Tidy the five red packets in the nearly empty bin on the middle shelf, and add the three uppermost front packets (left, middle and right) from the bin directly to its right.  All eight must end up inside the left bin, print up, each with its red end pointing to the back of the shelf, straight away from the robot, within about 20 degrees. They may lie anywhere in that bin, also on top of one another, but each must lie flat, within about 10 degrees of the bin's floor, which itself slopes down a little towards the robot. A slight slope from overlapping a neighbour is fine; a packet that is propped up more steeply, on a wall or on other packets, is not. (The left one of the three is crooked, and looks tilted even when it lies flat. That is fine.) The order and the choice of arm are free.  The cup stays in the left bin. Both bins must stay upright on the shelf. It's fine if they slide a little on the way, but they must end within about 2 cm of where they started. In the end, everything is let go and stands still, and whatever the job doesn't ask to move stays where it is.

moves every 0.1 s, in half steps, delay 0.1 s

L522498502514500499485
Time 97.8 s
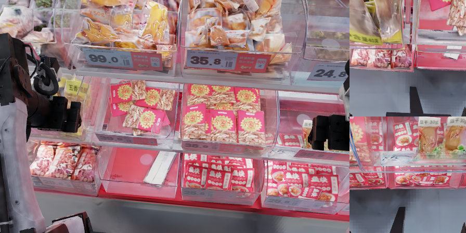C550 R585628341506588548599500488092 L437630355503589546600501493092

L542498502526502498485
L556496501536498495477
L558494497538494493484
L554496499535490491476
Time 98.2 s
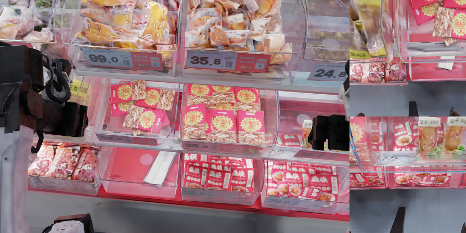C550 R585628341506588548599500488092 L446630355507580560599502486067

L549502504533484491483
L541502504535480491477
L533496505537476491484
L505492510528472494492
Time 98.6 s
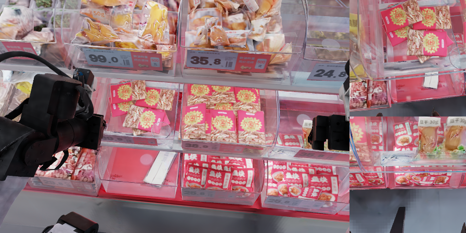C550 R585628341506588548599500488092 L459630355516566573598501478036

L499490514528470494484
L505488514530474493484
L513488511530480495492
L499486512524480496500
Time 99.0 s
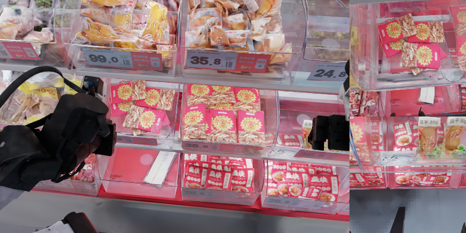C550 R585628341506588548599500488092 L464631355514556582598502482017

L495484512522480494484
L501486510520484494484
L505488508520488496500
L507490507518490496500
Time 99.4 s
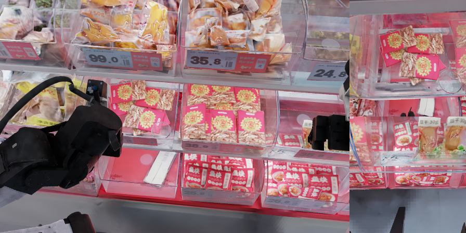C550 R585628341506588548599500488092 L467630356511548587599502486000

L507490507518490496500
L507492505518492496500
L505492506514492499500
L498492504510492499500
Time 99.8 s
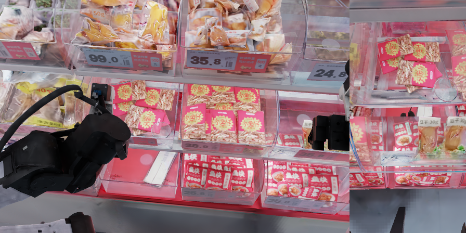C550 R585628341506588548599500488092 L469629356511541590599501487000

L496492504508492497500
L498494504506494497500
L498496504504496500500
L498496504
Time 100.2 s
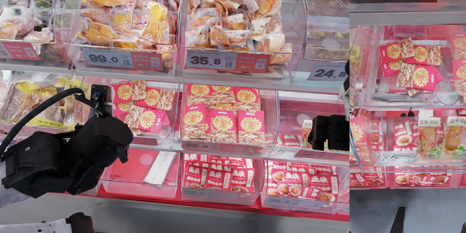C550 R585628341506588548599500488092 L469628356510539592599501489000

L498496504
hold
hold
hold
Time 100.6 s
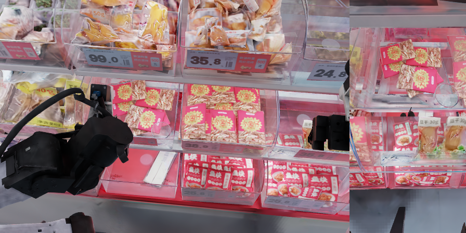C550 R585628341506588548599500488092 L469628357509538592599501490000

hold
hold
L507528515494500501500
L512550527490500501500
L513566529484504505500
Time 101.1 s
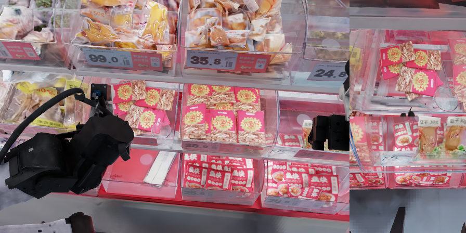C550 R585628341506588548599500488092 L469629358507537593600499492000

L514552517484510505500
L517544513484512505500
L519540512486510503500
L517540513486508503500
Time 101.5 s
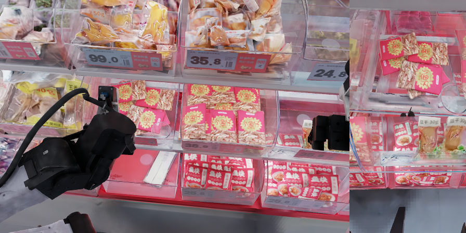C550 R585628341506588548599500488092 L470637362506542591600500493000

L517538511486508503500
L515530509490508501500
L513526507490508499500
L510524505492508499500
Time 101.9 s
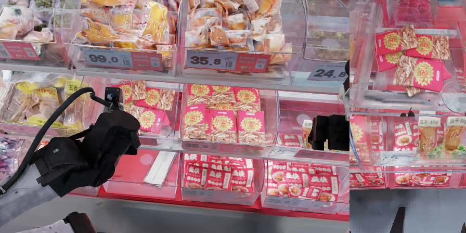C550 R585628341506588548599500488092 L471642365506546589600501493000

L513522507492506499500
L513524507492506501500
L510520505492506501500
L508514501494506501500
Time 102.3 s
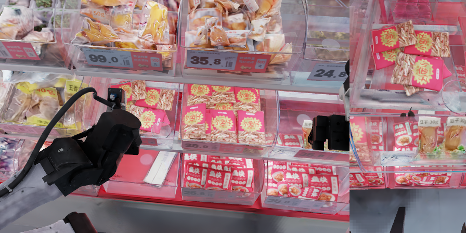C550 R585628341506588548599500488092 L472644366507548588600501492000

L508508499496506498500
L506506499496504498500
L506504499
L506504499
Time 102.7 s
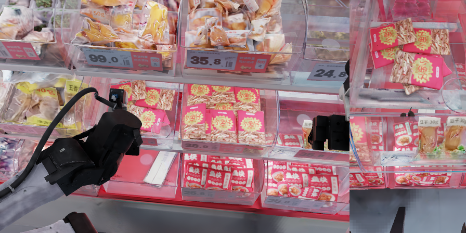C550 R585628341506588548599500488092 L472645366507548587600501491000

L504502500
hold
hold
hold
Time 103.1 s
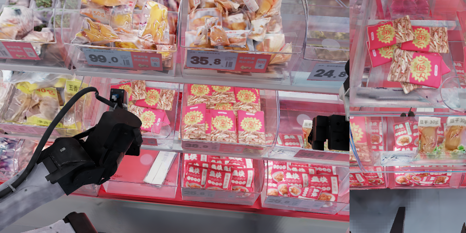C550 R585628341506588548599500488092 L473646366508550586599501490000

hold
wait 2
L492518521494500501500
L486538541490500501500
L491540539488504503500
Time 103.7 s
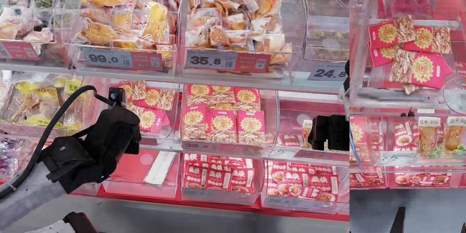C550 R585628341506588548599500488092 L471646368507550586600499492000

L497558534482510506500
L499558538484510503500
L499562538484510503500
L503562534482510504500
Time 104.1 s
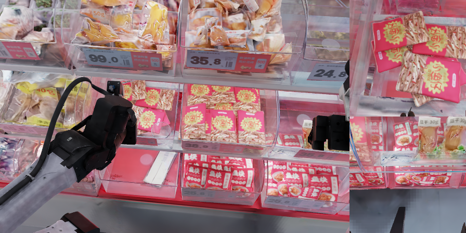C550 R585628341506588548599500488092 L468653376505556583600500494000

L506552526484510501500
L506542522486508499500
L506532518488508499500
L506524518490506499500
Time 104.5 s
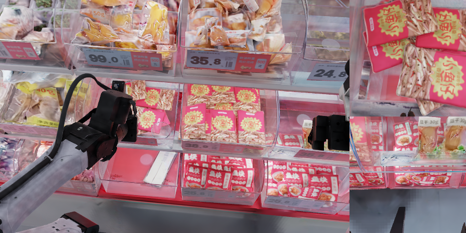C550 R585628341506588548599500488092 L467662382504564577600502492000

L506512518492506499500
L506512518492504499500
L504508518492504499500
L503510516490504499500
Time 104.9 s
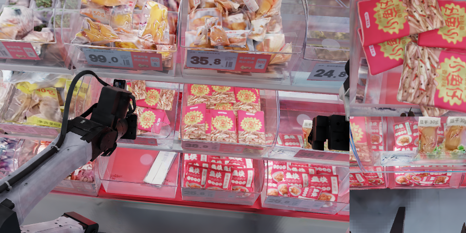C550 R585628341506588548599500488092 L467665385505568573600502491000

L502510520494504499500
L500508526
L500504528504502500500
L503500530508500499500
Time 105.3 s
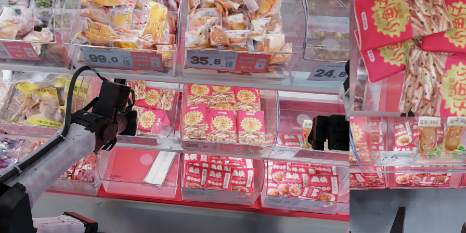C550 R585628341506588548599500488092 L466667388505571570600502491000

L502494528514496503500
L498496526515492507500
L494502523515490511500
L488508519513486513500
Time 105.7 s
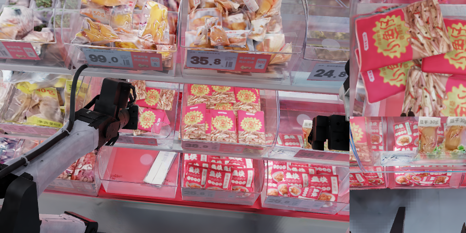C550 R585628341506588548599500488092 L467665394504565576600502493000

L489510511511486515500
L489510507509486515500
L490508505509486513500
L488508505509486513500
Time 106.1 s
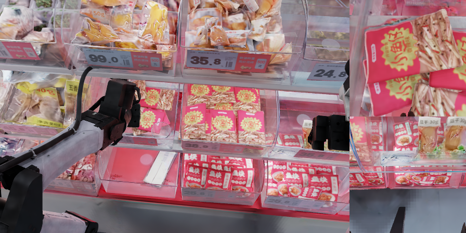C550 R585628341506588548599500488092 L466665397496560580600508499000

L488508503509486513500
L488508503509486515500
L488508503510484517500
L486508503508482519500
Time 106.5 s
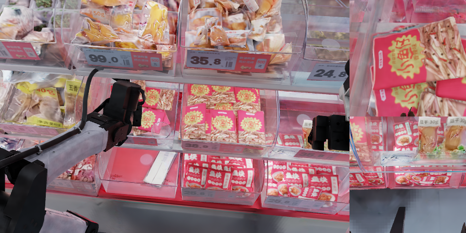C550 R585628341506588548599500488092 L465665399489555583599513504000

L484508503506480522500
L482506504508478523500
L482500506508478523500
L482498506508476523500
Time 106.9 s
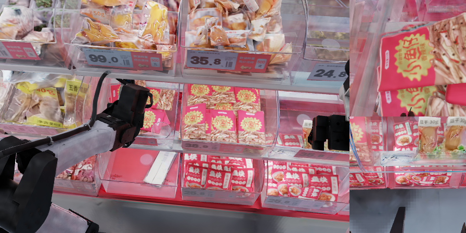C550 R585628341506588548599500488092 L463668400477552582596523512000

L482496506506476522500
L487490507508474519500
L488488503505474516500
L490494497505474514500
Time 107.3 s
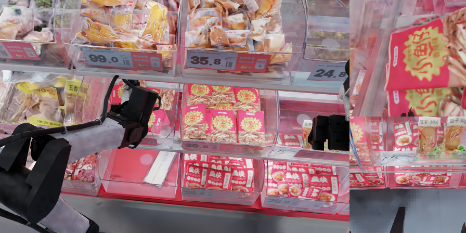C550 R585628341506588548599500488092 L461670401463550578591536520000

L492492497505476508500
L494492499504478504500
L496488500502478500500
L500486498500480498500
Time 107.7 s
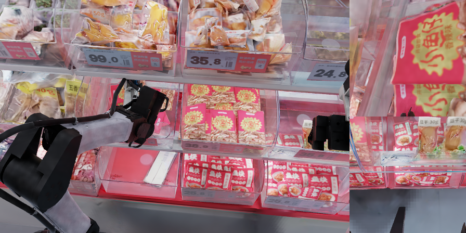C550 R585628341506588548599500488092 L459672400452551571586543526000

L502486496499480494500
L503486494499480490500
L503486490499480486500
L505490488498480482500
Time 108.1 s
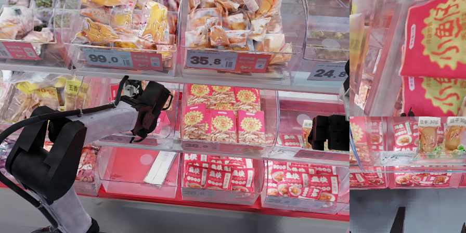C550 R585628341506588548599500488092 L457672397446557562583547530000

L509492489500484482500
L511496489502486482500
L510504495500492482500
L510508503500496482500
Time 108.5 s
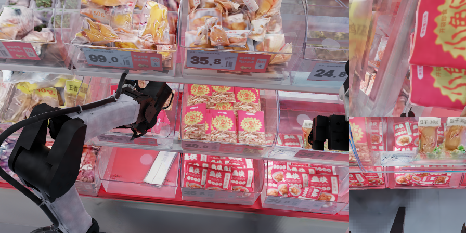C550 R585628341506588548599500488092 L457672394445562555583544534000

L511512507496498482500
L507514509496500482500
L507508509499500488500
L507508507497500488500
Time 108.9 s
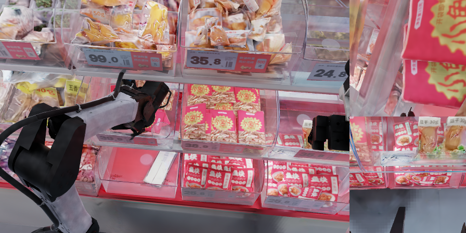C550 R585628341506588548599500488092 L457675394450568553586538533000

L507512507495502488500
L505510508497500490500
L505510510497502490500
L507510511497502490500
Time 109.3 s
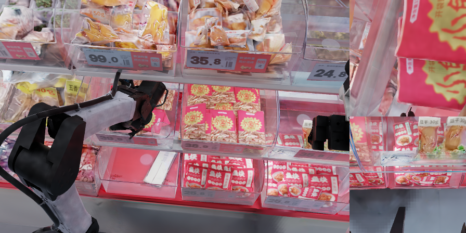C550 R585628341506588548599500488092 L457677394453572550588535532000

L507510509497502490500
L507510507497502492500
L507510505497502492500
L507510505497500494500
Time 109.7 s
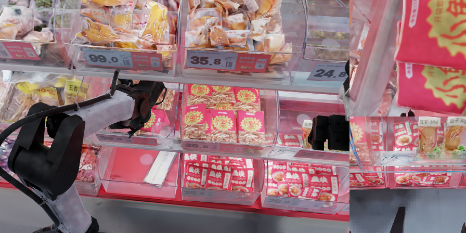C550 R585628341506588548599500488092 L457677395454573551589534531000

L506510503497500494500
L506510503497500494500
L506510503
L506510501
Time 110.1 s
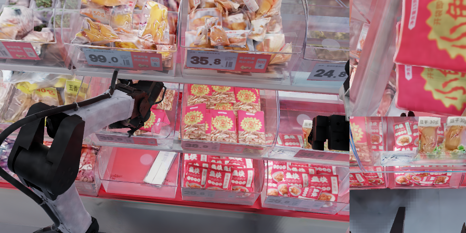C550 R585628341506588548599500488092 L457676396455574550589533531000

L506510501
L506512499
L506510499
L506510499
L506510499
L506510499
L506510499
L506510499
L497502508508492495500
L490492519517484492500
L484490527527478492500
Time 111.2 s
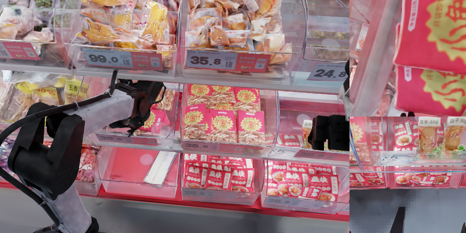C550 R585628341506588548599500488092 L458676397456574551589531532000

L478492524532476493500
L472494521532478499500
L465496515529478508500
L461496511525482512500
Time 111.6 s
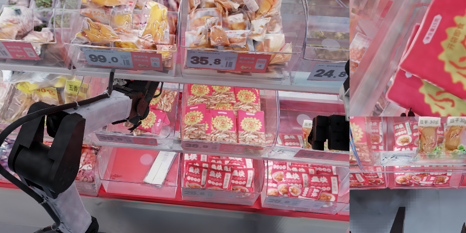C550 R585628341506588548599500488092 L457675403457567560588517544000

L461496511521486514500
L461498511516490517500
L465496513510492519500
L471498515506496522500
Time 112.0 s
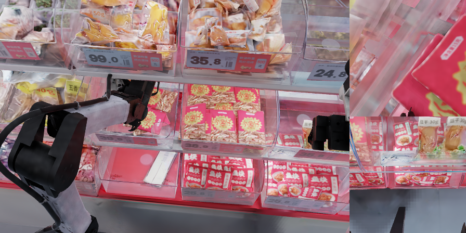C550 R585628341506588548599500488092 L455674409454559567586510550000

L477498516506496520500
L481498516504498518500
L483496516502498518500
L486496521501498514500
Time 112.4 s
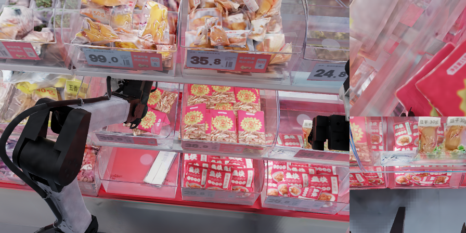C550 R585628341506588548599500488092 L453672413452553570586511550000

L488494525501500512500
L490496519499498510500
L493496517499500508500
L495496516
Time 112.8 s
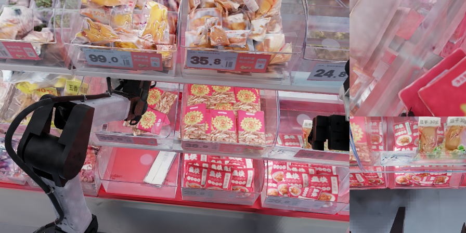C550 R585628341506588548599500488092 L452672417450550571585513550000

L498496518
L499496512500502504500
L499496512
L499496512
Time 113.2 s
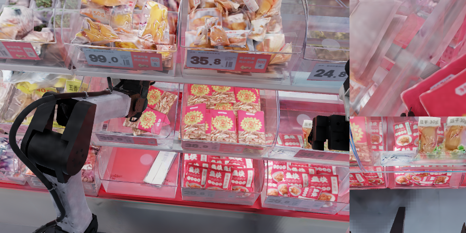C550 R585628341506588548599500488092 L452671420450549571585514550000

L499496516
L501496516500502502500
L501496510
L502498504
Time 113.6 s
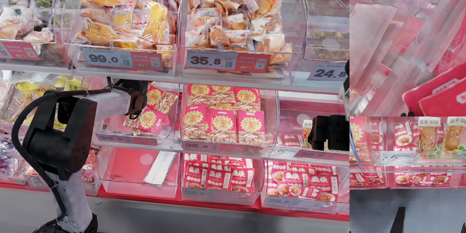C550 R585628341506588548599500488092 L452671422450549572586515550000

hold
hold
hold
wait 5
L503500490502498498500
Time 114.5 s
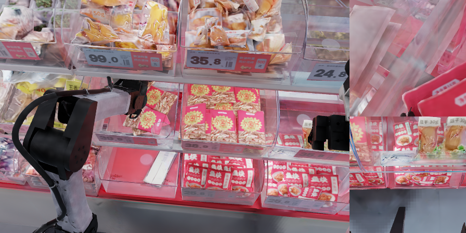C550 R585628341506588548599500488092 L452671423450549572586515549000

L506502477504498496500
L509506463503498492500
L508510449503496488500
L511512439503498486500
L513512437503498486500
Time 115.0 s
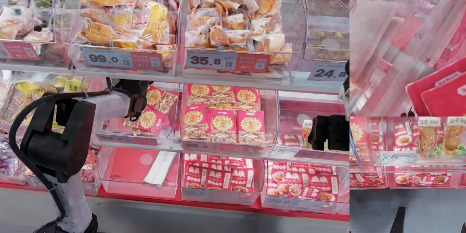C550 R585628341506588548599500488092 L452671420452549572586511550000

L511512439503502488500
L509510443505504490500
L510508449505508492500
L512506453505510492500
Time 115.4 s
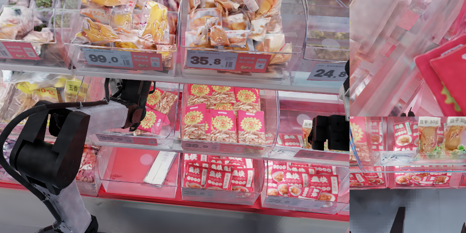C550 R585628341506588548599500488092 L454673413455550574587505549000

L517502460503514494500
L519498464503516494500
L524490472506518495500
L526484478506520495500
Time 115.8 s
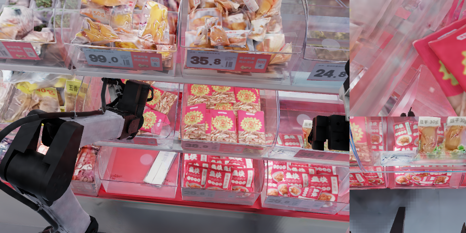C550 R585628341506588548599500488092 L456673409462550578590500544000

L531478483506522497500
L531476485508522497500
L537476487508522497500
L537480485508524497500
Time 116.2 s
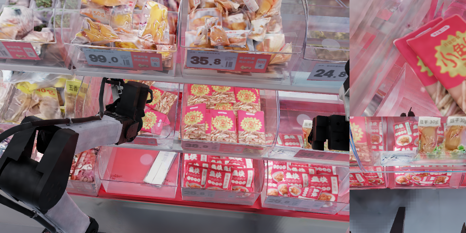C550 R585628341506588548599500488092 L461671409472548583594496534000

L537482487508522497500
L531484485508520497500
L527486486506518499500
L519488484504514500500
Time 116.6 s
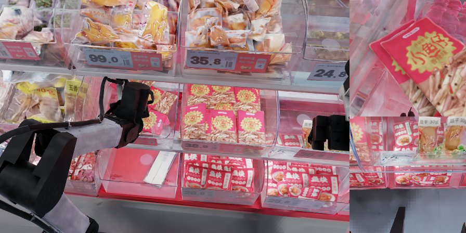C550 R585628341506588548599500488092 L467669409483546587597492523000

L517488486504512500500
L517488486506512499500
L519486486506512499500
L519488486506512499500
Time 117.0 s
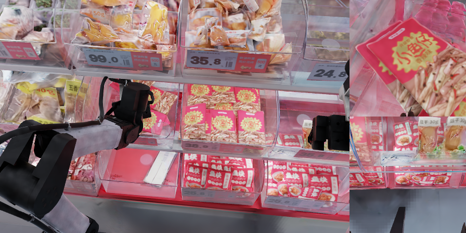C550 R585628341506588548599500488092 L469669409488545589598491517000

L513488487506508497500
L507490485504506500500
L503492484
L501492484
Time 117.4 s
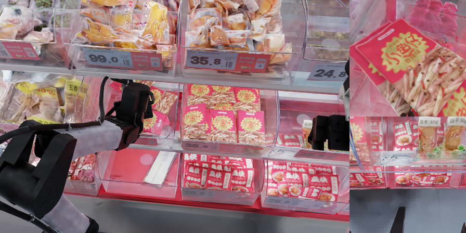C550 R585628341506588548599500488092 L472668410492544590599490513000

L499492484
L499490484
L499490490
L499494494
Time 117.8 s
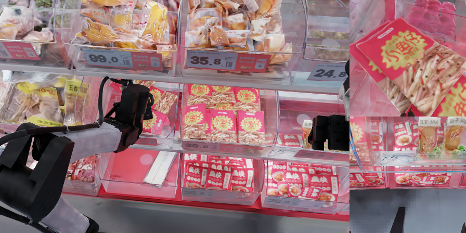C550 R585628341506588548599500488092 L472667408493543590599490512000

L498500496
hold
hold
hold
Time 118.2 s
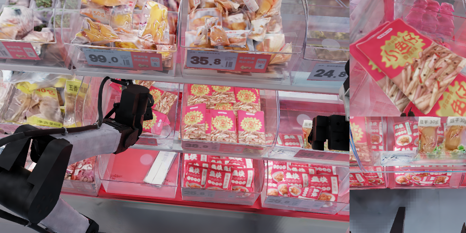C550 R585628341506588548599500488092 L472667408494543590599490511000

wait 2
L506496501502504500500
L516492503504512500500
L524490504506518501500
L533492505506524501500
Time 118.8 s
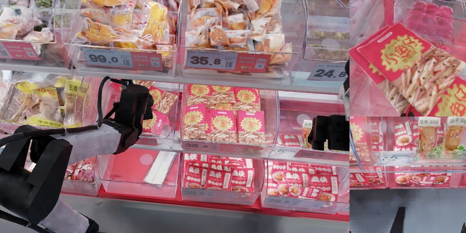C550 R585628341506588548599500488092 L472666408494540591599490510000

L535498507504526502500
L535502509502526504500
L533506511500526504500
L531512513499526506500
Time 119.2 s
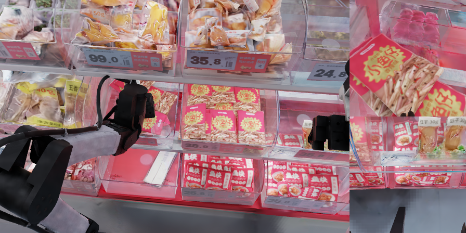C550 R585628341506588548599500488092 L476663409503535593600490500000

L531520515499524506500
L528520518499524506500
L522520520497522506500
L522518522497522508500
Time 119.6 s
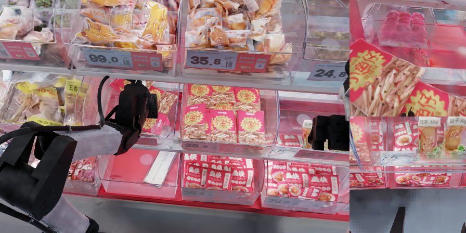C550 R585628341506588548599500488092 L481664411512534593599493489000

L518510521498516504500
L518502523500516504500
L518496525502514502500
L519494528502514502500
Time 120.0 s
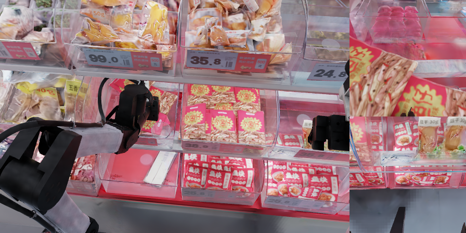C550 R585628341506588548599500488092 L483667412517537591598497482000

L516494525500512502500
L516494525500512502500
L516496527500512502500
L514500525500510502500
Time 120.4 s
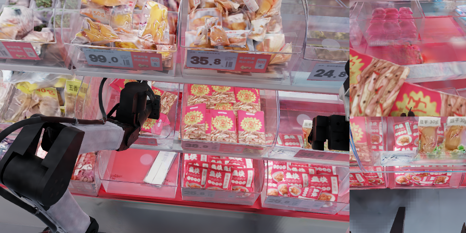C550 R585628341506588548599500488092 L485667413521536591597499478000

L510498521500508500500
L508496517500506498500
L507496515500506498500
L505496516
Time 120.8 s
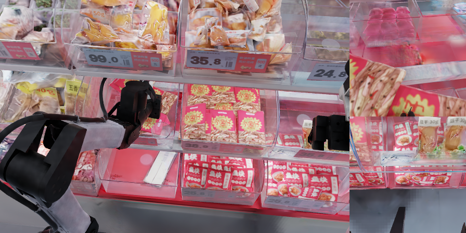C550 R585628341506588548599500488092 L485667414522537590597501476000

L505496516
L505500512
L503500506
hold
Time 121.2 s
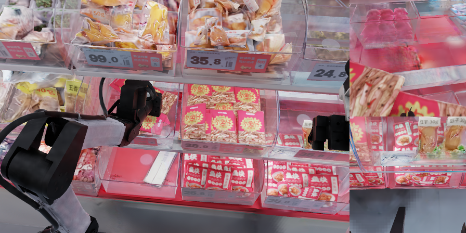C550 R585628341506588548599500488092 L486667416524537590597500474000

hold
hold
L490502495498496500500
L479504490
L471506485496492500500
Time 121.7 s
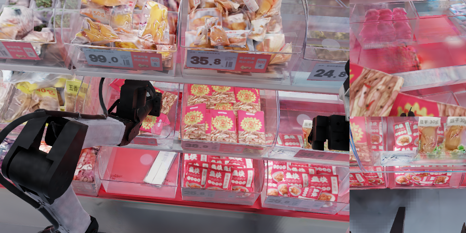C550 R585628341506588548599500488092 L486667416525537590596499473000

L464508479494490501500
L459512471492488501500
L457512470492488501500
L455512472492486501500
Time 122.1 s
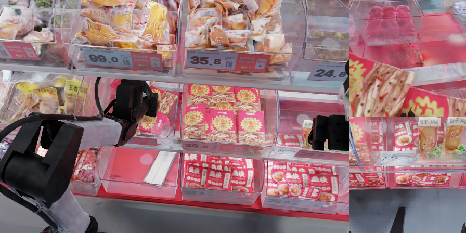C550 R585628341506588548599500488092 L483667415523539589597499475000

L456512474492484499500
L454514478492480499500
L452516480490478499500
L448518482490474499500
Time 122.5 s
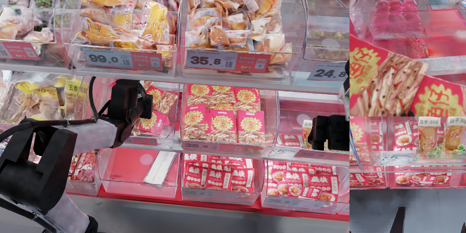C550 R585628341506588548599500488092 L478668413519542589598499479000

L446516483490472499500
L457514486494476499500
L457512486494476501500
L457514486494476501500
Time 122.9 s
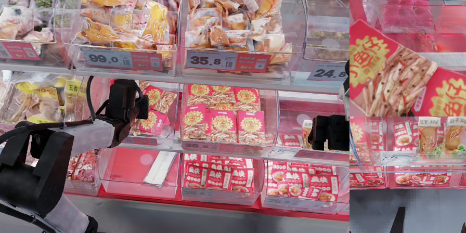C550 R585628341506588548599500488092 L474669412513545588599498487000

L455512486494476501500
L463508487496480500500
L463506487498480500500
L461506489498478500500
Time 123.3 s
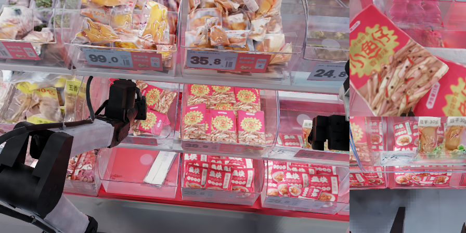C550 R585628341506588548599500488092 L471670411508548588600497492000

L457506488498476500500
L455506488498474500500
L459504490498478502500
L463502489498480502500
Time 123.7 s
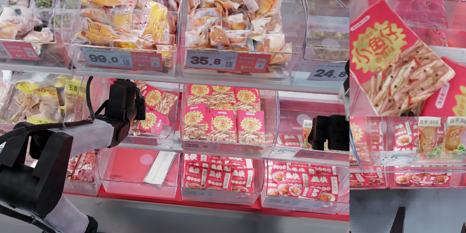C550 R585628341506588548599500488092 L470671411505548587600496496000

L465500491500482502500
L467498491500484502500
L469498493502486502500
L473498492502488502500
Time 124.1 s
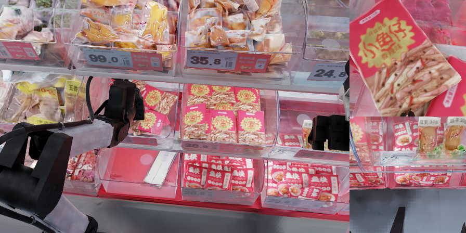C550 R585628341506588548599500488092 L468671411502549587600497500000

L481500494500490502500
L494500497
hold
L508502497
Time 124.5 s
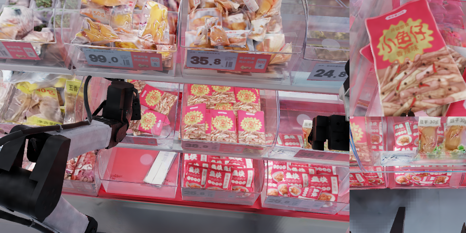C550 R585628341506588548599500488092 L464671410495548587600498506000

L510502497
L510502497
L510502497
L510504499
L508504499
L506502499
L506502499
L504502500
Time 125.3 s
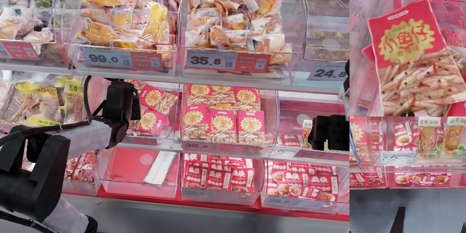C550 R585628341506588548599500488092 L464670410495549587600498507000

hold
hold
hold
hold
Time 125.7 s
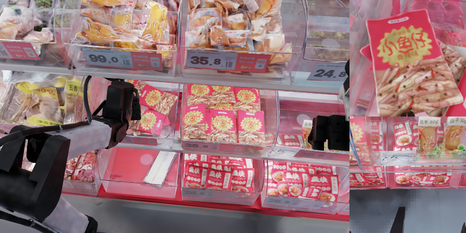C550 R585628341506588548599500488092 L464671410496549587600498506000

hold
L490502501500494500500
L482502502500488500500
L482502502500488500500
L478502502502486500500
L474502502502484502500
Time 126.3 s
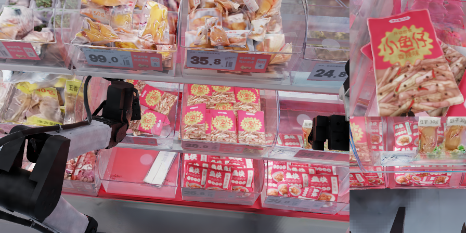C550 R585628341506588548599500488092 L464671410495549587600497507000

L472502502502482502500
L470502503502482502500
L468504505502480502500
L466504505500480502500
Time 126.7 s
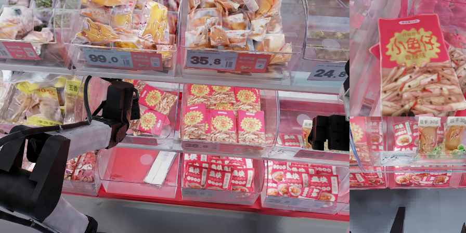C550 R585628341506588548599500488092 L462670410491548587599496512000

L470506505500484502500
L474506506500486502500
L478506506500490504500
L480506506500490504500
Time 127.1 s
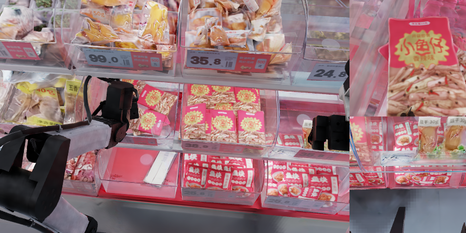C550 R585628341506588548599500488092 L461670410488548587599496515000

L482504506500490504500
L482504506500492502500
L486502505500492502500
L492498503
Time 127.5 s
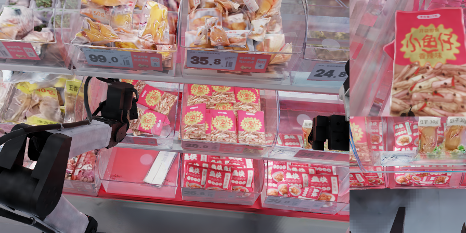C550 R585628341506588548599500488092 L459671410485548586598498518000

L498496502
L500494504
L502494504
L504494504
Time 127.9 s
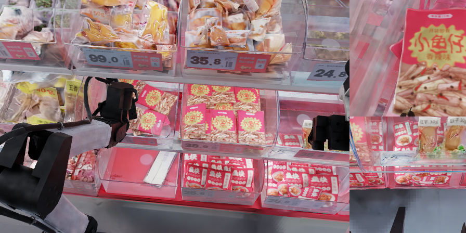C550 R585628341506588548599500488092 L458672410483548586598498520000

L504494504
L504494504
L504494504
L502494502
hold
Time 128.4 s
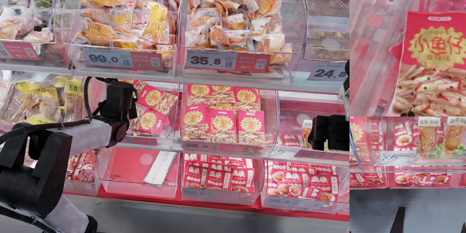C550 R585628341506588548599500488092 L458671410483548586598498520000

hold
hold
L508496495500506500500
L515492491500510500500
L525488486500518502500
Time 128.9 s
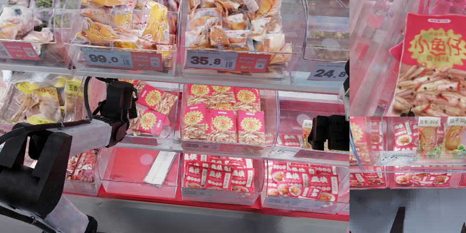C550 R585628341506588548599500488092 L458671410483548586598498520000

L532484479502522502500
L540488474500528504500
L546498472497532506500
L548512470493534509500
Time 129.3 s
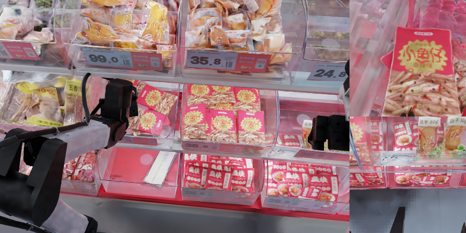C550 R585628341506588548599500488092 L461666410489545589599497513000

L548518470491536509500
L536522473491528509500
L534522475491526507500
L534524475491526507500
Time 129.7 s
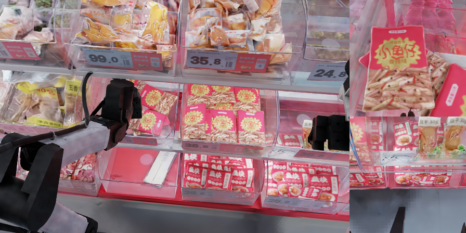C550 R585628341506588548599500488092 L467666409499546589600499501000

L534522475493526507500
L526518478492520505500
L522520478492518505500
L522520478492518505500
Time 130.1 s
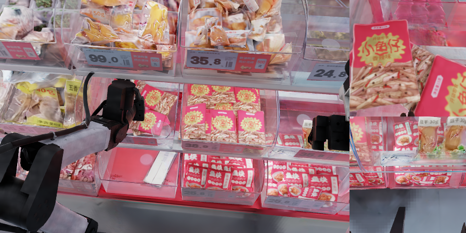C550 R585628341506588548599500488092 L470667408505548588600501494000

L526518478494520505500
L528520477492522505500
L524520480494518505500
L518518480494514505500
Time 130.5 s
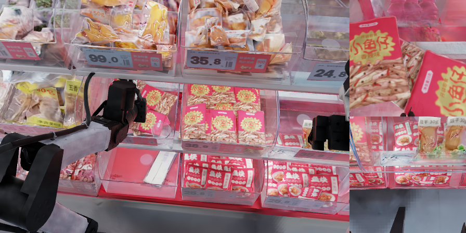C550 R585628341506588548599500488092 L472667407510549587599501488000

L513516483494512505500
L509516483494510505500
L509516483496508502500
L507514485496508502500
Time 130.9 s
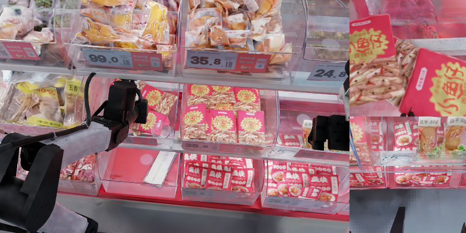C550 R585628341506588548599500488092 L473668406512550586599502485000

L507514485496506502500
L505508490
L501506492
L500504496
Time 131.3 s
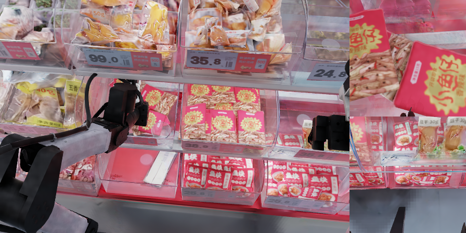C550 R585628341506588548599500488092 L474669405514551585598503483000

hold
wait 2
L508500501500506504500
L514500501501510508500
L516500503501510510500
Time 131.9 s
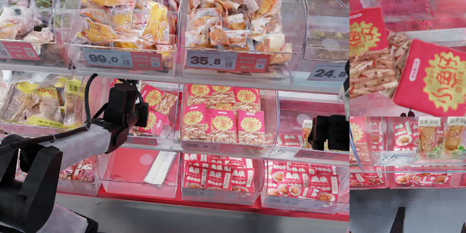C550 R585628341506588548599500488092 L475669404514551585598504481000

L516500505501510510500
L519500506501512512500
L515500509501508508500
L513504511499506506500
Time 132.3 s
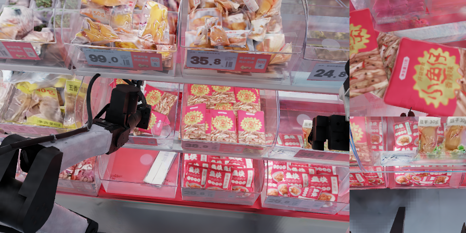C550 R585628341506588548599500488092 L477670404516552584597509476000

L511508513498504504500
L511506513
L509502511
L509500511
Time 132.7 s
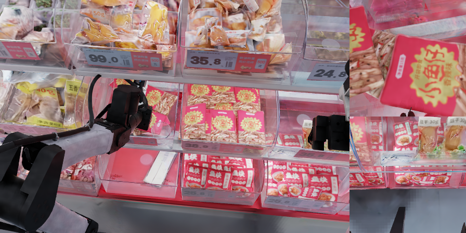C550 R585628341506588548599500488092 L477671404516553584596511475000

L509500511
L509500511
L509500511
L509500509
L507500505
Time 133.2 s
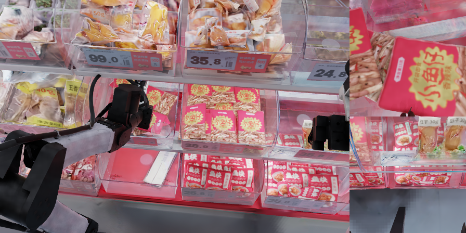C550 R585628341506588548599500488092 L478671405516553583596511474000

L504500504
hold
hold
hold
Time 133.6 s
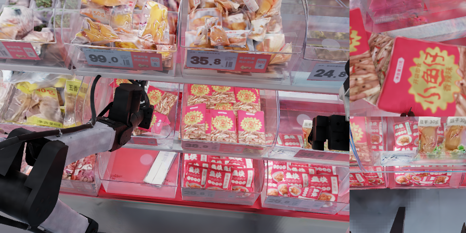C550 R585628341506588548599500488092 L478671405516553583596511474000

hold
L499496510504500496500
L496494518507496493500
L490496525507494493500
L484494525507492491500
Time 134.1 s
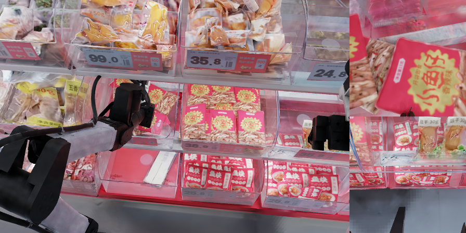C550 R585628341506588548599500488092 L479671407518550585596510474000

L484494527507492489500
L485492529509492487500
L485490531509492489500
L483488534509492489500
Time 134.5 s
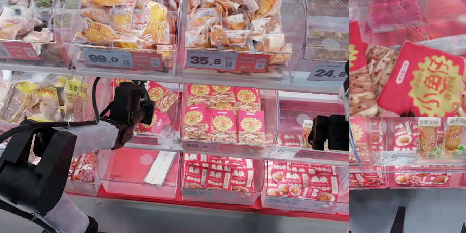C550 R585628341506588548599500488092 L479671411519546587596508475000

L481488536507494489500
L477486540507494491500
L477484534505494493500
L477484536506494495500
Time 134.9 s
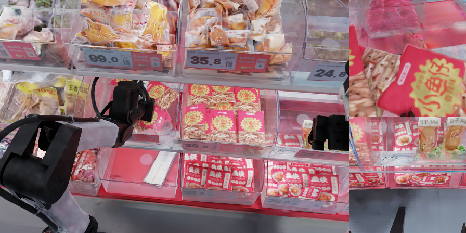C550 R585628341506588548599500488092 L480671414523543587596504473000

L477484532506496495500
L477484534508496495500
L475486532508496497500
L475486532508496497500
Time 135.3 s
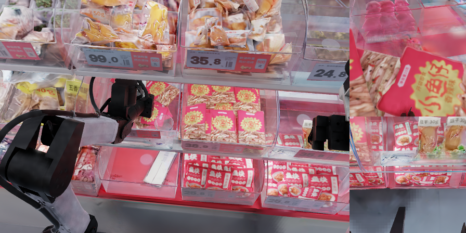C550 R585628341506588548599500488092 L480670417526541587596502470000

L475486534508496499500
L475488530508494499500
L474490524506492501500
L474492518504492502500
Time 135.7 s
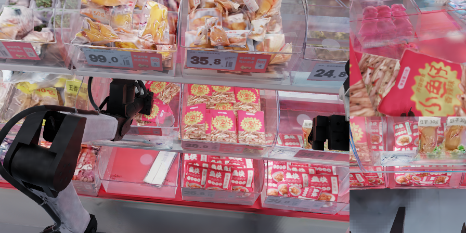C550 R585628341506588548599500488092 L481669419529539587595501468000

L474492518504490502500
L474492518504490502500
L474492518504490502500
L474492518504490502500
L474492518504490502500
L474492518504490502500
L474492518504490502500
L474492518504490502500
L474492518504490502500
L474492518504490502500
L474492518504490502500
L481494510502492502500
L490498501502496502500
L488500495
L483502487
L480504480502494502500
L477506472500494502500
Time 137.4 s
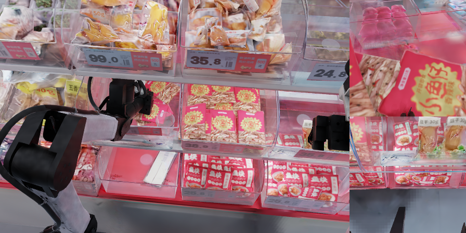C550 R585628341506588548599500488092 L481669419530538588595501468000

L475512466498494502500
L473516466498494502500
L473520466496494502500
L475524468494494503500
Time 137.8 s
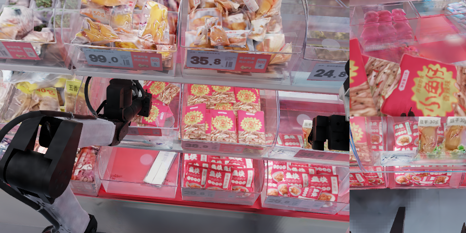C550 R585628341506588548599500488092 L480667417530535589595501468000

L475526468494494503500
L475528468494494503500
L475530468492494503500
L475532468492494503500
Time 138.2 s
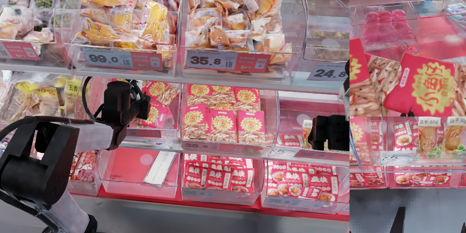C550 R585628341506588548599500488092 L479667414530534589595501468000

L478532474492494505500
L478532478492494505500
L478532482492494505500
L478532482492494505500
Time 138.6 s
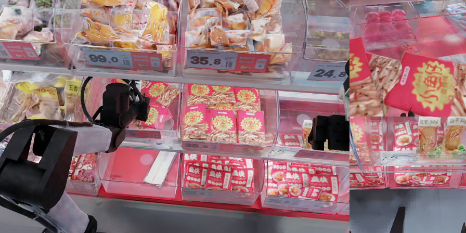C550 R585628341506588548599500488092 L478667413530534589595501468000

L478532482492494505500
L480532482492494505500
L483532485490494505500
L487530489490496503500
L489528491492496503500
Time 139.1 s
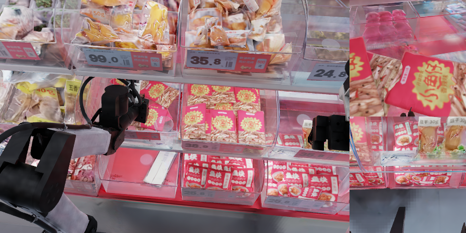C550 R585628341506588548599500488092 L478667411530534589595501468000

L491526493492496503500
L492524495492496503500
L494518499494496503500
L494518499
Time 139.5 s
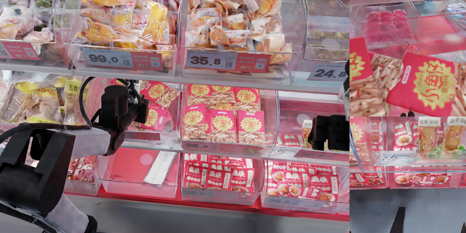C550 R585628341506588548599500488092 L478667411529534589595501468000

L496518498
L496516498
L498516498
L498512496
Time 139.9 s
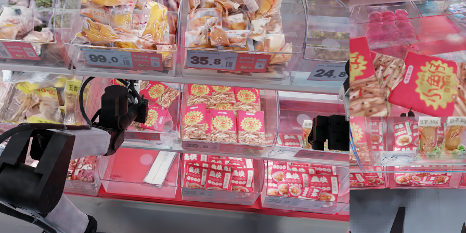C550 R585628341506588548599500488092 L477667411528534590595502469000

L498510496
L500508498
L500508498
L500504498
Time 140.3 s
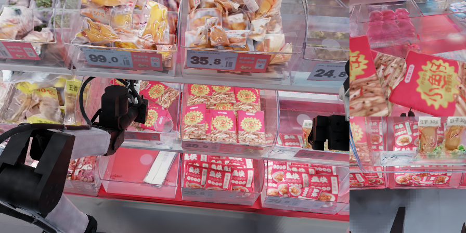C550 R585628341506588548599500488092 L477667411528535590595502470000

L500504498
L500504498
L500504498
hold
L500504498
L500504498
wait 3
L499504490
L497506484
L497506486
L500500500
L500500500
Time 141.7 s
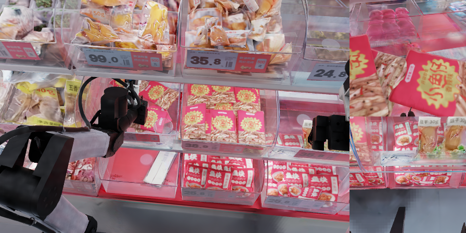C550 R585628341506588548599500488092 L477667410528535590595502470000

L503496514
L503494514
L505494514
L503492514
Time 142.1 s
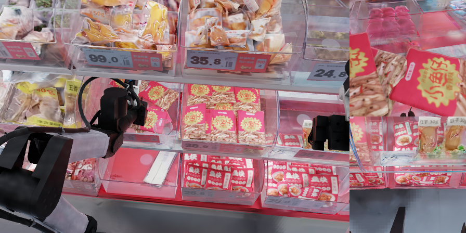C550 R585628341506588548599500488092 L476668409528536589595502470000

L503492514
L503486514
L503482516
L503480514
L503472514
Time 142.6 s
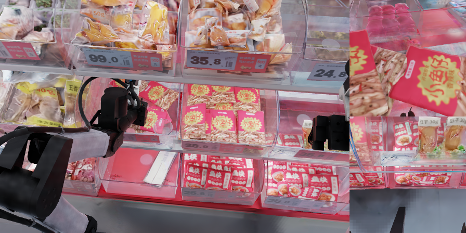C550 R585628341506588548599500488092 L476669409527538588595502470000

L503464516508500497500
L503454516510500497500
L505454516510500497500
L504454518512500497500
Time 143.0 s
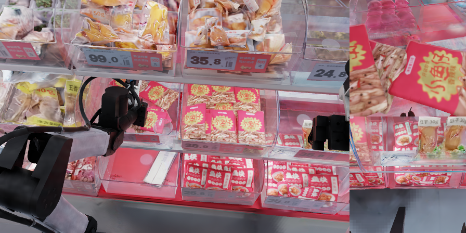C550 R585628341506588548599500488092 L476670409527541587595502470000

L506454518512500497500
L506454518512500497500
L506454518514500497500
L506454518514500495500
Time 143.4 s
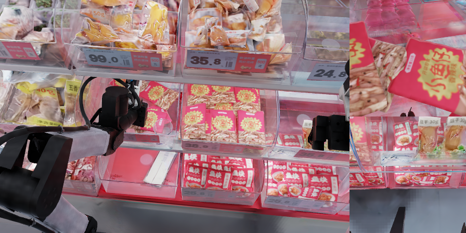C550 R585628341506588548599500488092 L476670409527542587595502470000

L504458518512500497500
L503462516510500497500
L503462514510500497500
L503460512512500497500
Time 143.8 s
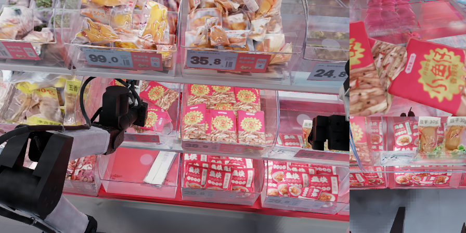C550 R585628341506588548599500488092 L476671409527542587595502470000

L503462512512500497500
L503462512510500497500
L503466510510500497500
L503472506508500497500
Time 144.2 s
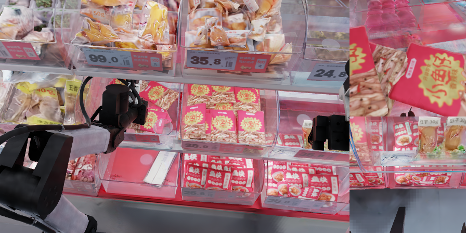C550 R585628341506588548599500488092 L476669410527541587595502470000

L502482502506500497500
L502484502
L502484500
L500488500
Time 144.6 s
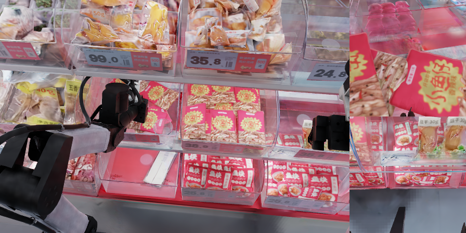C550 R585628341506588548599500488092 L477668411527539588595502470000

L500492500
hold
hold
hold
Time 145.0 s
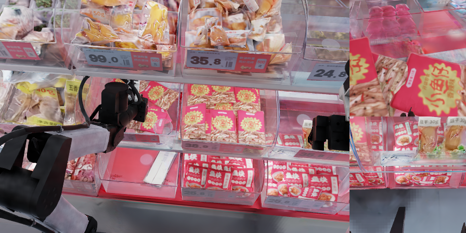C550 R585628341506588548599500488092 L477666411527538588595502470000

hold
L499496488496496498500
L496492476494490497500
L493490466490484495500
L493492464488482495500
L493500464484482497500
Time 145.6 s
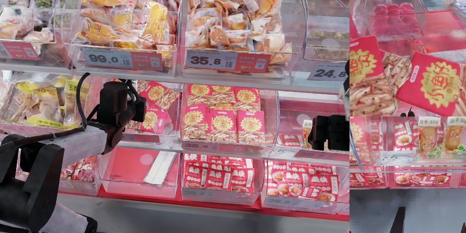C550 R585628341506588548599500488092 L475664408523540589597500475000

L493500466484482497500
L494502472484484499500
L494506476484486501500
L494514480482490504500
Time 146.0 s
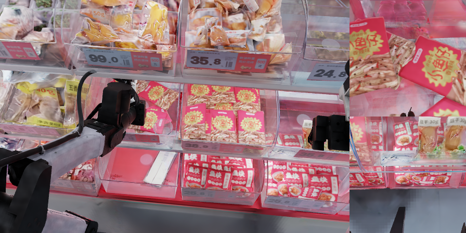C550 R585628341506588548599500488092 L474664402516549586598498483000

L497518484482494506500
L499520488484498505500
L503522492487500507500
L503526494487502507500
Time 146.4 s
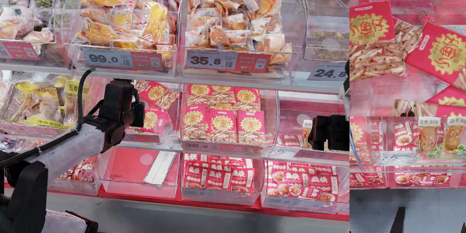C550 R585628341506588548599500488092 L472666400512556582599499486000

L503532494487502509500
L503530490487504507500
L503528486485502507500
L505520486488502505500
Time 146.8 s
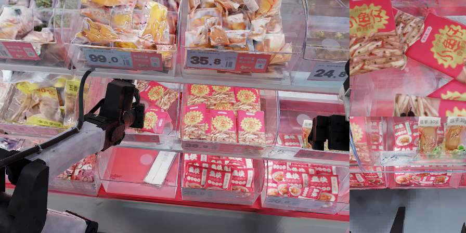C550 R585628341506588548599500488092 L472668399511560579599500486000

L505516486492502505500
L505516484494502505500
L502516482494502503500
L500516478494502503500
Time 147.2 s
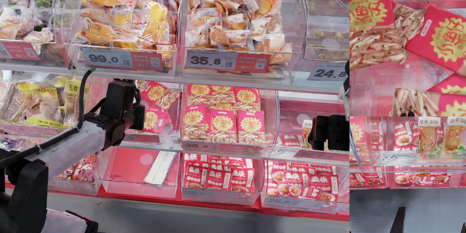C550 R585628341506588548599500488092 L472668398511562578599501486000

L500522476492502505500
L500528474492502505500
L500534472490502505500
L497538468490502505500
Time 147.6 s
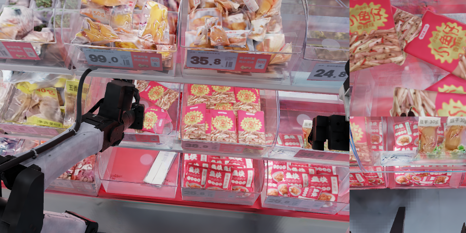C550 R585628341506588548599500488092 L472667397512561579599500485000

L497538468490502505500
L498538472490500505500
L498536478490500505500
L498536482490500505500
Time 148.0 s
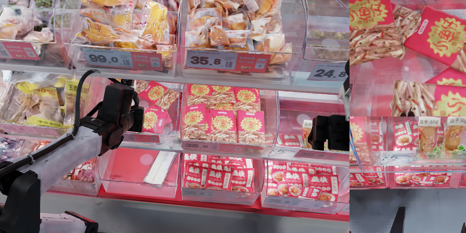C550 R585628341506588548599500488092 L472667395512560579599500485000

L498536482490500505500
L498536482490500505500
L498534482490500505500
L499530484490500505500
L499528486490502503500
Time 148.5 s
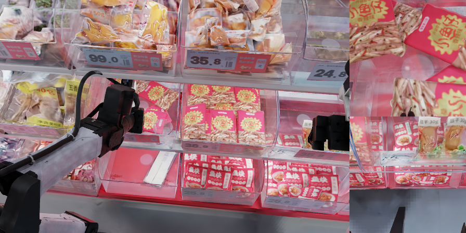C550 R585628341506588548599500488092 L471668394511561579599501485000

L499528488490502503500
L501528488490502503500
L501526490492502503500
L501524490492502503500
L501524490492502503500
L501524490492502503500
L501524492492502503500
L501524492492502503500
L501524492492502503500
L501524492492502503500
L501524492492502503500
L501524492492502503500
L502522500494502503500
L505518508
L505518512496502502500
L505508516
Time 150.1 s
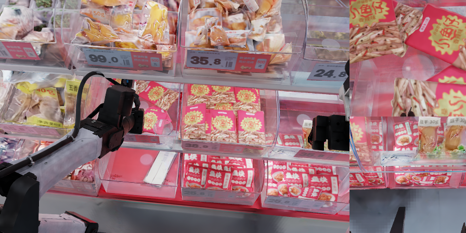C550 R585628341506588548599500488092 L471668394510560579599501486000

L506504518
L504500520500504502500
L504496522
L506492524504506502500
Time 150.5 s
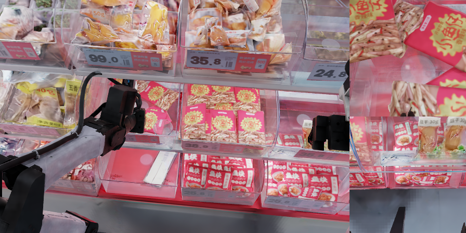C550 R585628341506588548599500488092 L472670396510562578599501487000

L506486522504506502500
L506476520508504499500
L506474520508504499500
L506474520508504499500
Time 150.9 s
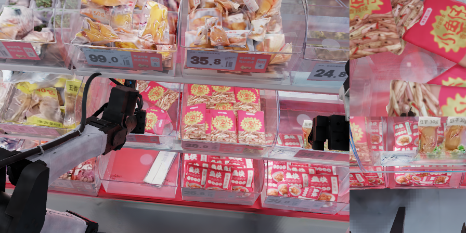C550 R585628341506588548599500488092 L472672396509563577599502486000

L506474520508504497500
L506474520508504497500
L506474520508502497500
L506474518508502497500
L503478512506500497500
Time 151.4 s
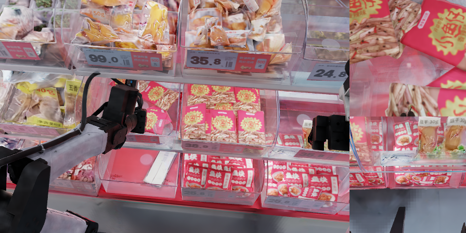C550 R585628341506588548599500488092 L473671397510563577599503484000

L501482508
L498488504
L498492502
L498496500
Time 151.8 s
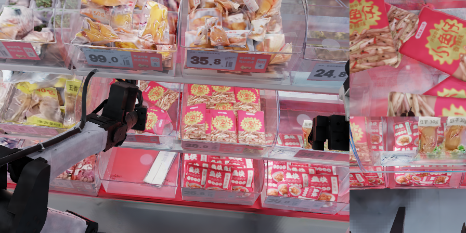C550 R585628341506588548599500488092 L473669398511561578599502484000

L498496500
L498496500
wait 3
L498492502506498497500
L498486504508496495500
L496486504510496497500
L496492504508496499500
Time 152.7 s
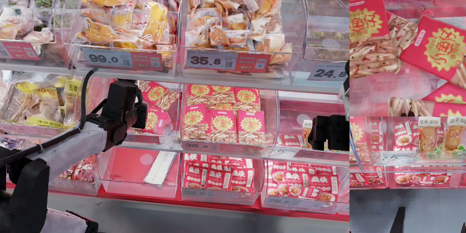C550 R585628341506588548599500488092 L474667399512558581599501484000

L494498503508496501500
L492504501506496503500
L490510499505498506500
L490518497503498508500
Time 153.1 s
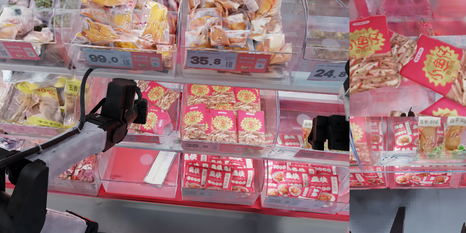C550 R585628341506588548599500488092 L474663402513552585599500485000

L490522497501500510500
L488526497501502512500
L488530497501504516500
L490530499502506518500
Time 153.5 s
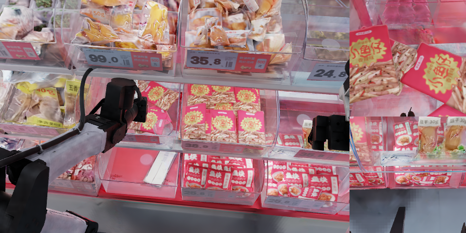C550 R585628341506588548599500488092 L474661403513548587599502485000

L492532501502508520500
L492534501500510522500
L494536501500514526500
L496538500501518530500
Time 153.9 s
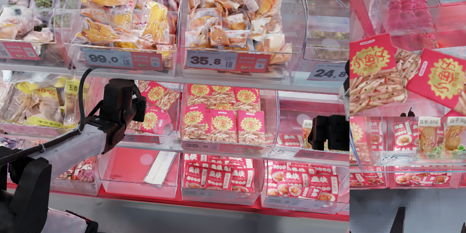C550 R585628341506588548599500488092 L473660405512544589598509482000

L498542500499524536500
L500548498500528542500
L500552496498532546500
L502554496498534548500
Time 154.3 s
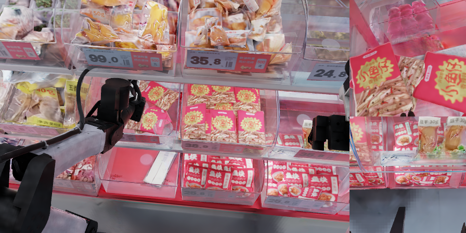C550 R585628341506588548599500488092 L472660407514541590594525475000

L502552496498536550500
L504550496498538550500
L505552493498538550500
L502552496498538550500
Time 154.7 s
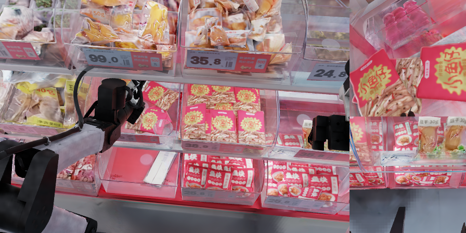C550 R585628341506588548599500488092 L472661408519540589581545462000

L498556498496536551500
L492558501496534551500
L508546497498538548500
L514538497500540548500
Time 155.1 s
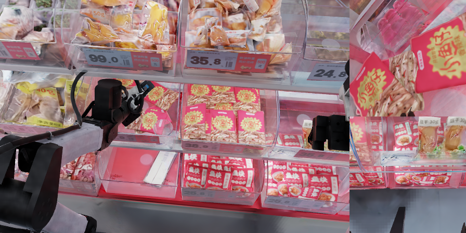C550 R585628341506588548599500488092 L471665409523544587562563452000

L514536497502540546500
L516528499506540546500
L516530499506540546500
L518530498506540546500
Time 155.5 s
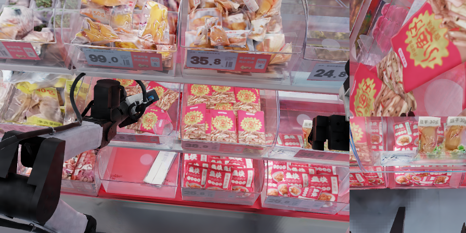C550 R585628341506588548599500488092 L472669410527547584537575446000

L516530497503538540500
L516528497503534536500
L514524495500524524500
L512522495497516514500
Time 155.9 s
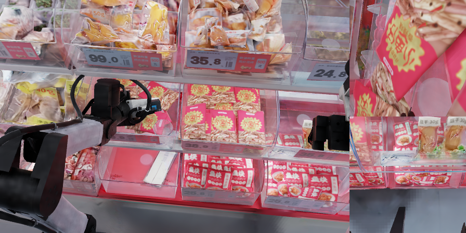C550 R585628341506588548599500488092 L473670410531549581514582445000

L507520493497510506500
L507518493494508505500
L507520493494506503500
L506518495494506501500
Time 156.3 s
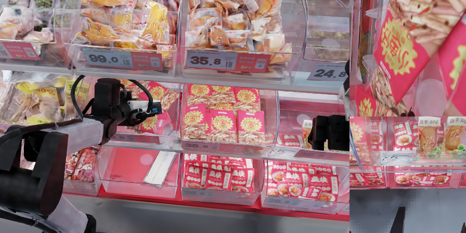C550 R585628341506588548599500488092 L474671410532550580508583445000

L506516495496504500500
L504510496
L502506496
L502506498
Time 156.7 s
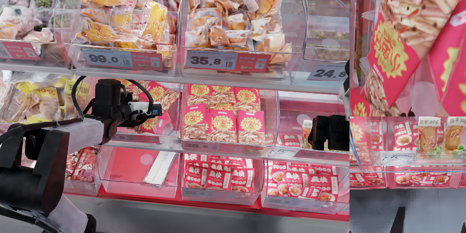C550 R585628341506588548599500488092 L474672410533551579506583444000

L500506498
L500506498
L500504498
L500504498
L500504498
L500504498
L500504498
L500504498
L500504498
L500504498
L504504504502498502500
L509502507
L509500513506496503500
L511496515508496505500
L514494517509494507500
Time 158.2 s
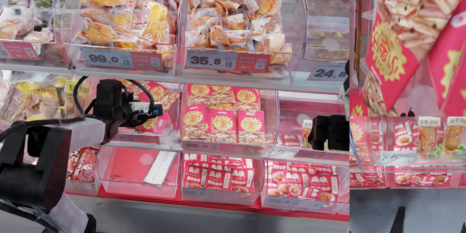C550 R585628341506588548599500488092 L475673411533550580506583445000

L516494519509494509500
L516492523509500511500
L518490525509506511500
L516492523509514511500
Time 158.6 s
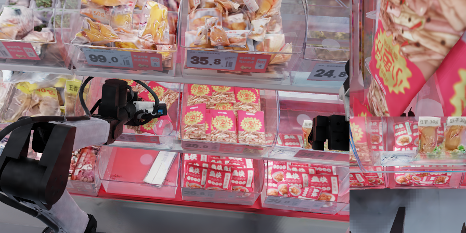C550 R585628341506588548599500488092 L476673413531549582503585448000

L516492521511520511500
L518492519511524509500
L522492518511530509500
L524492518511532507500
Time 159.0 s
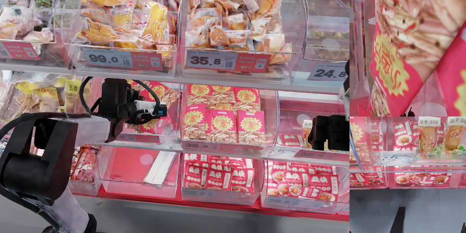C550 R585628341506588548599500488092 L477672414534547582496587451000

L526492518513534507500
L528490522513536507500
L528490522513536509500
L528490526513530511500
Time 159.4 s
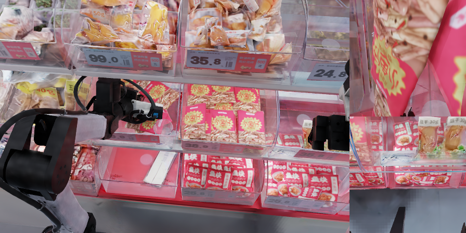C550 R585628341506588548599500488092 L478672416543545578488589455000

L527490528515526513500
L522490522513520513500
L522490524515518515500
L522490526518516519500
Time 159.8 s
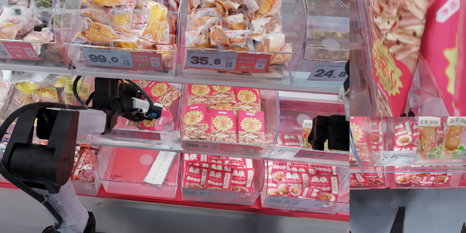C550 R585628341506588548599500488092 L479672418548544576481590460000

L520490526518514517500
L520492522513512513500
L518492519511510511500
L518492519511508509500
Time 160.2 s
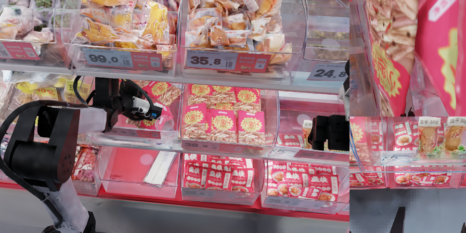C550 R585628341506588548599500488092 L480671419549544575477590463000

L518492519511508509500
L518494519511508509500
L518494519511508507500
L518494519509508507500
L518494519509508507500
L518494519509508507500
L518492519511508507500
L518492519509508507500
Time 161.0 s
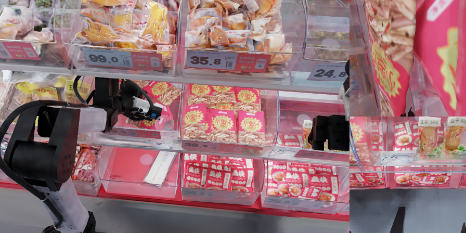C550 R585628341506588548599500488092 L480671419549544575476590464000

L518494517509508507500
L518494517509506507500
L518494517509506507500
L518494517509506507500
L509496507500500498500
L498500498489492489500
L498500498484486483500
L498498498482482479500
L496498498482478475500
L494496497484476475500
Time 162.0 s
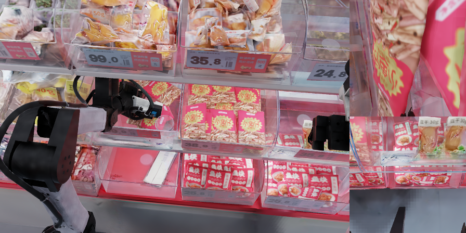C550 R585628341506588548599500488092 L479671419549544575482589459000

L493498493484474477500
L493498489486472479500
L489498487488470481500
L487496487492470483500
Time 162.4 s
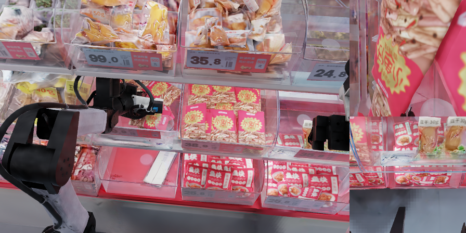C550 R585628341506588548599500488092 L479671418546545577496587451000

L485490489497470486500
L485486489499472486500
L487476489501474486500
L489468489503474484500
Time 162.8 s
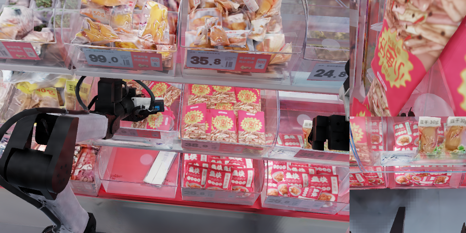C550 R585628341506588548599500488092 L478672416540545580507585449000

L491458491508478481500
L491450491512482479500
L493460493511486483500
L496472496507490489500
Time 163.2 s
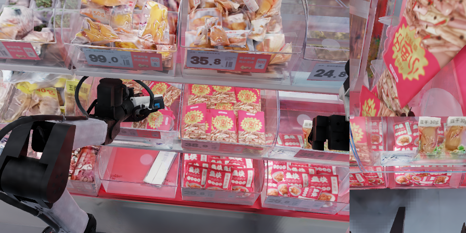C550 R585628341506588548599500488092 L477668414536540584518586452000

L498480498503494494500
L498480498504494496500
L498480498504494496500
L498480500506494497500
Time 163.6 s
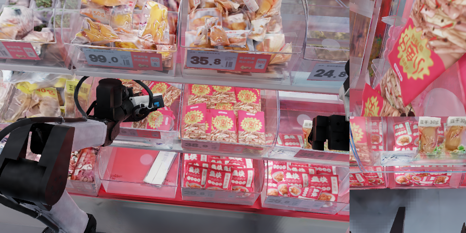C550 R585628341506588548599500488092 L477667414536539585521585452000

L498484500
L498492500
L498496500
hold
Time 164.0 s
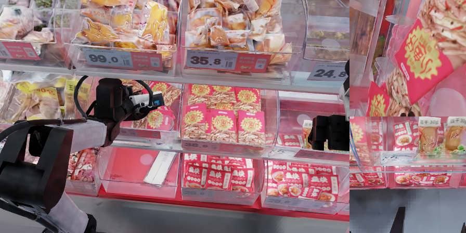C550 R585628341506588548599500488092 L476666414535537586522586454000

hold
hold
hold
L501488492501500492500
L503478486505496486500
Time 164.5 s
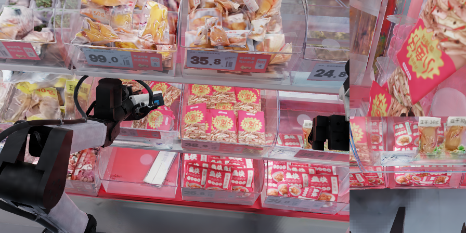C550 R585628341506588548599500488092 L476665414534536587523586455000

L504472480506494479500
L506474479504492478500
L504478480500490476500
L504476482498490474500
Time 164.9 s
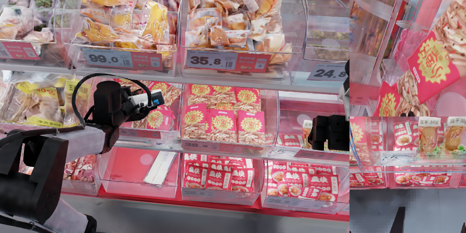C550 R585628341506588548599500488092 L477660411536529589532586459000

L505474486498490474500
L503476490496490474500
L501488494494492482500
L498498498495494490500
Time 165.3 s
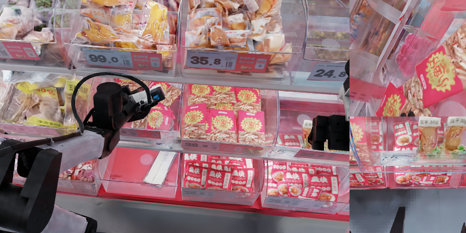C550 R585628341506588548599500488092 L479655408535524590544581461000

L496508500496496496500
L496510502
L498510500
L498510502
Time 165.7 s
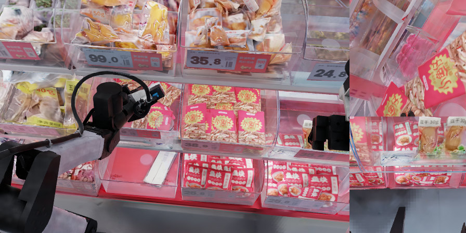C550 R585628341506588548599500488092 L479654408535523591547579462000

L498510502
L500508500
L500508500
L500506502
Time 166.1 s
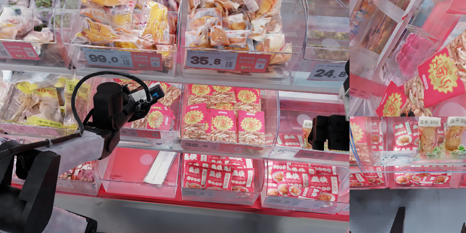C550 R585628341506588548599500488092 L479654408534524591548579462000

L500504502
L500504502
hold
hold
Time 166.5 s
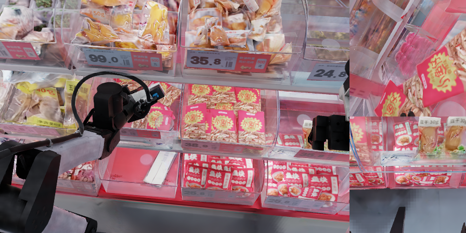C550 R585628341506588548599500488092 L478655408534524591547579461000

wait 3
L506500497
L509498493
L513498491
L515498489
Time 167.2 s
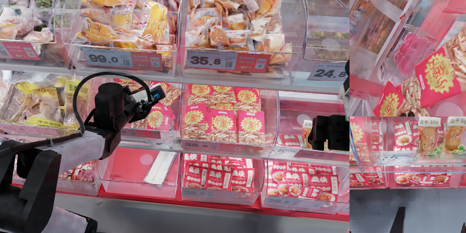C550 R585628341506588548599500488092 L480655408534525591547579461000

L511498485
L507498483
L500498480
L498494478
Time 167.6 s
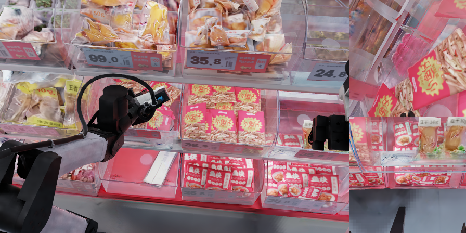C550 R585628341506588548599500488092 L482657406535526590546579460000

L496492482
L497492484
L496494482
L496496480
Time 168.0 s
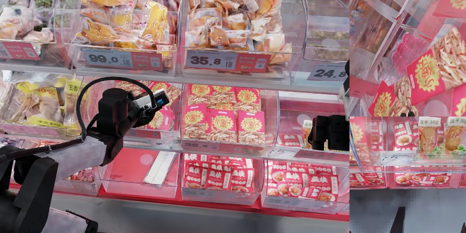C550 R585628341506588548599500488092 L481657404534525590547579460000

L496496480
L497494484
L497494488
L499494492
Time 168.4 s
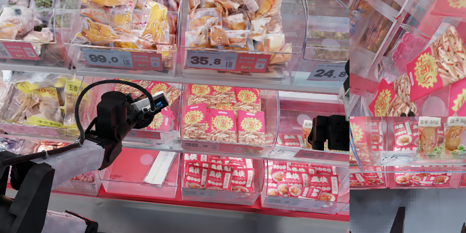C550 R585628341506588548599500488092 L481657402534525591547579461000

L499496492
L499496492
L499496492
L501496494
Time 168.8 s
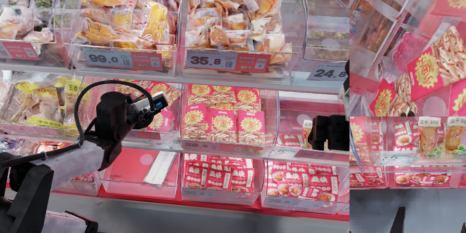C550 R585628341506588548599500488092 L481657401534525591547579461000

L502498498
hold
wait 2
L497500494
L495502488
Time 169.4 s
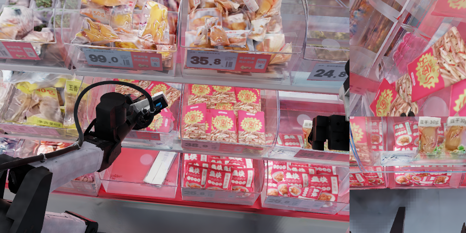C550 R585628341506588548599500488092 L481656401534524591547579461000

L490504483
L488506483
L488508483
L489508485
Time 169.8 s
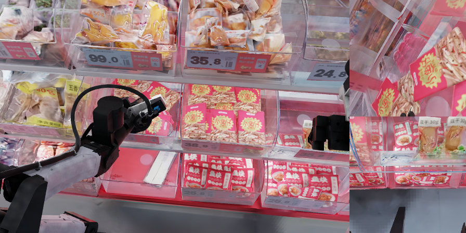C550 R585628341506588548599500488092 L479656398534523591548579462000

L491508489
L491508489
L491510489
L493510491
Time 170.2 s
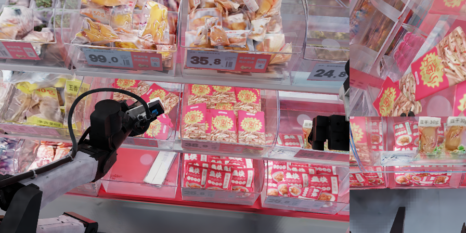C550 R585628341506588548599500488092 L478656396534523591548579462000

L493510491
L493510489
L493510491
L496510496
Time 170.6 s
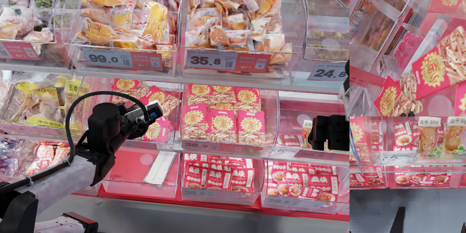C550 R585628341506588548599500488092 L478656394534523591548579462000

L496510500
L498510500
L498510500
L498510500
L498510500
L498510500
L498508500
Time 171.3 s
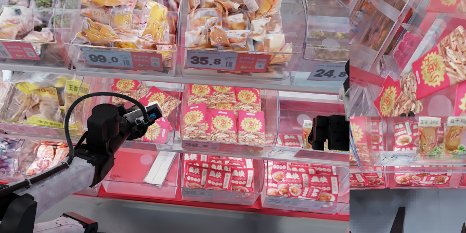C550 R585628341506588548599500488092 L477657393534523591548579462000

L498506500
L498504500
hold
hold
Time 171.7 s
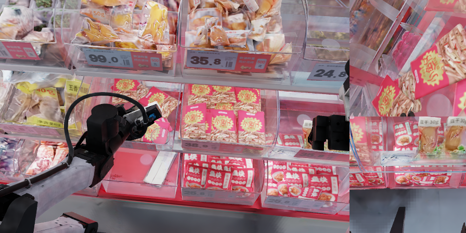C550 R585628341506588548599500488092 L477657393534524591548579461000

hold
L501494506
L503488510
L503476514
L506462518
L508450517504500498500
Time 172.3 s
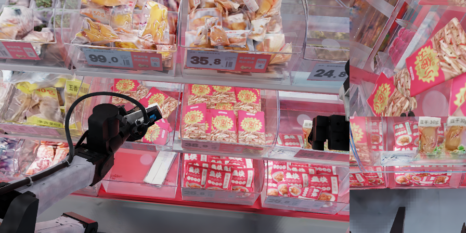C550 R585628341506588548599500488092 L477660393534528590546578458000

L508442517504500496500
L507440513497500494500
L507446505489500493500
L504450500483496487500
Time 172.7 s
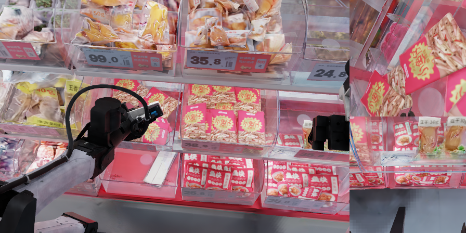C550 R585628341506588548599500488092 L477661393533538586543575450000

L506452497479494484500
L506458495478488478500
L508464495478484476500
L508472497477480472500
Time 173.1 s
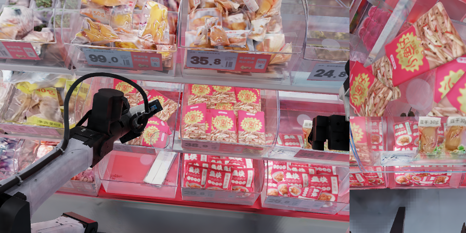C550 R585628341506588548599500488092 L476663390530555578546563438000

L510478499479476470500
L510482503481472466500
L510484505483470465500
L511482507490476473500
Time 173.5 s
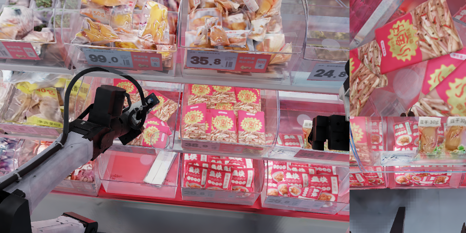C550 R585628341506588548599500488092 L475666388528564572560547435000

L511480509491474471500
L511482511493470468500
L509482511493464464500
L507482511495462462500
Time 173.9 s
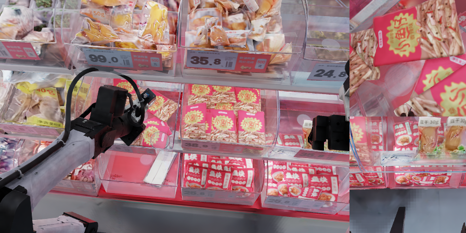C550 R585628341506588548599500488092 L476667387527566570573533440000

L505480512497460462500
L503478510499458462500
L501478506499460462500
L498476504501460464500
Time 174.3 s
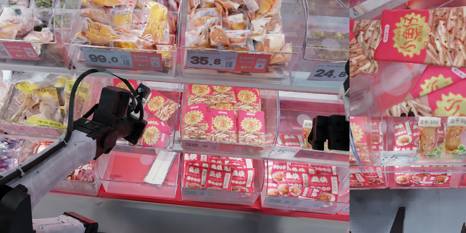C550 R585628341506588548599500488092 L476668387526566570586517452000

L498470504506470473500
L501468508508480481500
L501470510509488489500
L503472510509492493500
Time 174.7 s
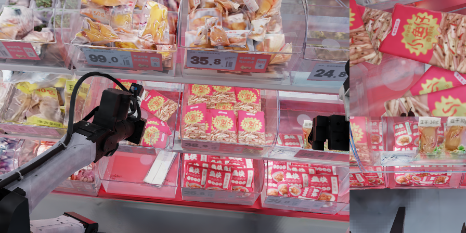C550 R585628341506588548599500488092 L476668386524566572593506463000

L503472510510494495500
L503472510510494495500
L503476508510496497500
L503480506508498497500
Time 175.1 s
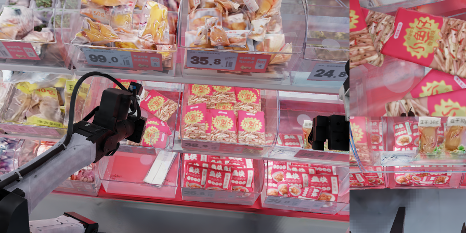C550 R585628341506588548599500488092 L476667387524564573594505465000

L500486504
L500492502
L500494502
L502494502
L502494502
L502496502
L500496502
L500496502
L500496502
L500496502
L502496502
L502496502
hold
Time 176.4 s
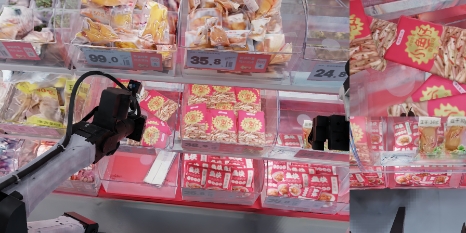C550 R585628341506588548599500488092 L476665387523562575594505466000

hold
hold
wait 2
L505510512502500498500
L510516523506500495500
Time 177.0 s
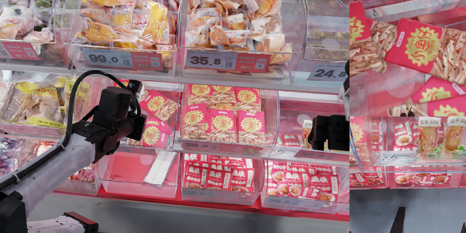C550 R585628341506588548599500488092 L476664388524561576594505467000

L515528533508502495500
L517538533506502495500
L514538527504504498500
L510542517500504500500
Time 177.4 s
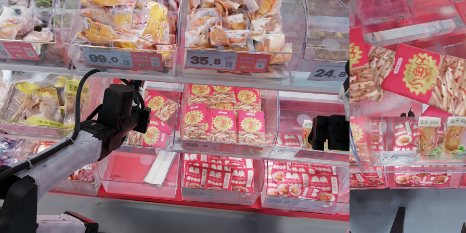C550 R585628341506588548599500488092 L480662396527551582594504467000

L507546509496504502500
L505546508496504502500
L505542508496506502500
L505542508498506502500
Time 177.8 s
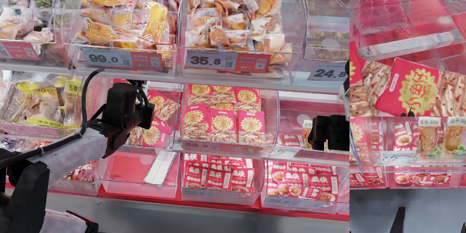C550 R585628341506588548599500488092 L482663400529546584594504466000

L503542508498506502500
L503542508496504504500
L501544508496504504500
L501538510496504502500
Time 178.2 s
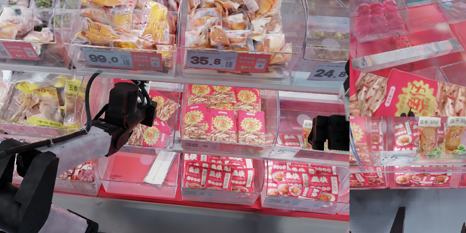C550 R585628341506588548599500488092 L484663404531542585593504464000

L503534510498506502500
L503532510498506502500
L505528512498506502500
L505528514498504502500
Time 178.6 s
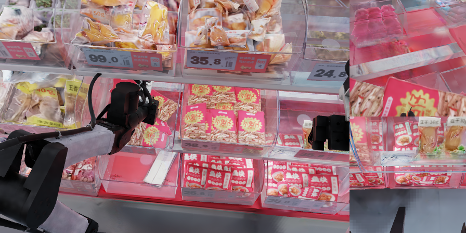C550 R585628341506588548599500488092 L486664407533539586593504462000

L505522516500504502500
L506514518502504502500
L506508522504504502500
L506506524504506500500
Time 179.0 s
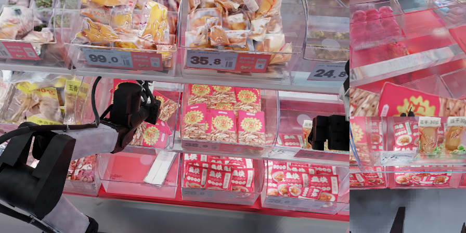C550 R585628341506588548599500488092 L487666409534537586592505461000

L506510522504506500500
L508510519504506502500
L510510519504504502500
L508508521504504502500
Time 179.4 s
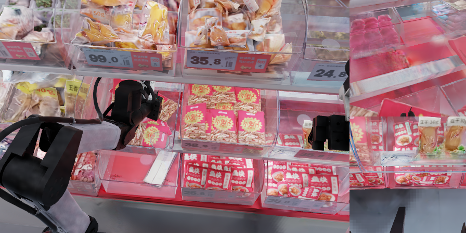C550 R585628341506588548599500488092 L489664413536533587591505460000

L508508521504504500500
L508510521504506500500
L508510521504506500500
L508510521504506502500
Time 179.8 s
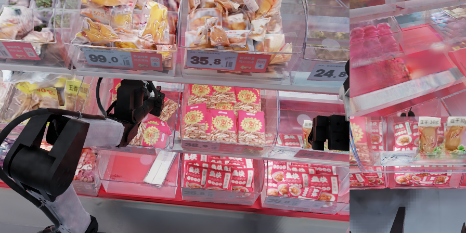C550 R585628341506588548599500488092 L491663417538528588591506459000

L510508523504504502500
L508506525504504500500
L508506527504504500500
L510506527506506499500
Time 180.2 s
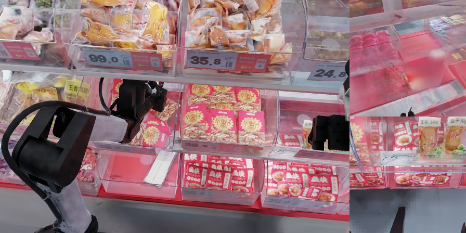C550 R585628341506588548599500488092 L493662421540524589590507457000

L506508524
L502512520
L500514518
L498514518
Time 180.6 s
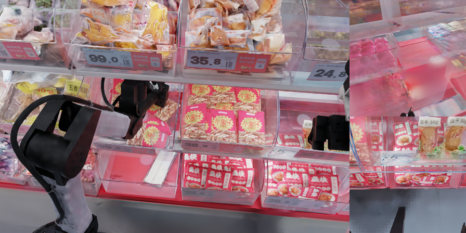C550 R585628341506588548599500488092 L495660425542520589590507456000

L498516518
L498518518496502502500
L498520518
L495522516496502502500
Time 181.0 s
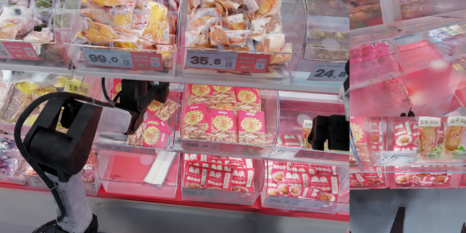C550 R585628341506588548599500488092 L495659428542518589590507456000

L495522512
L495522508
L495522508
L495522508
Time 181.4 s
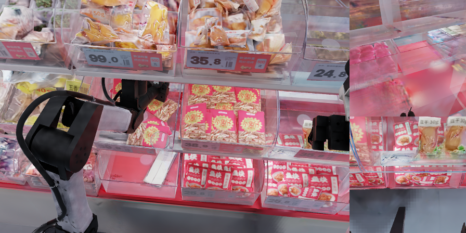C550 R585628341506588548599500488092 L495659428543518589589507455000

L495522508
L495522507
L494522503
L494520503496498502500
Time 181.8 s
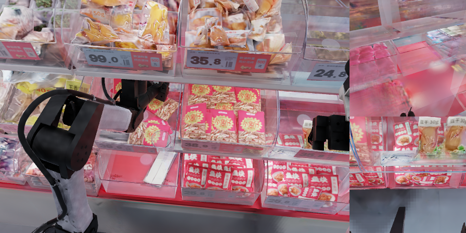C550 R585628341506588548599500488092 L496659429544518588589507455000

L494520501
L494514501
L496504498
L496500496
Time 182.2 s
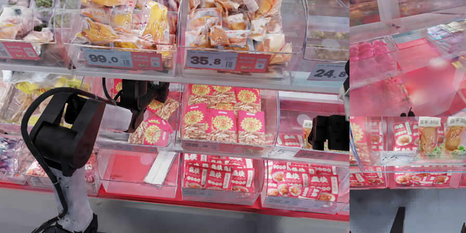C550 R585628341506588548599500488092 L496661430544520588589507454000

L496500496
L496500496
L496500496
L496500496
L496500496
hold
L502496496
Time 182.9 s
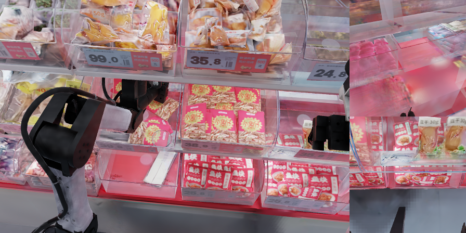C550 R585628341506588548599500488092 L495662430543520588589507455000

L504494498
L506494497
L506494497
L491492493500498500500
L479494490500494498500
L469492493500492498500
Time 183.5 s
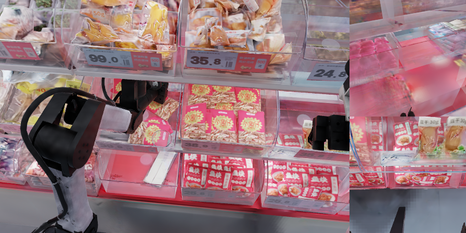C550 R585628341506588548599500488092 L494662429542521588589507456000

L462490499502488496500
L458490504502486496500
L458490504502486496500
L470488505501490494500
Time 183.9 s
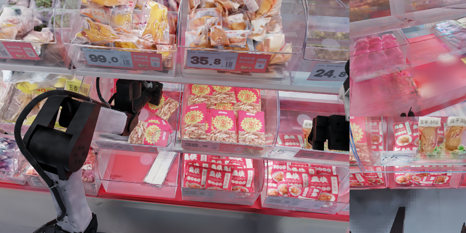C550 R585628341506588548599500488092 L488663428537522590591507460000

L475486508503492494500
L481486512503494494500
L479488514503494494500
L485488511503494494500
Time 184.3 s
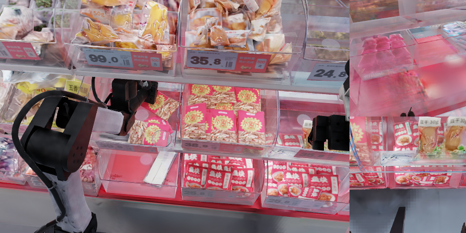C550 R585628341506588548599500488092 L484662429534521592593507464000

L493488515503496494500
L497490516503498494500
L498488522503498494500
L498490526505498493500
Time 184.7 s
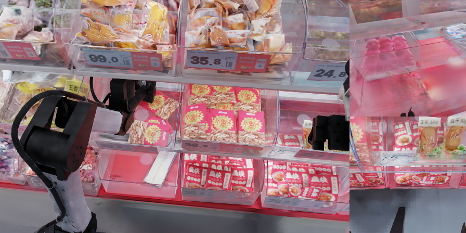C550 R585628341506588548599500488092 L483661430533520592594507465000

L502490524504500496500
L502494520
L504492518
L503494516
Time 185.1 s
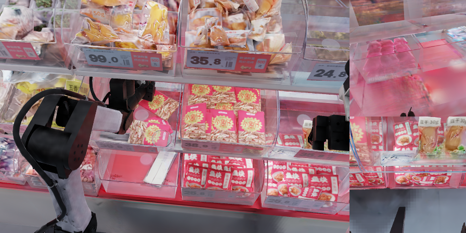C550 R585628341506588548599500488092 L482661431532518593594507466000

L503496516
L503496516
L503496514
L503498510
L501500508
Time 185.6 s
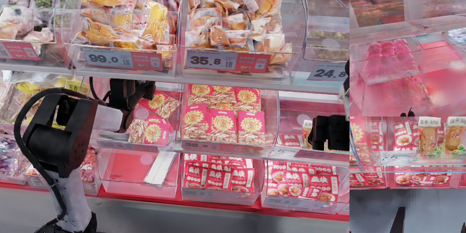C550 R585628341506588548599500488092 L483660432532518593594507466000

L501500506
hold
hold
hold
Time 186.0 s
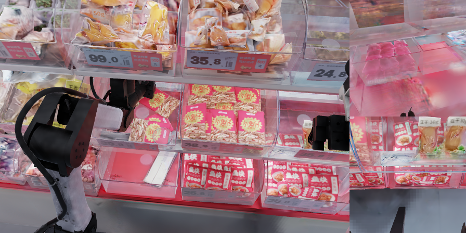C550 R585628341506588548599500488092 L483660433533517593594505466000

hold
L501506486
L504510472496500500500
L507514463492506495500
L510518455487512489500
L516510450486518483500
L518502448486522481500
L517500446484524479500
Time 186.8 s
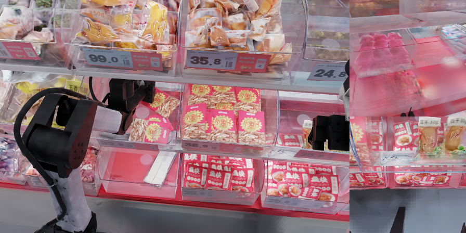C550 R585628341506588548599500488092 L484663430537521590593498463000

L521502446482526479500
L523502444482526479500
L523504444480526482500
L523504442480524482500
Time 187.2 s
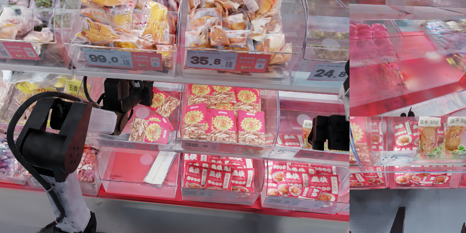C550 R585628341506588548599500488092 L485665425547525584588485455000

L521506442479522484500
L521508442479520484500
L521508442480518484500
L521508442480516484500
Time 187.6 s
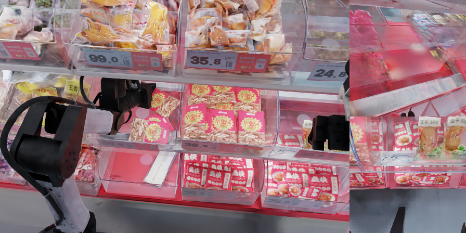C550 R585628341506588548599500488092 L487665421556530577583474450000

L519508438479516484500
L517506438479514484500
L517500440480514484500
L517496440481512486500
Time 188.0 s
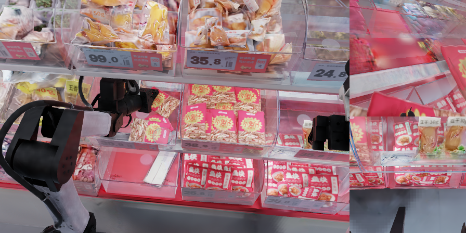C550 R585628341506588548599500488092 L489667415562533571578462450000

L517498440481512486500
L519496440482510483500
L521498442480512484500
L523502442479512484500
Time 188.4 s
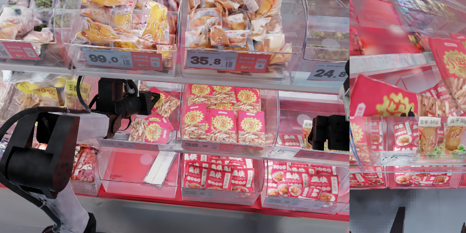C550 R585628341506588548599500488092 L491667410567535566573451452000

L525500442479512484500
L525498442479514484500
L525498442478514482500
L527500443478514482500
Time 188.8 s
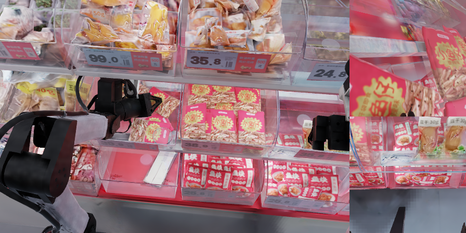C550 R585628341506588548599500488092 L492667406571537560568440457000

L529502441476516482500
L527504443475516484500
L527502443475516484500
L527498445477516484500
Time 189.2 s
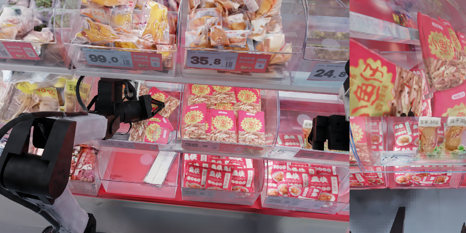C550 R585628341506588548599500488092 L495668402576539553561430463000

L528498447479518484500
L528498449479518484500
L528500451477520486500
L524502454477520488500
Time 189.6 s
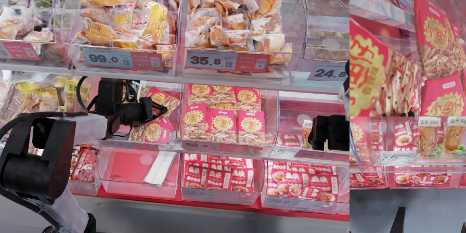C550 R585628341506588548599500488092 L497669397581539544554422470000

L522502458477520490500
L521500460477520494500
L521500462478522496500
L519498464482524502500
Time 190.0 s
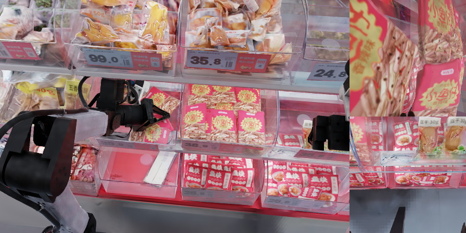C550 R585628341506588548599500488092 L499671393584543532550416480000

L519494468486524505500
L518494472493524509500
L518494476497524510500
L518498478499522510500
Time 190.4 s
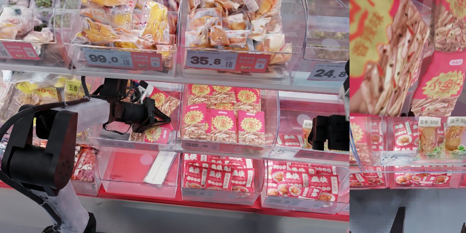C550 R585628341506588548599500488092 L499672390584551519553416490000

L520500478503520510500
L518498480507516505500
L515498485508512503500
L511498485506510501500
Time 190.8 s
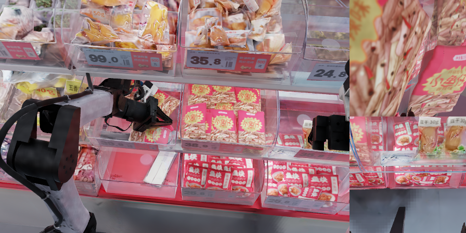C550 R585628341506588548599500488092 L500673389583554513556418489000

L511500485504508502500
L511500485504508502500
L511498485504508502500
L507498487504506502500
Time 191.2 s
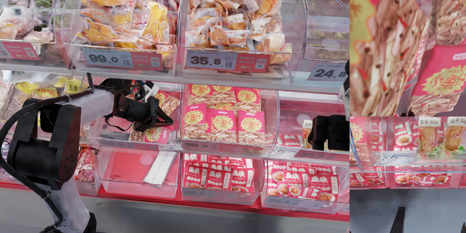C550 R585628341506588548599500488092 L501673388583555511556418487000

L503496492
L500496496
L500496496
L500496496
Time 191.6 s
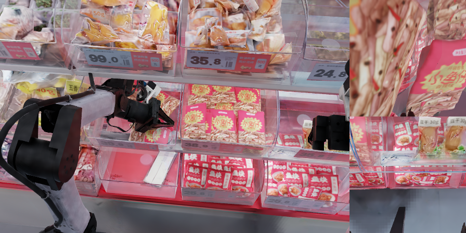C550 R585628341506588548599500488092 L502673387583555510556419485000

L500496496
L500496496
hold
hold
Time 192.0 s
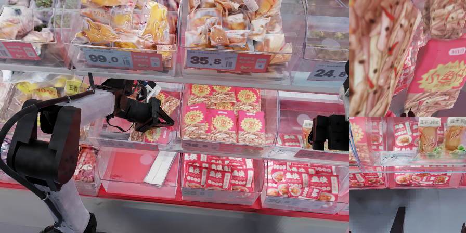C550 R585628341506588548599500488092 L502672387583555511556419484000

L500504498
L500504498
L500504498
L500510496494500505500
L502516496491500509500
L502514502493500507500
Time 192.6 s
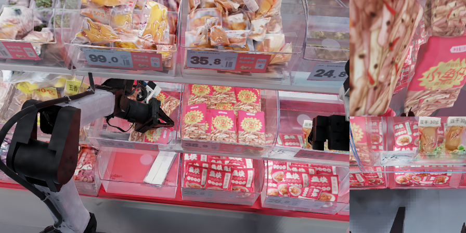C550 R585628341506588548599500488092 L502673386582556509557419486000

L503508510
L498504518502494500500
L492502521504490500500
L488502521504484498500
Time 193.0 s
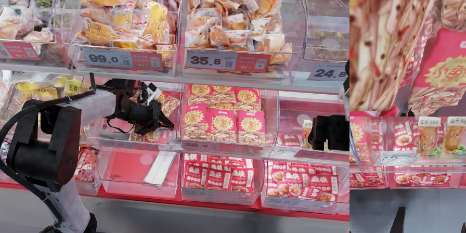C550 R585628341506588548599500488092 L502674386581558509559420487000

L483506514500480496500
L481502512499478494500
L475500514499474494500
L471502517497472494500
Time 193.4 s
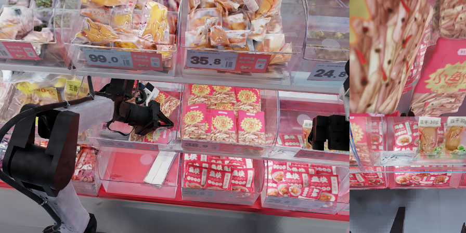C550 R585628341506588548599500488092 L501674387582555517557419488000

L468502519497468494500
L475504516495476494500
L475504516496476496500
L475504518498474496500
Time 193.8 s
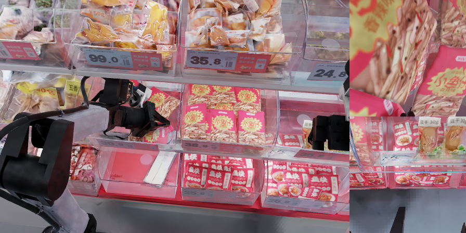C550 R585628341506588548599500488092 L499673388581552527556417492000

L475504518498476498500
L472504519496474500500
L472504521498474500500
L472504521498476500500
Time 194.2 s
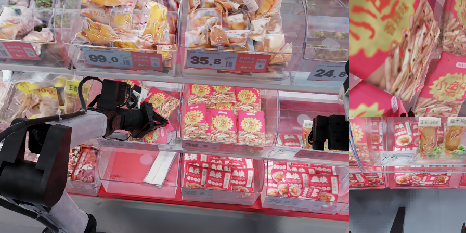C550 R585628341506588548599500488092 L497673389579551534555417497000

L477506518498480502500
L481506516498486502500
L483506514498490502500
L485506511500492500500
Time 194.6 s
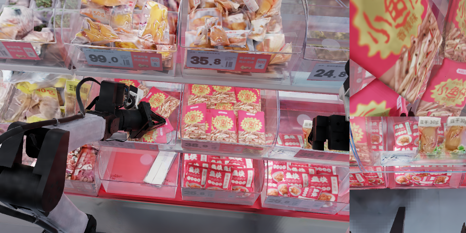C550 R585628341506588548599500488092 L495673390577551538555417500000

L487504511500492500500
L489504509498494500500
L493504507
L494504505
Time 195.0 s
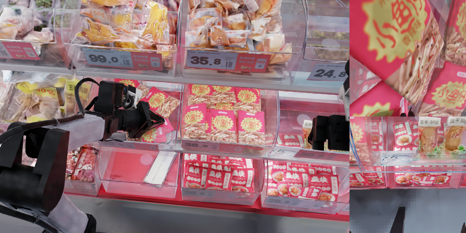C550 R585628341506588548599500488092 L494673391576551540555416501000

L496504504
L498504502
hold
hold
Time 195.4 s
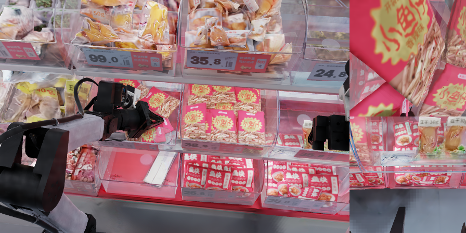C550 R585628341506588548599500488092 L494673391576551541555416502000

hold
L492502505502492504500
L485502511503484506500
L479502514505480510500
L473500516507476513500
L471500517511476515500
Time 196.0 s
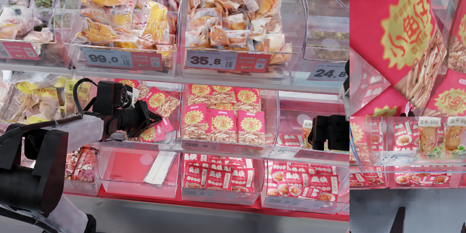C550 R585628341506588548599500488092 L492673393573552545556417504000

L471502517514478519500
L471504515514480523500
L471502515518484525500
L469502517523486530500
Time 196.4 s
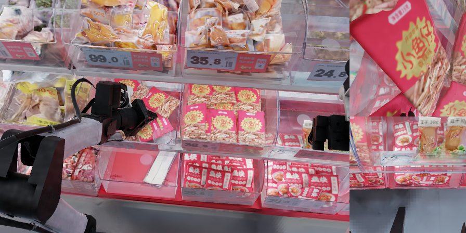C550 R585628341506588548599500488092 L488673395564554555562421505000

L469502515525488534500
L469504515525492538500
L469504515526492540500
L467504513526494544500
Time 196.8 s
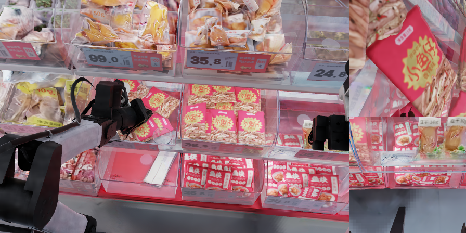C550 R585628341506588548599500488092 L484672398554555564571430500000

L467504511524496544500
L465504509522496546500
L466506505520498544500
L470504501518500541500
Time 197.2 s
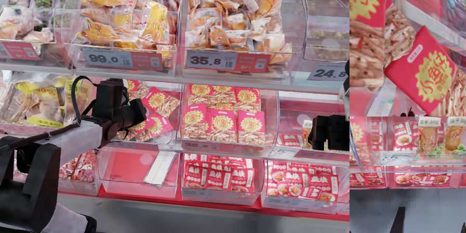C550 R585628341506588548599500488092 L479672401541557572583445496000

L476504498513502535500
L484500495511502529500
L488498495508504525500
L490496495508504523500
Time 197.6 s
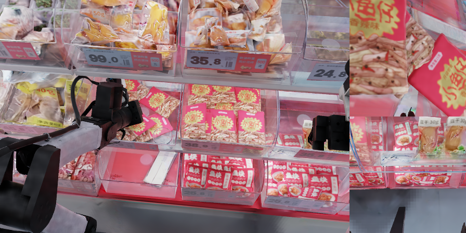C550 R585628341506588548599500488092 L474673402529558576591460496000

L493494495508506521500
L499494494507506515500
L505492492505506512500
L507494491503506506500
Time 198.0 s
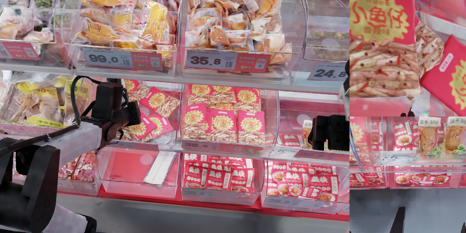C550 R585628341506588548599500488092 L471674403524559577595468495000

L511492491502506504500
L513490491504508502500
L513490493504508502500
L511492493502506502500
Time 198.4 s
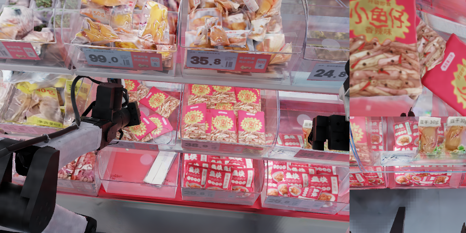C550 R585628341506588548599500488092 L471673402523559578595470495000

L510498495
L506498497
hold
hold
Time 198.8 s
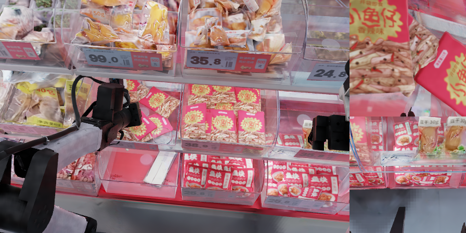C550 R585628341506588548599500488092 L472673402524559577595471493000

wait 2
L503492494502506498500
L505484488504512498500
L510480479506522497500
L518482472506528497500
L521488470502530500500
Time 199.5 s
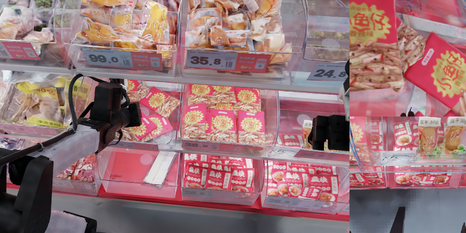C550 R585628341506588548599500488092 L474669399530556577594470485000

L523492470500532500500
L525494470498532500500
L526494472496532500500
L521492482498524500500
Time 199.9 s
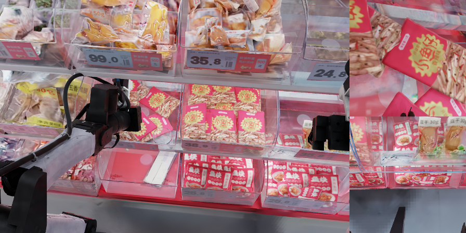C550 R585628341506588548599500488092 L477669394540558571591471472000

L517486488500520500500
L515480493502516498500
L516476495502516498500
L516472501504512498500
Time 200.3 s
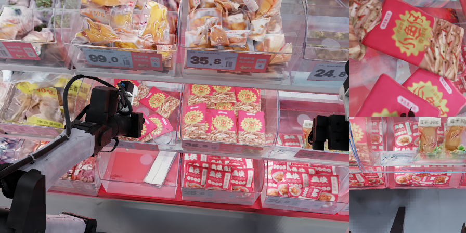C550 R585628341506588548599500488092 L479671389546562564589471464000

L516472501504512498500
L516476501502512498500
L516476499502512498500
L516476501502510498500
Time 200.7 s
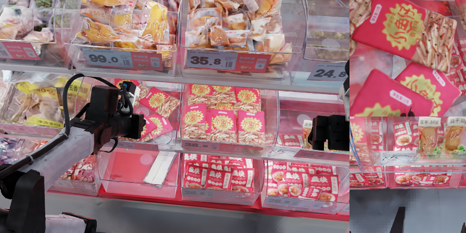C550 R585628341506588548599500488092 L480671388549563560587471461000

L512476505504508496500
L511476509506506495500
L509476509506504495500
L509476509506504495500
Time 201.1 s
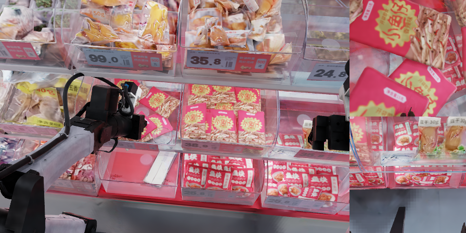C550 R585628341506588548599500488092 L481671387550564558586470459000

L507478511504502496500
L505482510
L503490506
hold
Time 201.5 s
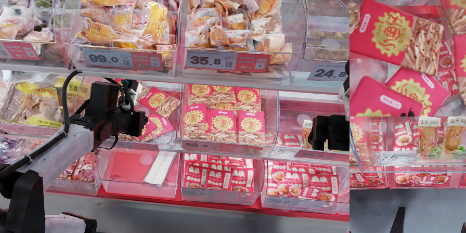C550 R585628341506588548599500488092 L482668388552562559585470457000

hold
L500504500
L500504500
L500504500
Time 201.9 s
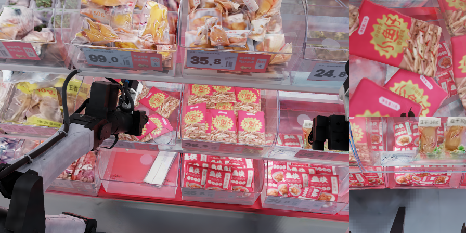C550 R585628341506588548599500488092 L483667388552562559585470457000

hold
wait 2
L505500506499500492500
L511500509499498484500
L519500510498498476500
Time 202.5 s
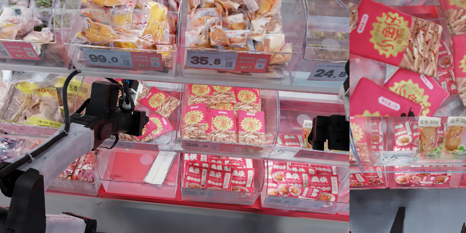C550 R585628341506588548599500488092 L483668388553561559584469456000

L519506506494498472500
L518518498485498471500
L518528494479498472500
L517528492477498472500
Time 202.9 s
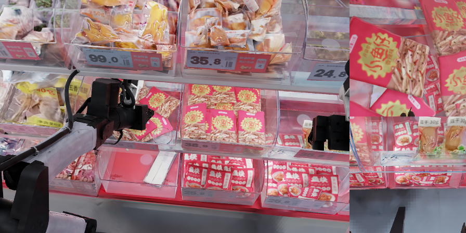C550 R585628341506588548599500488092 L487665392560553560580458456000

L519526490475498470500
L519526486471498470500
L521526486469498469500
L521524486469498471500
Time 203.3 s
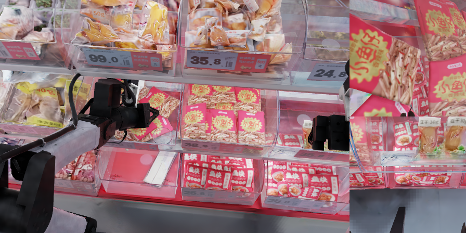C550 R585628341506588548599500488092 L491666392567549555573443461000

L521524484467498473500
L521524482468500475500
L523520484470502477500
L523516488472504478500
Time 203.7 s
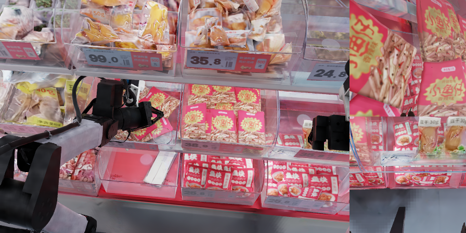C550 R585628341506588548599500488092 L494667392573547550565430471000

L523512490472506478500
L524506494476508480500
L524498498480508480500
L524498498482510481500
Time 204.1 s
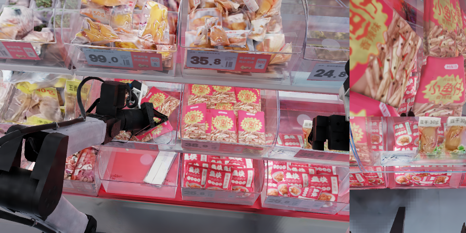C550 R585628341506588548599500488092 L497671391578547541557420481000

L522500498482510481500
L522500498481510486500
L520498498479512488500
L516500499484506495500
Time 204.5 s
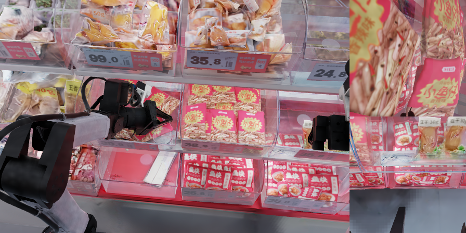C550 R585628341506588548599500488092 L501671391583545533551415488000

L514508499486502503500
L512514499489498509500
L510518503491494513500
L507520505493492517500
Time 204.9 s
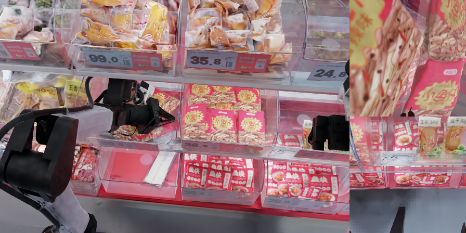C550 R585628341506588548599500488092 L503672391583548528551414494000

L503520508495490516500
L501520508497490516500
L499522508496490518500
L497518506497492514500
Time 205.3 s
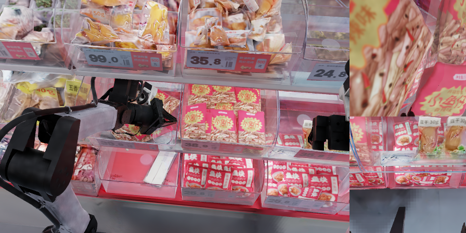C550 R585628341506588548599500488092 L504674391579555528558418498000

L497512508501494508500
L497510506501494506500
L498508504
L498508502
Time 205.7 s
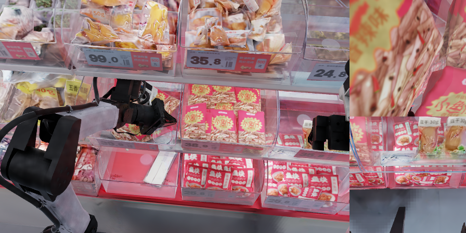C550 R585628341506588548599500488092 L503675391576558530560420500000

L498506502
L498506502
L498504502
L500504500
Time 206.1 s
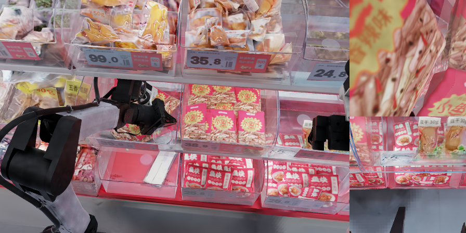C550 R585628341506588548599500488092 L503675392575559530561421501000

hold
hold
hold
hold
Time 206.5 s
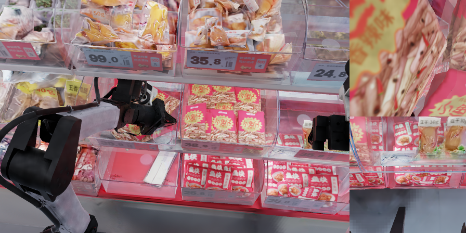C550 R585628341506588548599500488092 L503676392575559531562421501000

L494502499502504502500
L488502499503508506500
L484502499505514508500
L484496503509518507500
L478492506511518507500
L476492506513518507500
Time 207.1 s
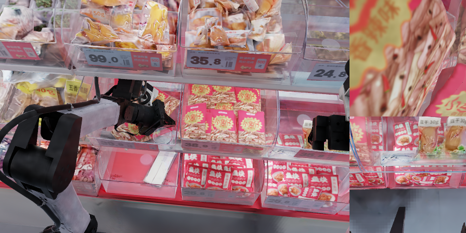C550 R585628341506588548599500488092 L502677390573563526565424499000

L476492506513518507500
L476494506511516507500
L476494506508514505500
L476494506508510503500
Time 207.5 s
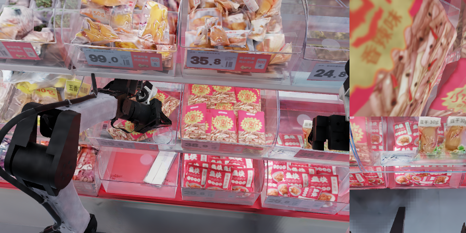C550 R585628341506588548599500488092 L499677391572565522568427492000

L480494506508508501500
L486494505506506499500
L490494505
L492494505
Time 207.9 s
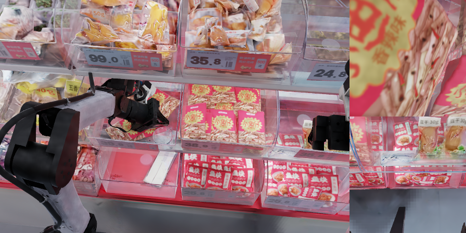C550 R585628341506588548599500488092 L498677391572566521569429488000

L492494505
L492494505
L494496503
L496496500
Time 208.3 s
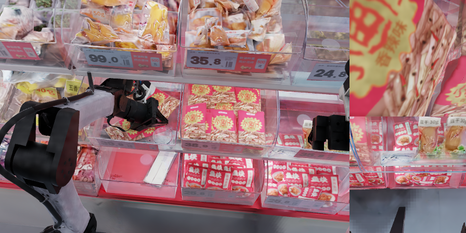C550 R585628341506588548599500488092 L497676391572566521569429487000

hold
hold
hold
hold
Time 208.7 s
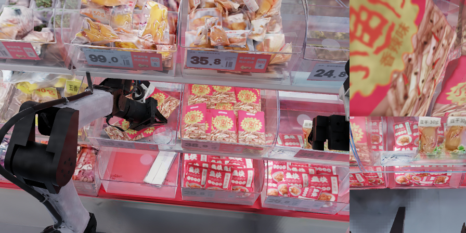C550 R585628341506588548599500488092 L496676391572565521569429486000

L496498500498498500500
L488496501
L484496503498494500500
L482498506498492502500
L484498503498492502500
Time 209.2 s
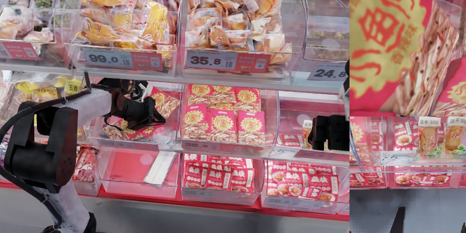C550 R585628341506588548599500488092 L495676392572566521569428489000

L482498504498490502500
L480496506496488502500
L482496504496488502500
L486496503498490502500
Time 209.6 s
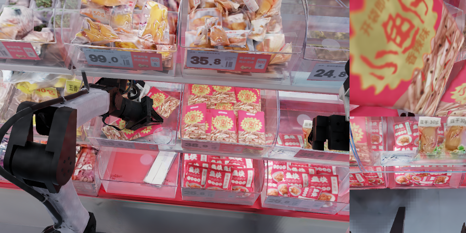C550 R585628341506588548599500488092 L493676392572566522569428491000

L490496503500492502500
L490496501500494504500
L490496501500494504500
L492496501500494504500
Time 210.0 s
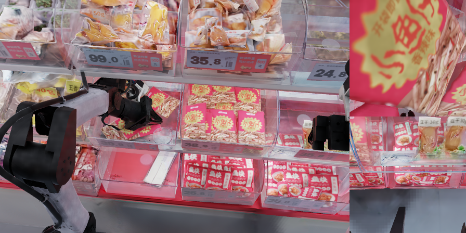C550 R585628341506588548599500488092 L492676392572566522569428493000

L492496503502494502500
L496498500
hold
L502502496
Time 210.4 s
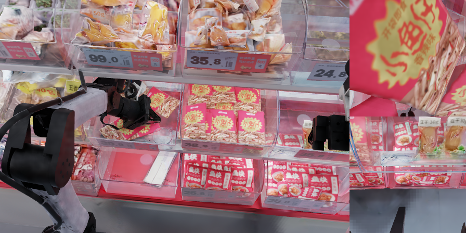C550 R585628341506588548599500488092 L491675393570567525570429495000

L502504496
L503504494
L504502496
L504502496
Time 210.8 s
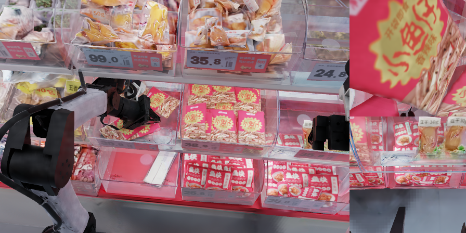C550 R585628341506588548599500488092 L491675393570567525570429495000

L504502496
L504502496
L504500496
L502500498
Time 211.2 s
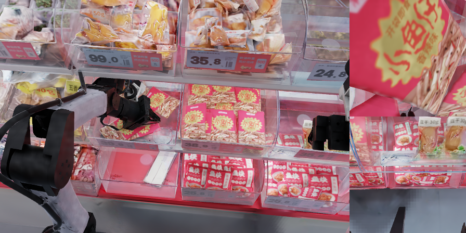C550 R585628341506588548599500488092 L491676393570567525570429495000

L506500495502502498500
L510500495504502496500
L511500493506502495500
L509498493504500496500
L511498491505502493500
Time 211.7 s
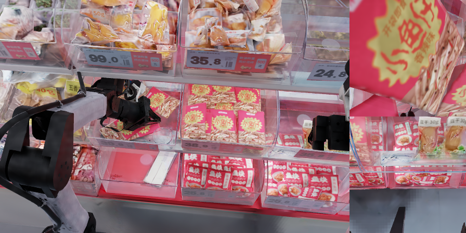C550 R585628341506588548599500488092 L491676393571565528569428493000

L513498491507502493500
L515498487511502491500
L517498484515502489500
L513494483515502489500
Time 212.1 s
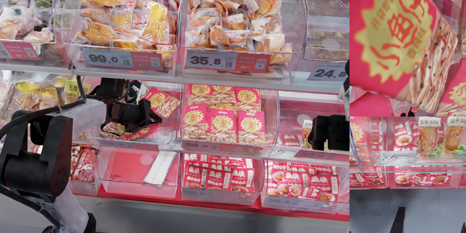C550 R585628341506588548599500488092 L493676392573560532566426487000

L511490483515500491500
L507486485516500495500
L503484488518498496500
L497480494520496500500
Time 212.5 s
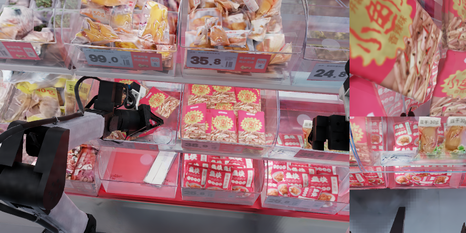C550 R585628341506588548599500488092 L494674390576553539563425479000

L494480497520494504500
L490476499521492508500
L486474503523490510500
L482470506523488514500
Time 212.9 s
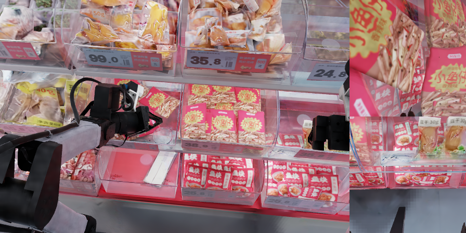C550 R585628341506588548599500488092 L493670388575548546563427473000

L480470506521486516500
L480472504518484519500
L478478502512482519500
L476482504504482518500
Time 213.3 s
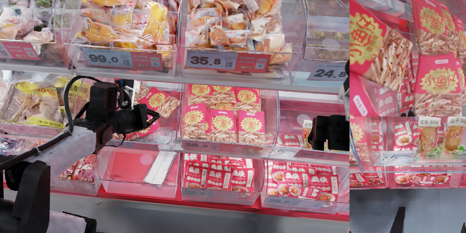C550 R585628341506588548599500488092 L491664388570547554568434469000

L476482506501480516500
L479476510499478514500
L479466512499476512500
L479466514497474508500
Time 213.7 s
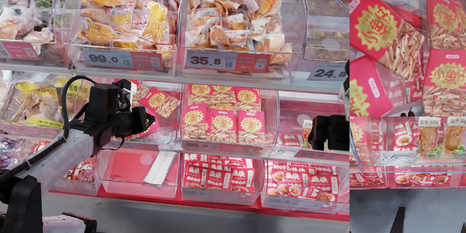C550 R585628341506588548599500488092 L487664385562554557575438477000

L481472512496474504500
L481478512494474503500
L481480510492474503500
L481480512490474501500
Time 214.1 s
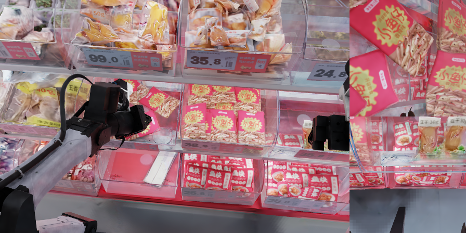C550 R585628341506588548599500488092 L485663384554559560578439489000

L481482512490472501500
L481488512490472501500
L481494510488470501500
L481498510488472501500
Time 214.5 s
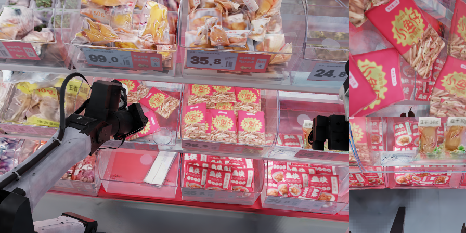C550 R585628341506588548599500488092 L483663384547564561579439502000

L481502510486474499500
L485502507488478501500
L485506509488480501500
L485510509486480501500
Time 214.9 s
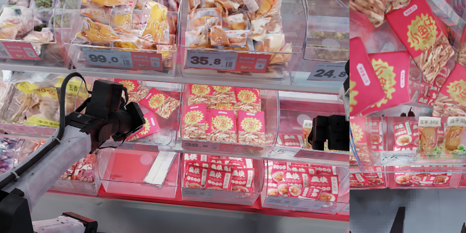C550 R585628341506588548599500488092 L480664384541567562578439514000

L487510511488482503500
L491508511492486503500
L493506509494490505500
L495506508496494504500
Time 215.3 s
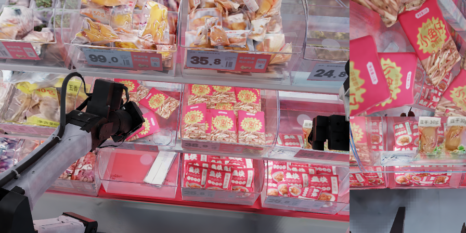C550 R585628341506588548599500488092 L479665384538569562576439521000

L495504508496496504500
L497506506496496504500
L497504506498496504500
L497502506
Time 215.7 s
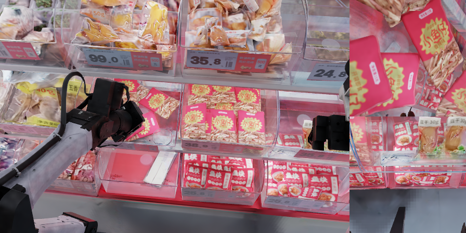C550 R585628341506588548599500488092 L479665384537570561576439524000

L499500506
L498500504
hold
hold
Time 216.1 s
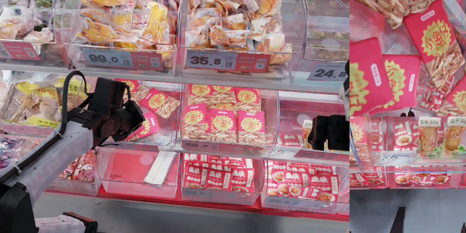C550 R585628341506588548599500488092 L479665384536571561576440525000

hold
L504490502506504497500
L508478499514508495500
L514470501519514492500
L518468496521518490500
L522472496523524490500
L526478496521528490500
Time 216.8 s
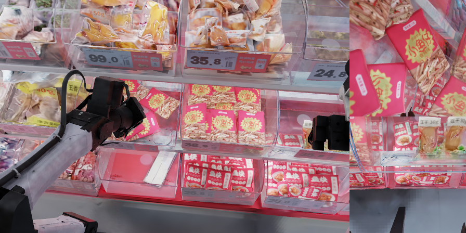C550 R585628341506588548599500488092 L480661387540563567575436516000

L522488498519530492500
L520492498519530492500
L520500500518532494500
L522510498516532495500
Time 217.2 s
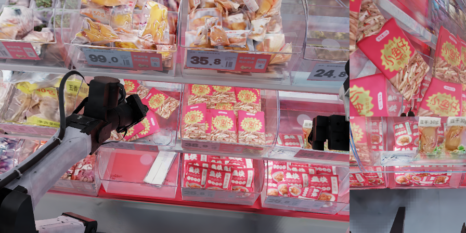C550 R585628341506588548599500488092 L483658390549553570574432500000

L524518496511534493500
L525524492509534491500
L527532488501532488500
L526538482495530486500
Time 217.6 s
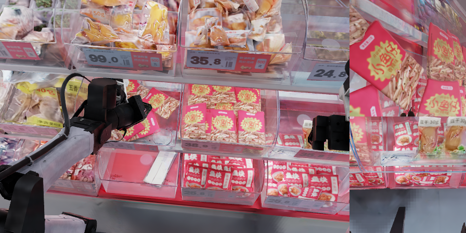C550 R585628341506588548599500488092 L486660393559546567571431486000

L526542478485528485500
L524540476479524486500
L524534476475520486500
L522528476473518486500
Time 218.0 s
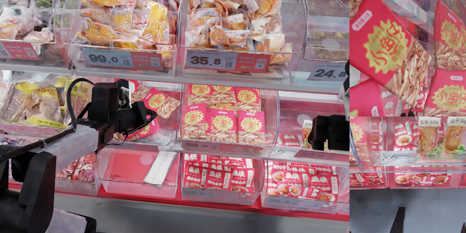C550 R585628341506588548599500488092 L489669392567549556566426486000

L523520482471514487500
L525508490475512486500
L526496496479512486500
L528498494479512486500
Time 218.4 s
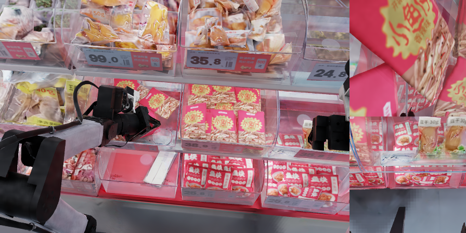C550 R585628341506588548599500488092 L492676390570556545564423496000

L524494494485510487500
L522494494487510489500
L520494494487510491500
L524494494485510491500
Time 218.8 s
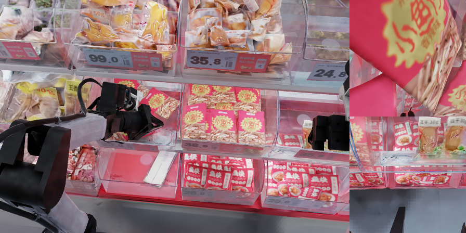C550 R585628341506588548599500488092 L494677390573557538561421501000

L519494492489510491500
L521496490489508493500
L525498490487508493500
L523498490489508493500
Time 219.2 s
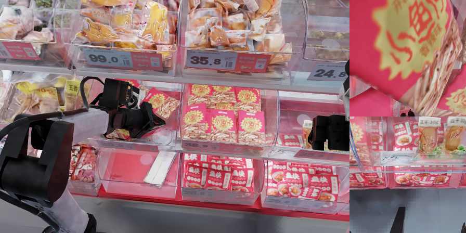C550 R585628341506588548599500488092 L495677391574557535560420503000

L517498488491508493500
L513500487493506495500
L511500485493506495500
L511500485493506495500
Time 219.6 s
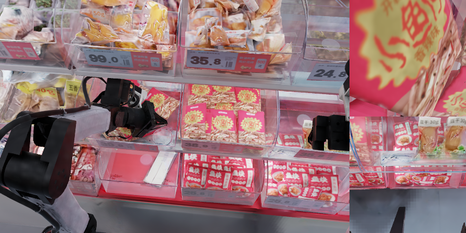C550 R585628341506588548599500488092 L496677391575557533560420504000

L511500485493506495500
L511500487495506494500
L509500487496504496500
L507500489
L503500494
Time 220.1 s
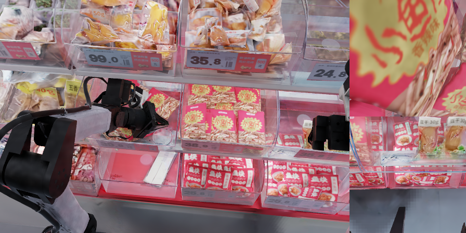C550 R585628341506588548599500488092 L498677390576557531559419505000

hold
hold
hold
hold
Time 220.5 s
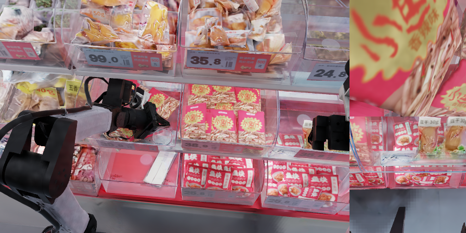C550 R585628341506588548599500488092 L498677390577557530558419505000

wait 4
L491498507502494500500
L483498516506488499500
L480496520506480499500
L474496524508474499500
L466496527506470503500
L460498530507466507500
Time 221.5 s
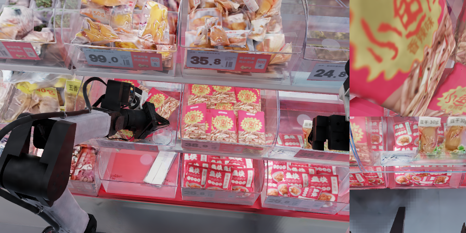C550 R585628341506588548599500488092 L498676391577553535555417506000

L454498530507464513500
L450498530509462515500
L448496529512468517500
L448492527516472517500
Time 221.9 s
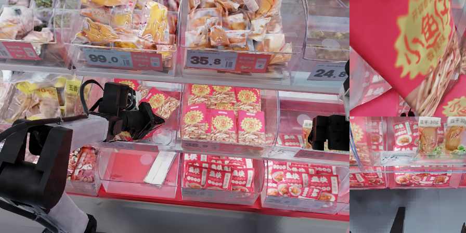C550 R585628341506588548599500488092 L494677393570556545557419512000

L448490527518478521500
L446490527520482522500
L448490527522488524500
L452492520522492522500
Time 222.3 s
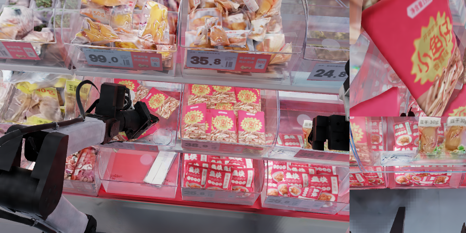C550 R585628341506588548599500488092 L489676395563557552561422512000

L457492518520496522500
L459492518520498522500
L459492518520498522500
L457492518520498522500
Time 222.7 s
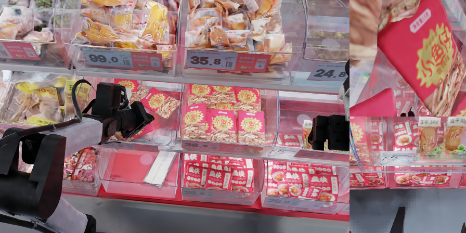C550 R585628341506588548599500488092 L486676396560558555567426506000

L461492517516496521500
L467494515514494517500
L471494515511494513500
L473494514509492511500
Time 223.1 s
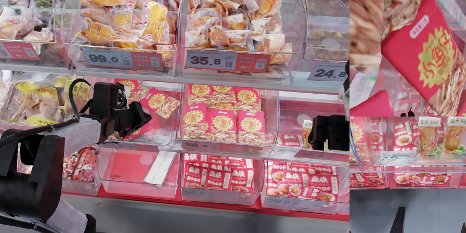C550 R585628341506588548599500488092 L484676396559558556570429501000

L473494514509492511500
L473494514507490509500
L479494512507492507500
L487496507505494506500
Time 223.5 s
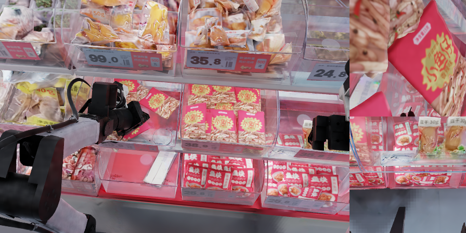C550 R585628341506588548599500488092 L482676397556558559572431500000

L492496505
L494498503
hold
hold
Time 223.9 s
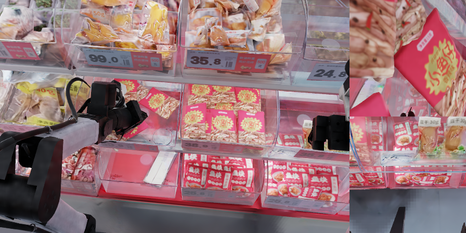C550 R585628341506588548599500488092 L481675398554559561574432501000

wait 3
L508492499501500494500
L514486501501498488500
L520480502502496482500
L526474504504494478500
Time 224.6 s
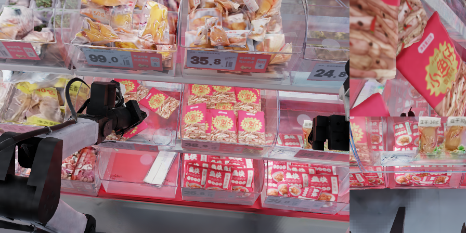C550 R585628341506588548599500488092 L480675398553558562573431501000

L530472503502496474500
L532474501500496474500
L536478501498498474500
L536482501498500474500
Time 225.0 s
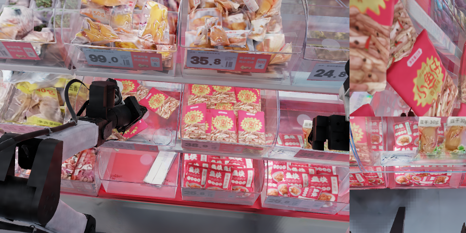C550 R585628341506588548599500488092 L481671401554550567566425503000

L536484503496500476500
L536490503494500476500
L537496505494502478500
L535500507494502478500
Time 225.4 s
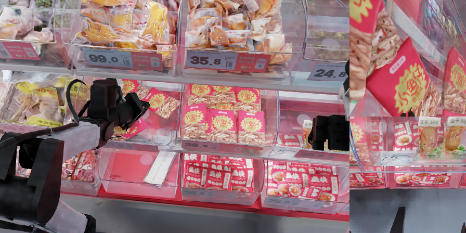C550 R585628341506588548599500488092 L483668403556544570559419504000

L535502507492504481500
L535502505492504481500
L537500507492504483500
L537496509494504482500
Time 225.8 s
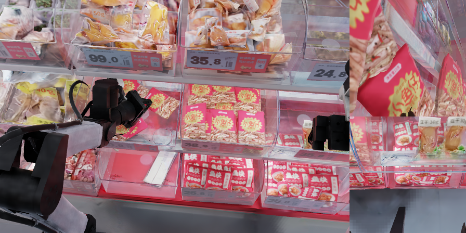C550 R585628341506588548599500488092 L485668405557541571553415506000

L537492511494506482500
L535488515496506482500
L538482517498506482500
L538476521500506480500
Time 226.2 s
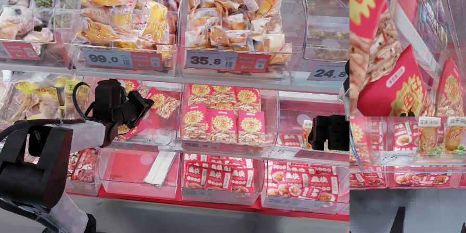C550 R585628341506588548599500488092 L486669407558540571548413510000

L540474521500506480500
L540478519500506480500
L542478518500506482500
L542478518500506482500
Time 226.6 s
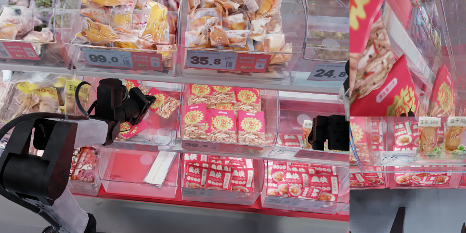C550 R585628341506588548599500488092 L488668410559536573542410511000

L542478520500506482500
L542478520500506482500
L542480520498506482500
L542480522498504482500
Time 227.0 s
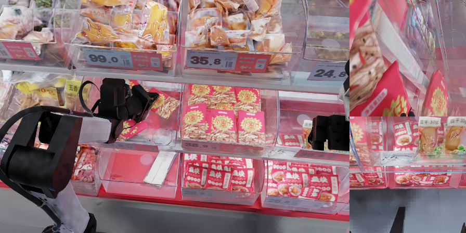C550 R585628341506588548599500488092 L490668412560533573537408511000

L546480526498502480500
L549482528496502480500
L551488534493500485500
L551490536493500487500
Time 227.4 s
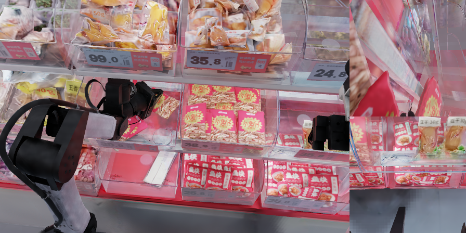C550 R585628341506588548599500488092 L493667416560530574531406514000

L545490528493500491500
L540500521492500497500
L540502519492502501500
L542500518494504501500
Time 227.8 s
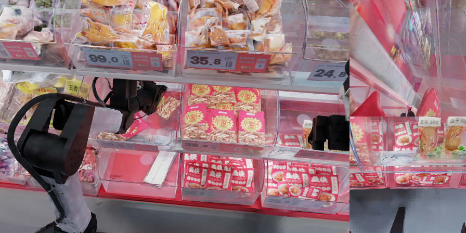C550 R585628341506588548599500488092 L496668420558533575529406519000

L541494514498506498500
L543494514498506500500
L545498514496506502500
L547498514496506504500
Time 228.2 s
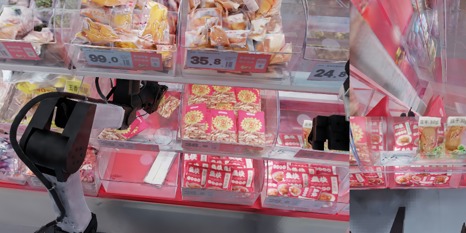C550 R585628341506588548599500488092 L496669422555538574531408524000

L549498514498508504500
L552498516500508504500
L549496514502508502500
L547496510502508500500
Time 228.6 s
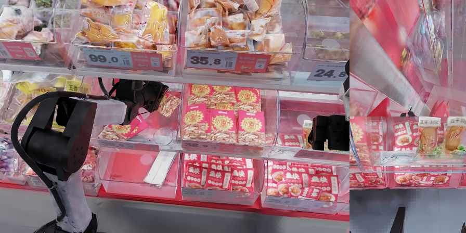C550 R585628341506588548599500488092 L497670423553543573534410527000

L547496508504510498500
L547496508504510498500
L547496508504510498500
L547496508504510498500
L547496506504510498500
L547496506504510498500
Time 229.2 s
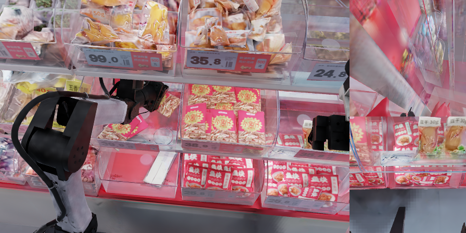C550 R585628341506588548599500488092 L497670424553543573535410527000

L538502503502510498500
L524502500500506498500
L514502497
L510502497
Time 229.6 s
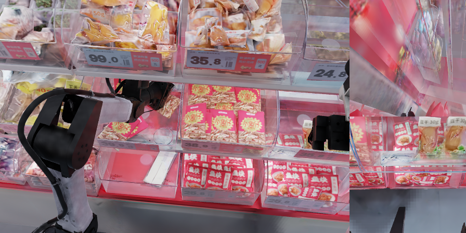C550 R585628341506588548599500488092 L502669425555542573536410525000

L506502497
L504500498
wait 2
L501502492498508500500
L501504484498514502500
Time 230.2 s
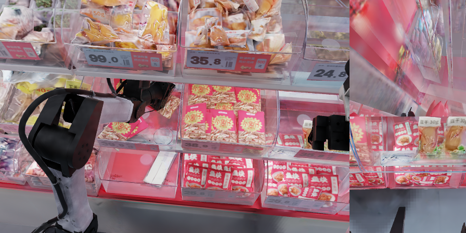C550 R585628341506588548599500488092 L502670424555542572536410525000

L500504478498518504500
L496506474498520504500
L495506470501522506500
L491506469499522506500
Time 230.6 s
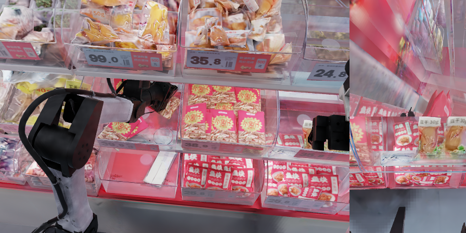C550 R585628341506588548599500488092 L505670422561542567538410522000

L487506467499520506500
L485504467499518506500
L483504467501516506500
L481504468501516506500
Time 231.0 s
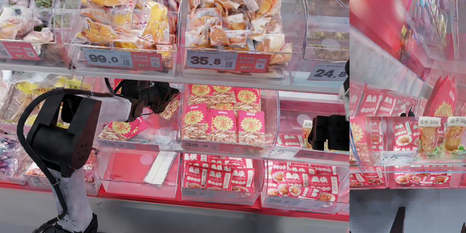C550 R585628341506588548599500488092 L506671419567544560542411518000

L479504472501512506500
L479504472500510504500
L479504472498510504500
L478504474498508504500
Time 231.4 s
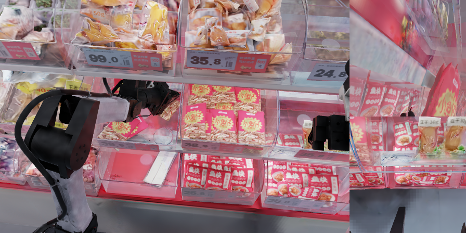C550 R585628341506588548599500488092 L506671416570545556545412515000

L478502480500504504500
L479500484
L479500486
L479500486
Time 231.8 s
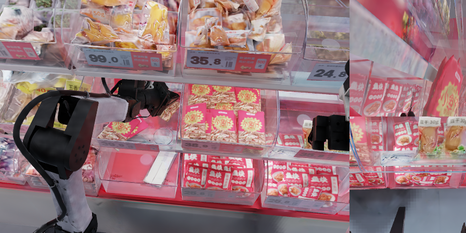C550 R585628341506588548599500488092 L506672415571545554546412513000

L479500486
L481500492
L486500499
L490498503
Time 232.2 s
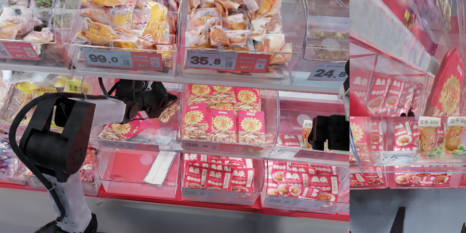C550 R585628341506588548599500488092 L504672413571546553546413514000

L494498505
L496498502
L496498502
hold
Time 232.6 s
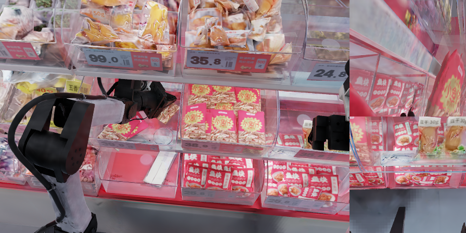C550 R585628341506588548599500488092 L503672413571546553547413514000

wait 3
L501500494500504502500
L501502486500508502500
L502502480500512504500
L502504476500514504500
L506504471500514502500
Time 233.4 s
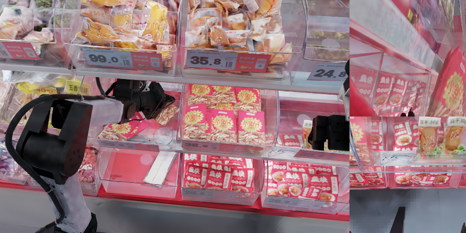C550 R585628341506588548599500488092 L502672411571548552549414513000

L509506469500516500500
L511506467498516500500
L511506465498516500500
L511504467498514500500
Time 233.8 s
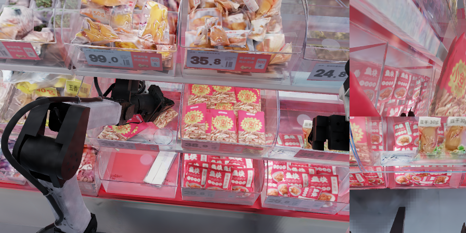C550 R585628341506588548599500488092 L502673408572550549551415511000

L511504469498514498500
L512504473500512498500
L512504473500512498500
L514504473498512498500
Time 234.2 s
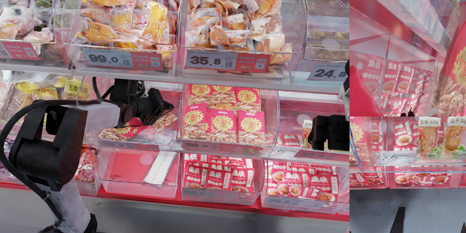C550 R585628341506588548599500488092 L501674404573551547553416510000

L514504475498510498500
L514502479498510496500
L515502483498510496500
L515500485498508496500
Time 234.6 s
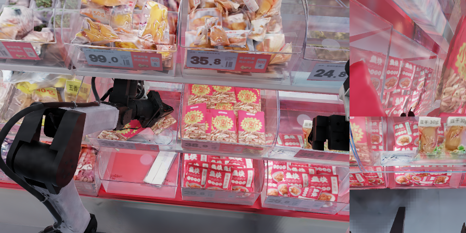C550 R585628341506588548599500488092 L501674402573551546553416509000

L515500487498508496500
L515500487498508496500
L515500489498508496500
L513500489498506498500
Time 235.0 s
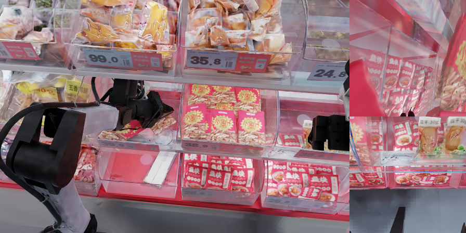C550 R585628341506588548599500488092 L501674402574551545553416509000

L509502493
L506502495
L506502497
L504502498
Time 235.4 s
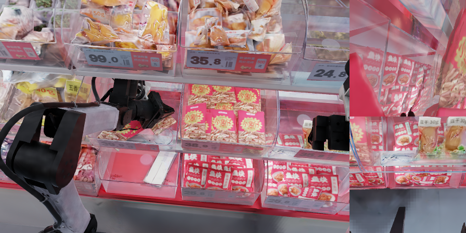C550 R585628341506588548599500488092 L502674401575551543552415508000

hold
hold
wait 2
L500498498502506498500
L497496494504510498500
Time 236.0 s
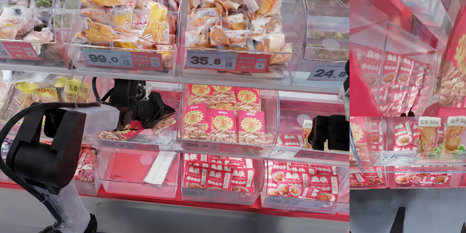C550 R585628341506588548599500488092 L502674401575550543552415508000

L497492488504518496500
L495488484506524495500
L490484483508528497500
L489480485512530499500
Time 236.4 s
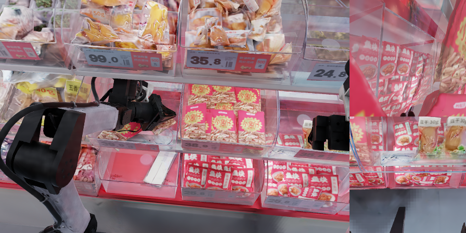C550 R585628341506588548599500488092 L503675397579550535552415504000

L491476485514532503500
L489478485519532506500
L489478487523530512500
L487480489525528514500
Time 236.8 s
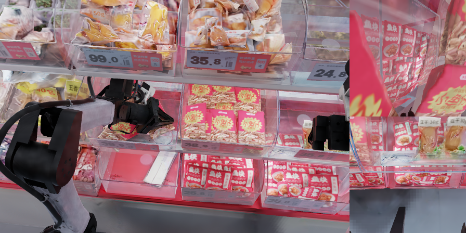C550 R585628341506588548599500488092 L501675391582553521555416497000

L485480493528526518500
L482482496528524518500
L478482498528522520500
L472482502530520519500
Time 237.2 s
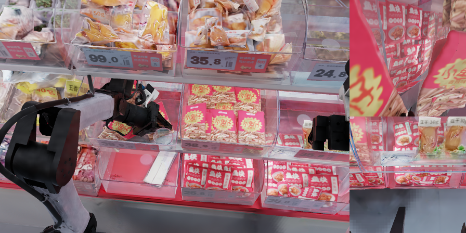C550 R585628341506588548599500488092 L500676385580559511560422485000

L467482509532516519500
L465482509532514519500
L463482513530510517500
L465482517527508514500
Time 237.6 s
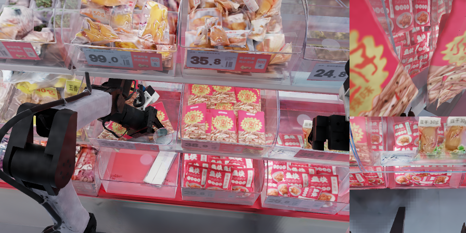C550 R585628341506588548599500488092 L496677381575566507565429474000

L470482519525504510500
L474482518521502508500
L473484516517500509500
L471488513515498509500
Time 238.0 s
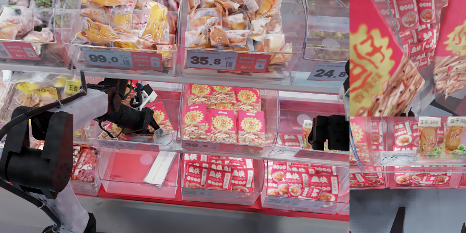C550 R585628341506588548599500488092 L493676381572568509567434465000

L471488513515498509500
L473488512513498507500
L479492510508498505500
L485494509506496503500
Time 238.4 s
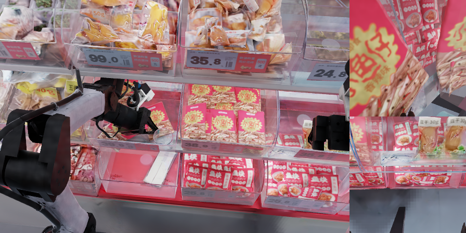C550 R585628341506588548599500488092 L490675382571570511568437462000

L487494509504496504500
L487494509504496502500
L489494509504496502500
L491494507
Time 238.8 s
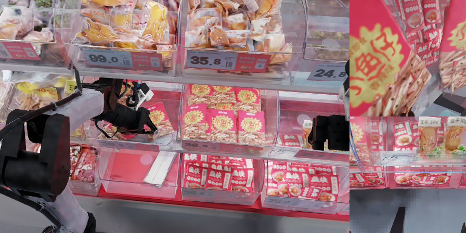C550 R585628341506588548599500488092 L489675382570570512568438462000

L494494505
L496498504
hold
hold
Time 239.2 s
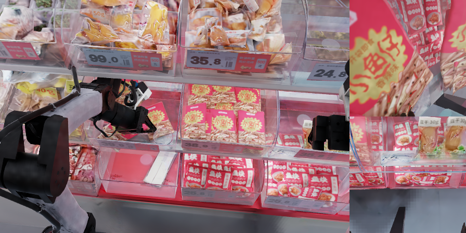C550 R585628341506588548599500488092 L488675383570570514569439462000

hold
L490502495499500506500
L481504488497500510500
L481502492499500510500
L482500500501498510500
L482502500501496510500
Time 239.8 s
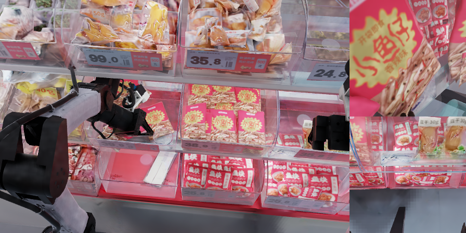C550 R585628341506588548599500488092 L486676380567574512572441464000

L482502502499494510500
L486500501501494506500
L490504505499492506500
L490508505499488506500
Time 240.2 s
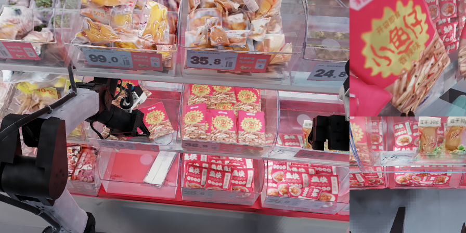C550 R585628341506588548599500488092 L483677380563577513575444465000

L492510505496488504500
L496512502496488504500
L498516502496488504500
L500514500496490502500
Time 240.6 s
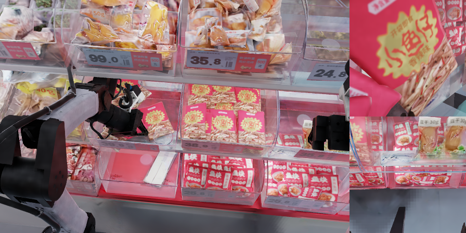C550 R585628341506588548599500488092 L482677381560578516578446468000

L502510496494494501500
L504506496496496500500
L506506495
L506506495
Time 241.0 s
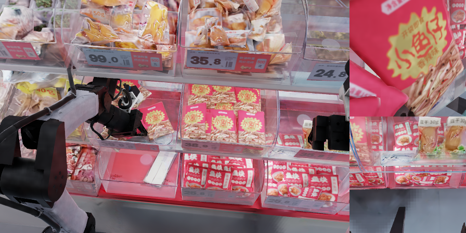C550 R585628341506588548599500488092 L481678382559579517579447471000

L504506496
L504504498
L504502498
hold
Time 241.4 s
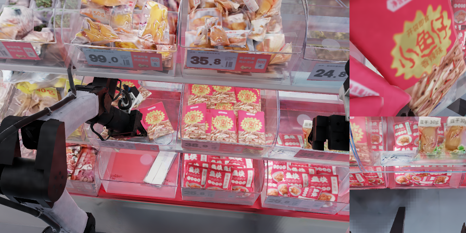C550 R585628341506588548599500488092 L481679382559579517580446473000

hold
hold
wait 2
L509498507503496492500
L517496513507490485500
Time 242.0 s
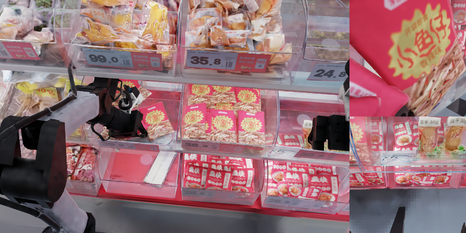C550 R585628341506588548599500488092 L482679382559579518580446472000

L523494514508482475500
L527494512507478469500
L523496512505478469500
L519496510504478474500
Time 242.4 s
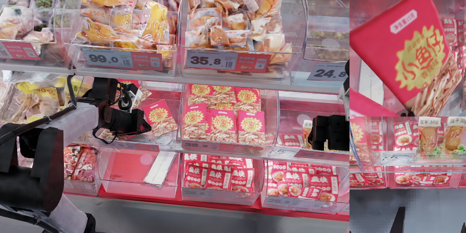C550 R585628341506588548599500488092 L484678387564569534577442472000

L513496515502478482500
L511496515503480488500
L510496521503480494500
L508496521502480498500
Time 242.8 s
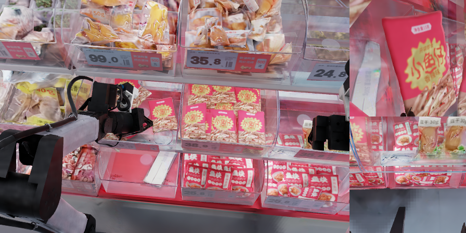C550 R585628341506588548599500488092 L486677391564560547575438477000

L508496521502480498500
L508496521504482498500
L506500522504480498500
L504502524502480500500
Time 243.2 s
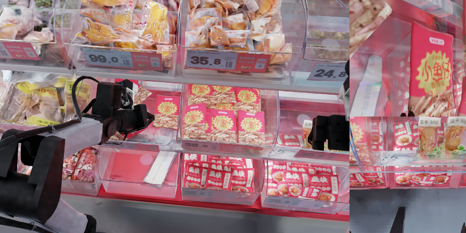C550 R585628341506588548599500488092 L487675396559557556577439482000

L504500528504480500500
L505500532504480500500
L502506524500484500500
L502512520498486502500
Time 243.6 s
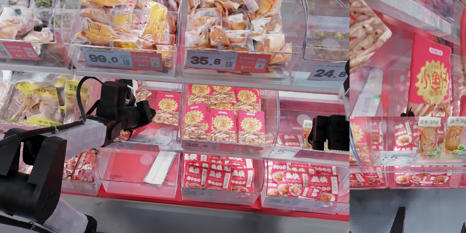C550 R585628341506588548599500488092 L487673399554554565578439486000

L504506522502488502500
L504504524502488502500
L504506524502488500500
L504504526502488500500
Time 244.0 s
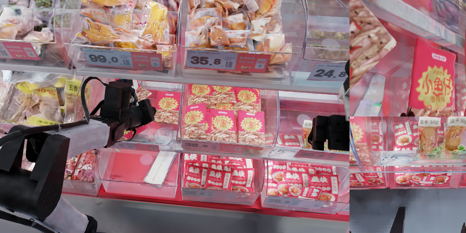C550 R585628341506588548599500488092 L487673402549553569579440490000

L504504526502490500500
L504506520500492502500
L505504516
L505504514
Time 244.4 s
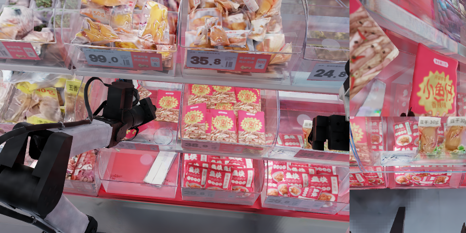C550 R585628341506588548599500488092 L487673404545552572580440493000

L505504514
L505504514
L507502511
L507504509
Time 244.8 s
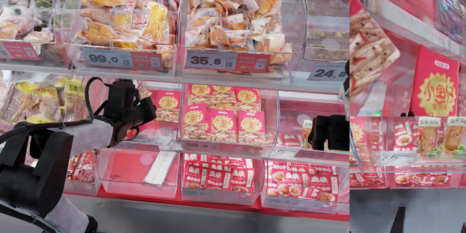C550 R585628341506588548599500488092 L487673405545552573580440494000

L505504506
L502504504
L502504502
L502504502
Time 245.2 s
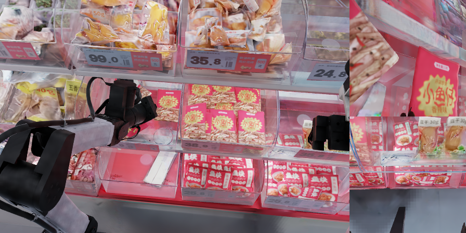C550 R585628341506588548599500488092 L488673405544552573580440494000

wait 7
L496498498504502502500
L492494499507502505500
L486490497513500511500
L480486498517500515500
L476484500524500522500
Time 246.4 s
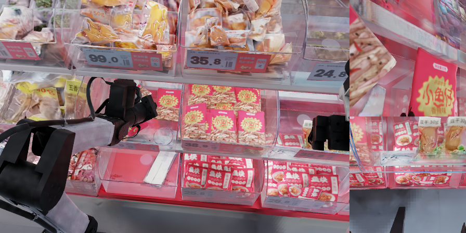C550 R585628341506588548599500488092 L488672406544550574581441492000

L472484500524498526500
L472484504527496530500
L473484508527496532500
L475486514525494532500
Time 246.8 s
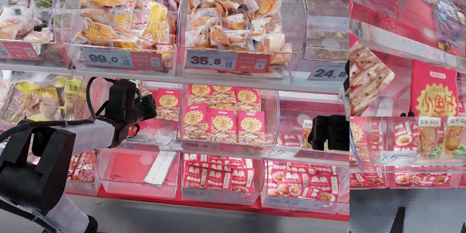C550 R585628341506588548599500488092 L486670409540545580586451485000

L475492516523492532500
L478498520519492530500
L480502524514490527500
L482498526512490523500
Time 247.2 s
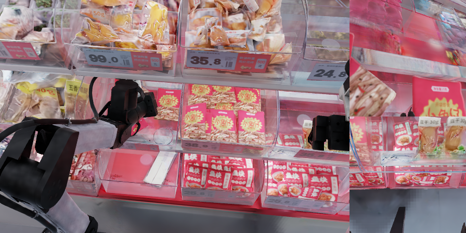C550 R585628341506588548599500488092 L485668412533540585591464482000

L486486527514490519500
L488478529516490517500
L490478527513490515500
L490482525511488513500
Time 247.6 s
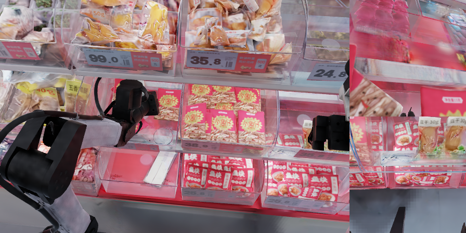C550 R585628341506588548599500488092 L484669416527539588595472483000

L490482523511488511500
L492482523513486511500
L492482523511486511500
L492486523511484511500
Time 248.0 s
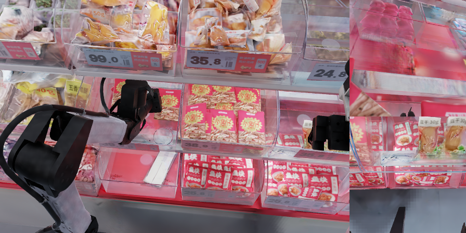C550 R585628341506588548599500488092 L485669419522536591596477486000

L490484525511480511500
L490488523507476511500
L490488521505474512500
L487488515503472512500
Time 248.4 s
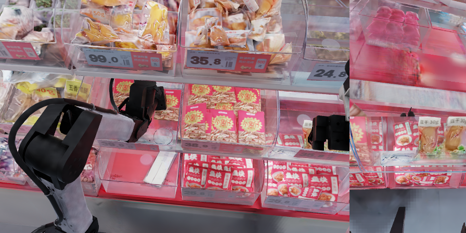C550 R585628341506588548599500488092 L487669422514534593598482492000

L483496510499470510500
L480500506497470508500
L478500504497470506500
L480502502494472505500
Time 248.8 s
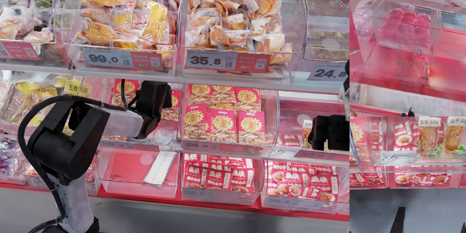C550 R585628341506588548599500488092 L488669424502535594599487503000

L480504500494472503500
L480504498494476503500
L480506498494480501500
L482504498496484500500
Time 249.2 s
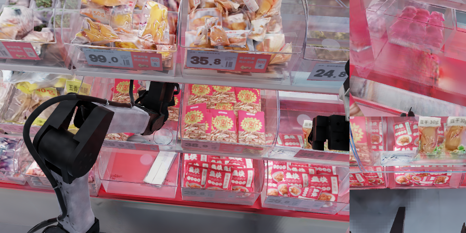C550 R585628341506588548599500488092 L487669424492538592599490513000

L484504497498488502500
L484504497498492502500
L486504497498494502500
L486504497498494502500
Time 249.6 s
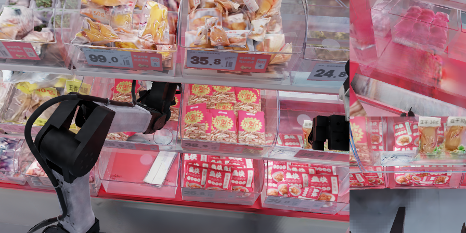C550 R585628341506588548599500488092 L487669424489539592598489517000

L486504497
L488504499
L492504499
L496504498
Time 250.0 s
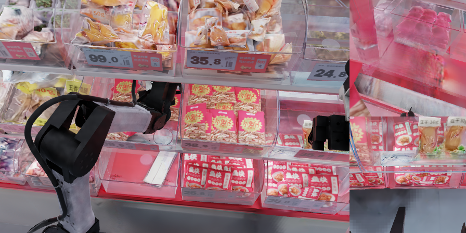C550 R585628341506588548599500488092 L486670424487539591598489518000

L498504496
L498502498
L498504498
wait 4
L495504492498500502500
L491506485496498504500
L486508479494496505500
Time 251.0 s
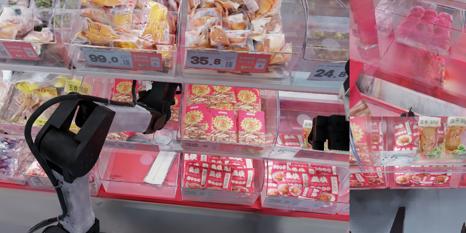C550 R585628341506588548599500488092 L486670424486539591598490519000

L484508475494496505500
L484508473494496505500
L484508473494496505500
L484508473494494505500
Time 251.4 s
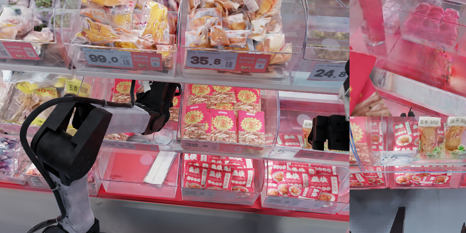C550 R585628341506588548599500488092 L483670421483541590597493521000

L485508471494494505500
L483508471492492503500
L483508471492492503500
L486508475494494501500
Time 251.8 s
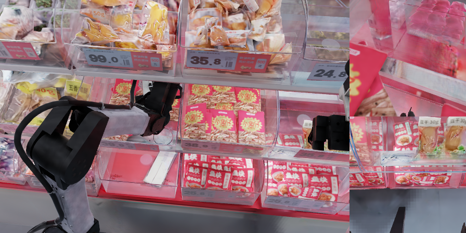C550 R585628341506588548599500488092 L482671417480544587597497524000

L488506477496494500500
L490506479496496500500
L488506479494496501500
L488506479494496501500
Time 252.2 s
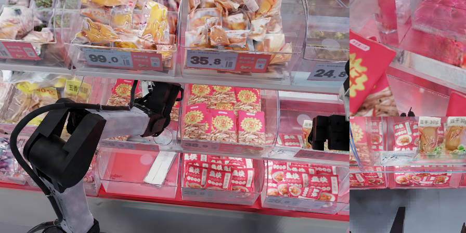C550 R585628341506588548599500488092 L481672414477547585597499526000

L490506479496496500500
L493504487
L493504491
L495504490
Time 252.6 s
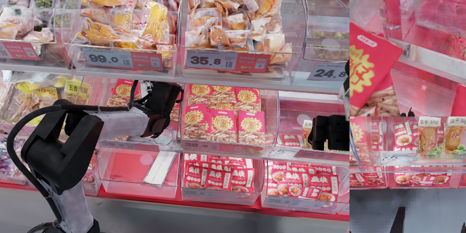C550 R585628341506588548599500488092 L480672413476549584596500528000

L495504492
L495502492
L495504492
L497504494
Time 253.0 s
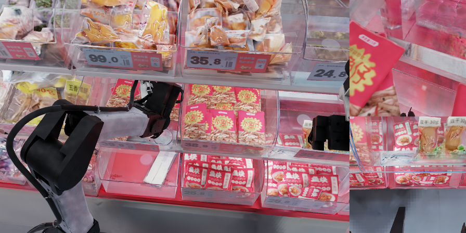C550 R585628341506588548599500488092 L480672412476549584596500528000

L498502496
L500504498
L500502498
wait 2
L497504492496500502500
L495504484494500505500
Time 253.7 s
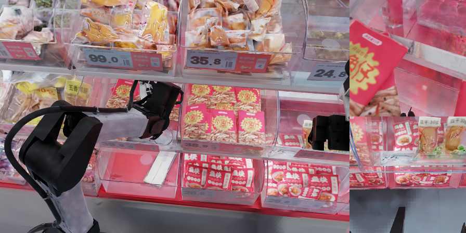C550 R585628341506588548599500488092 L479672411475549584596500528000

L490506479493502507500
L490506477495504508500
L490506477493504511500
L490506477491506513500
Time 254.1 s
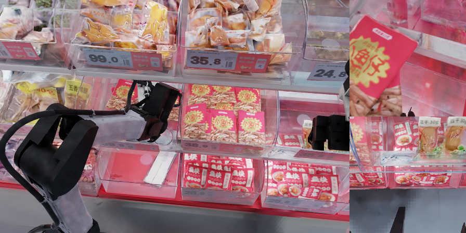C550 R585628341506588548599500488092 L477673408474551582596504528000

L488504479491504515500
L488504481491504515500
L487504485491502513500
L485504487493500509500
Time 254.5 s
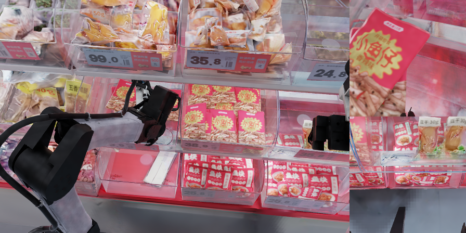C550 R585628341506588548599500488092 L475674404471553580596511527000

L487502491495498507500
L487502491495498507500
L483502491497496506500
L483502493497496506500
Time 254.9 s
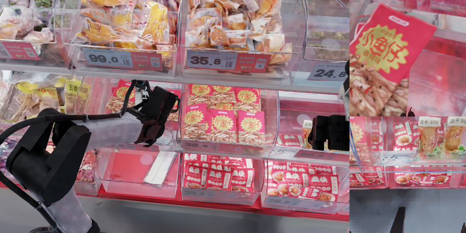C550 R585628341506588548599500488092 L473674403470554578595514527000

L486500495499496506500
L486500497498496504500
L488500497
L488500499
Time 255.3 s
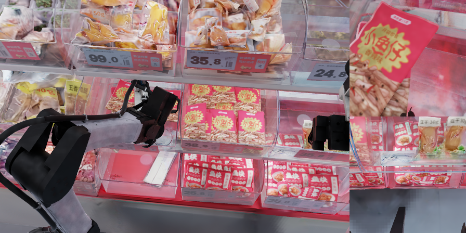C550 R585628341506588548599500488092 L473675402469555578595516527000

L488500499
L490500499
L490500499
L490500501
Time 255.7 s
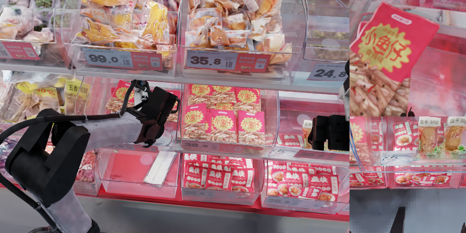C550 R585628341506588548599500488092 L472675402468555577595516527000

L492500501
L492500501
L494500501
L494500501
L494498501
L496498500
L496498502
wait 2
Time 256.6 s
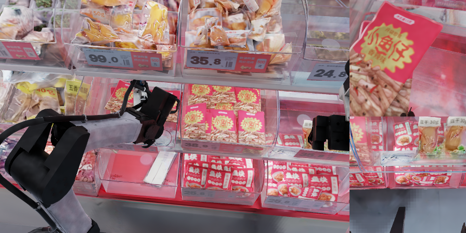C550 R585628341506588548599500488092 L471675402467555577594517528000

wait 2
L502498502504500496500
L506498501507502491500
L508496501511504485500
L510494503512506479500
L514490505512508473500
L519486506509510467500
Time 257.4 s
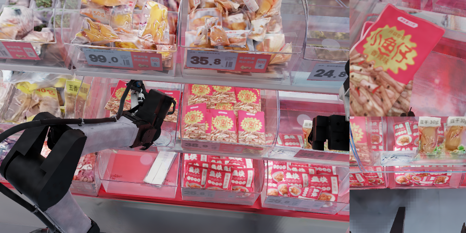C550 R585628341506588548599500488092 L471674402471552580595509529000

L523482506507512465500
L526480504507516463500
L534478499507522461500
L540476495505528461500
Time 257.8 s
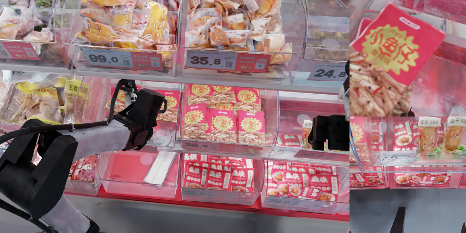C550 R585628341506588548599500488092 L471674402481554582596495526000

L549478488503534462500
L557480485499538462500
L563482482497544462500
L569482480495548460500
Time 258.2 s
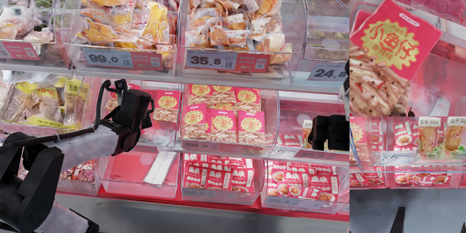C550 R585628341506588548599500488092 L471673400495556582596481519000

L574486475491552461500
L578486471489556463500
L579490467485558465500
L581492463483560465500
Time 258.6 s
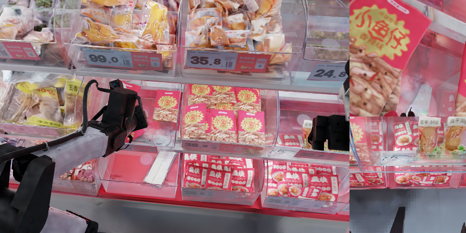C550 R585628341506588548599500488092 L473673398515560579594467508000

L579496461481560468500
L577496459479558470500
L573500458478556474500
L565504458480552478500
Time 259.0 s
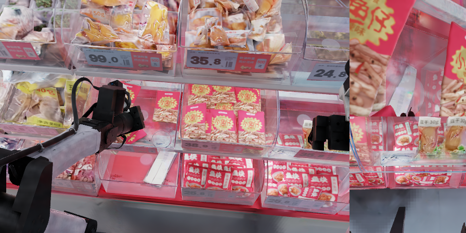C550 R585628341506588548599500488092 L476674394534565568590456497000

L559504467484546483500
L553506467487540487500
L545510468487536489500
L539512466487534491500
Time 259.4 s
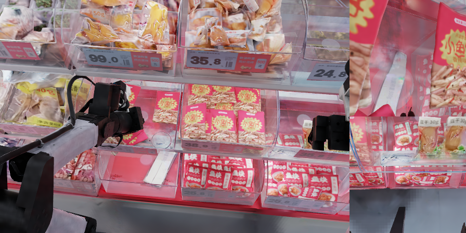C550 R585628341506588548599500488092 L479675392545567559587451490000

L533514467485532493500
L531518467486528495500
L532514475492524495500
L530512479493522495500
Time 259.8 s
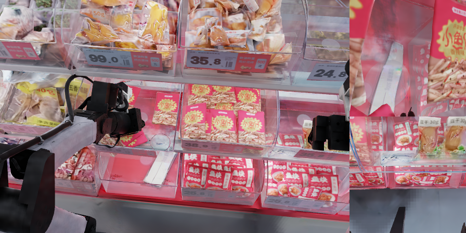C550 R585628341506588548599500488092 L479676390549569553586450486000

L530512479493520495500
L530512479492518495500
L530512479492516495500
L530512479492516495500
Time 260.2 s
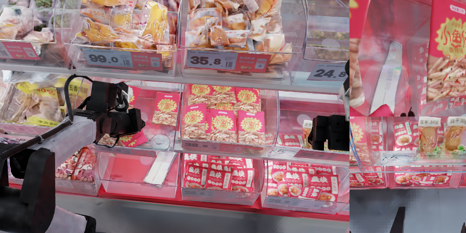C550 R585628341506588548599500488092 L479676390550569552585450484000

L528510481493514495500
L526510482493514495500
L526510482493514495500
L526510482493514495500
L526510482492514495500
L526510482492514495500
L526510482493512493500
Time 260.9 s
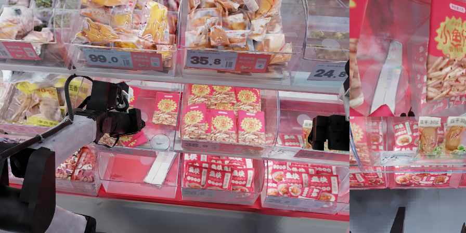C550 R585628341506588548599500488092 L479676389550570551585451483000

L526510482493512493500
L526512482493512493500
L528510481493512493500
L523510484493512495500
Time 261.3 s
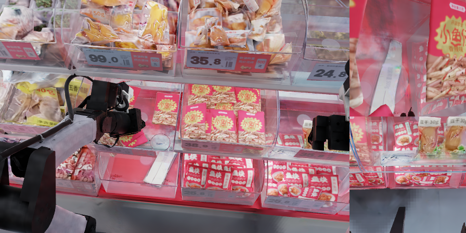C550 R585628341506588548599500488092 L480676389551570551585450483000

L523510484493510495500
L523510484493510495500
L523510484493510495500
L523510484493510495500
L523510484493510495500
L523510484493510495500
L523510484493510495500
L523510484493510495500
L523510484493510495500
L523510484493510495500
L521506488495510494500
L517502490499508492500
L516498495501508492500
L514496497501508490500
L514494497503508490500
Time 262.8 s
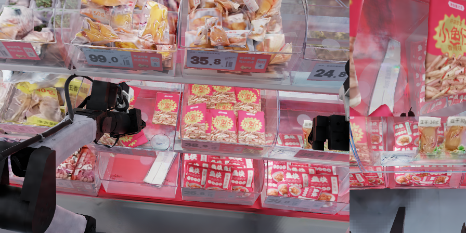C550 R585628341506588548599500488092 L480676389552569550585449483000

L514490501505506490500
L512486497507506493500
L512480495510506495500
L511474489512506495500
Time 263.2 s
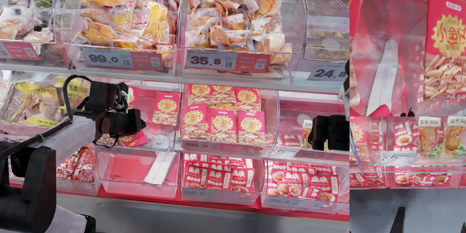C550 R585628341506588548599500488092 L480676389554568550583447482000

L511466485514506497500
L508454479516506499500
L508442477516506501500
L506430479516502503500
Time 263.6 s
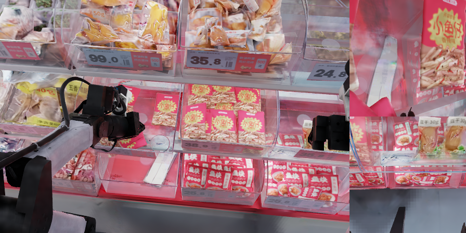C550 R585628341506588548599500488092 L479675385554568550583447482000

L505420486514496505500
L508422495512490501500
L507418509512482497500
L505426514507476491500
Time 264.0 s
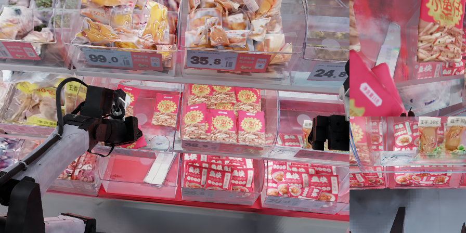C550 R585628341506588548599500488092 L478673378549573547586451486000

L505434514503472490500
L507442515501470488500
L508446517501470486500
L510450517501472486500
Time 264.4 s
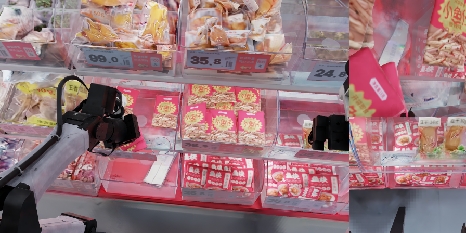C550 R585628341506588548599500488092 L477672377543577548587451501000

L510454517501474486500
L514456519501478486500
L514456521503480486500
L516456521507486487500
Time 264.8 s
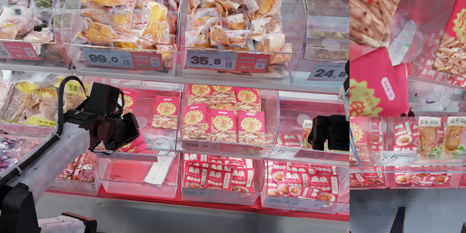C550 R585628341506588548599500488092 L476672377538579548585450516000

L518454519511492489500
L518454519511498491500
L520454518513500491500
L520454518513500491500
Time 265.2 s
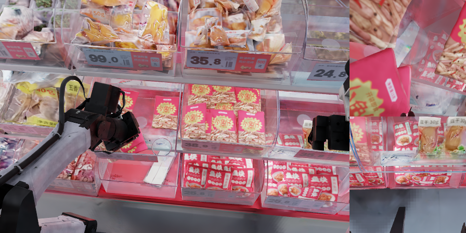C550 R585628341506588548599500488092 L475673377537580548583449521000

L520454518513500491500
L516456519513502493500
L511464515512502495500
L507476509510502497500
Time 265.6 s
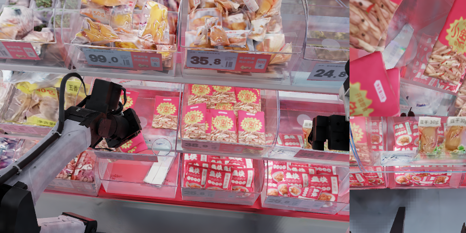C550 R585628341506588548599500488092 L477669378538578550582447520000

L504486504506502497500
L502492502
hold
hold
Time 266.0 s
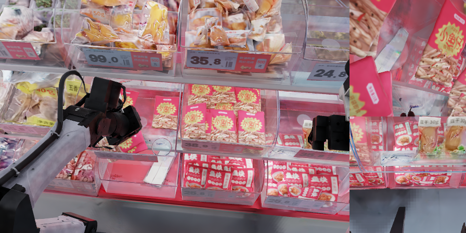C550 R585628341506588548599500488092 L478667379539576552582445518000

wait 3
L504500500506510501500
L506498497510520501500
L509502493512530503500
L511508489512536505500
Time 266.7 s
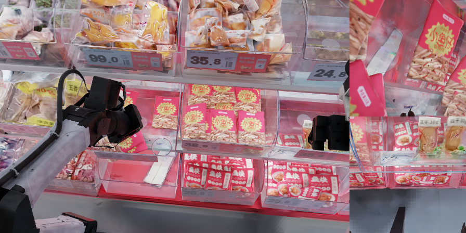C550 R585628341506588548599500488092 L479665380543573553582444511000

L511520489512538503500
L513528487510542503500
L517544482504542500500
L522554480500542498500
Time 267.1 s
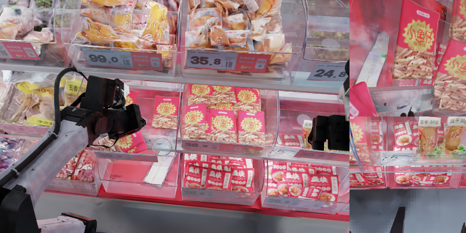C550 R585628341506588548599500488092 L482663381553568551582443491000

L526566476492538495500
L528570473485534493500
L523568470479528492500
L517562468479522492500
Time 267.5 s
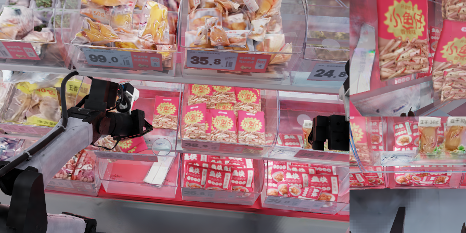C550 R585628341506588548599500488092 L487669379563566540577440478000

L510548473484514495500
L504542474484512497500
L502540476484512499500
L500538476484512499500
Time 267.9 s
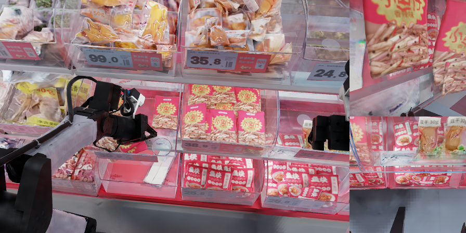C550 R585628341506588548599500488092 L489673377568567531573436476000

L498532480486512501500
L499522484488510501500
L499516488490510503500
L497510492492510503500
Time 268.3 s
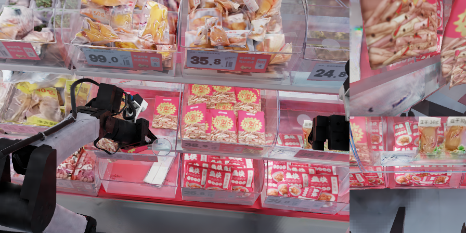C550 R585628341506588548599500488092 L490677375569569523572435476000

L497510492492510503500
L495510492490510505500
L495510492490510505500
L494508497492510505500
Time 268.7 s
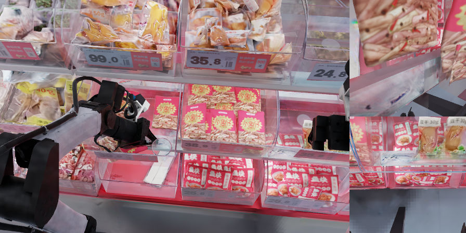C550 R585628341506588548599500488092 L490677374568571517573436476000

L493508495492508505500
L492508495493508507500
L492508495491508507500
L490510497491506509500
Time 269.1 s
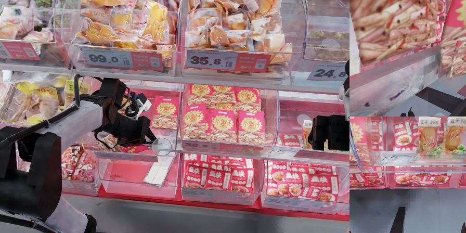C550 R585628341506588548599500488092 L490676373567573512573437475000

L490512497491506509500
L488512495491504511500
L486514495493504513500
L484516495493504513500
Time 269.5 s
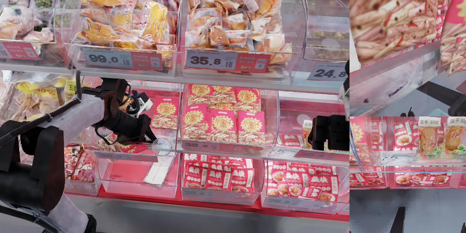C550 R585628341506588548599500488092 L489676373566575507574438475000

L483518493491502513500
L483520493491502513500
L483520491491502515500
L485520493493502513500
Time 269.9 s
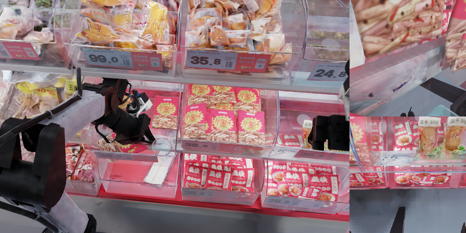C550 R585628341506588548599500488092 L488676372562578504576440476000

L490518495495502508500
L492518495495502507500
L492516495495502507500
L491516493495500507500
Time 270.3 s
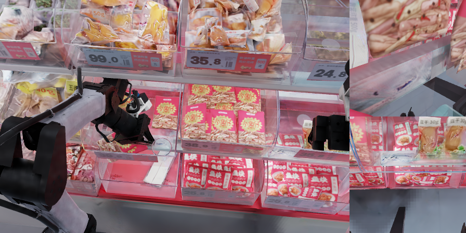C550 R585628341506588548599500488092 L487676372561579503578441476000

L493514493495500507500
L493514495494500505500
L495510494
L498506496
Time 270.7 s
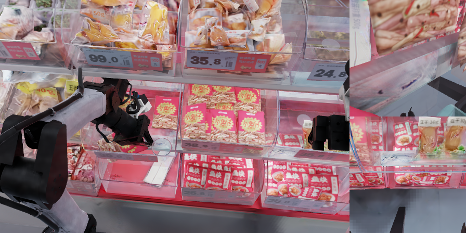C550 R585628341506588548599500488092 L487678372559581502579443478000

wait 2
L497506494498502502500
L495510490
L497508492
L495512488496502504500
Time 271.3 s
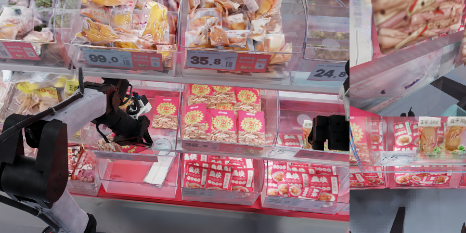C550 R585628341506588548599500488092 L486678372558581501579444477000

L495516484494502505500
L492518483494502505500
L492522483495502507500
L492520483494502505500
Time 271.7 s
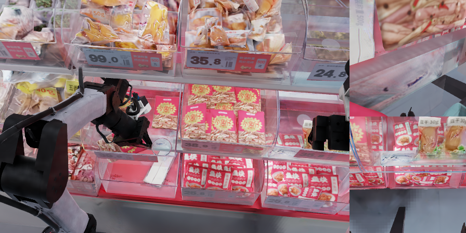C550 R585628341506588548599500488092 L486679371557582501580445477000

L495516484494500503500
L497514486
L497512488
L497512488
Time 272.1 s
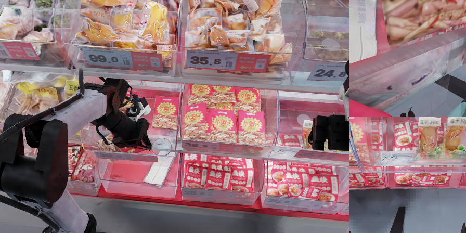C550 R585628341506588548599500488092 L485680370556583500580446476000

L499512488
L499510490
L499504494
hold
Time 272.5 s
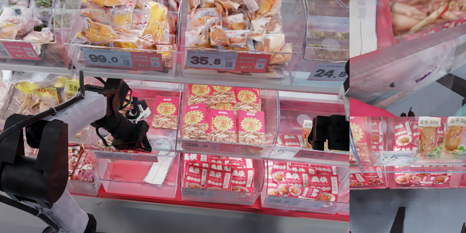C550 R585628341506588548599500488092 L485681369556583499581445477000

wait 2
L497500506506494497500
L491498515512488495500
L492494519515484493500
L488492521515482493500
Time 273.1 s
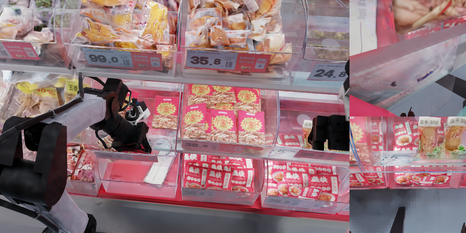C550 R585628341506588548599500488092 L485682369557582501580445477000

L486492523513482493500
L486492521512482495500
L488494519510484497500
L488494519510484497500
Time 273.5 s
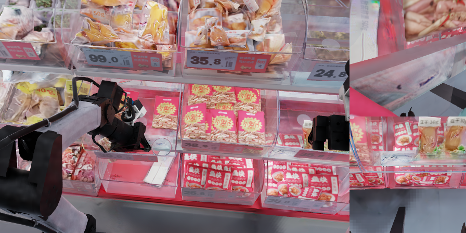C550 R585628341506588548599500488092 L484681371560579510579443479000

L488494519510486499500
L488494519510486499500
L488494519510488499500
L486494519512488501500
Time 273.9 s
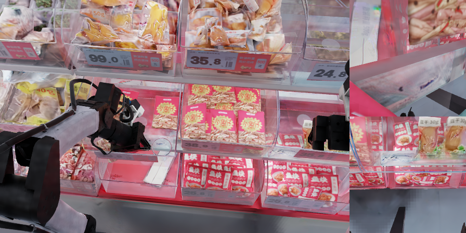C550 R585628341506588548599500488092 L484681372561578515579442480000

L486494519512488501500
L486494521512488503500
L484492523512488503500
L484492525514488505500
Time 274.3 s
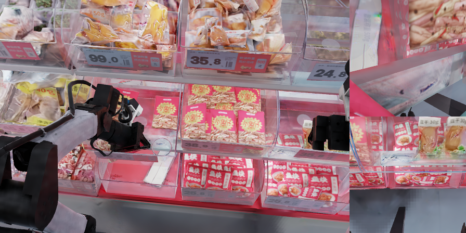C550 R585628341506588548599500488092 L484681373562576520579441480000

L484492527521488506500
L485492529523490510500
L483490534527494514500
L485490537529496515500
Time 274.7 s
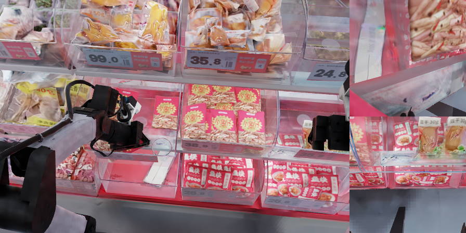C550 R585628341506588548599500488092 L483680376560575528580444477000

L486490543536500517500
L488490545540502517500
L488490547542504518500
L490492543538504519500
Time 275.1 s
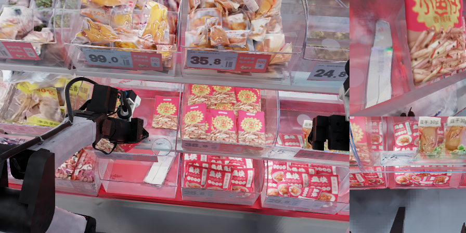C550 R585628341506588548599500488092 L482679382557571540582452468000

L489494537532504517500
L493496531525502516500
L496496526521502512500
L498498524517502511500
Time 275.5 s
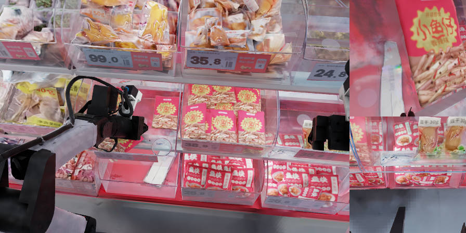C550 R585628341506588548599500488092 L482677388554568550583463459000

L496498524515500509500
L496498524515500509500
L496498524515500509500
L498500518511500507500
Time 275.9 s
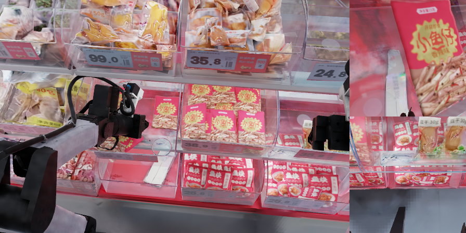C550 R585628341506588548599500488092 L482677391554565554584467456000

L497500512509498507500
L497502508507498505500
L497502508505498506500
L497502506
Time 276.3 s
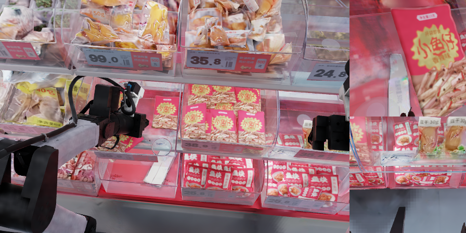C550 R585628341506588548599500488092 L482676392553564555584469455000

L497502506
L497502506
L497502506
L496502504
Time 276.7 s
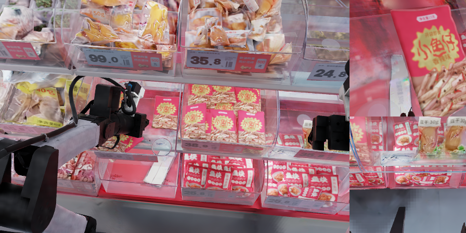C550 R585628341506588548599500488092 L482676392552564556584471455000

L496502502
L496502502
L496502502
L496502502
L496502502
L496502502
L496502502
hold
L498500496498498500500
L497496490496496498500
L497494488494494499500
L497492484492492497500
L496488480492492495500
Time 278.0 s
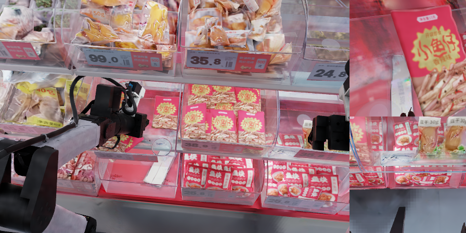C550 R585628341506588548599500488092 L482676392551565557585472455000

L498484478491492493500
L500482478491492491500
L502480478493492491500
L506476477493494489500
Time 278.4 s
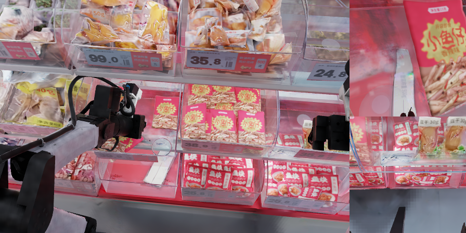C550 R585628341506588548599500488092 L480677390547568556588472462000

L508474477495496488500
L510470477495496486500
L512468479497498486500
L514466479497498486500
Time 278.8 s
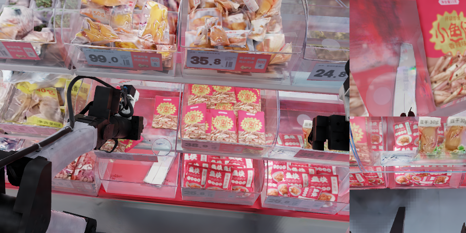C550 R585628341506588548599500488092 L478677388543571556590471468000

L514464479497498486500
L514462481497498484500
L515458483499498484500
L515458485499498484500
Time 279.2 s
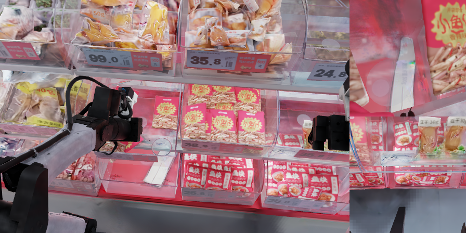C550 R585628341506588548599500488092 L477677385542573554591469472000

L515456485499496486500
L513452485497496484500
L513448485497494484500
L511446485495492484500
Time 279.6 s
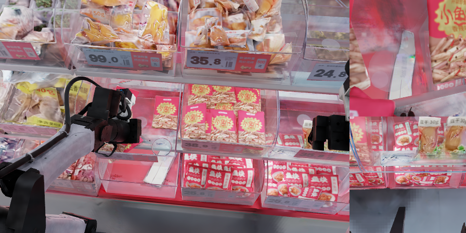C550 R585628341506588548599500488092 L477677382540576552592467477000

L511444487495490484500
L513442489497490484500
L513444491499490484500
L513448491499490484500
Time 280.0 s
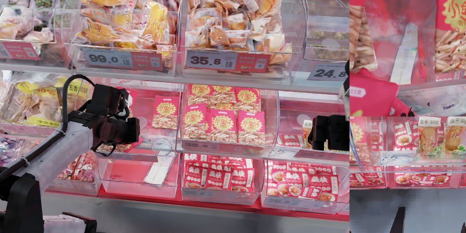C550 R585628341506588548599500488092 L475675379537579549593465486000

L513450491499490484500
L513452491499492484500
L513452493499492484500
L513454493499492484500
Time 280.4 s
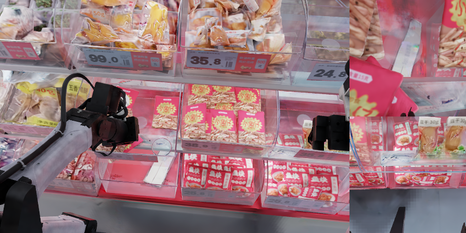C550 R585628341506588548599500488092 L474674378534581547593465493000

L515456493499492484500
L515458493498490482500
L513458491496486482500
L513460489494484482500
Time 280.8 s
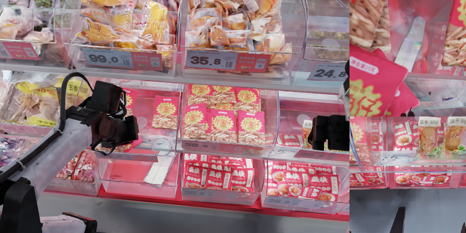C550 R585628341506588548599500488092 L474674376532583545593464500000

L513462489494482482500
L513462493498486482500
L516460497503492484500
L518462496505498484500
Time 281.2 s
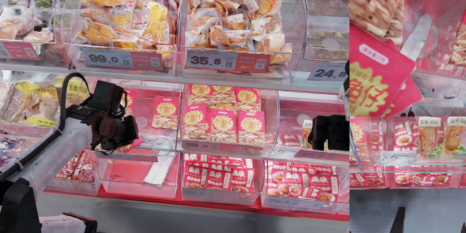C550 R585628341506588548599500488092 L473674375529585544592463510000

L520462496505500486500
L520462496505502486500
L520462496505502486500
L516468499505502488500
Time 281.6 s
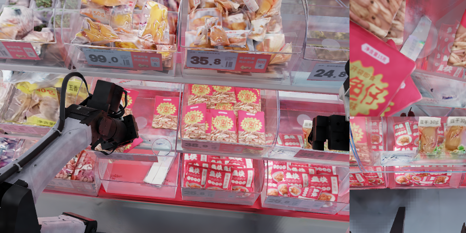C550 R585628341506588548599500488092 L473672375529584545592462512000

L516480497503504490500
L512492495499504492500
L506498497
hold
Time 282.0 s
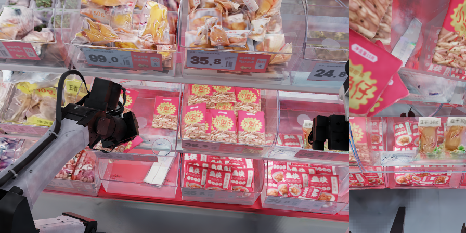C550 R585628341506588548599500488092 L475669375534582546590457510000

hold
hold
hold
hold
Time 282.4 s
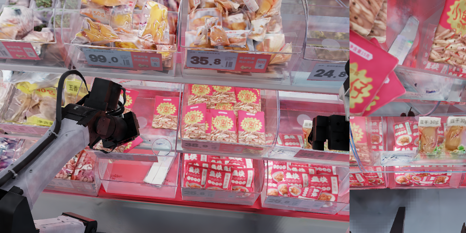C550 R585628341506588548599500488092 L475669375535582545589456510000

L504496502504510502500
L508494503510520501500
L512494505512530499500
L513496509516534497500
L515502509516536495500
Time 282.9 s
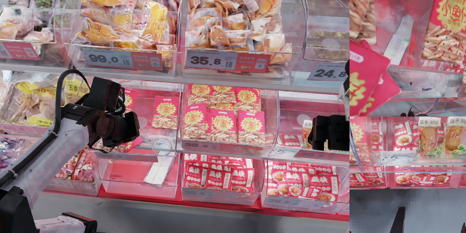C550 R585628341506588548599500488092 L477668375540580545589455501000

L519512506513538493500
L524530500507536489500
L526542496501534486500
L529554489493530485500
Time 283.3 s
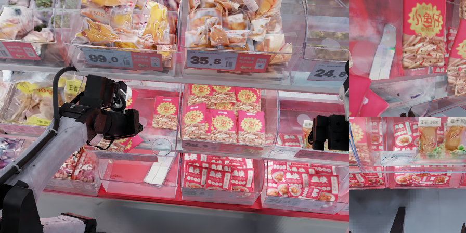C550 R585628341506588548599500488092 L480667378551573545585451482000

L531556487486528481500
L528554481480522484500
L524552476479518484500
L516544473479514490500
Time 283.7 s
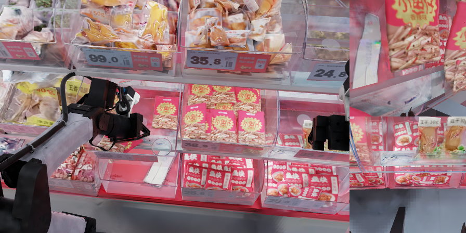C550 R585628341506588548599500488092 L485672378562571533578443475000

L508540471481514494500
L500534474484512499500
L496526480488510501500
L493518487492510503500
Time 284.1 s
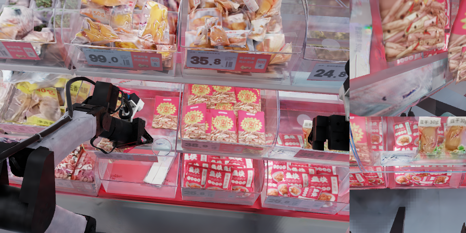C550 R585628341506588548599500488092 L486677374566572523575439476000

L491510493496510504500
L492506499498510504500
L492506499498508504500
L490506499499508506500
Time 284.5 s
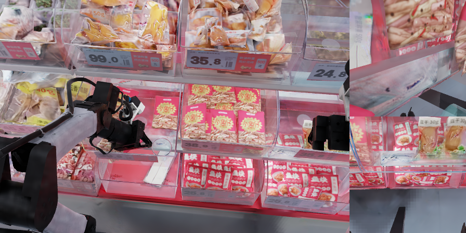C550 R585628341506588548599500488092 L485678372565574517576440476000

L490508499499508506500
L486510503501506508500
L482514504501502510500
L480516504499500512500
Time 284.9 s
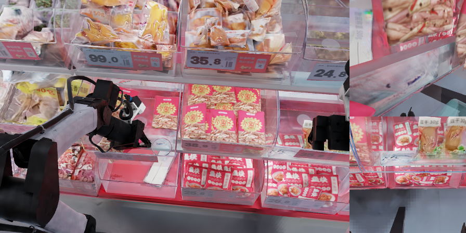C550 R585628341506588548599500488092 L485678371564576514576441474000

L478518504499498514500
L478518506499496514500
L476520504499496514500
L480518504499496510500
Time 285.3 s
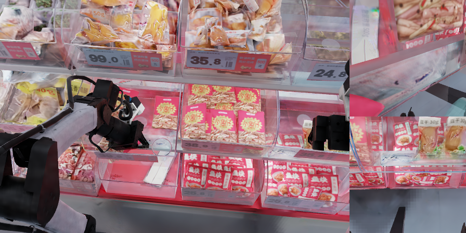C550 R585628341506588548599500488092 L483679371560579514579444474000

L484514503499498508500
L488512503499498506500
L490512503
L490510503
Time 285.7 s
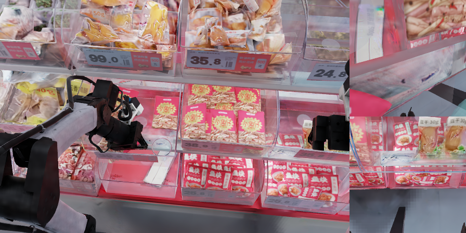C550 R585628341506588548599500488092 L482680371558580514580446475000

L490510503
L492510503
L494506501
L498504500
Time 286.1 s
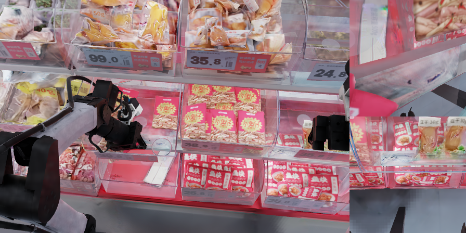C550 R585628341506588548599500488092 L481681372557581514581447475000

hold
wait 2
L498500502504498500500
L497500506506494497500
L495500508508494497500
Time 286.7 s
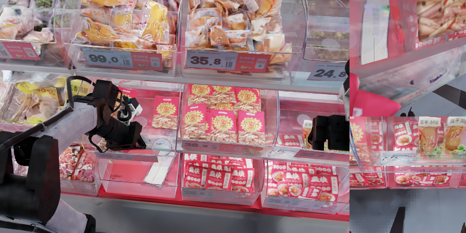C550 R585628341506588548599500488092 L481681372557581515582448475000

L494502503508492497500
L494502499508492497500
L494500499506492499500
L494500499506492499500
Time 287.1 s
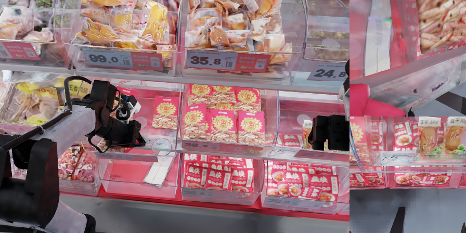C550 R585628341506588548599500488092 L480680375557580521582449473000

L494502501508492501500
L492502501508492503500
L490502503510492505500
L491502507513492507500
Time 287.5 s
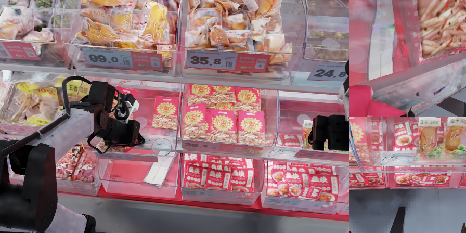C550 R585628341506588548599500488092 L479680376556579527583451472000

L491502507517494511500
L489504509520494516500
L487504511522496520500
L485506513522498524500
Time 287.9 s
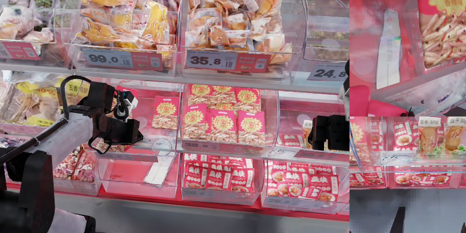C550 R585628341506588548599500488092 L478679379552577536585457469000

L485506515522500526500
L487506517525504528500
L487506517525508530500
L487506513523512530500
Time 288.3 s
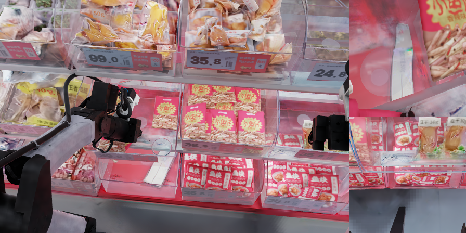C550 R585628341506588548599500488092 L477678383544578545589471464000

L485504513523514532500
L483504512523518530500
L481504510521518528500
L484504505516514523500
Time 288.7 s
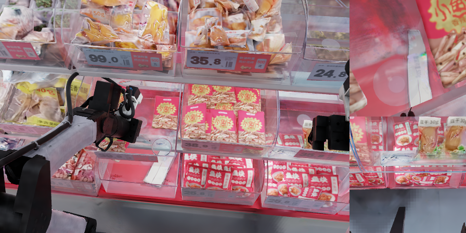C550 R585628341506588548599500488092 L475678386537578551588488455000

L486506503514514521500
L484506503512512521500
L486506501510510517500
L484506501509508515500
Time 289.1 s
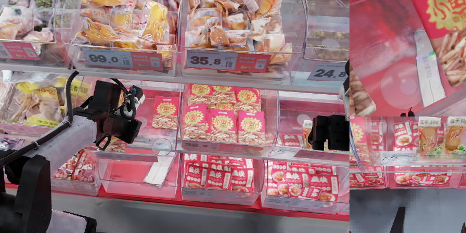C550 R585628341506588548599500488092 L473678387533578553585499448000

L484506501509508515500
L486506499507504511500
L488508497505502508500
L490508497
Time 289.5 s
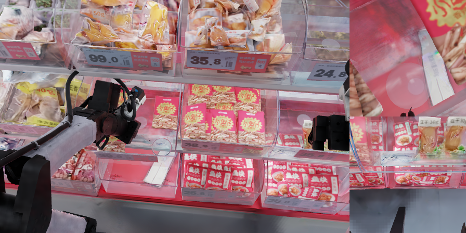C550 R585628341506588548599500488092 L472677388532578554583506444000

L492508495
L492508495
L493506495
L493506495
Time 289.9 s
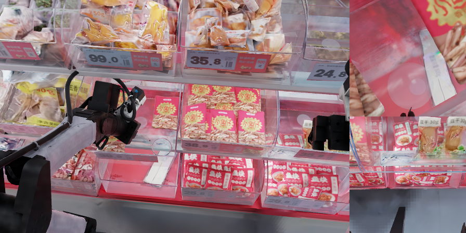C550 R585628341506588548599500488092 L472678388531577555582507443000

L494506497
L496506496
L496504498
L496504498
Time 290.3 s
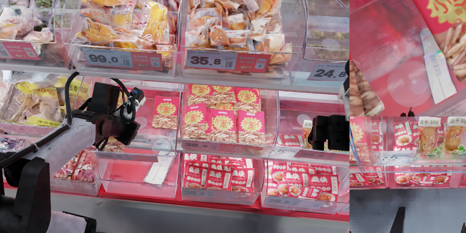C550 R585628341506588548599500488092 L472678388531577555582507444000

L496504498
L496504498
L498502498
L498502500
L498502500
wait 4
L502498500500496498500
L508496499500494496500
L512494499500492496500
L516490499501492494500
L516490499501492492500
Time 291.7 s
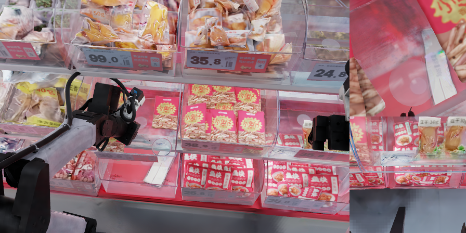C550 R585628341506588548599500488092 L471678388529577556584507446000

L516488499501492490500
L516488499503492490500
L516488501503494490500
L516486501503494488500
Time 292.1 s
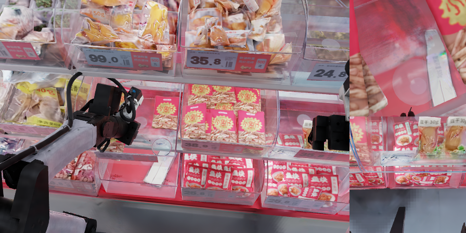C550 R585628341506588548599500488092 L471678388527577558587505452000

L516484501503494488500
L518482500503492486500
L520482500505492486500
L522478498505490484500
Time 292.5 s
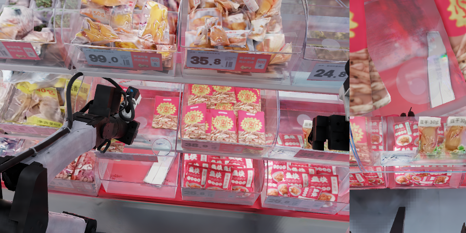C550 R585628341506588548599500488092 L470678388525577559590503457000

L522476498505490484500
L524474496504488482500
L526472496504488480500
L528470494504488480500
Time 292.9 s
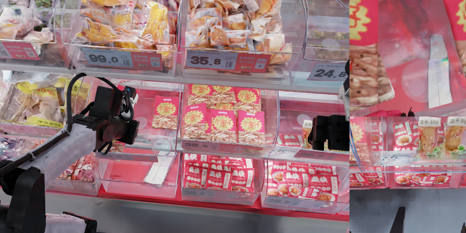C550 R585628341506588548599500488092 L470677387523576561594500466000

L527468492504488480500
L527466486502490482500
L526466480501490484500
L528464473501492488500
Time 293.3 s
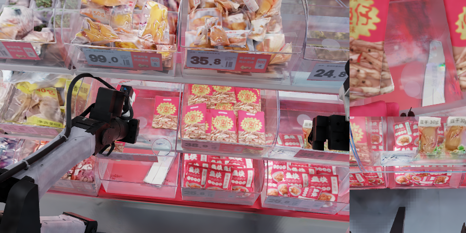C550 R585628341506588548599500488092 L470674385520574564597495475000

L528456471505494490500
L525448470507498491500
L523444468509498491500
L526446472509500493500
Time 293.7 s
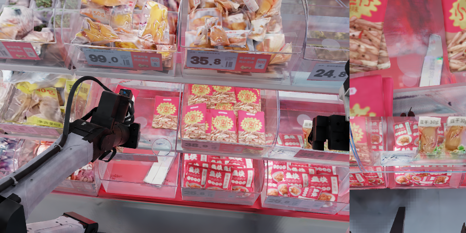C550 R585628341506588548599500488092 L471672379517576563598495479000

L528444475511502493500
L528444477513502493500
L526438480515502491500
L528434475517502490500
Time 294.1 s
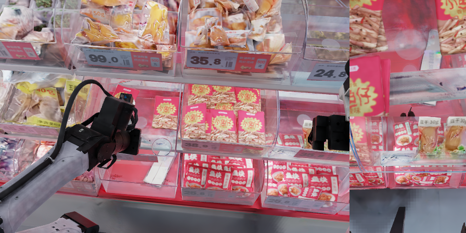C550 R585628341506588548599500488092 L471669373514575565598498480000

L530432471517500490500
L531426467517500492500
L529420465519498492500
L529414461521494492500
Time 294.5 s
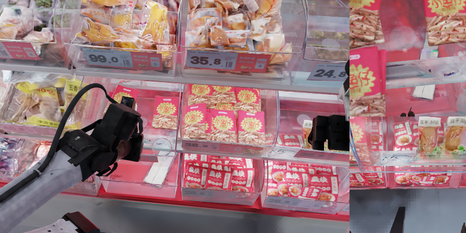C550 R585628341506588548599500488092 L473663366513572568598502479000

L526412458523492492500
L520426476519492488500
L514444497515490485500
L510462503509494485500
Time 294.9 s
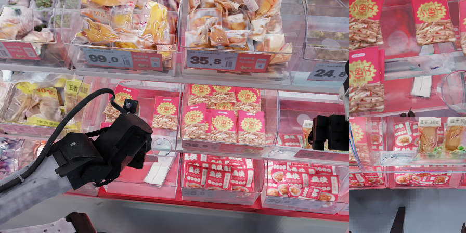C550 R585628341506588548599500488092 L475655360510566574598506481000

L514468501505500488500
L520470498503504488500
L520472496503506488500
L518480496501506490500
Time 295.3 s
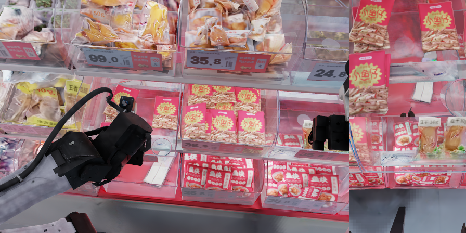C550 R585628341506588548599500488092 L475652361509564577599504485000

L514490497499504494500
L512494497500504496500
L508498497
L506502497
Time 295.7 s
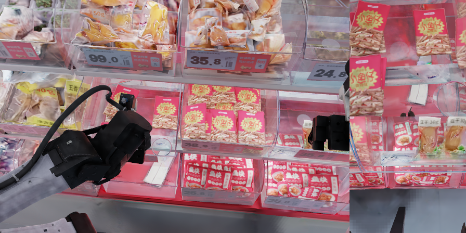C550 R585628341506588548599500488092 L476650361512562577599502484000

L504502498
hold
hold
hold
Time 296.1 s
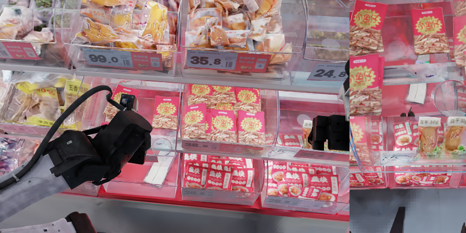C550 R585628341506588548599500488092 L477651360513563577598501483000

L527496490502496500514
L552490479506492497511
L564484478508486497517
L559480483512476497509
L551474491515476493514
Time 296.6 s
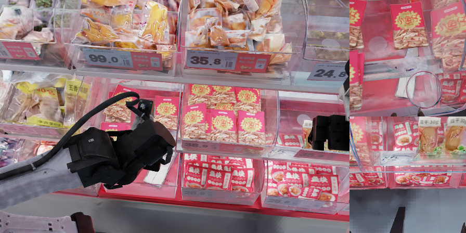C550 R585628341506588548599500488092 L488650355515564575598502479018

L548474498517476490510
L538480501515480493511
L534478503513484493507
L536482503512488495511
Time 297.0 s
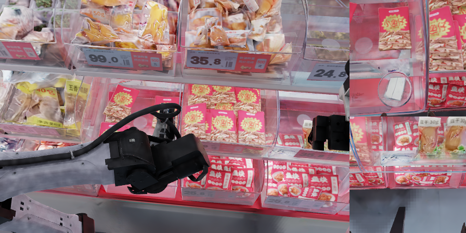C550 R585628341506588548599500488092 L498649353510561578599502485033

L538484503512492499508
L547488504512494499513
L551488506512494501510
L551490510510494501510
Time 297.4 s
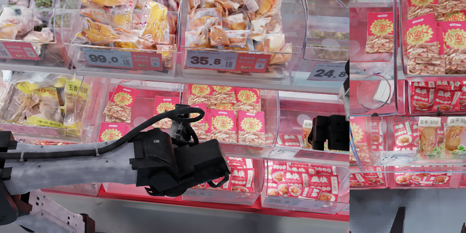C550 R585628341506588548599500488092 L507648352510559580599500487049

L549492512510494501506
L550494516510494501510
L556494519510496499507
L563498529510496499510
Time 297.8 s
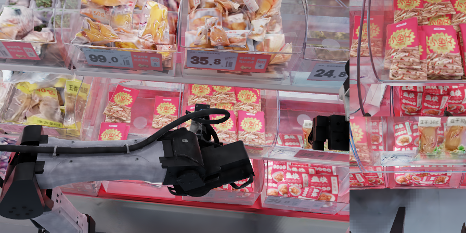C550 R585628341506588548599500488092 L517648353509558581599500488061

L561502537510496501507
L541502531508498505500
L525506538507498507500
L520502542507496505500
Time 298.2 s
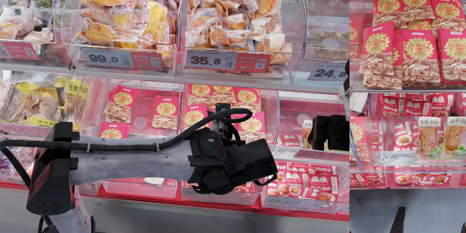C550 R585628341506588548599500488092 L528649355511557582599498488069

L520506544507496507500
L513510537505498510500
L511510531505500508500
L507506530505500508500
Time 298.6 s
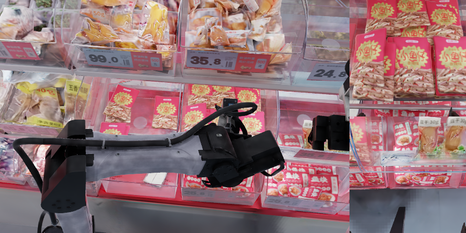C550 R585628341506588548599500488092 L532650360511555583599498489069

L506506528503500508500
L506508526503498508500
L506508526503498506500
L506508526
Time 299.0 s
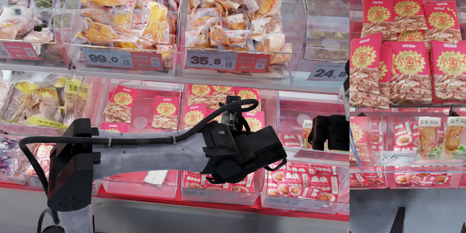C550 R585628341506588548599500488092 L534650363510555583599498489069

L504508524503498506500
L502506520503500506500
L499506514
L495506512501498506500
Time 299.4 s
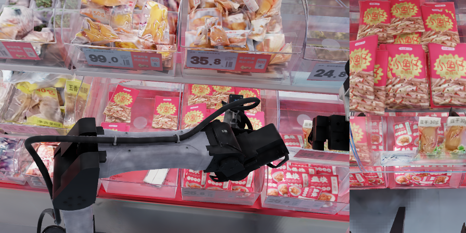C550 R585628341506588548599500488092 L535651364511554583599498489069

L493506513501498506500
L493506513501498506500
L493506513501498506500
L493506511501498506500
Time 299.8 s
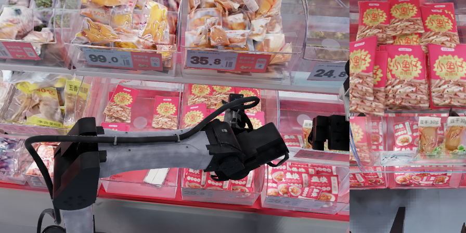C550 R585628341506588548599500488092 L535651365510554583599498489069

L497504506
L496500502
L498498502
L498498502
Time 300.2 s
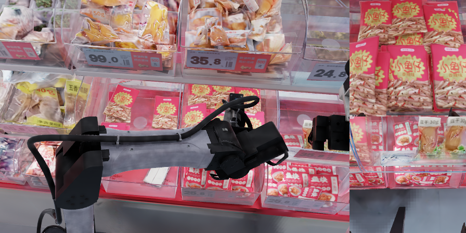C550 R585628341506588548599500488092 L535652366509555583599500489069

hold
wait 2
L501516512496500500500
L504532524492500501500
L507544532488500501500
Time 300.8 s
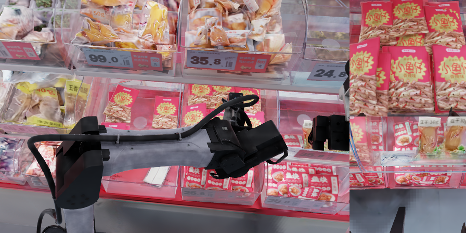C550 R585628341506588548599500488092 L535652367508555583599500490069

L509552529486504503500
L510548523486504501500
L510542517486506501500
L507538509486506501500
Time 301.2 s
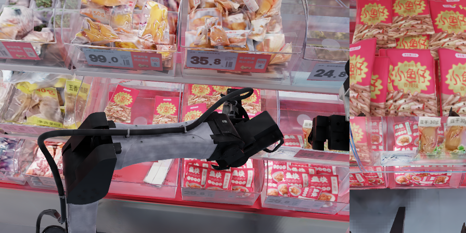C550 R585628341506588548599500488092 L535657373507559581600501491069

L508532505488506501500
L508526503490504501500
L508522505490504499500
L511516507492504497500
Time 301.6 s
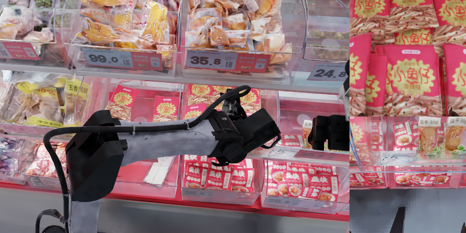C550 R585628341506588548599500488092 L535662375506563578600502490069

L511510507492504497500
L513508507492504497500
L512508505492502497500
L510510505490502497500
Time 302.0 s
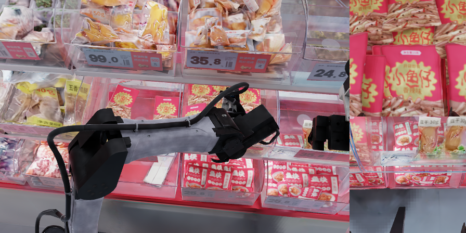C550 R585628341506588548599500488092 L535663377506565576599502490069

L508512503490502499500
L506512503490502497500
L508512501490504499500
L508512503490504499500
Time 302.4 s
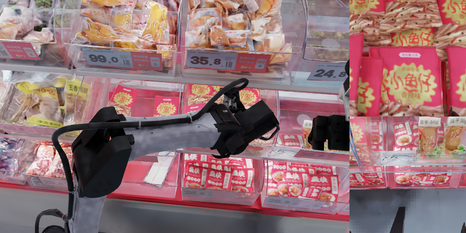C550 R585628341506588548599500488092 L536664378506568573600502491069

L508512505492504499500
L507510509492502499500
L507508511494502499500
L509506511494502497500
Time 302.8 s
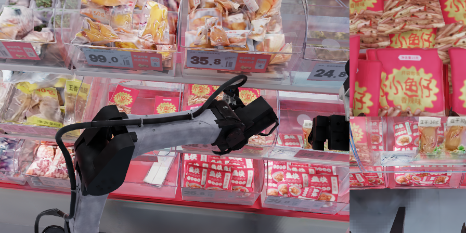C550 R585628341506588548599500488092 L536665380506570571600502490069

L509506509494502499500
L509506511
L509506511
L507506511498502498500
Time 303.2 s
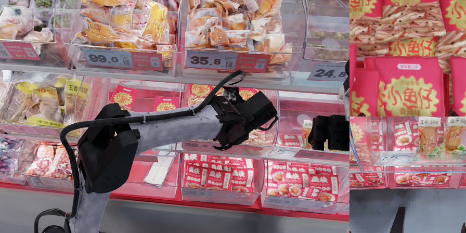C550 R585628341506588548599500488092 L536665383505571570600501491069

L509506509500502498500
L509504509504500496500
L511502509506500495500
L507502509506500497500
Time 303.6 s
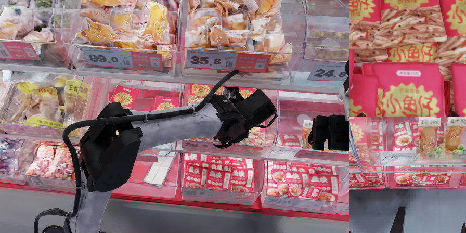C550 R585628341506588548599500488092 L537665385506570571600501491069

L501504510506498499500
L499506508
L496508504
L498510502
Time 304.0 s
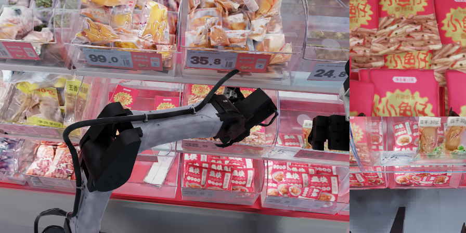C550 R585628341506588548599500488092 L538665386507569572600499491069

L498510502
L498510502
L496510500
L494512499
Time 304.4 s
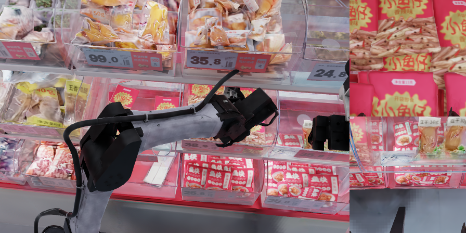C550 R585628341506588548599500488092 L538665386507568573600499492069

L496510498
L498506498
hold
hold
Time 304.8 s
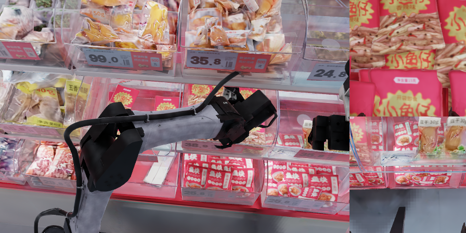C550 R585628341506588548599500488092 L538666386506568573600500492069

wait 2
L500502502
L500508504
L501512506500500500505
L499514506498500500505
L499518506
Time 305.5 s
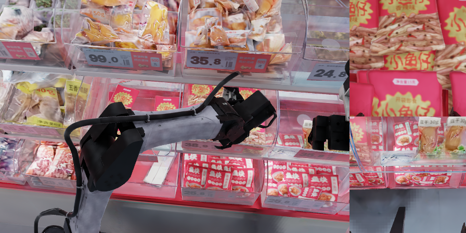C550 R585628341506588548599500488092 L538666387506567574600499492072

L499520506
L501522506
L503520506
L502514502
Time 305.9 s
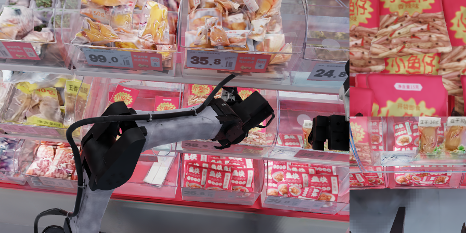C550 R585628341506588548599500488092 L537669388506567574600499493073

L502512500
L502510498
L502510498
L502510498
L502510498
L502510498
L502508498
L502508498
L502508498
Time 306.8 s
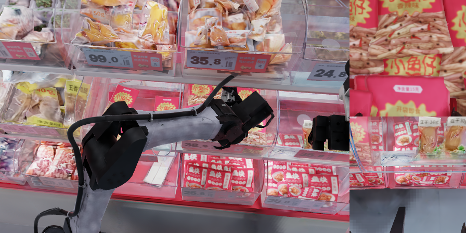C550 R585628341506588548599500488092 L537669389506567574600500492073

L502506498
L502506496
L502506496
L502504498
L502504498
L502504498
L502504498
L502504498
L502504498
L502504498
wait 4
L502502498498500500495
L502502498498502500495
L502502498498502500494
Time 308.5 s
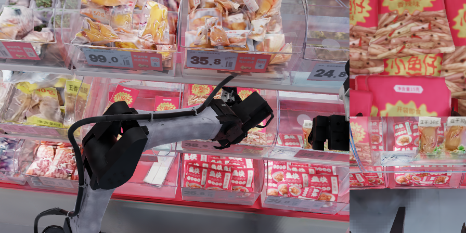C550 R585628341506588548599500488092 L537670389505568574600500492071

L504500498498502498494
L504500498498502498494
L506500497498502498494
L506500497498502498495
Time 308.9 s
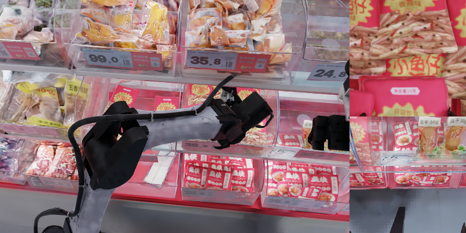C550 R585628341506588548599500488092 L537670389505568574600501493066

L506500497498502498495
L506500497498502498507
L506500497
L506500497
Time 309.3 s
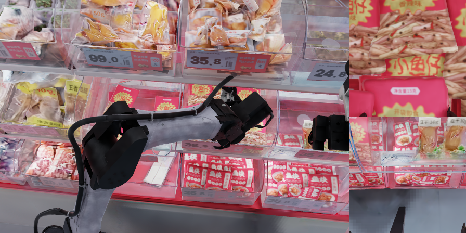C550 R585628341506588548599500488092 L537670389505568573600501493065

L506500497
L504500498
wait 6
L502492498502500498500
L502484496504500498500
L502480496506500497500
L500474496508500497500
L500474496508500497500
L500476496508498497500
L498476496508498497500
L500476496508500497500
L500476496508500497500
L500476496508498497500
L498476496508498497500
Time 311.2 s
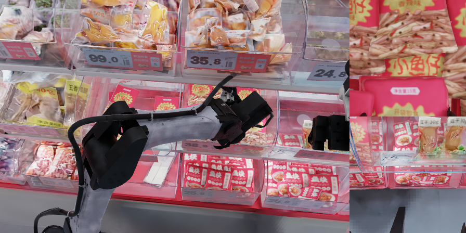C550 R585628341506588548599500488092 L537670389505568573600501492065

L496478498506498499500
L492480501506498499500
L491480507506496499500
L491480507506496499500
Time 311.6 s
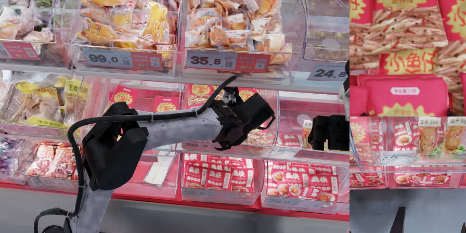C550 R585628341506588548599500488092 L538670387507568573600500491065

L491482509506496499500
L491482509506496499500
L491484509506496499500
L491490509504496502500
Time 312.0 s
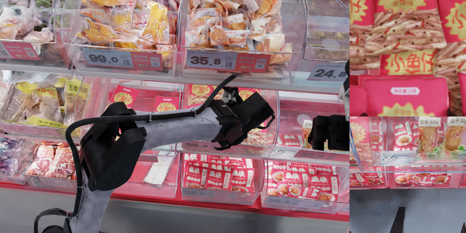C550 R585628341506588548599500488092 L538668387508567574600499491065

L493494507
L494496505
L496498504
hold
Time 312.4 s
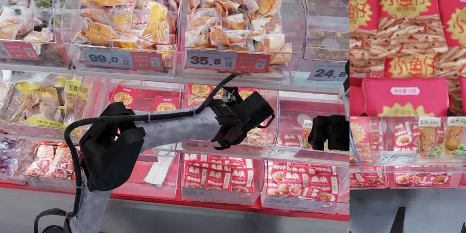C550 R585628341506588548599500488092 L537667388507566575600500491065

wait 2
L501496494502502500500
L501492490506502499500
L499490488508502499500
L499490488510502499500
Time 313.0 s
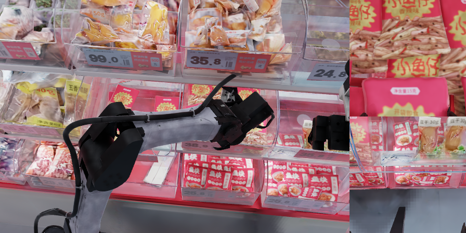C550 R585628341506588548599500488092 L537667388506565576600500492065

L501492488510504499500
L499496490510504501500
L499496490510504503500
L499496492512504503500
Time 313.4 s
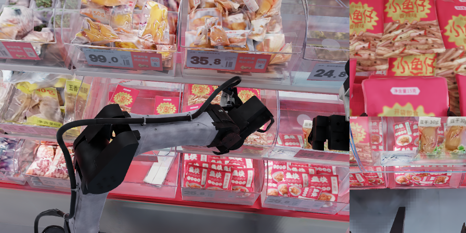C550 R585628341506588548599500488092 L537665386508561579600499491065

L499496492512502503500
L497496494512502503500
L497494494512502503500
L498494496512502503500
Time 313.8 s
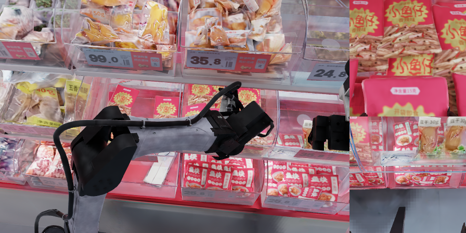C550 R585628341506588548599500488092 L537664386508556583600499491065

L498494496512502503500
L498494496510502503500
L497494494510502503500
L499492494512502503500
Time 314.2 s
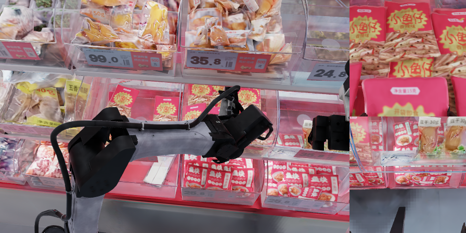C550 R585628341506588548599500488092 L537663386508551586600499491065

L499492494512502503500
L498494496510502503500
L498494496510502503500
L498494496510502503500
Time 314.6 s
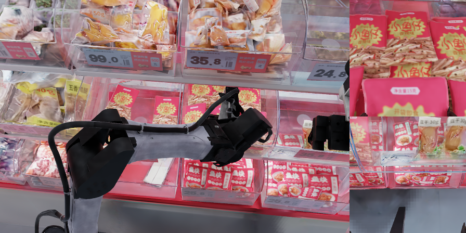C550 R585628341506588548599500488092 L537661386509545589600499491065

L499494494512502503500
L499494494510502505500
L497494494510502505500
L498494496510502503500
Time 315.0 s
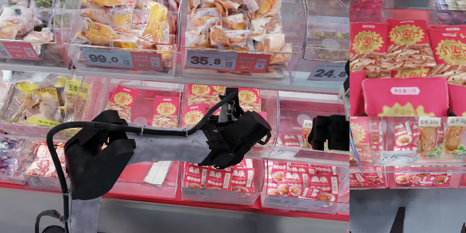C550 R585628341506588548599500488092 L537660385509540591600499491065

L497492494510502503500
L497494494510502505500
L497494492510502505500
L497494492510502505500
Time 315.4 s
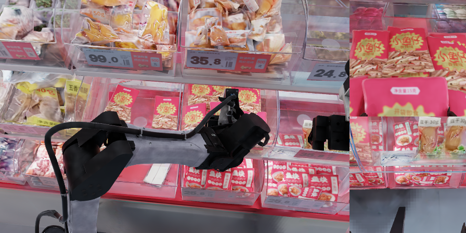C550 R585628341506588548599500488092 L537658385509534593600498491065

L497492492510502505500
L497492492510502505500
L497490490508502505500
L497492490508502505500
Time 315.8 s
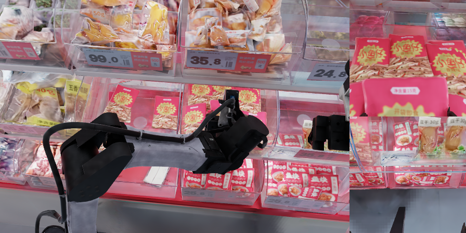C550 R585628341506588548599500488092 L537656385509529595600498491065

L497490490508502505500
L495490488508502505500
L495488486507502505500
L495488484507502505500
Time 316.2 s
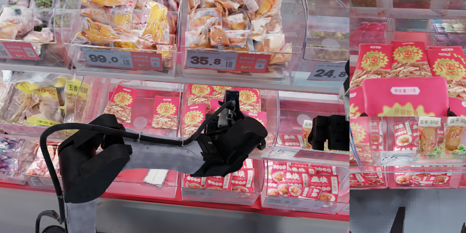C550 R585628341506588548599500488092 L536654384509524597600499491065

L494484482506502503500
L494482480506502503500
L492478479504502504500
L490476477
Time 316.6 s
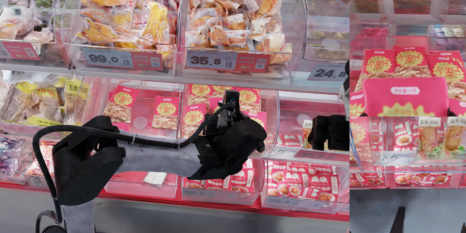C550 R585628341506588548599500488092 L535650382509521597600499491065

L490480477
L490488479
L492492483
L492494483
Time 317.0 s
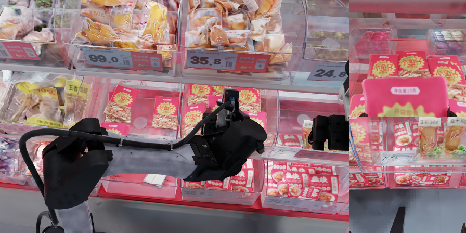C550 R585628341506588548599500488092 L533645379509520598600500491065

L490494483
L490494481
L488494481
L488494479
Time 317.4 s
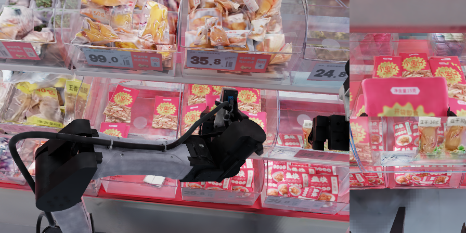C550 R585628341506588548599500488092 L532642376509520598600501491065

L486494479
L484494477498504500500
L478492474
L471488470496504500500
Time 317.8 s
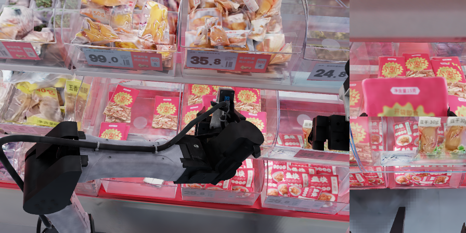C550 R585628341506588548599500488092 L529639373510520598599501490065

L461486471494506501500
L453486472494506499500
L441488473494508499500
L437492473492510501500
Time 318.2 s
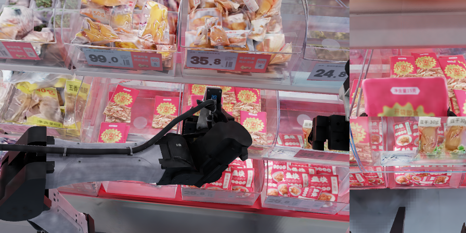C550 R585628341506588548599500488092 L520635369510522597599502489065

L460502481492510501500
L465510489490510501500
L457524494488510505500
L446530497488510505500
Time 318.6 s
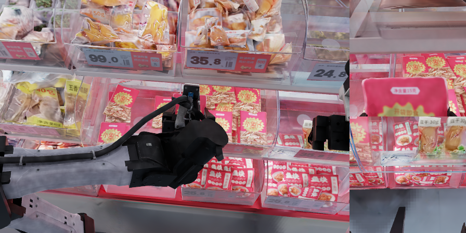C550 R585628341506588548599500488092 L510631366513523596599502487065

L438524503488508503500
L441532509488506505500
L447542515489506507500
L457548516489506509500
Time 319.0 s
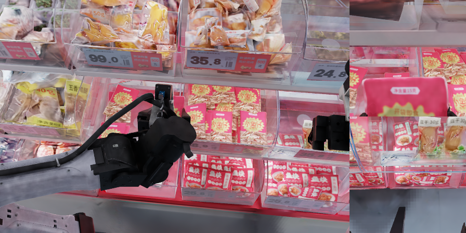C550 R585628341506588548599500488092 L497632366513526596599499487065

L463548515489508511500
L466552521489508509500
L464558527491506507500
L467566533491506507500
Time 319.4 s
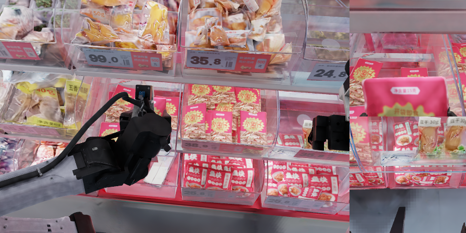C550 R585628341506588548599500488092 L486637370509529595600500490065

L475568534489508507500
L490556525489510507500
L502552520489512507500
L506550520490512505500
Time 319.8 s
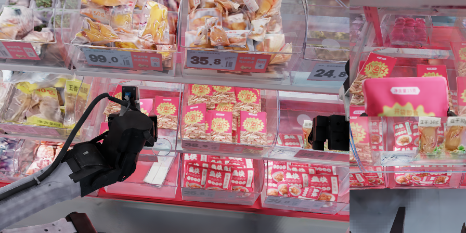C550 R585628341506588548599500488092 L479643374506531595600499493065

L504550522490510505500
L509542515490510505500
L511540513490510505500
L511538513492510505500
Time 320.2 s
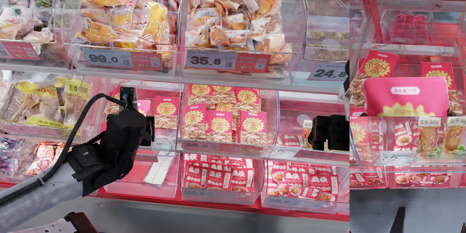C550 R585628341506588548599500488092 L477647377507533594600499493065

L509538513492508505500
L509538511490508505500
L511538511490508505500
L511536513490508503500
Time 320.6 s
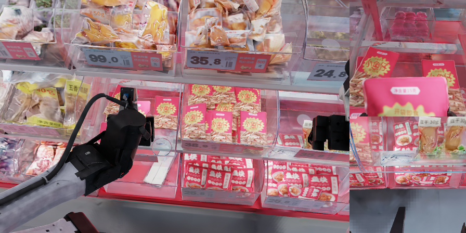C550 R585628341506588548599500488092 L477650379507534594600500493065

L511536511490508503500
L511530507490508503500
L512526505492508503500
L512522503494508503500
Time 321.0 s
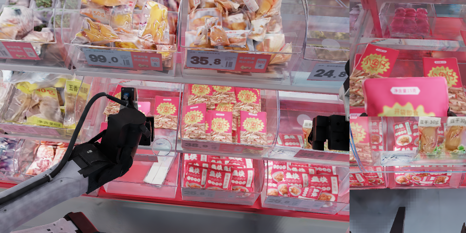C550 R585628341506588548599500488092 L477652380507536593600500493065

L510522503494508503500
L510520503494506503500
L510520503494506503500
L508516501496506502500
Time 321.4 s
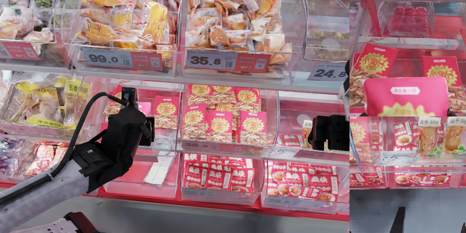C550 R585628341506588548599500488092 L477653380508537592600500492065

L504510502
L502504500
hold
hold
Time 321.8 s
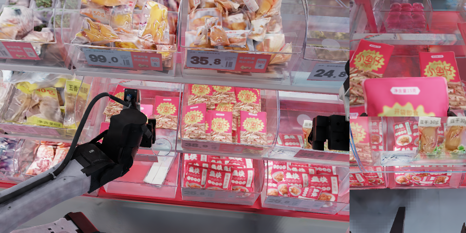C550 R585628341506588548599500488092 L478655380510539592599501489065

hold
L499508506498500500500
L499516510494500501500
L499522514492500501500
L499524514492500501500
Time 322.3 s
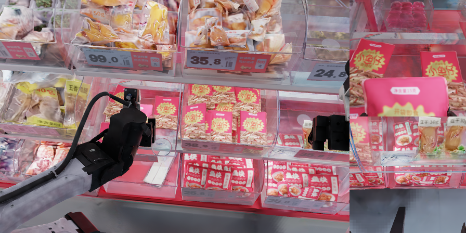C550 R585628341506588548599500488092 L478656381509540591599501490065

L501522516492500501500
L502522518490502501500
L502520520488502499500
L504514524488502499500
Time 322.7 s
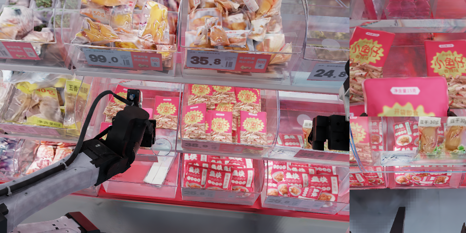C550 R585628341506588548599500488092 L477663384507547588599503490065

L510506525490502497500
L512498527492502497500
L510494523492502497500
L508496521492502497500
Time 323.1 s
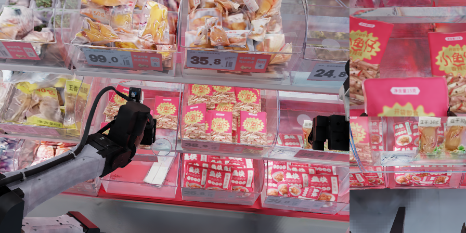C550 R585628341506588548599500488092 L477667387507553584599503490065

L510496519494502497500
L510490521496500496500
L510488521496500496500
L508490521496500498500
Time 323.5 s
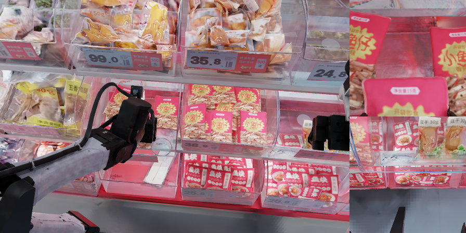C550 R585628341506588548599500488092 L477670389507558581599502489065

L508492521496500496500
L508494523496500496500
L508494521496500498500
L508492521496500498500
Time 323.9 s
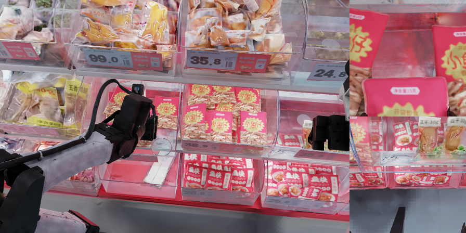C550 R585628341506588548599500488092 L478672391507562578599502489065

L508492519
L508492521498500498500
L508490517
L508488519500500496500
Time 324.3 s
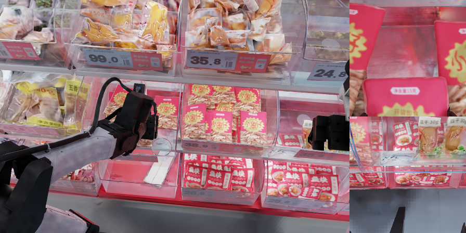C550 R585628341506588548599500488092 L478674393507564576599502489065

L506492520498500498500
L506492518
L505490514
L505490510
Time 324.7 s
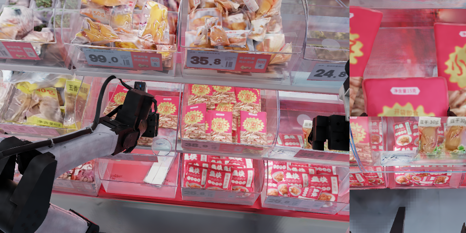C550 R585628341506588548599500488092 L478675394507565575599501489065

L503490510
L503490510
L503490510
L503492508
L502492504
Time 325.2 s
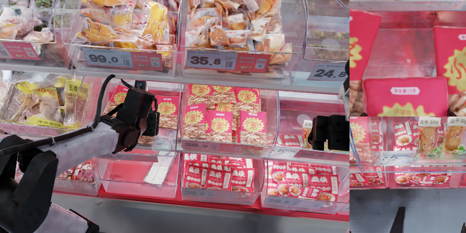C550 R585628341506588548599500488092 L479674395508565575599501489065

L500494502
L500496502
L500496500
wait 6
L500498500500500500514
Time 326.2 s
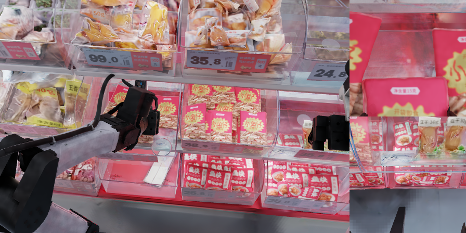C550 R585628341506588548599500488092 L479674396507565575599501489065

L500498500500500500512
L500498500500500500507
hold
hold
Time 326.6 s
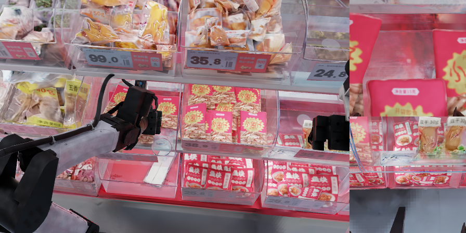C550 R585628341506588548599500488092 L479674396507565575599501489077

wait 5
L500492496502500500500
L499484492504500500500
L499478490
L499478488506500499500
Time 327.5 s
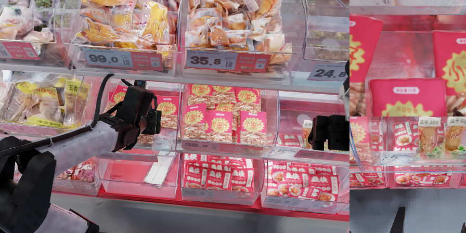C550 R585628341506588548599500488092 L478672395508565576599501489077

L499480484
L496482482
L496488476
L498490476
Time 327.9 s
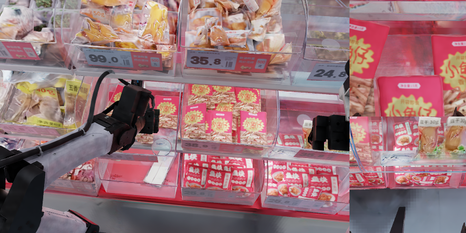C550 R585628341506588548599500488092 L478669393508563577599501489077

L498492474502500502500
L496496474
L496500472
L495506468498500502500
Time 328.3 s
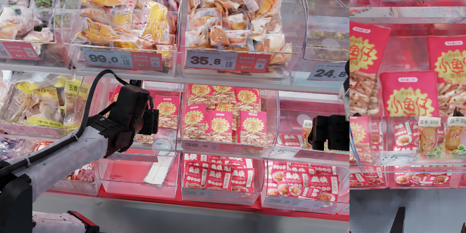C550 R585628341506588548599500488092 L477664390509562578599500488077

L495508466498500502495
L495506464498500502495
L497504460
L496502458500498502500
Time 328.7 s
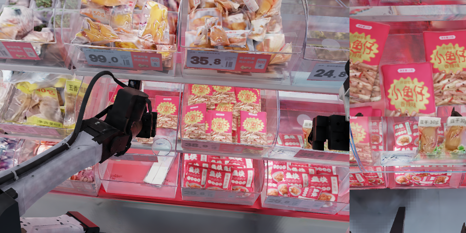C550 R585628341506588548599500488092 L477662385511561578599501486073

L498498456
L500496454500498502500
L504490451500498504495
L508482451502498502495
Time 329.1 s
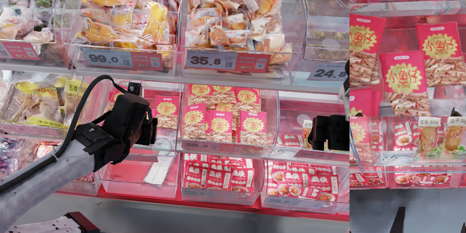C550 R585628341506588548599500488092 L478659378512561578599501483072

L514468451504496500500
L516454450508494495500
L520448448507492493500
L519446446507488493500
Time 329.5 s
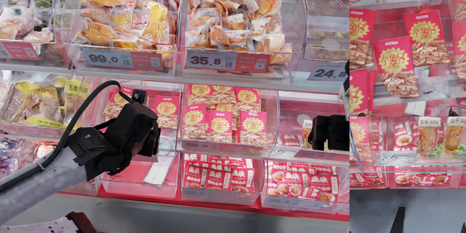C550 R585628341506588548599500488092 L482655368514562577598504479069

L512460471507486493500
L502476496509484491500
L494492505506486495500
L496500502504492500500
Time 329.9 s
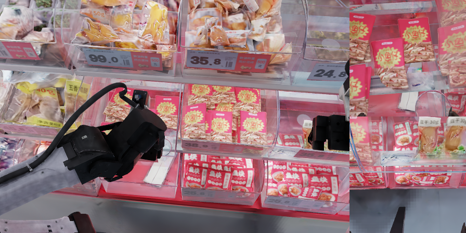C550 R585628341506588548599500488092 L484648362514560579598500482069

hold
hold
hold
L500504502
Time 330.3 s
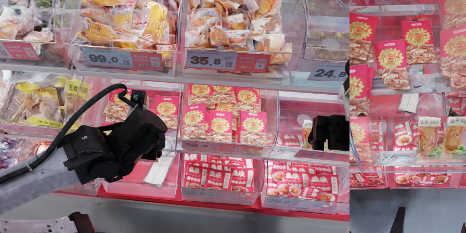C550 R585628341506588548599500488092 L483647362513558580599500484069

L500506502
L500504500
L500504500
L500504500
L525500484500500500495
L549498468500500500495
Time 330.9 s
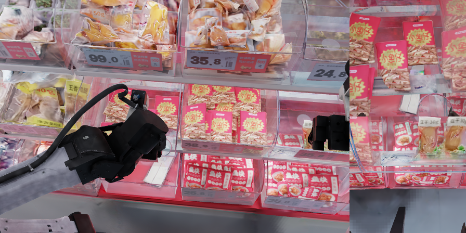C550 R585628341506588548599500488092 L484647362512558580599501484068

L561492463502498498494
L556480471505492492500
L548476480507490489500
L547476484507490489500
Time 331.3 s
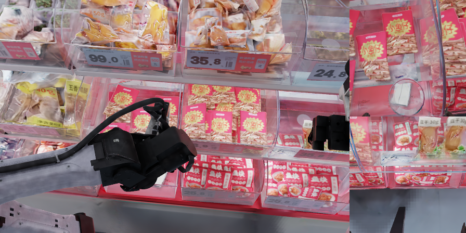C550 R585628341506588548599500488092 L495649356513560579598505480061

L553480489505492490500
L561484491505494492500
L568488494505496493495
L574490496506498495495
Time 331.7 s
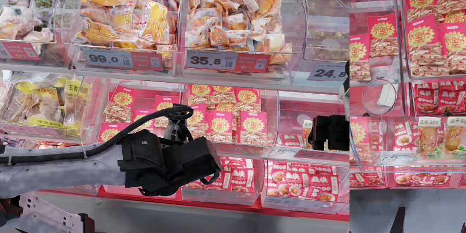C550 R585628341506588548599500488092 L505648353513558581598503482060

L576492501504500496495
L581490505503500494500
L583492511503502494500
L586494515504504496500
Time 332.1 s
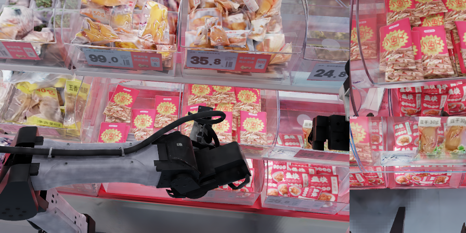C550 R585628341506588548599500488092 L519648353514556581598502481055

L563496513
L558500523502504502495
L557502529502504500495
L551502528502506502500
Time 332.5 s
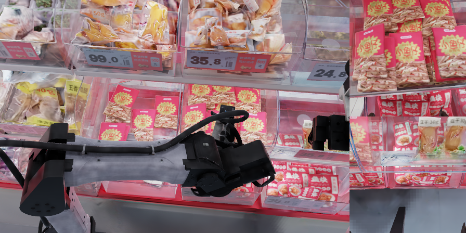C550 R585628341506588548599500488092 L531649355517555582598499480051

L537508531499506506500
L531506531498506504500
L531506529496506502500
L526506524496506504500
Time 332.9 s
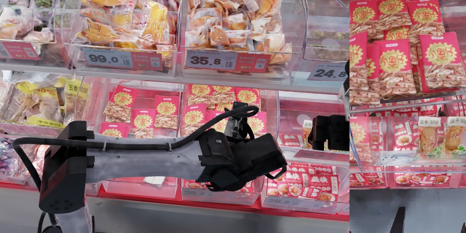C550 R585628341506588548599500488092 L537650359519554582598499478050

L518504517496504504500
L515502515
L516502517
L518502519
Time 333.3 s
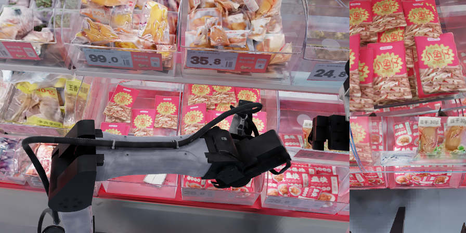C550 R585628341506588548599500488092 L540651361519554582597501477050

L518504519496504500500
L518504519496504500500
L516502517
L511500513
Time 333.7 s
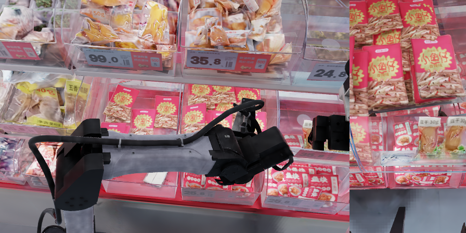C550 R585628341506588548599500488092 L542652363519555582597501477050

L509500509
L507498509
L507498509
L505498510
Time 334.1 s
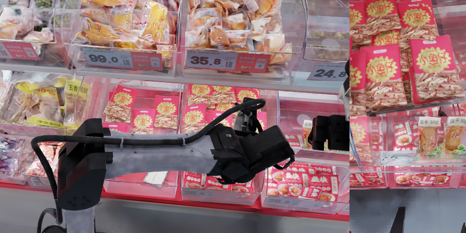C550 R585628341506588548599500488092 L543652363519555581597501477050

L505500506
hold
hold
hold
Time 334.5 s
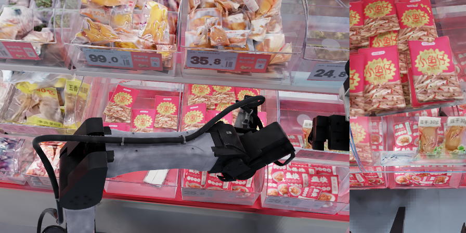C550 R585628341506588548599500488092 L543652364520556581597501476050

hold
hold
L503506508500496500495
L507512515498492502495
L508518519496490502494
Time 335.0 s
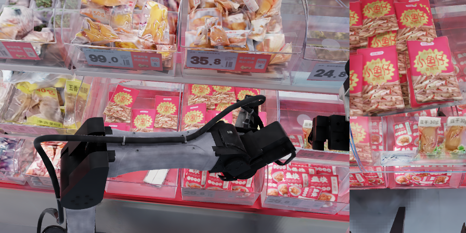C550 R585628341506588548599500488092 L544652364519556581597501476047

L504518520496488502494
L503518516496488500494
L503516516496488498494
L503518512496490498494
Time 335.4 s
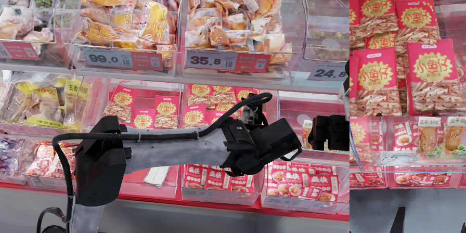C550 R585628341506588548599500488092 L546655368515558580598502480039

L501518512496490498494
L501516510496492498494
L501514508496492498494
L499514506496492498494
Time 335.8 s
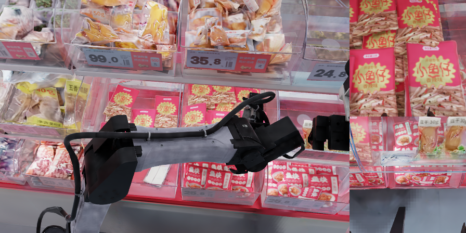C550 R585628341506588548599500488092 L547658370512559580599502484030

L501514506496494498494
L499516506494494499494
L499516508494494499494
L499516508494494499494
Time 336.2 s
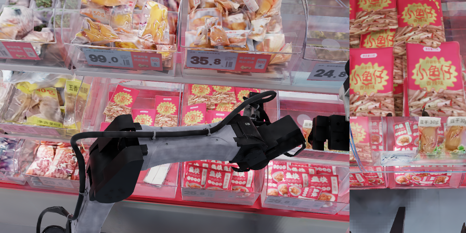C550 R585628341506588548599500488092 L548659371511560579599501486022

L501514508492494501494
L499514506492496501494
L501514508494496499494
L501514508494498501495
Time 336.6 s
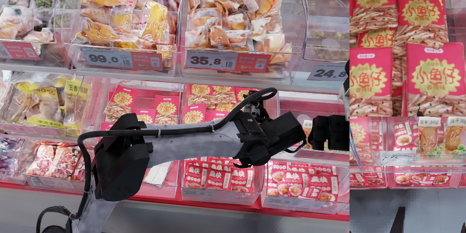C550 R585628341506588548599500488092 L548661373509563577599501488013

L503514508492498501495
L501514510492498501495
L501514510492498501495
L501514510494498503500
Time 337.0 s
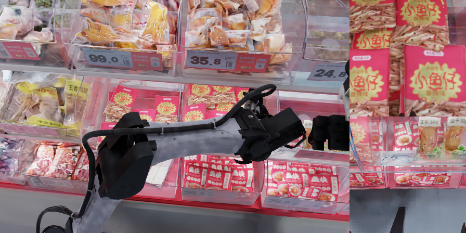C550 R585628341506588548599500488092 L549662375509565576599500488001

L501516510
L501516510
L501514514
L501510514
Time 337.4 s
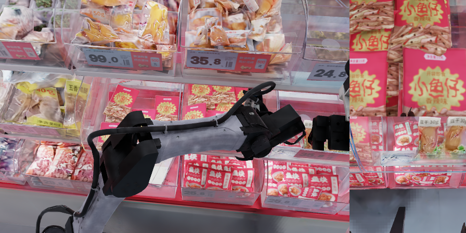C550 R585628341506588548599500488092 L550664377508566575599500489000

L503508516
L505506516502502500500
L505506516
L501508512504502502500
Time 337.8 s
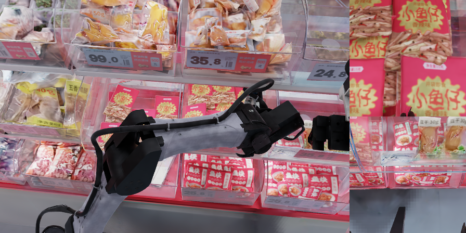C550 R585628341506588548599500488092 L551664380509566575599499489000

L499508512504502504500
L497510510507502505500
L493510511507502507500
L491510511507502509500
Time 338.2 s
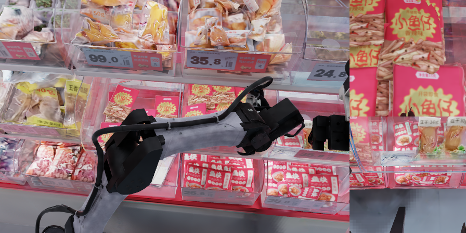C550 R585628341506588548599500488092 L553664382512564576599496488000

L489512513509502509500
L489512513509502509500
L485512511509502509500
L483510510509502509500
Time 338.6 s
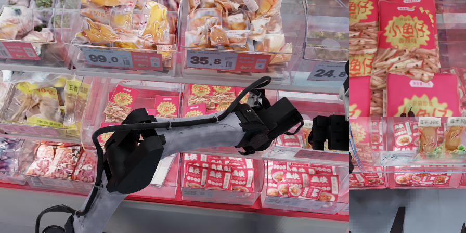C550 R585628341506588548599500488092 L555664384514561578599496485000

L483510508509502509500
L483502508509502507500
L483498508508502505500
L483494508508502505500
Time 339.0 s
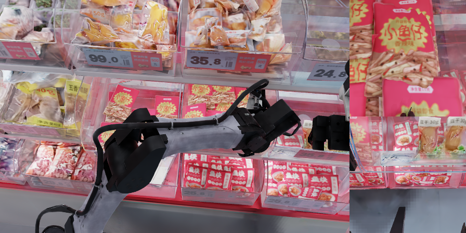C550 R585628341506588548599500488092 L555666386516559579598497482000

L480492506508502505500
L481492508508502503500
L481492508508502503500
L481492508508502503500
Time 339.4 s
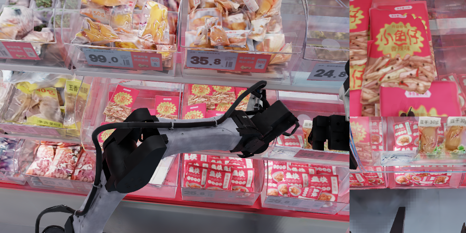C550 R585628341506588548599500488092 L556666387518555581598497480000

L479492508506502503500
L480492506506502503500
L480492506506504503500
L482492506506504503500
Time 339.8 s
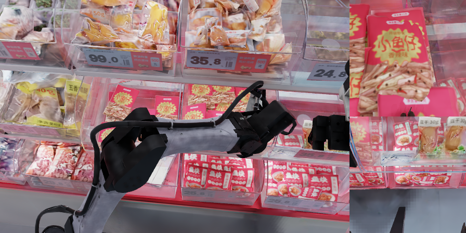C550 R585628341506588548599500488092 L557665389521552583597497477000

L482492506506504503500
L484494503506504501500
L484494503504506502500
L484494501504506502500
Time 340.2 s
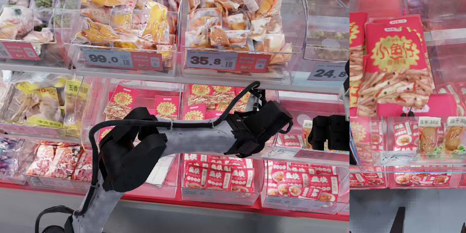C550 R585628341506588548599500488092 L557665391523549584597497475000

L486492501504506502500
L486494501504506502500
L488494501504508502500
L488494501502508502500
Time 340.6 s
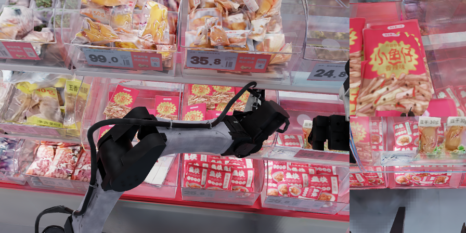C550 R585628341506588548599500488092 L558665392526546585596497472000

L490494499502508502500
L492494499502510502500
L492494499502510502500
L492494499502510502500
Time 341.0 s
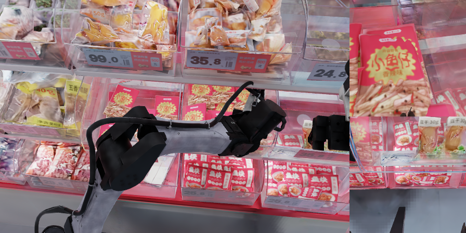C550 R585628341506588548599500488092 L558664393529544585595498469000

L492494497502510502500
L494496497502510502500
L494496497502510502500
L494496497502510500500
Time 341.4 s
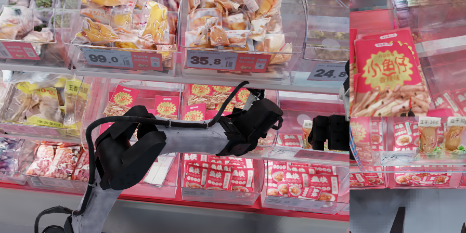C550 R585628341506588548599500488092 L559664394532542585594498465000

L496496496502510500500
L495496494502510500500
L495496494502510500500
L497496494502510502500
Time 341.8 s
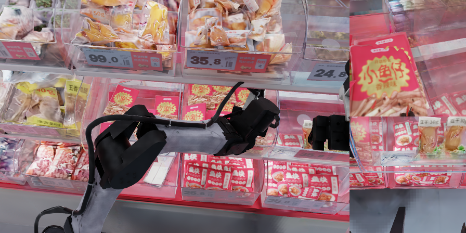C550 R585628341506588548599500488092 L560664395536539585592498462000

L498496496502512502500
L498496496502512500500
L498500496502510500500
L495500492500508502500
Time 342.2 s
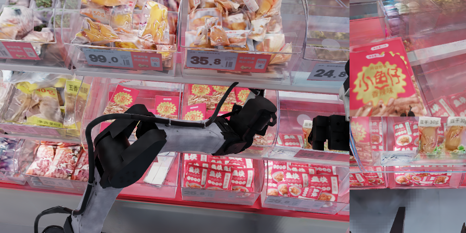C550 R585628341506588548599500488092 L561663396540537584591498458000

L495500490500506502500
L493502491
L491502491
L491504491
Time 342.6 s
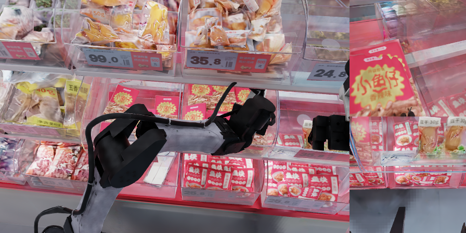C550 R585628341506588548599500488092 L562663397541536584590498457000

L491502491
L493496493
L493496495
L498496496
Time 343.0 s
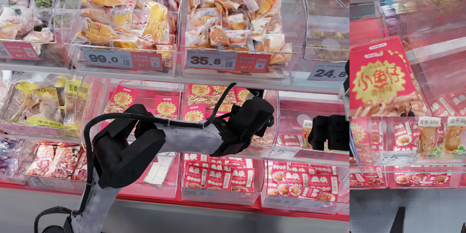C550 R585628341506588548599500488092 L561664396541537583590498456000

L498496498
L500496500
L500496500
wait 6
L500502502496500500500
L500506502
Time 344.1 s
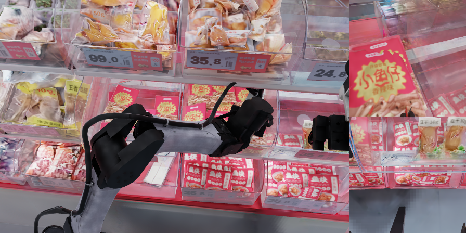C550 R585628341506588548599500488092 L560663396542537583590499456000

L502508504494498501500
L503510506492498499500
L505514508492498499500
L505516510490496499500
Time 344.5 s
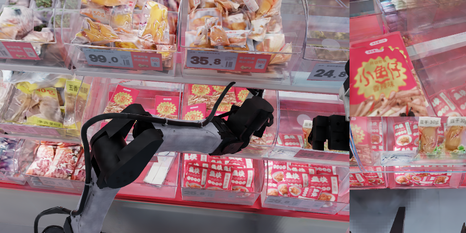C550 R585628341506588548599500488092 L560664395541540582589499455000

L505514510492496499500
L507514507494496497500
L507516507
L507516507
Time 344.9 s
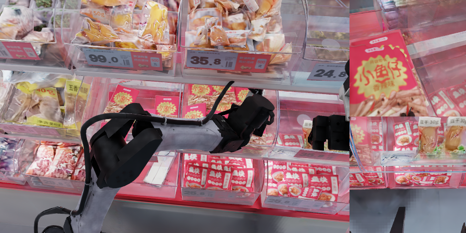C550 R585628341506588548599500488092 L560664395541542581590498456000

L507516507
L507516507
L504518504
L504516502
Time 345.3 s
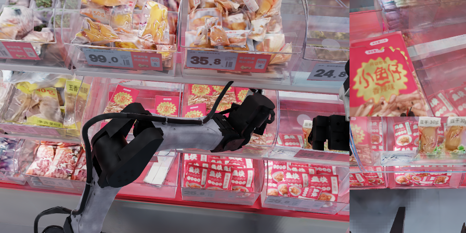C550 R585628341506588548599500488092 L560664396541542581590496457000

L502514500
L500512500
L500512498
L500510498
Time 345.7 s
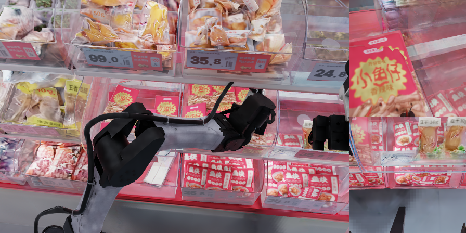C550 R585628341506588548599500488092 L561665397541542581590496457000

L500510498
L500508498
L500508498
L500508498
L498508498
L498508498
L498506498
L498506498
L500506498
L500506498
L500506498
L498506498
L498506498
L495508494498500504500
L493510489496500504500
L487510487494498503500
L483510487492496501500
L475508486492494501500
L471508485490492503500
L468510483490492503500
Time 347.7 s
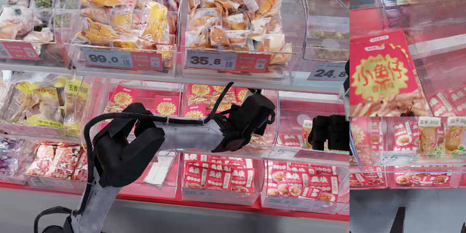C550 R585628341506588548599500488092 L560665396540543581591494458000

L467510485492492503500
L473510488494492503500
L471508490494492503500
L471504490494492503500
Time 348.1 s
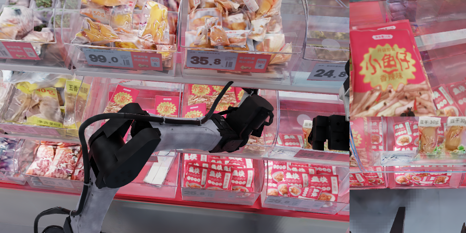C550 R585628341506588548599500488092 L558666395539546580591492461000

L471504490494492503500
L469504491494490503500
L467504491494490503500
L467502493496492502500
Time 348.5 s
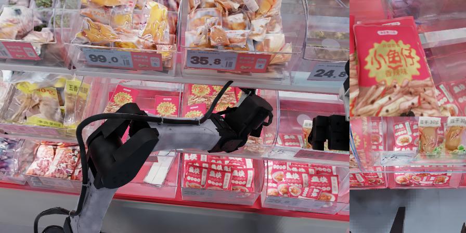C550 R585628341506588548599500488092 L556666394538548579592490463000

L471502494498492504500
L473502494499494506500
L476502496499494506500
L476502496499494506500
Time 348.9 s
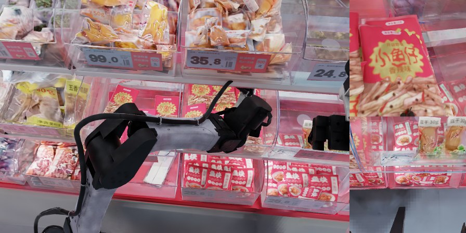C550 R585628341506588548599500488092 L556667394537548579593488464000

L476502496499494506500
L480502496500496504500
L482502498
L488502497
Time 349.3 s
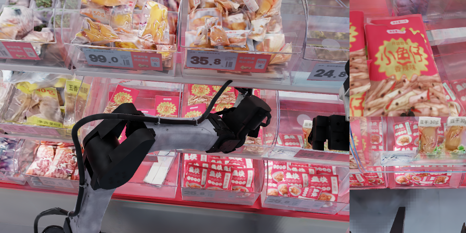C550 R585628341506588548599500488092 L554667393535549580593489465000

L492502499
L492502499
L494502499
L496500498
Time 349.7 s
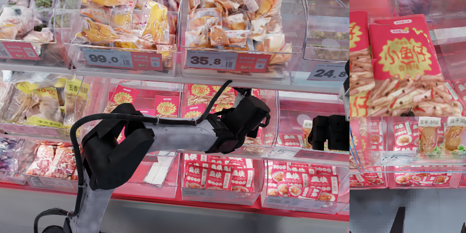C550 R585628341506588548599500488092 L553667393535549580593490466000

hold
hold
hold
hold
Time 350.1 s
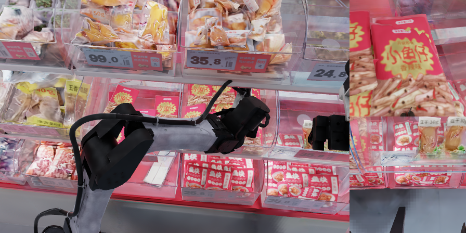C550 R585628341506588548599500488092 L553667393534549580594490466000

hold
L502496500502500498500
L502490498504500496500
L502486498505502493500
L506482497507502493500
L508478499507502491500
L510474499509502491500
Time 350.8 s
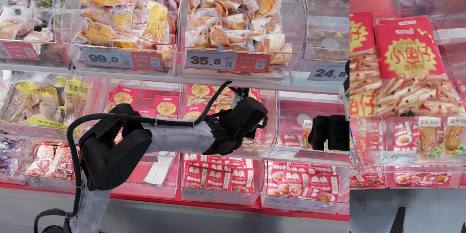C550 R585628341506588548599500488092 L552667393534548581594490467000

L512476499507502489500
L516476497505504488500
L520476494501506484500
L525476492498506478500
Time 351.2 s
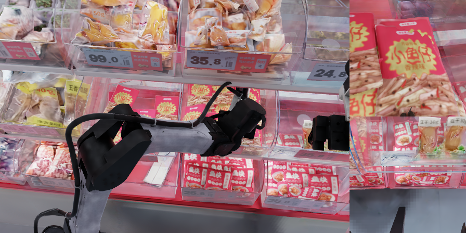C550 R585628341506588548599500488092 L551666393535546582593488466000

L533476487494510476500
L539476483490512473500
L544476480488516475500
L548478478488518477500
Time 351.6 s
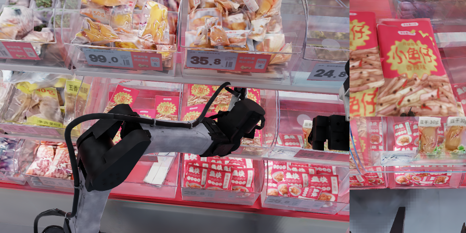C550 R585628341506588548599500488092 L551666393536546581593484468000

L552476473488520479500
L556474471488522479500
L559476469488524481500
L563476466488526481500
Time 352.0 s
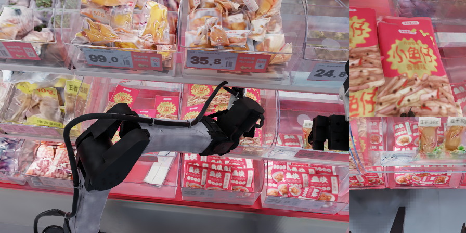C550 R585628341506588548599500488092 L551666393537547580593480469000

L565476462486528483500
L567476460486528483500
L569476460486528483500
L569478460488528483500
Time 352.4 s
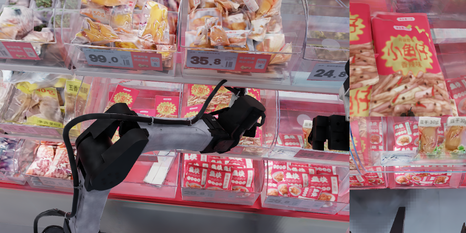C550 R585628341506588548599500488092 L552666392539550577592479467000

L569478460489528485500
L569478460489528487500
L569480460489526487500
L569482460491526489500
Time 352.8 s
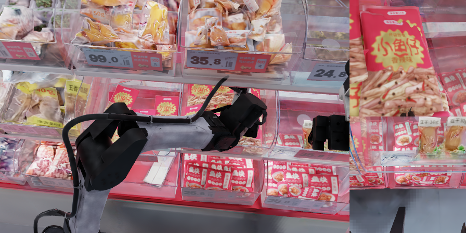C550 R585628341506588548599500488092 L554666390542554573591478464000

L565482464493524487500
L561482467495522486500
L561482469495520486500
L559482469495520486500
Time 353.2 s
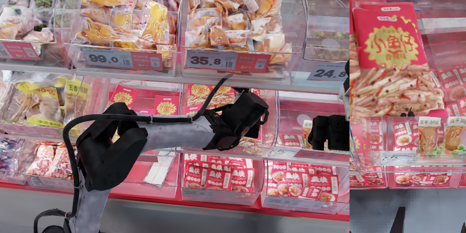C550 R585628341506588548599500488092 L555666389543555571590478463000

L561480469495520486500
L559482469495520486500
L552486471495518486500
L533490483497512490500
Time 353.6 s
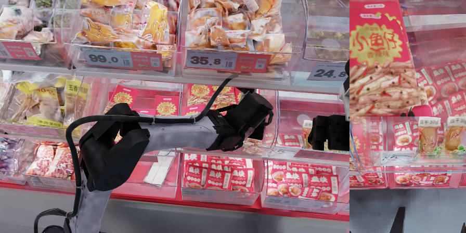C550 R585628341506588548599500488092 L560666386548556568588476458000

L512488503499504492500
L505486510
L499484512504496496500
L495484514504494498500
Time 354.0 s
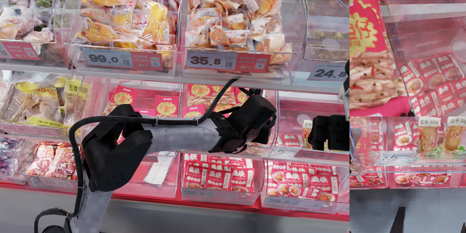C550 R585628341506588548599500488092 L563667383553557563584472454000

L493484515504494498500
L493484513504494498500
L493486511504494500500
L495486508504496500500
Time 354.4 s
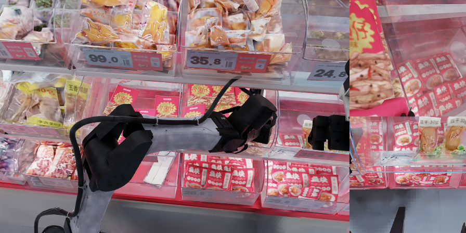C550 R585628341506588548599500488092 L564667383554556563584471454000

L493488509504496500500
L493492507
L494492505
L496492504
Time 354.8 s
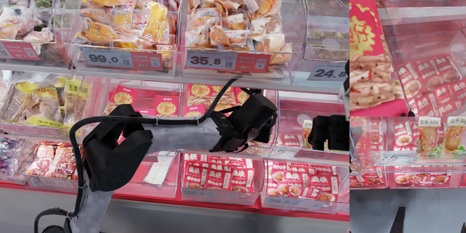C550 R585628341506588548599500488092 L564666384553556564584471455000

L496494502
L498494502
L498494500
L500494500
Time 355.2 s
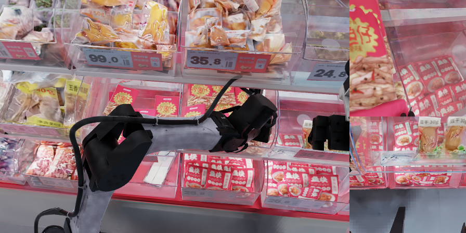C550 R585628341506588548599500488092 L563666384552555565585472455000

L500494500
L500494500
L500494500
L500494500
L500494500
L500494500
L500494500
L502498496498504498500
L505500493496506496500
L507502491495508494500
L509504489493510493500
L505510492492510497500
L501518492490508499500
L498524496490506501500
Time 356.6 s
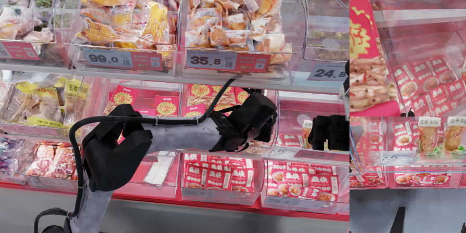C550 R585628341506588548599500488092 L565665383556555563583469453000

L498528496490504503500
L498530496490502505500
L498532496488502505500
L500528498490502503500
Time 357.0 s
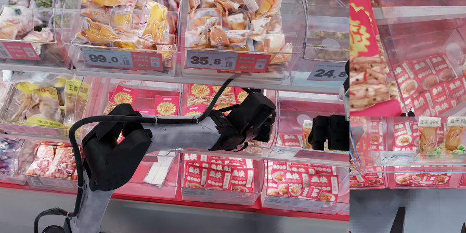C550 R585628341506588548599500488092 L565666383556556561583469453000

L504524500492502503500
L502524500492502503500
L502526500492502503500
L502530498492502503500
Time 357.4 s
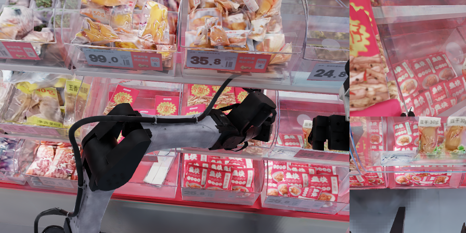C550 R585628341506588548599500488092 L565665383556557561582469453000

L500530498492502503500
L500528500494502503500
L500528500494500505500
L500522498
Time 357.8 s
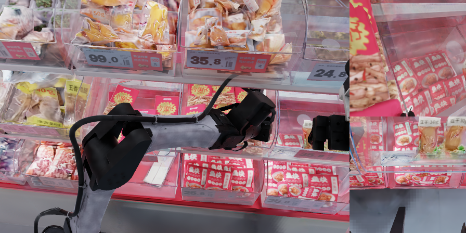C550 R585628341506588548599500488092 L565667383557558559582468453000

L500516498
L500512498
L500512498
L500510498
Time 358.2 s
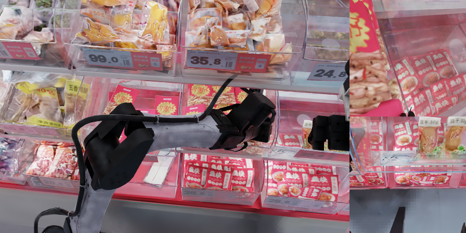C550 R585628341506588548599500488092 L565668383556558559582468454000

L500508498
L498508498
L498506498
L498506498
L498506498
L498506498
L498506498
L498506498
L498504498
L500506498
L500504498
L500504498
L500504498
L500504498
L500504498
L500504498
L492504501
L486504503500498502500
L486504503
L480504504
L474504506502496502500
L476504506
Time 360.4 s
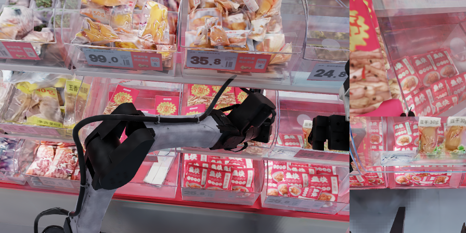C550 R585628341506588548599500488092 L565668383556558559582467454000

L471502509502496504500
L465502511503494506500
L467502511501494506500
L471502513503494506500
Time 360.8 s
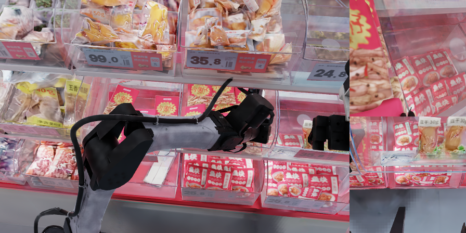C550 R585628341506588548599500488092 L564668383557558559582467453000

L473500512503494506500
L473500512503494506500
L473500512502494504500
L473500512502494504500
L475500514502494504500
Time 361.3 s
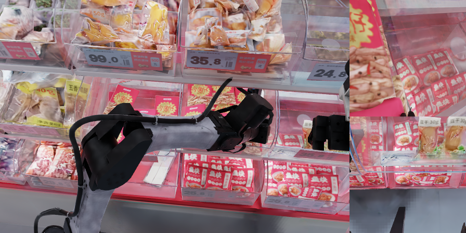C550 R585628341506588548599500488092 L563668383556558559582467454000

L483502512502496504500
L487500511
L489500511
L491500511
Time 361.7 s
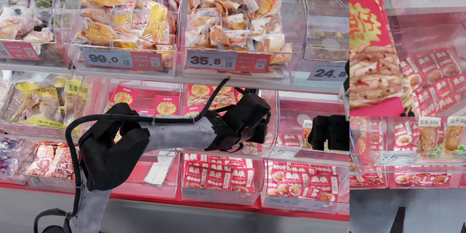C550 R585628341506588548599500488092 L562668383556559559583468454000

L493500511
L495500508
L495500508
L495500508
L495500508
L495500508
L497500506
L497500506
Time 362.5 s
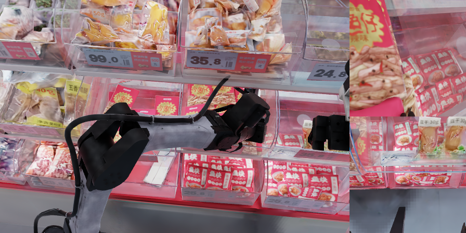C550 R585628341506588548599500488092 L561668384555559560583469454000

L498500504
hold
hold
hold
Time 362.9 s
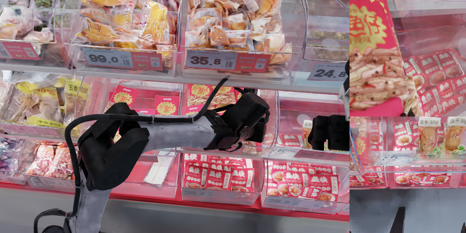C550 R585628341506588548599500488092 L561668384554558560584469455000

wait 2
L502496500
L504490498504502498500
L504484498
L504480496506502497500
L503478492506500497500
L503474488506498497500
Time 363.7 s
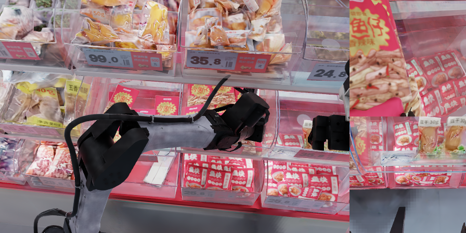C550 R585628341506588548599500488092 L560668385553558562584471455000

L503474484502498500506
L506472481502498500506
L510472479500498500506
L518472476500498498505
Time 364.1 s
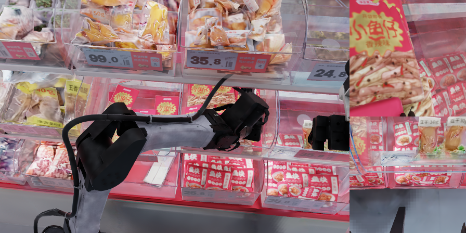C550 R585628341506588548599500488092 L557668386548560565587475458001

L522472474500500496506
L526472472497500494506
L529472469497502494506
L533470469497502492505
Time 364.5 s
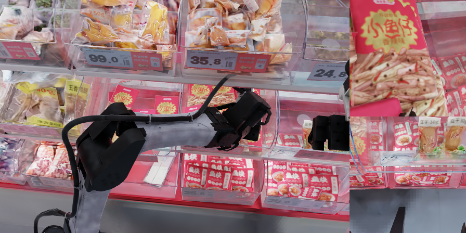C550 R585628341506588548599500488092 L554668386541562567591481463003

L539472466497504490505
L543472466495504490505
L545474464493504491507
L547472462495506488506
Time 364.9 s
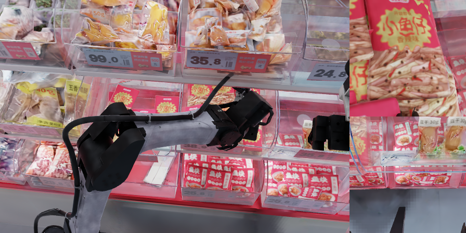C550 R585628341506588548599500488092 L551668386534565568593486467008

L547470462495506488507
L547470462493506489505
L551470461493506489507
L555468461495506486506
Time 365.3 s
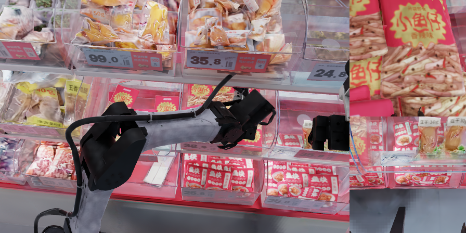C550 R585628341506588548599500488092 L548669386526568568596491472017

L555464461495508484508
L555464459495508484505
L553464461495506484508
L553462463497506484507
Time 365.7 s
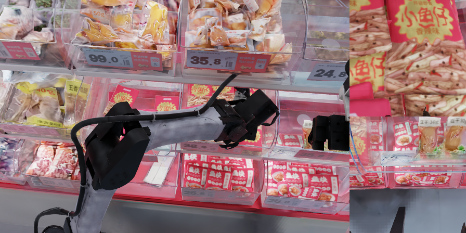C550 R585628341506588548599500488092 L548669386522570568597494475026

L549462464497504484510
L547464466497504484507
L543464466497504486511
L539468466497502488508
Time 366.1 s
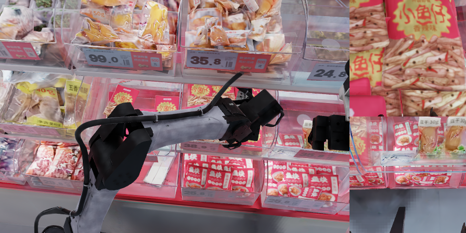C550 R585628341506588548599500488092 L548669385520572567597496476038

L537470469497502488511
L534472473497500490508
L528474473497498492511
L524476476499498492508
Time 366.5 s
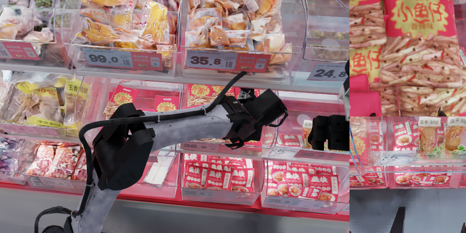C550 R585628341506588548599500488092 L549668384518573566597497478051

L520476480499496494511
L519478482499494494508
L517478486501494494512
L515478489503492494509
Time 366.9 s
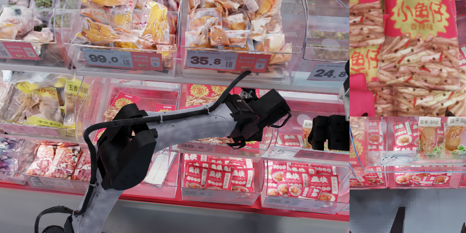C550 R585628341506588548599500488092 L549668383514575565598498480064

L509478489504492496512
L505480492504490498508
L503480492504492498505
L503480494504492498500
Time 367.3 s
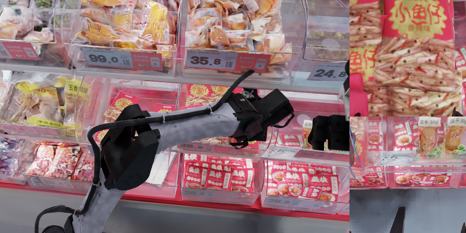C550 R585628341506588548599500488092 L549668383513575565598499482075

L503480494504492496500
L503482494504492496500
L503482494505492493500
L503482494505492493500
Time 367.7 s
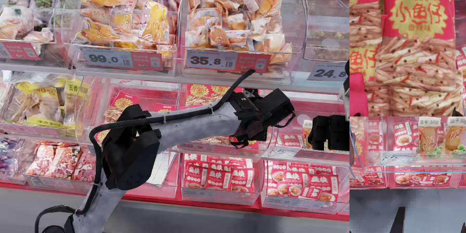C550 R585628341506588548599500488092 L549668382512575565598500482075

L503482494505492493500
L503482494505492493500
L503482494505492493500
L503482494505492493500
L503482494503494494500
L503484494503494494500
L503484494503494494500
L504484496503494494500
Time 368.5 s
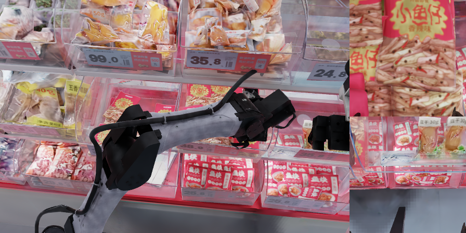C550 R585628341506588548599500488092 L549667382512575565598500483075

L504484496501494494500
L504484496501496494500
L504484498501496494500
L504484498501496494500
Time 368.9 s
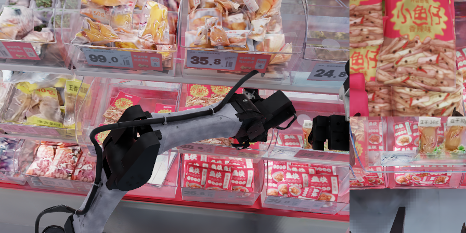C550 R585628341506588548599500488092 L549667382511574566599500483075

L504484498501496494500
L504484498501496494500
L504484498501496494500
L504484498501496494495
L504484498501496494495
L506486497501498494494
L510488495500504496494
L511488493498506496494
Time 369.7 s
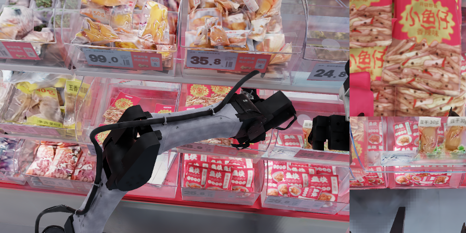C550 R585628341506588548599500488092 L548667383509573567599499488068

L513488493498508496494
L516488495497508494494
L516488495497506494494
L516488495497506494500
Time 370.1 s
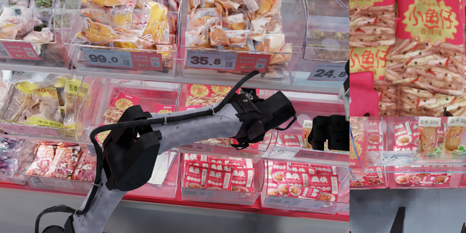C550 R585628341506588548599500488092 L547667382508573567599501488059

L516490495497506494500
L514494495497506494500
L512496495497504494500
L510494495499502494500
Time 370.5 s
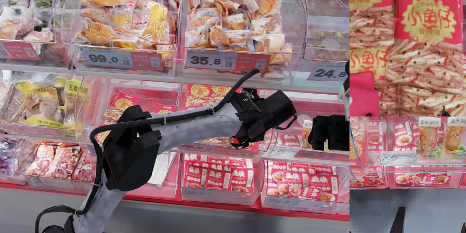C550 R585628341506588548599500488092 L548666382508574567599501486056

L508494495
L506494497
L504496496
L504496496
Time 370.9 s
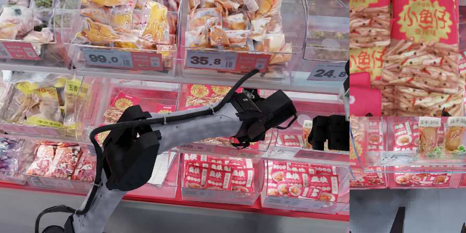C550 R585628341506588548599500488092 L549666382510574567599500486056

L502496496
L500496496
L500498496
hold
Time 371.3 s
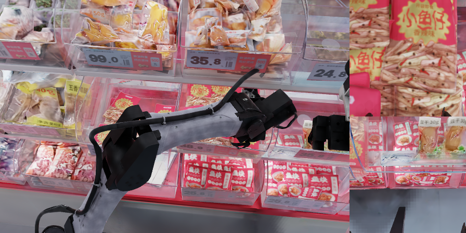C550 R585628341506588548599500488092 L549666382511574567599499486056

L500504496
L498508498
L498508498
L496512502502500502495
L495512507504500502495
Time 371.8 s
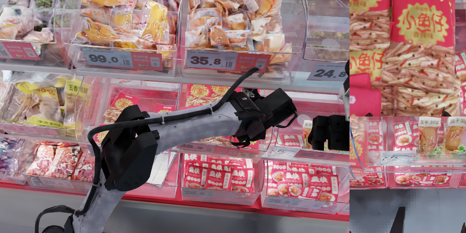C550 R585628341506588548599500488092 L549665382511573567599498486055

L493510509508500503494
L493504511510498503494
L489498513512498503494
L487496515514498505494
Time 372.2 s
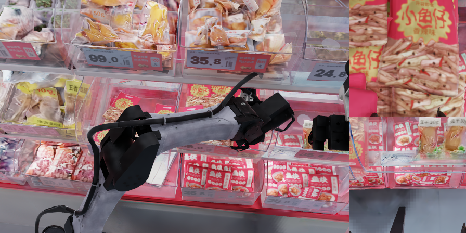C550 R585628341506588548599500488092 L549668383512572568599497486047

L485494515514498505494
L487494515515498507494
L485492515513498507494
L485492517513496507494
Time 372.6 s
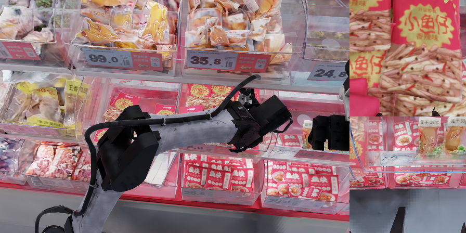C550 R585628341506588548599500488092 L549668384512568572599497486039

L483490518514496505494
L482490520514496505494
L478490520513496507494
L478488522513496507494
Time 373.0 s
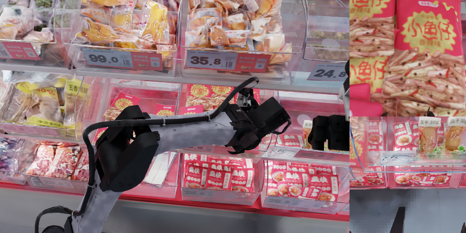C550 R585628341506588548599500488092 L548668385512565575599497487030

L476488524513494507494
L474488524513494507494
L472490525511494507494
L472490525510494505494
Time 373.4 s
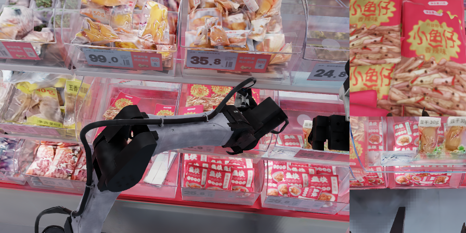C550 R585628341506588548599500488092 L547667387511562578599497488022

L470490523510494505494
L470490523510494505494
L470490521511494507494
L470492521509492507495
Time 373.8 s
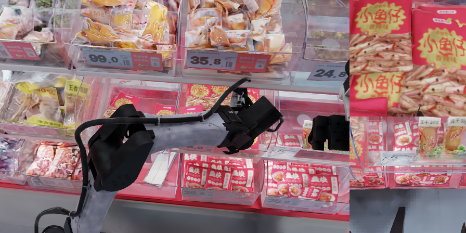C550 R585628341506588548599500488092 L544667389510559580599497489013

L466494521509492507495
L464494521508492505495
L462494521508492505495
L462494521509490507500
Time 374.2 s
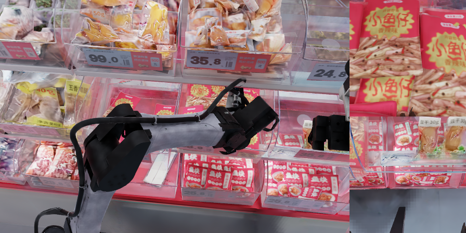C550 R585628341506588548599500488092 L542666390510557581599496491001

L460496522507490507500
L456498524507488507500
L452502526507488509500
L448504527507486509507
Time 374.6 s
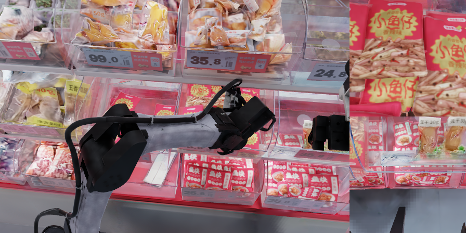C550 R585628341506588548599500488092 L541666390511556582599494491000

L448506527507486511500
L444508529507486513500
L438512529505484516500
L438512529505484516500
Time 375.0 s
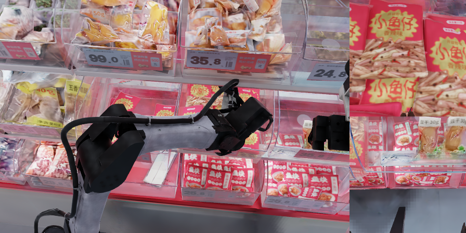C550 R585628341506588548599500488092 L541666390513555582599491490000

L438516527504484518500
L438520527500484520500
L438518527500482520500
L440518527502482520500
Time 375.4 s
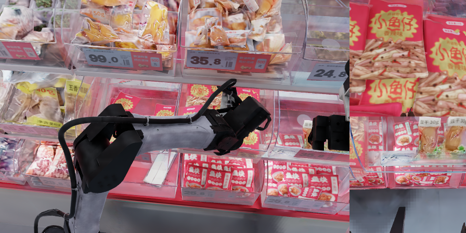C550 R585628341506588548599500488092 L541666390515555582599489490000

L440516527504482520500
L440516527504482520500
L440516527504482522500
L440516527504482522500
L440516527504482522500
L440516527504482520500
L440516527504482520500
L440516527504482522500
L440516527504482522500
L442514527504482520500
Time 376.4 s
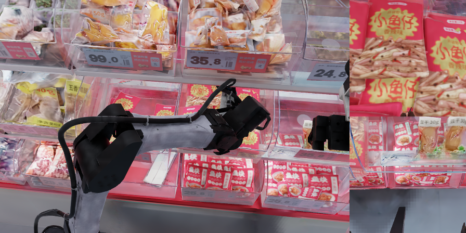C550 R585628341506588548599500488092 L541666390515556581599489490000

L442514527504482520500
L442512527504482520500
L442512527506482522500
L442512527506482522500
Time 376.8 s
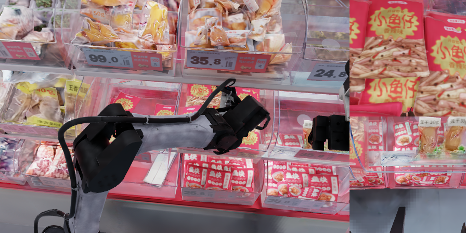C550 R585628341506588548599500488092 L541666390515557581599488490000

L442512527506482522500
L442512527506482522500
L442512527506482522500
L442512527506482522500
L442512527506482522500
L500500500500500500500
hold
L496500502
L494502503
L494500503
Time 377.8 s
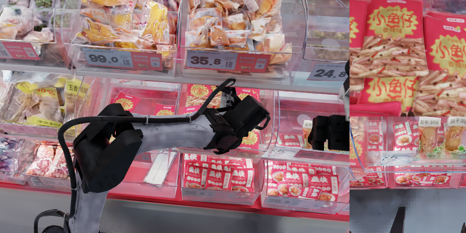C550 R585628341506588548599500488092 L541666390516557581599488489000

L501500506503498506500
L505498510505498508500
L507498509507498507500
L507500515509496509500
L506502522511494515500
L506502526514494517500
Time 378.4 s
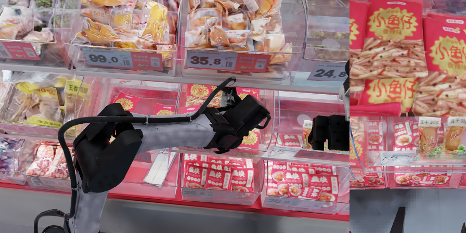C550 R585628341506588548599500488092 L541666391515557581599489490000

L504504528516494519500
L504504522511496515500
L511506515507498509500
L517504511
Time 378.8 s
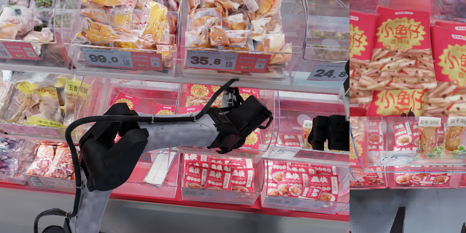C550 R585628341506588548599500488092 L539666393508553584600497493000

L519504508
L519504506
L521504506
L516504503
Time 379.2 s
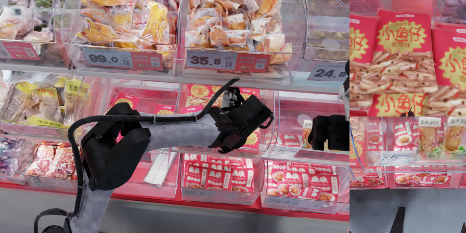C550 R585628341506588548599500488092 L539666394507552585600498493000

L512502501
L508500499
L508500497
L506500497
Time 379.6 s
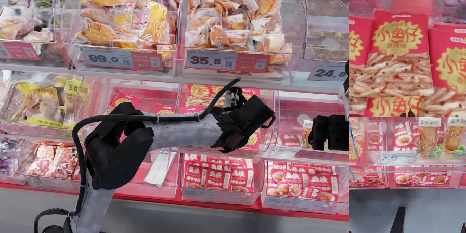C550 R585628341506588548599500488092 L540666395506552585600499493000

L506500497
L504500498
hold
L494498501502500500500
L486496503504498500500
L478498502504496502500
L468502501505496506500
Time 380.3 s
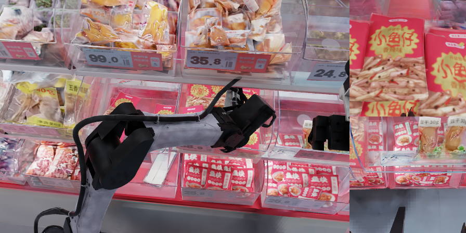C550 R585628341506588548599500488092 L542665395508550586600497493000

L462502499503494506500
L458496500503494506500
L454492502502494504500
L452494502502494504500
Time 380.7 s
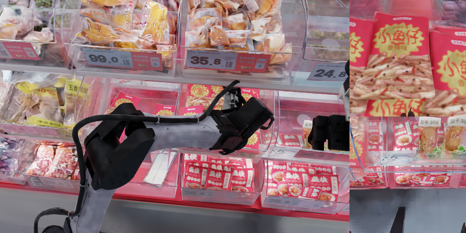C550 R585628341506588548599500488092 L540666395506549587600498494000

L450496504500494504500
L450498502498492504500
L456498502498494504500
L460500500496494502500
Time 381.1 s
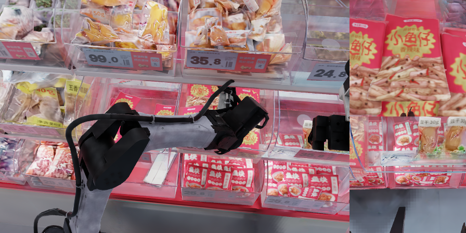C550 R585628341506588548599500488092 L537666396505549587600499495000

L460506498494492503500
L464504497494494503500
L465508493490494501500
L467512489486494501500
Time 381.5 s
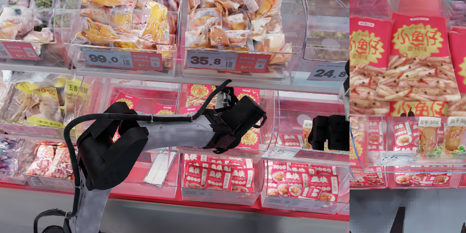C550 R585628341506588548599500488092 L535667396503550587600500496000

L471508490488494499500
L479508494492496497500
L484506495494498497500
L484506495494500499500
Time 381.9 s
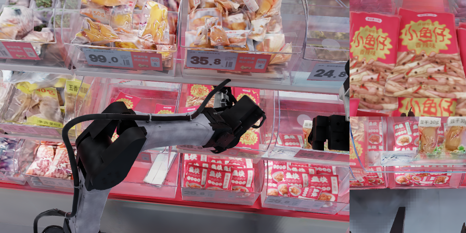C550 R585628341506588548599500488092 L533667395501552586600501498000

L482508496492500499500
L482508496492500499500
L484506495494498499500
L488506495
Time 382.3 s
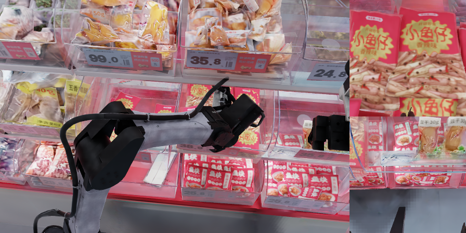C550 R585628341506588548599500488092 L532667395502553585600499498000

L492508497
L496506498
L496506498
L498504498
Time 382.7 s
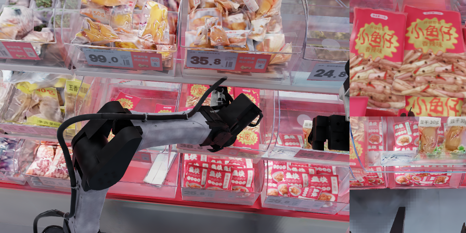C550 R585628341506588548599500488092 L531667395502554584600498499000

L498504498
L500504498
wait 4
L503504494496502502500
L507506487492502503500
L513504487492502501500
L523506486492502499500
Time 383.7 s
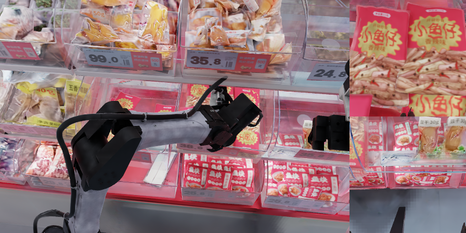C550 R585628341506588548599500488092 L530667394500555583600500500000

L529506487494502499500
L535508489494502497500
L545508490495504494500
L551508487495504494500
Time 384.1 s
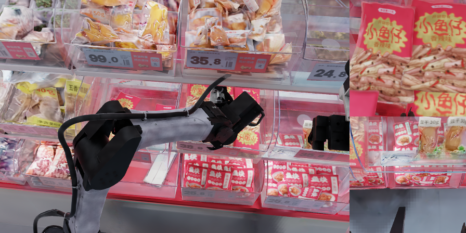C550 R585628341506588548599500488092 L529667394497558581600502502000

L553508485495506494500
L557508483495506492500
L557508481493508493500
L559508481493508493500
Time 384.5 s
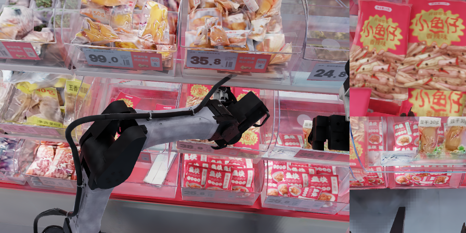C550 R585628341506588548599500488092 L531667393495559580600504503000

L559508483493508491500
L559508483493508491500
L561510481493508491500
L564510478493508489500
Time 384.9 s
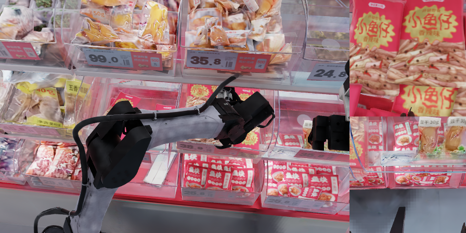C550 R585628341506588548599500488092 L533667392494561579600505504000

L559508487497510490500
L554506493503510490500
L548504500505512492500
L543504504507512493500
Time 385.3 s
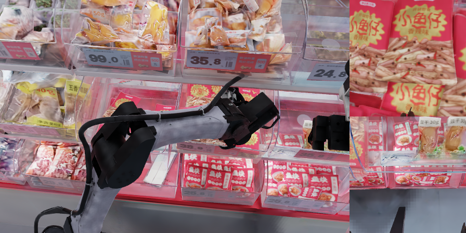C550 R585628341506588548599500488092 L537667392497561580600502503000

L531506507510510499500
L523502510512510501500
L517498513514508503500
L511494513516508505500
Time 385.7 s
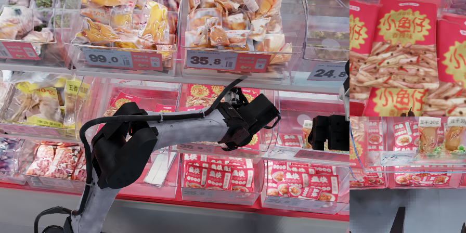C550 R585628341506588548599500488092 L540668393501557582600499499000

L511490509512506503500
L508488503508504503500
L510488501506504501500
L510488501506502499500
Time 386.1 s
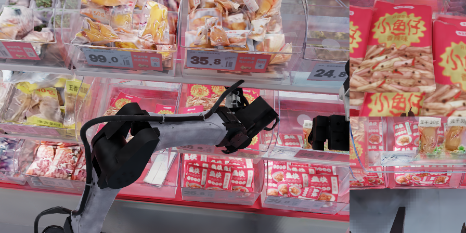C550 R585628341506588548599500488092 L541668394503554584600500497000

L510488501506502499500
L510486501506502499500
L508488501
L506490501
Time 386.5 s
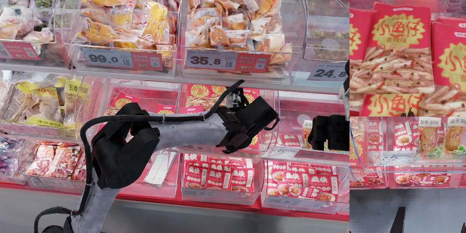C550 R585628341506588548599500488092 L541668394503554584600501496000

L504492502
L502494502
L502494500
L502496500
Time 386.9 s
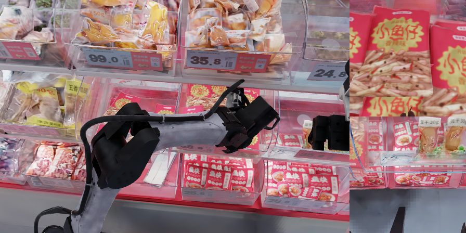C550 R585628341506588548599500488092 L541667395503553585600501496000

L502496500
L502496500
L502496500
L502496500
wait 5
L502492500500502500500
L502486502500504500500
L502484504500506500500
L502480504500508500500
L500480504500510500500
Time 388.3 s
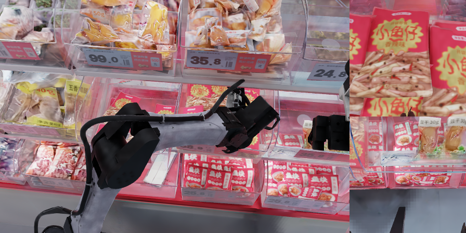C550 R585628341506588548599500488092 L541667395503552585600503495000

L498480502500512500500
L494484497498512500500
L492494495494512503500
L490500495492510503514
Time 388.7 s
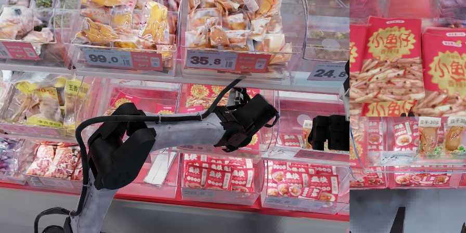C550 R585628341506588548599500488092 L542664395507551586600503491000

L490502495492510503507
L486502495492508501511
L486500495490508501508
L484500495490506501517
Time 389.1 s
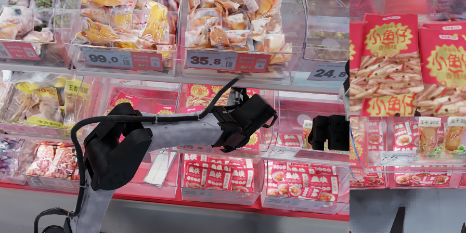C550 R585628341506588548599500488092 L542665393510553584599504486013

L481500494490506501511
L481502494490506501514
L481502494488504503509
L479504494488504503512
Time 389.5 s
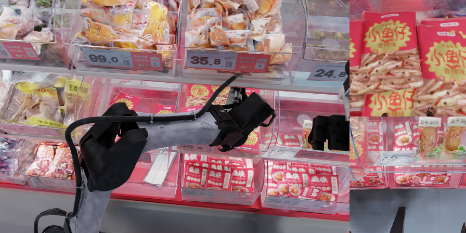C550 R585628341506588548599500488092 L541664392512556582599504484033

L483502493488504501508
L483496493490504499510
L483496493490502497507
L483496493490502497510
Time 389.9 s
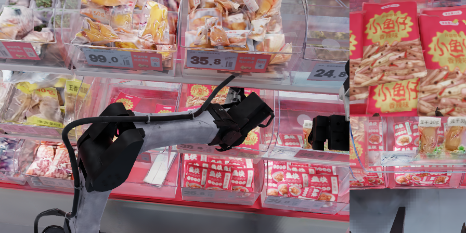C550 R585628341506588548599500488092 L540665390512559580598505482046

L481500494488502499507
L481502494488502499509
L483500493488502497506
L483498493490500497509
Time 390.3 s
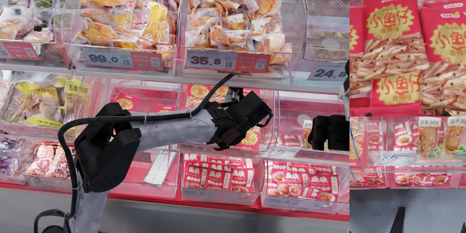C550 R585628341506588548599500488092 L539665389512562577598506480058

L483498491490500497507
L483498493490500497509
L483498491490500497506
L483498491488500497508
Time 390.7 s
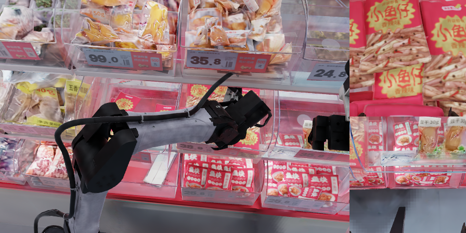C550 R585628341506588548599500488092 L538665387512565575597507478069

L483500491488500497506
L485498493490500495507
L485496493490500495500
L481496494490500497500
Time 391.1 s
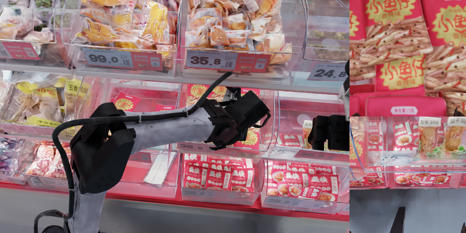C550 R585628341506588548599500488092 L537666385513568573597507477079

L481498494488500497500
L481500494488500497500
L483500493488500497500
L483498493490500497500
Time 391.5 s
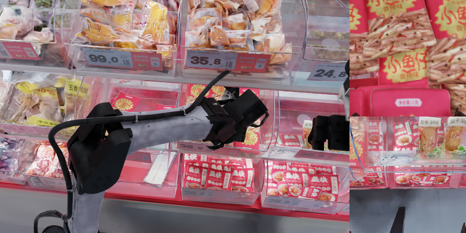C550 R585628341506588548599500488092 L536666384512571570597507476079

L485498493490500497500
L486496495492500497500
L488496499492500497500
L488496501494498497500
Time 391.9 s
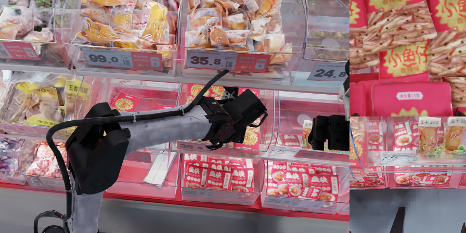C550 R585628341506588548599500488092 L535666383513572568596507474079

L488496501494498497500
L490494501496498496500
L492494503
L496496500
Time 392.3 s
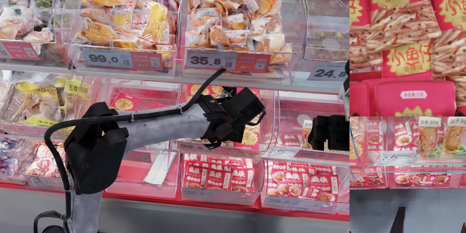C550 R585628341506588548599500488092 L534666383513574566596506474079

hold
hold
hold
hold
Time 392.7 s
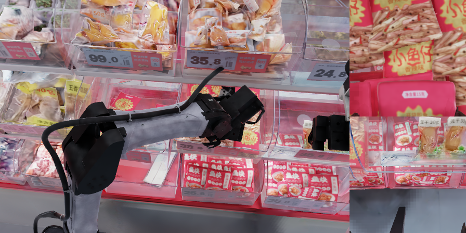C550 R585628341506588548599500488092 L534666383514574566597505475079

L502502500500500500506
L508502499500498500506
L510506499
L514506499500498498500
L514510501
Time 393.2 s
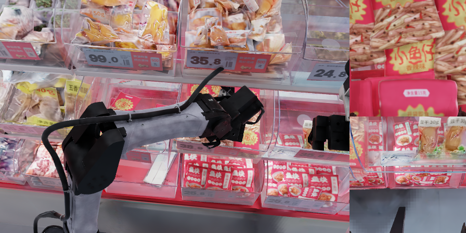C550 R585628341506588548599500488092 L533666383513574566597504476085

L516516503498500498500
L514520503
L514526505
L514530505498500502500
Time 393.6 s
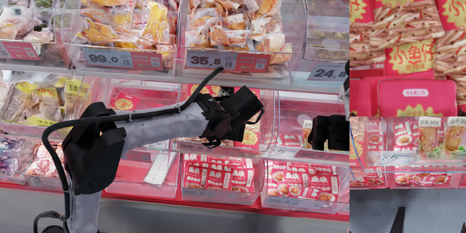C550 R585628341506588548599500488092 L534666383514574565597503476085

L510536505
L508536505496500504500
L508530503
L508528503
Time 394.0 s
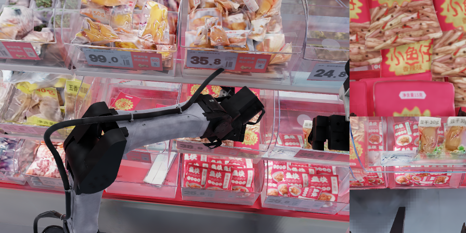C550 R585628341506588548599500488092 L534667383514574565597502476085

L508528503
L508528503
L508528503
L504526502
L500516502
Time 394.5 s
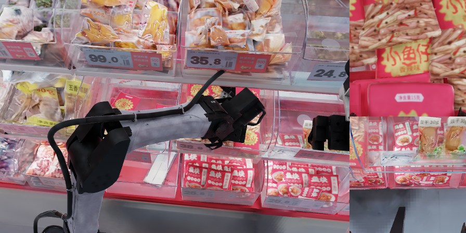C550 R585628341506588548599500488092 L535669383514575565597503476085

L500508500
L498506500
hold
hold
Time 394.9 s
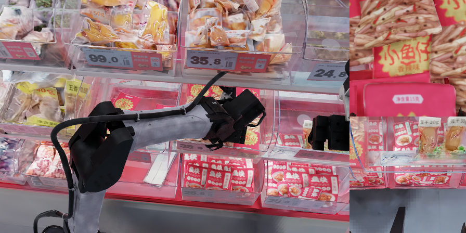C550 R585628341506588548599500488092 L535670383513575564597503476085

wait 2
L498502500500500502495
L498502500500500502495
L498502500500500502494
L498502500500500502494
L498502500500500502494
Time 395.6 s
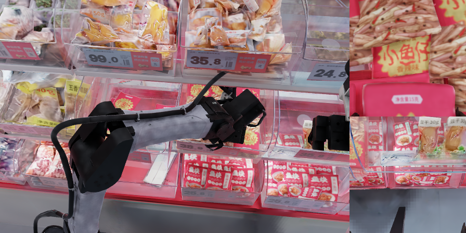C550 R585628341506588548599500488092 L536670383514575564597503476078

L498502500500500502494
L498502500500500502494
L498502500500500502494
L498502500500500502494
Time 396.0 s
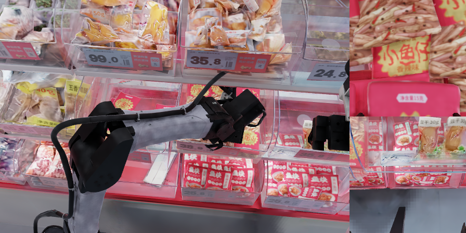C550 R585628341506588548599500488092 L536670383514575564597503476070

L498502500500500502494
L498500500500500500494
L498500500500500500494
L500500500500500500495
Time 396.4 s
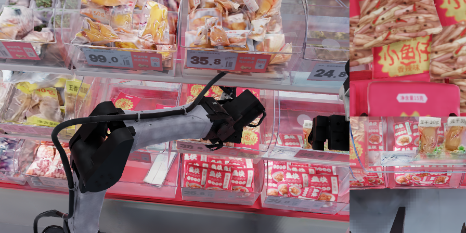C550 R585628341506588548599500488092 L536670383513575565597503476065

L500496502502498500495
L503492506504496498507
L505490510506494495500
L505486512508492495500
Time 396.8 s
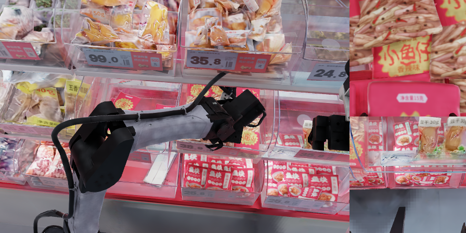C550 R585628341506588548599500488092 L535670383513575565597503476065

L507482513510492495500
L511478515514490495500
L515474513517490492500
L517470513521488492500
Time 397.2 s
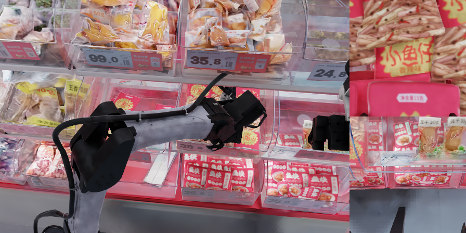C550 R585628341506588548599500488092 L535670384512574566598504479065

L519470508523490492500
L518472500523492492500
L514474497521494492500
L513476493517496492500
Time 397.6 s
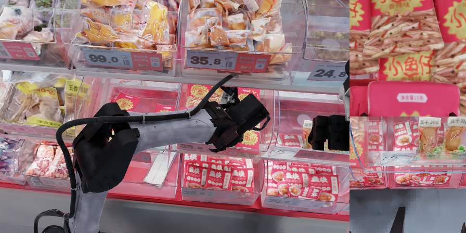C550 R585628341506588548599500488092 L536669386509567573598505483065

L515474491517498490500
L515472489515498489500
L515470487515500489500
L515466485515502489500
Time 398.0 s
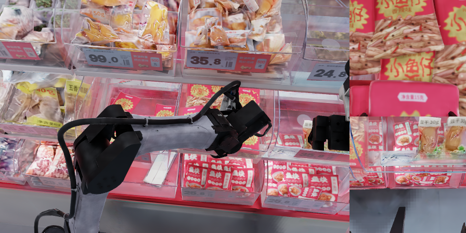C550 R585628341506588548599500488092 L536669386507562578599507486065

L515464485515502489500
L515462483515504489500
L517460482515504489500
L517458482515504489500
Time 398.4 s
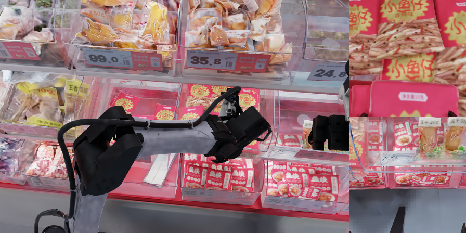C550 R585628341506588548599500488092 L536669386506556582599507488065

L517456482515506489500
L515454483515506489500
L515454483515506489500
L514456481515506491500
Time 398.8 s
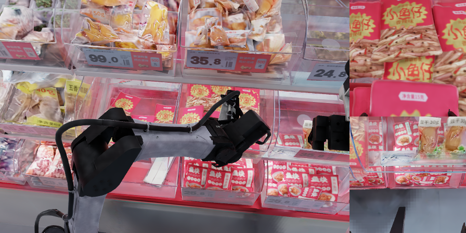C550 R585628341506588548599500488092 L536667386507551586599506488065

L512456481513506491500
L512456479513506491500
L512456479513506493500
L512454479515506493500
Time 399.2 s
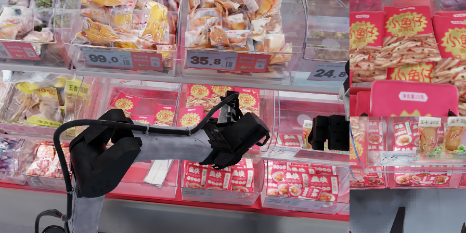C550 R585628341506588548599500488092 L536666386507545589599505489065

L510454477515506493500
L510454477513508493500
L510454475514508495500
L508454477514508495500
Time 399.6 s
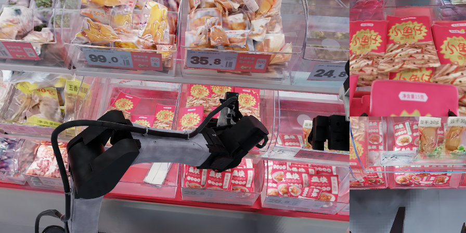C550 R585628341506588548599500488092 L536664386508540592599504490065

L506454477514506497500
L504454478514506497500
L504450478514506497500
L502448476514504497500
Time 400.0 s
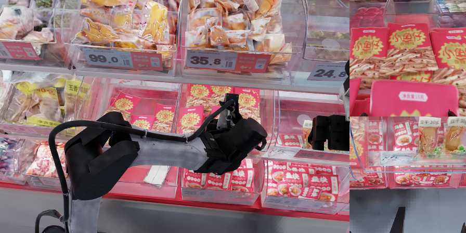C550 R585628341506588548599500488092 L536662386508535593599504489065

L498444474514504499500
L496438472516504497500
L493430470516504497500
L491426469518502496500
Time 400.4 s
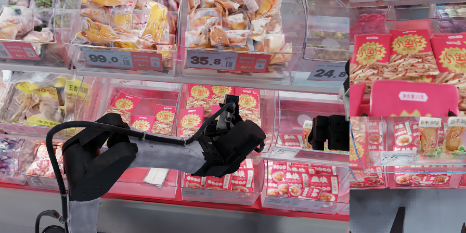C550 R585628341506588548599500488092 L535660384509531595599506489065

L489418469518502494500
L484416473517500492500
L480416474513500491500
L479418472511500491500
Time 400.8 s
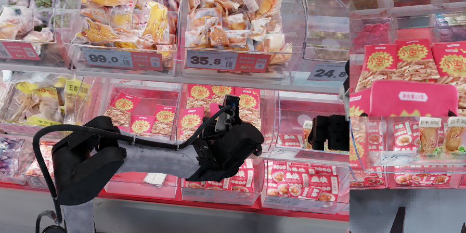C550 R585628341506588548599500488092 L533654381509525596599508489065

L482428474507502491500
L486438473505502492500
L488446475503502492500
L488446475503502490500
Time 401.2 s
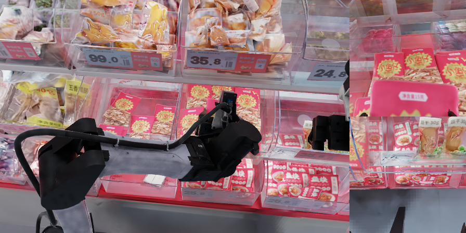C550 R585628341506588548599500488092 L530648379508523597599509490065

L488444475503502486500
L488440475503500484500
L488440473502500482500
L490438473502500480500
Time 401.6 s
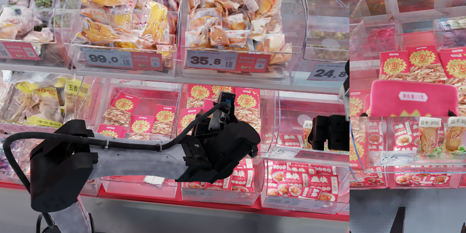C550 R585628341506588548599500488092 L528647376507524597599511490065

L487432469502502482500
L485426469502502478500
L477420470500502478500
L471418468498502476500
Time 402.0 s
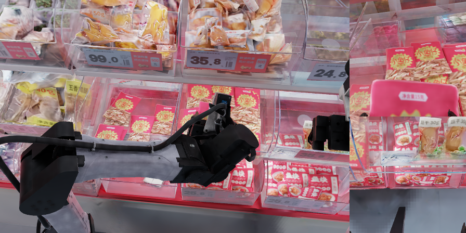C550 R585628341506588548599500488092 L524645373507527596598513489065

L465416465494504476500
L463418463492506475500
L453422466490508473500
L443430469488510473500
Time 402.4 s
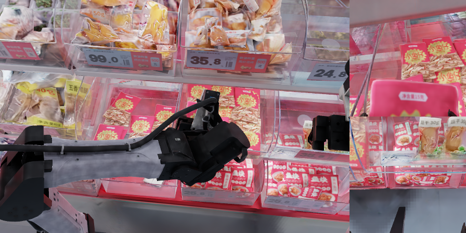C550 R585628341506588548599500488092 L515640369506532594598516489065

L462442477492508475500
L458454482492510479500
L443470489491510487500
L451476492493508489500
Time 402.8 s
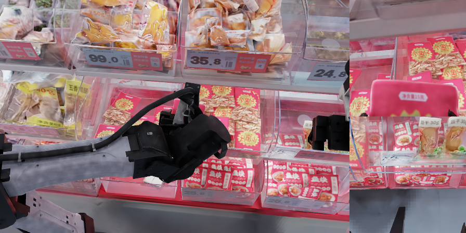C550 R585628341506588548599500488092 L507634365510537593598509485065

L450480498495510490500
L450496502496512496500
L444500507496512496500
L449494509497514494500
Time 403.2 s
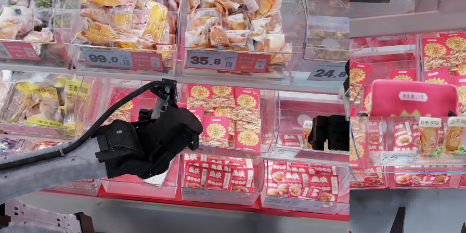C550 R585628341506588548599500488092 L496635367511540591599507485065

L459498510500516496500
L469502509500516498500
L482500504500516498500
L490498503502516498500
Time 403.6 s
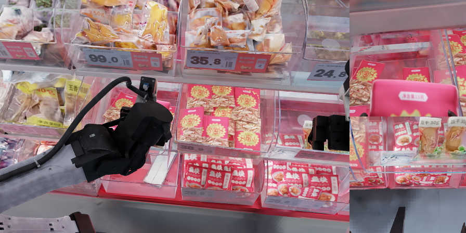C550 R585628341506588548599500488092 L487637370512541590598507484065

L494494503504514496500
L494494503503512494500
L494492503503512494500
L496490500503512494500
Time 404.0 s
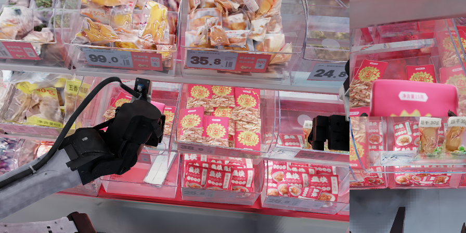C550 R585628341506588548599500488092 L484640371514542590598508481065

L496488500503510494500
L498486500503510494500
L500484500505510493500
L506480497505510492500
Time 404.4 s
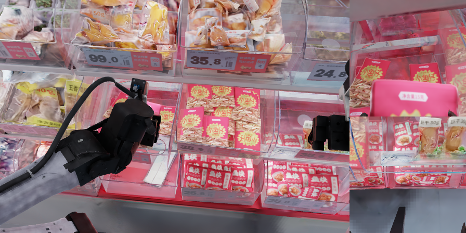C550 R585628341506588548599500488092 L482641372515543589598508480065

L508480495505508492500
L508478495505508492500
L508478495505506492500
L508476495505506492500
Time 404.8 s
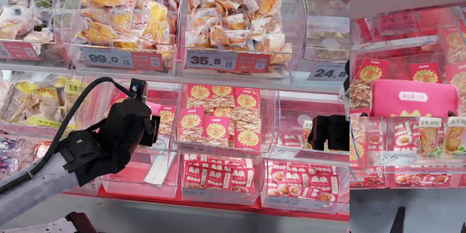C550 R585628341506588548599500488092 L482642373516542589597508479065

L506480495503506494500
L506486495504504496500
L504488498
L502492500
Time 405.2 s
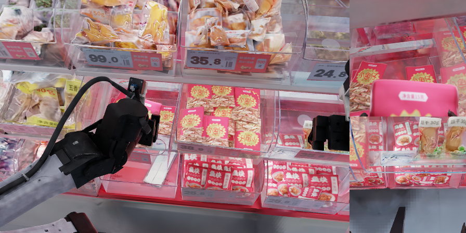C550 R585628341506588548599500488092 L483640372519540589597506477065

L502494500
L502494500
L502496500
L502496500
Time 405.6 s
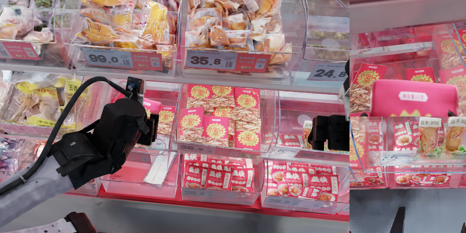C550 R585628341506588548599500488092 L482638372520539590597505477065

hold
hold
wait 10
L487512509
L474522518500502500500
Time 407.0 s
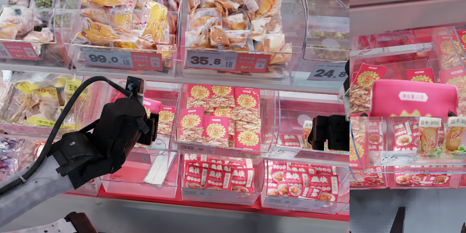C550 R585628341506588548599500488092 L482638372520538590597504477065

L468540523496504504500
L474564518493510509500
L485564513493512507500
L489564511491512509500
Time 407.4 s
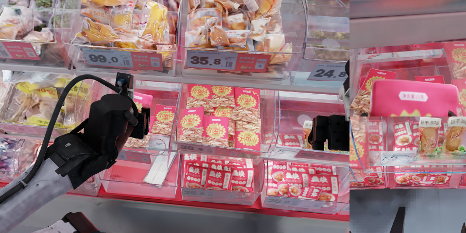C550 R585628341506588548599500488092 L477639377518536592598503480065

L493560509491512507500
L493560509491510507500
L497566508488508505500
L499572508486508505500
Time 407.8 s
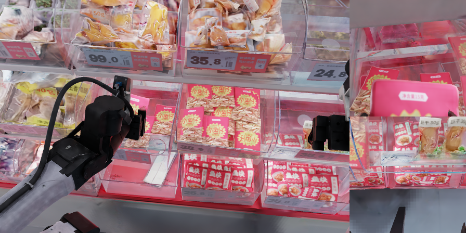C550 R585628341506588548599500488092 L474644380519537591597504478065

L503578508482506506500
L503582508480504506500
L505576508480504506500
L503572506480502504500
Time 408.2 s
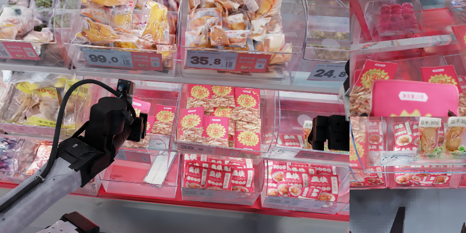C550 R585628341506588548599500488092 L475651383520542589597504476065

L500560504482502504500
L500554504484500501500
L498546502484500501500
L500542502484500501500
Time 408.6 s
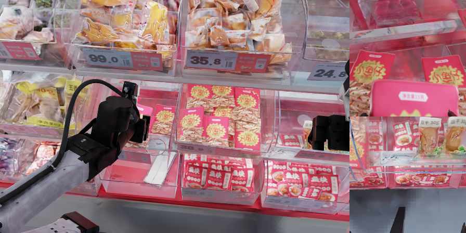C550 R585628341506588548599500488092 L476658385519549585597505476065

L500532504486500499500
L501528506486498499500
L501520506488498497500
L501516508488498497500
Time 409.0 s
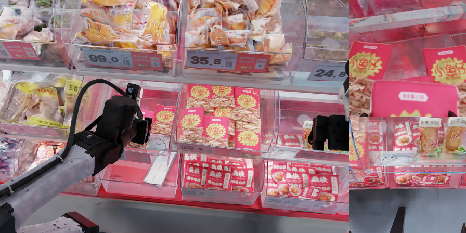C550 R585628341506588548599500488092 L476663386517554582597506476065

L501516508488498497500
L503516508488498497500
L503516506486498497500
L501514508486498499500
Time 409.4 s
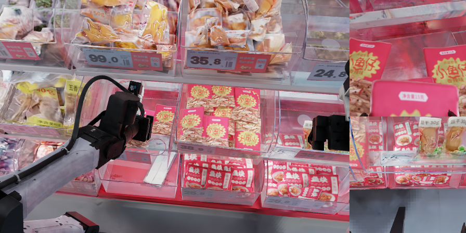C550 R585628341506588548599500488092 L477665388516558580597505476065

L501512508488498499500
L501514508488498497500
L501516508488498497500
L501516508486498497500
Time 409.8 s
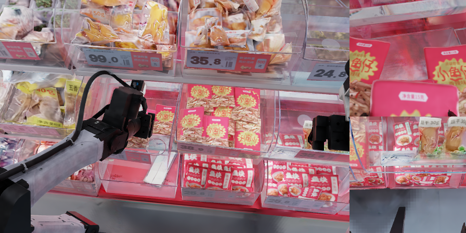C550 R585628341506588548599500488092 L477666390515562577597505477065

L503516506488498497500
L501516506488498497500
L500518504490498497500
L498520504490498499500
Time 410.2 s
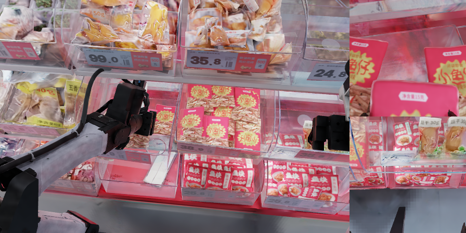C550 R585628341506588548599500488092 L478668392514566574597504477065

L498520504492498499500
L498520504492498497500
L498518502494498497500
L498516504496500496500
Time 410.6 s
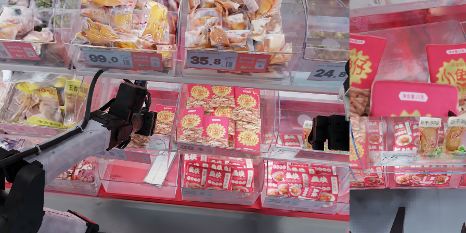C550 R585628341506588548599500488092 L478670392513568572597504478065

L498516504
L498522502494500499500
L498522498494500499500
L496518496494500499500
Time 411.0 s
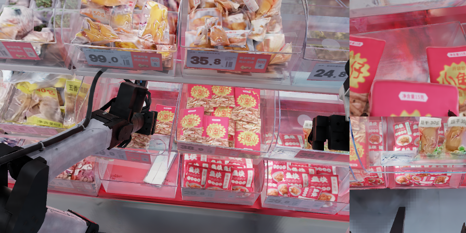C550 R585628341506588548599500488092 L478671394514568572597504478065

L496512496
L496512496
L496512496
L496512496
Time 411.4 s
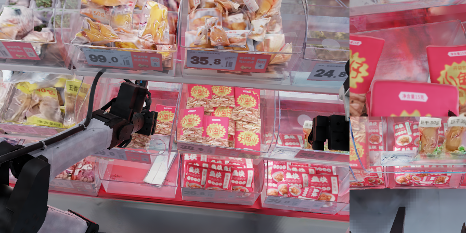C550 R585628341506588548599500488092 L478672394514569571597503478065

L496512496
L497512494
L497510494
L497510494
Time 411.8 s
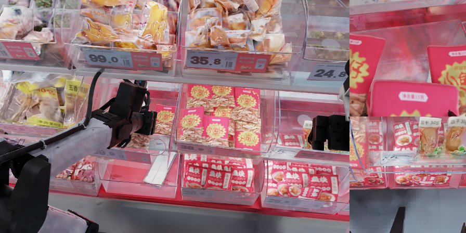C550 R585628341506588548599500488092 L478672394515569571597502478065

L497510494
L498510496
L498506496
L500504498
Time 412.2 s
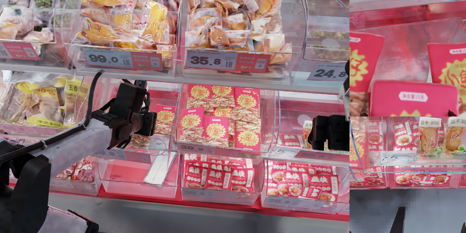C550 R585628341506588548599500488092 L478673394515569570597502477065

L500504498
hold
L500502498500500500516
L500502498500500500516
L500492498500500500510
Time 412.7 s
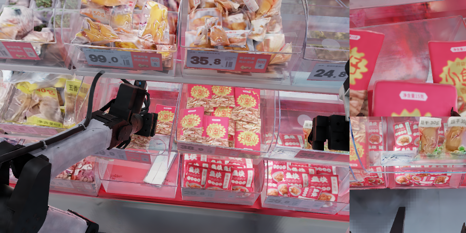C550 R585628341506588548599500488092 L478674393514570570597502478075

L500478496
L499470494504500500500
L502458496508500497500
L502450496512500495500
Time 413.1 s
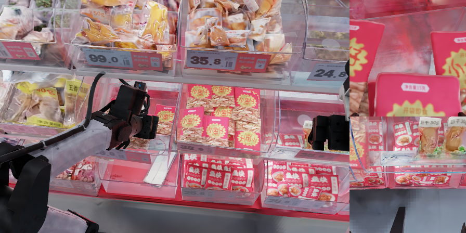C550 R585628341506588548599500488092 L477675391514572568597503478080

L501450494512500495500
L501452492514500497500
L501458490512500497500
L499468492510500499500
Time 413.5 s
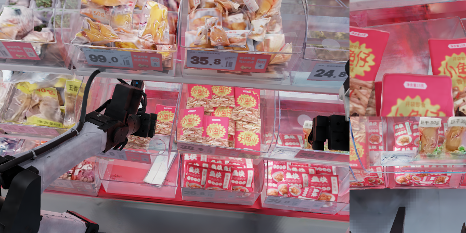C550 R585628341506588548599500488092 L476669391515568571597502478080

L499482494
L499490494
L500492496
L500490496
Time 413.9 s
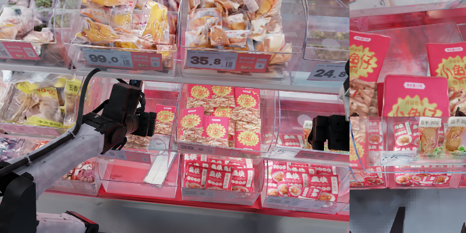C550 R585628341506588548599500488092 L476668390516567573597501478080

L500490496
L500490496
L498496498
hold
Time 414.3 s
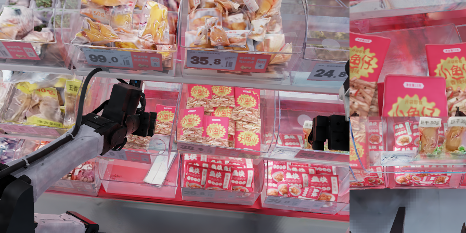C550 R585628341506588548599500488092 L477667390515566574597502478080

hold
hold
hold
L499498492500500500495
L497496484502500500495
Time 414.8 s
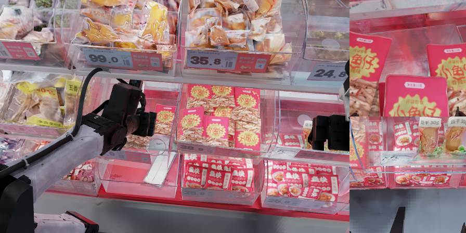C550 R585628341506588548599500488092 L476666390515566574598502478080

L496494480504500502494
L496494480504500502494
L496496480504500502494
L496496480504500502494
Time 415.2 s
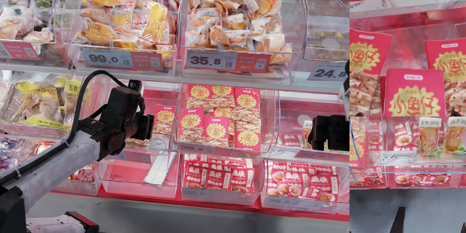C550 R585628341506588548599500488092 L476665386515564575597504477072

L496492482504500502494
L498490482502498500494
L500488480502498500494
L500488480504496498494
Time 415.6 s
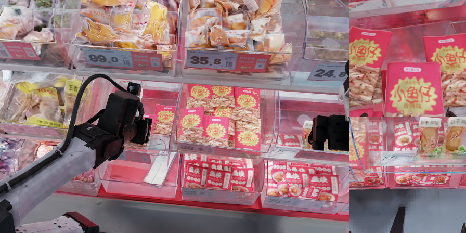C550 R585628341506588548599500488092 L476664383515563576597505477063

L500484480504496498494
L500484480504494498494
L502482480504494498494
L504478480504494498494
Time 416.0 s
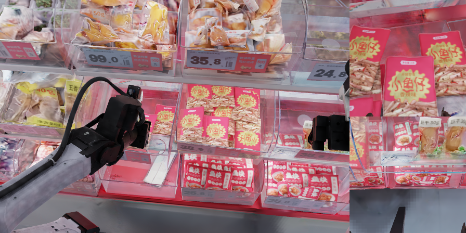C550 R585628341506588548599500488092 L476661379515561577597505477055

L506474477506494497494
L508466479508494495494
L510458481509492493494
L512454481509492493494
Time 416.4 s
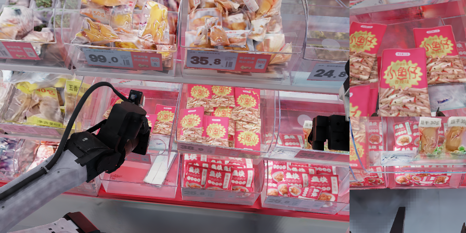C550 R585628341506588548599500488092 L478660373515561578597507476046

L518444478511492491494
L520436476511490491494
L528432471513488489494
L535430469515486489494
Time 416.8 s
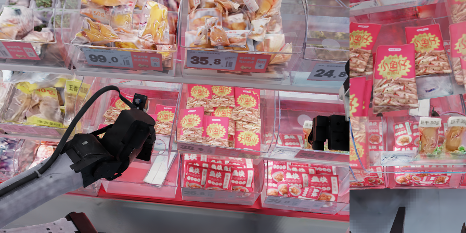C550 R585628341506588548599500488092 L481655367515560579597508475038

L543432466517482486494
L547432466517478484494
L533448483515478485494
L538452493515476483494
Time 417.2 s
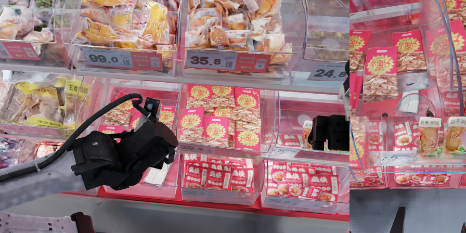C550 R585628341506588548599500488092 L489648359515556582597508476029

L547460492513478485494
L559460491513482483494
L558468493513482483494
L554478499511482485494
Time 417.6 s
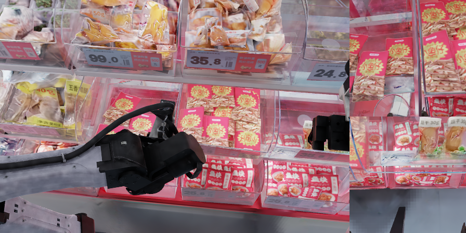C550 R585628341506588548599500488092 L497645356511552585598508482021

L555478505509482485494
L560490515507484487494
L566500522505484488495
L565512536503486488495
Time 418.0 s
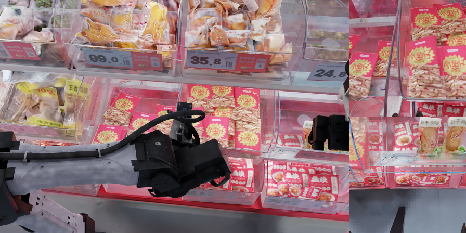C550 R585628341506588548599500488092 L506646356506550587599507489012

L565520551503486488495
L540514543501490492495
L530520548498492496495
L529520552498494496500
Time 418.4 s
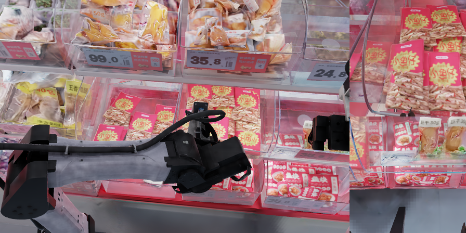C550 R585628341506588548599500488092 L515650361504549587600502494000

L526524550496494498500
L522526544494498503500
L520520540494500501507
L517518539
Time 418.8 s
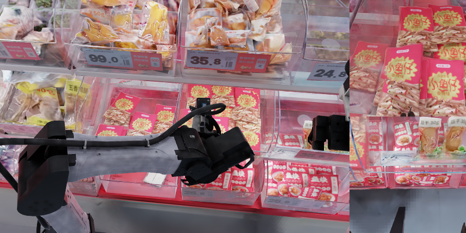C550 R585628341506588548599500488092 L517654368501550587600501498000

L515518533494500501500
L512514521
L512514519
L514508521
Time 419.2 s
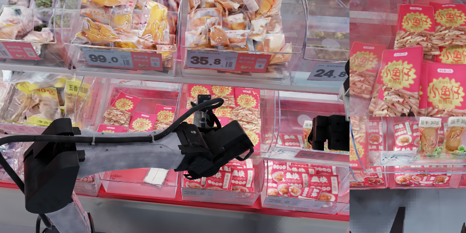C550 R585628341506588548599500488092 L518657371501551586600501499000

L512510525
L510514525496500500500
L508516525
L510514521
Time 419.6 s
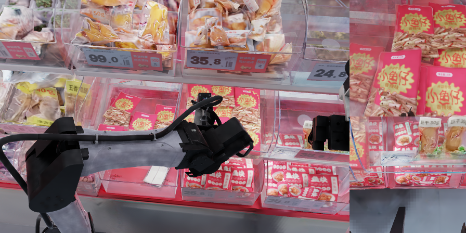C550 R585628341506588548599500488092 L519658374501552586600500499000

L509510515
L509508511
L507506511
L507506511
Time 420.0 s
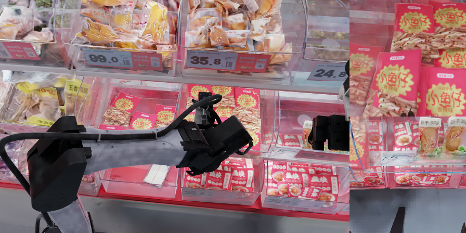C550 R585628341506588548599500488092 L519659375501552585600501499000

L507506511
L507504509
L507498505
L506494503
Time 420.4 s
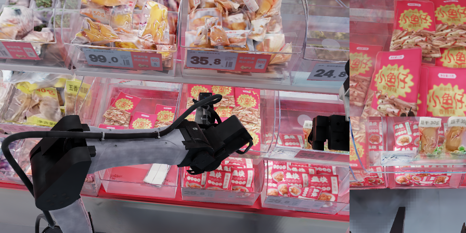C550 R585628341506588548599500488092 L519660376500553585600502499000

L504492502
L502496502
hold
hold
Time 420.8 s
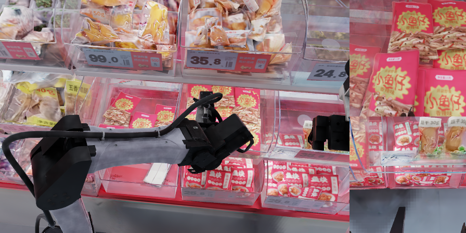C550 R585628341506588548599500488092 L520659376501553585600501498000

hold
L501500506504496504500
L503498512509492507500
L501498514511490509500
L495498514511490511500
L491496515511490511500
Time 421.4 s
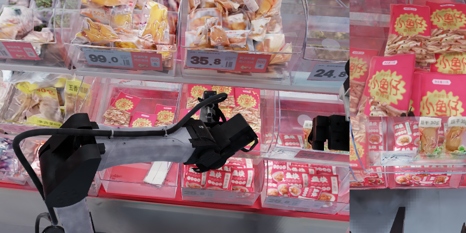C550 R585628341506588548599500488092 L521660378498551586600503500000

L491496515511490509500
L489498515509490509500
L489498515509490509500
L489498517509490509500
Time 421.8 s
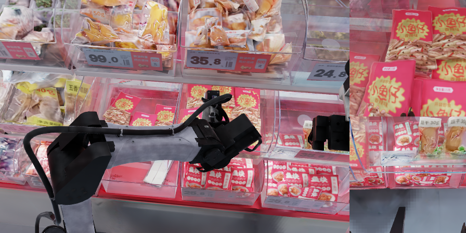C550 R585628341506588548599500488092 L522660380494548587600506503000

L487500517507490509500
L487500517507490509500
L487500517507492509500
L487502517507492509500
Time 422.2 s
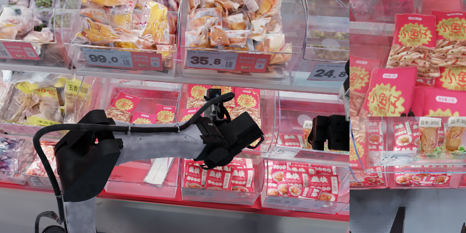C550 R585628341506588548599500488092 L522661383490547588599509507000

L487502517507492511500
L490500519507492509500
L489498517507492509500
L488498519507492509500
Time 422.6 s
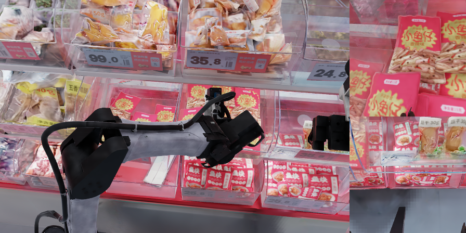C550 R585628341506588548599500488092 L521662385486545588599512509000

L488498519507492509500
L488500519507492509500
L487500517507492509500
L487498517507492509500
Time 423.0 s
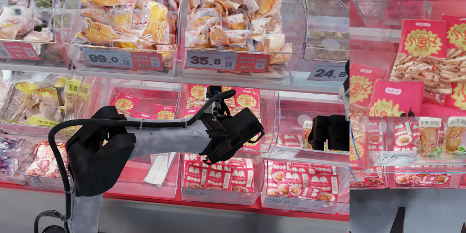C550 R585628341506588548599500488092 L520663388482544588598515512000

L487496517507492507500
L486494519507492507500
L485494517507492509500
L485494517507492509500
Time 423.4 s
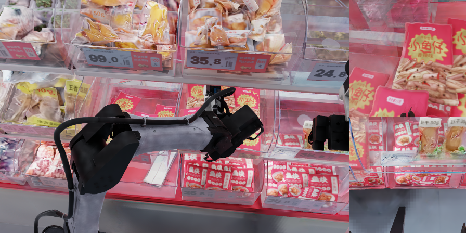C550 R585628341506588548599500488092 L519663391479542588597516515000

L485496515507492509500
L483494516507492509500
L483494516507492509500
L483492516507492507500
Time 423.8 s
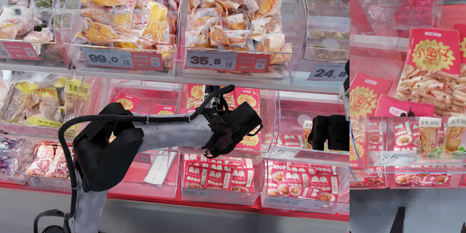C550 R585628341506588548599500488092 L518663394475540588597519518000

L483492516507490507500
L485492515507490507500
L483494516505490510500
L481496514505490510500
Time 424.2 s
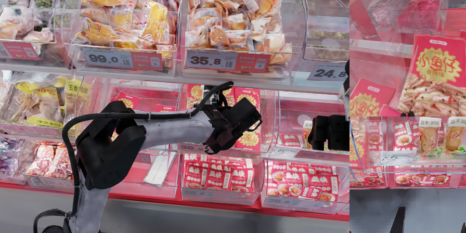C550 R585628341506588548599500488092 L517662396472538588596520522000

L479496514505490508500
L481496514505490508500
L481498514505490508500
L481500514505490508500
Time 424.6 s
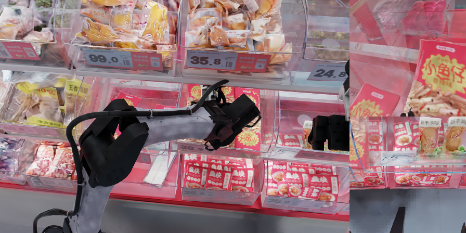C550 R585628341506588548599500488092 L515661399468537587594522525000

L481500514505490506500
L485502507502492504500
L486506503500494502500
L490508501500496500500
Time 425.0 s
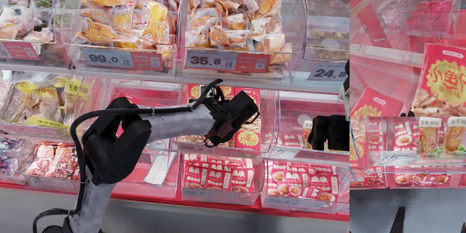C550 R585628341506588548599500488092 L514662401465537586593523528000

L492512501500498498500
L494516499498498496500
L494520497
L492522497494500497500
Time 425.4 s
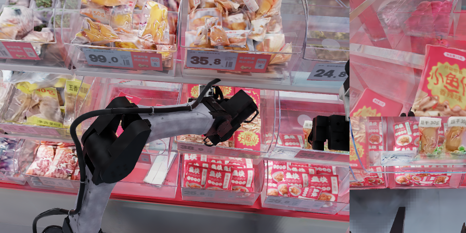C550 R585628341506588548599500488092 L513662402465537586593522528000

L492524497494500497500
L492522497
L491520493
L489518493
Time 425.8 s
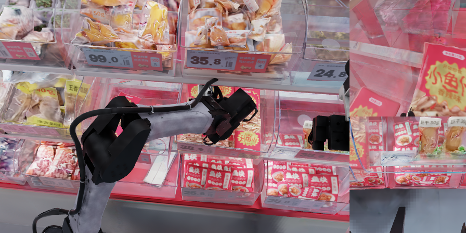C550 R585628341506588548599500488092 L514663402467539586594520528000

L489518491
L489516491
L489516493
L492510495
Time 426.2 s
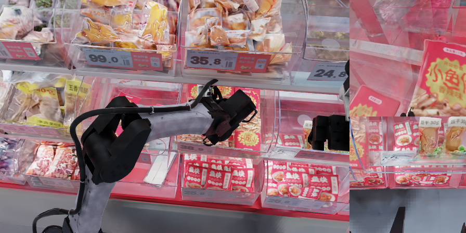C550 R585628341506588548599500488092 L513664402467540585594520527000

L493506495
L496502496
L496500498
hold
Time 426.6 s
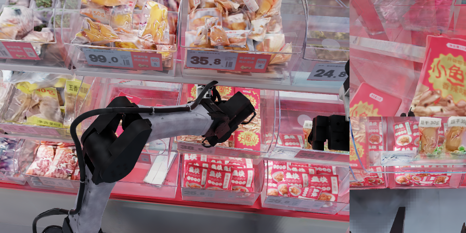C550 R585628341506588548599500488092 L513665402466540585594520528000

hold
L498496498
L498496498
L500496498
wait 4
L506498495
L513498491500504500500
L519498488500506498500
L521500486500508500500
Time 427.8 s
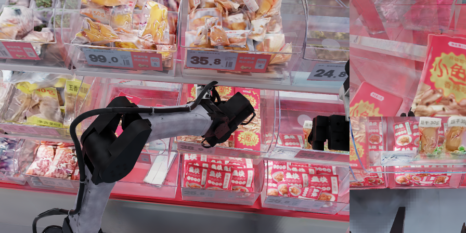C550 R585628341506588548599500488092 L512666401466540585594520528000

L525502482498508500500
L528504479498510500500
L530504479498510500500
L530506479498512500500
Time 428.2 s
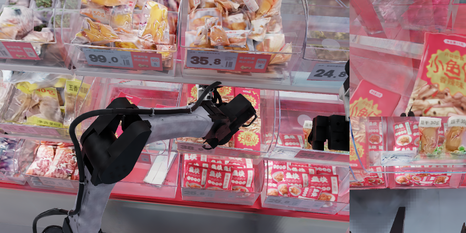C550 R585628341506588548599500488092 L514665400467540586594520526000

L532508479496512498500
L532508481496512498500
L534508479496512498500
L536508479496514498500
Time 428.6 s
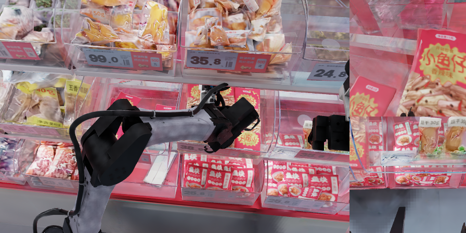C550 R585628341506588548599500488092 L516666398470540586595521524000

L536510479496514498500
L536510479494514499500
L538512477494514499500
L538512477494514497500
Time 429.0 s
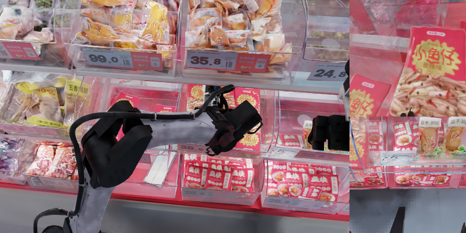C550 R585628341506588548599500488092 L518665396472540587596521521000

L535508483496512498500
L527504490498510498500
L522498494502508500500
L518492494502508502500
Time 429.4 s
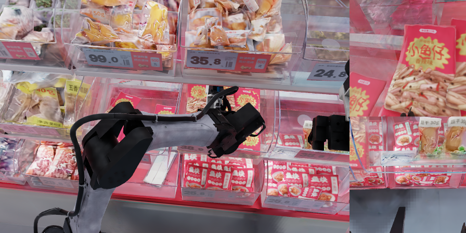C550 R585628341506588548599500488092 L520665395474540588596520519000

L516488495504506504500
L514482495506504503500
L514480495506502503500
L512476495508502503500
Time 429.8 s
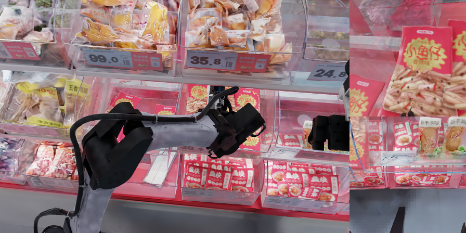C550 R585628341506588548599500488092 L521665395475539589596521518000

L512478495506502501500
L512478497506502501500
L512480497506502499500
L512480497
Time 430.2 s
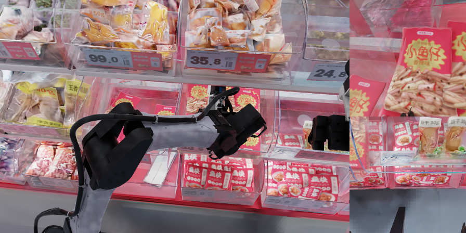C550 R585628341506588548599500488092 L521665395475538589596522518000

L512480497
L512480497
L510482499
L508484501
L506484503
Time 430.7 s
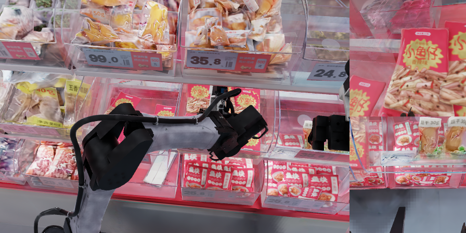C550 R585628341506588548599500488092 L521664394475537589596524517000

L504488502
L504494502
hold
hold
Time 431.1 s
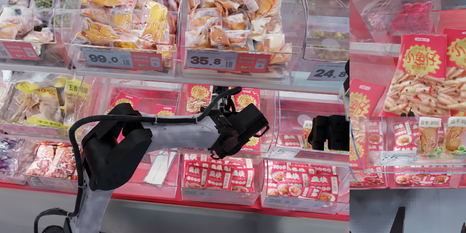C550 R585628341506588548599500488092 L522662394475536590596522517000

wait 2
L498502498496500504500
L496502496495500507500
L495504494491500509500
L493508495491498509500
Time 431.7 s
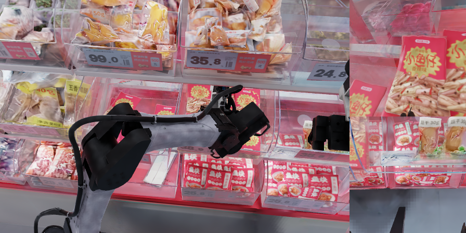C550 R585628341506588548599500488092 L522661394475536590596524517000

L498512496491498507500
L498518496490498505500
L497524494489498507500
L500524496488498505500
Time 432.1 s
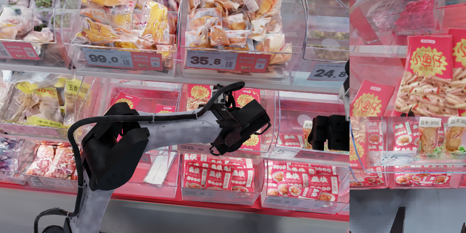C550 R585628341506588548599500488092 L520659393472538588594529517000

L502526498488498505500
L502526498488498505500
L502524498488498505500
L500524498488498505500
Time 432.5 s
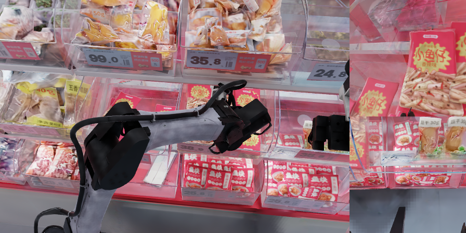C550 R585628341506588548599500488092 L519659392471541586593534516000

L500526498489498507500
L498526498489498507500
L498526498489498507500
L498526496489496507500
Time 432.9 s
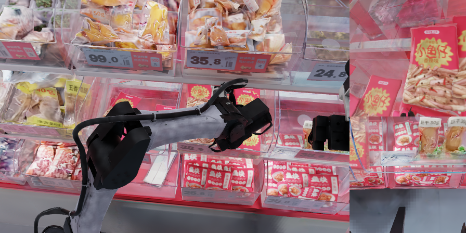C550 R585628341506588548599500488092 L519659392469544585592538514000

L496526496489496507500
L496528498488496505500
L496528496488496503500
L494528497486494503500
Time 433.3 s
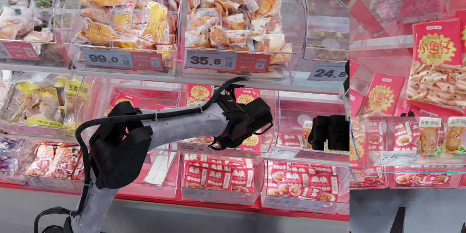C550 R585628341506588548599500488092 L518659391467546583590541513000

L493528495486492503500
L494530497488492501500
L494530497488492501500
L492530495488492501500
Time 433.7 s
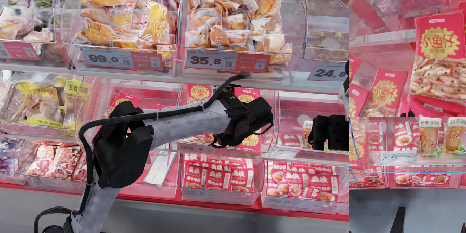C550 R585628341506588548599500488092 L517659389465549580589543512000

L493530495488492501500
L492532495486492501500
L492532495486492501500
L490532495486490501500
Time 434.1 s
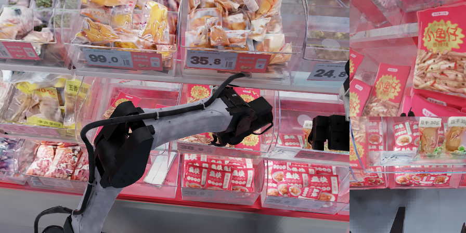C550 R585628341506588548599500488092 L516659388464552577589545512000

L488532495486490501500
L486532495486488499500
L479534494486486499500
L477534492486484497500
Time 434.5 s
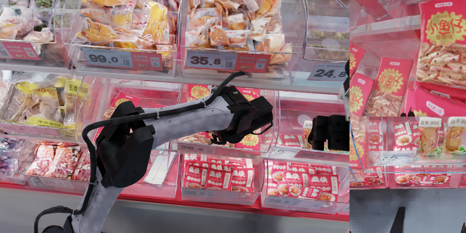C550 R585628341506588548599500488092 L515659386462556574588545511000

L475536494486484495500
L475536492486484495500
L477534494488486497500
L477530492488488497500
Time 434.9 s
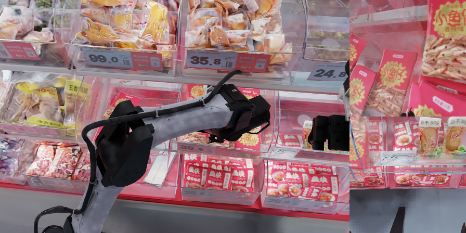C550 R585628341506588548599500488092 L513660385460559570589543514000

L475528492488488497500
L471528490486488499500
L469526489486486499500
L473524488488488499500
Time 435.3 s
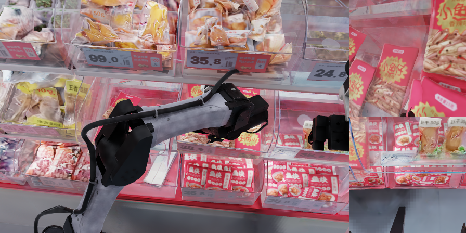C550 R585628341506588548599500488092 L512661385459562567590542515000

L477520492492490499500
L479518494492492501500
L479518494492492503500
L480518496492494503500
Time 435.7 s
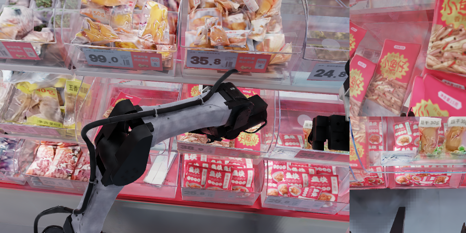C550 R585628341506588548599500488092 L511662384459564565590541516000

L480516496492494503500
L484516495494494503500
L490510497
L496506496
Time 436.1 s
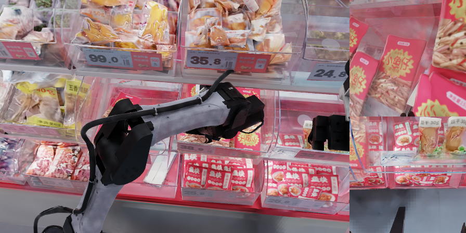C550 R585628341506588548599500488092 L509663384457565563589542518000

L498504498
hold
hold
hold
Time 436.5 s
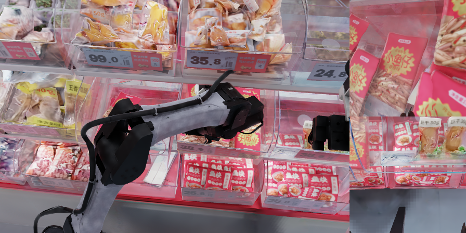C550 R585628341506588548599500488092 L509664383456565562589542518000

L496504500498500500500
L492506499496500500500
L490508499494500499500
L492504499494500497500
L494502499494502497500
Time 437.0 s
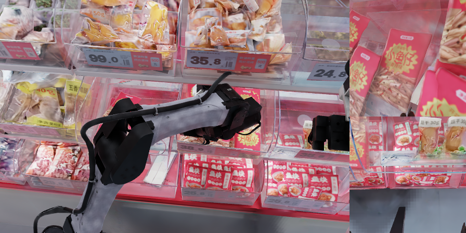C550 R585628341506588548599500488092 L507666383455566560588543518000

L494506501494502497500
L492510501494502499500
L490514501492502501500
L492516503492502503500
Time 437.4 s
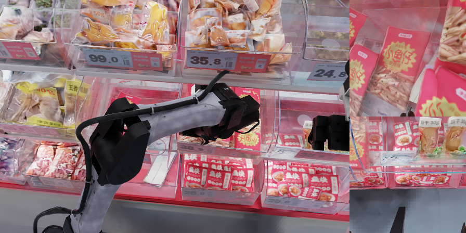C550 R585628341506588548599500488092 L507666383458568559590541518000

L492518505494500503500
L493518507
L491520507
L499518506496502502500
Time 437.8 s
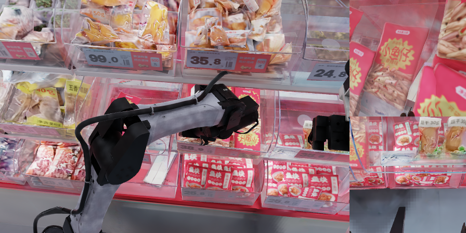C550 R585628341506588548599500488092 L507668382458570558590540517000

L505514506
L508512505
L515512507496504502500
L521512506
L527510506496504500500
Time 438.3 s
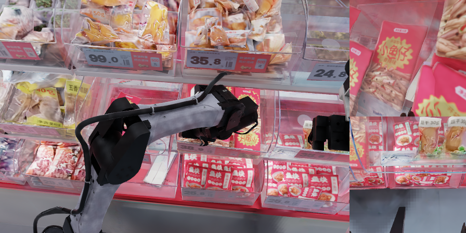C550 R585628341506588548599500488092 L508669382458570558590540516000

L530510503
L534508503498506498500
L534510501498506498500
L534510499498506498500
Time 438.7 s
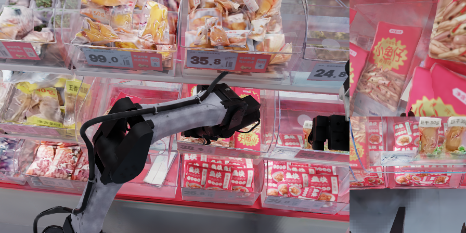C550 R585628341506588548599500488092 L509669383459571557590539516000

L536510499498506498500
L538510499498506498500
L534510497498506500500
L528512496498506500500
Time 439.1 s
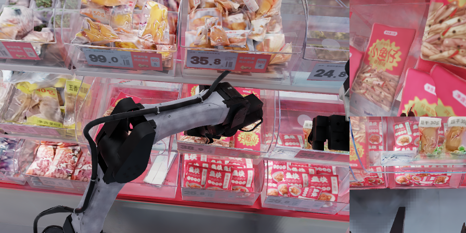C550 R585628341506588548599500488092 L511669384460571557591538516000

L518510496
L510508499
L510508499
L504508498
L500506498500506502500
L500504498
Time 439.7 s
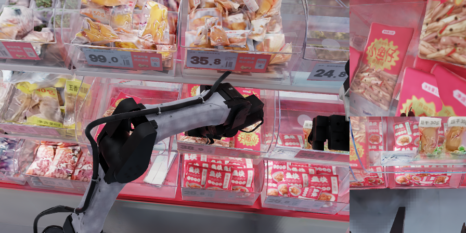C550 R585628341506588548599500488092 L512669383460571557591539515000

L496500498
L494496501
L496496502
L500494504
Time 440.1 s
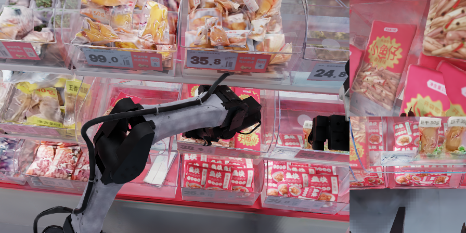C550 R585628341506588548599500488092 L510670383460571557591540514000

L504494504
L506494503
L504494504
L504494504
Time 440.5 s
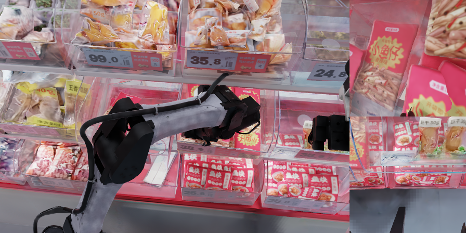C550 R585628341506588548599500488092 L510670383460571557591540514000

L504494502
L502494502
L502496502
hold
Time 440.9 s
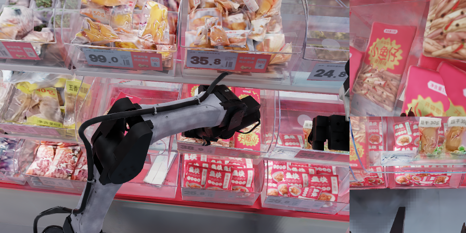C550 R585628341506588548599500488092 L510669383461571558591540513000

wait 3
L506500499
L510502497500500498500
L514502495
L518504494
L522504494498500498500
L524506496
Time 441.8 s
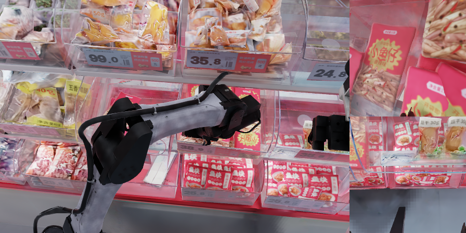C550 R585628341506588548599500488092 L511669383461571558591539513000

L524512494
L523520490
L519526490494500503500
L515526491494500503500
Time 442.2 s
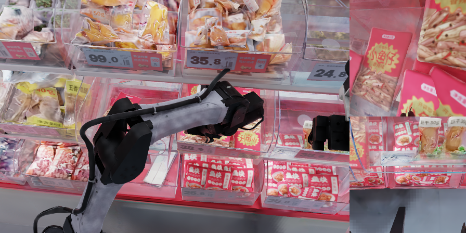C550 R585628341506588548599500488092 L512667384463571559592537513000

L507520493
L501516494
L497510494496498504500
L495506492498498504500
L497500492500498504500
L499494492504498504500
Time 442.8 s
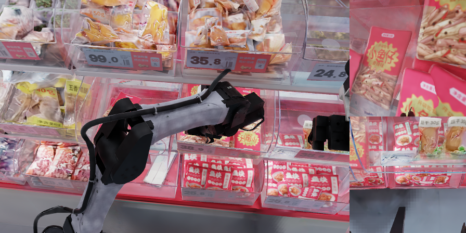C550 R585628341506588548599500488092 L512667383462572559592538513000

L499488492506496503500
L500482496508496503500
L504484498508498501500
L508488497506498499500
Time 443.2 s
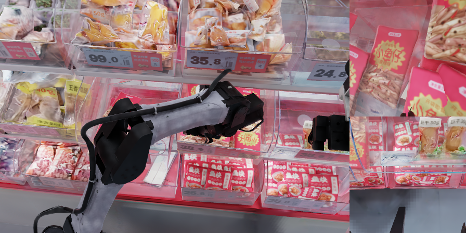C550 R585628341506588548599500488092 L511666383460570559591539515000

L508492497
L508492497
L508496497
L508498497
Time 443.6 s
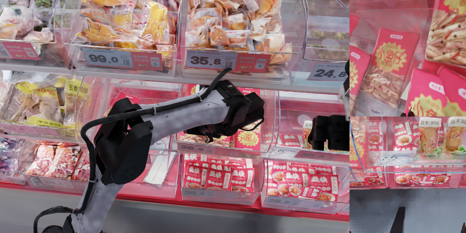C550 R585628341506588548599500488092 L511665383460570559591539516000

L508500497
L504502500
L502506500
L500508500
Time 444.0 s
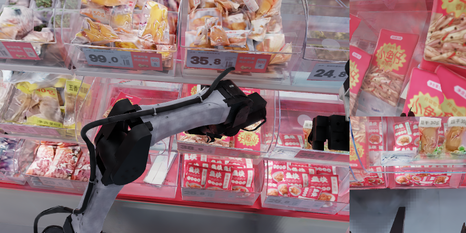C550 R585628341506588548599500488092 L512664382460569560591538516000

L500508500
L500508500
L500506500
hold
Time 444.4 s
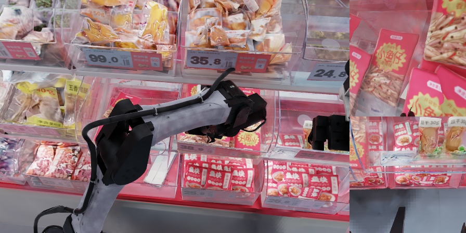C550 R585628341506588548599500488092 L512664383460569560591538517000

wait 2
L504502498500504498500
L506502495501506494500
L505502493499506492500
L501500490499508492500
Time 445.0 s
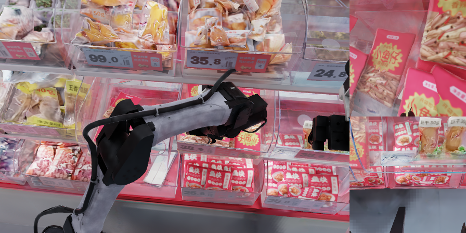C550 R585628341506588548599500488092 L513666383461569561591538516000

L501492490499508490500
L501488488497508488500
L501488488497508486500
L503490488497508486500
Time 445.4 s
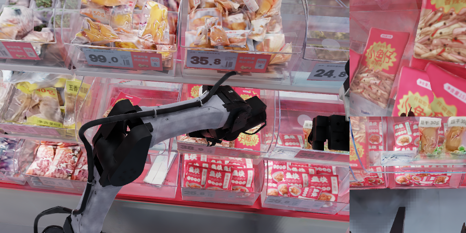C550 R585628341506588548599500488092 L514666383465570562593534514000

L503492486495508486500
L503492486495508486500
L503494486495510486500
L503492486495510486500
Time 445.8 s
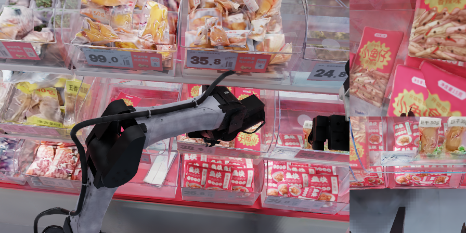C550 R585628341506588548599500488092 L515667382470571563595529512000

L505492486493510487500
L505492488493508487500
L505494488493508487500
L505494488495508486500
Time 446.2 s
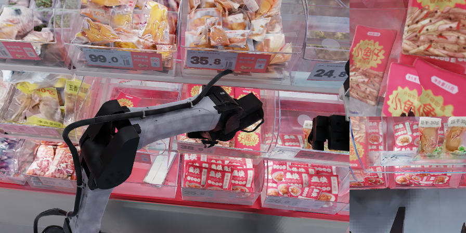C550 R585628341506588548599500488092 L516667381475573563596525509000

L503494490495508484514
L503492490495508484509
L503492492495506486514
L503492492495506486509
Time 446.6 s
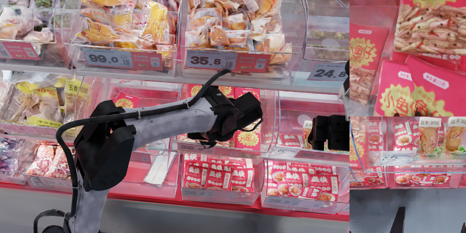C550 R585628341506588548599500488092 L518667381481575563598519506012

L505492493497506484517
L503492494497508484512
L504492496497508486518
L502492498497508488513
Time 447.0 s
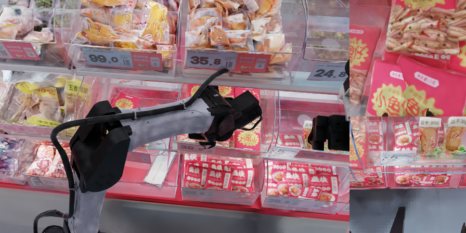C550 R585628341506588548599500488092 L520667381487576564599514504033

L502492502499510488517
L500492502499510490511
L496492504501510492514
L495490507501510494510
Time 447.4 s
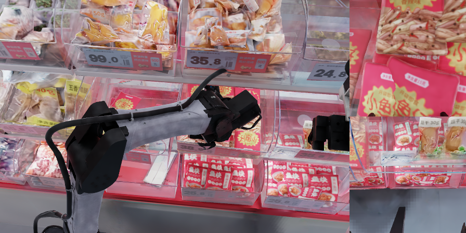C550 R585628341506588548599500488092 L522667381492575565600509501054

L493490509501510494513
L493490509502510496508
L493490509502512496511
L493490509504512496508
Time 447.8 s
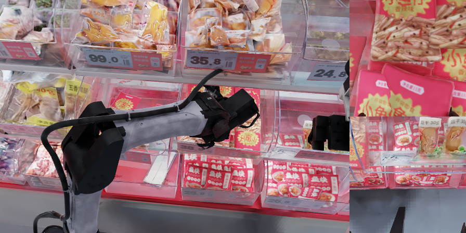C550 R585628341506588548599500488092 L523667383496574567600508498070

L491490509504512498508
L489490507504512498500
L489488509504512498500
L489486509504512498500
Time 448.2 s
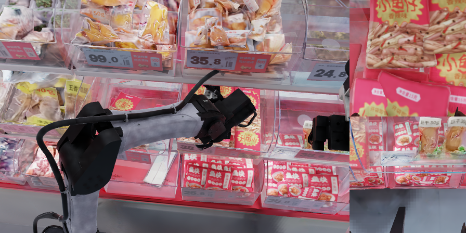C550 R585628341506588548599500488092 L523667385499572570599507493079

L489486507502508498500
L490488501500506498500
L490490501
L490490501
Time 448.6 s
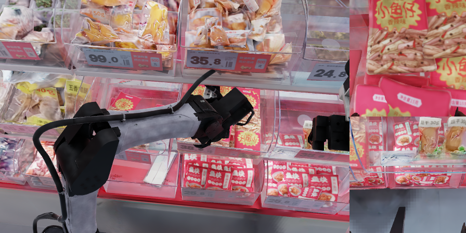C550 R585628341506588548599500488092 L523666386501571571599509490079

L492490499
L494490501
L498494500
hold
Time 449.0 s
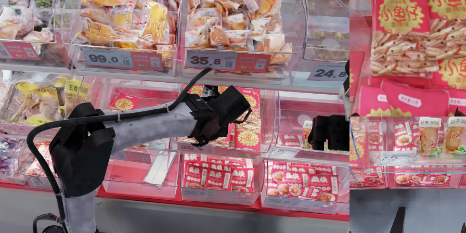C550 R585628341506588548599500488092 L522665386503570571599507489079

hold
hold
hold
hold
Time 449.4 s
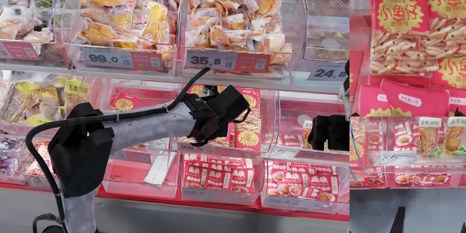C550 R585628341506588548599500488092 L522665386503571570599507489079

L498504500500502500500
L498510502500506498500
L498512502
L498512500
L496514500
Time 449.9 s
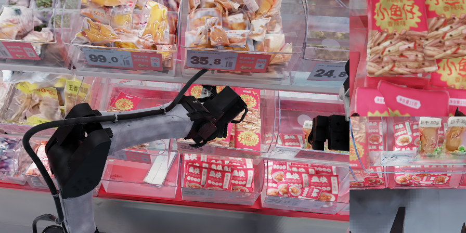C550 R585628341506588548599500488092 L522666386506571571599505487079

L496516502
L496516502
L494516505
L494518505
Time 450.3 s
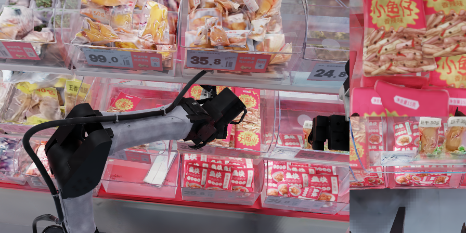C550 R585628341506588548599500488092 L523667386507571571599504486079

L494520505
L494518503
L492516503496498504500
L492516503496498504500
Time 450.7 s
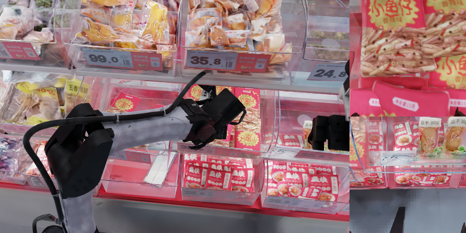C550 R585628341506588548599500488092 L523668386508570571599503486079

L494516503496498504500
L492514503499498506500
L492514503499498506500
L492514503499498506500
L494514503498498504500
L494514503
L494512503
L494512503
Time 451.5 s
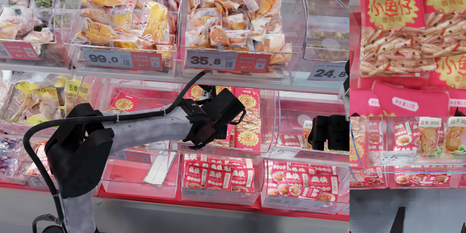C550 R585628341506588548599500488092 L523669386508571570599503485079

L494510503
L494506503
L494506503
L494506501
L494506501
L494504503
L494504503
L494504503
L496504502
L494504503
L496504502
L496504500
L494504501
L494504501500498502495
L494504501500498502495
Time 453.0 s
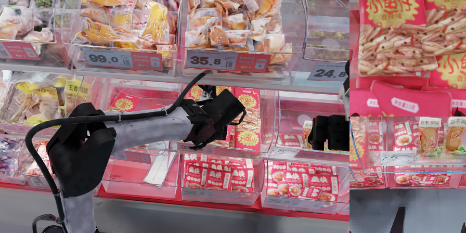C550 R585628341506588548599500488092 L523670386507571570599504486079

L498502500500498502494
L500500500500500502494
L502498500500500500494
L506498497500502500494
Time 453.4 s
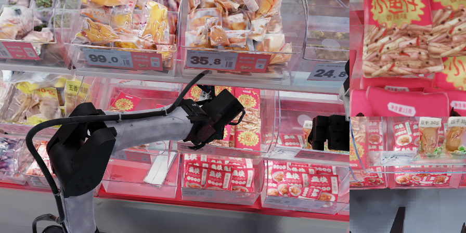C550 R585628341506588548599500488092 L522670387506571570599505487071

L506498497500502498494
L508498497500502498494
L508498495498502498494
L508500495498502498494
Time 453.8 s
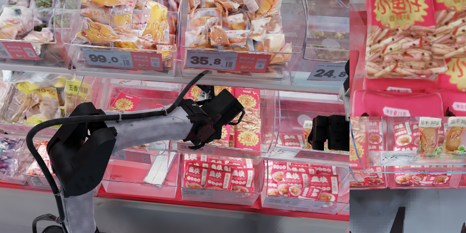C550 R585628341506588548599500488092 L521670387505571571599506487063

L510498495500502498494
L510498497500502498494
L508498497500502498494
L508498497500502498494
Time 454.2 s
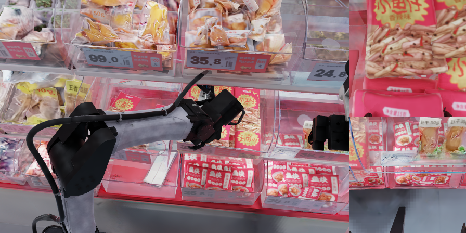C550 R585628341506588548599500488092 L521670387504571571599506488058

L508498495498502498495
L508498495498502498507
L508496497
L506496499
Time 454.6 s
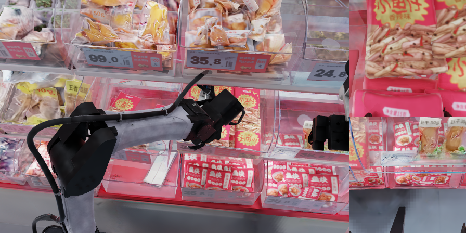C550 R585628341506588548599500488092 L521670387504571570599506488057

L506496499
L504498500
L504498500
hold
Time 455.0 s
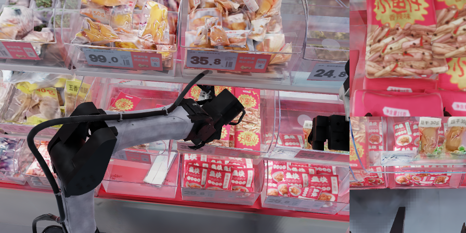C550 R585628341506588548599500488092 L521670387504571570599506487057

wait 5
L502492498
L504486498502500498500
L504484500
L502480504508500499500
L503476506510500499500
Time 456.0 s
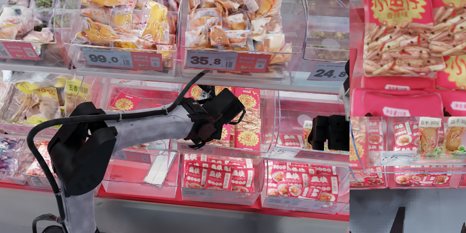C550 R585628341506588548599500488092 L521670387505572569599506487058

L505474506512498499500
L505474506512498499500
L505474506512498499500
L503474506512498499500
L503474506512498499500
L503474506512498499500
L501478508510498499500
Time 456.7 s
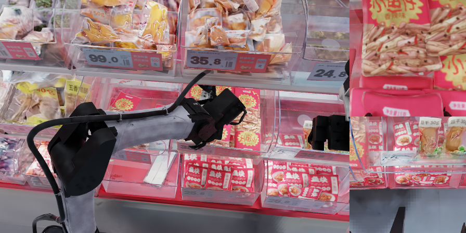C550 R585628341506588548599500488092 L522669387506571570599506486058

L497480508508498499500
L495482508506498499500
L495486507
L496488504
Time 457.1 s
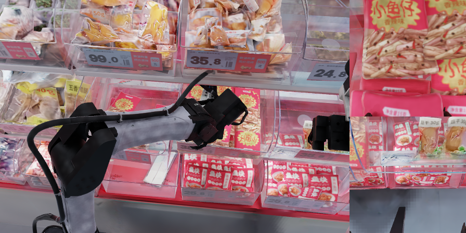C550 R585628341506588548599500488092 L523668387505570572599506487058

L496490502
L498492502
L498492500
hold
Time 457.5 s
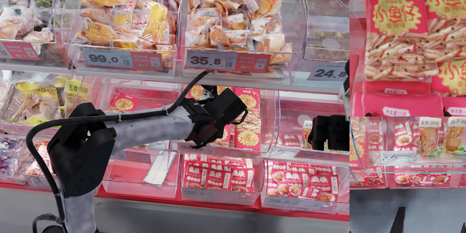C550 R585628341506588548599500488092 L522667387505569572599506487058

hold
hold
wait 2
L506500499504498498500
L510498501506496495500
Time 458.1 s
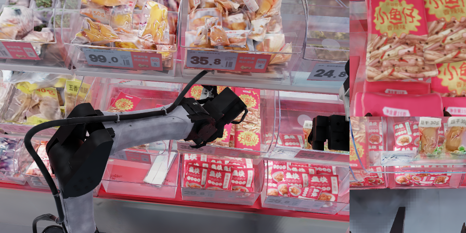C550 R585628341506588548599500488092 L522666387506568573599506487058

L510498501507494493500
L512502499508494495500
L510504497510494495500
L508508495510494497500
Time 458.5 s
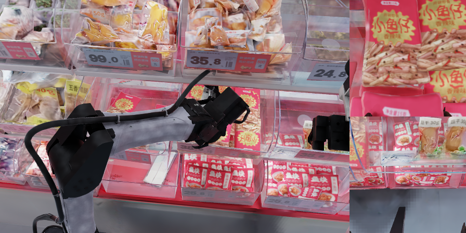C550 R585628341506588548599500488092 L525664388507564576599502488058

L503514494508494499500
L501514492508496501500
L501514492510496503500
L501512490512496503500
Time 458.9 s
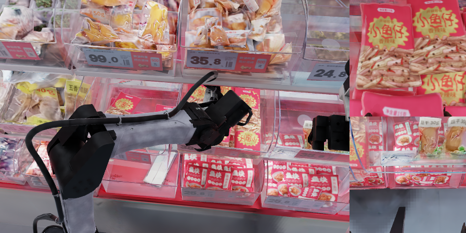C550 R585628341506588548599500488092 L527663388509561579599500489058

L501510490512496505500
L499508490512496505500
L497506492512496505500
L499504492512496505500
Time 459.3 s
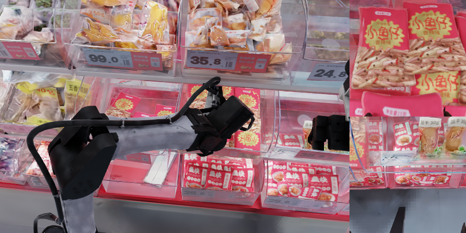C550 R585628341506588548599500488092 L528663388509556582599499490058

L499502492513496507500
L499500492515496507500
L497500492514498505500
L493502495515496507500
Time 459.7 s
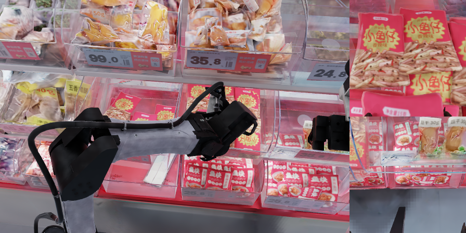C550 R585628341506588548599500488092 L530662387510551585599498490058

L492504495513496509500
L491504493511498507500
L491504493513498507500
L489504493511498507500
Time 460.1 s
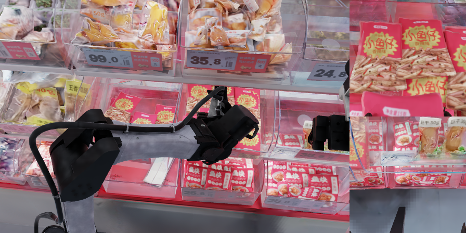C550 R585628341506588548599500488092 L531660387509545589600498490058

L489502491511498507500
L489502491511498507500
L489500491511498507500
L487500491511498507500
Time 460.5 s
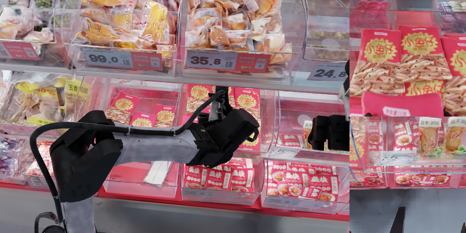C550 R585628341506588548599500488092 L531659386509539591600499491058

L487500491511498507500
L485504491511498507500
L487506491509500509500
L487508491509500509500
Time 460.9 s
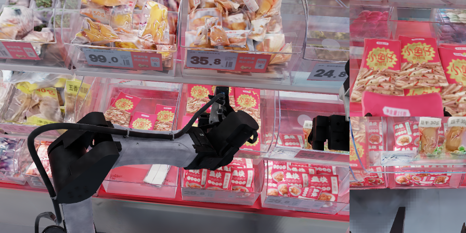C550 R585628341506588548599500488092 L531656386509532594600497491058

L489510491509500509500
L487512491507500509500
L487512491507500511500
L489510491507500511500
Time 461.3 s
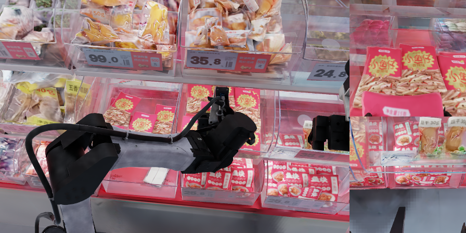C550 R585628341506588548599500488092 L531653386509526596600497491058

L489510489507500511500
L489510489507500509500
L489510489507500509500
L489510491507500509500
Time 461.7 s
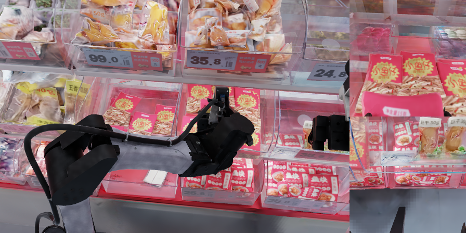C550 R585628341506588548599500488092 L531651385509521597600497492058

L489508491507500511500
L489506491505500512500
L489498489507500509500
L489494487509502509500
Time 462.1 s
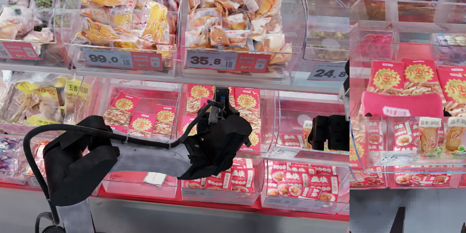C550 R585628341506588548599500488092 L530648385508516598600497492058

L487492485509502511500
L485492485507502513500
L480486482505502514500
L478480480503502512500
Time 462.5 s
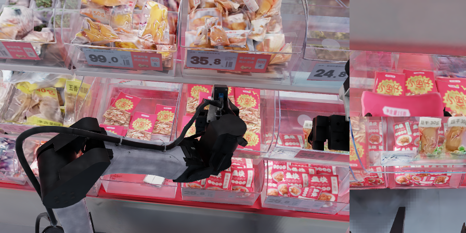C550 R585628341506588548599500488092 L529642384508509599600497492058

L476476474499502510500
L473482470495502510500
L475490470491502509500
L479492472490502503500
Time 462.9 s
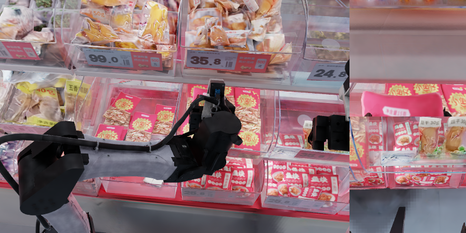C550 R585628341506588548599500488092 L524636380508510599600503492058

L484490475490502497500
L486486475489502493500
L484484475489502493500
L482484474489504491500
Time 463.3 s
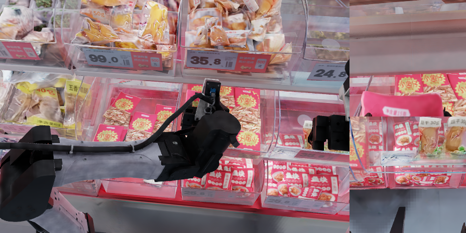C550 R585628341506588548599500488092 L520634376508516598599507491058

L477484472487504491500
L473486470485506493500
L468488475485508491500
L466492479483510491500
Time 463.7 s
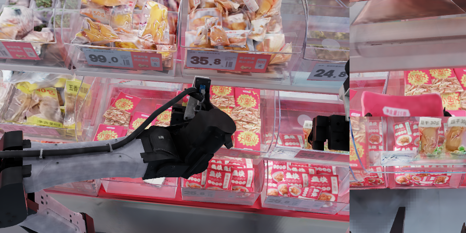C550 R585628341506588548599500488092 L513630371508522597599508490058

L464498483483510493500
L467504487484512495500
L461510493484512497500
L452518500482510500500
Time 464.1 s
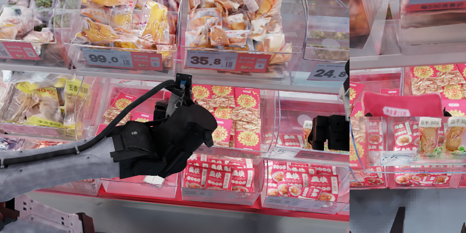C550 R585628341506588548599500488092 L505626368513527595599505485058

L446532507482510506500
L449548511485512509500
L475554508487512513500
L483556508487514513500
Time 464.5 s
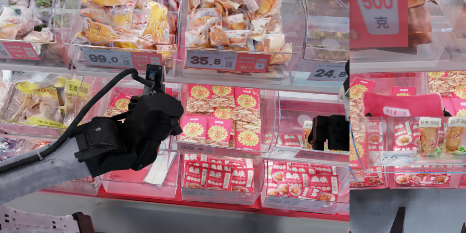C550 R585628341506588548599500488092 L493624369515530594599500485058

L487554511489512513500
L485552511489510511500
L491548509491510511500
L495550510491510511500
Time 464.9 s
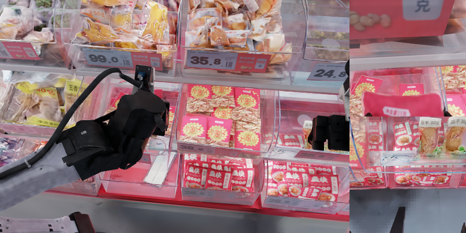C550 R585628341506588548599500488092 L488627371516532593598502483058

L497550510491510511500
L499550508491510509500
L501548508493510509500
L501548508493508509500
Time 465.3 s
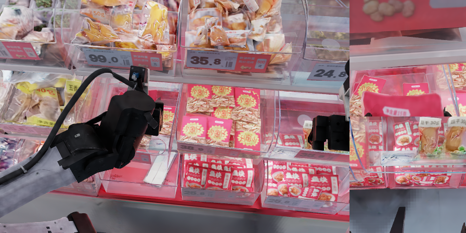C550 R585628341506588548599500488092 L485629372517532593598502481058

L501546508491508509500
L503544506491508509500
L507540505491508507500
L510540503493506507500
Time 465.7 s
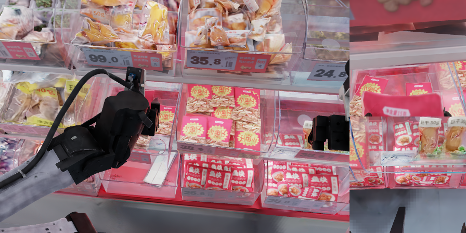C550 R585628341506588548599500488092 L484630373517532593598503481058

L510538503493506507500
L510538501491506507500
L510538501491504507500
L510536501491504507500
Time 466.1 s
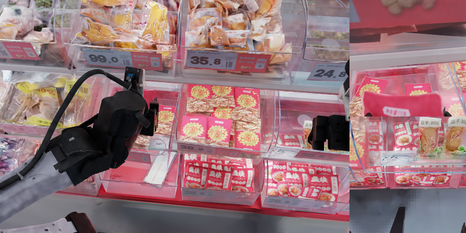C550 R585628341506588548599500488092 L483630373518532593598502480058

L508534501493504507500
L506524501494502505500
L502514502
L500504502
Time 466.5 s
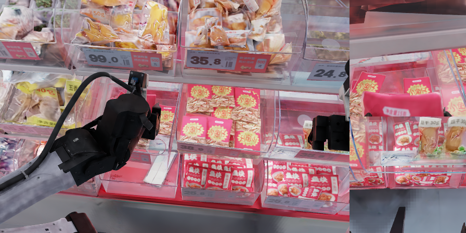C550 R585628341506588548599500488092 L485634373519535592597504478058

hold
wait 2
L491514507502500502500
L481528516504500502500
L476540520506502503500
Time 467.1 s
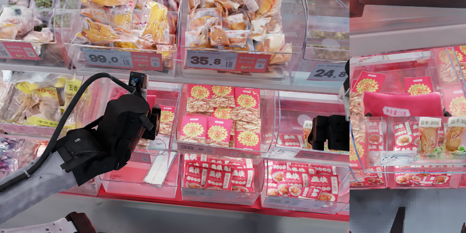C550 R585628341506588548599500488092 L484636374518535592598505479058

L476542520507504507500
L481534516505506508500
L487530515503508508500
L493522513503508506500
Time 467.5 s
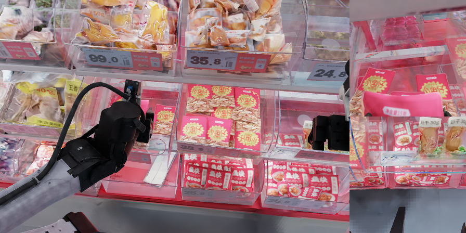C550 R585628341506588548599500488092 L479644378515534593598508481058

L495518508502508504500
L497518508500506502500
L495522510
L497528514496504502500
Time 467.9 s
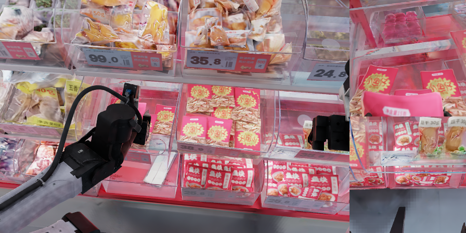C550 R585628341506588548599500488092 L477649381516535592597510480058

L495536514492504503500
L499538514488504503500
L503540512486504501500
L507528507488504499500
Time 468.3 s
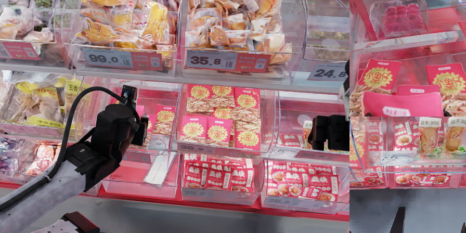C550 R585628341506588548599500488092 L475655383515539591597510480058

L507520505490502499500
L504514504492500499500
L504510504492500497500
L503502506493498495500
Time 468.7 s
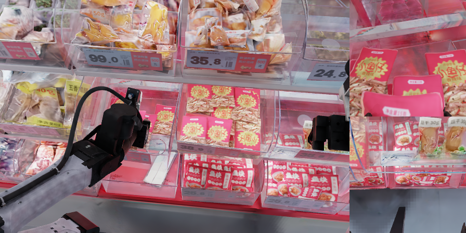C550 R585628341506588548599500488092 L475661384515547587597511478058

L505498508493498495500
L507494509493498495500
L509490509493500495500
L511484511495500494500
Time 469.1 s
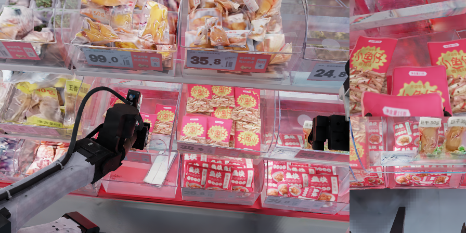C550 R585628341506588548599500488092 L474666384513553584597511478058

L511480513497500492500
L511478515497500492500
L511478515495500492500
L511476515495498494500
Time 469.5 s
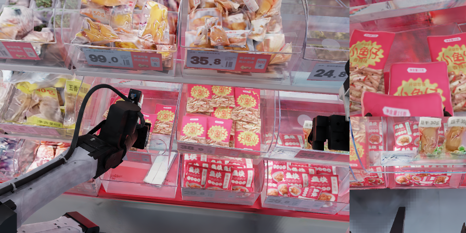C550 R585628341506588548599500488092 L475668385512557581597510478058

L511476515495498494500
L512474517497498492500
L512476517497498492500
L512476517497498492500
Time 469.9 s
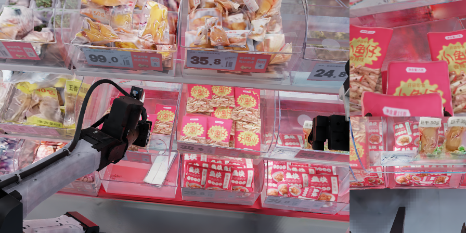C550 R585628341506588548599500488092 L475668386512562578597510478058

L512476517495498494500
L512476519495498494500
L512476521497498494500
L510476517499498494500
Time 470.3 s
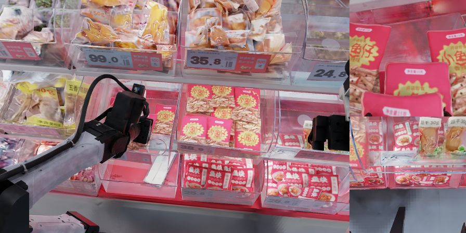C550 R585628341506588548599500488092 L476669387511566574597509478058

L507476511503498494500
L507474509505498493500
L507472509505498493500
L507472509505498493500
L507472509505500493500
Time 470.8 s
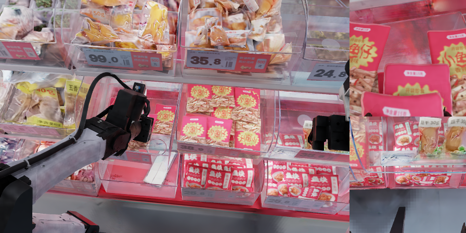C550 R585628341506588548599500488092 L476669387511567573597508478058

L507478507504500496500
L505486506
L502492502
hold
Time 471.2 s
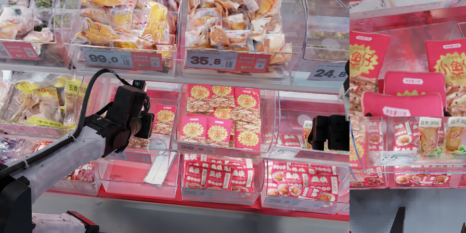C550 R585628341506588548599500488092 L477666389512566575597507479058

hold
hold
hold
L500502504498500500509
L501506506
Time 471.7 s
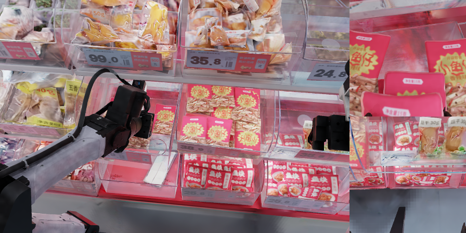C550 R585628341506588548599500488092 L477666389512566574597507479058

L503512508494500501500
L501518508492500503500
L501516508492500501500
L501516508494500501500
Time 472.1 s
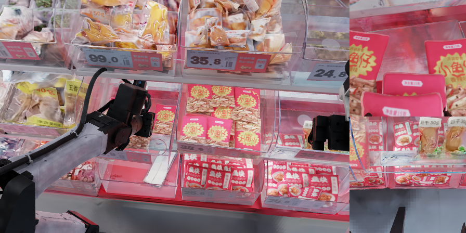C550 R585628341506588548599500488092 L477667390512568573597506478058

L501516506
L503518506494500501500
L501516506
L503516508496498500500
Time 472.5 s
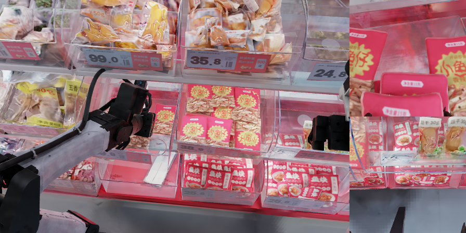C550 R585628341506588548599500488092 L477670390512570571597506478058

L501512506
L501506506
L500504504
L500504504
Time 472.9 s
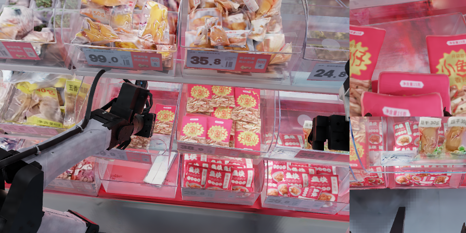C550 R585628341506588548599500488092 L477671391511571570597506478058

L500504504
L500504504
L500504504
hold
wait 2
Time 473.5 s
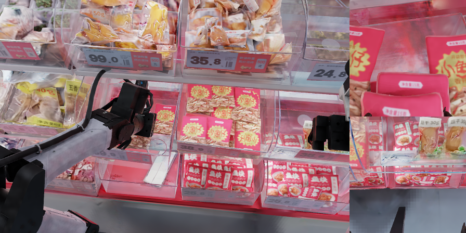C550 R585628341506588548599500488092 L478671391511571570598506479058

hold
hold
L498502500500500502516
L500502498500500502516
L500502498498502500509
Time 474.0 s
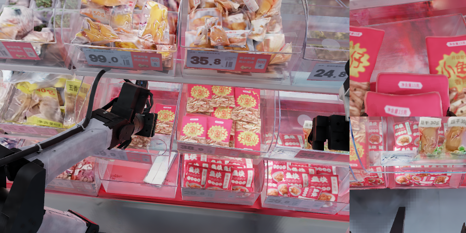C550 R585628341506588548599500488092 L478671391511571570598506479069

hold
hold
hold
L500492496502500502500
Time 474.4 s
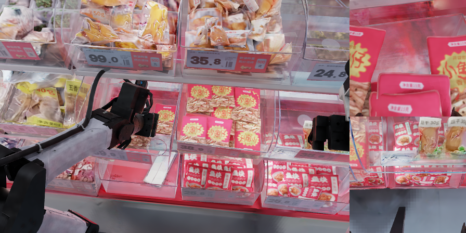C550 R585628341506588548599500488092 L477671391511571570598506479073

L499484492504500500500
L499476490506502499500
L499472486508502499500
L497472484512502499500
L496478480514502499500
L492484477514500501500
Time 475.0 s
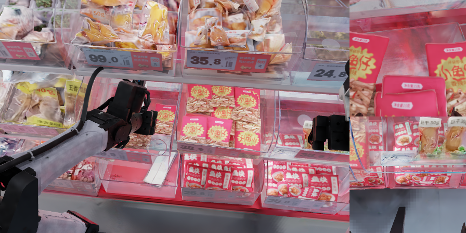C550 R585628341506588548599500488092 L477666391513567573598504479073

L492492475514500503500
L492500481508500505500
L493506487505500506500
L495510490503500506500
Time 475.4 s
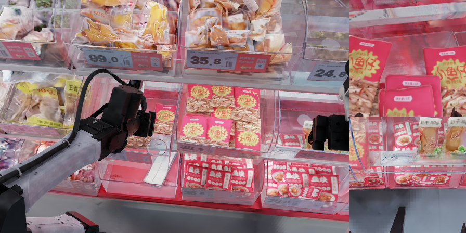C550 R585628341506588548599500488092 L477663388514561578598503479073

L495510490501500506500
L495510490
L497508490
L497508492
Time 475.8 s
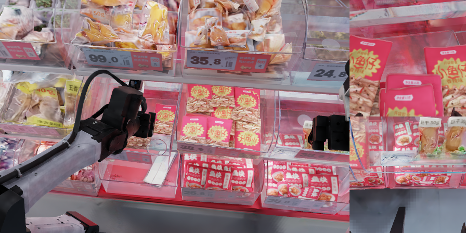C550 R585628341506588548599500488092 L477664388514561578598504479073

L498504496
L498504498
hold
hold
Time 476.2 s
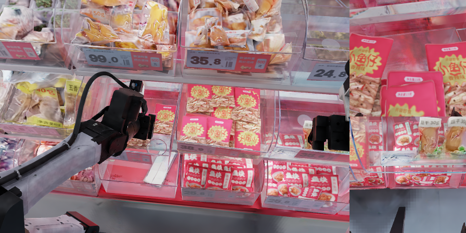C550 R585628341506588548599500488092 L476664387513561578598506479073

hold
hold
L499496494498498498486
L497494490497496494486
L497488484497494492479
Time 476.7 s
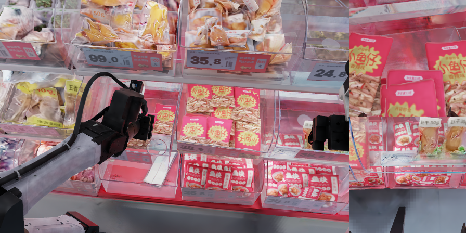C550 R585628341506588548599500488092 L476665387512562578598507479064

L498484482497492490486
L498480476499492490482
L498476474503492490488
L497468470507494489486
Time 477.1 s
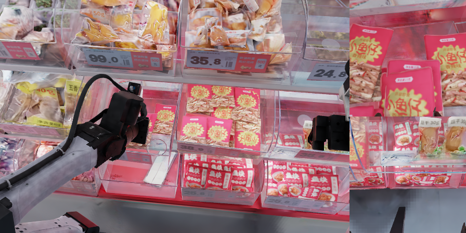C550 R585628341506588548599500488092 L476663383513563577598504480039

L497472464505494493491
L495478462506496499489
L493480462506498503492
L489480465507500507492
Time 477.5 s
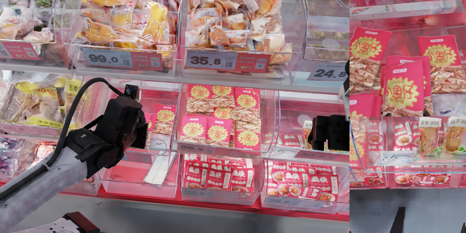C550 R585628341506588548599500488092 L476658376515559580598503479023

L487478465507502513495
L489478467508506519495
L489474469510510525500
L489470471513512529500
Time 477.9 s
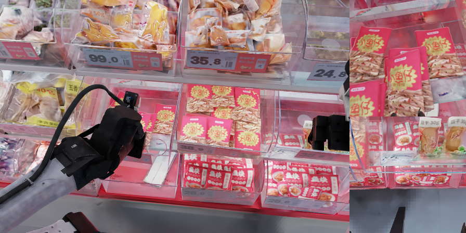C550 R585628341506588548599500488092 L475655369515557581596511475015

L490466473513514533500
L490464473513516535500
L492460475513518535500
L492460477513518537507
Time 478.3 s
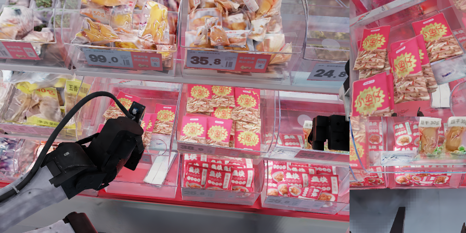C550 R585628341506588548599500488092 L474654362513557581589529465015

L492464477513520539507
L492466479514520541511
L492468479514520541507
L492470481513520539511
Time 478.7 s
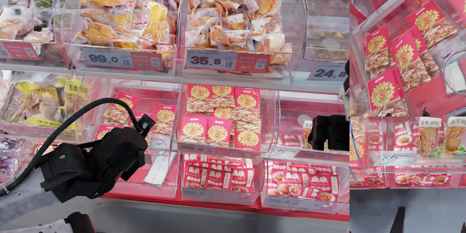C550 R585628341506588548599500488092 L473652357511557581574550455025

L494472482513518539508
L495476484513518537513
L497480488511518537509
L497488492511518537513
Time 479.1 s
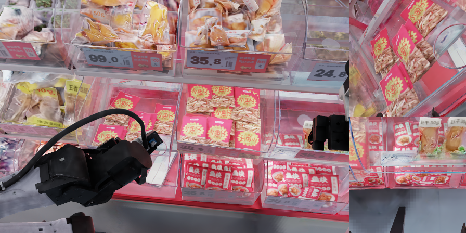C550 R585628341506588548599500488092 L472652352510556582554566448041

L499492492511518537509
L500500496509520539512
L498510500508522541508
L496522504508522543510
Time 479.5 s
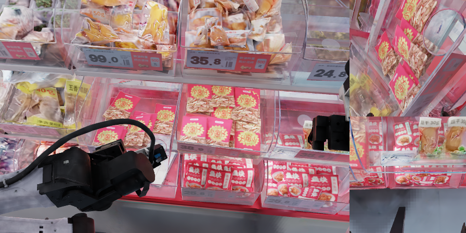C550 R585628341506588548599500488092 L472652350509555583533577446056

L498528504506522542506
L500522504505520534500
L500516504504516528506
L499516506504514524506
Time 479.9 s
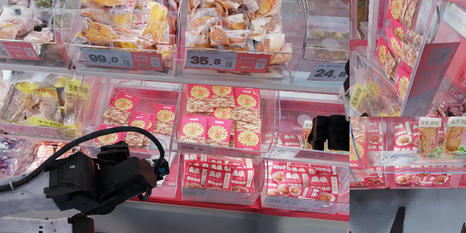C550 R585628341506588548599500488092 L472656351508555583511583445065

L499516506504512522500
L499516506504512520500
L497516506502510520500
L495510507501506516500
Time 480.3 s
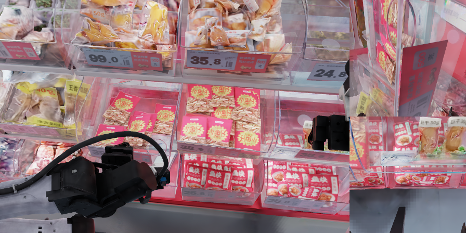C550 R585628341506588548599500488092 L473659351509554584498584446069

L496506504501502510500
L498502504
hold
hold
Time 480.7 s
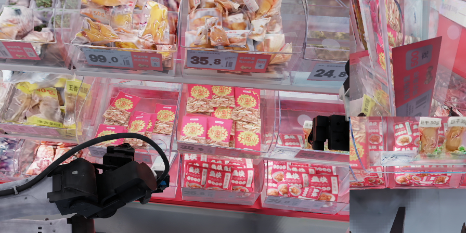C550 R585628341506588548599500488092 L472660351508554584492584447069

L498500504
hold
hold
hold
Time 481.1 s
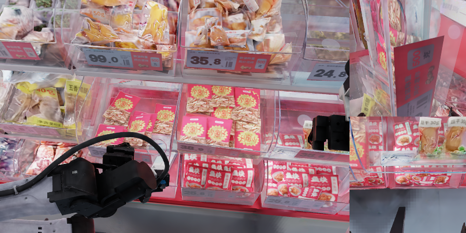C550 R585628341506588548599500488092 L472660352508554584493584447069

hold
L501508506
L501512510
L499518512498502502494
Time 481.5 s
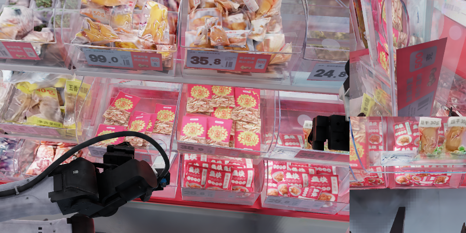C550 R585628341506588548599500488092 L472660353507553585494585447069

L501520510496504502494
L501520508496506502492
L503522508496506502495
L504518502496506502493
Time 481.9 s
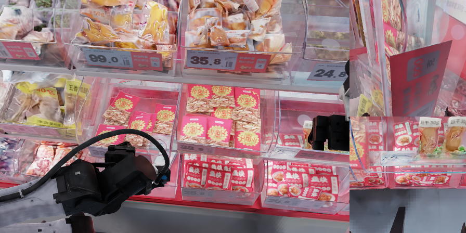C550 R585628341506588548599500488092 L472663355506552585495585448061

L504516496496506502495
L503514494496506500493
L503514494498506500495
L505512493498504498493
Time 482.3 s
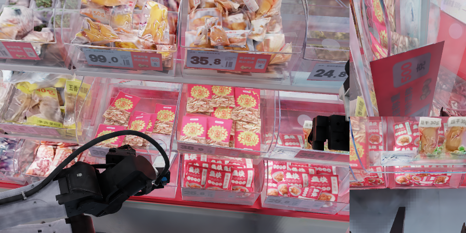C550 R585628341506588548599500488092 L472666356505553585493585447052

L505510493498504498495
L503512492498504498493
L501516492496504498495
L501520490496504500493
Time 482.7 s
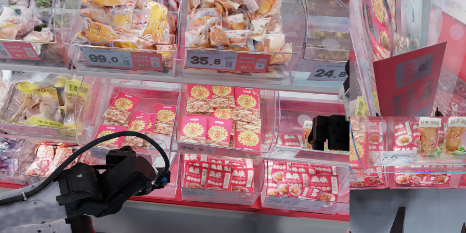C550 R585628341506588548599500488092 L472666356505552585494585448044

L503520490496504500495
L503520490496504498492
L503520490496502498494
L503516492
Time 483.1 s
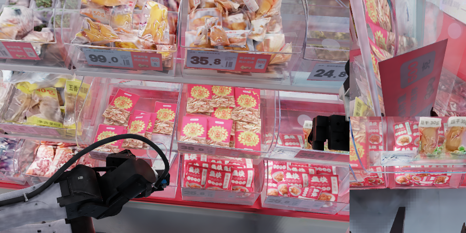C550 R585628341506588548599500488092 L472668356505552585493585448035

L503512492
L503510492
L503510494
L503510494
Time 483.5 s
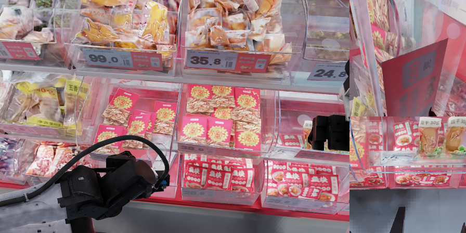C550 R585628341506588548599500488092 L472668355505553585493585448034

L503510494
L503510494
L503508494
L504504496
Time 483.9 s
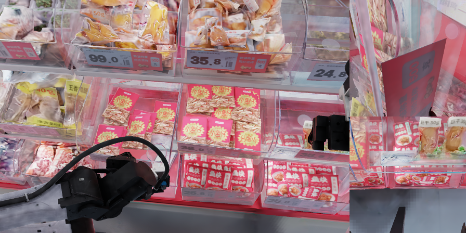C550 R585628341506588548599500488092 L472669355505553585493585447034

L504502496
hold
hold
hold
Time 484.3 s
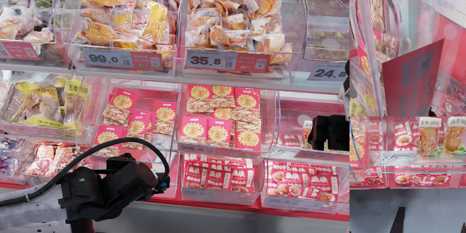C550 R585628341506588548599500488092 L472669355506553584493584447034

hold
L502500504
L503500506
L503502508
L503504508
L501504512
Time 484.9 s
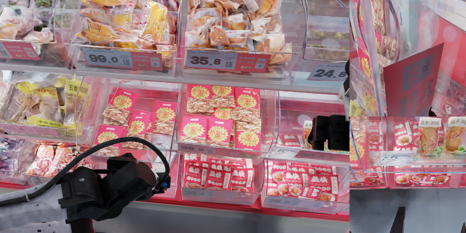C550 R585628341506588548599500488092 L473669355507554584494584447034

L499504514
L497502516
L497502516
L495502516
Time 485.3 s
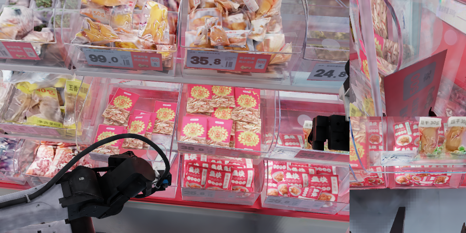C550 R585628341506588548599500488092 L473669356509554584495584446034

L496498518
L494496521505498506500
L492494523505496506500
L490494525505496506500
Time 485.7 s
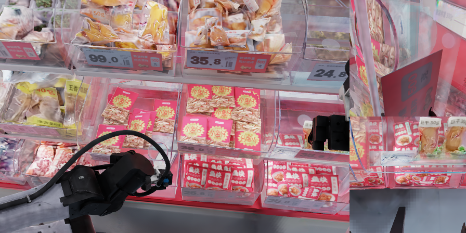C550 R585628341506588548599500488092 L475670357511556582494583445034

L488492525507494507500
L488494521507494507500
L485494517507492507500
L485494517507492507500
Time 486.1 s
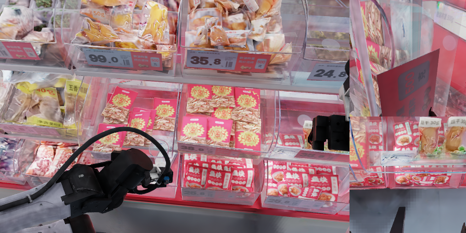C550 R585628341506588548599500488092 L475670358512556582493583444034

L485494517507492505500
L485494517507492505500
L485494515507490505500
L485494515507490505500
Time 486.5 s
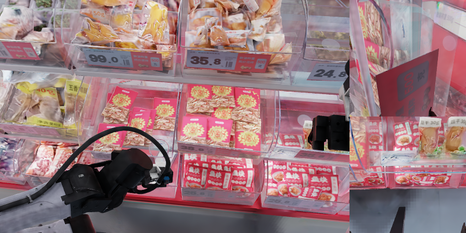C550 R585628341506588548599500488092 L475670359512556582493583444034

L485494515507490505500
L485494515507490505500
L485492515507490505500
L485494515507490505500
L485492515507490505500
L485492515507490505500
L484494520507490505500
L480496522507490505500
L480496526507490505500
L480494528509492507500
L480494528507492507500
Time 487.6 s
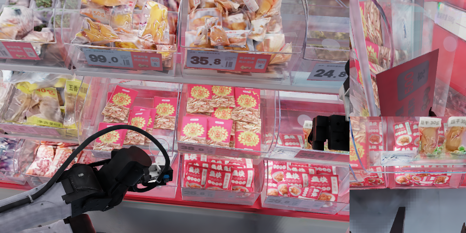C550 R585628341506588548599500488092 L475670360513556582494582444034

L480494528507490509500
L479492532509490509500
L479490536509488507500
L479490540509488507500
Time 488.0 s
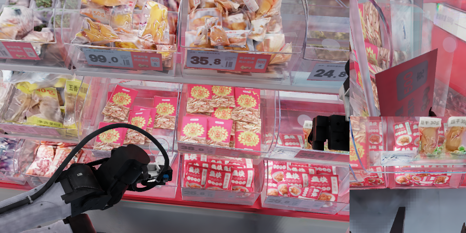C550 R585628341506588548599500488092 L475670360514557581492582443034

L478488544511486507500
L478488544511486507500
L478490544513484507500
L478488544513484507500
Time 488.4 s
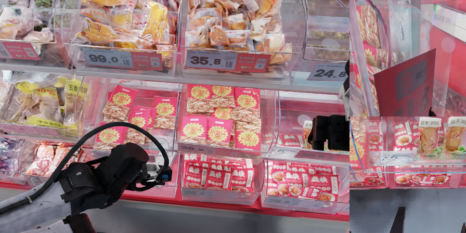C550 R585628341506588548599500488092 L475670360515559580491581442034

L478490544513484507500
L500500500500500500500
L500500500500500500500
L495498488
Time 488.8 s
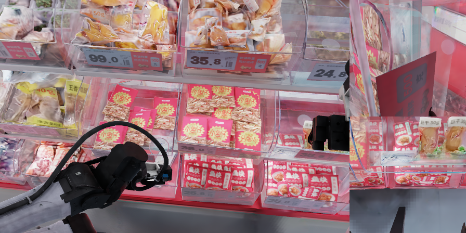C550 R585628341506588548599500488092 L476670360516559579492581442034

L495498490
L496496496
L494496501
L494496501
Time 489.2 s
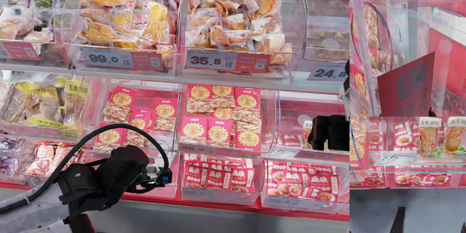C550 R585628341506588548599500488092 L476670358516559579492581442034

L494496503
L496498502
L496500502
L496498502
L494502501504496502500
L494506499506492503500
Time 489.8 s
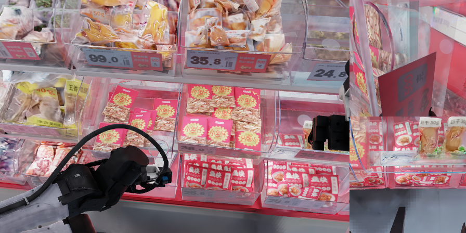C550 R585628341506588548599500488092 L476670358516558580492581442034

L494510497508490503500
L494512499508488503500
L494514499506486503500
L494518499506486503500
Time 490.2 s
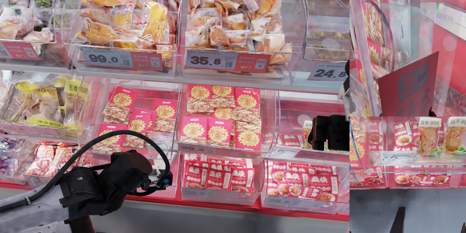C550 R585628341506588548599500488092 L475670358512554583492584446034

L494518499504488502500
L494518499500492500500
L496516498
L496514500
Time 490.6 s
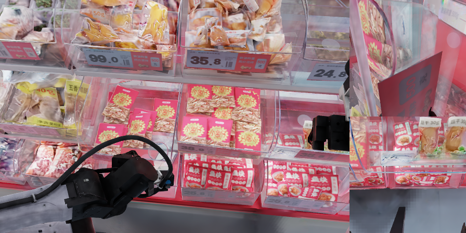C550 R585628341506588548599500488092 L475671357509552585494586449034

L496514500
L496514500
L496514500
L498514498
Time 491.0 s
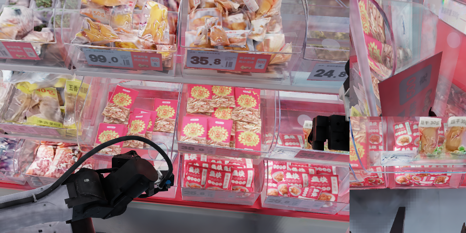C550 R585628341506588548599500488092 L475671357508551585494586449034

L498514498
L498514498
L498514498
L498512498
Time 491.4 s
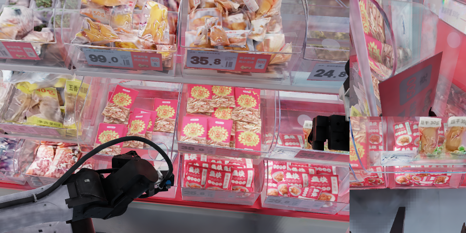C550 R585628341506588548599500488092 L475671357508551585494586449034

L498514500
L498512500
L498512498
L498512498
L498512500
L498512504
L497512508
L495510514
L491510517
L489510517496500504500
L488510519497500506500
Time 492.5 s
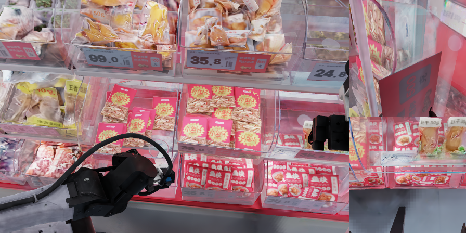C550 R585628341506588548599500488092 L476671359510551585497586449034

L486510519497500508500
L500500500500500500500
L500500500500500500500
L501502488
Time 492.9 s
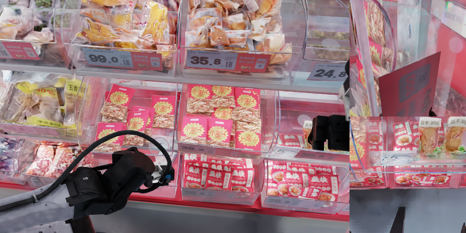C550 R585628341506588548599500488092 L476670360510552585498586448034

L499502490
L499500494
hold
hold
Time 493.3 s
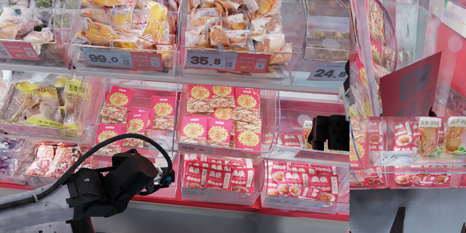C550 R585628341506588548599500488092 L475671359509551585499586449034

hold
L497504492497502506500
L497506484495504510500
L495504488501502508500
L495496494510502501500
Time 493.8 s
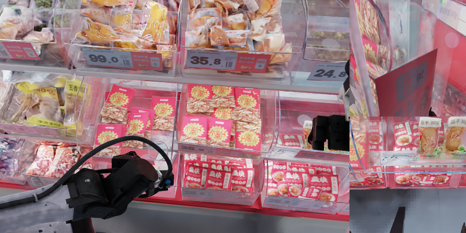C550 R585628341506588548599500488092 L474672357508552585495585448034

L494494499518502498500
L490496499520502498500
L492496503514502501500
L493496509510500501500
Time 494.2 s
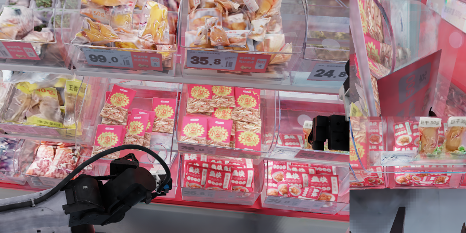C550 R585628341506588548599500488092 L474672356509547588495588454034

L497494510506500501500
L497496512506498501500
L495494514508498501500
L493490515510498503500
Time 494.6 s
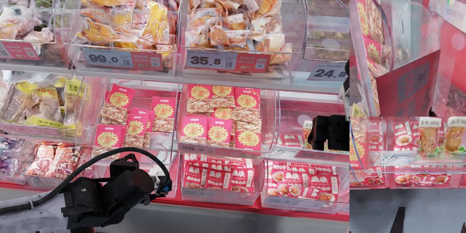C550 R585628341506588548599500488092 L474673357510544589496590456034

L491488515512498503500
L491484515514496503500
L489482515516496505500
L487478517518496504500
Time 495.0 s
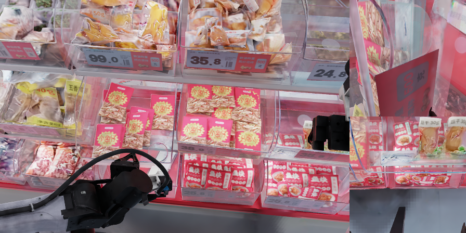C550 R585628341506588548599500488092 L475673357512542590497591458034

L500500500500500500500
L500500500500500500500
L504496504503498494500
L506498501
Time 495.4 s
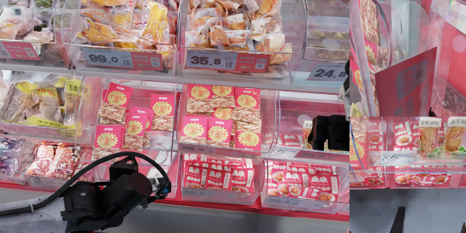C550 R585628341506588548599500488092 L474674357512542590498591458034

L504502500
hold
hold
hold
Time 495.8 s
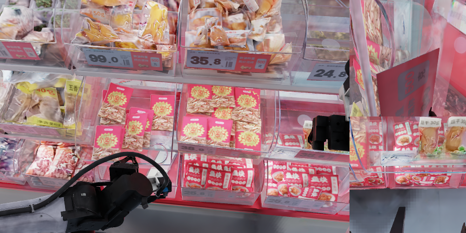C550 R585628341506588548599500488092 L474674357511541591498591459034

L500496504
L498494504
L500490504498502500500
L499486506
L497482508498502500504
L495478508
L497474508498502500500
L497474508
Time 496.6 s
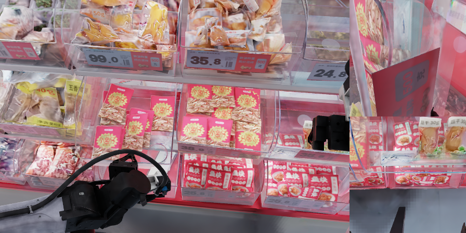C550 R585628341506588548599500488092 L474674357512543590498590457038

L499472506506500501500
L499472506514496503500
L500472504520494504500
L499472506525492506500
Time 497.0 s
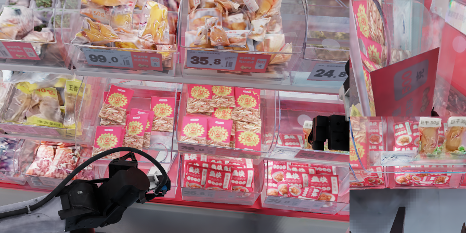C550 R585628341506588548599500488092 L474673357512543590497590457038

L499470506527492506495
L501468506529492506495
L501464506531492507493
L497460506531490509490
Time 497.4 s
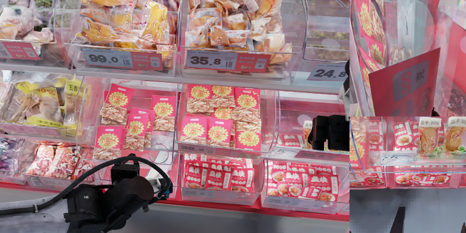C550 R585628341506588548599500488092 L475674357511535593497594465039

L491458511523490508504
L487454515515490507500
L487454515512492505500
L491452513512494505500
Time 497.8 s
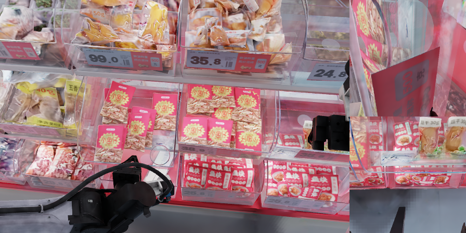C550 R585628341506588548599500488092 L475675357510532594497595468036

L491454513512492505500
L491454513514492505500
L491454513514492505500
L491454513514492505500
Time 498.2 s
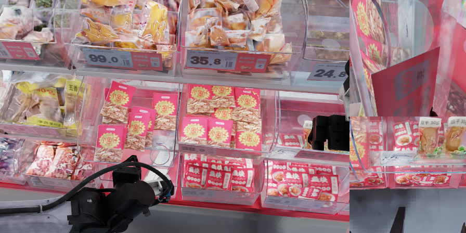C550 R585628341506588548599500488092 L475674357510532594497595468036

L493454511512492505500
L493456511512492505500
L493456511512492503500
L495458508512494501500
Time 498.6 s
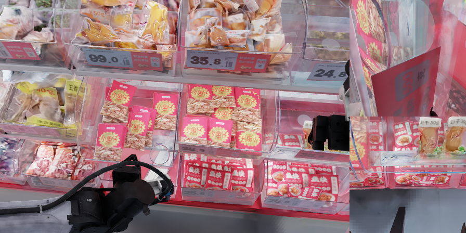C550 R585628341506588548599500488092 L475674358509532594495595469036

L497462506512494499500
L500468504510496495500
L502474504507496491500
L500476504505496493500
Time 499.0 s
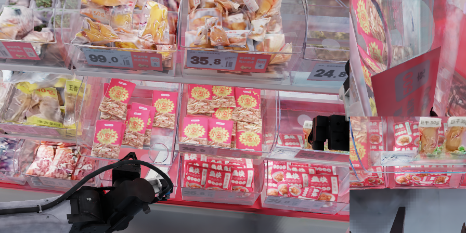C550 R585628341506588548599500488092 L474672358507530595491595471036

L498480504505496493500
L498490502504496496500
L496506498
L496512498
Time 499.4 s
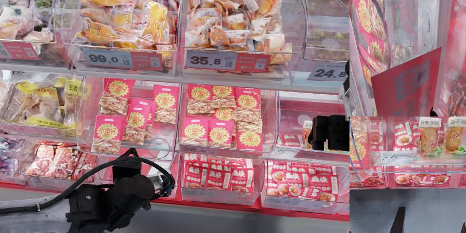C550 R585628341506588548599500488092 L475668359507527596492596474036

L494510499
L494510499
L496510498
L496510498
L496508500
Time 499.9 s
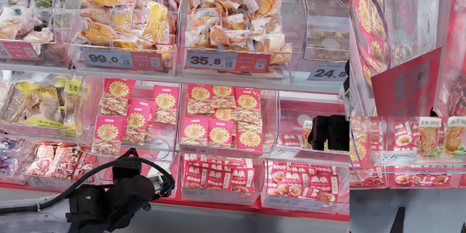C550 R585628341506588548599500488092 L475668359507527596493596474036

L496508500
L496508500
L496506500496498498500
L498504502492500501500
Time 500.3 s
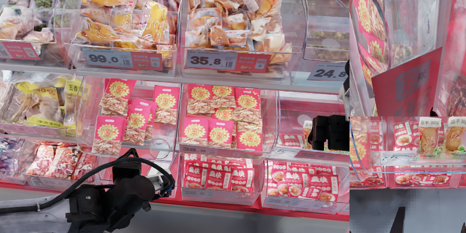C550 R585628341506588548599500488092 L475668358507527596494596473036

L500498504490500501500
L506490503490502497500
L514480505490502495500
L518474504489504493500
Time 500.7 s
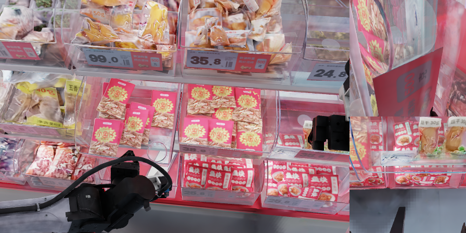C550 R585628341506588548599500488092 L473671358505532595491594468036

L517474507491504493500
L517478507490506499500
L519482506488508503500
L521486506488510505500
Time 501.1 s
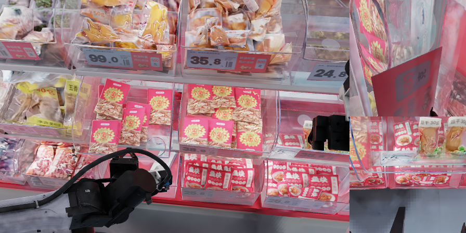C550 R585628341506588548599500488092 L472669359503536593496593464036

L521486506488512503500
L518486504488512503500
L518484504490512505500
L518484502494510505500
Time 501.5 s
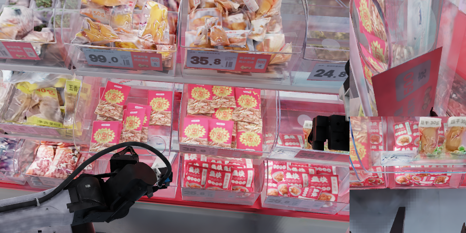C550 R585628341506588548599500488092 L473669360503541591496591459036

L518482502498510504500
L518482500498510504500
L518480500498510504500
L516484501498510504500
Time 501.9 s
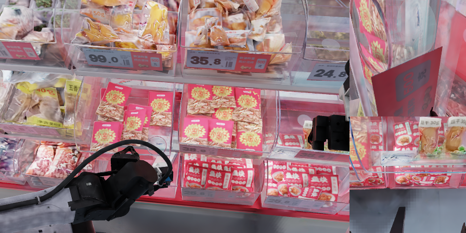C550 R585628341506588548599500488092 L473669360503543590496590458036

L510492501501508506500
L506498499501506506500
hold
hold
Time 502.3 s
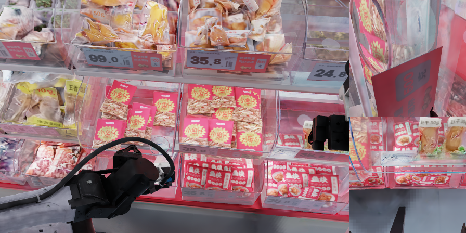C550 R585628341506588548599500488092 L475668360505543590491590457036

hold
hold
L501496506
L501496510500500498500
L501498514
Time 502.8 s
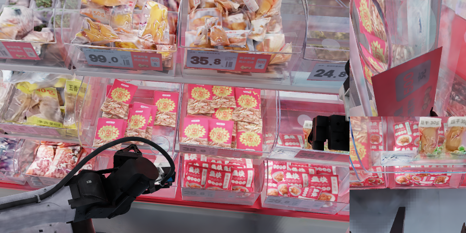C550 R585628341506588548599500488092 L475668361506543590492590458036

L499500514496500500500
L501500514
L505500514494502501500
L507498513494504499500
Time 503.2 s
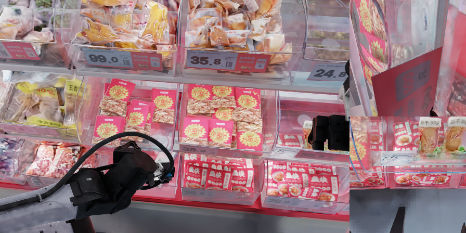C550 R585628341506588548599500488092 L474668363504544590492590457036

L509496515494504499500
L509496513496504498500
L511496513496504496500
L511496511496504496500
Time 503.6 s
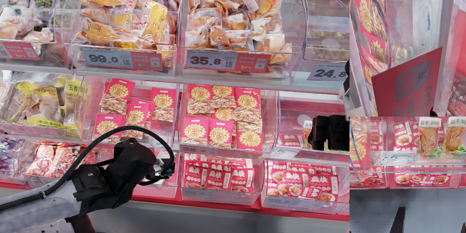C550 R585628341506588548599500488092 L474668366503546589491589455036

L509496513496504496500
L509494513497504494500
L509496513497504494500
L511496511496506496500
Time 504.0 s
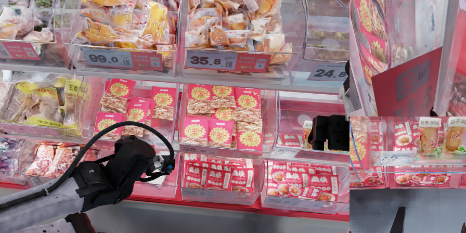C550 R585628341506588548599500488092 L474667368503547588491588454036

L511496511496506496500
L513498507498506496500
L512498505497504494500
L510498503497504494500
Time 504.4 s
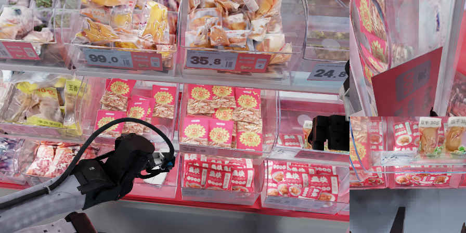C550 R585628341506588548599500488092 L474667369503547588490588453036

L510500501497504494500
L510500501497504494500
L510500501497504494500
L510500499498504496500
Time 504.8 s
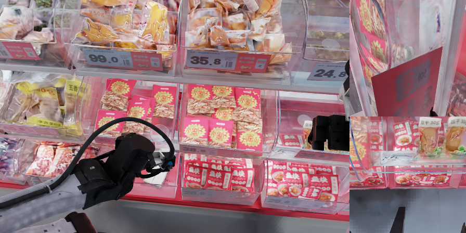C550 R585628341506588548599500488092 L474667369503548588491588453036

L508500499
L506498499
L504498500
hold
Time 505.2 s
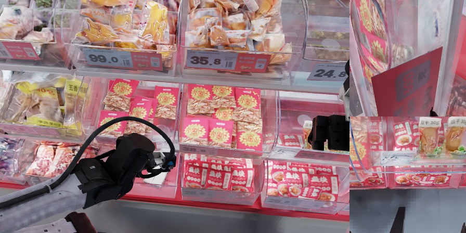C550 R585628341506588548599500488092 L475667369505549587491587452036

L500496500
L498496502
L498496500
hold
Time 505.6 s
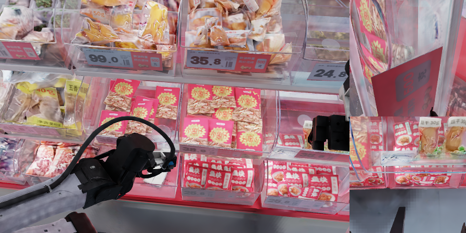C550 R585628341506588548599500488092 L476667369506549587491587452036

hold
L496498504
L497498506
L495500508498498500500
L497500510
L501502508
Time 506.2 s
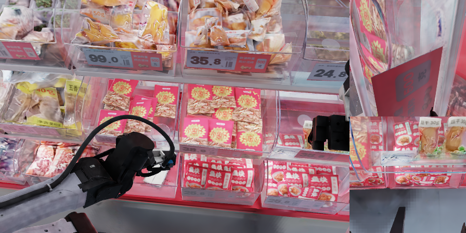C550 R585628341506588548599500488092 L475667370504549587492587452036

L504506504496502500500
L506508501
L506508501
L504506500496502498514
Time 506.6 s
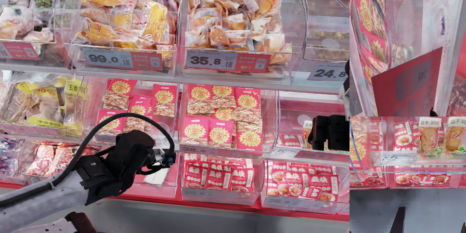C550 R585628341506588548599500488092 L475667371503549587492587451036

L504506498498502498509
L501518492494504501516
L501538484486506505510
L503542484484506505506
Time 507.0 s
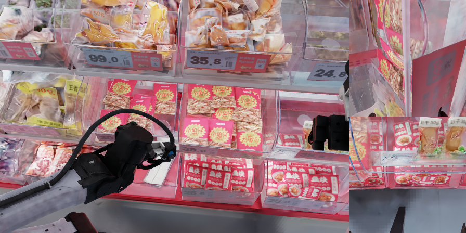C550 R585628341506588548599500488092 L475661373502543590496590457054

L507552483482510506500
L507552483482510506500
L509554483482510506500
L507554483482510506500
L507552483482510506500
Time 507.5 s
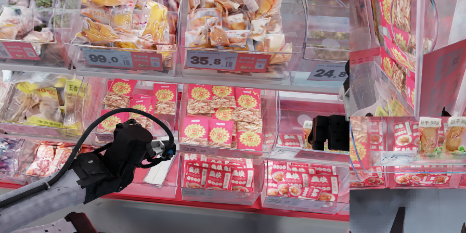C550 R585628341506588548599500488092 L474661373502543590496590457057

L509548485484510503500
L509540487488508503500
L507528489492506501500
L503518494494504501500
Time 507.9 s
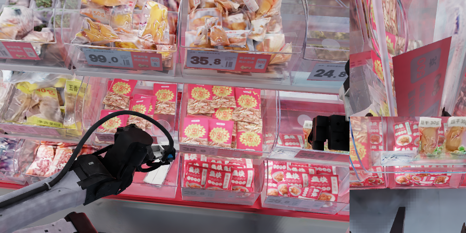C550 R585628341506588548599500488092 L474664371503547588495588453057

L502510498
hold
hold
hold
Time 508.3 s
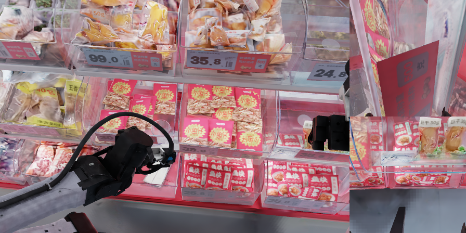C550 R585628341506588548599500488092 L475666371505549587494587451057

hold
L497492488500500504505
L496482474501500506505
L497466470504498500505
L500452474507496493500
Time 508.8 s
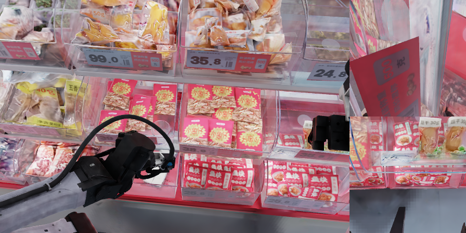C550 R585628341506588548599500488092 L474668367504553585488585448062

L502442480509492483500
L503436484508488475500
L503434488507482467500
L503434490506478459500
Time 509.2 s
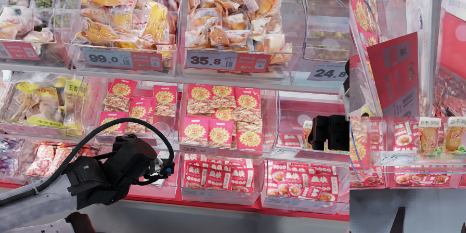C550 R585628341506588548599500488092 L474665362505554584491584446063

L503438494506474451493
L503440494503472448493
L504442496503470444490
L506444497503470442494
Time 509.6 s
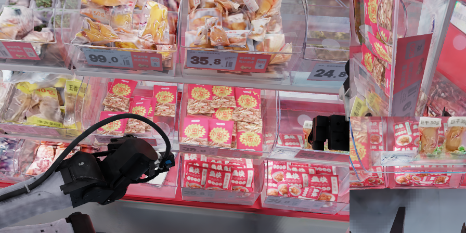C550 R585628341506588548599500488092 L475660359506555583511583445056

L506448499501470444492
L504452502501470444494
L506456501501470446492
L506460501499470448495
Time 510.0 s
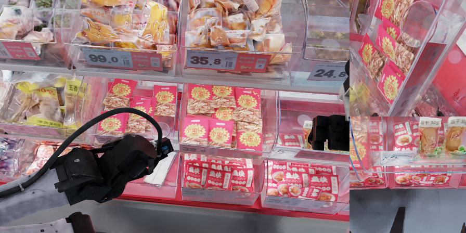C550 R585628341506588548599500488092 L475656359508555583537576447045

L508462503499470448493
L508464505500470450495
L508468505500470452494
L508468505500470452500
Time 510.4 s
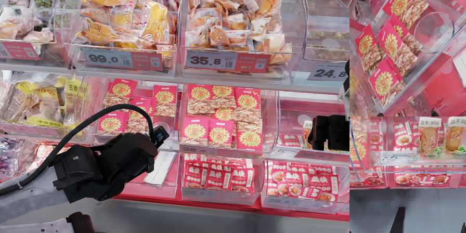C550 R585628341506588548599500488092 L475655359508555583560564452037

L508468505500470452500
L507468505500470452500
L508468505500470452500
L508470505500470452500
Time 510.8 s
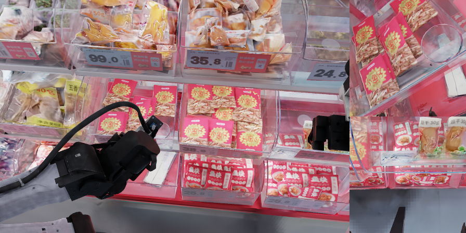C550 R585628341506588548599500488092 L476654359508556583578548460035

L508470505500470452494
L508470503500470452494
L508470503502470452500
L508470505502470450500
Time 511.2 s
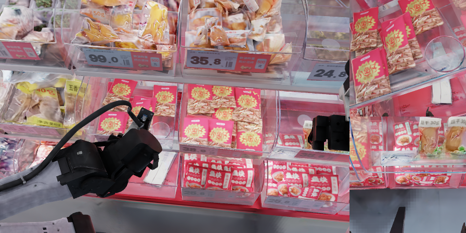C550 R585628341506588548599500488092 L477653359508556582591530471029

L507470505502468450500
L508468505502468450500
L507468505503476464500
L505472506504484478500
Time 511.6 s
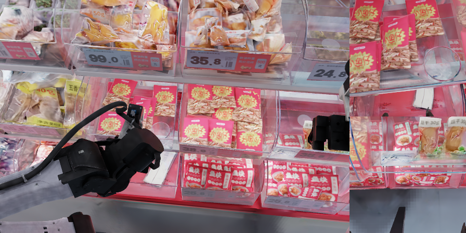C550 R585628341506588548599500488092 L478653359508556582598509484029

L501472506507492487500
L501472506507494491500
L501472506507496493500
L501472506508496495500
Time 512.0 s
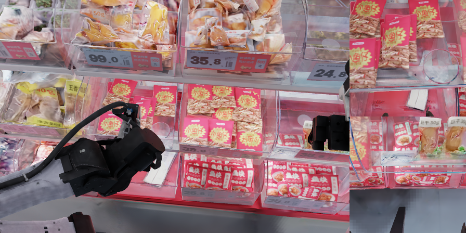C550 R585628341506588548599500488092 L478652359508556582599503488029

L499476506506498497500
L498484504
L498492502
L498496502
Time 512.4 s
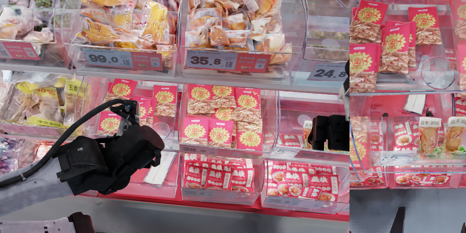C550 R585628341506588548599500488092 L479649359508554584599501490029

hold
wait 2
L530506493500500500492
L559510489502500500492
L555512491
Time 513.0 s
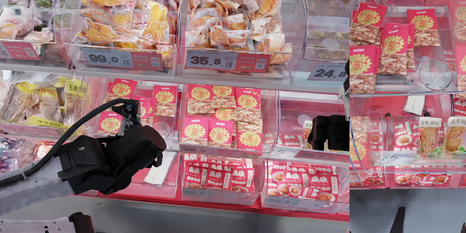C550 R585628341506588548599500488092 L481649359509554584599502488024

L555514491502494496493
L563510490503494492493
L557506491503494492500
L559510491503494490494
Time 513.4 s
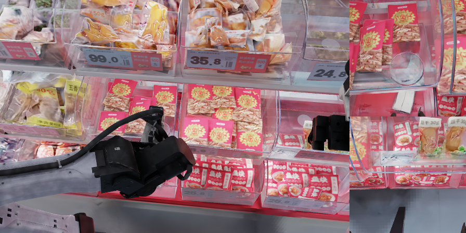C550 R585628341506588548599500488092 L492652357509554584599505487016

L569516490503494492494
L569510490503494490500
L571516490503494490500
L575516489505494490500
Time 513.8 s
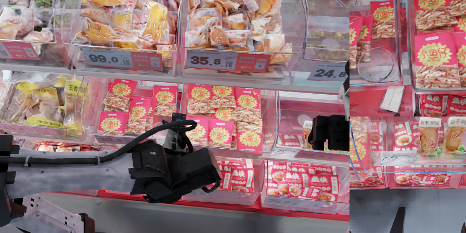C550 R585628341506588548599500488092 L504655355508554584599506487010

L581520489505494490500
L581524489505494492500
L580524491503494490500
L580524491503496490500
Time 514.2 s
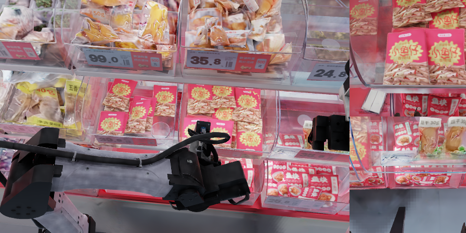C550 R585628341506588548599500488092 L517659353508552585599505488010

L580526491503496492491
L580530491503496494491
L562526495503496494500
L554526497503498494500
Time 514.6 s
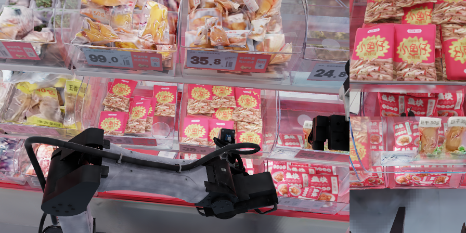C550 R585628341506588548599500488092 L530663352508551586599504488000

L556526501503498494500
L553526505504498496500
L543528508
L527520514
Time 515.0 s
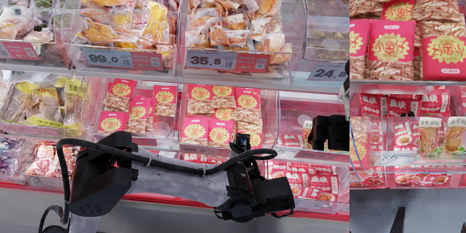C550 R585628341506588548599500488092 L539667352509550586599502489000

L520514520
L512508521
L506508526
L502508528
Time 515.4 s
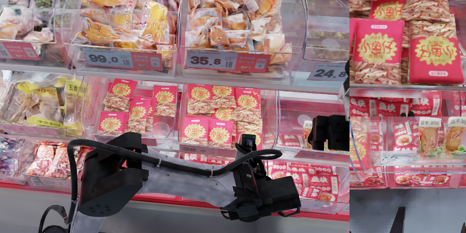C550 R585628341506588548599500488092 L543668354510549587599499489000

L502508526
L502508526
L504508524
L504510518
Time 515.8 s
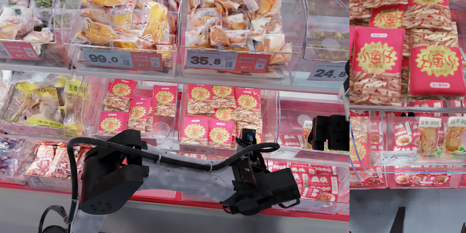C550 R585628341506588548599500488092 L543667357510548587599500489000

L504508524
L505508530
L502508528
L501506534
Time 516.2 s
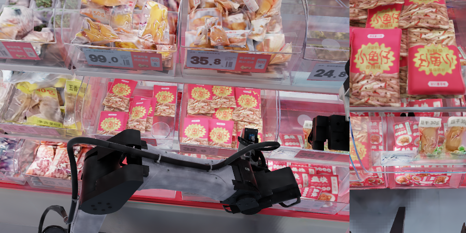C550 R585628341506588548599500488092 L544667357511549587599501487000

L499506538
L499506538500494498500
L495506537500492500500
L493506535502492500500
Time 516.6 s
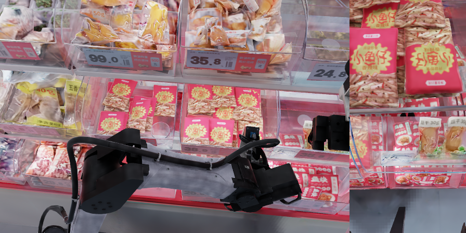C550 R585628341506588548599500488092 L546667358512550586599501485000

L493506533502492500500
L491506533502492500500
L489506533502492500500
L488506529502492502500
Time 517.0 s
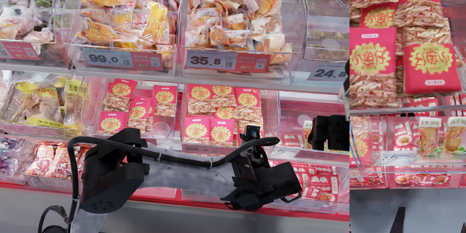C550 R585628341506588548599500488092 L546667358513550585599500485000

L486506527502492502500
L486506527504492502500
L486506527504492502500
L486506525502492504500
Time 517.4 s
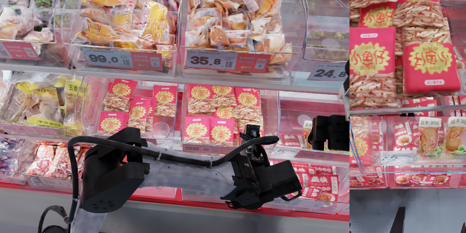C550 R585628341506588548599500488092 L547667359513550585599499485000

L485506517503494506500
L487504515504494504500
L485506515505494506500
L485506515505494506500
L485506515505494506500
L485506515505494506500
L485504515505494506500
L485506515505494506500
L485506515505494506500
L485506515505494506500
L485506515505494506500
L484504499505494506500
L483504485505494506500
L473488470502494504519
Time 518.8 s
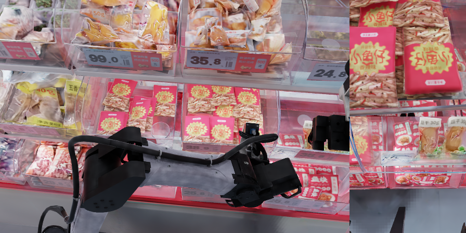C550 R585628341506588548599500488092 L546668360512550586599499486000

L472472454502496500519
L471446440497500494540
L468420435495502486533
L458396437492504481540
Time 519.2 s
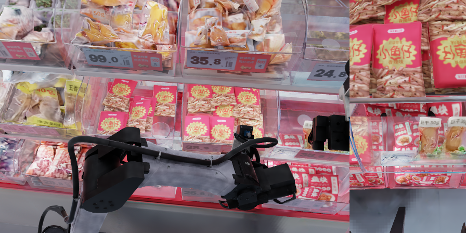C550 R585628341506588548599500488092 L538667358502551586599510492040

L449390448492504479535
L468424459492506481521
L493460462493508485506
L507490463491508491500
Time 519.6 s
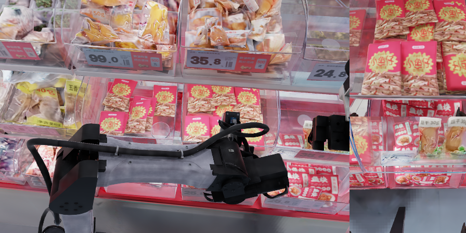C550 R585628341506588548599500488092 L530652355504551586600504493082

L507500463492508495500
L509500465492508495500
L509500465492510495500
L508498471493508495500
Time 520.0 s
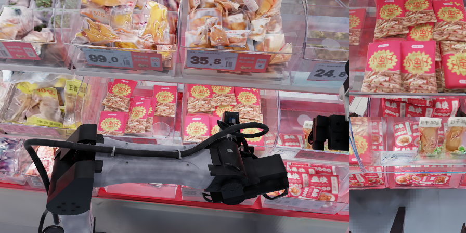C550 R585628341506588548599500488092 L530652354505552585600503492082

L502494482496504496500
L499494492
L500496498
hold
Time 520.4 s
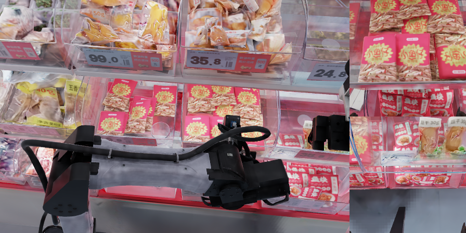C550 R585628341506588548599500488092 L531651351508554584599501490082

hold
hold
hold
hold
L508518503504500500474
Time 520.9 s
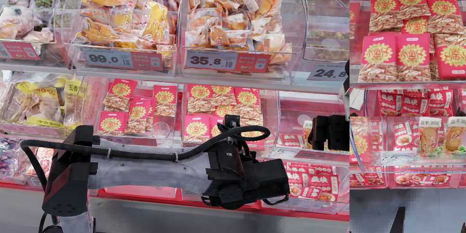C550 R585628341506588548599500488092 L531651351508554584599501490082

L517538507506500499474
L517558511506500501463
L509574515507500511475
L506580520507500515469
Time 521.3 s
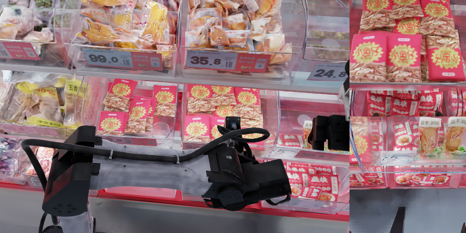C550 R585628341506588548599500488092 L534653351513552584599493490039

L504582524510500519480
L500576528508500519483
L495570535508498519492
L490560541506496520492
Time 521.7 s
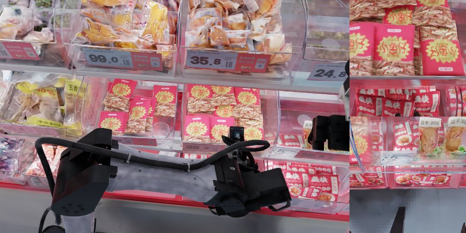C550 R585628341506588548599500488092 L538661352514550585599492488006

L488554543506498520500
L485544539506498520500
L483540532504498520500
L482536528502500520500
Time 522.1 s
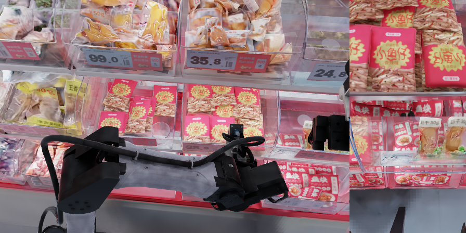C550 R585628341506588548599500488092 L539664357513549586599493489000

L484536525502498518500
L480536528502498518500
L478534528501500514500
L476534528499500514500
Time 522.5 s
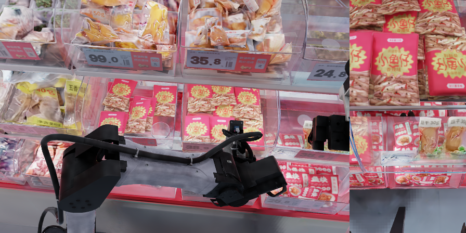C550 R585628341506588548599500488092 L538664360513548587599494489000

L473532531499498516500
L473524531499496512500
L471520535501496510500
L469520541501494510500
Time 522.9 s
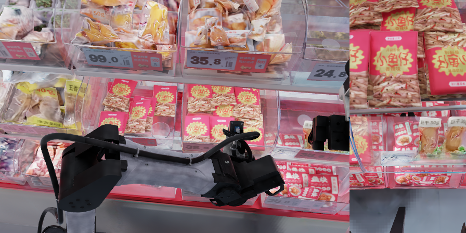C550 R585628341506588548599500488092 L538665360514549586599497486000

L468520543501492510500
L468520543503492510500
L465520541503490510500
L465518541503488512500
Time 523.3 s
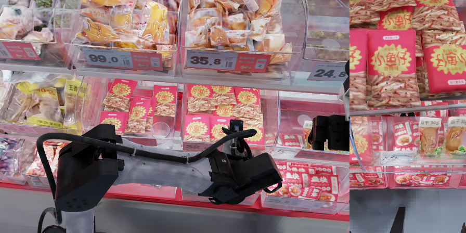C550 R585628341506588548599500488092 L538665361516550585599496484000

L465520539503488512500
L465518539505488510500
L465518539505488512500
L465518539505488512500
L465518539505488512500
L465518539505488510500
L465518539505488510500
L465518539505488510500
L465518539505488510500
L465520539505488510500
L500500500500500500500
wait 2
L498500504
L491496491500498504514
L486492477501498508507
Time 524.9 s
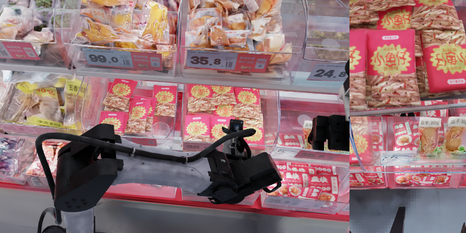C550 R585628341506588548599500488092 L538666361516551585599497483002

L471476468499494506519
L461460463498490502514
L443440467497486494534
L431432472497484486526
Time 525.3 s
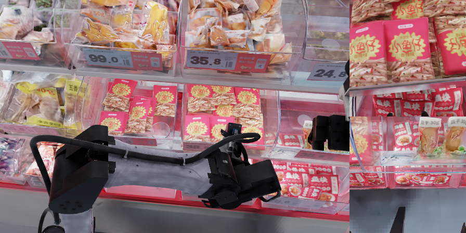C550 R585628341506588548599500488092 L531663355509555583599507485028

L426440482497486486532
L427452490495490486521
L435470494493494493510
L429488496490498501514
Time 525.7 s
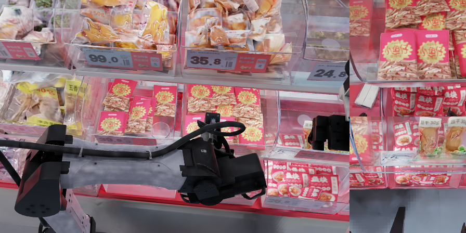C550 R585628341506588548599500488092 L520651352508556582600500490067

L421502497489500507514
L418506501487500509507
L414504504487502509508
L414504502487504511508
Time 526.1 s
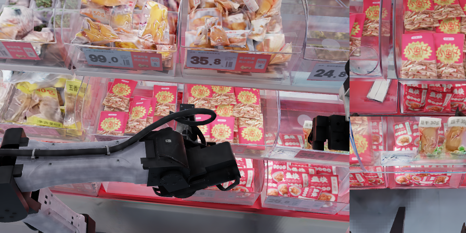C550 R585628341506588548599500488092 L508645351510559580600496491082

L412508502485504515500
L442514501489504515500
L444516501487506515500
L434516500485506517500
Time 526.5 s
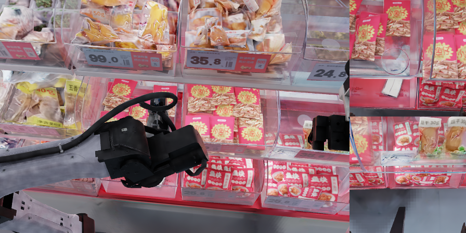C550 R585628341506588548599500488092 L495642351510563577599495491087

L418510499485504515500
L444512497489504513500
L446514499487506513505
L436514500485506515505
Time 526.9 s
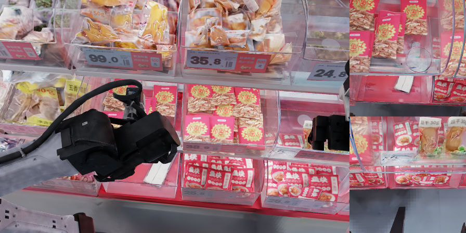C550 R585628341506588548599500488092 L483638351509566574600495492088

L422512499483506516500
L448512497485508513500
L451510496485510513500
L446508499483510514500
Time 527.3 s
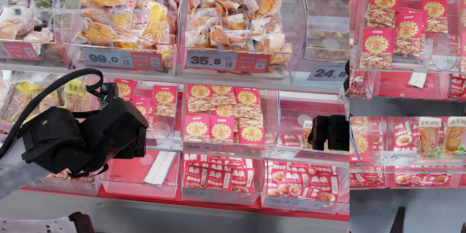C550 R585628341506588548599500488092 L470637352507570571600496494091

L434500500485510509500
L432494498485514507500
L438498497483520510500
L449500496483524510500
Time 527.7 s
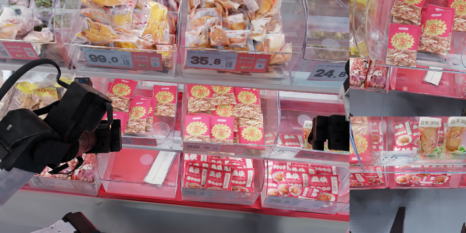C550 R585628341506588548599500488092 L456635352500574568600498502091

L480504496485530507500
L492504497488532503500
L492504501490528501500
L488502503492522501500
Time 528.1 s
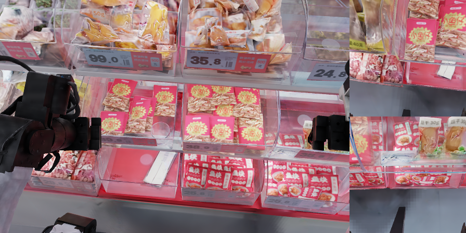C550 R585628341506588548599500488092 L446634351499577563600501500091

L494502505492522501500
L499504508492520499500
L499506510492518499500
L499506512492516497500
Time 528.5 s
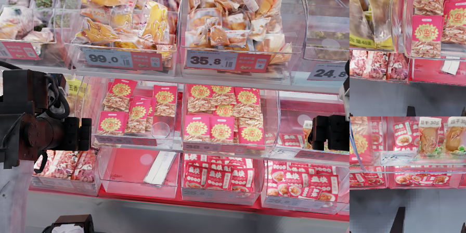C550 R585628341506588548599500488092 L443634351500579562600503497091

L497504510494514497500
L495504512496514496500
L497504512496514496500
L503506512496512496500
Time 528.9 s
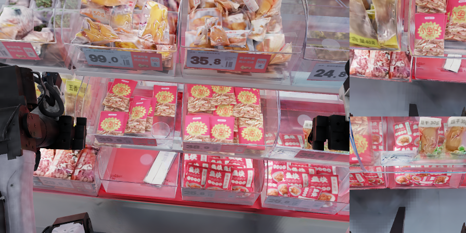C550 R585628341506588548599500488092 L440633351501580560600503495091

L509506511496512496500
L509506509496508496500
L507506509496506496500
L507508509496506496500
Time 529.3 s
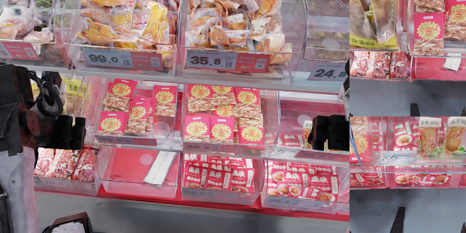C550 R585628341506588548599500488092 L440633351502580560600503493091

L505508508498506496500
L505504506
L502504502
L500504502
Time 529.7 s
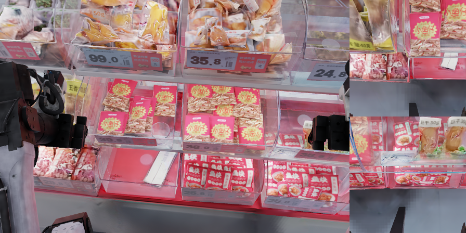C550 R585628341506588548599500488092 L441633352505581559599501490091

L498504500
L498504500
L498504500
L498504500
L498504500
hold
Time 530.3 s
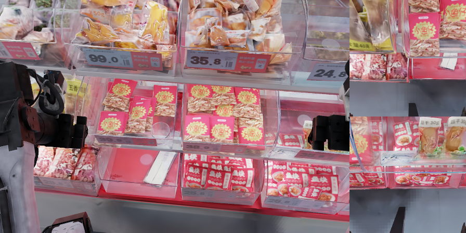C550 R585628341506588548599500488092 L441634352505581559599501490091

hold
hold
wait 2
R478520502510500499487
R456540502520498496487
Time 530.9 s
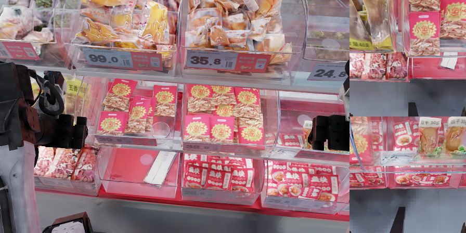C550 R585629342506587549599500488089 L441634352505581559599501490091

R459538494516502499494
R459542490516508501487
R456550500520510500487
R464550497512510501493
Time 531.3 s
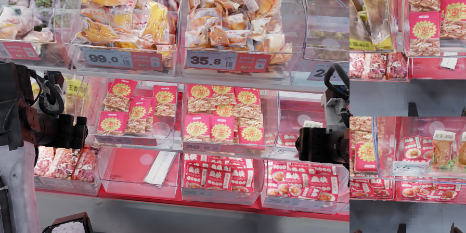C550 R576633342505578562600498495070 L441634352505581559599501490091

R470548497514516501486
R466550503520518500486
R472548498518518500493
R478546502520526498486
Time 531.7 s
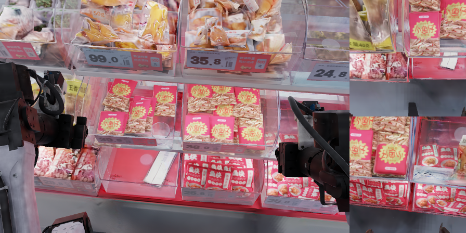C550 R565642342500572570600500501053 L441634352505581559599501490091

R477546510526528498486
R481544512526528498493
R485538515530532499486
R480536520536530499487
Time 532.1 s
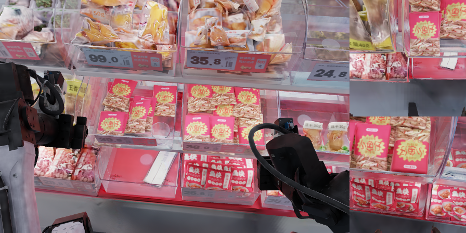C550 R556650342500565576600499501036 L441634352505581559599501490091

R483532518532526499494
R482534522534526497488
R472534525538524499488
R482528520530520495494
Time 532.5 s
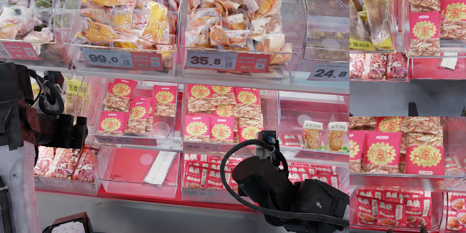C550 R547657345502553585600501497018 L441634352505581559599501490091

R486528521528518494492
R478524528532516497492
R477534536530512493495
R488536541525510488500
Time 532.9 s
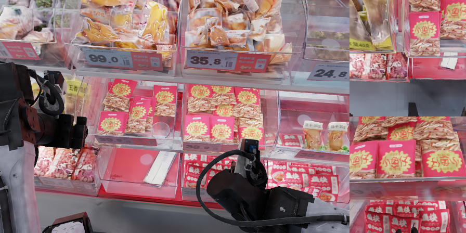C550 R539662349504541591600506492005 L441634352505581559599501490091

R500526544517508482496
R512524543510508475500
R513522539504504476500
R514520527500502478500
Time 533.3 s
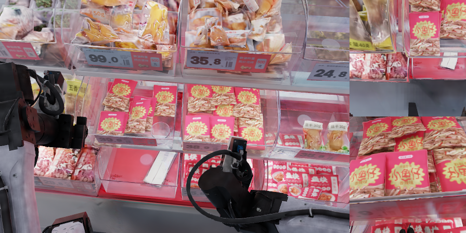C550 R535665357508531595599508489000 L441634352505581559599501490091

R514516517498500482500
R511514513497498486500
R509512511497500488500
R507510511497500490500
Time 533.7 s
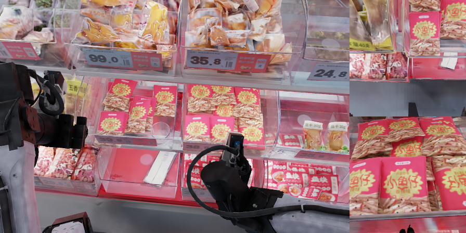C550 R536666361510530595599504489000 L441634352505581559599501490091

R505508514497500492500
R506504518497500494500
R508502517497500494500
R508500519
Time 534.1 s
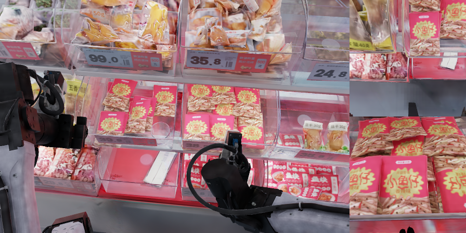C550 R536666362509530595600502490000 L441634352505581559599501490091

R506496522
R508496517
R507496513
R507494513
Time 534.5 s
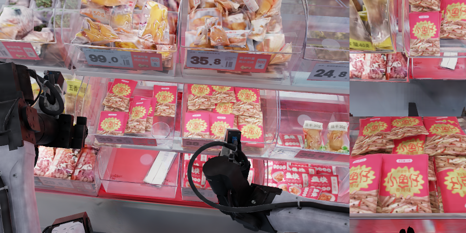C550 R536667363508531595600500491000 L441634352505581559599501490091

R507494513
R507494513
R507494513
R507494511
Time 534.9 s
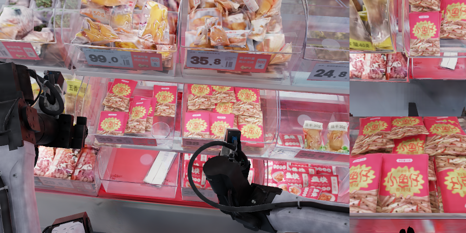C550 R536667363508531595600500491000 L441634352505581559599501490091

R507494511
R505492510
R503492506
R503490506
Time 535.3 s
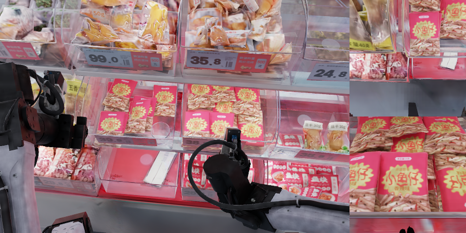C550 R536667364509532594600499491000 L441634352505581559599501490091

R502490504
R502490504
R502490504
R502490504
R502490504
R502490504
R502490504
R502490504
R502490482502504500514
R505488461500504500506
R513476443496504504513
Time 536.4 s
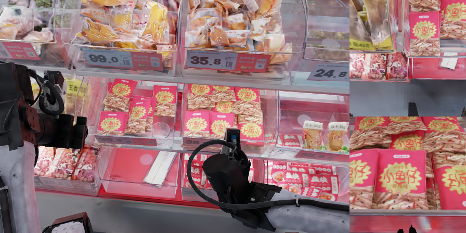C550 R537668363510534594599495491005 L441634352505581559599501490091

R515456436499504514509
R527436439496508522531
R535430443492508525524
R546424450488508527534
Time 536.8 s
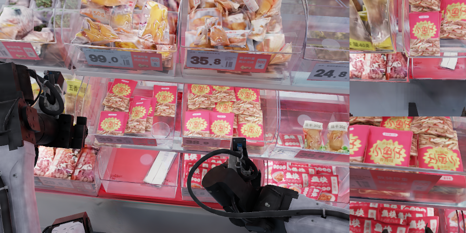C550 R543665352513543589599487492034 L441634352505581559599501490091

R550428455484506527524
R559432463478504526529
R567436468474502522518
R572440470469496517518
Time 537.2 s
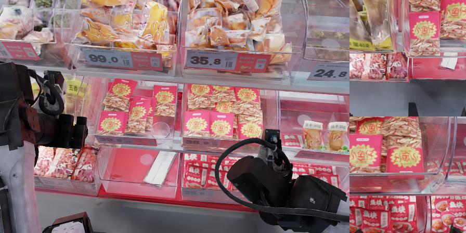C550 R556653345515553583599495485076 L441634352505581559599501490091

R567444468465486511510
R561446469462476507506
R550448470460464505500
R534448477462454507500
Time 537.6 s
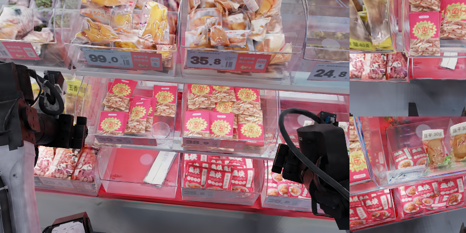C550 R577642339524568569595499468090 L441634352505581559599501490091

R527446492465448509500
R499458508485446507500
R477472518502450504500
R463488509508462501500
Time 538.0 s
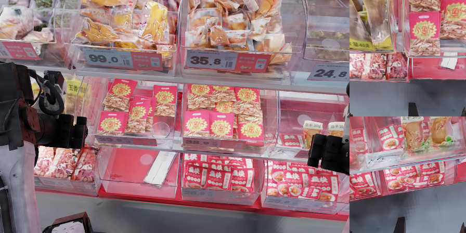C550 R587635336515582555597498476090 L441634352505581559599501490091

R468490503506476501500
R476492500504486502500
R480492500504490502500
R486494499504494500500
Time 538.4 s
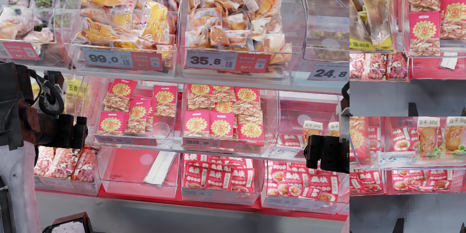C550 R584635337509581558599498486090 L441634352505581559599501490091

R490496499
R494500499
hold
hold
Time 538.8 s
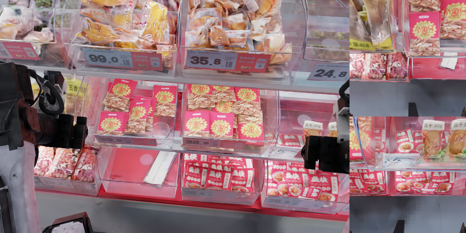C550 R583634337508580559599498489090 L441634352505581559599501490091

hold
hold
hold
hold
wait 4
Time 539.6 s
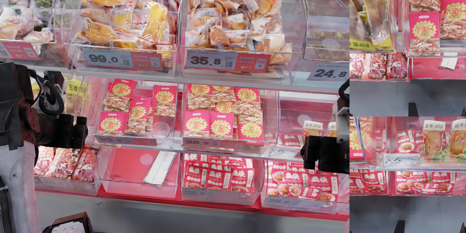C550 R582634337508580559599499489090 L441634352505581559599501490091

hold
hold
hold
hold
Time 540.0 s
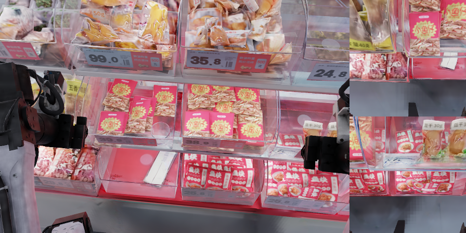C550 R582634337508580559599498489090 L441634352505581559599501490091

done
